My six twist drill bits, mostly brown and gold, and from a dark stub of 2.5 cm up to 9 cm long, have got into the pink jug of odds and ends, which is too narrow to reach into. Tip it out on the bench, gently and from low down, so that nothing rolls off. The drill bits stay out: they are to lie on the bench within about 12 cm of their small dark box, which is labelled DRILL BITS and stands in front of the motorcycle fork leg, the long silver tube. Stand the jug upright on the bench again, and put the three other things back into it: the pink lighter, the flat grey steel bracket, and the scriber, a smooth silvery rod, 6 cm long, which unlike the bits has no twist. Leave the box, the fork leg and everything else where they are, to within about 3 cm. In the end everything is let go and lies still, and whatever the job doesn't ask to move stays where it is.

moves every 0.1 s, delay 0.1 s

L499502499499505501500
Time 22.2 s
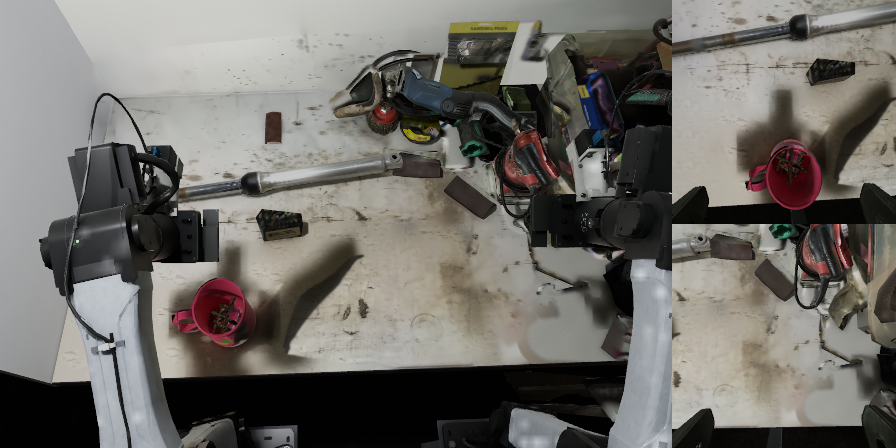C563 R580655332498587549600501502092 L444657328501588547600499499092

L499503499499510501500
L498509496498517502500
L496513495497523502500
L495520492496528502500
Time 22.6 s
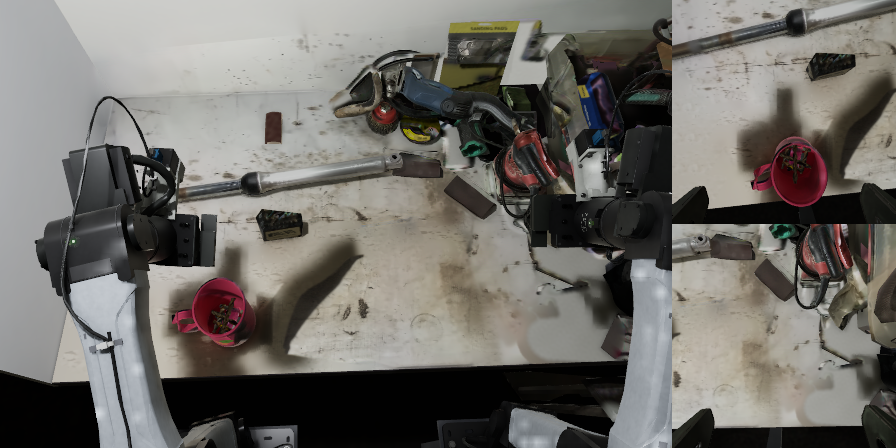C563 R580655332498587549600501502092 L443659327503589545600501491092

L495522492497530502500
L495526490498532502500
L494528489499533502500
L493530488499533502500
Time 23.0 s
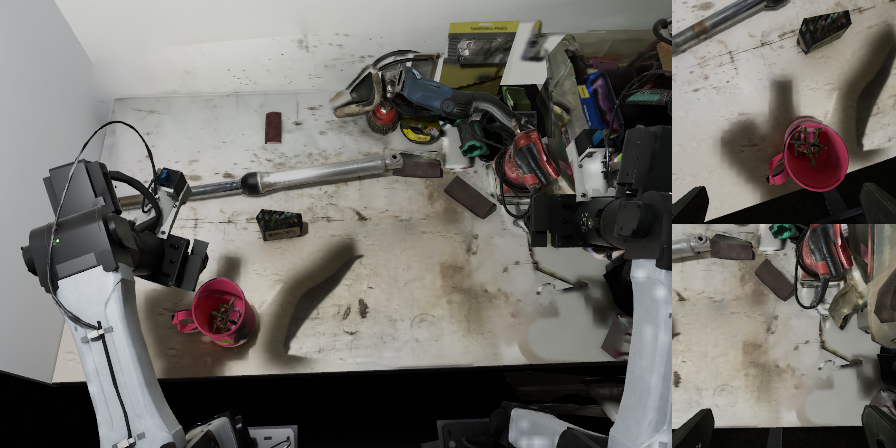C563 R580655332498587549600501502092 L439667323512592537594501467092

L491531488500533502500
L491532488500533502493
L490532488501533502493
L489531489501533502484
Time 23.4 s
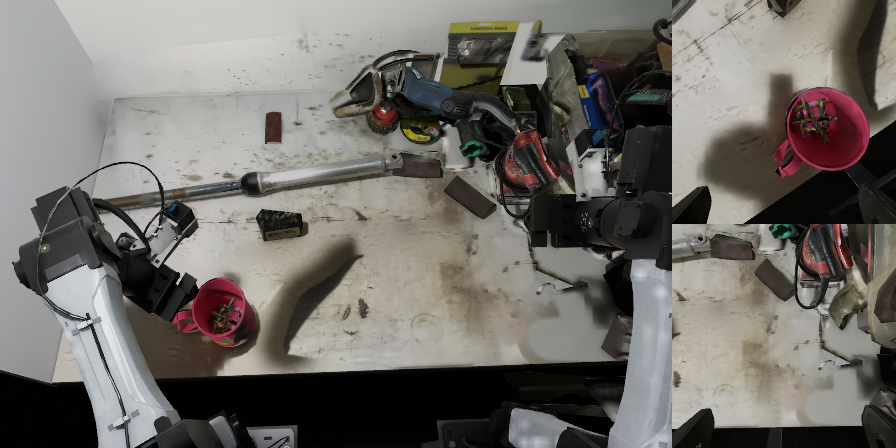C563 R580655332498587549600501502092 L435678317519594527582500442088

L490530490501532502487
L493520495502525502494
L494517495502523502487
L493516494502521502487
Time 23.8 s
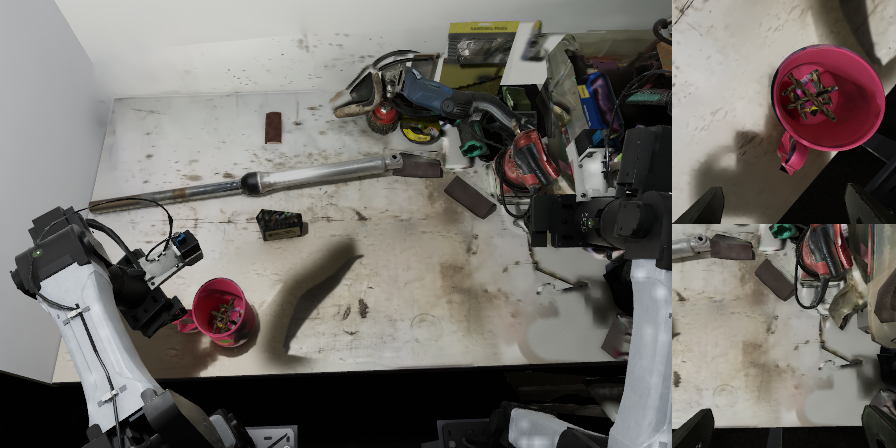C563 R580655332498587549600501502092 L432687313525595519563499423070

L493518493501520502494
L494517494500519502490
L495513495500518502490
L495511496500516502495
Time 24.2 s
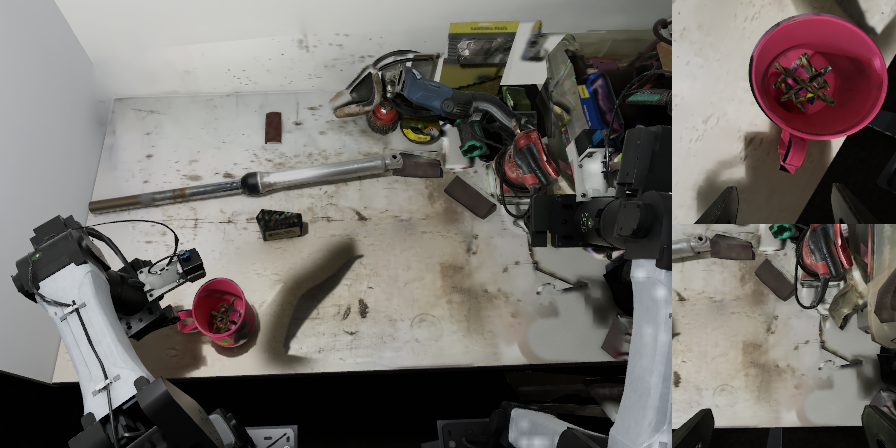C563 R580655332498587549600501502092 L431692311526595514548500412054

L495510496500514501500
L496509497500511501500
L495509498500514501500
L495509499499517502500
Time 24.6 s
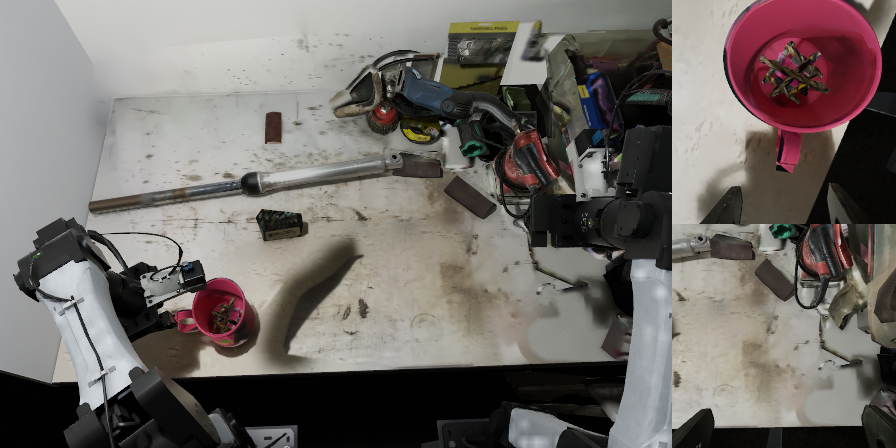C563 R580655332498587549600501502092 L430695310526596509536499407052

L496509500499517501500
L497505500500512501500
L498502501501508501500
L499500502501505501500
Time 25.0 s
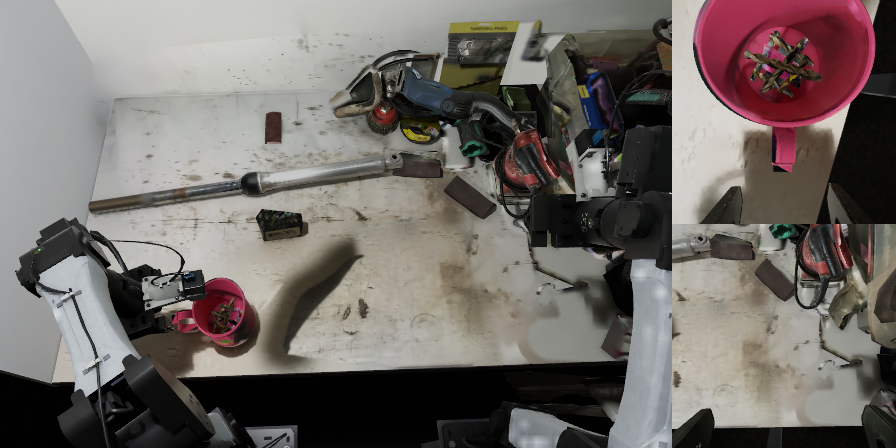C563 R580655332498587549600501502092 L429697309526596504524498403052

L499500502501503500500
L499499502
L499499503
L499499503
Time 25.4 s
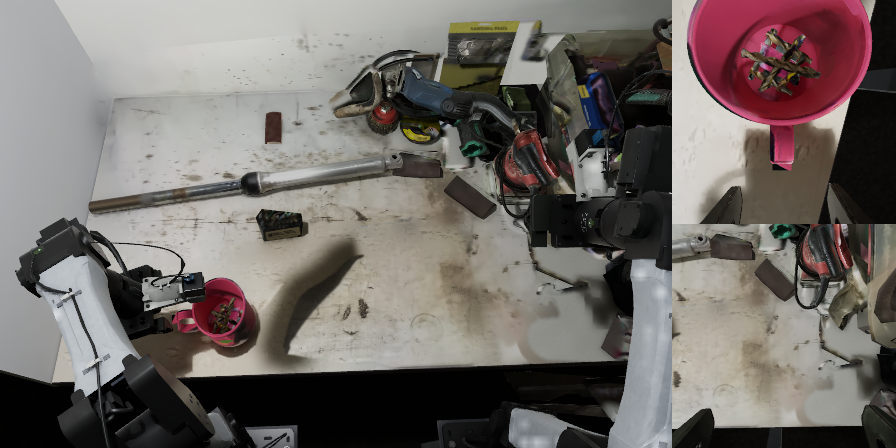C563 R580655332498587549600501502092 L429698309526597504522498402052

L499499503
L499498503
L500498502
L500498503
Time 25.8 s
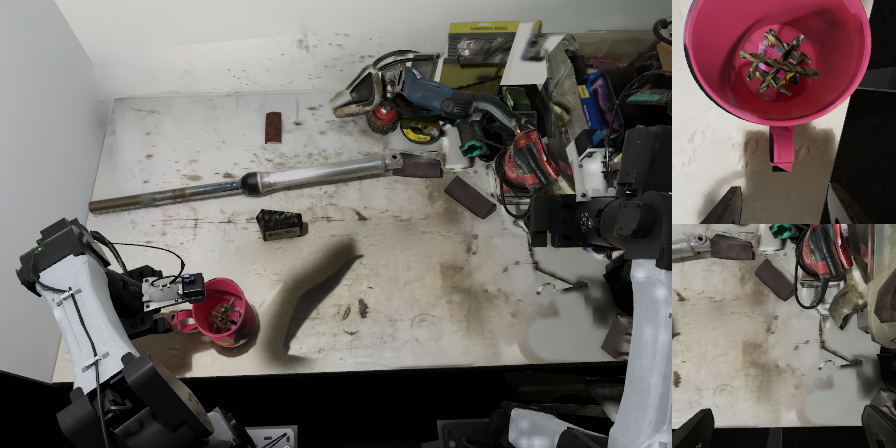C563 R580655332498587549600501502092 L429698309526596503521498402052

L500498503
L499498502
L500498502
hold
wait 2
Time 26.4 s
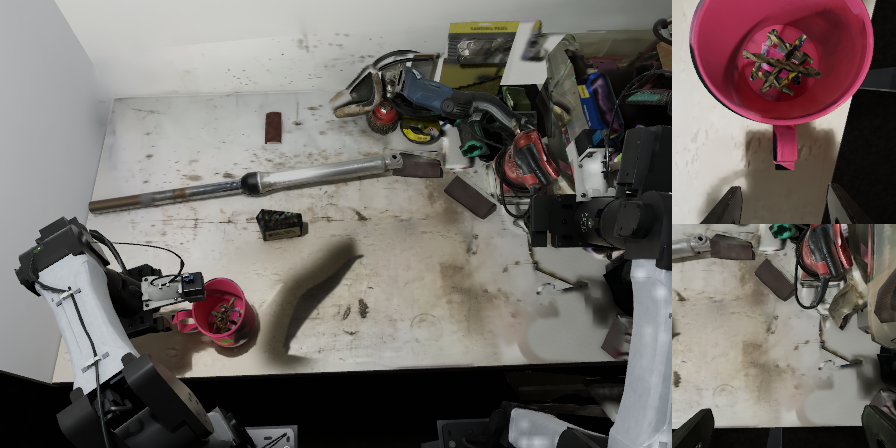C563 R580655332498587549600501502092 L428698309526596504521499402052

hold
L504508498
L507515496
L509516493
L511517491497499498484
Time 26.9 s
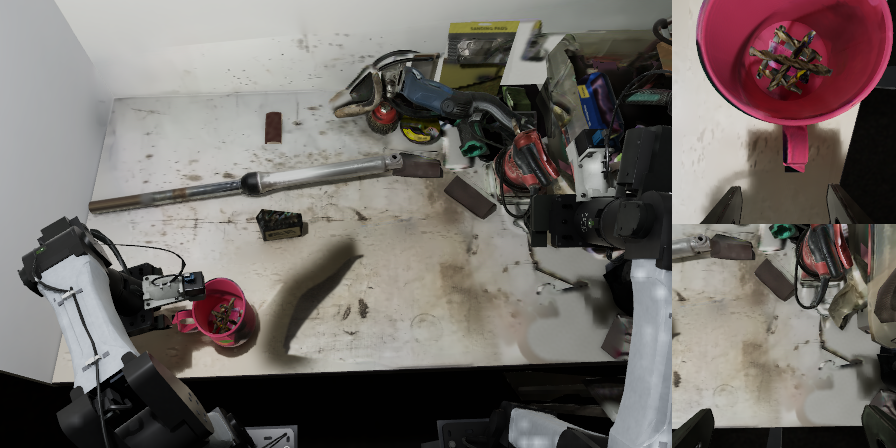C563 R580655332498587549600501502092 L428700310525597506520500402052

L509515495499498499484
L509515495499498499492
L510513494
L509512494
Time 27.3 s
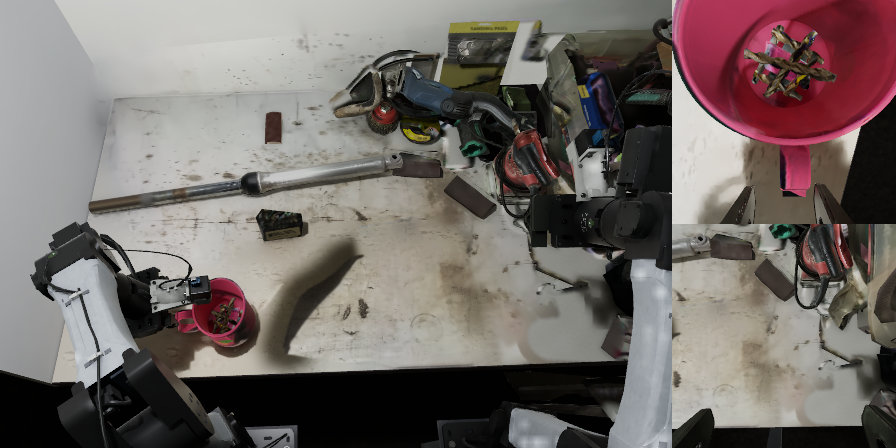C563 R580655332498587549600501502092 L429704311526597506521500402036

L509511495
L508511495
L508512494498498499500
L508510493497498499500
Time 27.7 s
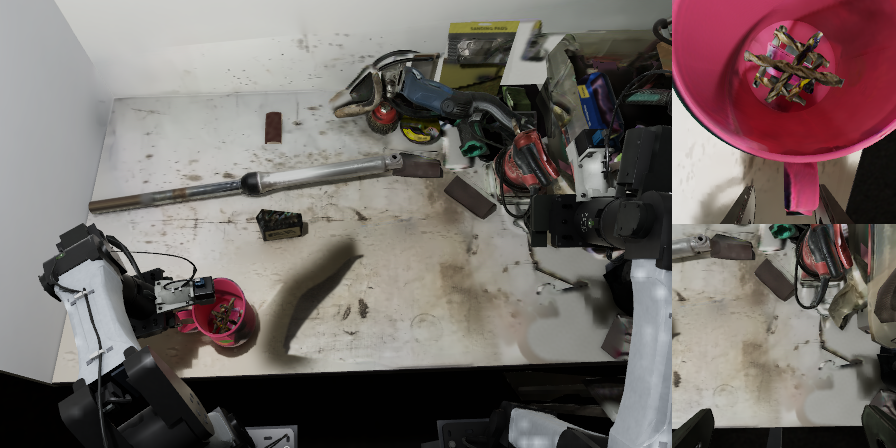C563 R580655332498587549600501502092 L430706311525597506521501402036

L508507493497499499500
L506506493
L505506492
L505506492
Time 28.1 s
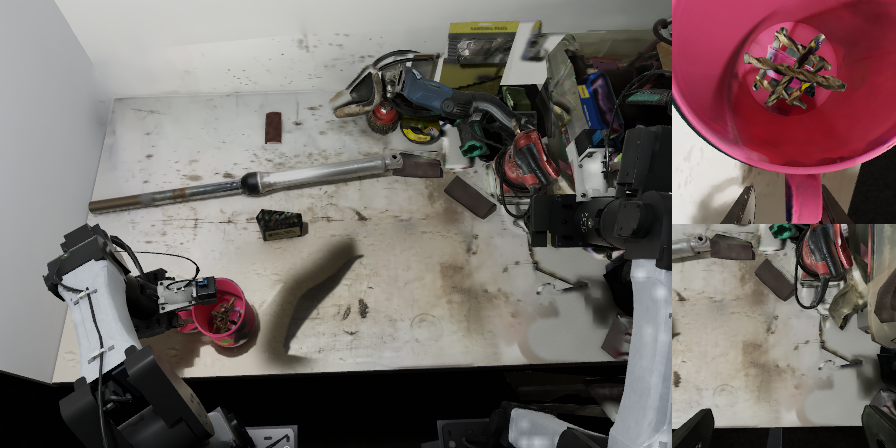C563 R580655332498587549600501502092 L431707312525597506521501402036

L505505492
L504503494
L502501497
L501500498
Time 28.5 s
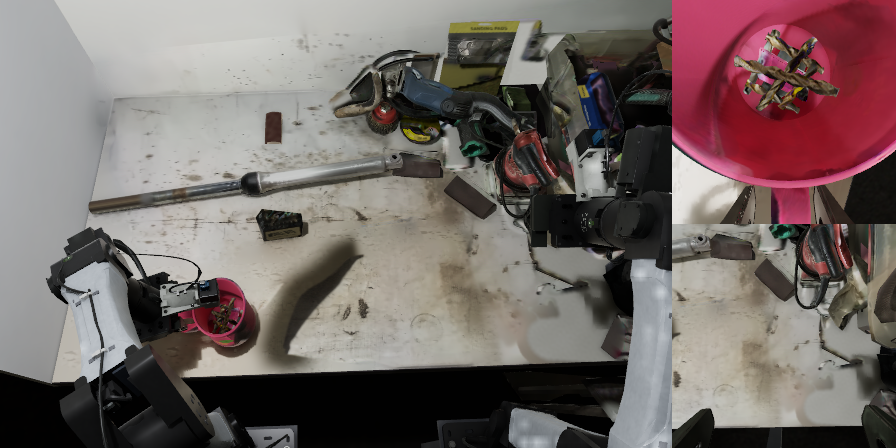C563 R580655332498587549600501502092 L432709310526596505522499402036

hold
hold
hold
hold
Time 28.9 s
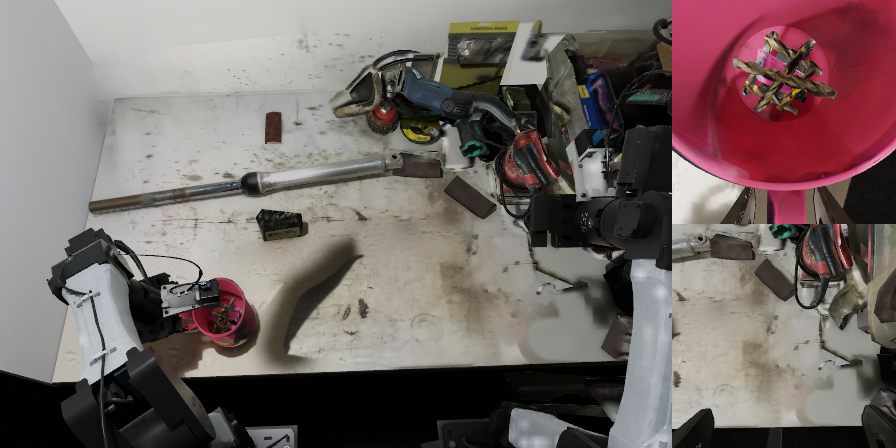C563 R580655332498587549600501502092 L432708310526596505522499402036

L499500499500500500463
L500500499500500500464
L500500500500500500486
L500500500500500500486
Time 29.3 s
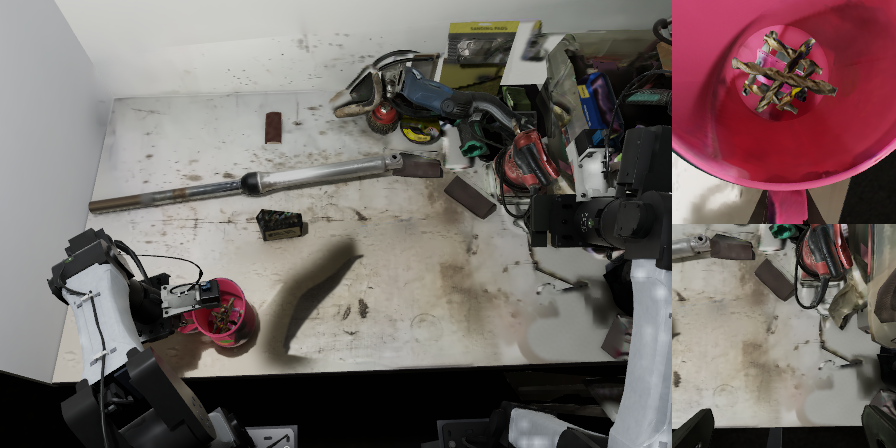C563 R580655332498587549600501502092 L432708310526596505522499402015

L500500500500500500485
L500495500
L500490500
L503482503500499500490
L507474506501498501490
L517476518504494501490
L527481527506490501490
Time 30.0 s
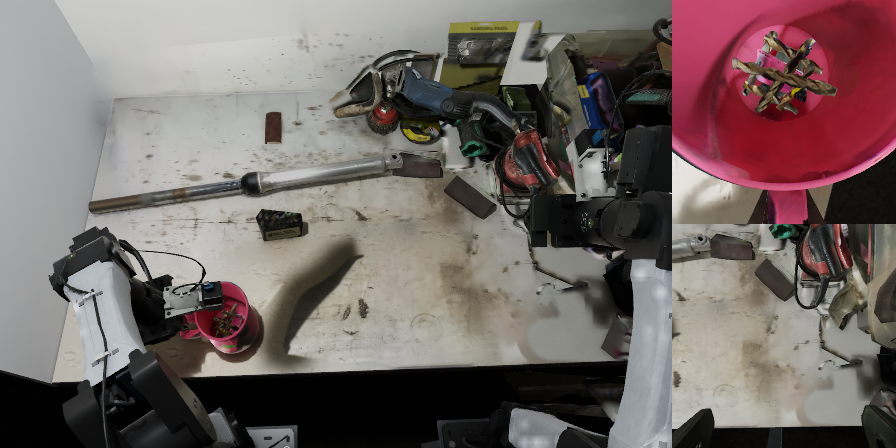C563 R580655332498587549600501502092 L434706308526597500522494403015

L527486525505490500490
L530490524504487498490
L535493523504486497490
L532494520503487497490
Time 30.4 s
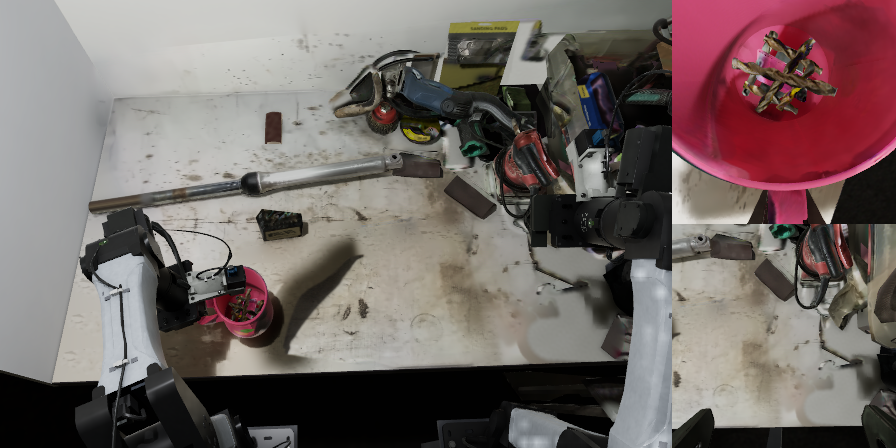C563 R580655332498587549600501502092 L443704314522598504527498404015

L535495517502486495490
L534496516501486495490
L534496516501487495490
L523495511501489495490
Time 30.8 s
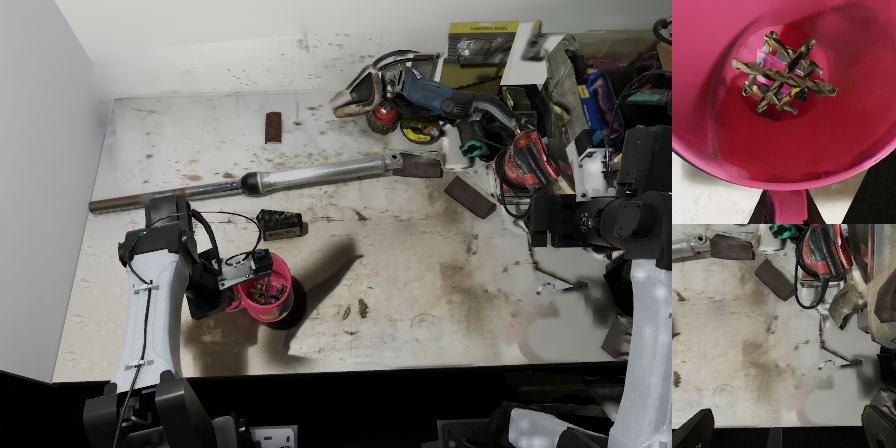C563 R580655332498587549600501502092 L453704319521598507536499407015

L519499510501490496490
L517501510502492496490
L518503509502494496490
L515502507501494496490
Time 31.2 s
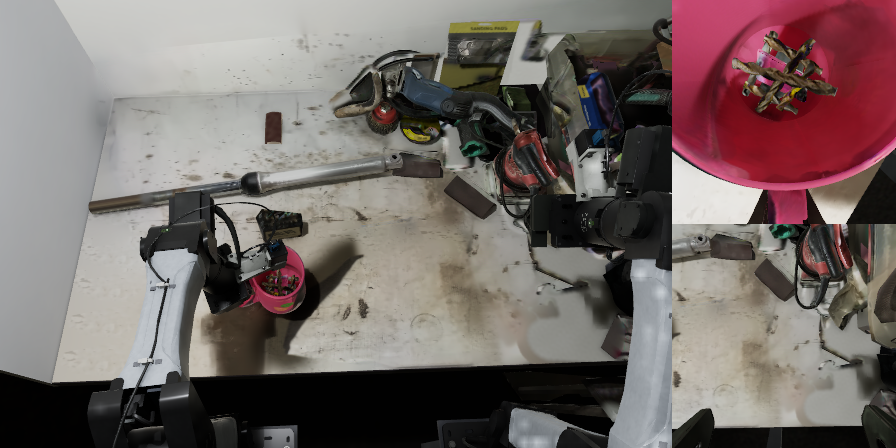C563 R580655332498587549600501502092 L458705322521597509543499410015

L513501507501495497490
L510499506501497497490
L507501505501498497490
L505504504501499497490
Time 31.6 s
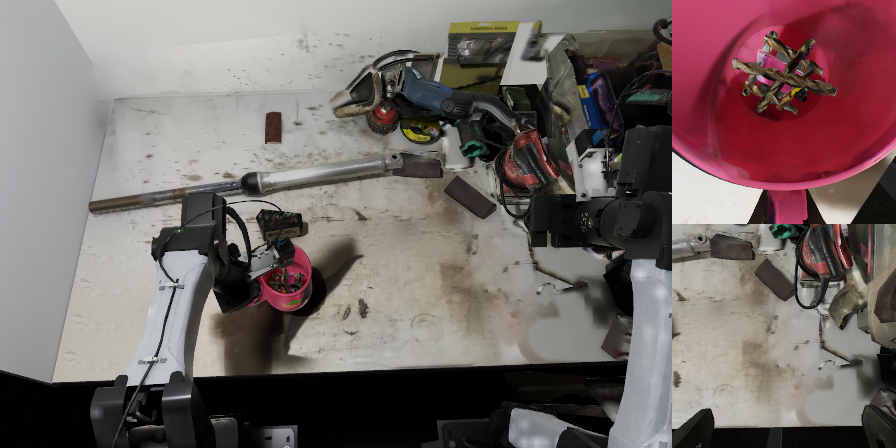C563 R580655332498587549600501502092 L461706322521597510546499411015

L504506504
L504506504
L504504504
L503503502
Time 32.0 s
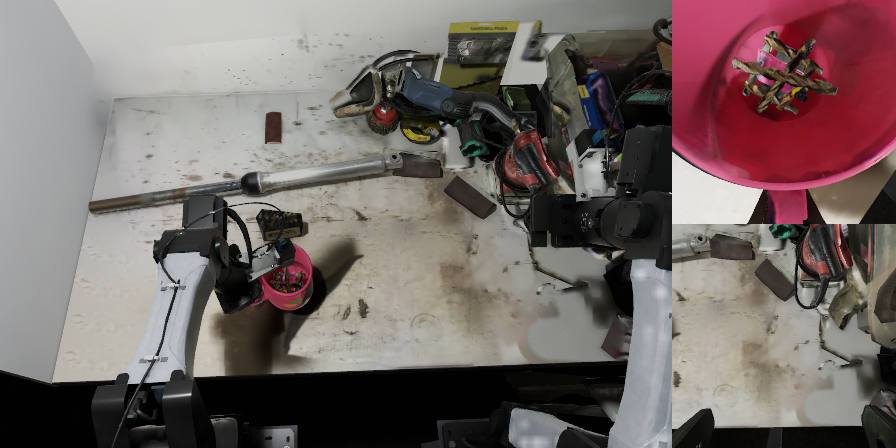C563 R580655332498587549600501502092 L462708323521597511547500412015

L503503501
L503503501
L503503501
L503503501
L502503501
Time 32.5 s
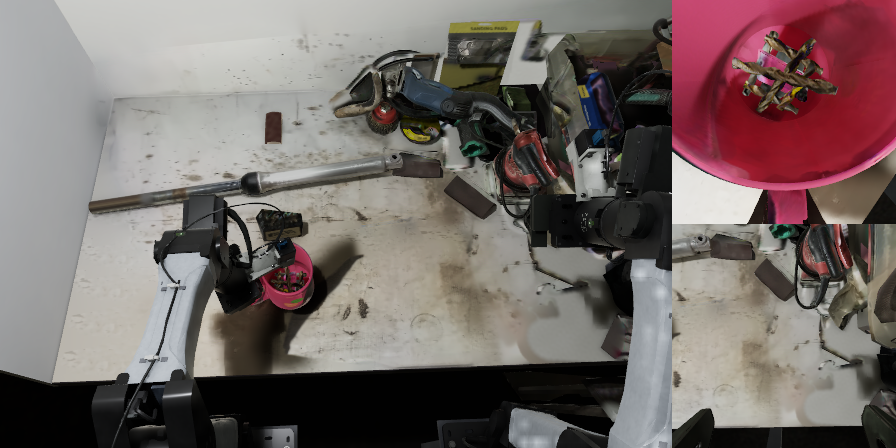C563 R580655332498587549600501502092 L462708323522597512547500412015

L502502501
L501502500
hold
hold
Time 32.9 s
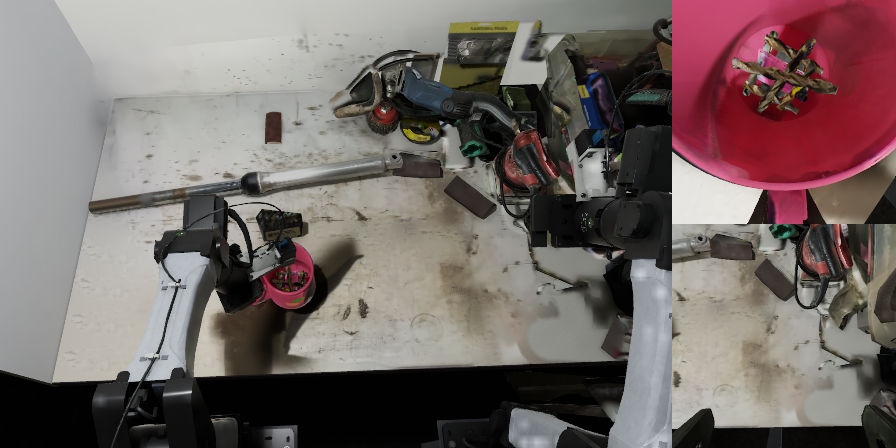C563 R580655332498587549600501502092 L462708324523597512547500412015

hold
hold
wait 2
L499501500499500501529
L499501500499500501529
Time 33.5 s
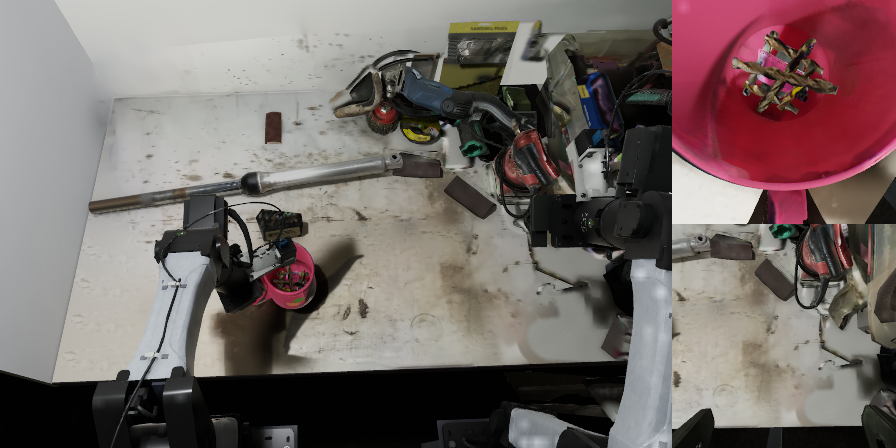C563 R580655332498587549600501502092 L463708324524597511547499412019

L499500500500500501521
L499497501
L500497500
L500497500
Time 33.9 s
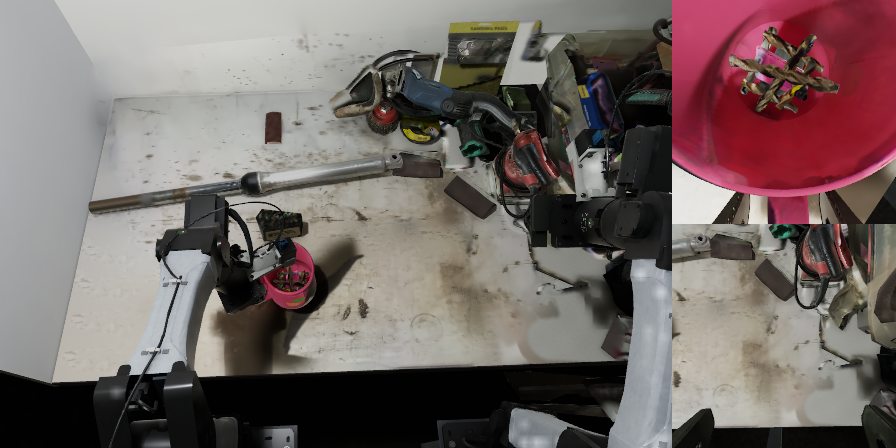C563 R580655332498587549600501502092 L462709323523597510547498412043

L499497500503500497500
L497497499505499493500
L498498498508500487500
L498497499510501482500
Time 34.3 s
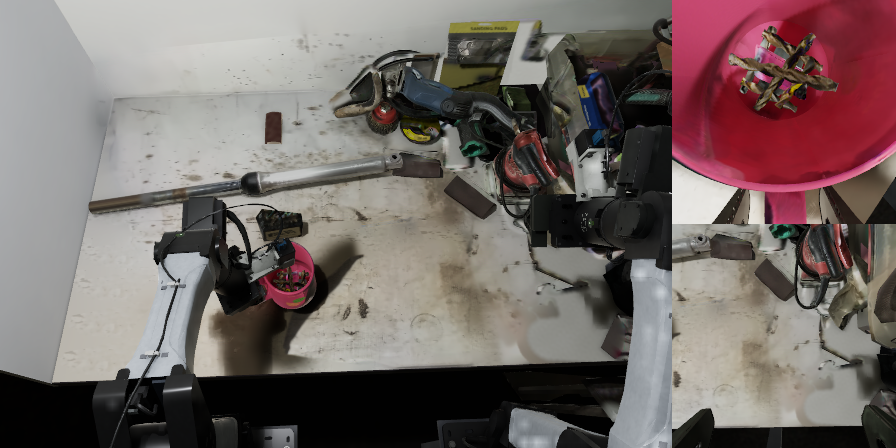C563 R580655332498587549600501502092 L462710323525596512548498412043

L502497500512502479500
L505496501513503478500
L508494501514504477500
L508493502515504477500
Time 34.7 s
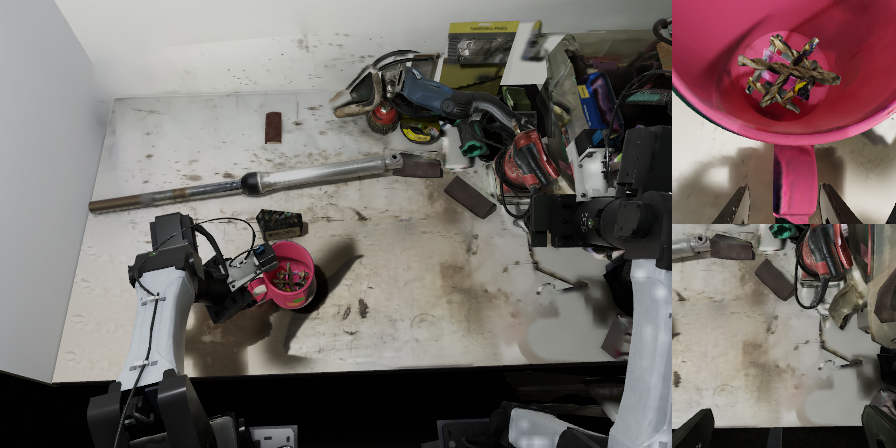C563 R580655332498587549600501502092 L460711322541589520550497413043

L509492503516504477500
L510492504516503477500
L511493504515503477500
L511494504514503476500
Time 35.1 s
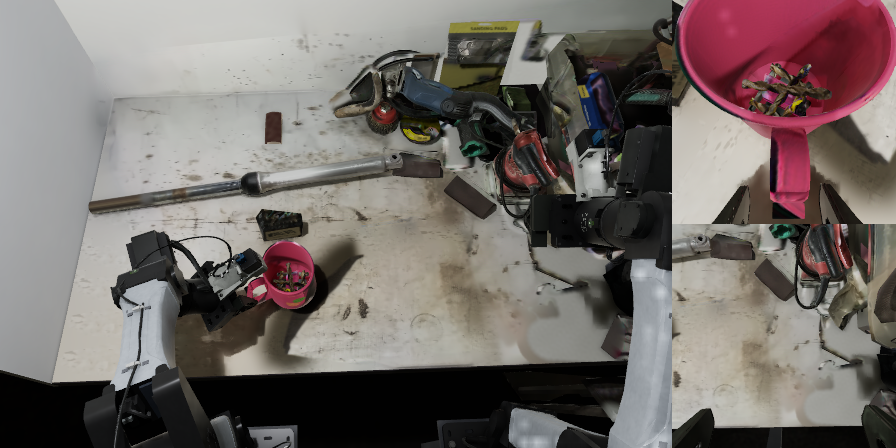C563 R580655332498587549600501502092 L460710322558576530549498413043

L511494505514503476500
L510493506516502476500
L511492506516501477493
L511491506516501476493
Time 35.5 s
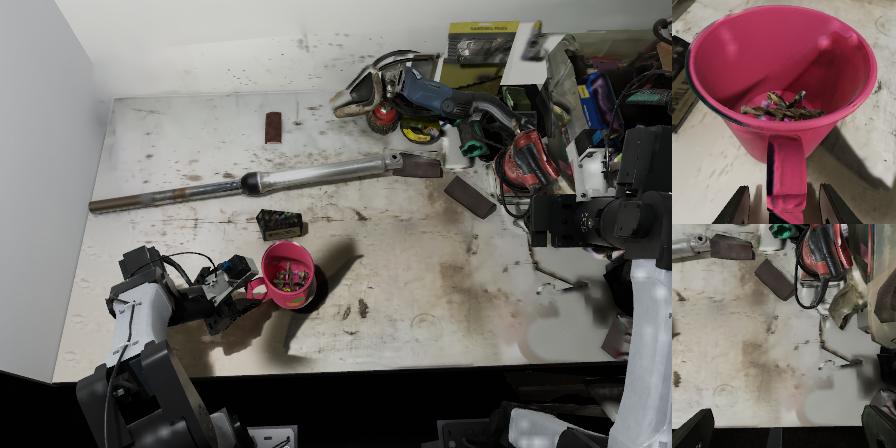C563 R580655332498587549600501502092 L463711323573558536547496412042

L509491505512500482495
L505491505509500488500
L502491504507499493500
L500493503505499495500
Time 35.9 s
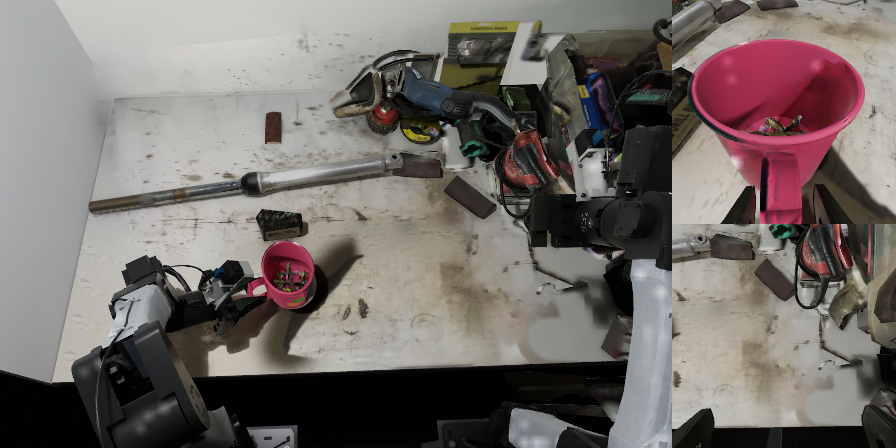C563 R580655332498587549600501502092 L465710324580544540546497411036

L500495502503499496500
L499496501503499496500
L499498501502499497500
hold
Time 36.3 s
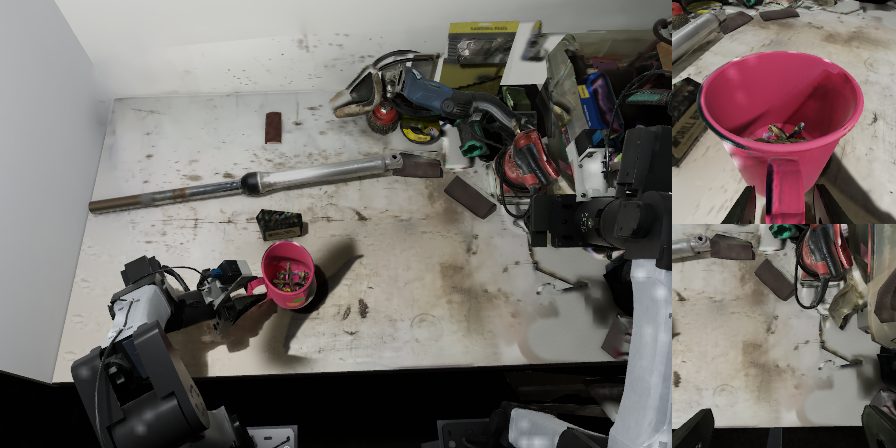C563 R580655332498587549600501502092 L465709325581541542546498411036

hold
hold
hold
hold
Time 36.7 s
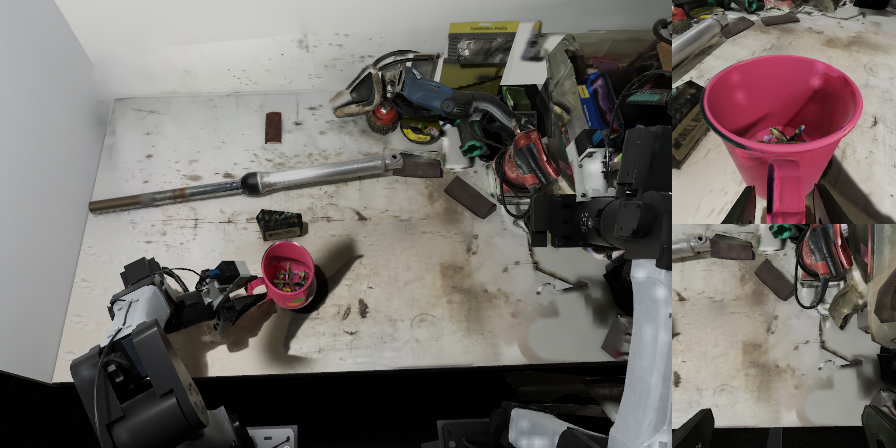C563 R580655332498587549600501502092 L465708325582539542546498411036

L500501499500500500464
L500500499500500500464
L500500500500500500486
L500500500499500500486
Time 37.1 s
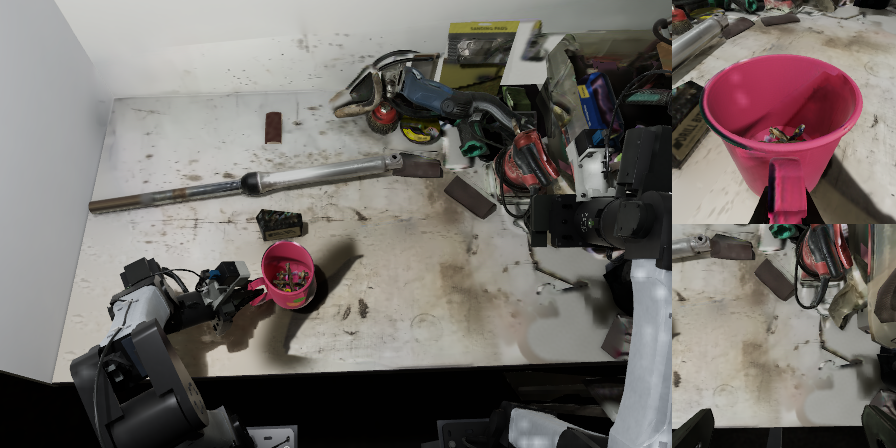C563 R580655332498587549600501502092 L465708325582539542546499411014

L500500500499500500486
L500496500
L501491499498499501490
L503484498495491504490
L505478496492484506490
L508473495488479506490
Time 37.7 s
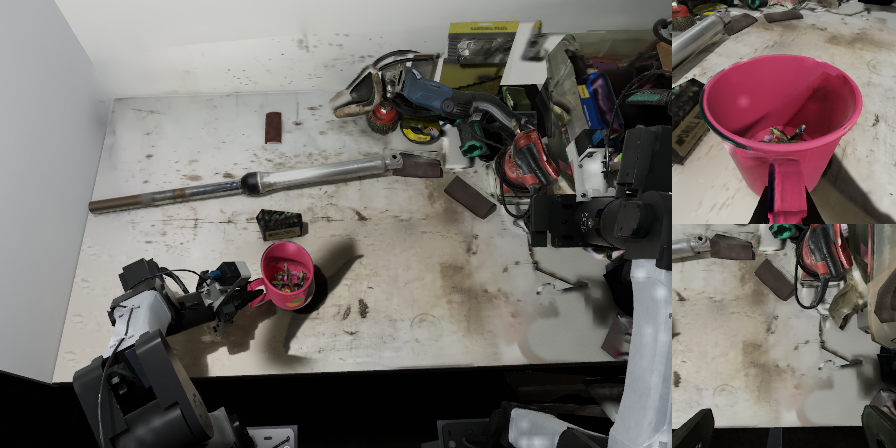C563 R580655332498587549600501502092 L465707324578543546550501413014

L511472495484476501490
L512477497482475499490
L511482498481473499490
L510486500481473499490
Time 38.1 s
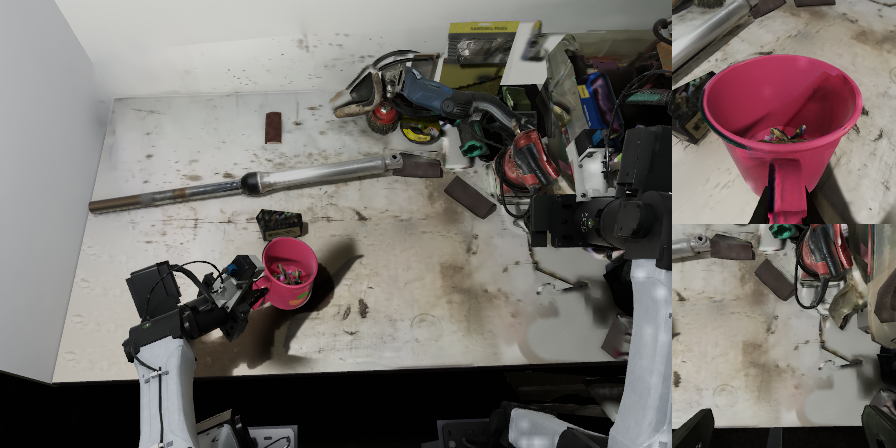C563 R580655332498587549600501502092 L469700322563555555567498425014

L508487502482471499490
L506487504483471500490
L504483507485470501490
L503476512487470502490
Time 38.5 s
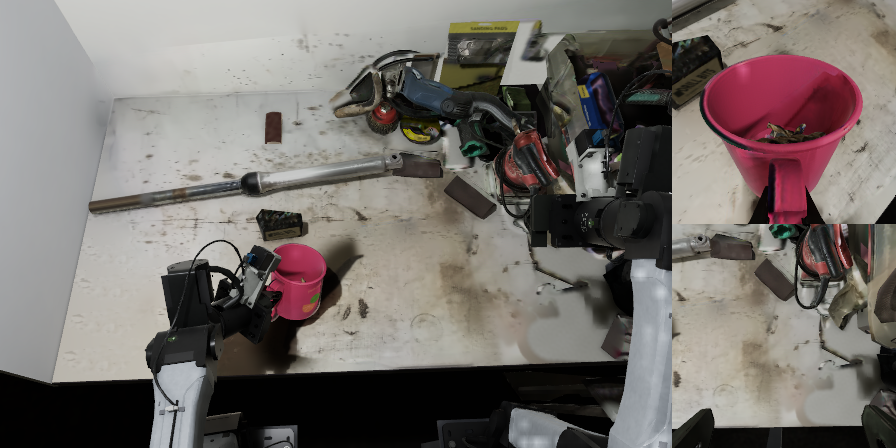C563 R580655332498587549600501502092 L474700319550569553581485443014

L502473514489469502490
L501474516489469501490
L501474517490469500490
L502474518490469499490
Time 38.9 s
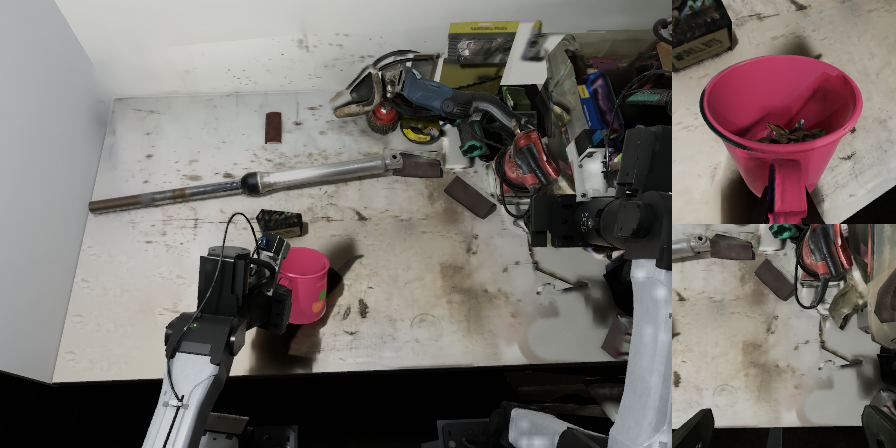C563 R580655332498587549600501502092 L478699319536581547592479467014

L504475518491470499490
L505475519491471497490
L505475519492471496490
L506476520492472495490
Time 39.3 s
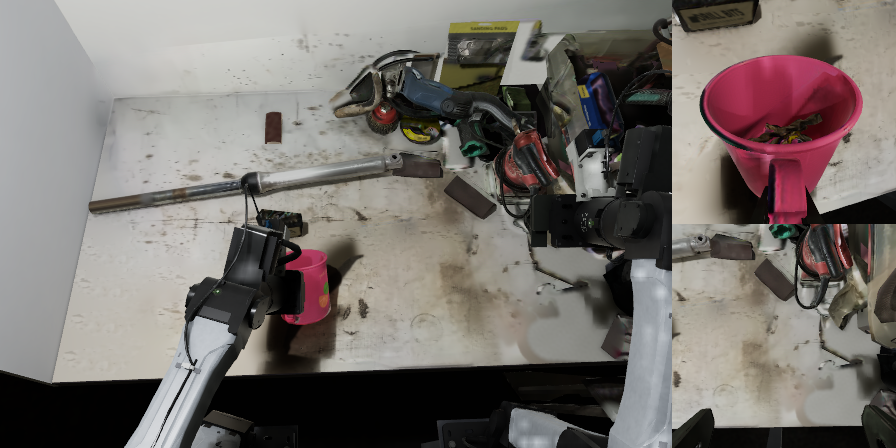C563 R580655332498587549600501502092 L480697321524590537597476495014

L507476520493473494490
L508477521493475492490
L509479519493476491490
L508482519493477490490
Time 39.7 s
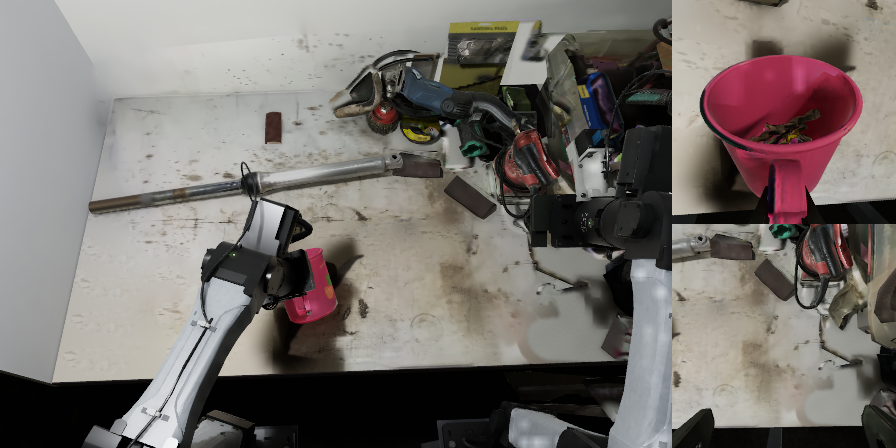C563 R580655332498587549600501502092 L482697323520595526594474523014

L509484517492477488490
L508485517492478486490
L508487517492478485490
L507488515492480484490
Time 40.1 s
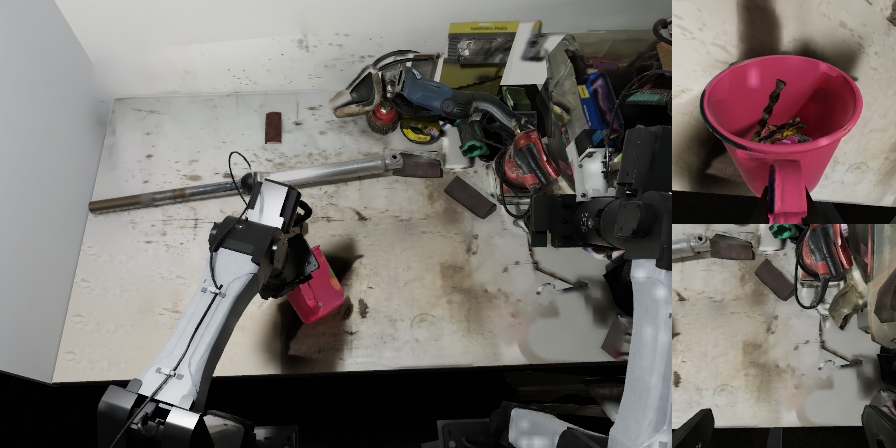C563 R580655332498587549600501502092 L484698326523596516584472546014

L507489513493482485490
L506488512495486487490
L506488512497488487490
L505489511497489487490
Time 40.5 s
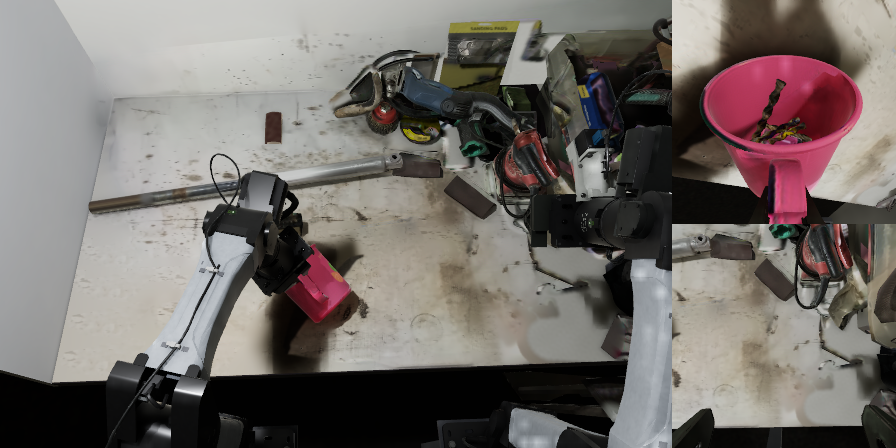C563 R580655332498587549600501502092 L484700327532594509571470564014

L505490511497489487490
L506490510498492489490
L506489509500495492490
L506488508502497495490
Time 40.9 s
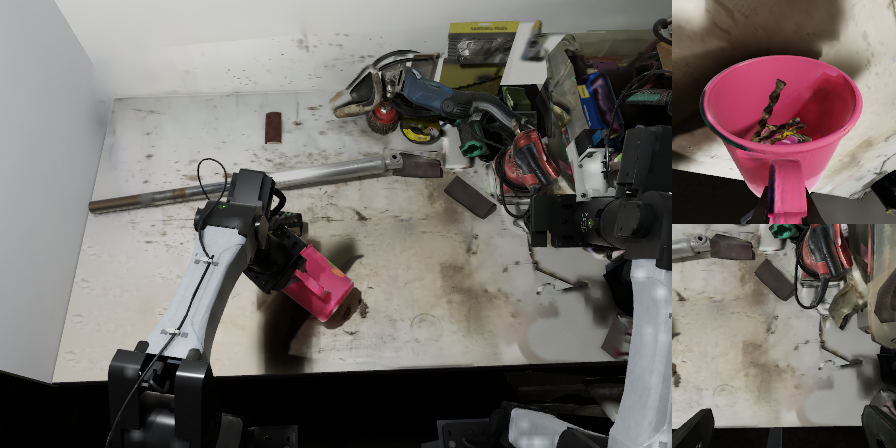C563 R580655332498587549600501502092 L484701328540591505562469572014

L505487508504498496490
L504487508504498497490
L504488508504498497490
L503488507504499498490
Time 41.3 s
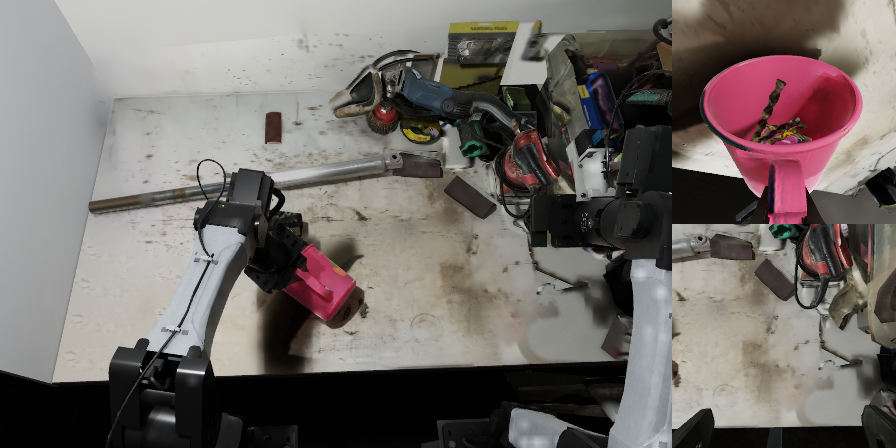C563 R580655332498587549600501502092 L485701328542591505560468573014

L502489507504499498490
L502491505503500499490
L501494503
L500496501
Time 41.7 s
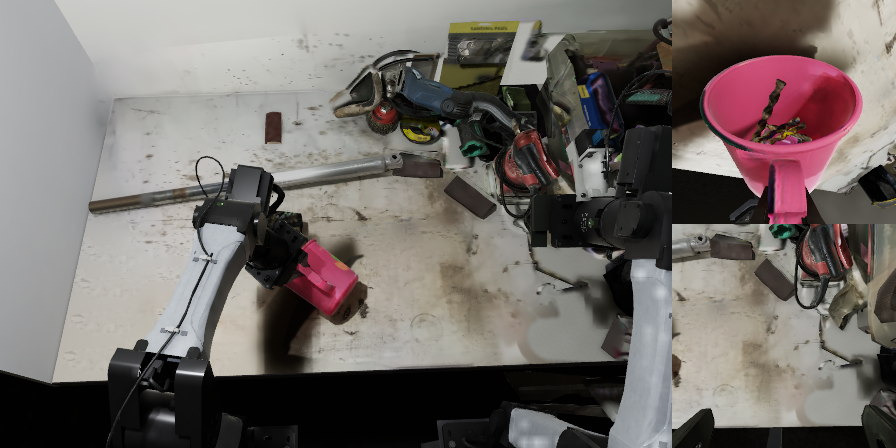C563 R580655332498587549600501502092 L485699330544590508558465573014

L500497500
hold
hold
hold
hold
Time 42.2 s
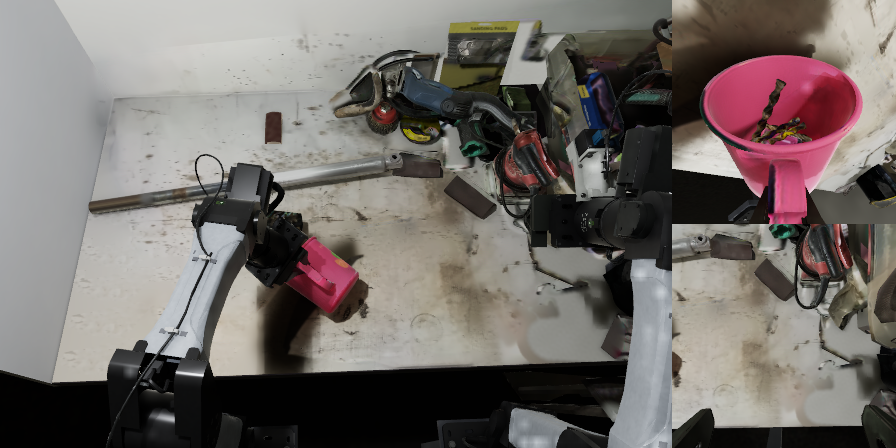C563 R580655332498587549600501502092 L485698330544590508558465573014

hold
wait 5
L499503500498498497490
L498505501496495494490
L496504501492492488490
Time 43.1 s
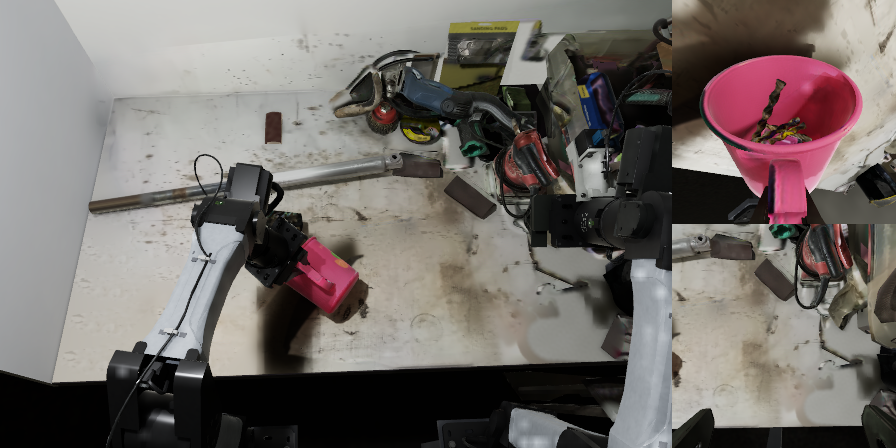C563 R580655332498587549600501502092 L485698330545589508557464574014

L496503500489490484490
L496504501488491483490
L497506503488492482490
L498505507489494483490
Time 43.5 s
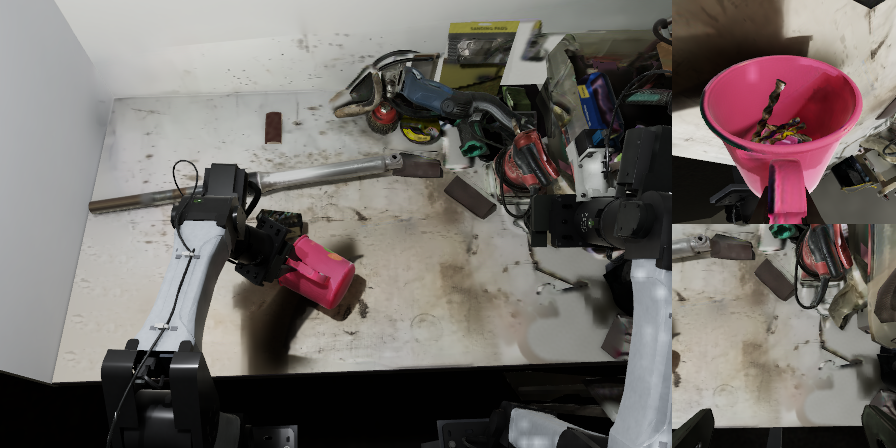C563 R580655332498587549600501502092 L482697331555583508545463582014

L499503509491495483490
L501502511492496484490
L501502511493497484490
L501503511493497484490
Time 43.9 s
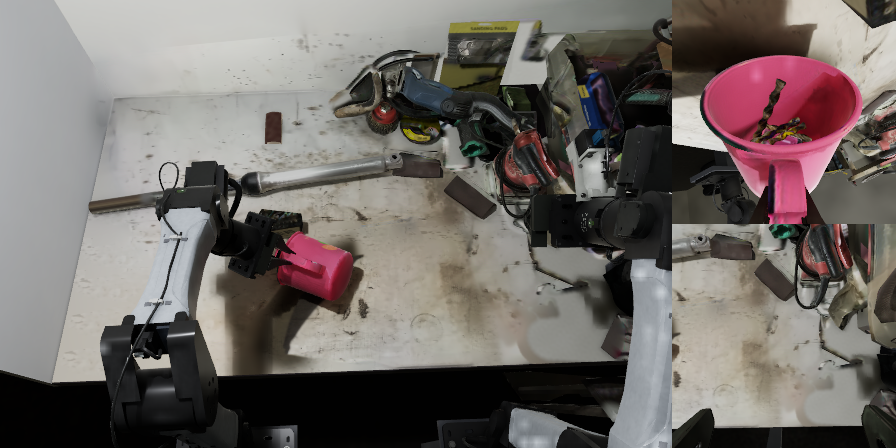C563 R580655332498587549600501502092 L480697334565576506533465588014

L500503511493497483490
L500504511493497483490
L500504511494498482490
L500504512495498482490
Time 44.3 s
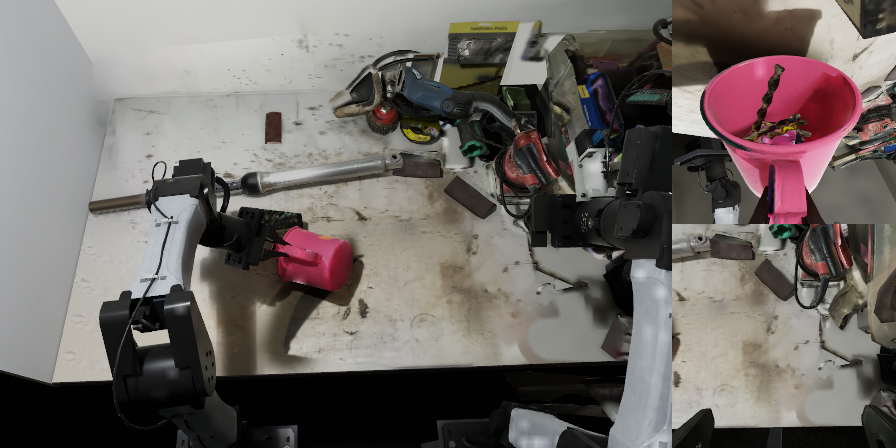C563 R580655332498587549600501502092 L478696338574568504525468591014

L499505512495498483490
L501504509497499486490
L501505506497498487490
L500508504495498486490
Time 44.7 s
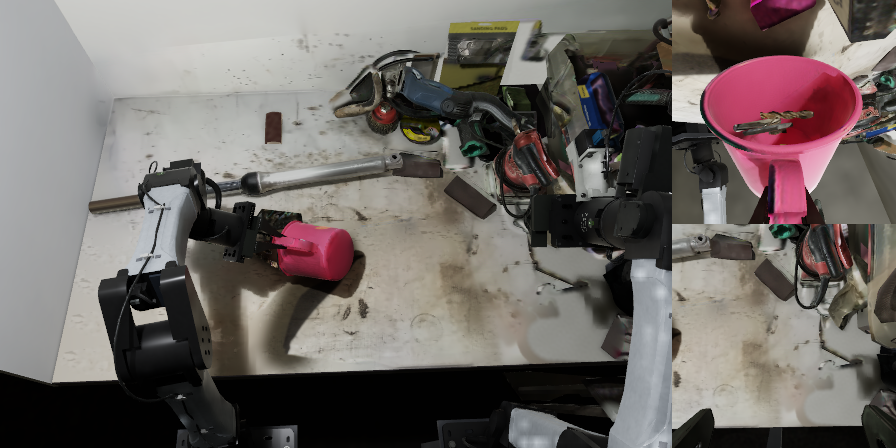C563 R580655332498587549600501502092 L477696341582558504519468593014

L499509503493498484490
L499510503493499483490
L502505502496500486490
L504501502498500488490
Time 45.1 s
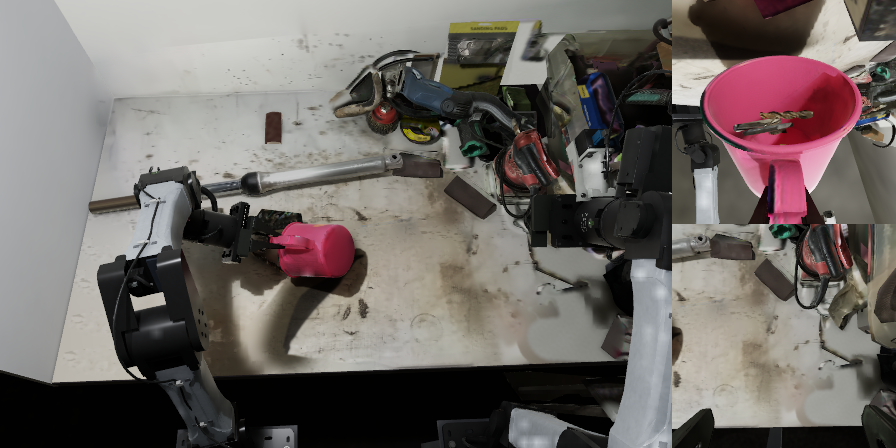C563 R580655332498587549600501502092 L477696341588548501513473595014

L505500502499500491490
L503504502499499493490
L502508501498499495490
L502510500496499496490
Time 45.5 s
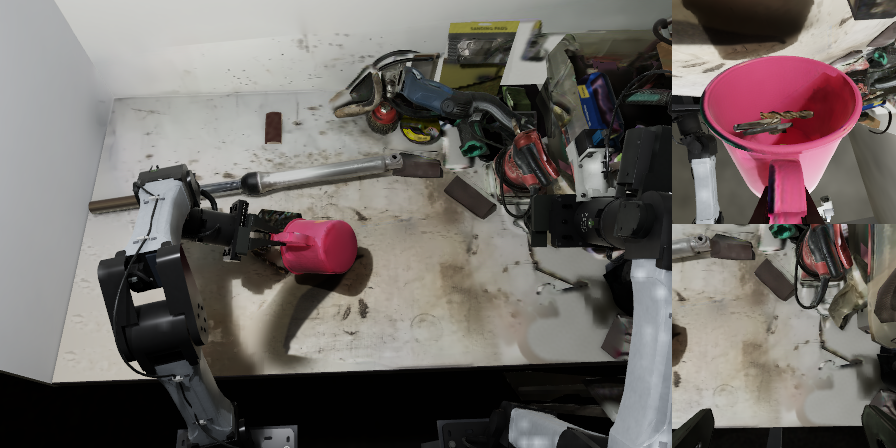C563 R580655332498587549600501502092 L477694342590543502512471595014

L501510500496499496490
L501510500496499496490
L501509499497499497490
L501506498497500498490
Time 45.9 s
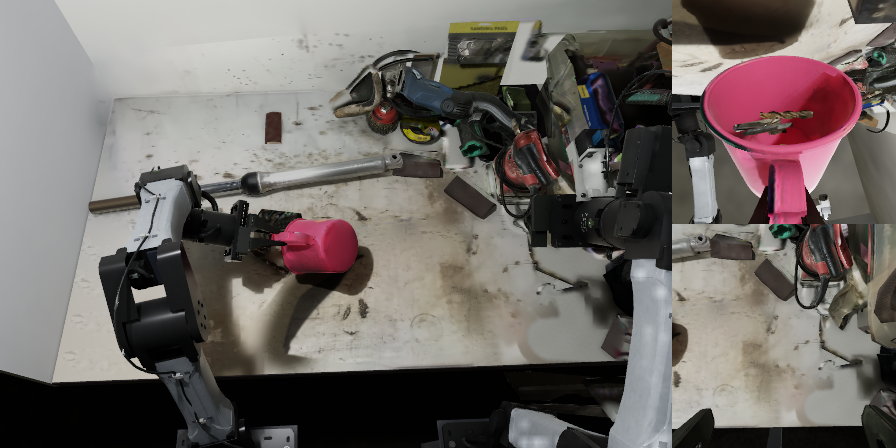C563 R580655332498587549600501502092 L478695342591541501511472595014

L501504498
L501504497
L500503497
L500501497
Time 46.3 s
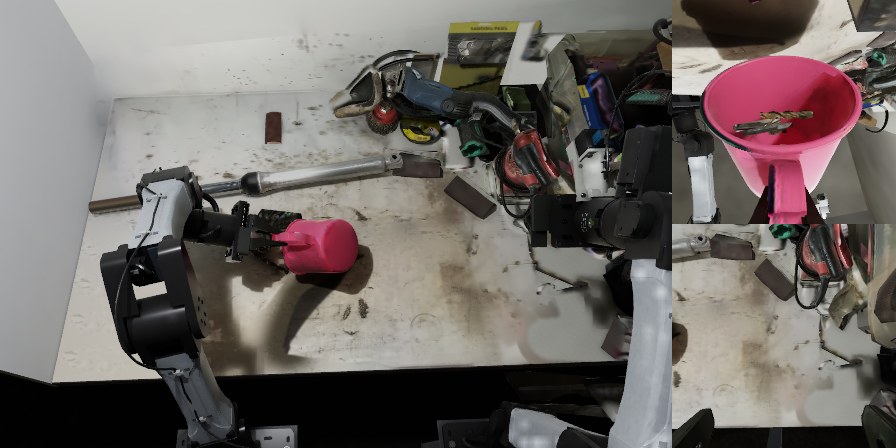C563 R580655332498587549600501502092 L478696342592540501511472595014

L500501498
hold
hold
L498502498500498500490
L495502497500496500490
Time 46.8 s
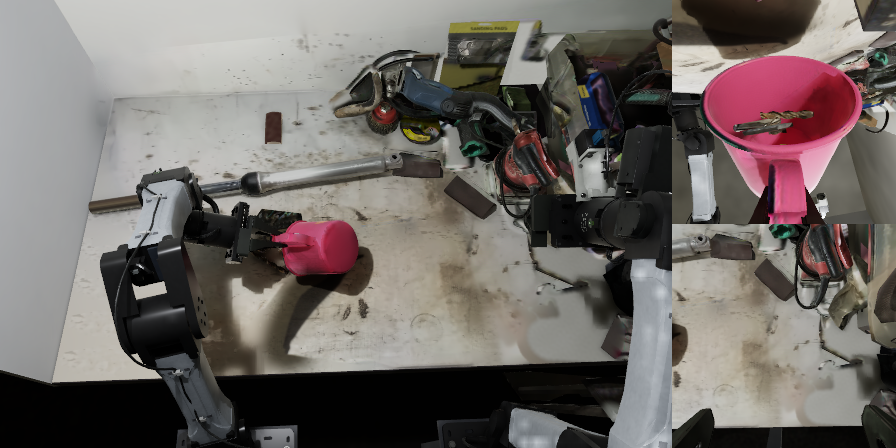C563 R580655332498587549600501502092 L478696342592539501511473596014

L491502495500493500490
L489497495501491501490
L488493495502490500490
L488489496503489499490
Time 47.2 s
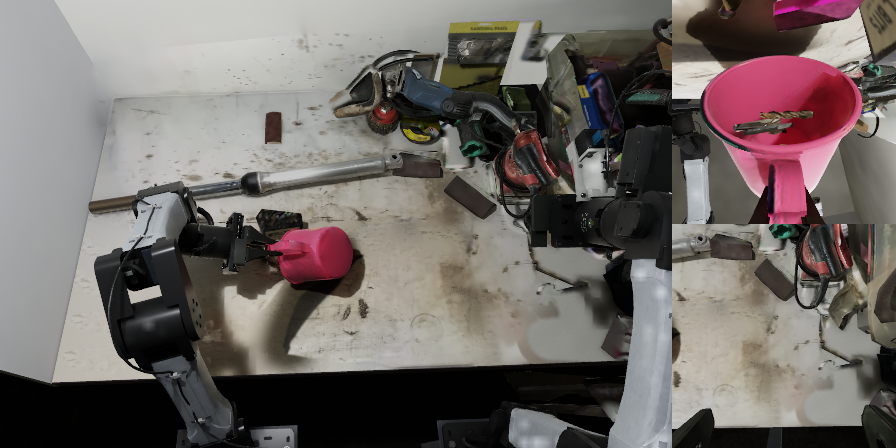C563 R580655332498587549600501502092 L475701340592539506504475597014

L489490496503490497490
L491491497502491497490
L493491499503493498490
L494491500504494497490
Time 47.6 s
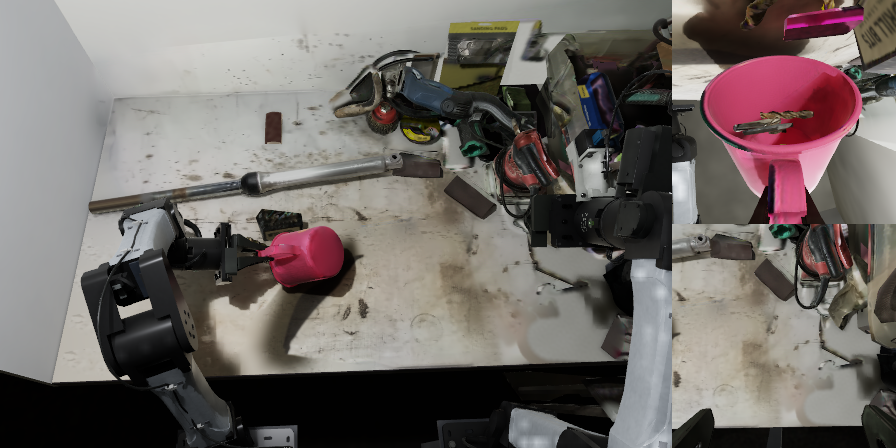C563 R580655332498587549600501502092 L471702338592537515494475597014

L494491500504495495490
L495491501504496495490
L495491502505496494490
L495494501505497492490
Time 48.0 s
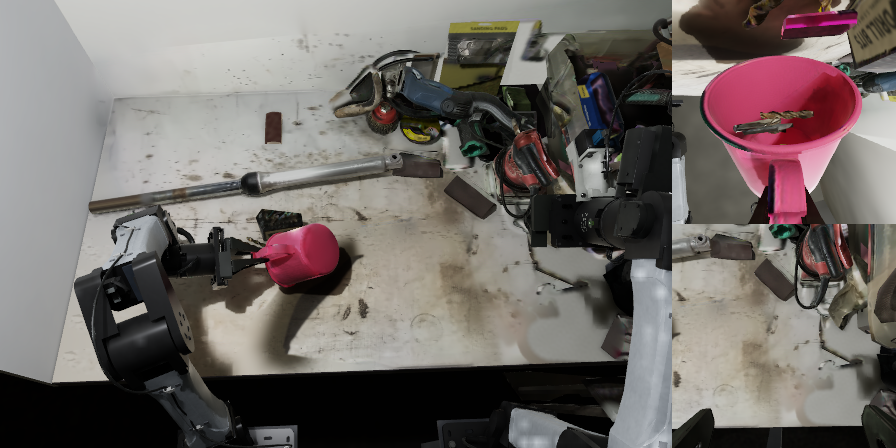C563 R580655332498587549600501502092 L469701337593532520487476596014

L496496501504498494490
L498498503505499498490
L499497504506500500490
L499498503504500501490
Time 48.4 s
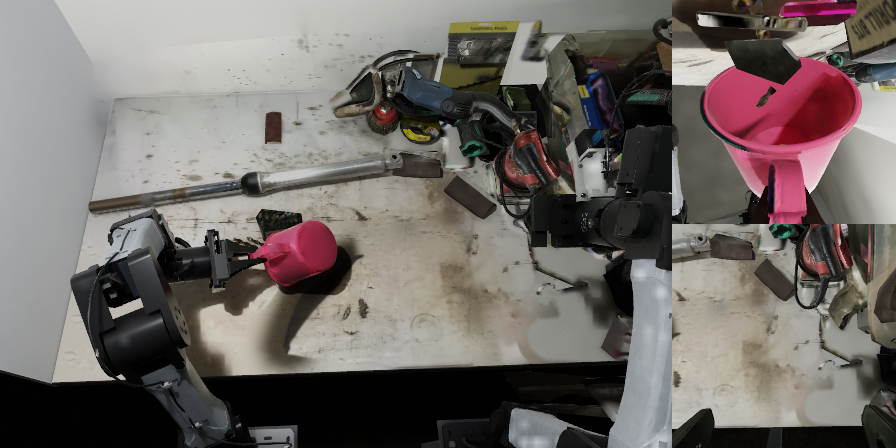C563 R580655332498587549600501502092 L468700337594525523483476596014

L499499502503500502490
hold
hold
hold
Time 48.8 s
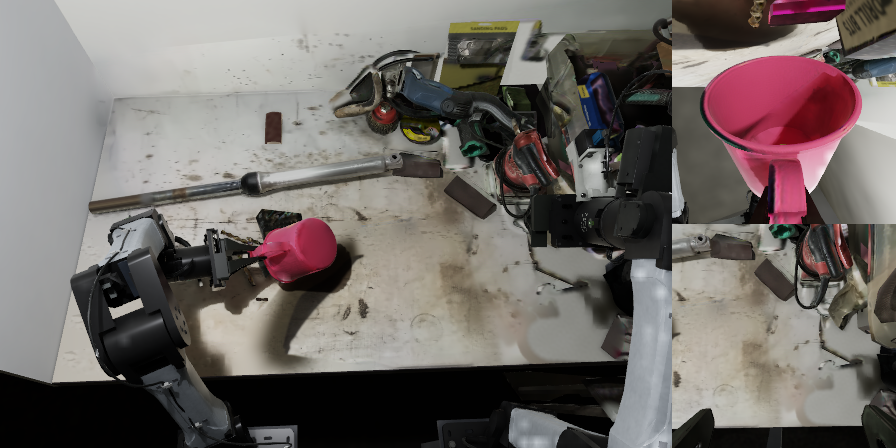C563 R580655332498587549600501502092 L468700338594524524483473595014

hold
hold
hold
hold
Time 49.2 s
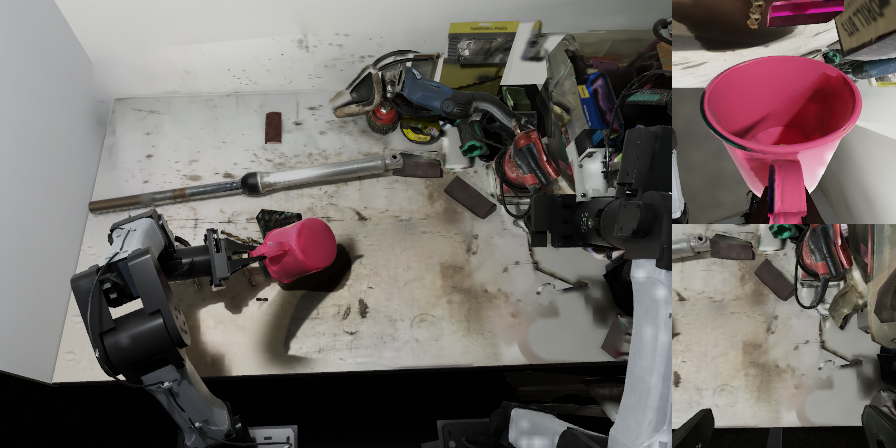C563 R580655332498587549600501502092 L468700338594525524482473595014

hold
hold
hold
hold
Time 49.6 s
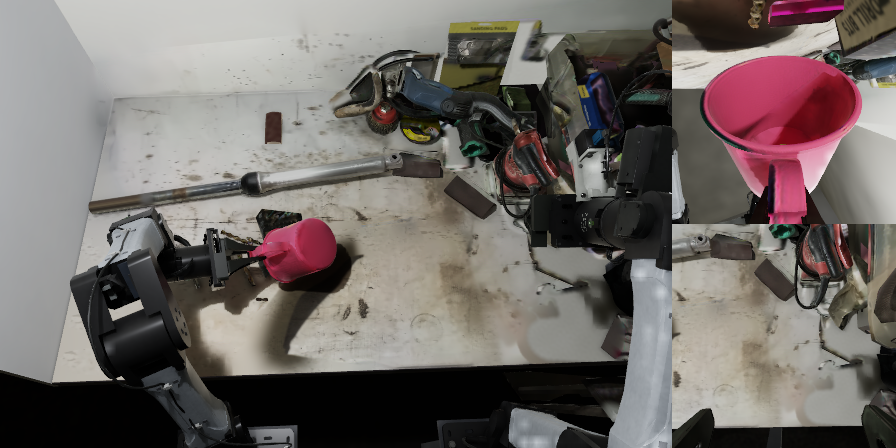C563 R580655332498587549600501502092 L468700338594526524483473595014

hold
L501495500501502504490
L502490501502503509490
L504486502503507515490
L506484504503509519490
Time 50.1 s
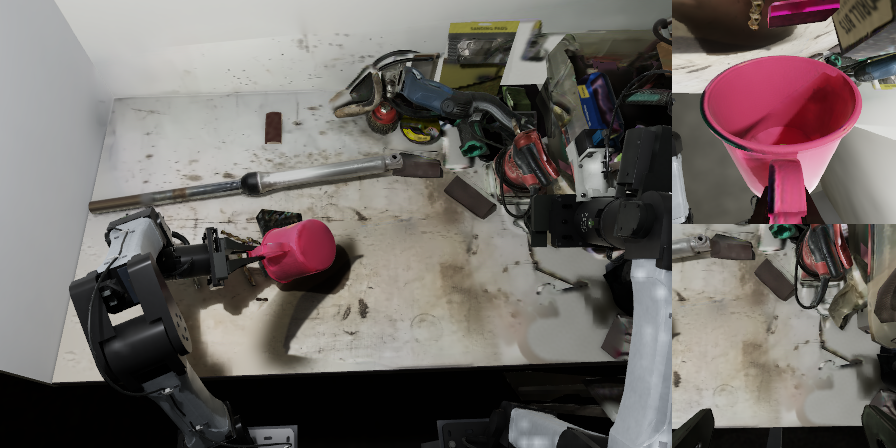C563 R580655332498587549600501502092 L467698337592530524486470594014

L508486506504512522490
L509489506504513523490
L510492505505514523490
L511494503506514522490
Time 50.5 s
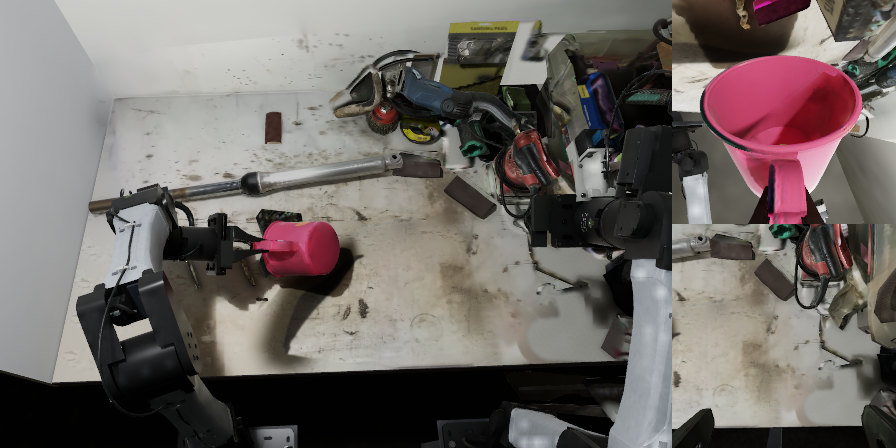C563 R580655332498587549600501502092 L470694339586548515504463593014

L512495502507514522490
L512495503508515522490
L513496503510515521490
L513497503511516521490
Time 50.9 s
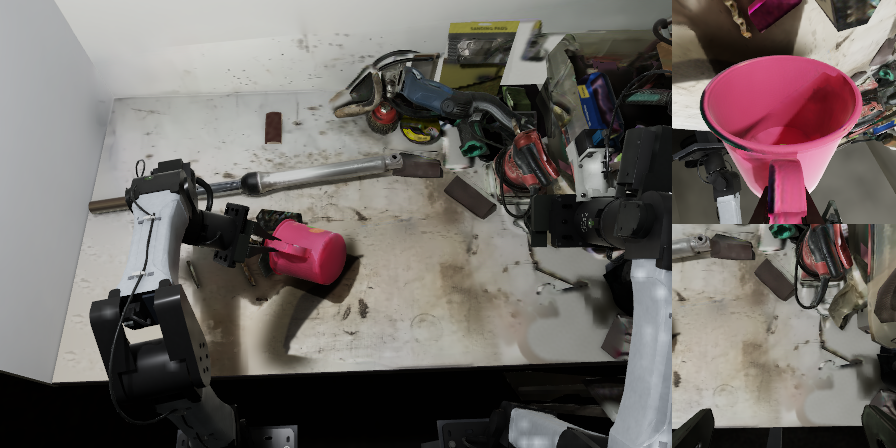C563 R580655332498587549600501502092 L475693338576564506527460588014

L514499501512516520490
L514499503514517520490
L514499502515518519490
L514499502516518519490
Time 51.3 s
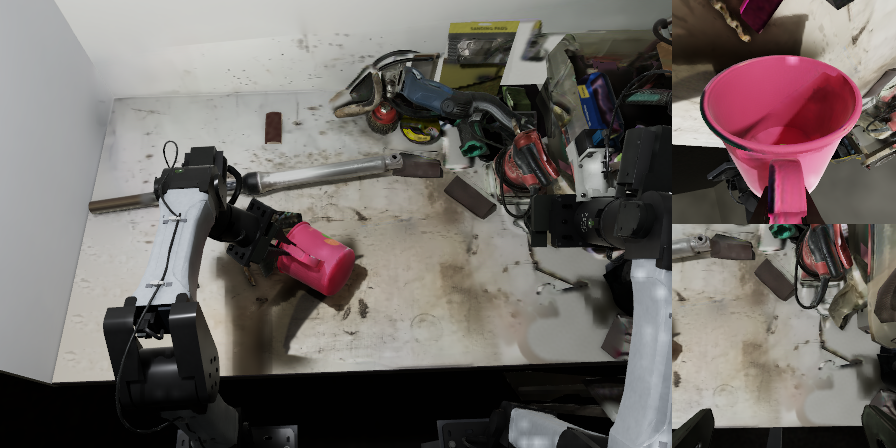C563 R580655332498587549600501502092 L481693337564577501548459578014

L514495502517518518490
L514491500518519517490
L513490499518519516490
L513489500519519516490
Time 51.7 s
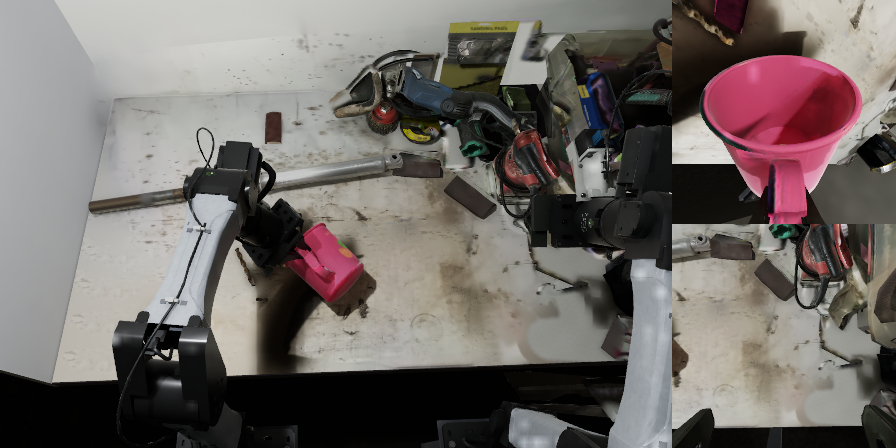C563 R580655332498587549600501502092 L487692335552586503567458561014

L513491499519519515490
L513492498519519515490
L512495496518520514490
L510499493517520514490
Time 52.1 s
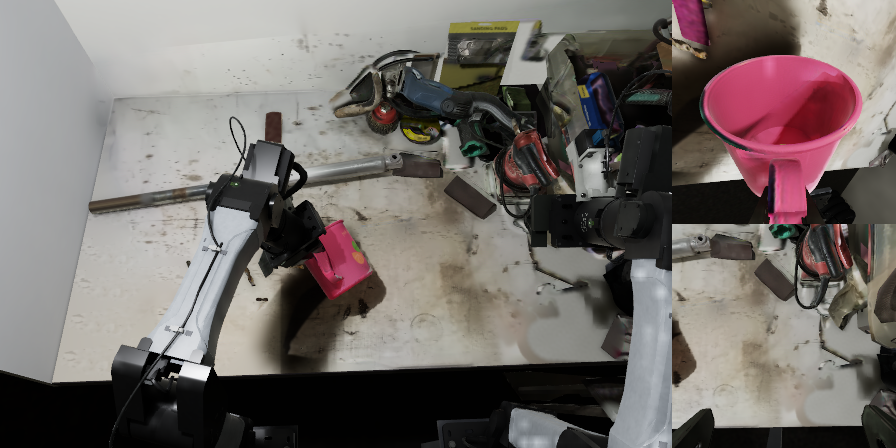C563 R580655332498587549600501502092 L493688334543590511581456538014

L509502493518520513490
L509503493518520513490
L508503492519520512490
L507504493519520511490
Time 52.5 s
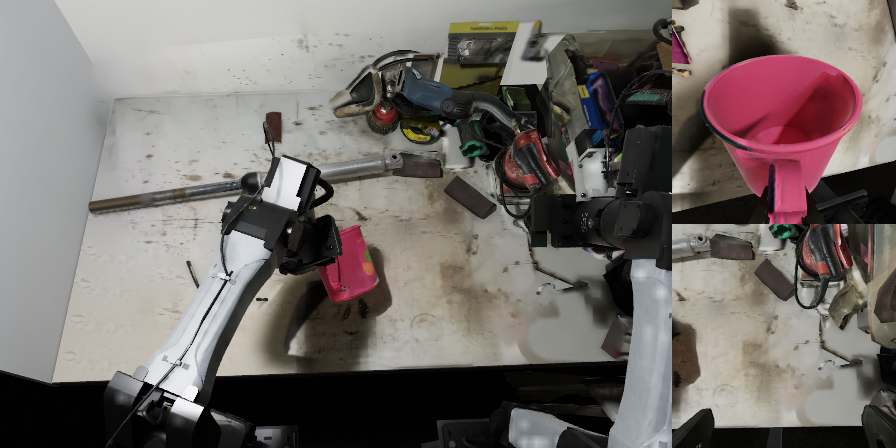C563 R580655332498587549600501502092 L498687331538590521590459513014

L505505493519519510490
L505506494519520510490
L505508493519520509490
L505508494519521508490
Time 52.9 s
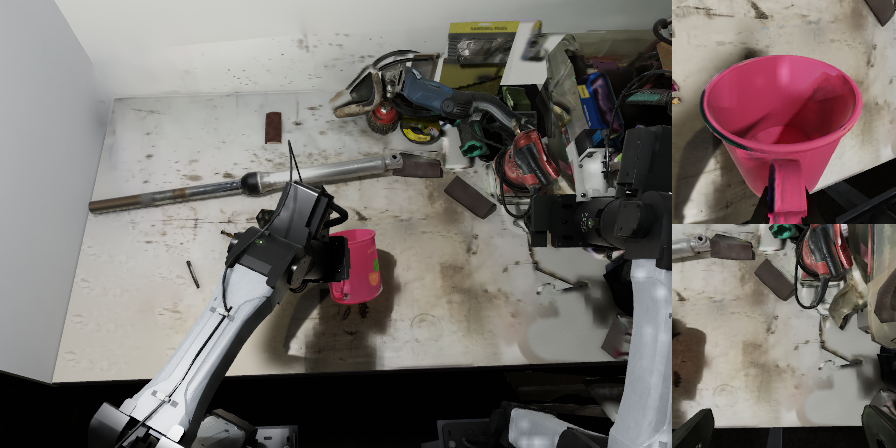C563 R580655332498587549600501502092 L501688327540586531592462488014

L503509494519521507490
L503510494519521507490
L503511494519521506490
L503512495519521505490
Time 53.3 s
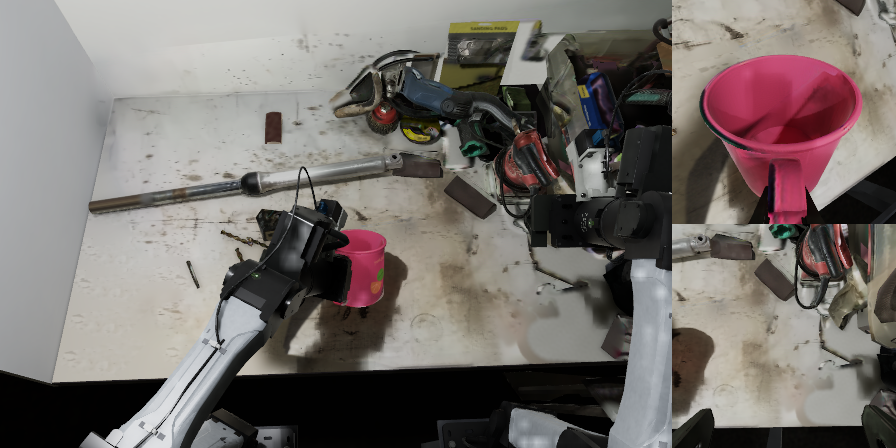C563 R580655332498587549600501502092 L503690325545580540588469464014

L502513495519522503490
L503514494518523502490
L502515495518524500490
L501515496517524499490
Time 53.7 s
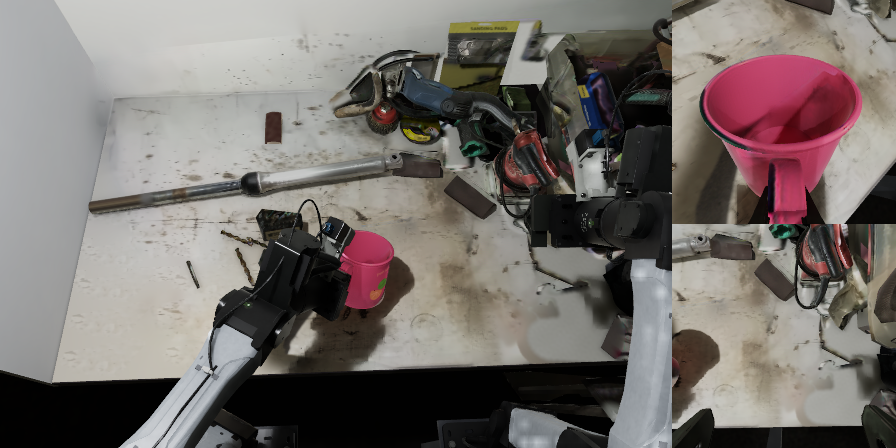C563 R580655332498587549600501502092 L503693324554570546578478442014

L501516496517524498490
L502516496517525497490
L502517496516525495490
L502518496516526494490
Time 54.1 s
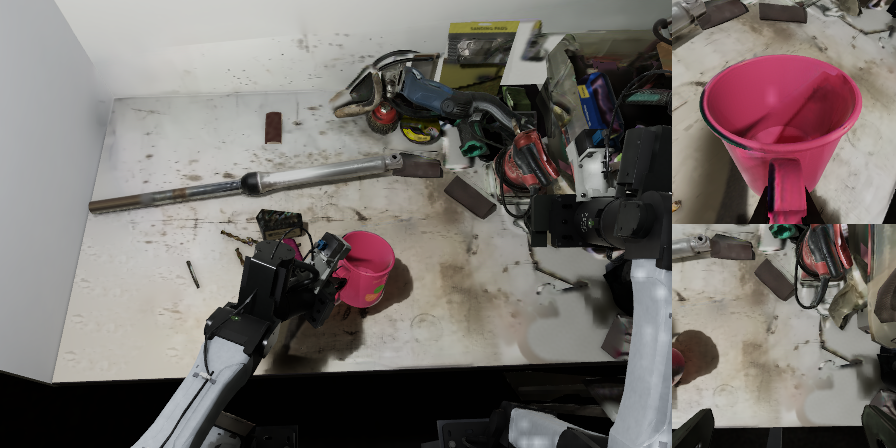C563 R580655332498587549600501502092 L502698325567558547565487425014

L503521496513525494490
L504520494510523495490
L504515494509520495490
L504510494508516495490
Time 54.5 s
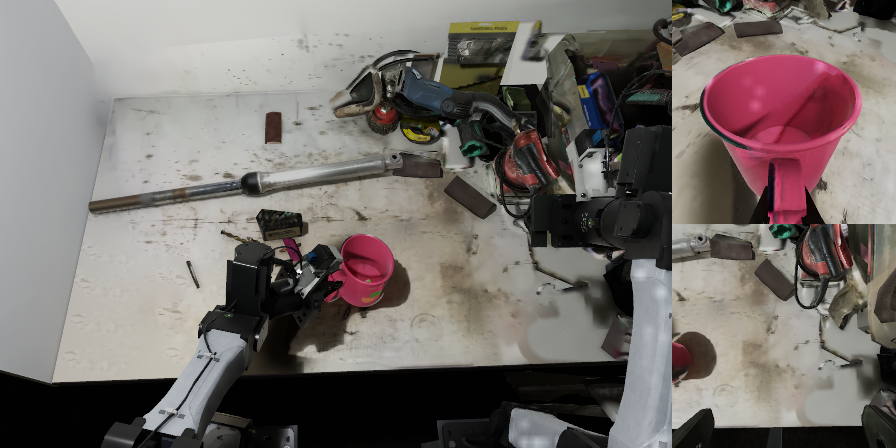C563 R580655332498587549600501502092 L501704326578547540549493413014

L504510495506512496490
L504511496504510497490
L502512497502508498490
L501513497502507498490
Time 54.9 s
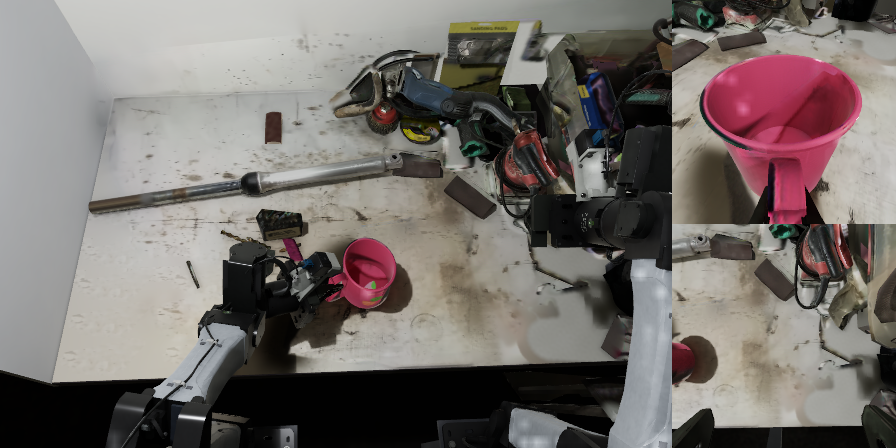C563 R580655332498587549600501502092 L501706325584541535539497408014

L501510497502506499490
L502508497501505499490
L502506498501504500490
L501506498
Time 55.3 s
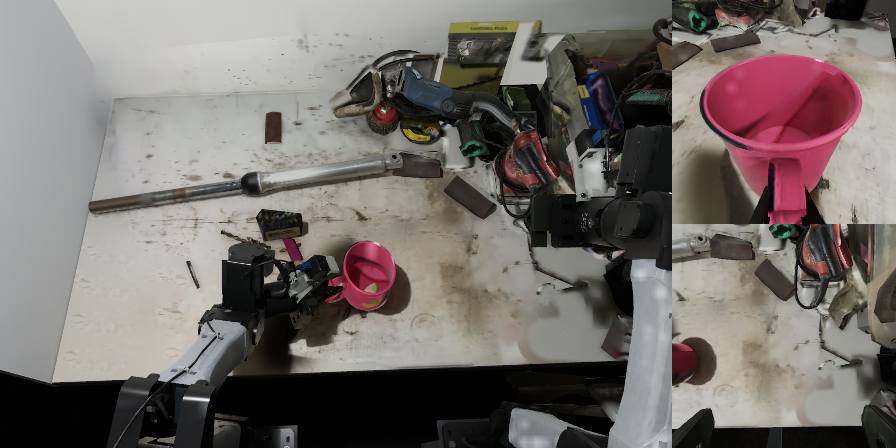C563 R580655332498587549600501502092 L501707325586540532536498407014

L501505499
L501505499
L501504499
hold
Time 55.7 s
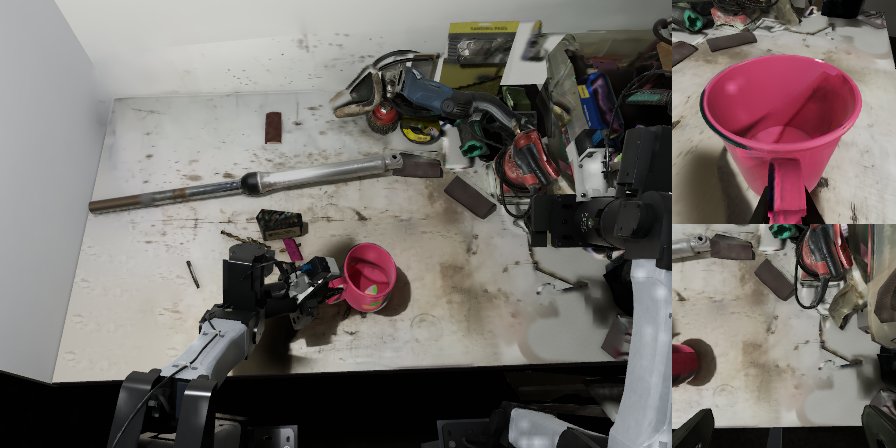C563 R580655332498587549600501502092 L501708325586540531534498406014

hold
hold
hold
hold
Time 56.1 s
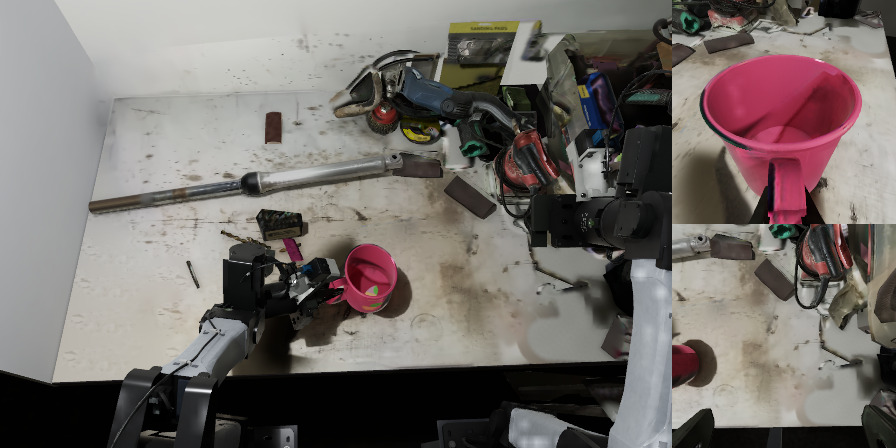C563 R580655332498587549600501502092 L502708324587539530533499406014

L499501501499499500526
L499501501499499500526
L499501501499499500519
hold
hold
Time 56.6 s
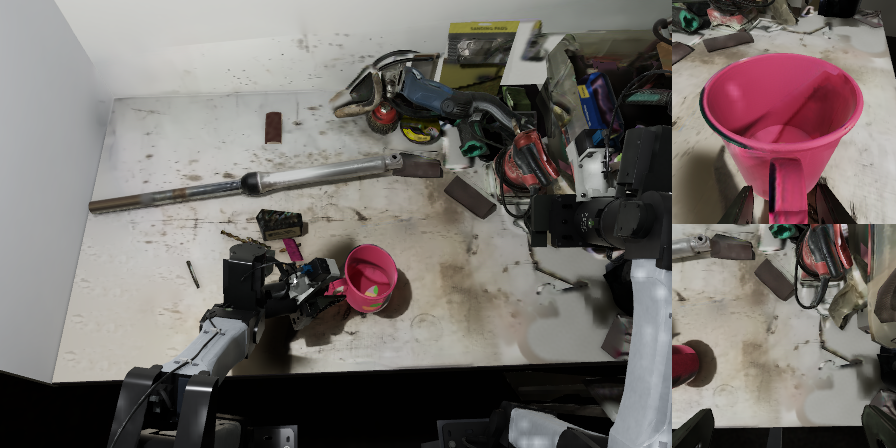C563 R580655332498587549600501502092 L502709324587539530533498406039

hold
L493496501499495500500
L485494500498490501500
L472491497496483502500
L463491495495478503500
L472494497497483502500
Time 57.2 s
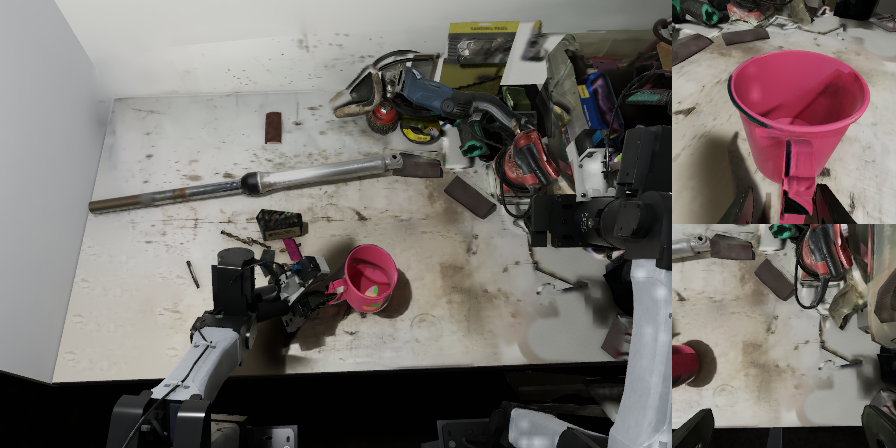C563 R580655332498587549600501502092 L496706324583541539544496410039

L470498498497483502500
L465503495494481502500
L470503495495484503500
L468501499497484503500
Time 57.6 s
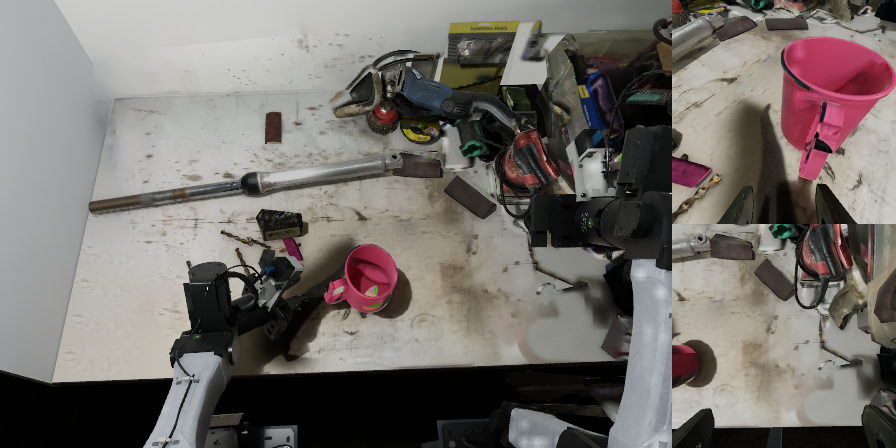C563 R580655332498587549600501502092 L485705323573545552561493421039

L463505500495482503500
L469504500497485503500
L469505501497484503500
L465508501496482503500
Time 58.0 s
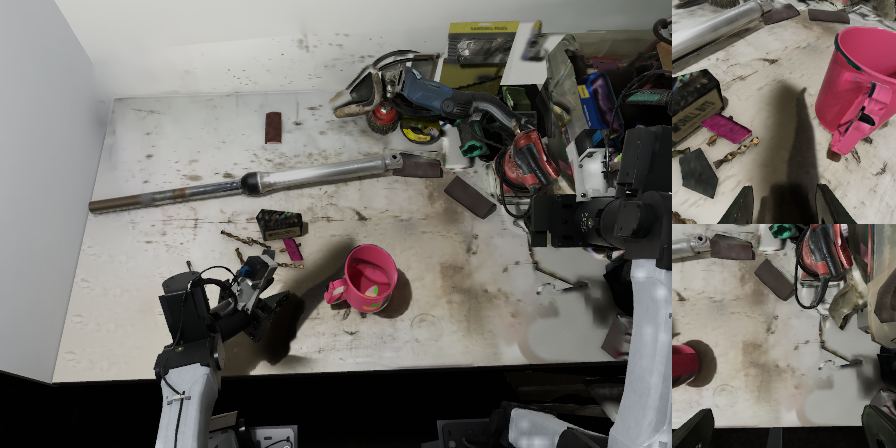C563 R580655332498587549600501502092 L474705324561548563575491434039

L471508500495484503500
L469511501495483503500
L464512503494481503500
L471511502495484502500
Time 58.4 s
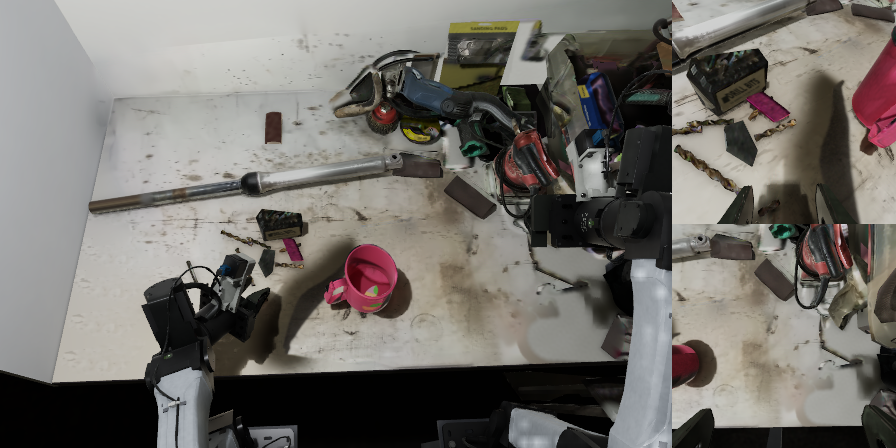C563 R580655332498587549600501502092 L463707325548552571586490449039

L469513504494482502500
L465514506494479503500
L472514503494483502500
L471516503493481502492
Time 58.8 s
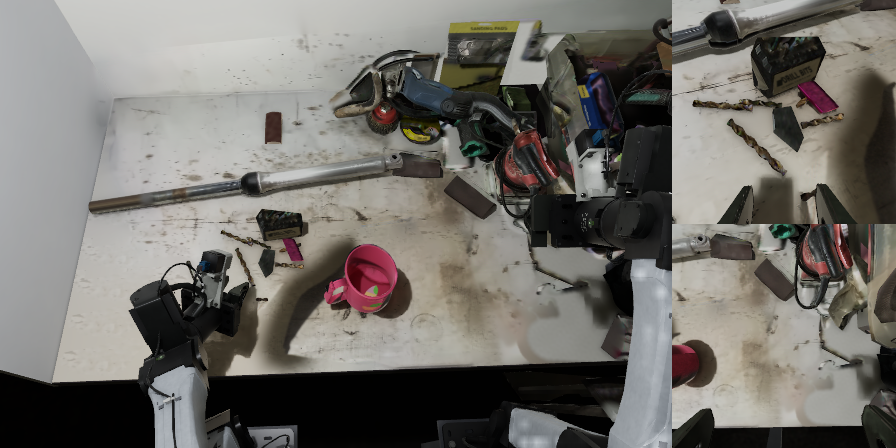C563 R580655332498587549600501502092 L453709328533556576594491466039

L467517505493479502492
L463520506492474502491
L463521505491473502495
L473516502492479501500
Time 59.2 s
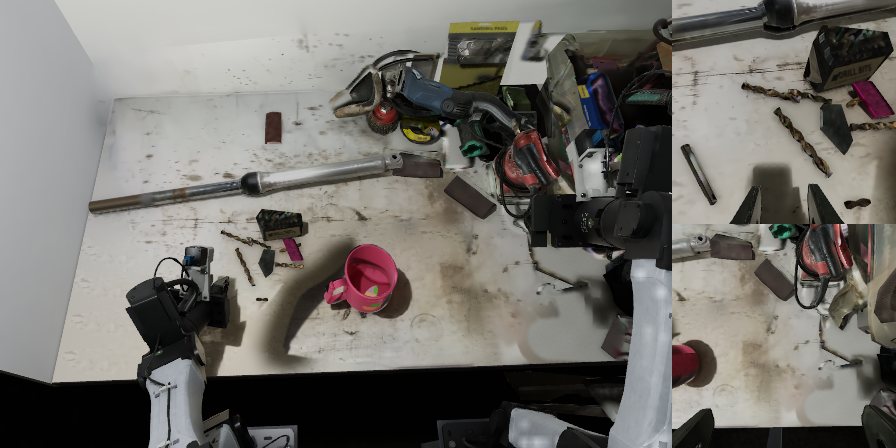C563 R580655332498587549600501502092 L443713331516560578599492486028

L477515501493480501495
L478511503494480502495
L480510503495481503500
L482509503495481503500
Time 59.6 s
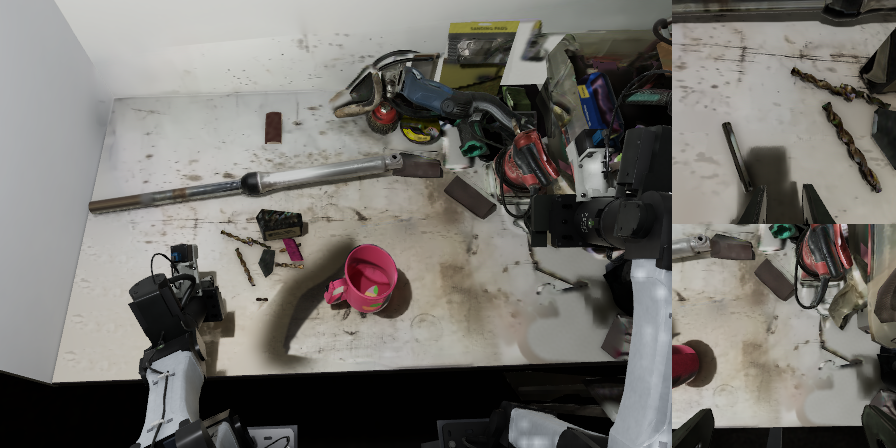C563 R580655332498587549600501502092 L436718332500566575599492507023

L484505504496482503500
L485505503496483503500
L485501505497484503500
L485498507498482504500
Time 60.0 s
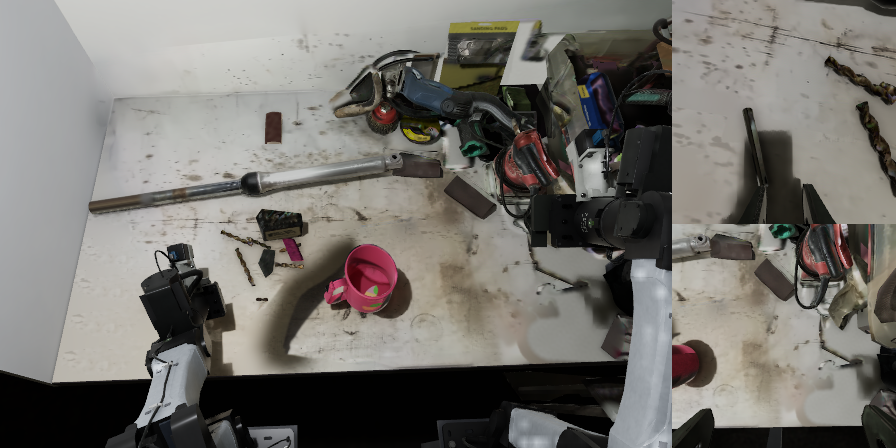C563 R580655332498587549600501502092 L433722332489570570597494522023

L486495510498480505500
L485493511499480505500
L486491509500485505500
L488491506501490504500
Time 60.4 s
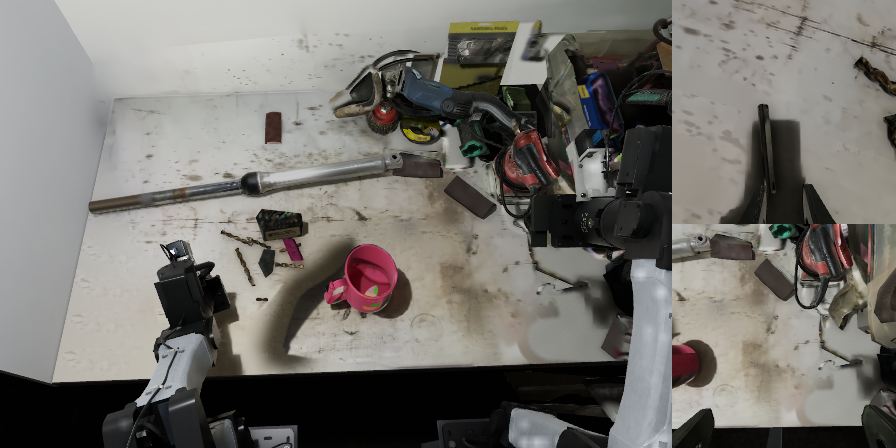C563 R580655332498587549600501502092 L432724333477573564593497536023

L492490506502494504500
L494490506502496503500
L496490507502498503500
L496490507502498503500
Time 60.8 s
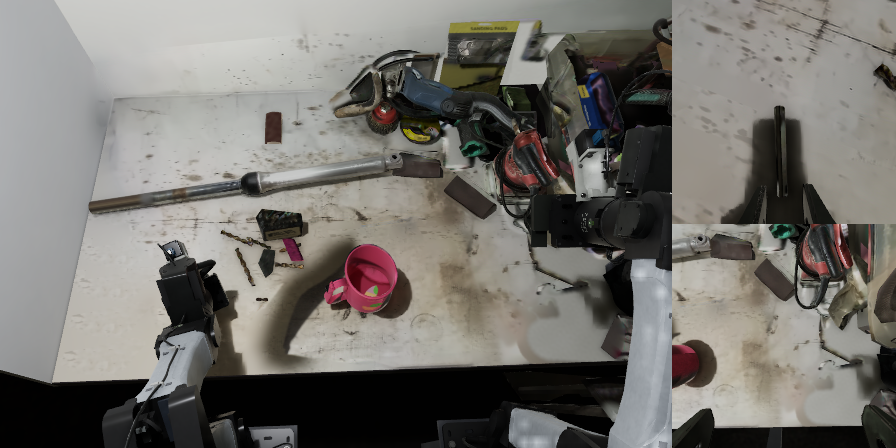C563 R580655332498587549600501502092 L430724333473573562591498542023

L497492506
L498495503
hold
hold
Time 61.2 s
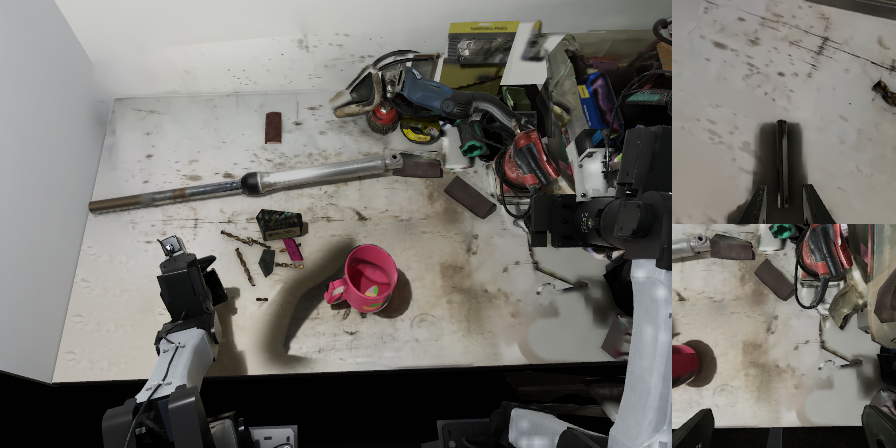C563 R580655332498587549600501502092 L429722335470572563590500543023

hold
hold
L501506499
L501511497
L501515494
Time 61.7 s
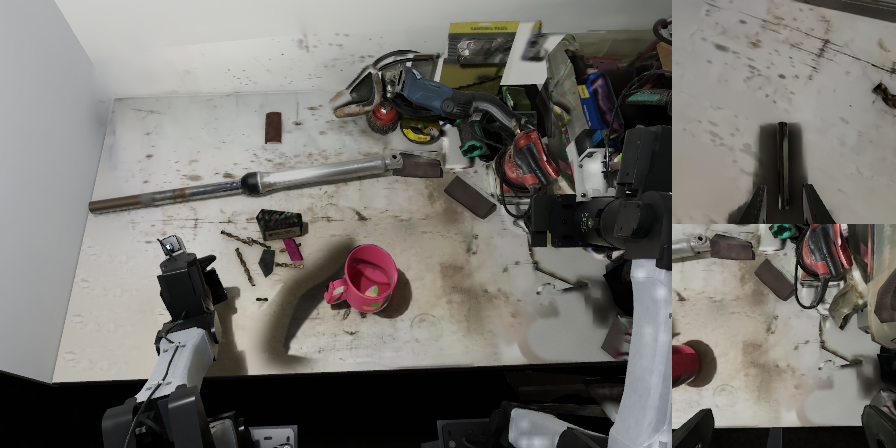C563 R580655332498587549600501502092 L429721335469570564590500543023

L503519489497501499500
L503522487496501499500
L503523489496501499500
L503523490496501498500
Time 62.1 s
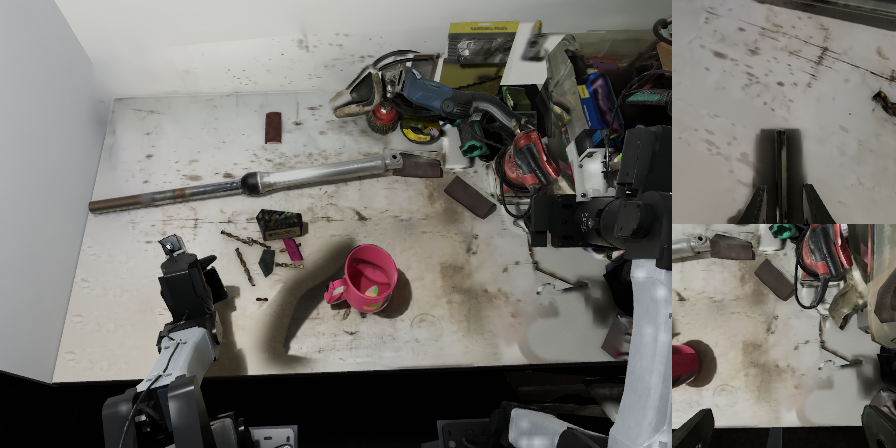C563 R580655332498587549600501502092 L428722337469569566590499543023

L503524489495501498500
L503520489496501498500
L504517490496501498500
L504515491496502498500
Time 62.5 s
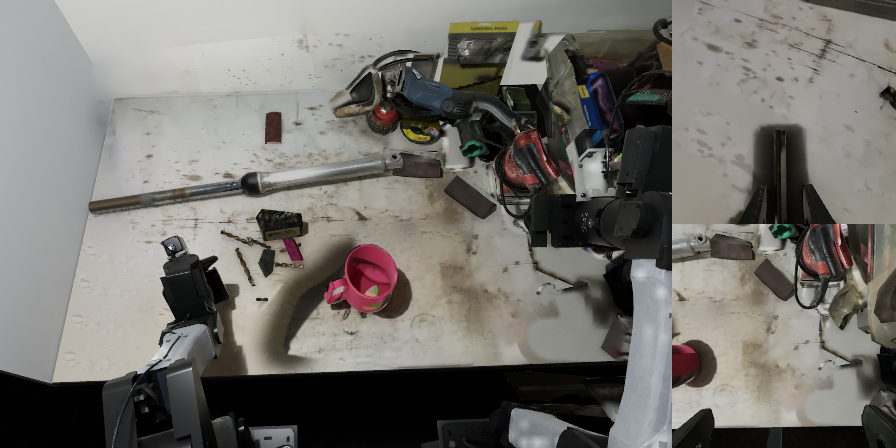C563 R580655332498587549600501502092 L428725337469569565590499543023

L504513491496502499500
L504512491497502499500
L504510492
L504510491498501499500
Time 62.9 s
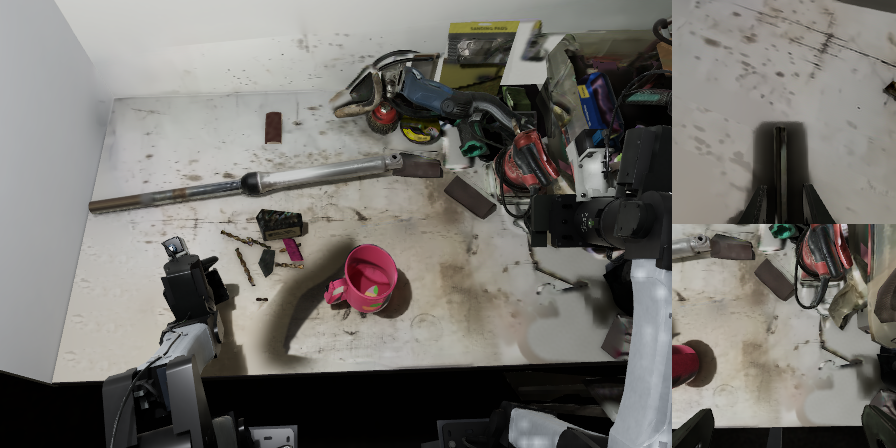C563 R580655332498587549600501502092 L428726337469570565590500543023

L504511491497501499500
L503510491497501499500
L502507494
L502504497
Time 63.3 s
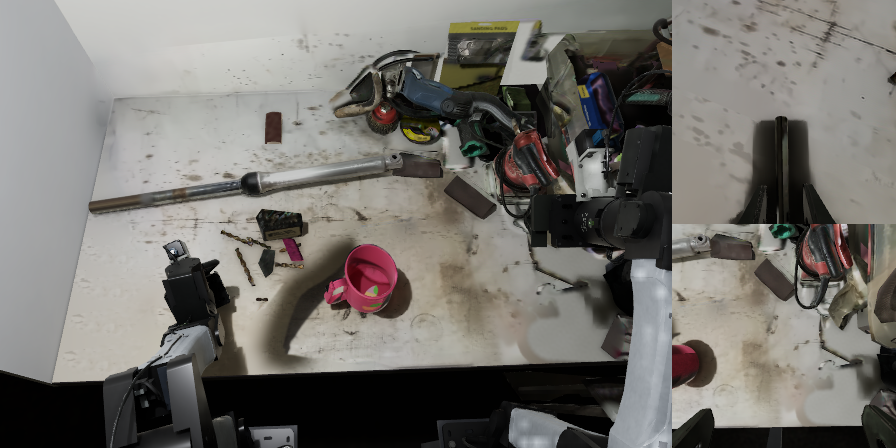C563 R580655332498587549600501502092 L429728335469571564590500543023

L501503497
L501503497
L501503498
L501503498
L501503498
L501503498
L501503498
L501503498
L501503498
L501502498
L501502498
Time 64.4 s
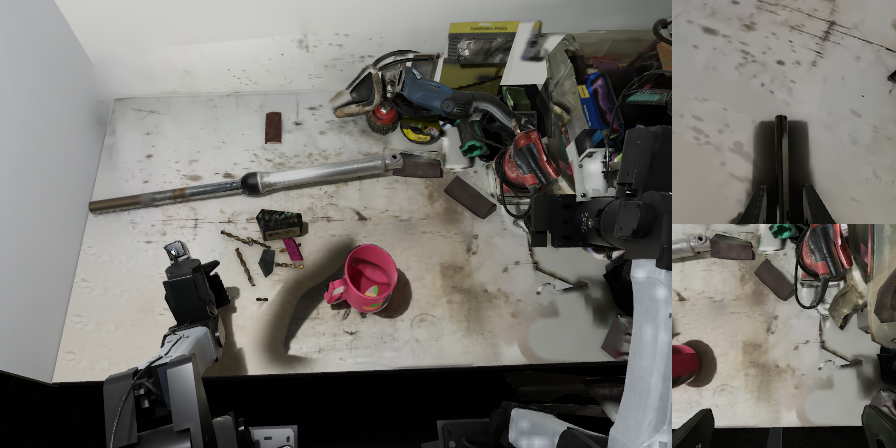C563 R580655332498587549600501502092 L429728335469571564590500543023

L501502498
L501502498
L501502498
L501502498
L501502498499500499495
L501502498499500499495
L501502499499501499493
L502502499499501499493
L502502499500501499493
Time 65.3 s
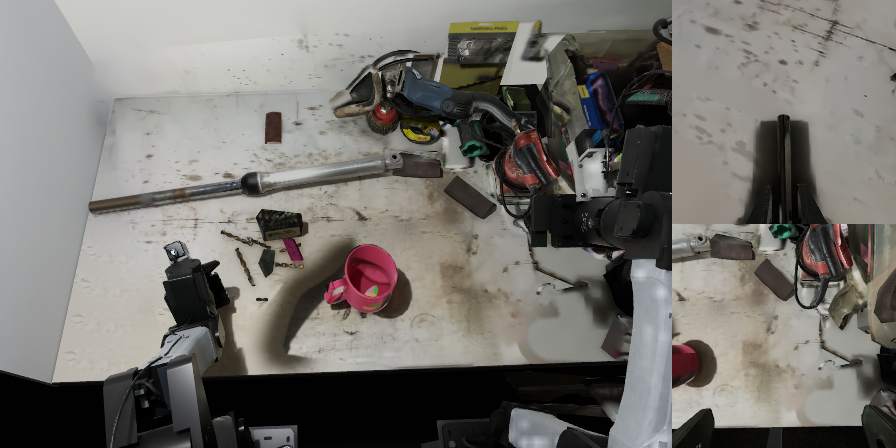C563 R580655332498587549600501502092 L428728335469571564590501543015

L502502500500501499495
L503502500500501499495
L503502500499502498495
L503502500499502498495
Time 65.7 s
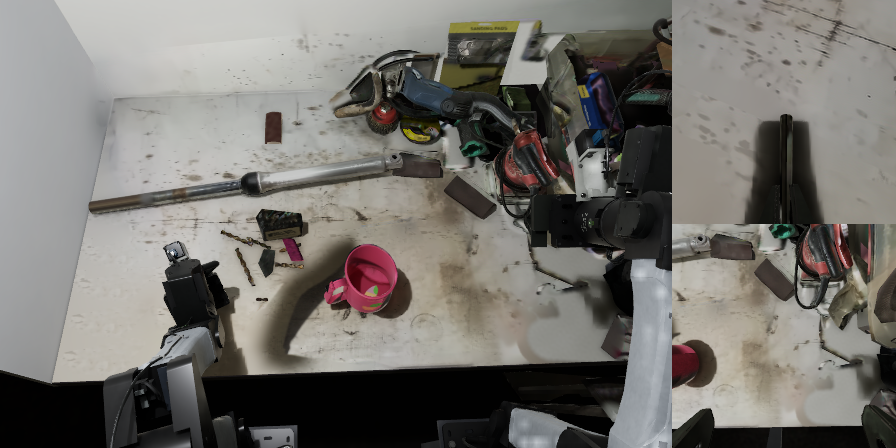C563 R580655332498587549600501502092 L428728335468570563590501544007

L503502501500502498495
L503501501500502498495
L506489505495502496506
L509475510491502494500
L523457512489502493500
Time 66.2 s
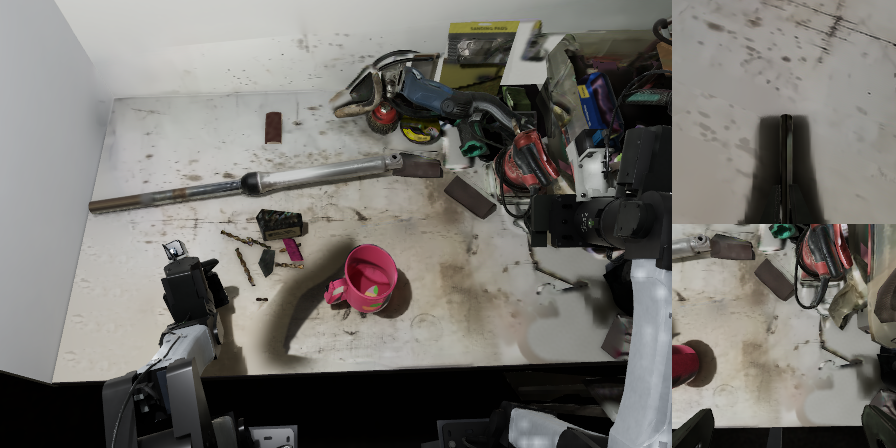C563 R580655332498587549600501502092 L429727334470575558590502543007

L534440517492502494500
L544430521498500495500
L525436531509497499500
L527436530510494499500
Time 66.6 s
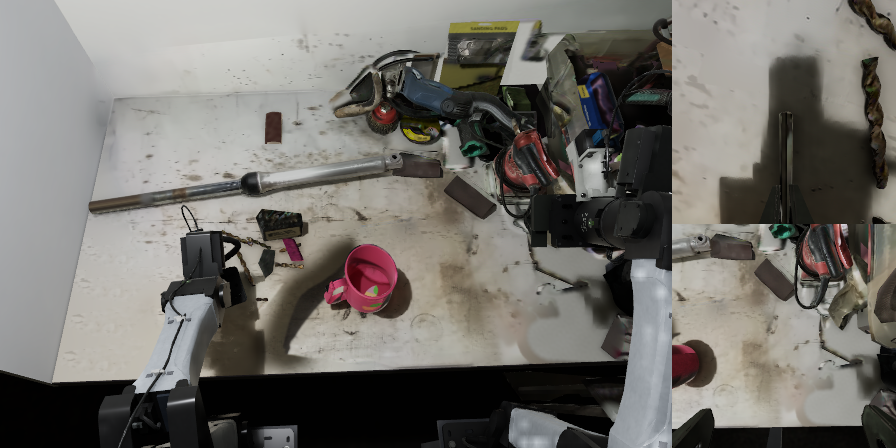C563 R580655332498587549600501502092 L443720329483592536594504535007

L528445520506494500500
L534445522506494499500
L532450523507493499500
L522459522508493500500
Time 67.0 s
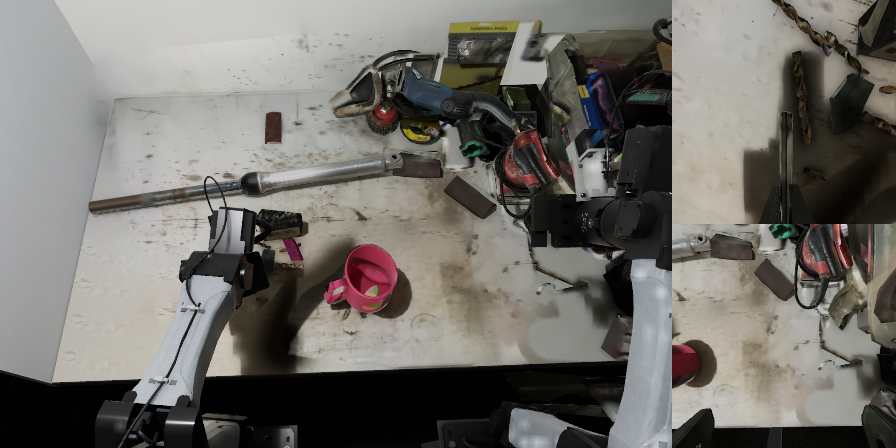C563 R580655332498587549600501502092 L455710329485594530594504535007

L524461520508494499500
L528461516506494499500
L535459516505495498500
L528463519508495498500
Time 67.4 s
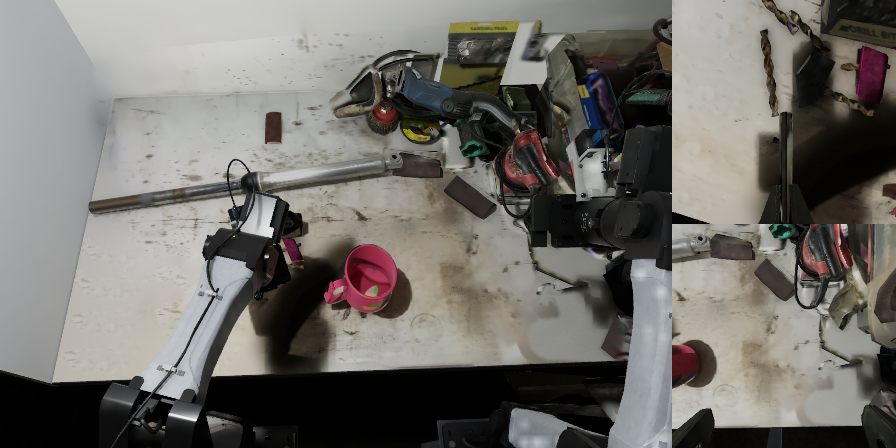C563 R580655332498587549600501502092 L465704327486596522594505535007

L529464518508495497500
L533465515505495497500
L540464515504496496500
L532468516507495495500
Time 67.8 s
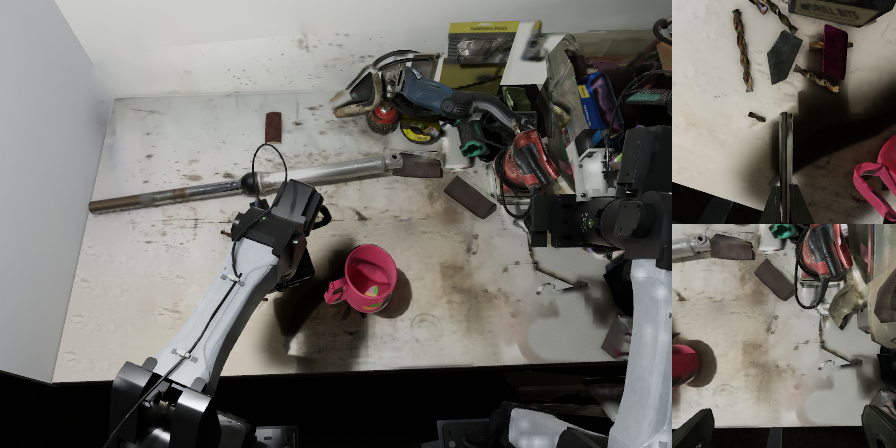C563 R580655332498587549600501502092 L475698326486598516593507535007

L534470516506495494500
L538470514504496494500
L547470515503497493500
L538474514504497493500
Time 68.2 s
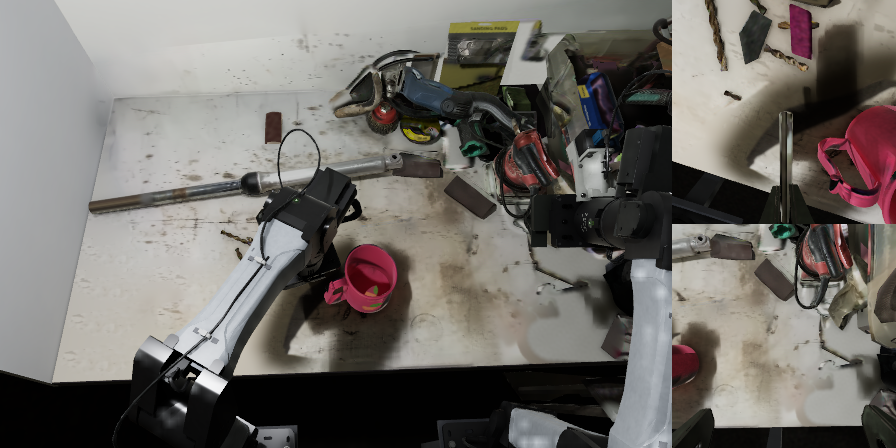C563 R580655332498587549600501502092 L485694326488599510593508535007

L538475513503496493500
L541474512502496492500
L547475512501497492500
L540478512502497492500
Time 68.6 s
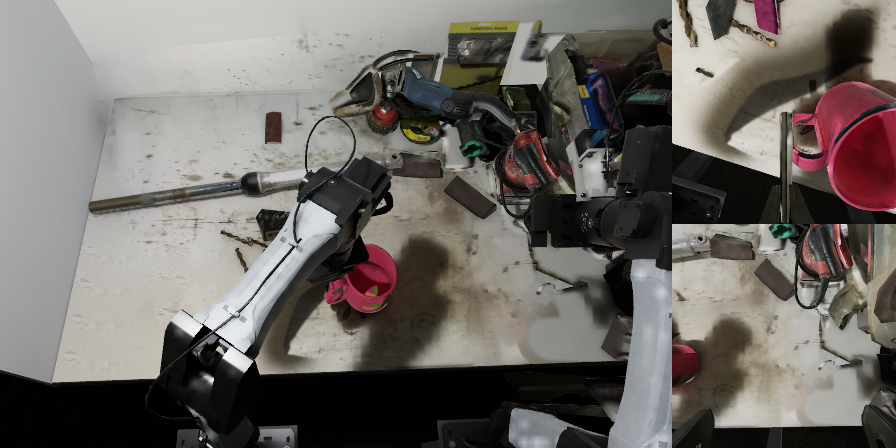C563 R580655332498587549600501502092 L497690325490599503593508536007

L535483511503497492500
L530487511504497493500
L528488510505498494500
L525489509505498494500
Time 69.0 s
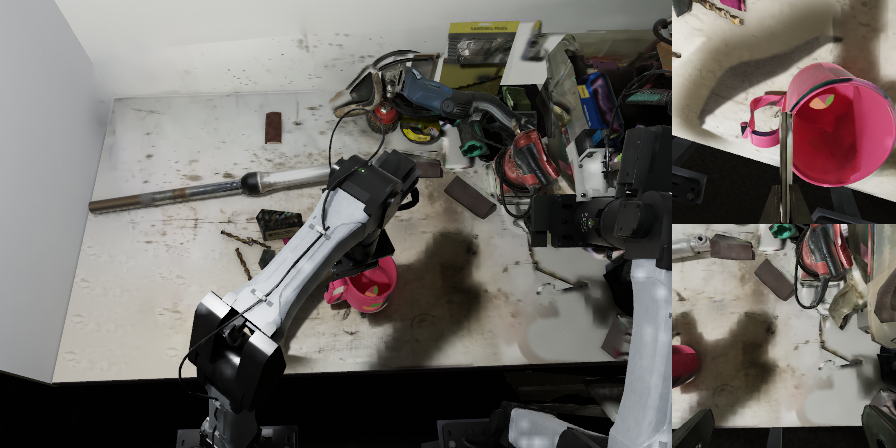C563 R580655332498587549600501502092 L506690325494600497593507536007

L522487510506498495500
L519486510506498495500
L518487511506498495500
L517487511506499495500
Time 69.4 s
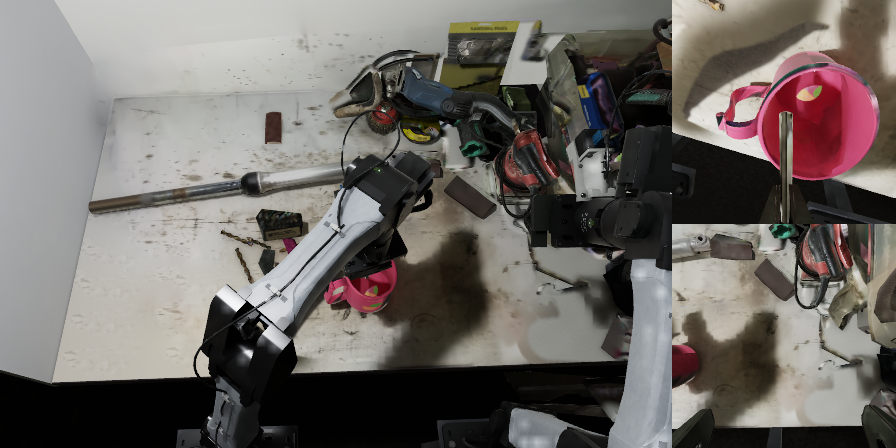C563 R580655332498587549600501502092 L511690325495600495593507536007

L517488511506499495500
L517487510506499495500
L514487510506499496500
L511486510507499496500
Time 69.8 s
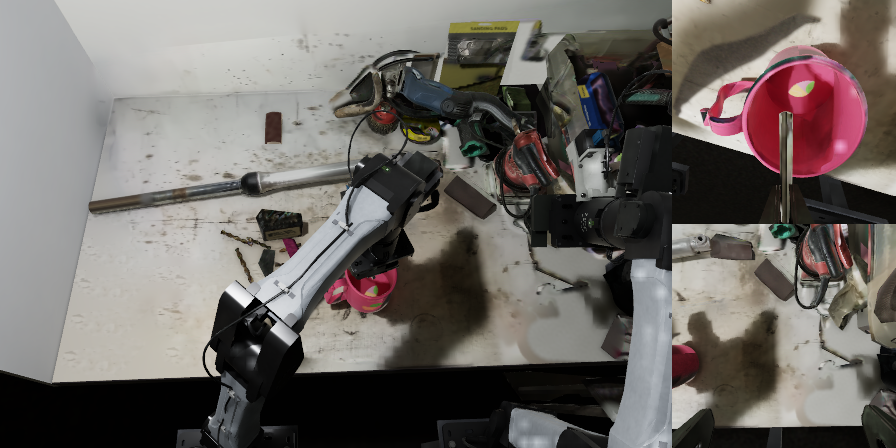C563 R580655332498587549600501502092 L514691325496600493593506536007

L509486511507499496500
L508485511508499496500
L508486511508499496500
L508486511508499496500
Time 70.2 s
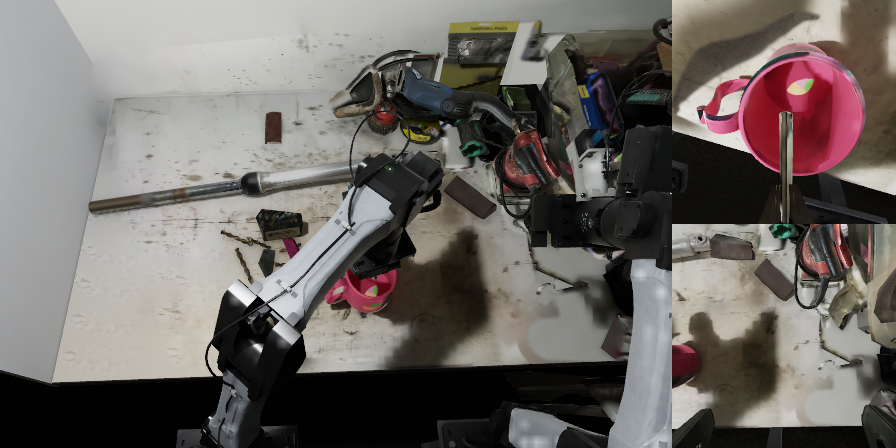C563 R580655332498587549600501502092 L514691325496600493593506536007

L506488509506499497500
L503491507505499498500
L501495505504500499500
L500497503
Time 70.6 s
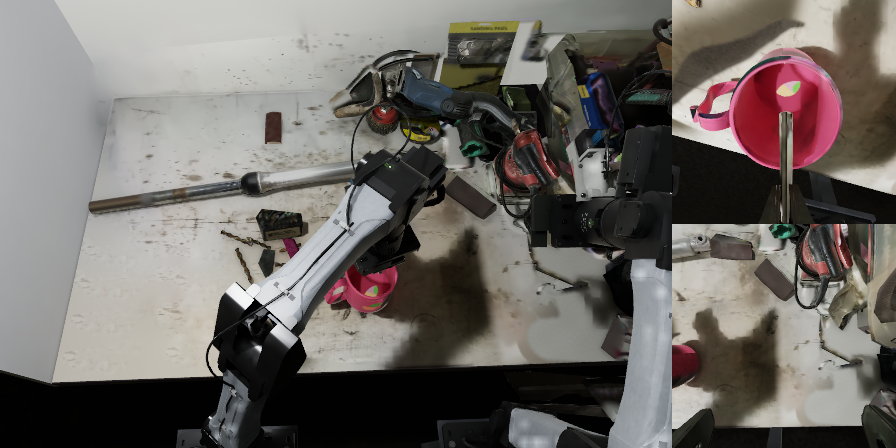C563 R580655332498587549600501502092 L516688326499600497593502537007

L499497501
L499497501
L499497500
L499497500
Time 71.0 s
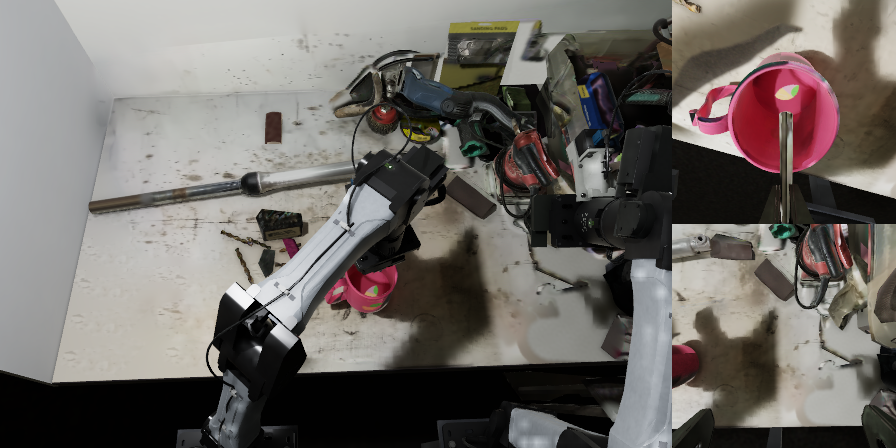C563 R580655332498587549600501502092 L516688327499600498593502537007

L500498500
L500497500
L500498500
L500498500
L500498500
L500498499
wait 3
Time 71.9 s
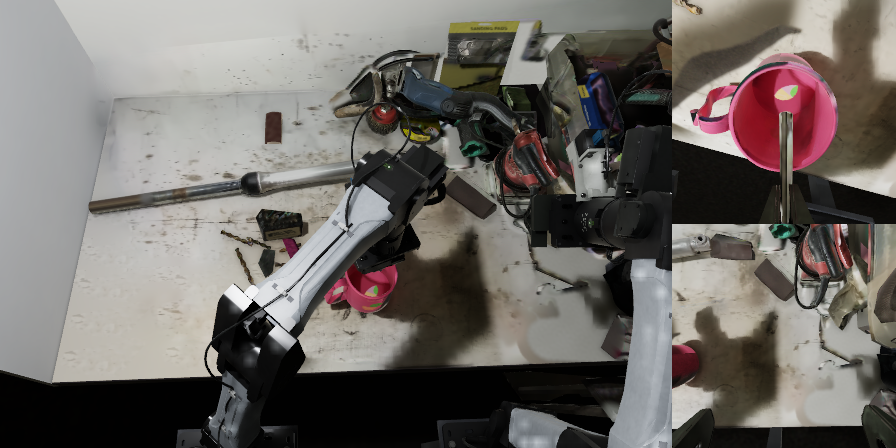C563 R580655332498587549600501502092 L516688327499600499593501537006

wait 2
L500510499
L499518499
L495532495
L492542492496500503500
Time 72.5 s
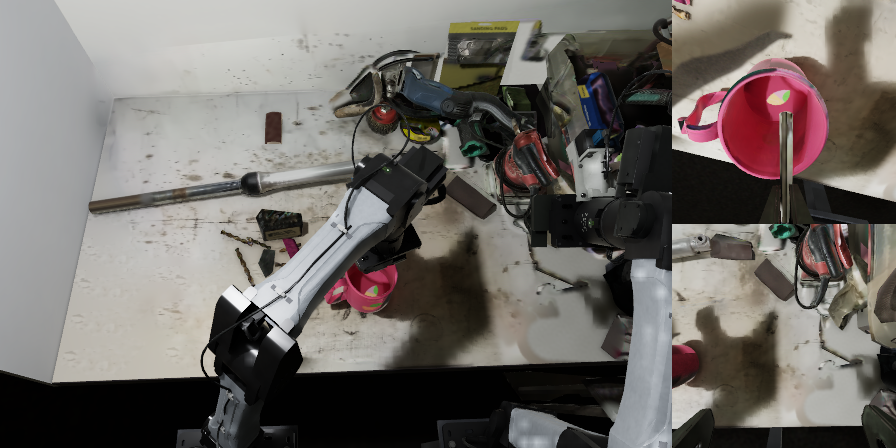C563 R580655332498587549600501502092 L517690328502600502593498537007

L490545493496500503500
L490540494496500503500
L490532496496500503500
L492520496497500502500
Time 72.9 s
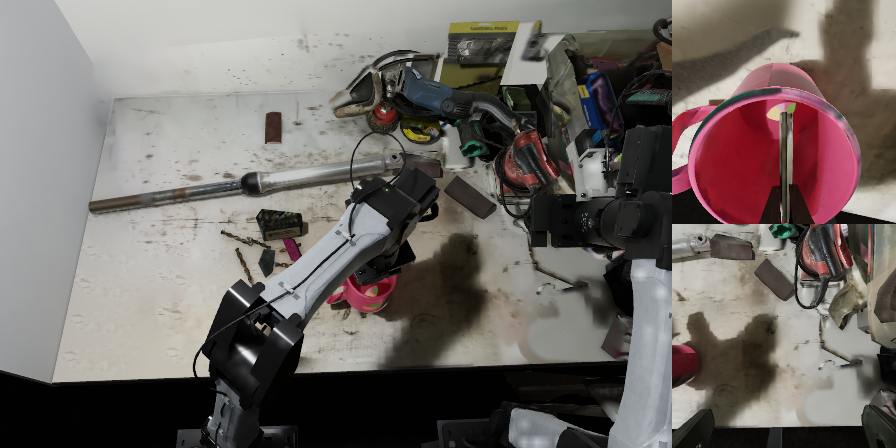C563 R580655332498587549600501502092 L517703328501600501593499537007

L494518497497500502500
L494519498497500502500
L494520499497500502500
L493521498496500503500
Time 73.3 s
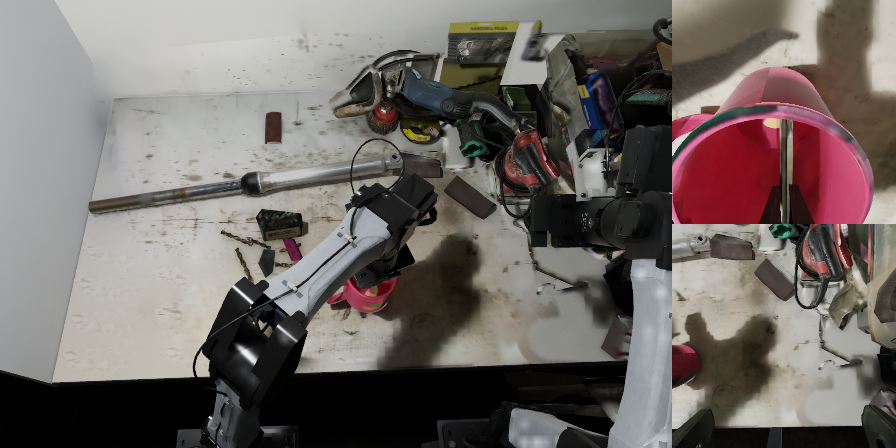C563 R580655332498587549600501502092 L517706328502600502593498537006

L492521498496500503500
L492522499496500503500
L492523498495500504500
L491524498495500504500
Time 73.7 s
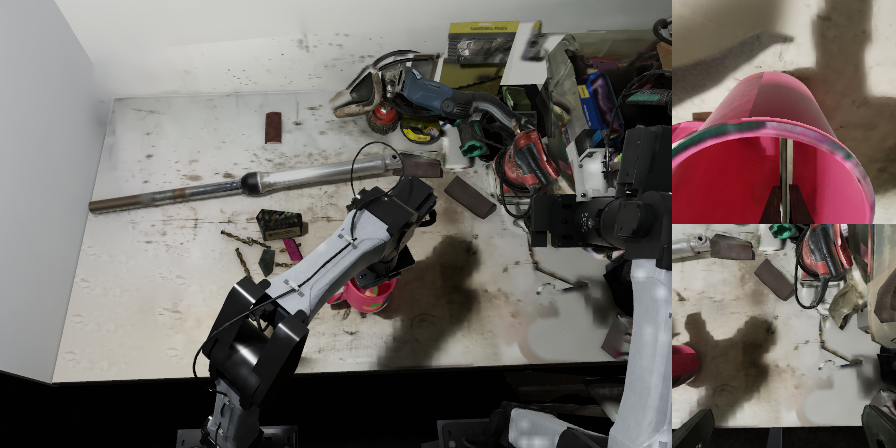C563 R580655332498587549600501502092 L518708329503600503593496537007

L491523498495500504500
L490522497494500505500
L490521497494500505500
L490520497494500505500
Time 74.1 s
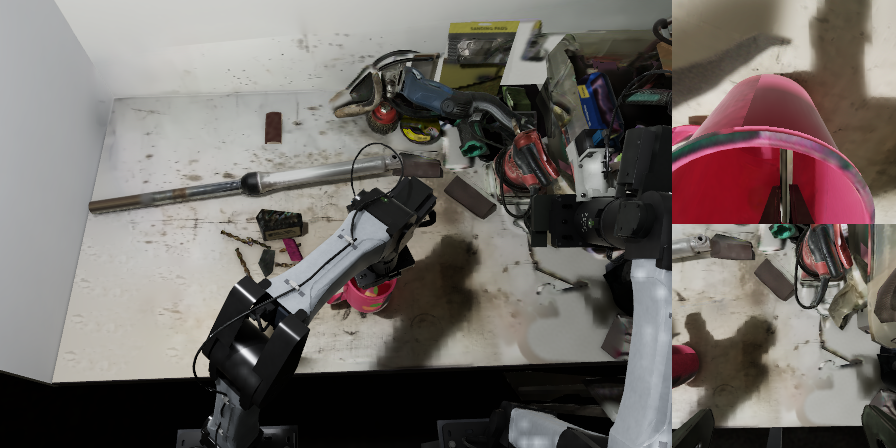C563 R580655332498587549600501502092 L518709329503600504593496537006

L490520497494500505500
L491520497494500504500
L492517496495500504500
L495510496497500502500
L498503498
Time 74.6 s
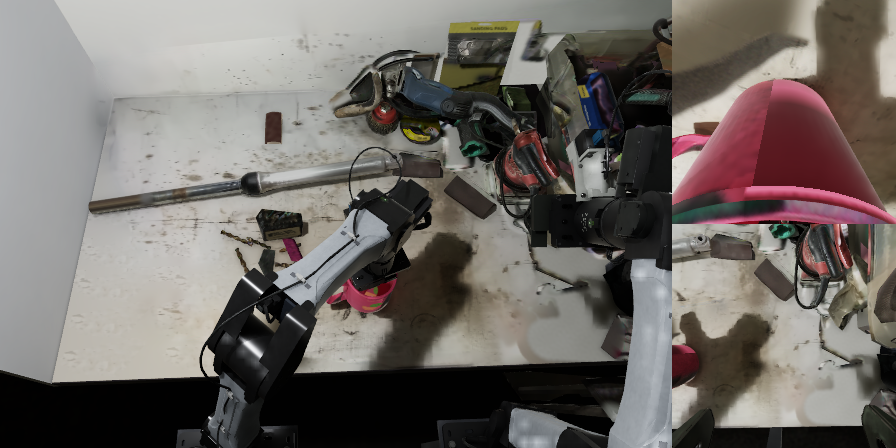C563 R580655332498587549600501502092 L516713329500600500593500537006

hold
hold
hold
L500500500500500500514
L500500500500500500510
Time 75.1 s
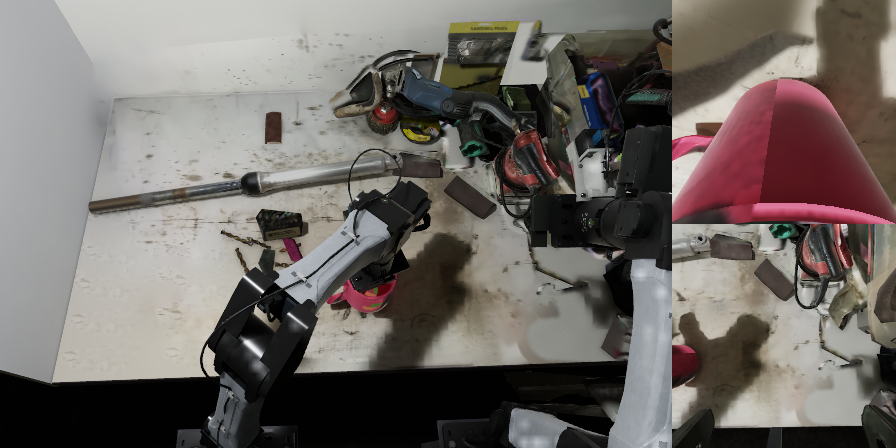C563 R580655332498587549600501502092 L515714329499600499593501537009

hold
hold
hold
hold
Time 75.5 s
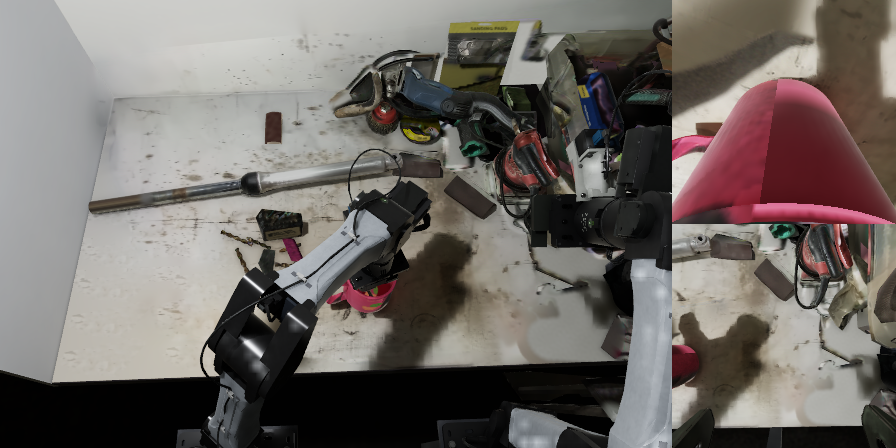C563 R580655332498587549600501502092 L515714329499600499593501537017

L503488504
L506477507
L509457511
L510444513504500498500
L501435509509499499500
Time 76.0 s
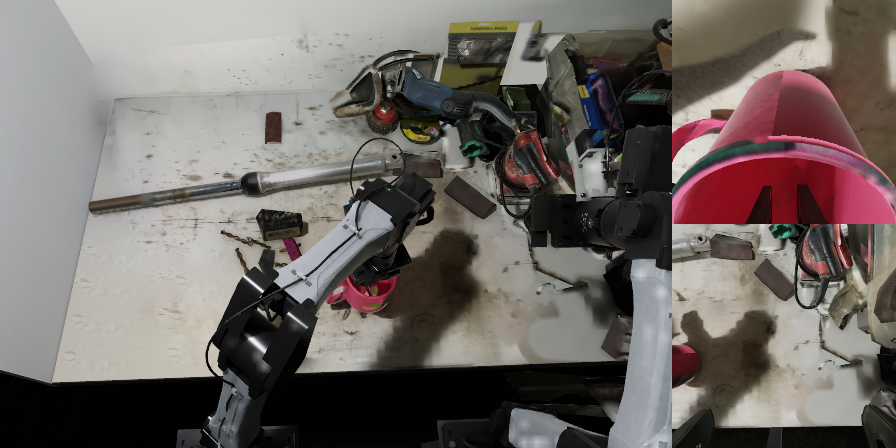C563 R580655332498587549600501502092 L515706328496600496593505537017

L493432507513499501500
L479449512517498503500
L472459520522498503500
L467469521521497504500
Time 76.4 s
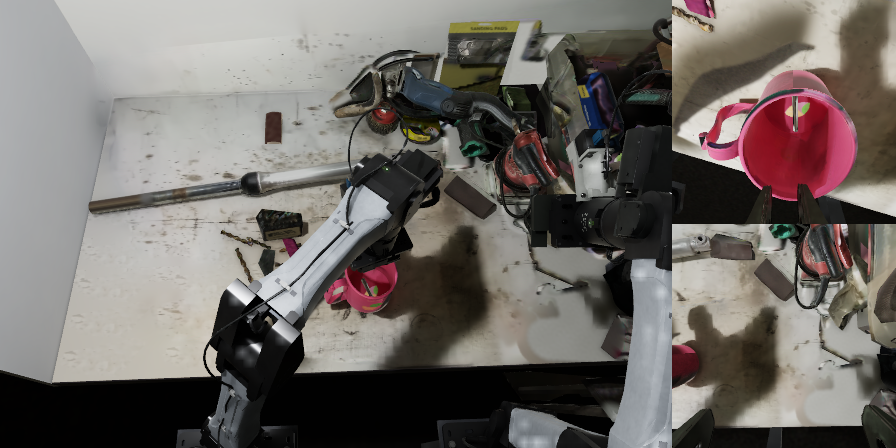C563 R580655332498587549600501502092 L512691330494600504593504537017

L462489518517497506500
L463507517514498507500
L462516515512499508500
L472508509509500506500
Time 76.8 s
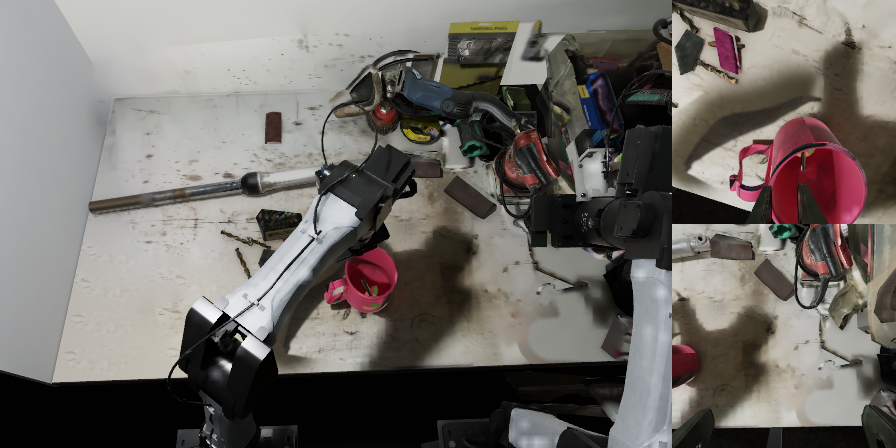C563 R580655332498587549600501502092 L502691337490597520591501542017

L473507507509501505500
L474510508511501504500
L469516507511500505500
L475510504508500505500
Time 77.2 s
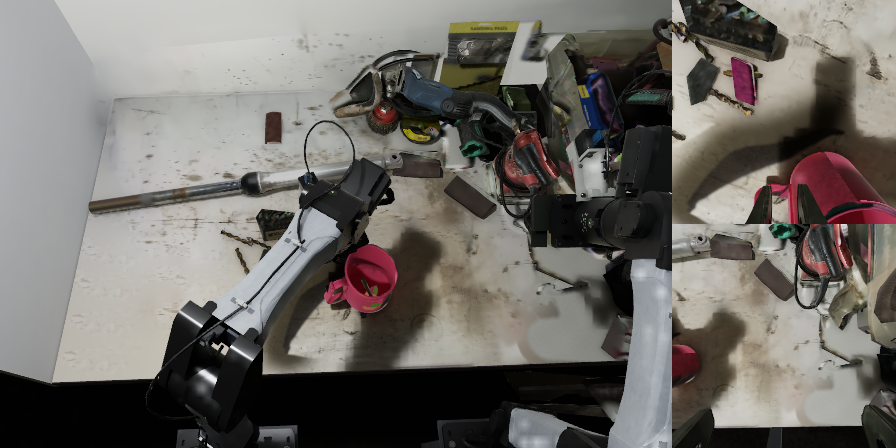C563 R580655332498587549600501502092 L494699341486595528591500542017

L478512506508500505508
L479515510510500504508
L475519510510500505505
L479513506507500505500
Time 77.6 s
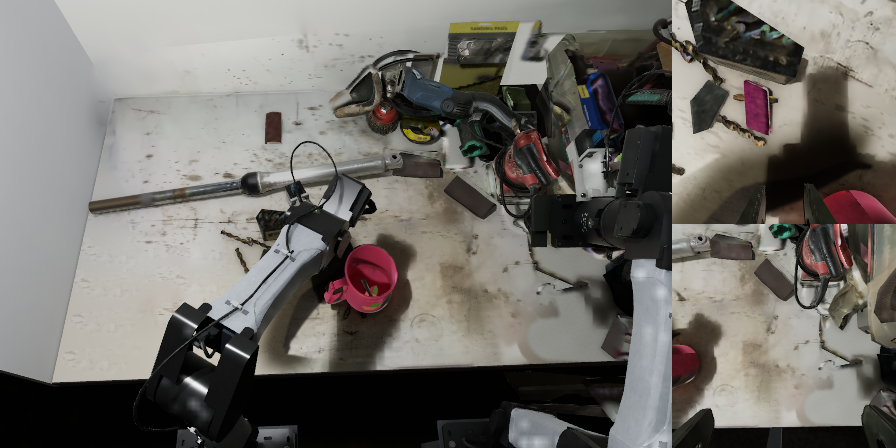C563 R580655332498587549600501502092 L487708343483592536590500543024

L484509506506500504508
L489506508506500503508
L490507507505500503500
L491507506504500503500
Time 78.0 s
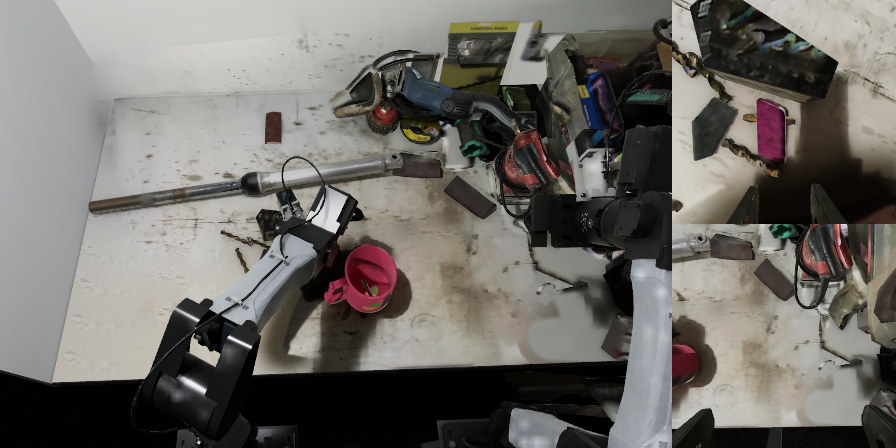C563 R580655332498587549600501502092 L482715345481590540590500544032

L492507506503500503500
L493507505502500502500
L493507504
L494508503501500503500
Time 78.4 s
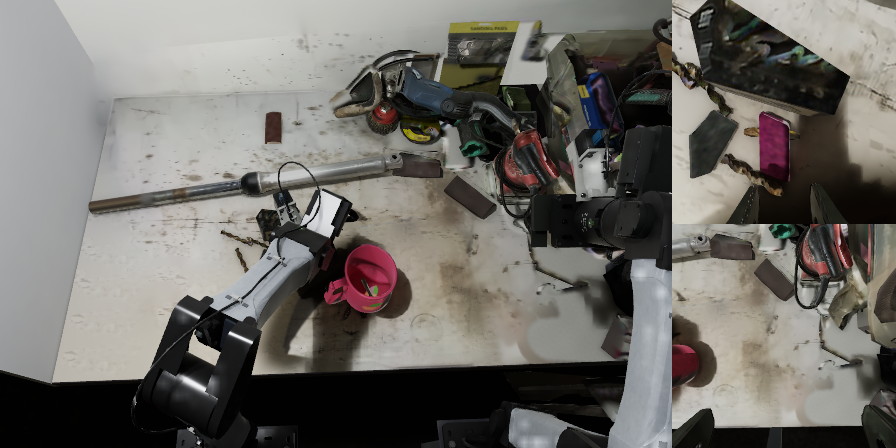C563 R580655332498587549600501502092 L480717347480588543590499544032

L495508503
L495509503
L496506503
L496503502
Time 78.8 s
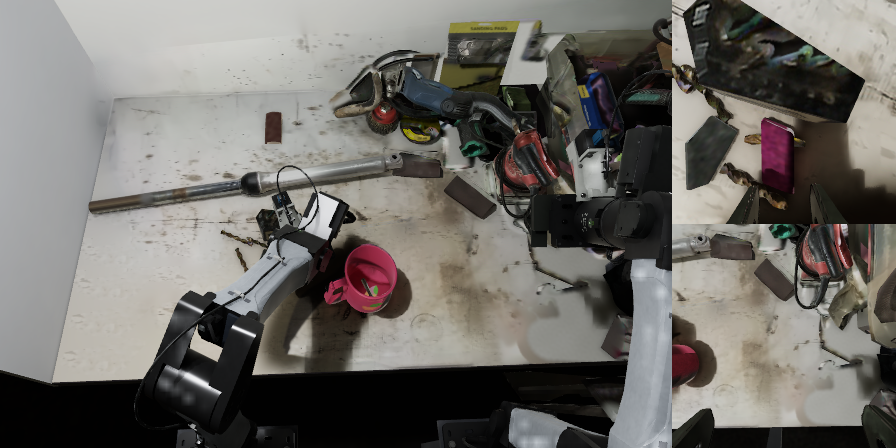C563 R580655332498587549600501502092 L479720348479588543590500543032

L498500502
L498500502
L498500502
L498500502
L498500501
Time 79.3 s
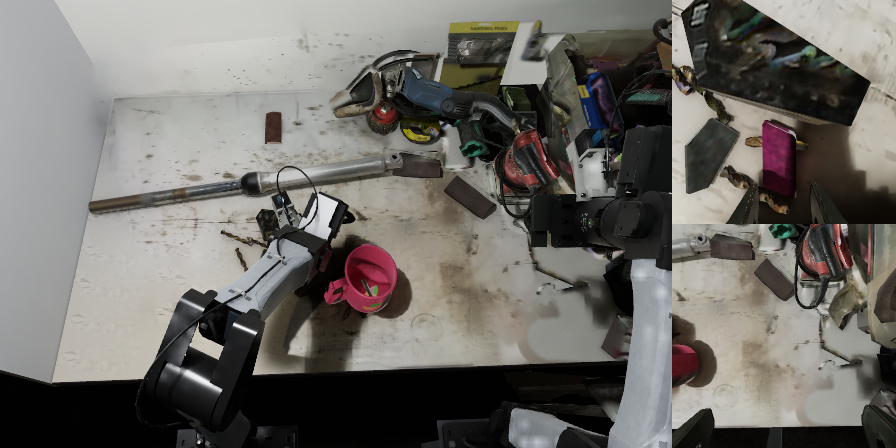C563 R580655332498587549600501502092 L479720348479588543590500543032

hold
hold
hold
hold
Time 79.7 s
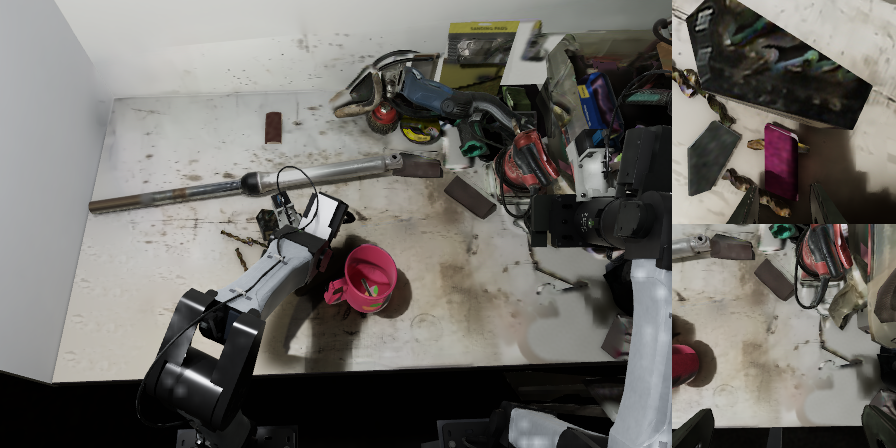C563 R580655332498587549600501502092 L479720348478587543590501544032

L498501502
L496502505501501500500
L496504504500502500500
L498505501
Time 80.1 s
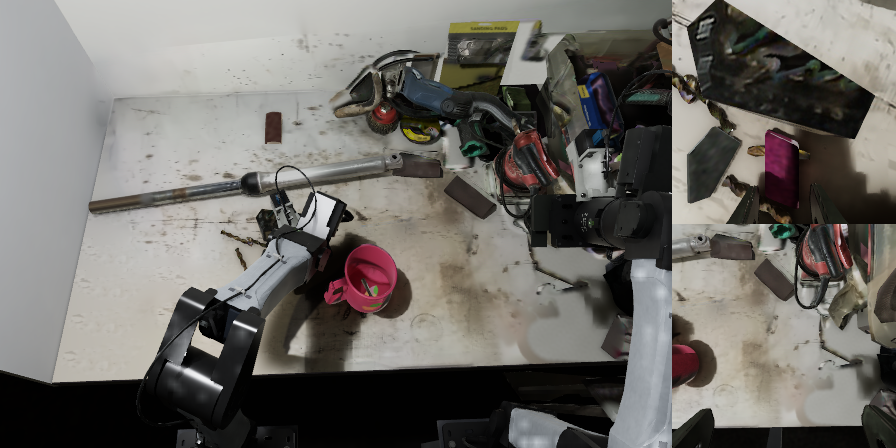C563 R580655332498587549600501502092 L478721350478587544590501544032

L500509497
L500511496
L500512495
L500509496
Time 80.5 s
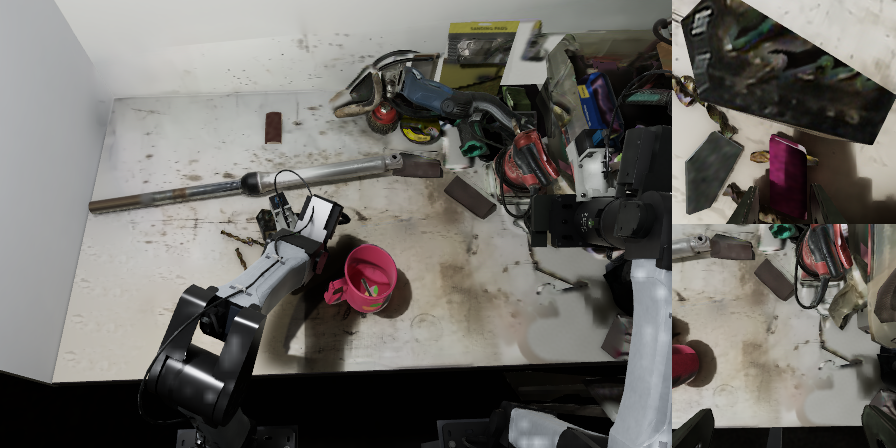C563 R580655332498587549600501502092 L477723349478587545590501543032

L501508498
L502507501
L502508501
L502507501
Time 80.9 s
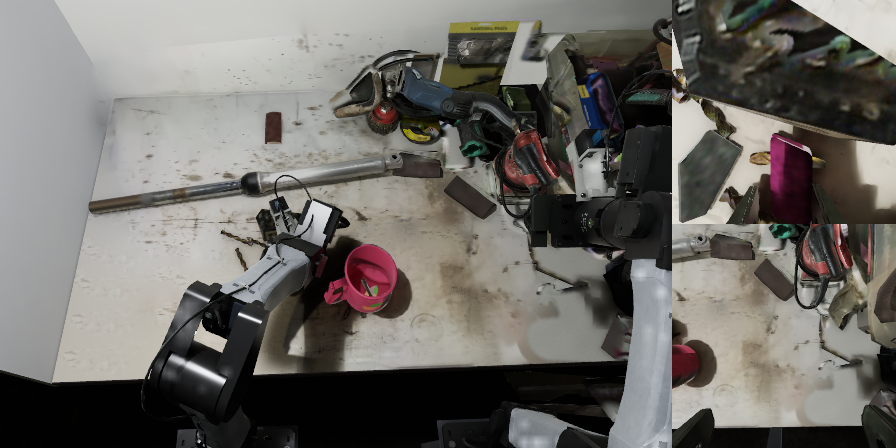C563 R580655332498587549600501502092 L477726349478587544591502542032

L502504501
L503502502
L503501502
L503500502
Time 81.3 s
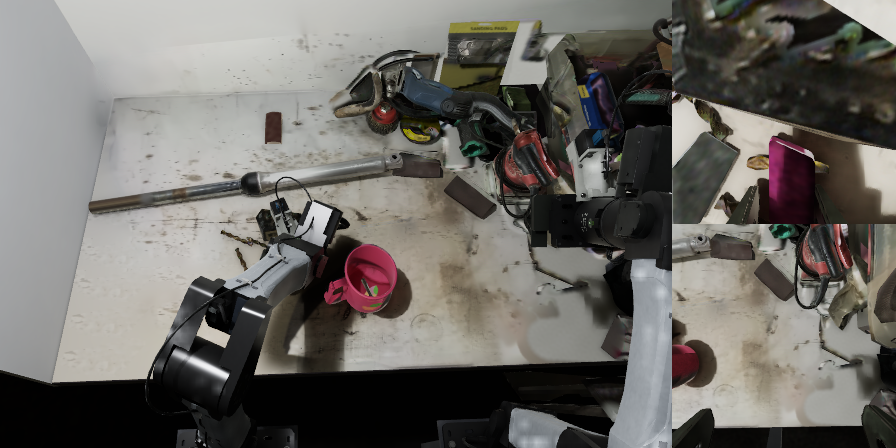C563 R580655332498587549600501502092 L476728349477587544591502542032

L503498503
L503498502
L503498502
L503498502
L503498502
L503498502
L503498502
L503498502
L503498502
L503498502
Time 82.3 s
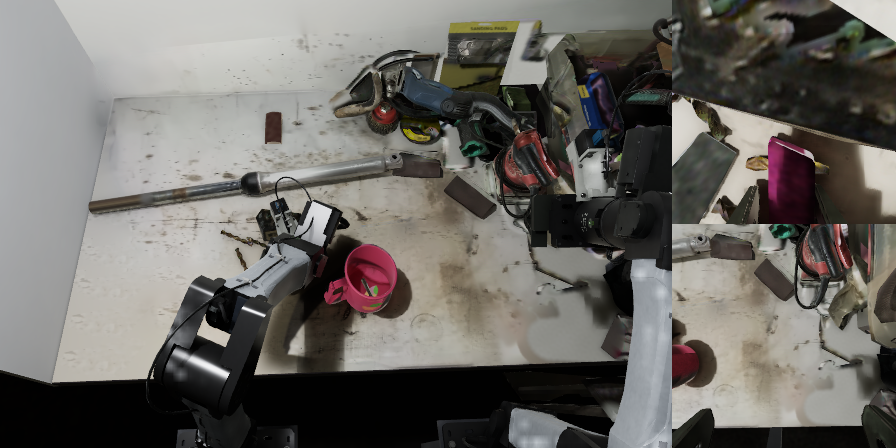C563 R580655332498587549600501502092 L477728349478587544591502542032

L502498502
L501498502
L500498502
L499498502
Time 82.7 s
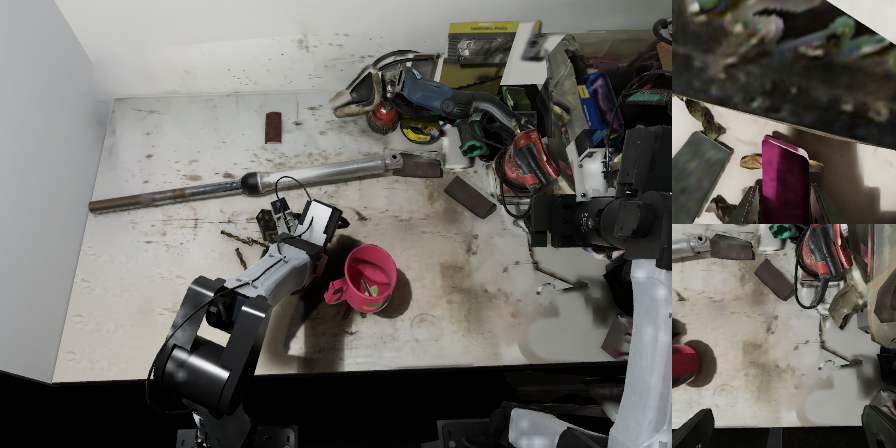C563 R580655332498587549600501502092 L477728349479588543591501542032

L499499501
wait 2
L499500500501500501495
L499500500501500501495
L499500500501500501493
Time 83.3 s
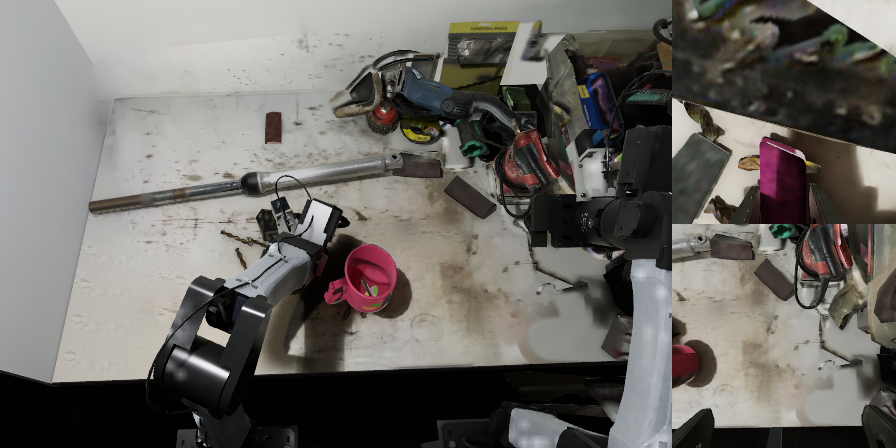C563 R580655332498587549600501502092 L478728350479588544591500542029

L499500500500500501493
L499500499500500500493
L500500499500500500493
L499501499500500500495
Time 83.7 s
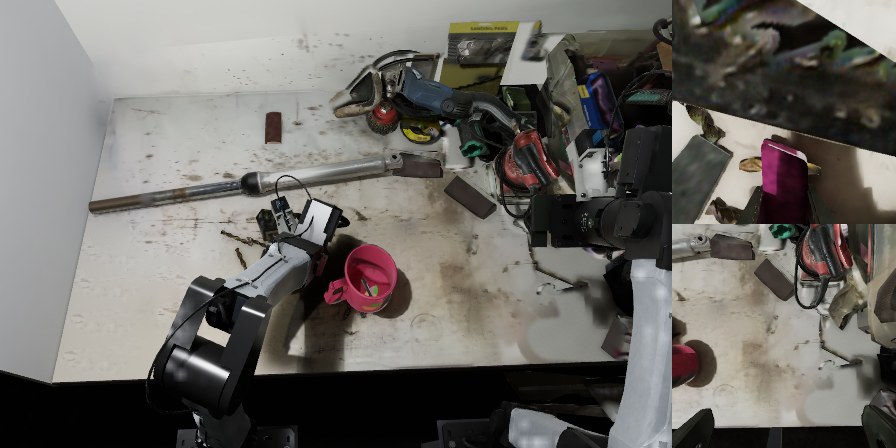C563 R580655332498587549600501502092 L477728350479587544591501542024

L500501499500500500495
L502487503496501498506
L505474506492501497500
L516454509491501493500
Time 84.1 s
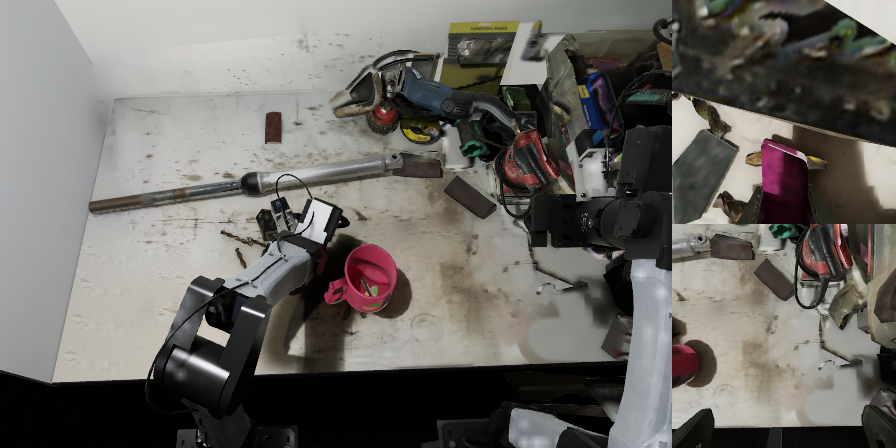C563 R580655332498587549600501502092 L477726349478589540591504542024

L525442508490501490500
L534442498489501488500
L541444492489501487500
L545450481487500487500
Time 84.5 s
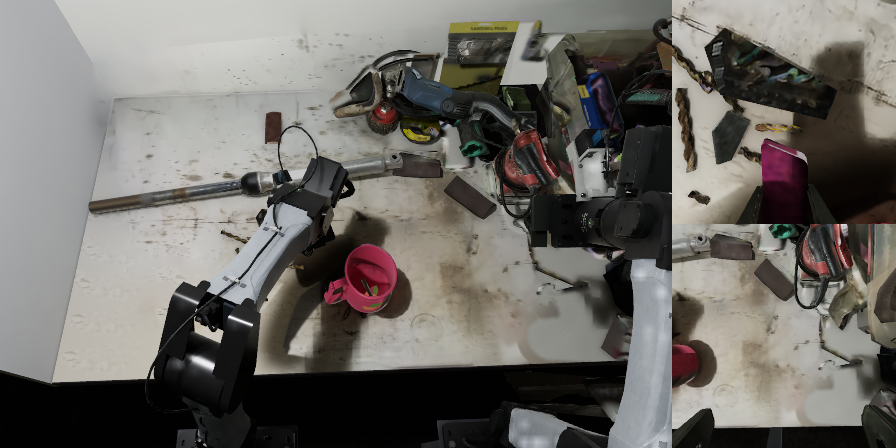C563 R580655332498587549600501502092 L481707348481595526592507539024

L548453474487500486500
L552457473486499486500
L555460473485498486500
L555473477490498486500
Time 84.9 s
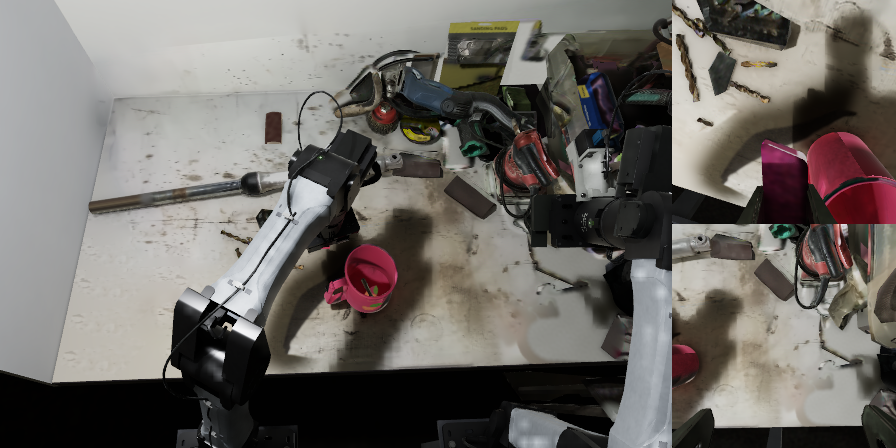C563 R580655332498587549600501502092 L493690339489599510593507536024

L552485479494497487500
L544490479496497490500
L532493483496496492500
L523504488496496495500
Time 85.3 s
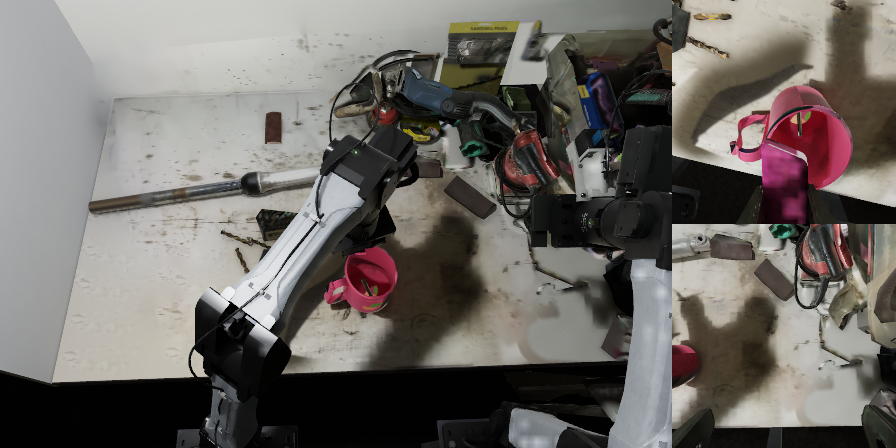C563 R580655332498587549600501502092 L508684333498600505594500534024

L516512490495496498500
L513517491495496499500
L512519490494497500500
L509519490494498500500
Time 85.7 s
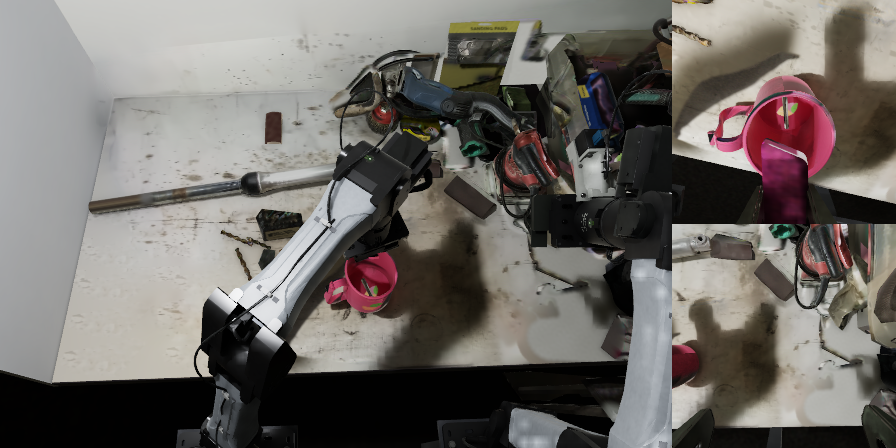C563 R580655332498587549600501502092 L512685332500600505593498535024

L508518490494498500500
L507517490494498500500
L507516490494498501500
L507516490494498501500
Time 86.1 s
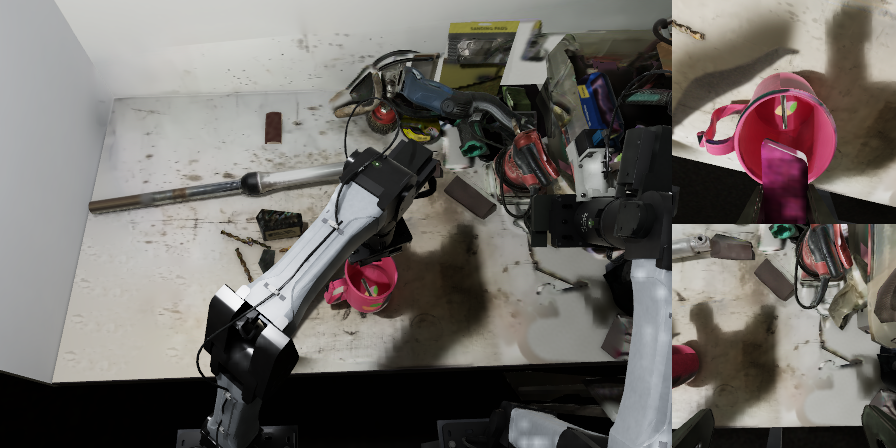C563 R580655332498587549600501502092 L514688331500600504593499536024

L507515490495498500500
L505512491495498500500
L503510492495498500500
L503508492495498500500
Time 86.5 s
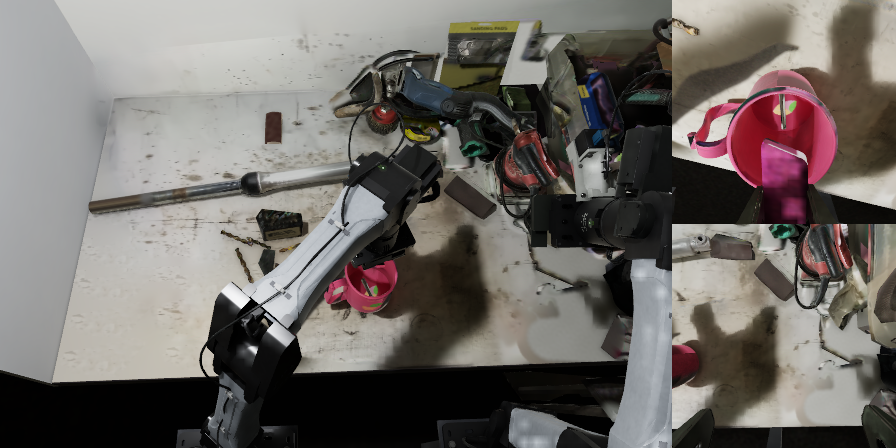C563 R580655332498587549600501502092 L515690330499600503593500536024

L503508492495498500500
L503508492496498500500
L503507492496498500500
L502506493496499500500
L502504496
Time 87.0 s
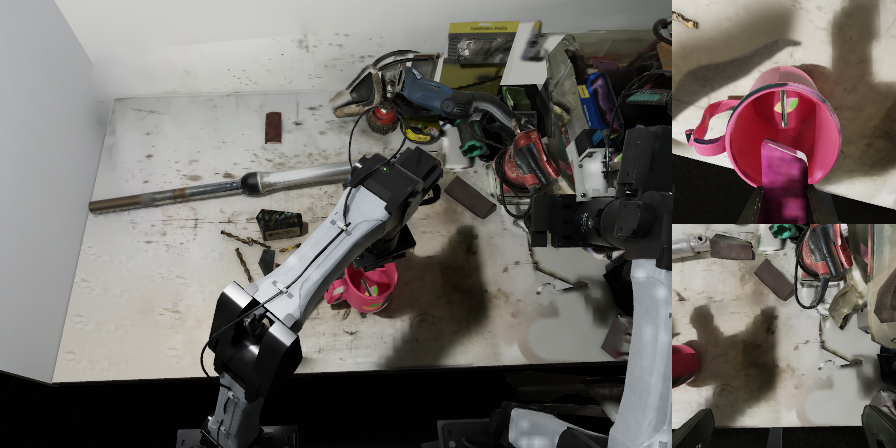C563 R580655332498587549600501502092 L515691329499600501593501537024

L501503497
L500501498
hold
hold
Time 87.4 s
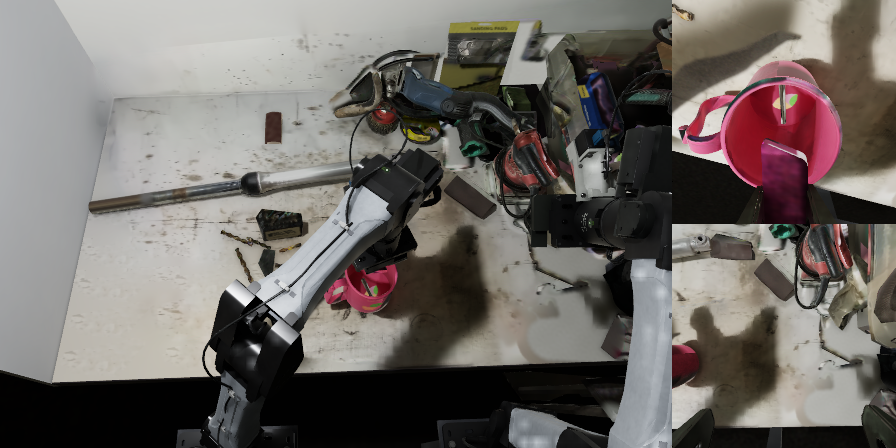C563 R580655332498587549600501502092 L516692329499600499593501538024

hold
L498511498
L496523495
L496531494497500498500
L497524495497500496500
L499516498497500495500
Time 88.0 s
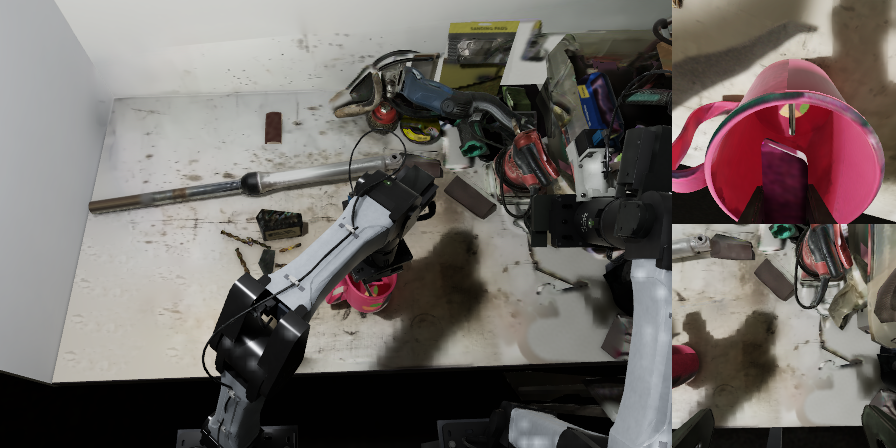C563 R580655332498587549600501502092 L515704327497600494593505537024

L499506499499500495500
L500506503499501495500
L500507505499501496500
L500508506498501496500
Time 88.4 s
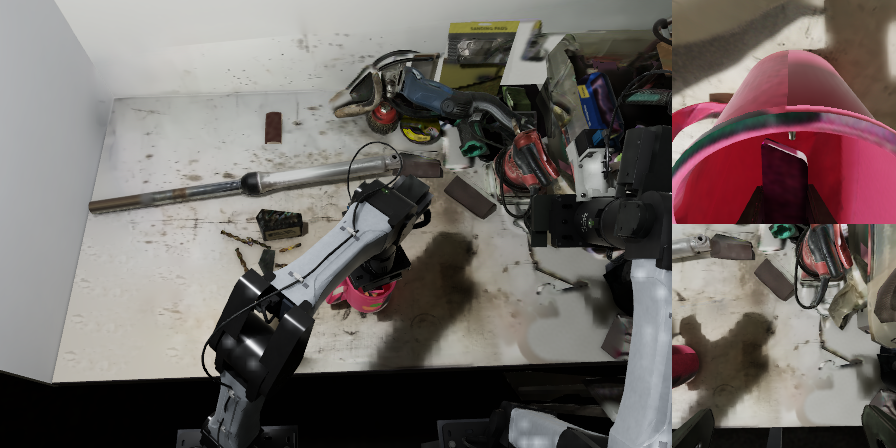C563 R580655332498587549600501502092 L516709325500600491593503538024

L499510505498501497500
L499511505498501498500
L499510504498501498500
L499509504498501498500
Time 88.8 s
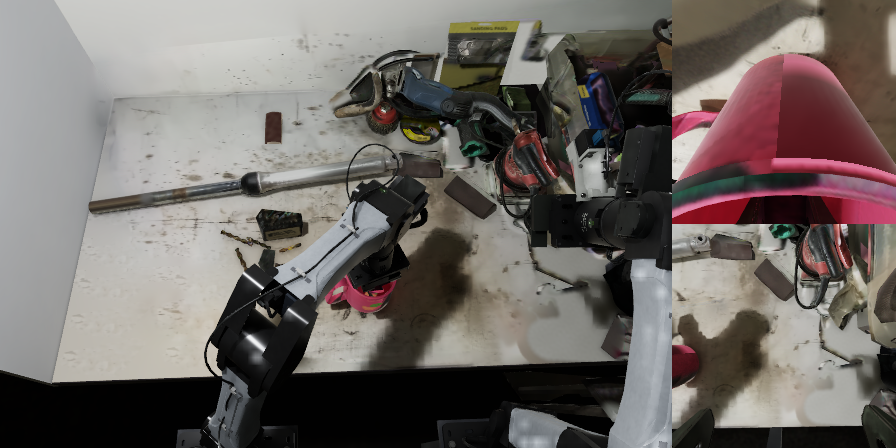C563 R580655332498587549600501502092 L516712326502599489593503538024

L499509505498501498500
L499509504
L499506504
L499503504
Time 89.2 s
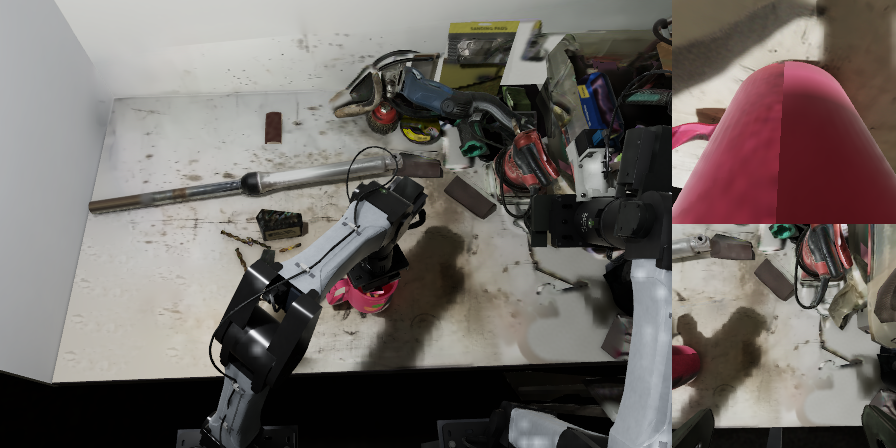C563 R580655332498587549600501502092 L516714326502599487593503537024

L498501504
L498501504
L498501504
L498501504
L498500503
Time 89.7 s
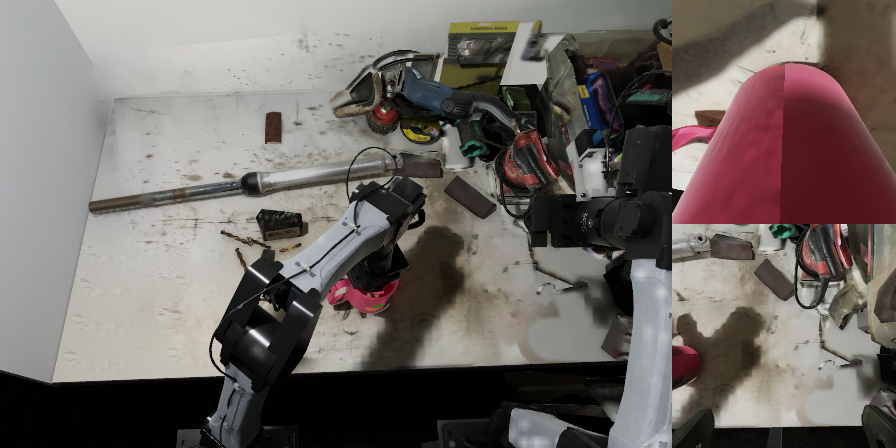C563 R580655332498587549600501502092 L516715326503599486593503537024

L499500502
hold
hold
hold
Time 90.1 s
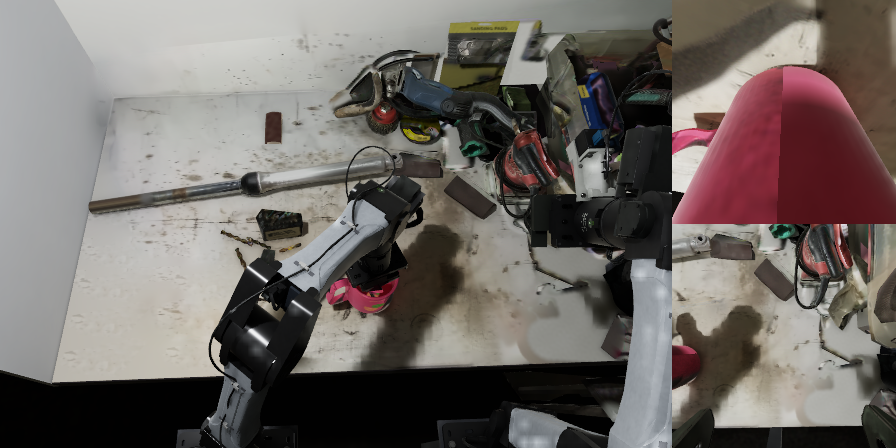C563 R580655332498587549600501502092 L516715327503599486593502536024

hold
L500500501500499500514
L500500500500499500505
hold
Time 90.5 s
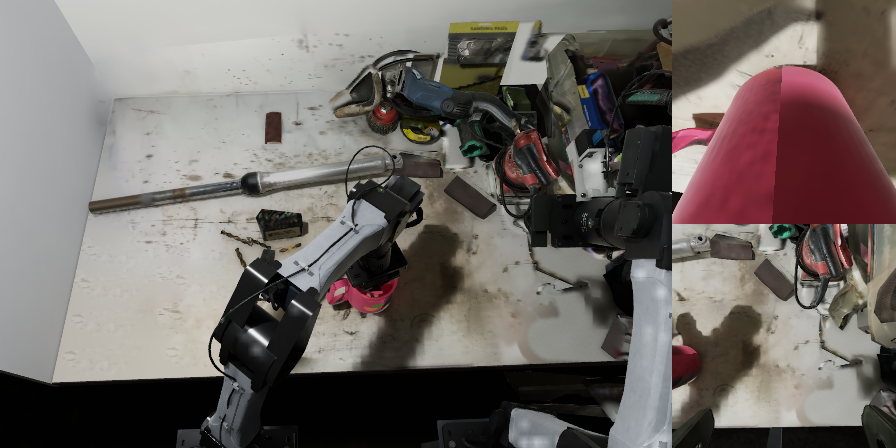C563 R580655332498587549600501502092 L516714327504599487593501537028

L499502500
L499502500
L499502500
L502491503
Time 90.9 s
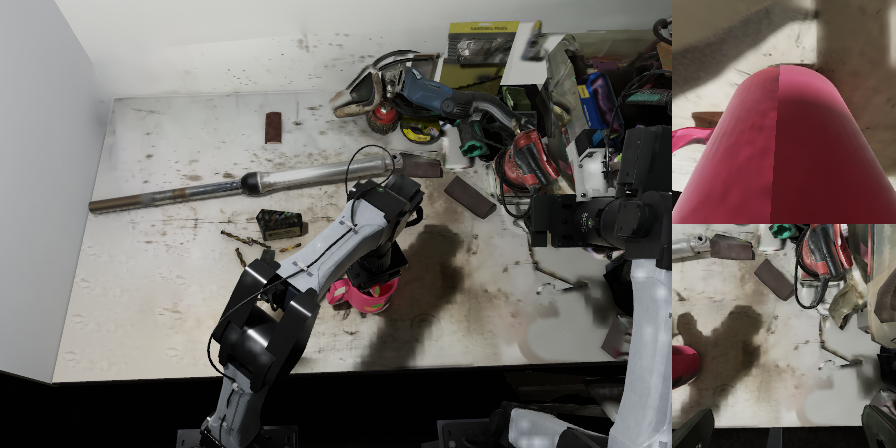C563 R580655332498587549600501502092 L516714327504599487593501537029

L505480507
L507462510
L510445513504500497500
L502437510513504496500
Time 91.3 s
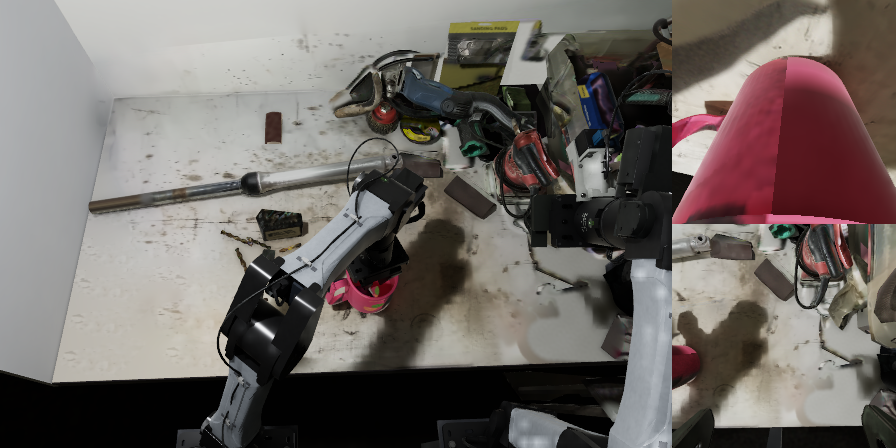C563 R580655332498587549600501502092 L516709327501598482593506537029

L494439505519509497500
L480447504523512500500
L472450507526514500500
L464467510526515502500
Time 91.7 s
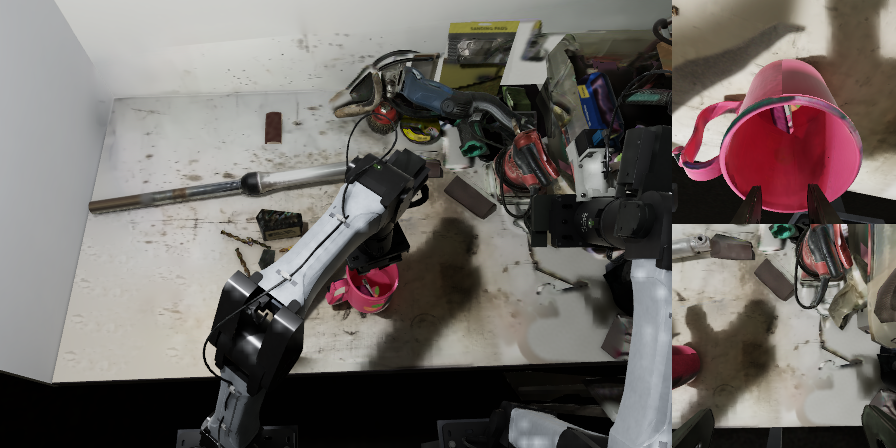C563 R580655332498587549600501502092 L514696329503600495595499532029

L457484514525515504500
L465490510517512505500
L465495507515512506500
L466499509517512504500
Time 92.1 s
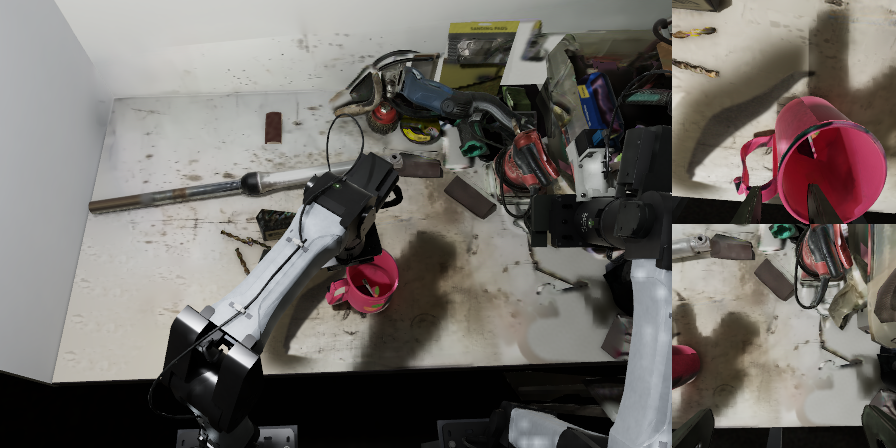C563 R580655332498587549600501502092 L503694333503599515598494520029

L463500507517511504500
L462501507517511504500
L463504507517512504500
L462508506516513505500
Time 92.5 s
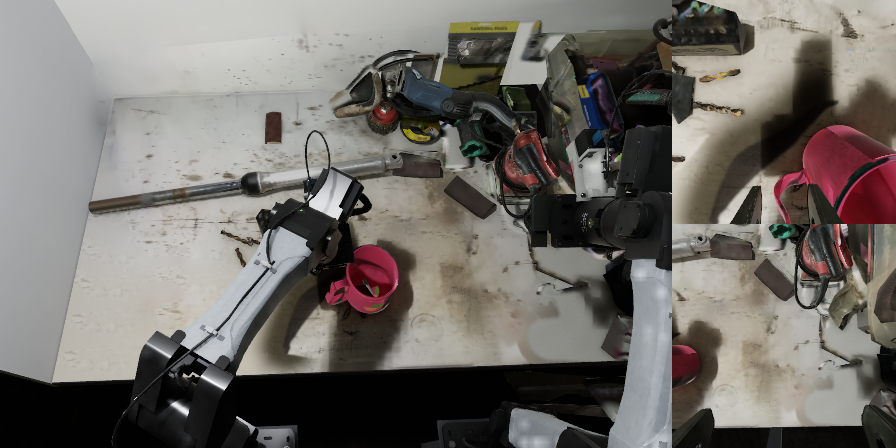C563 R580655332498587549600501502092 L492699337504595531599492511029

L463510506516513505500
L466511507516513505500
L468512507516513505500
L471514507516514505505
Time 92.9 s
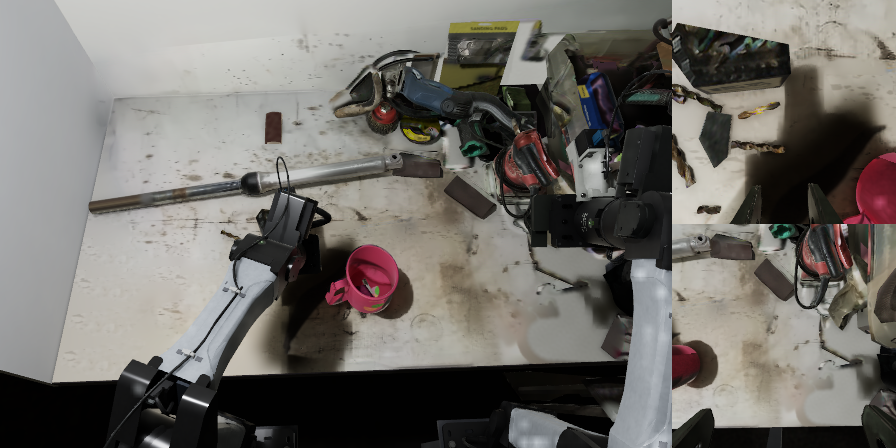C563 R580655332498587549600501502092 L479707341505589546600493503029

L475514506515515504505
L480511504513515504500
L490502502509512503500
L495499504508511502500
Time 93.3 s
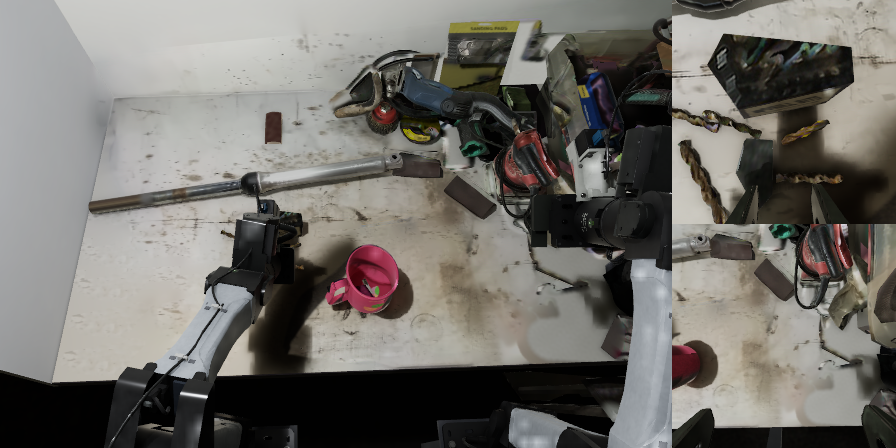C563 R580655332498587549600501502092 L469716344506582557600497494033

L497497508508509501500
L496500507507507501500
L497503505505506501500
L498503504503505501500
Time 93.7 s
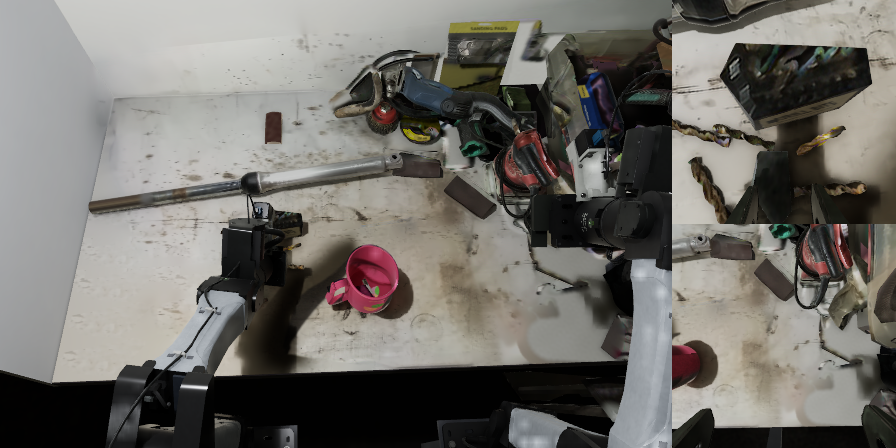C563 R580655332498587549600501502092 L466718346509578562599499488033

L498501504503505500500
L499499505504505500500
L499500504504504500500
L500501504503504500500
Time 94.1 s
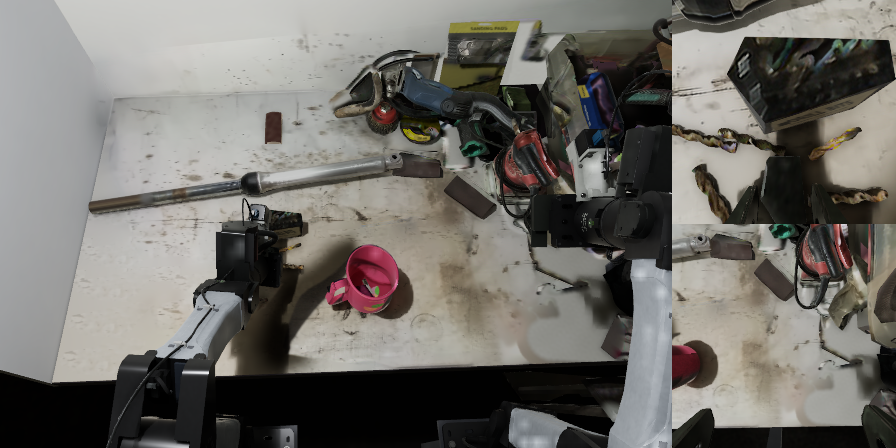C563 R580655332498587549600501502092 L464721347510577563599499486033

L501499503503504500500
L502496503503504500500
L503494502502503500500
L503493502502503500500
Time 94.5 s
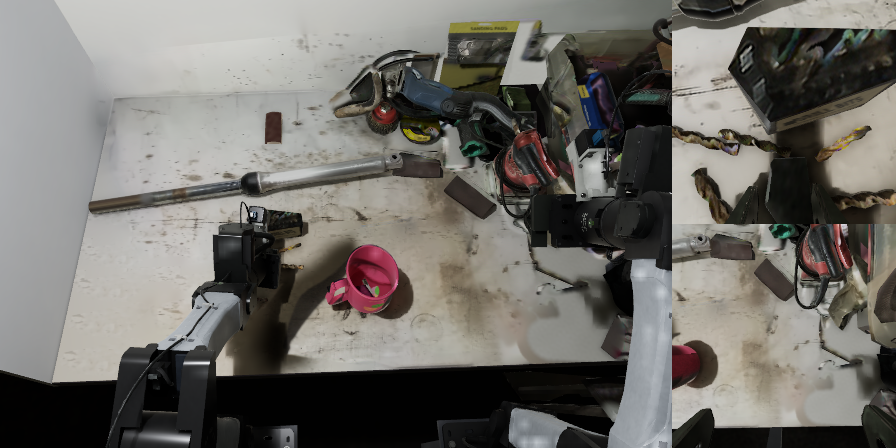C563 R580655332498587549600501502092 L463722347510576564599499485033

L503493503502502500500
L503493503502502500500
L503493503
L503493503
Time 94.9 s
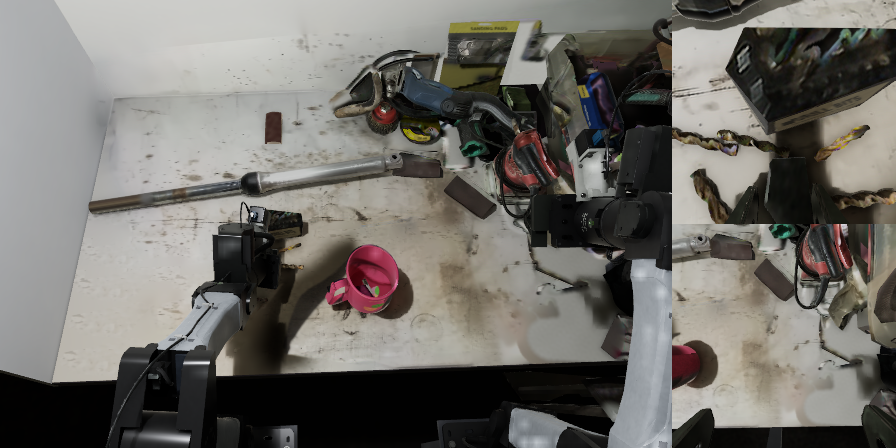C563 R580655332498587549600501502092 L463722347511576564599499484033

L502493503
L502493503
L502493503
L501493503
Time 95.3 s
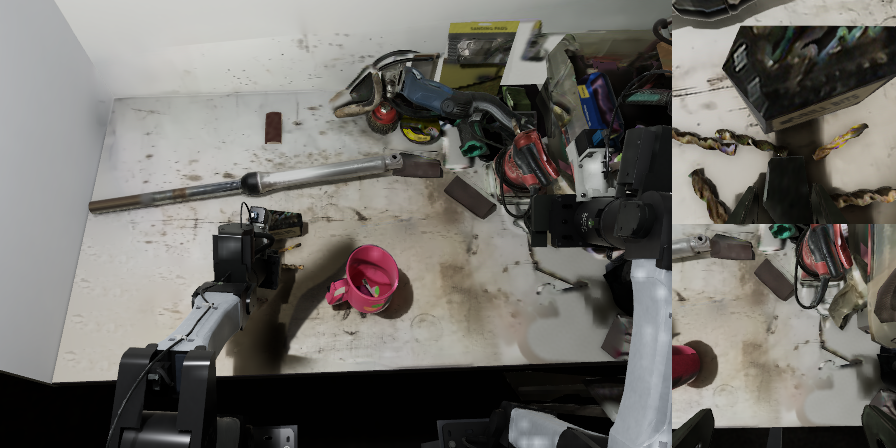C563 R580655332498587549600501502092 L464722347511577563599499483033

L501494503
L501496503
L500497503
L499497503
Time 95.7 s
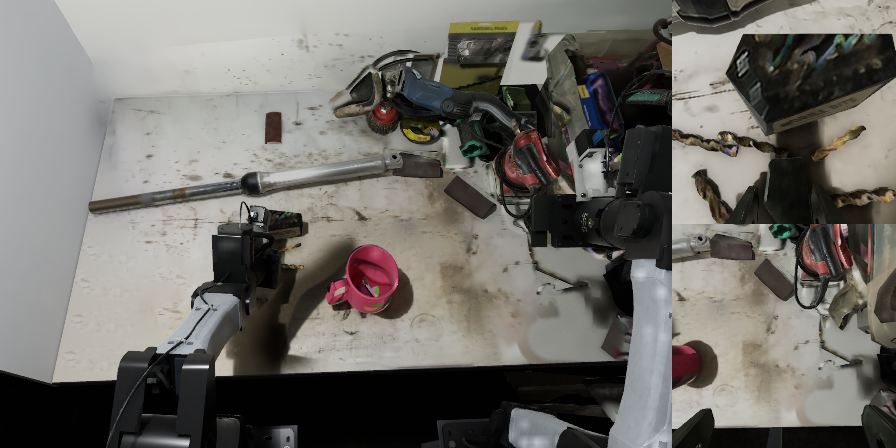C563 R580655332498587549600501502092 L464721347511576564599499483033

L500498502
hold
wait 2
L501506501501500500506
L502511502501500500506
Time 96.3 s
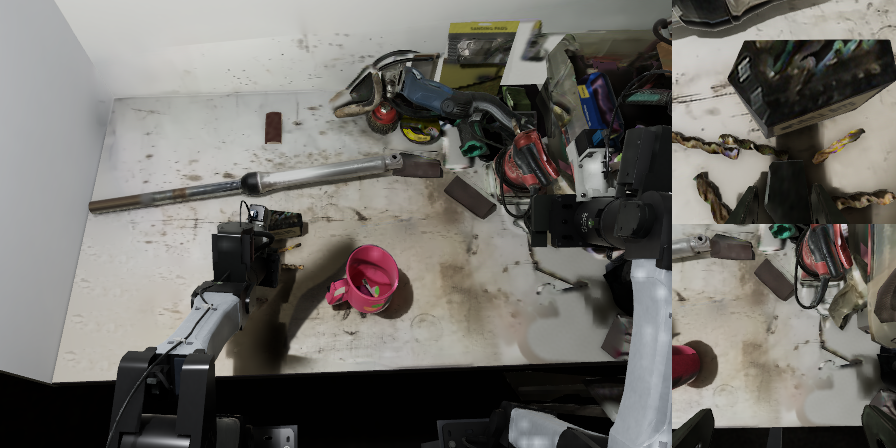C563 R580655332498587549600501502092 L464721348511575565599500483034

L502517500
L502524493495500500500
L502526491494500500500
L501525491495500500500
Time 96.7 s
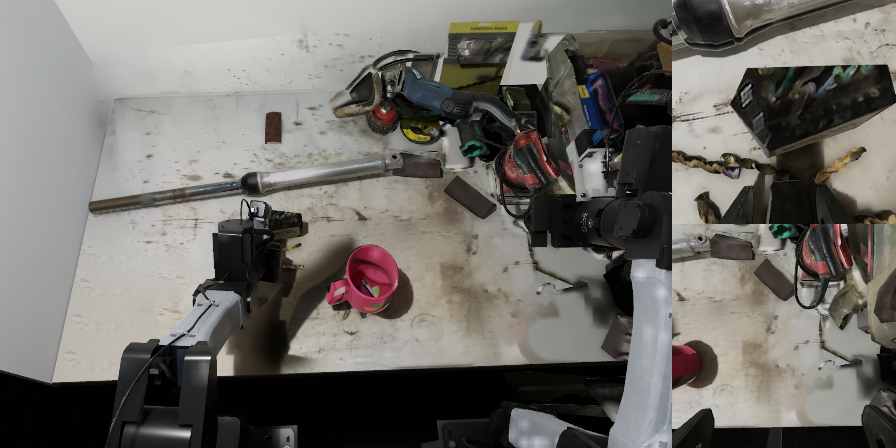C563 R580655332498587549600501502092 L464720351512572568599500483038

L501527491495500500500
L501528489494500500500
L501528487493500500500
L501525487493500500500
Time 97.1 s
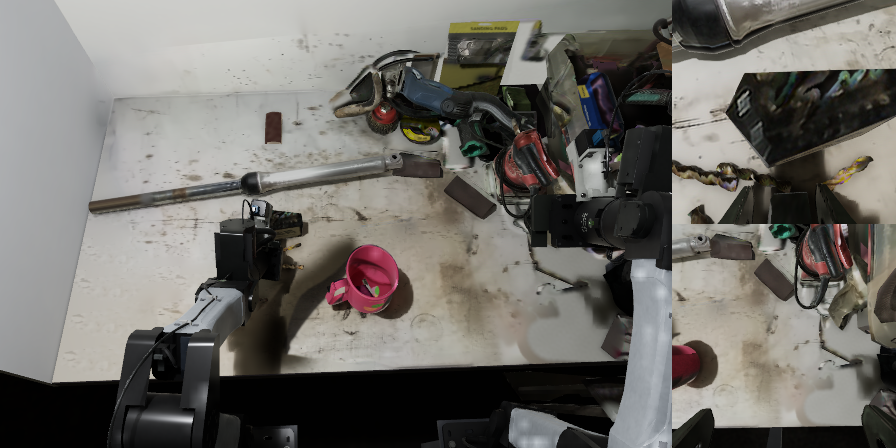C563 R580655332498587549600501502092 L464722353512571569598500483038

L501522488494500500500
L501520488494500500500
L501519488495500500500
L501519488495500500500
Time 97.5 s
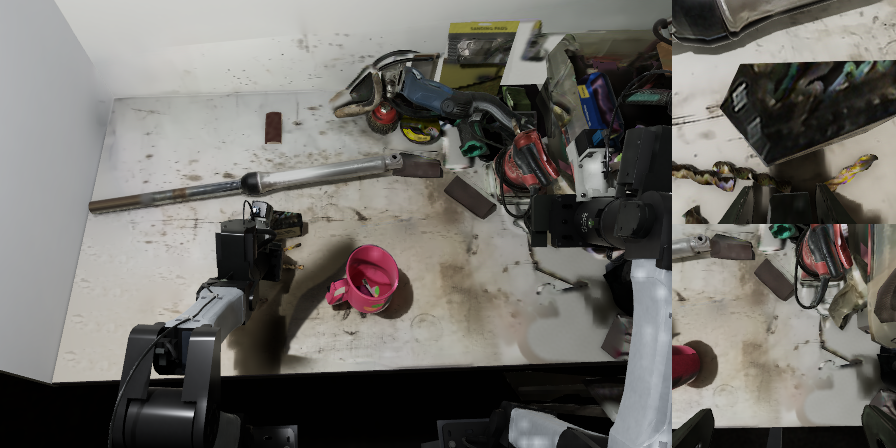C563 R580655332498587549600501502092 L464723353512572568598500483038

L501519488495500500500
L501520487494500500500
L501516488495499500500
L501509493
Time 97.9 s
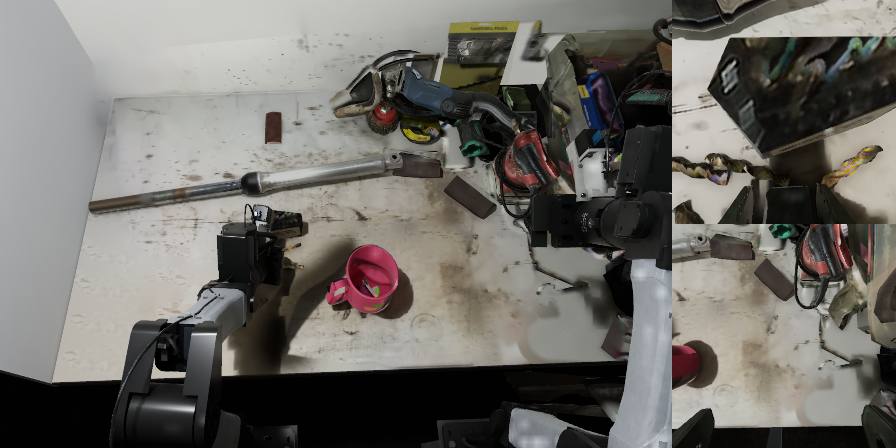C563 R580655332498587549600501502092 L464726351512574566598500482038

L500504497
L498502499
L499501499
L499501499
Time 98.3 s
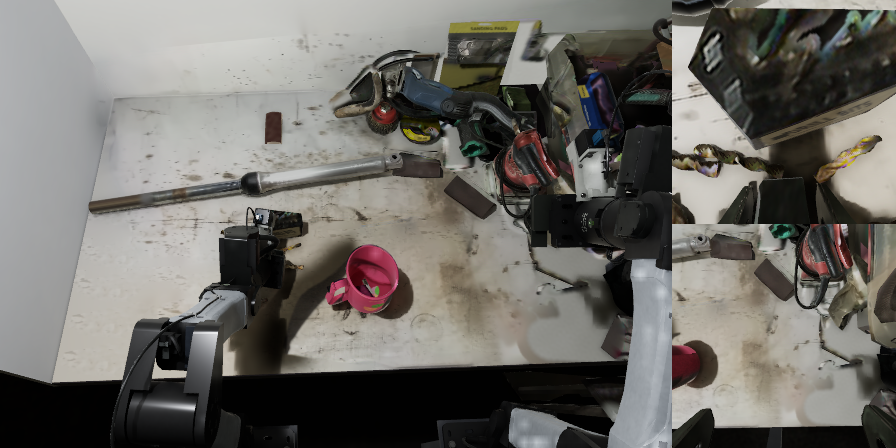C563 R580655332498587549600501502092 L465728350512575565598499482038

hold
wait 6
L499501499499500501495
L499501499499500500495
L500501500500500500493
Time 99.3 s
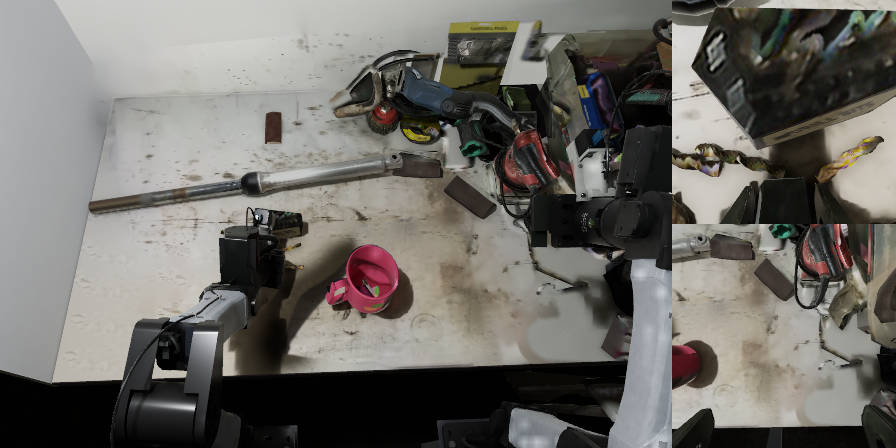C563 R580655332498587549600501502092 L465728350511575565599500483035

L501501500500501500493
L501501499500501500493
L501501499499501500493
L501501499499501499495
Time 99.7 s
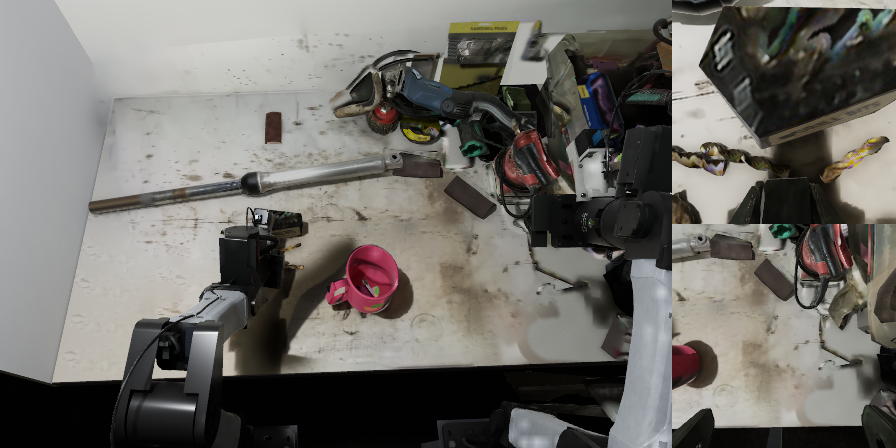C563 R580655332498587549600501502092 L464728350510575566599501484030

L502500500500501499495
L502500500500501499506
hold
hold
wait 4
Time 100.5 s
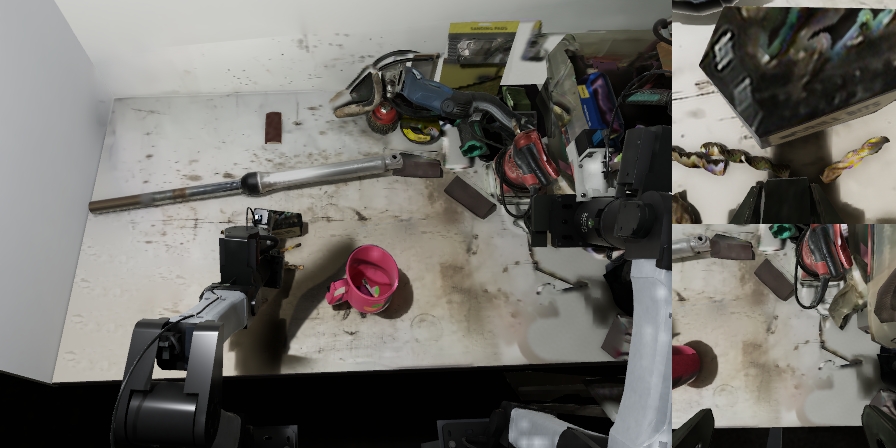C563 R580655332498587549600501502092 L464728350510575566599500484030

hold
hold
hold
L502488504497497499500
L504475509494494498500
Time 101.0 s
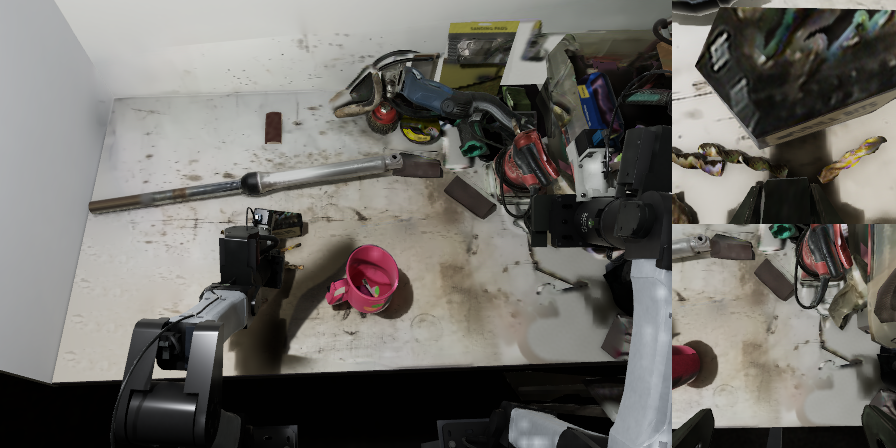C563 R580655332498587549600501502092 L464728350511575565599500483030

L511455509492488497500
L516438512494483497500
L523424515499478498500
L512432524507481499500
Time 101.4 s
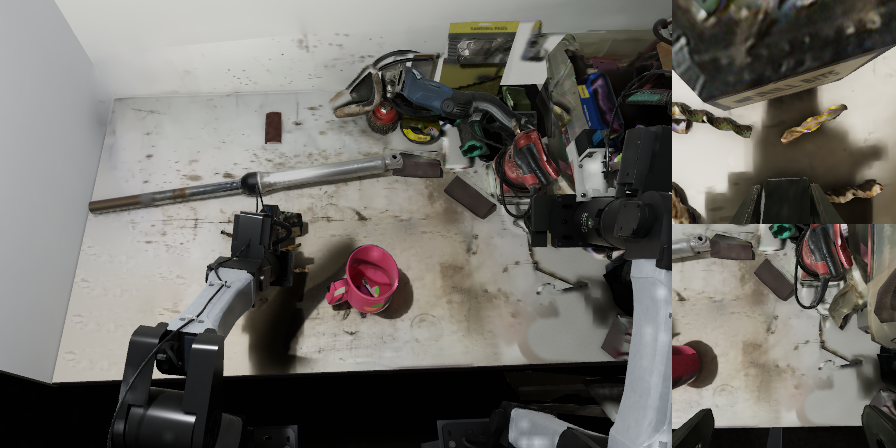C563 R580655332498587549600501502092 L471723344510589544599494490030

L514435519507479499500
L521441506501478500500
L533437503500476499500
L536443506502476498500
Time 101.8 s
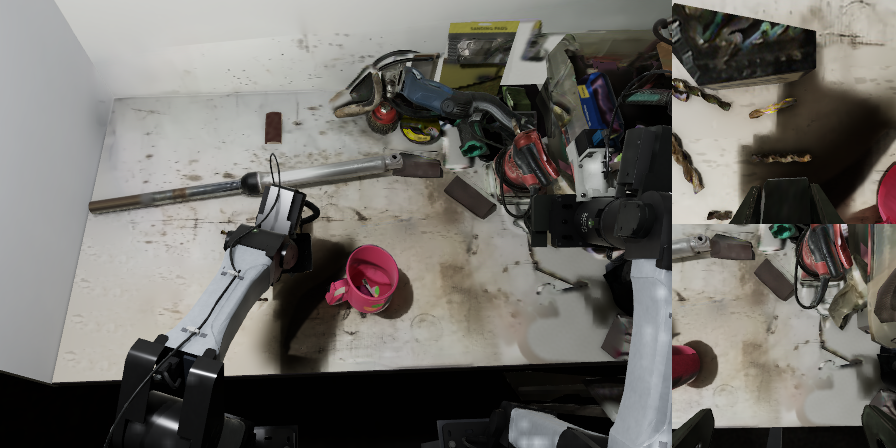C563 R580655332498587549600501502092 L479709341504594535600493505030

L531455505501475498500
L525464505501477499500
L528467504501478499500
L531468503501478498500
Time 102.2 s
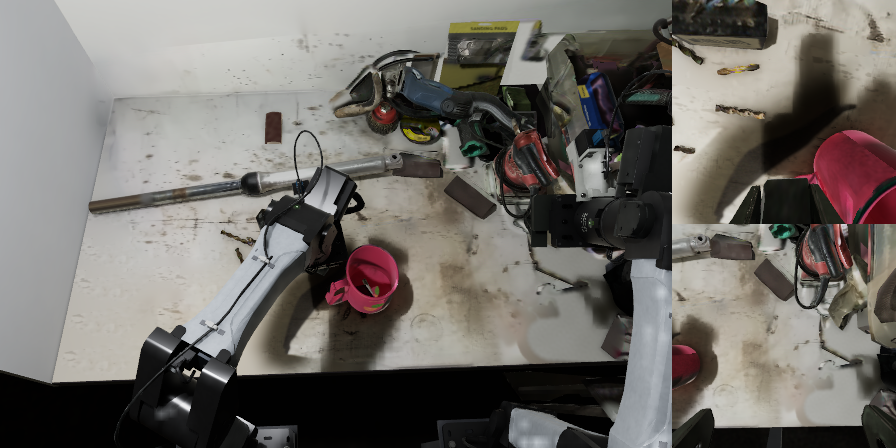C563 R580655332498587549600501502092 L491699336499597524597495523030

L528472506503481498500
L528476506502480497500
L527479505500480497500
L526482505501482497500
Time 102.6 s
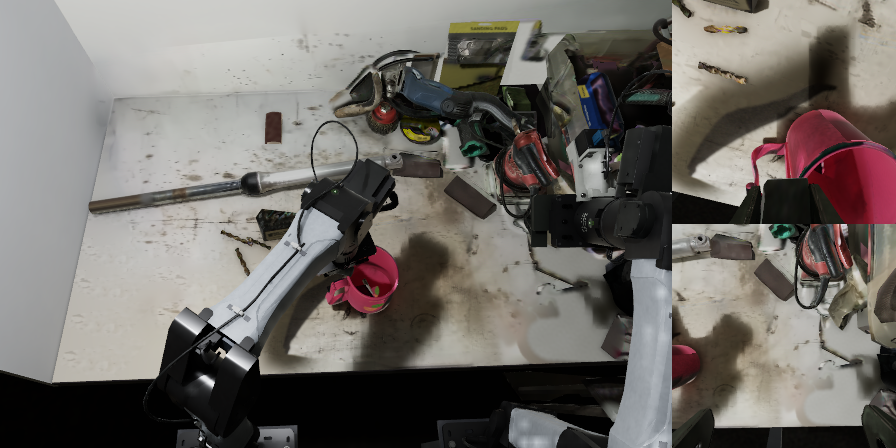C563 R580655332498587549600501502092 L501695332496599515592498538030

L524486505500483496500
L520487505500485496500
L518489506501486496500
L516489507501488497500
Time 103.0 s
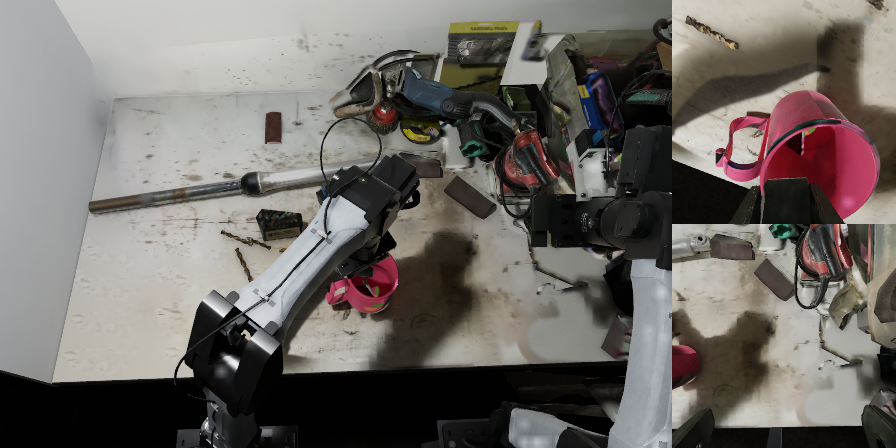C563 R580655332498587549600501502092 L508695330496600506586500552030

L511488507503492498500
L509490509503492498500
L507492508503492498500
L508494509502491498500
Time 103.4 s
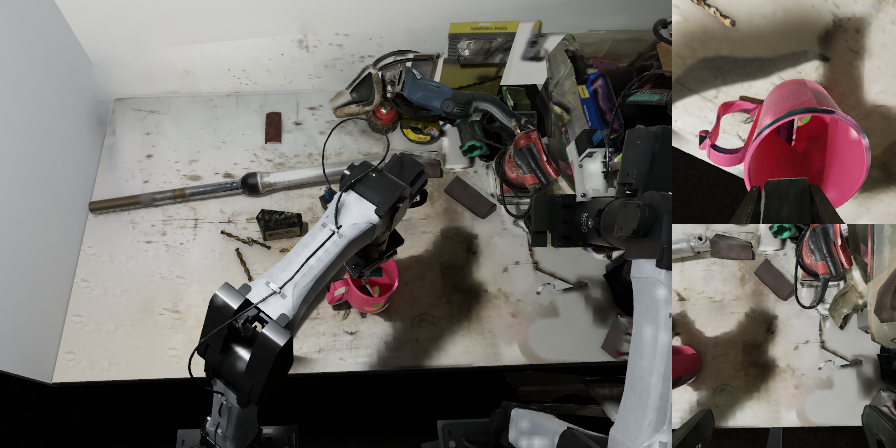C563 R580655332498587549600501502092 L511695329497600501581502559030

L508496508501491498500
L507495509501491497500
L505493509503494498500
L504490510505496498500
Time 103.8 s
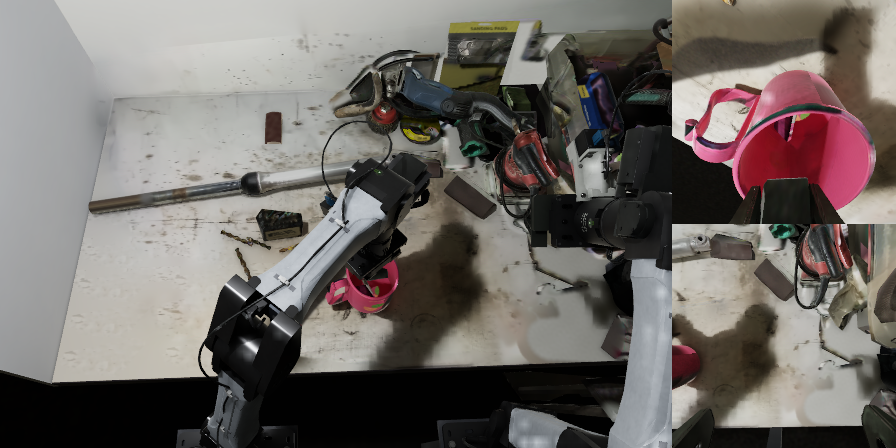C563 R580655332498587549600501502092 L513698328498600495576505564030

L502488511506498499500
L502488511506498499500
L501488511506499500500
L501489511506499500500
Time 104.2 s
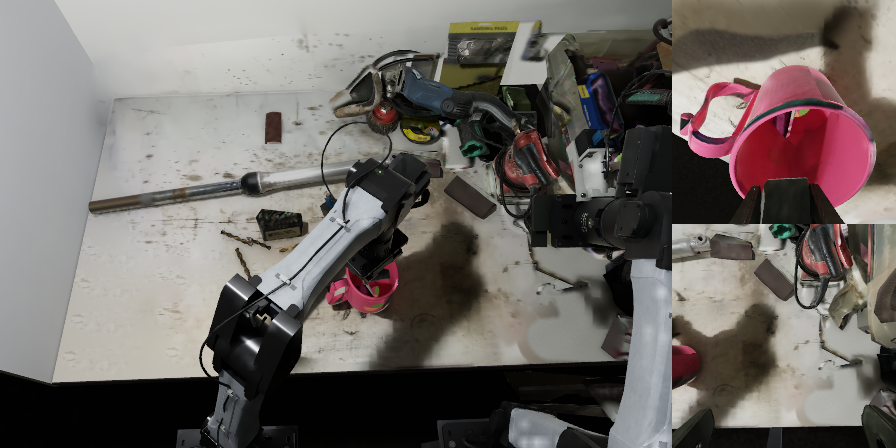C563 R580655332498587549600501502092 L514697328500600494575504566029

L500491510506499501500
L498495507504499501500
L497498505503500501500
L498499502
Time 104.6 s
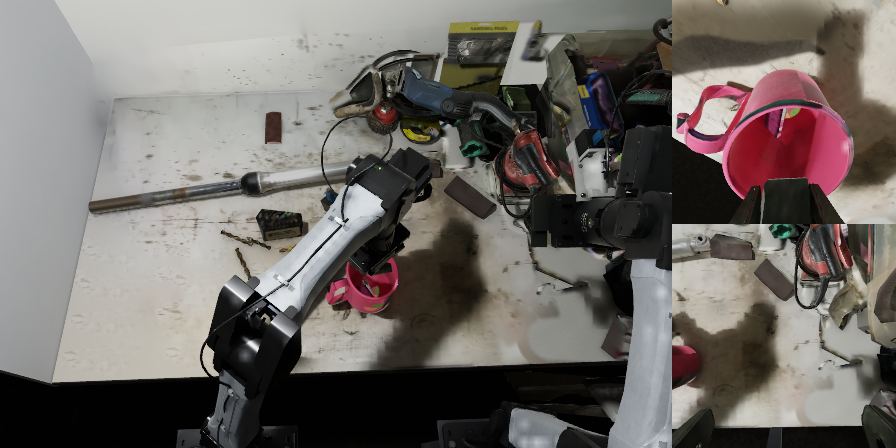C563 R580655332498587549600501502092 L514695330500600498575502567030

L499499501
hold
hold
hold
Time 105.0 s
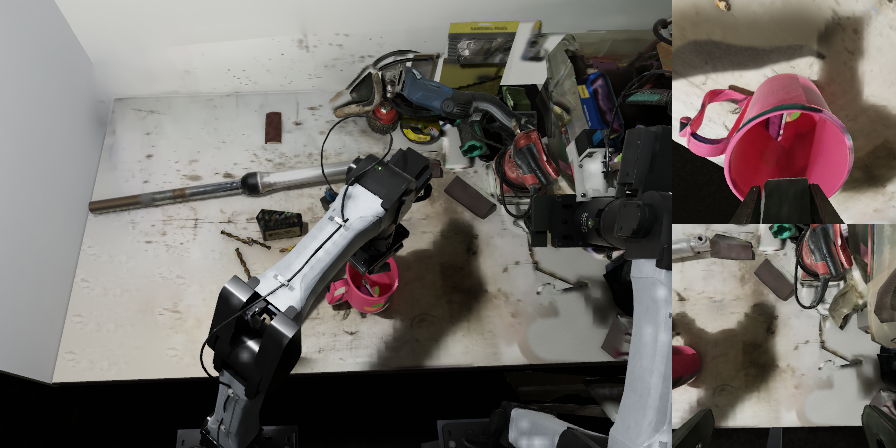C563 R580655332498587549600501502092 L514695330499600498575502567030

L499508498
L497517496
L495527492
L495526490
L497520491
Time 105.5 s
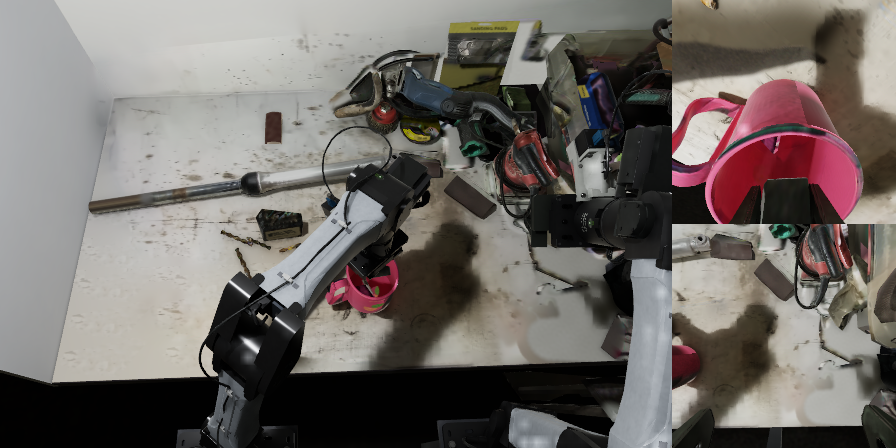C563 R580655332498587549600501502092 L514702331499600499575501567030

L497510492
L498508493
L499507495
L500508495
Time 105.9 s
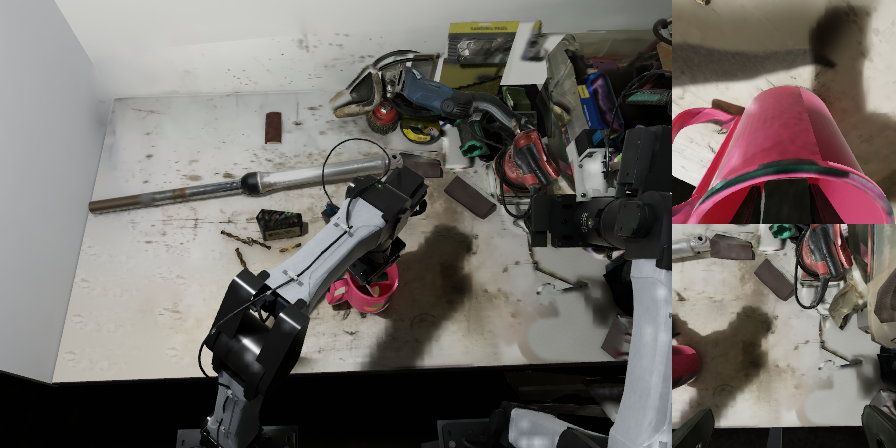C563 R580655332498587549600501502092 L514708331499600499575501567029

L500508494
L500509494
L500510493
L500511493
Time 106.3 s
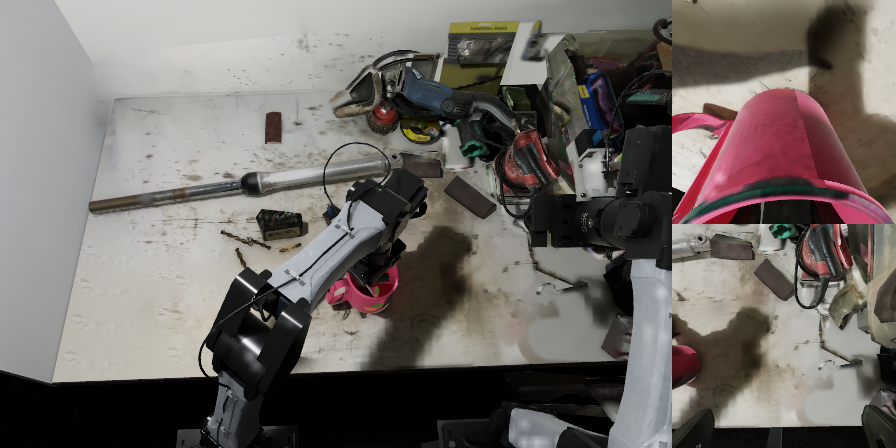C563 R580655332498587549600501502092 L515710331500600500575500566029

L500511493
L498509492
L498508493
L498507493
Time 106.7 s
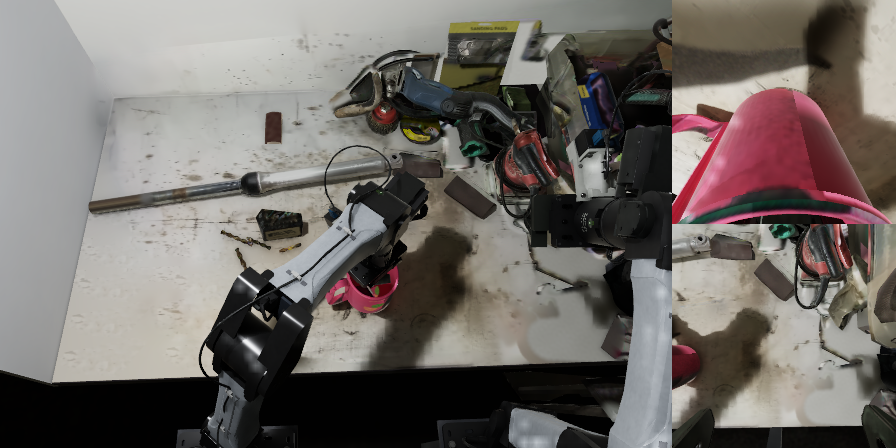C563 R580655332498587549600501502092 L515711331501600500575499566029

L498506493
L498507493
L498507493
L498504495
L499502497
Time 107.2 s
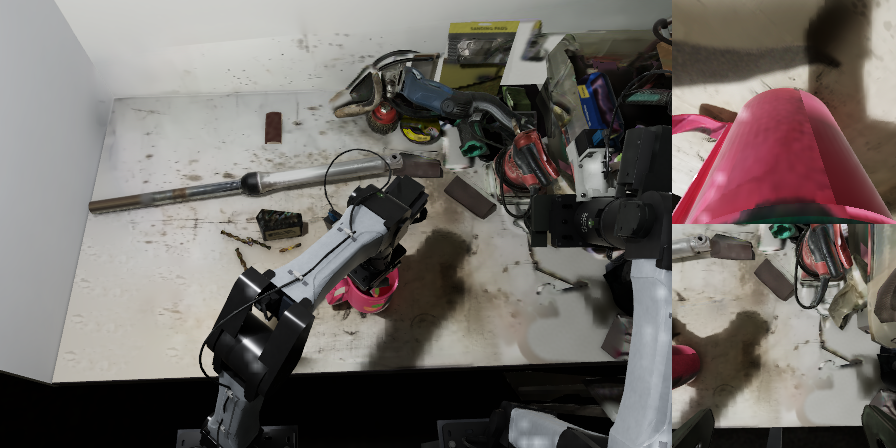C563 R580655332498587549600501502092 L515712330500600499575501566029

hold
hold
hold
hold
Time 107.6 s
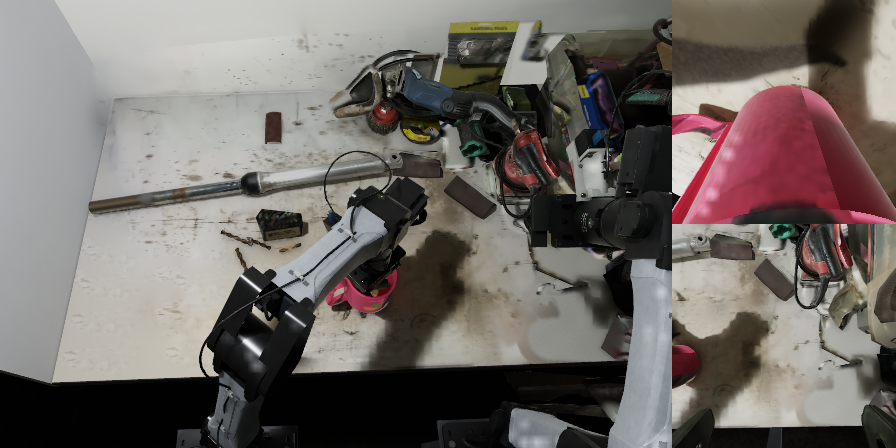C563 R580655332498587549600501502092 L514713329499600499575502567029

hold
hold
L501499500500500500514
L501499500500500500505
hold
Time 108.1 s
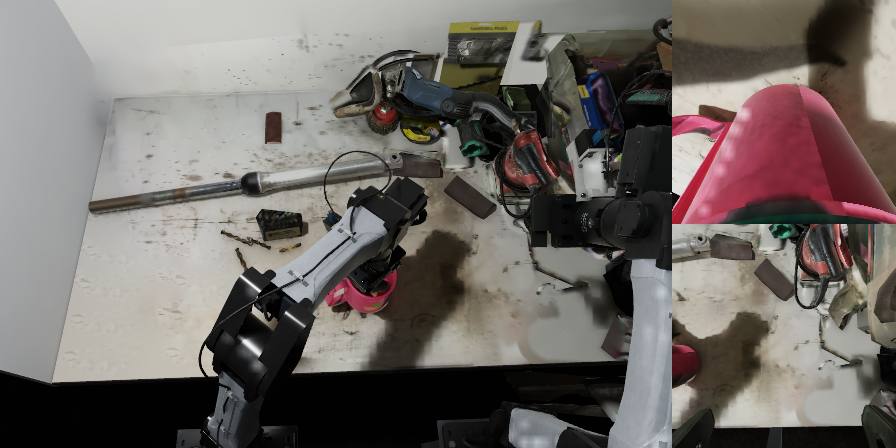C563 R580655332498587549600501502092 L515712329500600499575501567034

L500504500
L500504500
L500503500
L500503500
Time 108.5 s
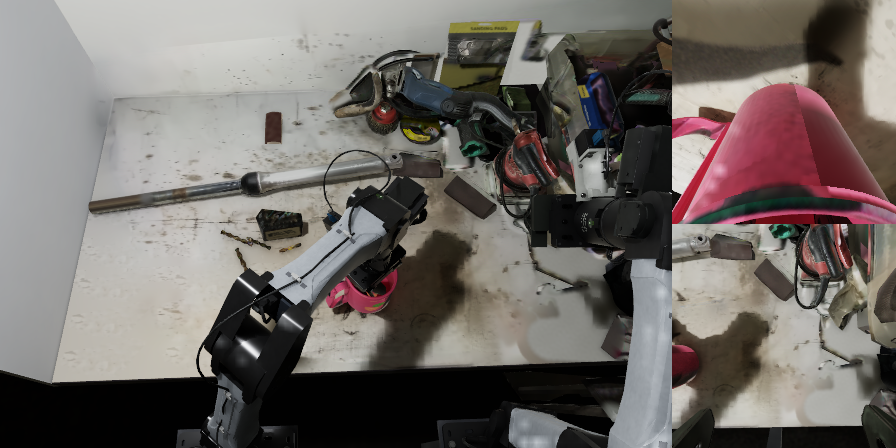C563 R580655332498587549600501502092 L515712330500600500574500567035

L503490504
L506479508
L507458510502498500500
L507442509504496498500
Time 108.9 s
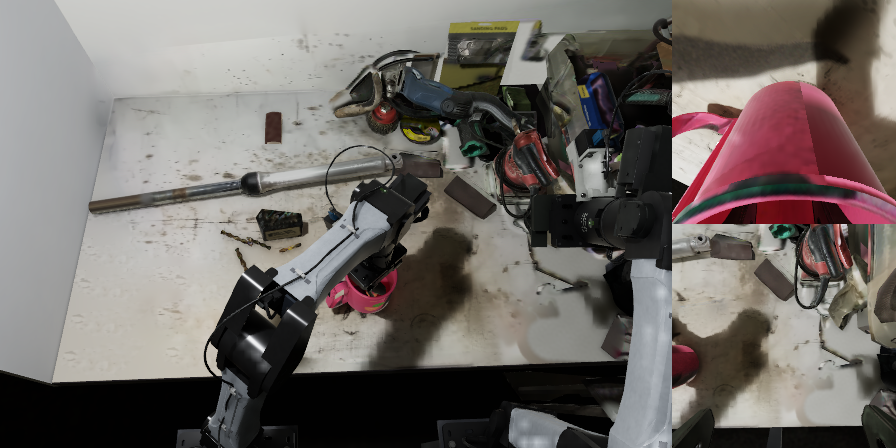C563 R580655332498587549600501502092 L514709329497600496574505567035

L497435505507489499500
L488437501509483501500
L475453500509478502500
L467462503512475502500
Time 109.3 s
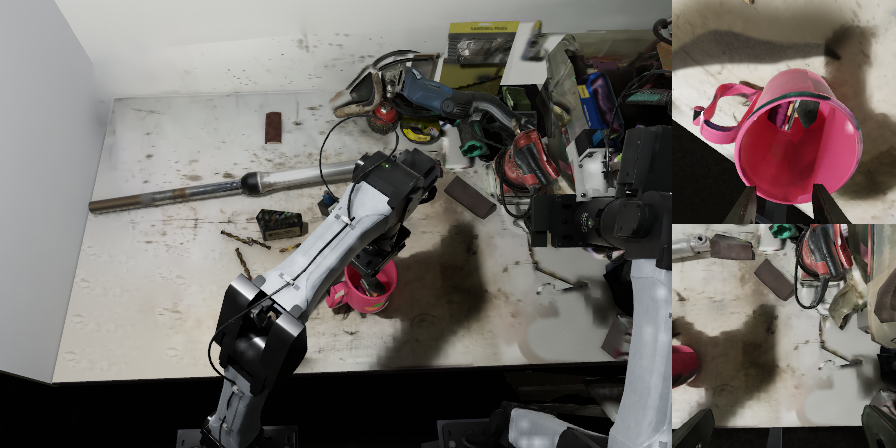C563 R580655332498587549600501502092 L513693328494600496567507574035

L460478502510476503500
L451492500506476506500
L457501499503481507500
L462509498504484506500
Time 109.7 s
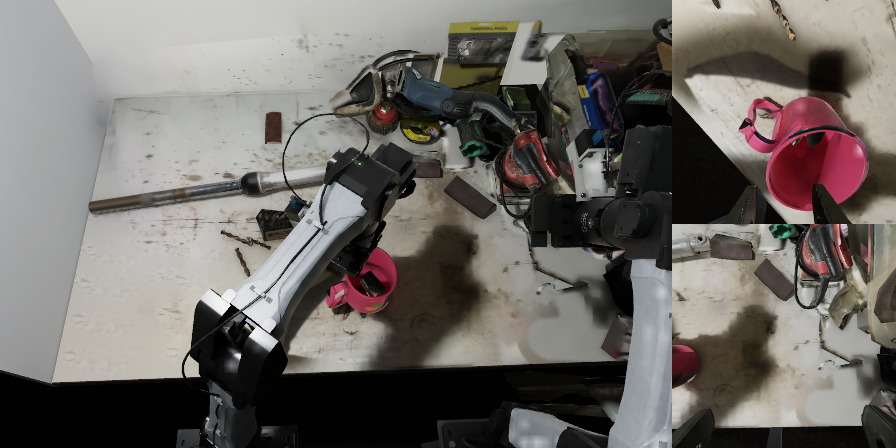C563 R580655332498587549600501502092 L502689328489599499548506587035

L463513497505485504500
L458514495506484504500
L466507497506487503500
L468509496505488504500
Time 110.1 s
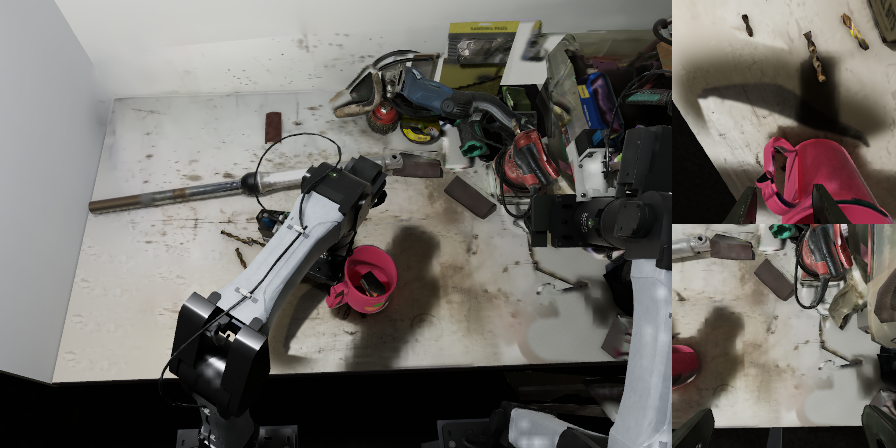C563 R580655332498587549600501502092 L491696327484599498534508594035

L467514497505488504500
L462520495505486504500
L469513496505489503500
L471513496505489504495
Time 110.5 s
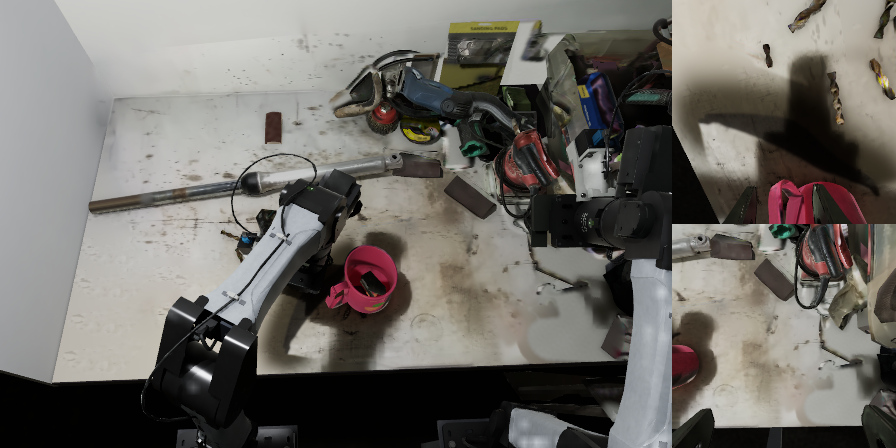C563 R580655332498587549600501502092 L482704326481598497522507597035

L471516499506487504495
L468520498505486505493
L472515497504488504495
L477511499504491503493
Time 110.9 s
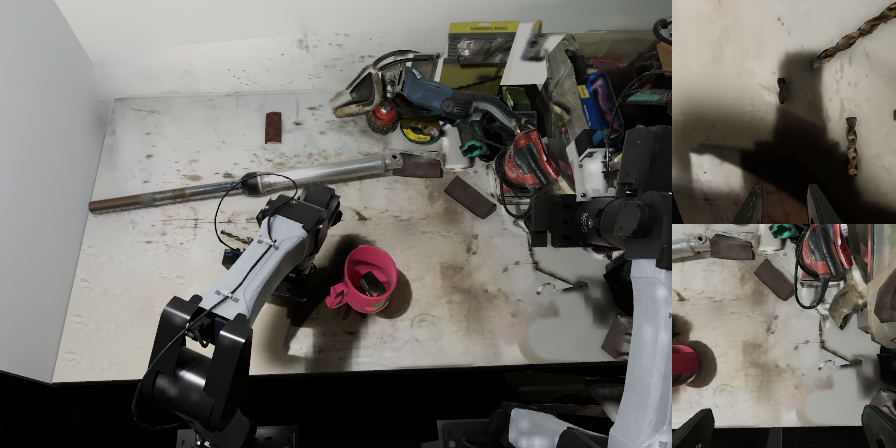C563 R580655332498587549600501502092 L474713325478597497509506599027

L481509502504493503494
L482508502504494502500
L484507501503495502500
L485506500502496502500
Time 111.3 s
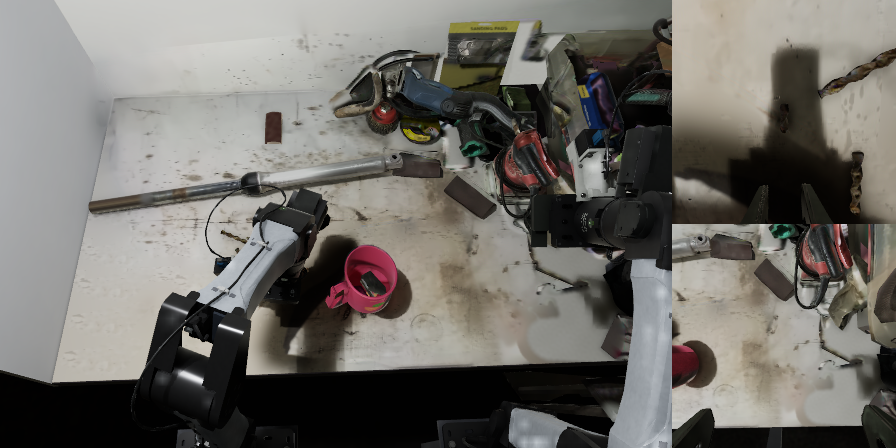C563 R580655332498587549600501502092 L470717325476597497503504600021

L487505501502497502500
L488505501502497502500
L488506500501497503500
L488506500501497503500
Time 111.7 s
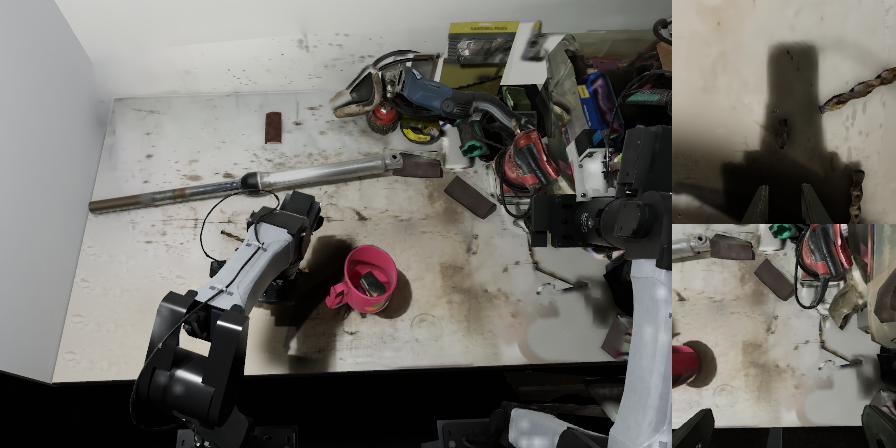C563 R580655332498587549600501502092 L468719326476597498500502600021

L489506500501497502500
L490504499500498502500
L492503499
L493502499
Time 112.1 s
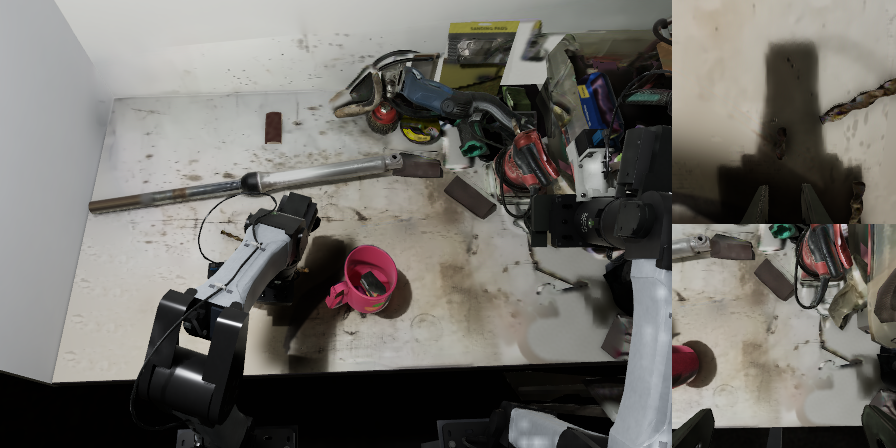C563 R580655332498587549600501502092 L467721326476597498498502600021

L493501499
L493500499
L493500499
L494500500
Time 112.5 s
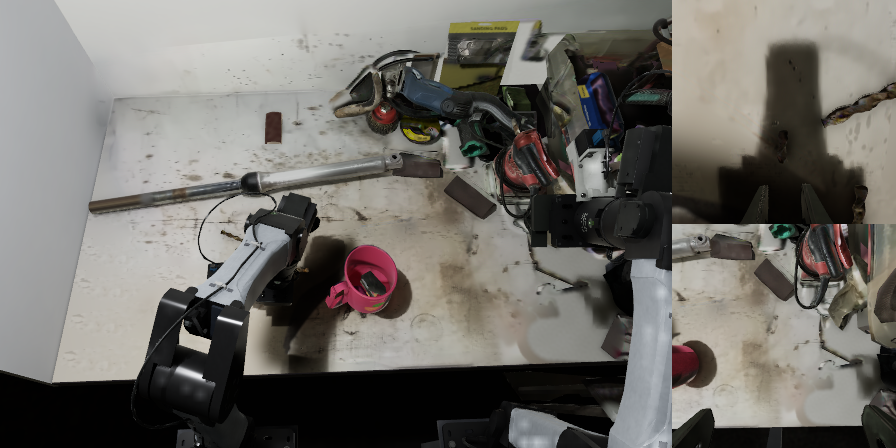C563 R580655332498587549600501502092 L466721326475597497498502600021

L496499500
L498499500
hold
hold
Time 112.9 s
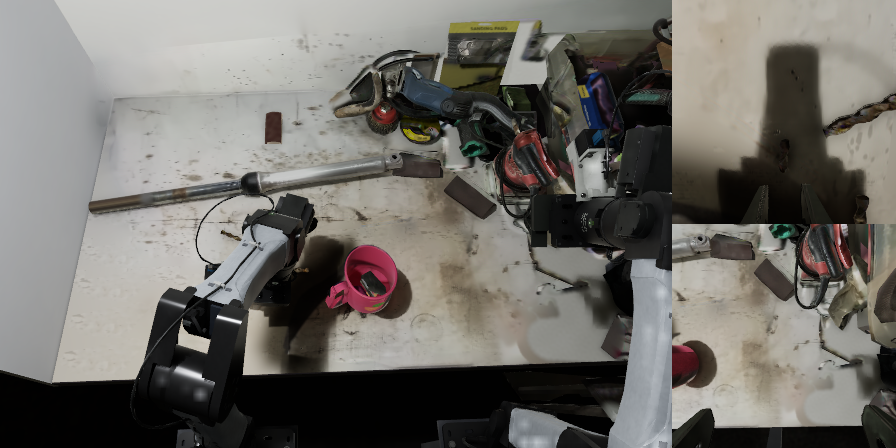C563 R580655332498587549600501502092 L465722325474596497497502600021

hold
hold
hold
hold
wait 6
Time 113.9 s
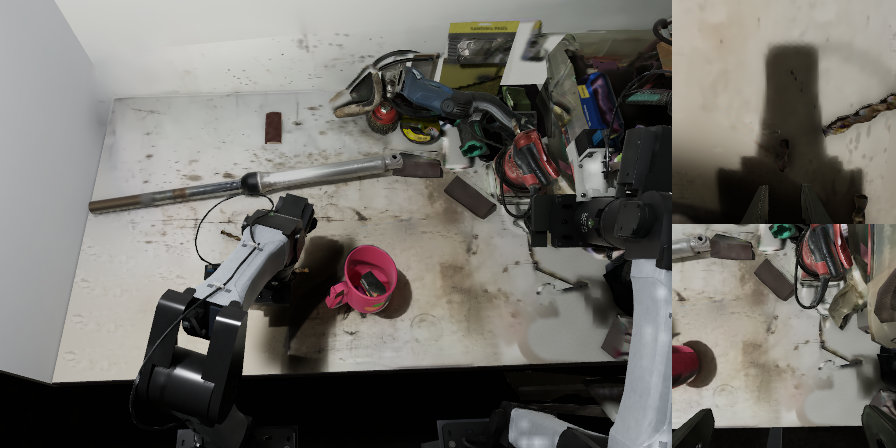C563 R580655332498587549600501502092 L465721325474596497497502600021

hold
L496506498500502500500
L493511496500505500500
L491512494499506500500
L492510494499506500500
L495505497499505501500
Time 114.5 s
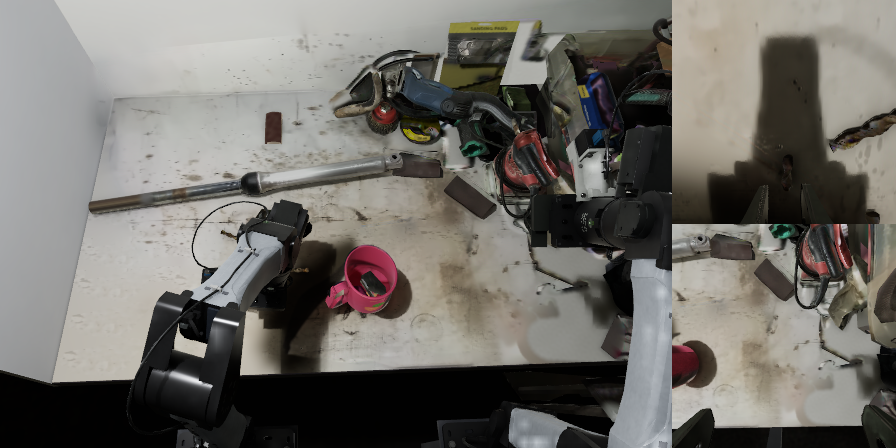C563 R580655332498587549600501502092 L463725325475597499500501600021

L498505499499504501500
L499506501
L499509501
L499510500
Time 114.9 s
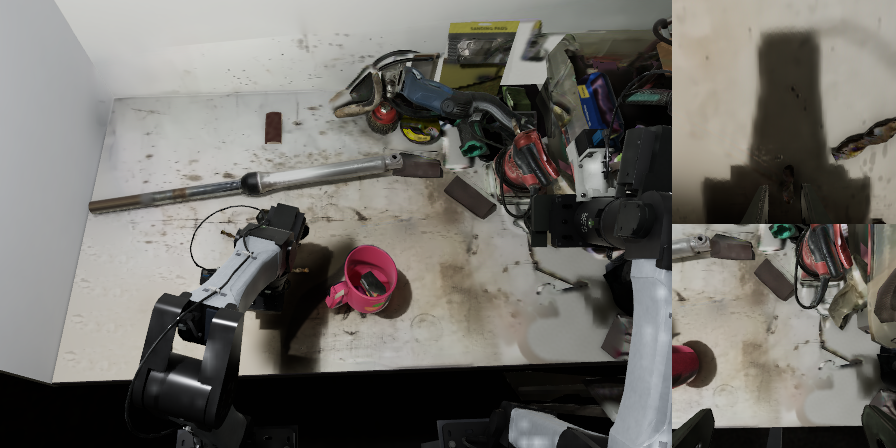C563 R580655332498587549600501502092 L462726325475597501503500600021

L499510500
L499509499497500501500
L499508499497500501500
L499507499497500501500
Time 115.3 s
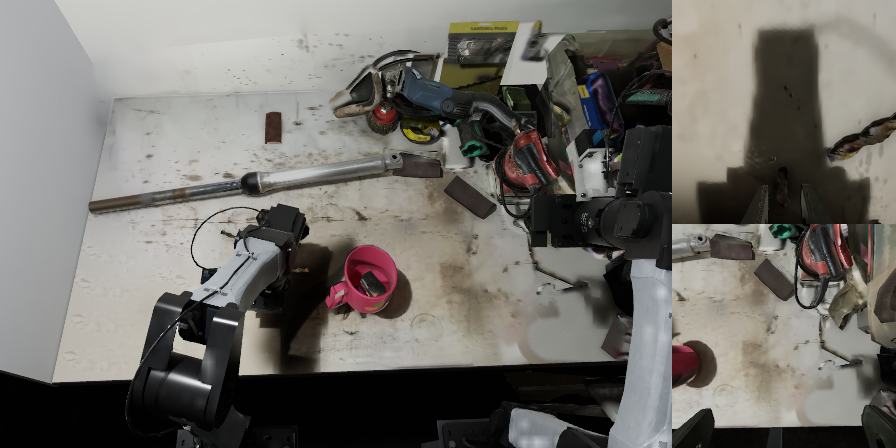C563 R580655332498587549600501502092 L462727325475597502503499600021

L499507499497500501500
L499507499497500501500
L499507499497500501500
L499507499497500501500
L500505500
hold
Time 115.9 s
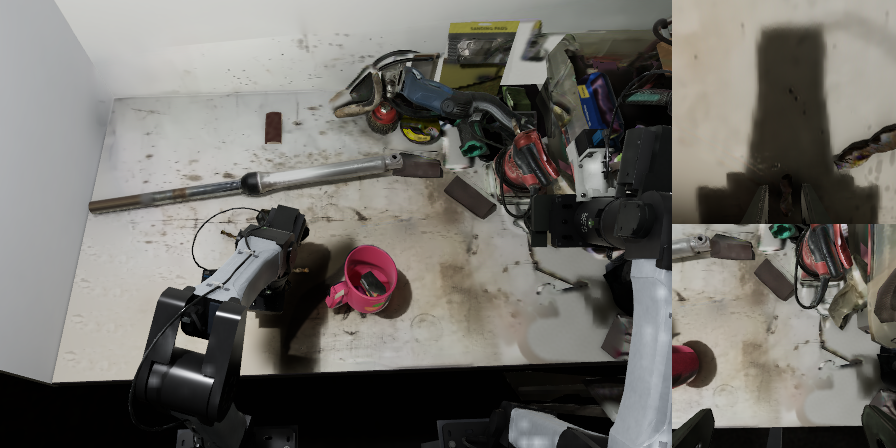C563 R580655332498587549600501502092 L462728325474597500503501600021

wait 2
L500501501499501500495
L500501501499500500495
L500501500499500500493
L500501500499500500493
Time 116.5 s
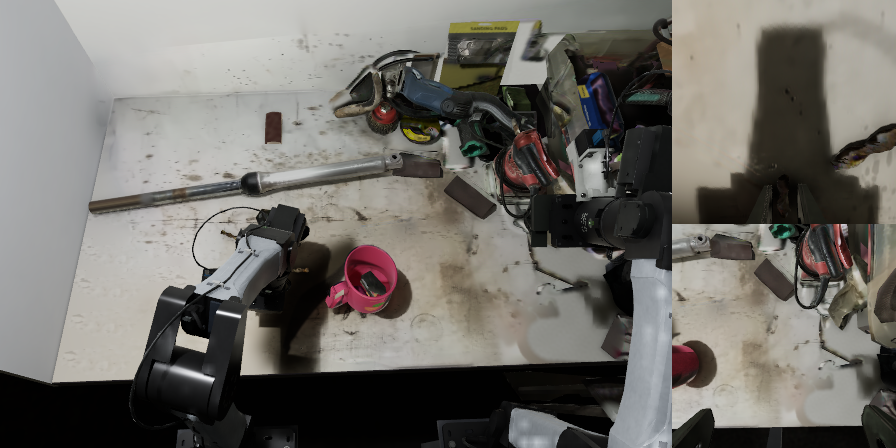C563 R580655332498587549600501502092 L462728325474597500503500600015

L500501499499500500494
L501501499499500500495
L501501498499500499495
L501501499499500499495
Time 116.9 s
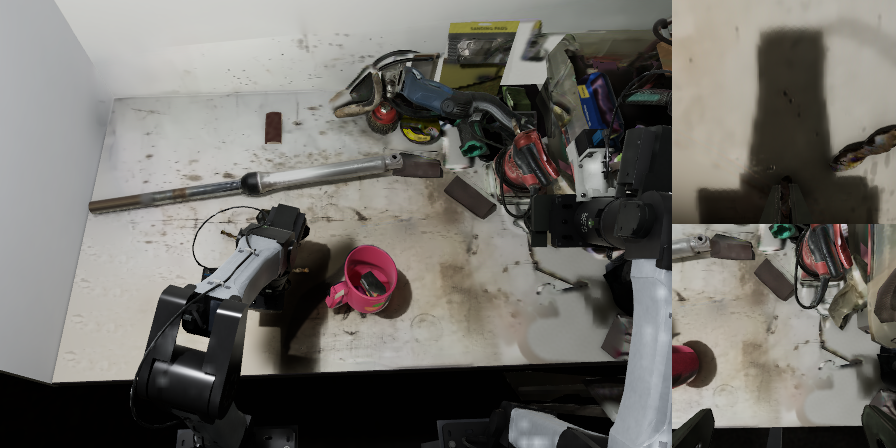C563 R580655332498587549600501502092 L462728326473596500503501600006

L501501499499500499495
L501501499499500499495
L501501499499500499506
L502496503
L502491506
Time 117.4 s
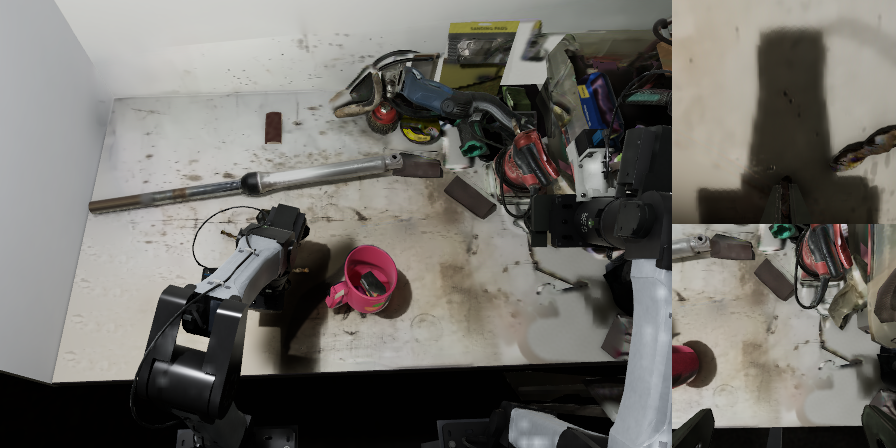C563 R580655332498587549600501502092 L462728326473596500504501600006

L502484511
L503476515
L504480527504500498500
L505488535504500498500
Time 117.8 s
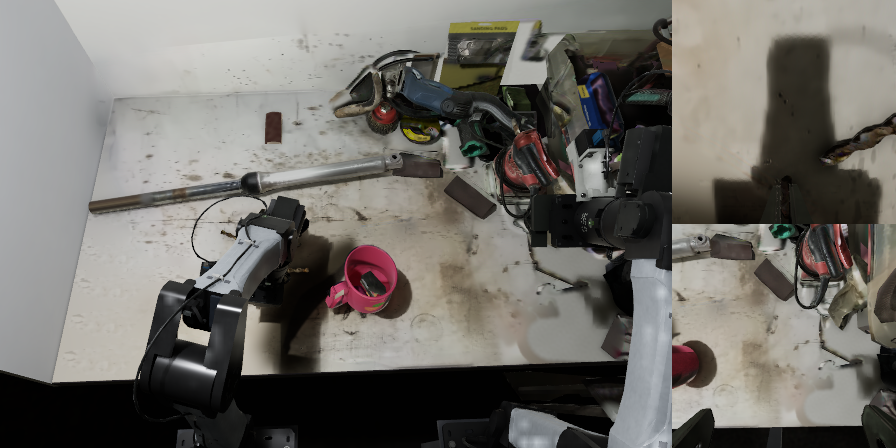C563 R580655332498587549600501502092 L461725328473596497503504600006

L504494526
L503496523
L503495523
L503496526
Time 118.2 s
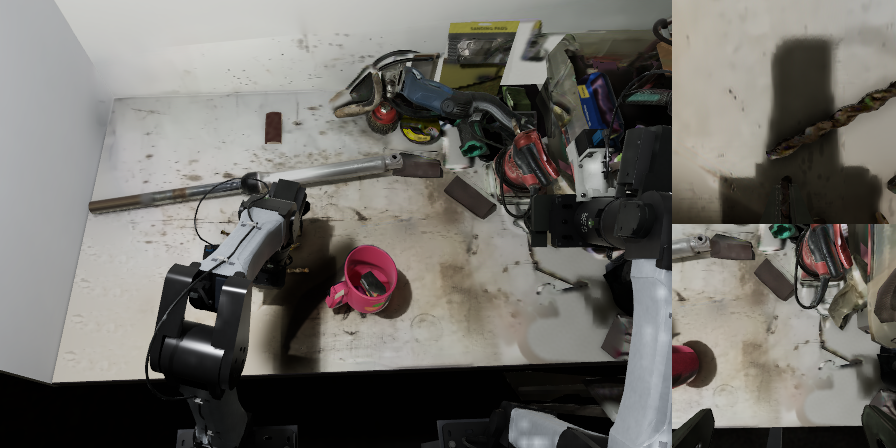C563 R580655332498587549600501502092 L462725336473596498503503600006

L503496521
L503495515
L503497511
L503499508
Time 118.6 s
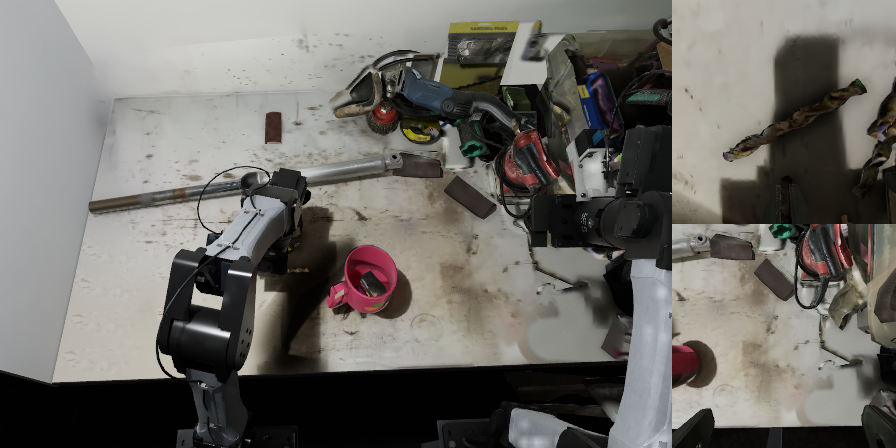C563 R580655332498587549600501502092 L463726341473596498503503600006

L502501508
L502502508
L502503508
L503502507
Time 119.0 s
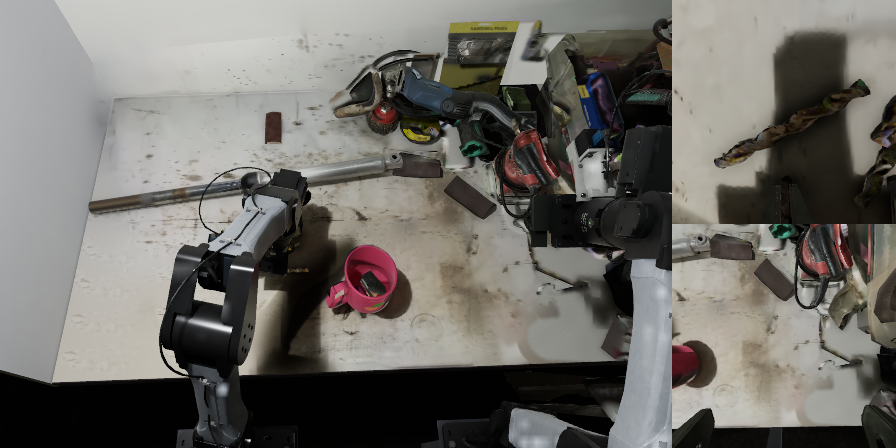C563 R580655332498587549600501502092 L462728342473596497503503600006

L503500505
L502499504
L502499504
L502499504
L502499504
L502499504
L502499504
L502499504
L502499504502501499514
L502499504502501499509
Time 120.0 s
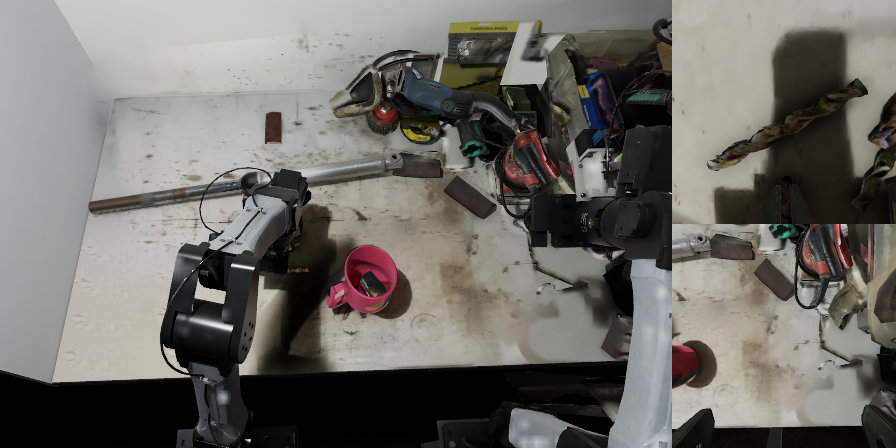C563 R580655332498587549600501502092 L463728342473596498503503600008

L502499504
L502499502
L502499502
L502499502
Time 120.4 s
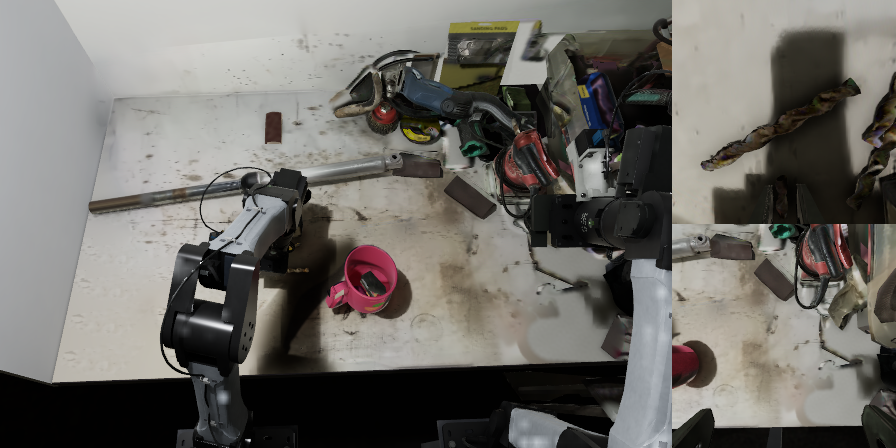C563 R580655332498587549600501502092 L463728343473596499504502600015

L502499502
L503487507
L504474511
L505455514
L505443514
L506436510503500499500
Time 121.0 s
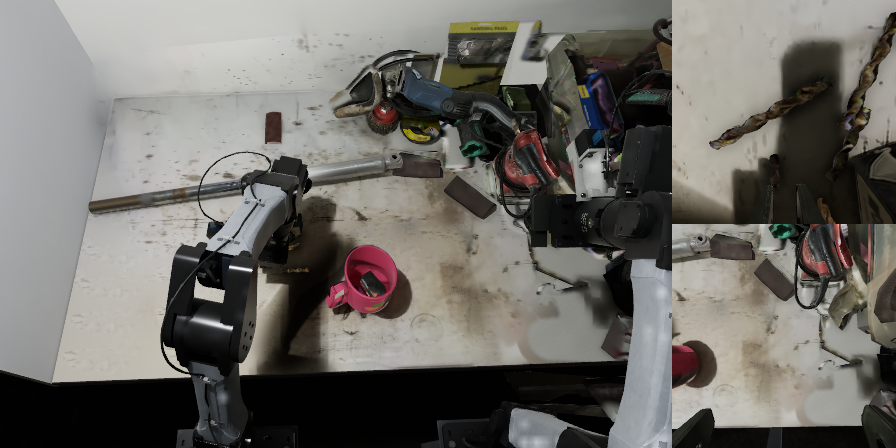C563 R580655332498587549600501502092 L463720345473596497504504600015

L507433508504500499500
L507431500505500499534
L506430492506499499534
L505449493506499499516
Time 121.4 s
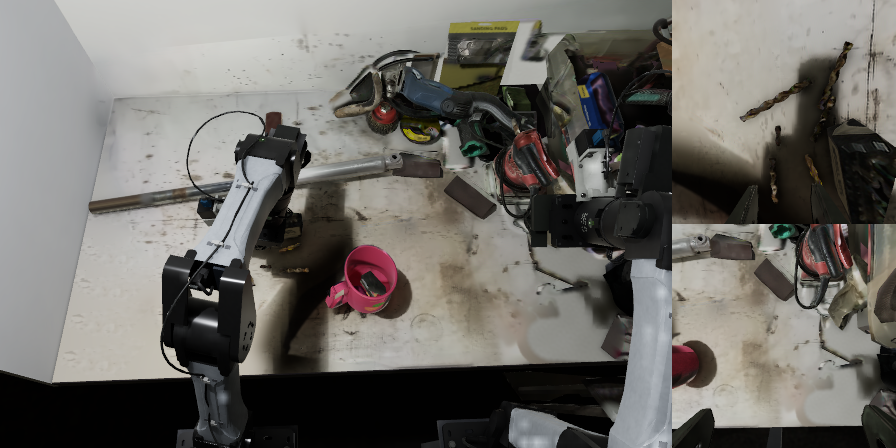C563 R580655332498587549600501502092 L463702345473596494504507600040

L506466498508499498500
L505480499506499499500
L504486497504499499500
L504486498504499499500
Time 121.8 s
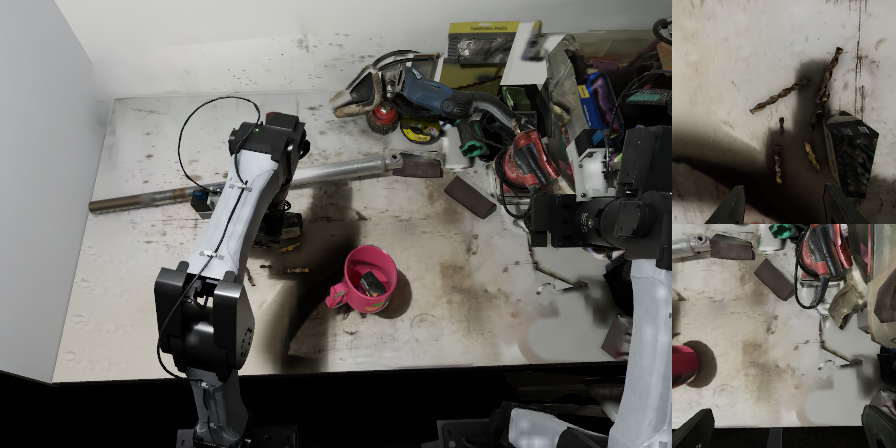C563 R580655332498587549600501502092 L464694345473596497504504600048

L504486498504499499500
L503487498504499499500
L502489499503499499500
L501494500
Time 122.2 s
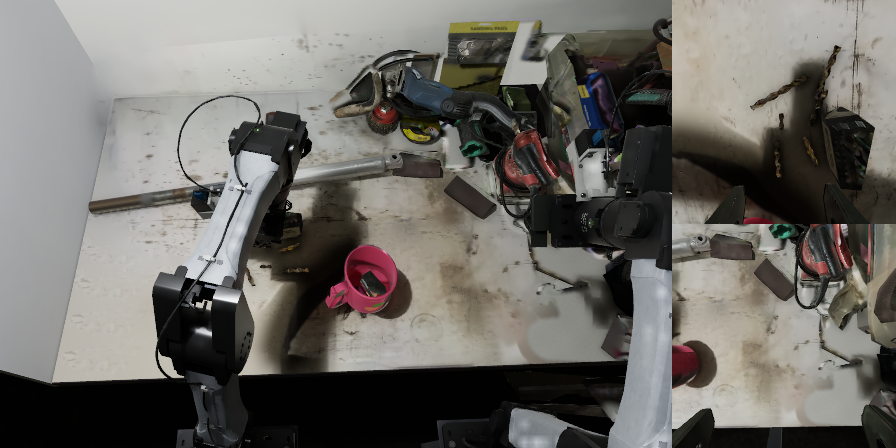C563 R580655332498587549600501502092 L465692344474597499503502600048

hold
hold
hold
hold
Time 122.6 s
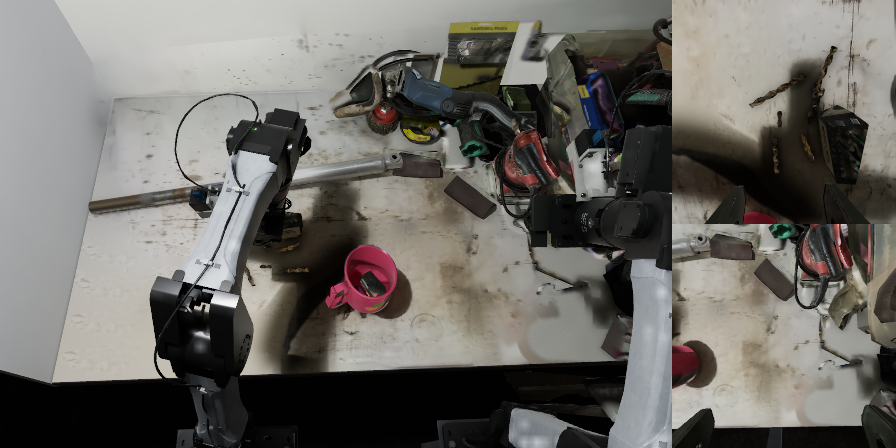C563 R580655332498587549600501502092 L465690344475597500503501600048

hold
hold
hold
hold
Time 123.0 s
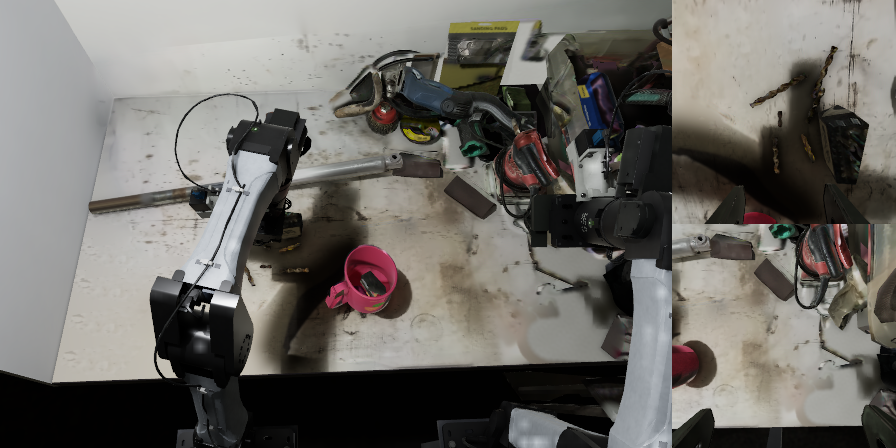C563 R580655332498587549600501502092 L465690344475597500503501600048

hold
hold
hold
hold
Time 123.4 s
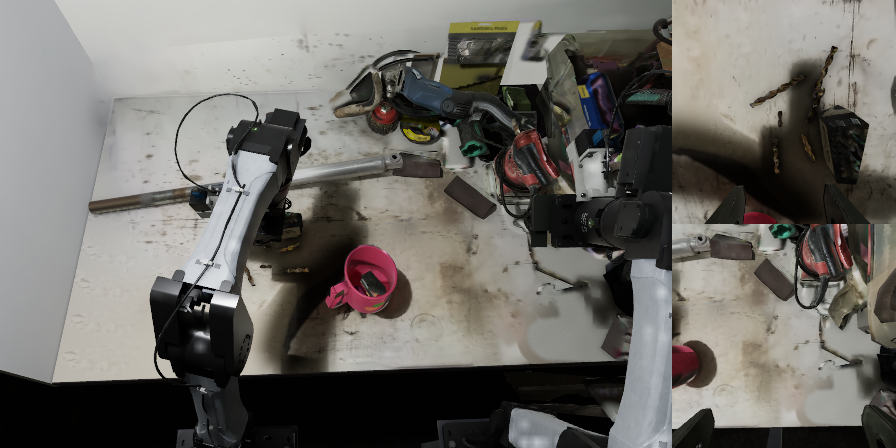C563 R580655332498587549600501502092 L465690344475597500503501600048

hold
hold
hold
hold
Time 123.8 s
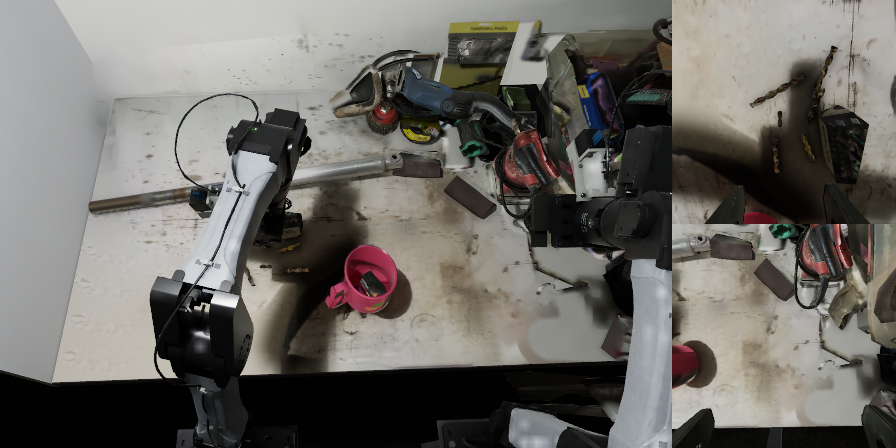C563 R580655332498587549600501502092 L465690344475597500503501600048

done
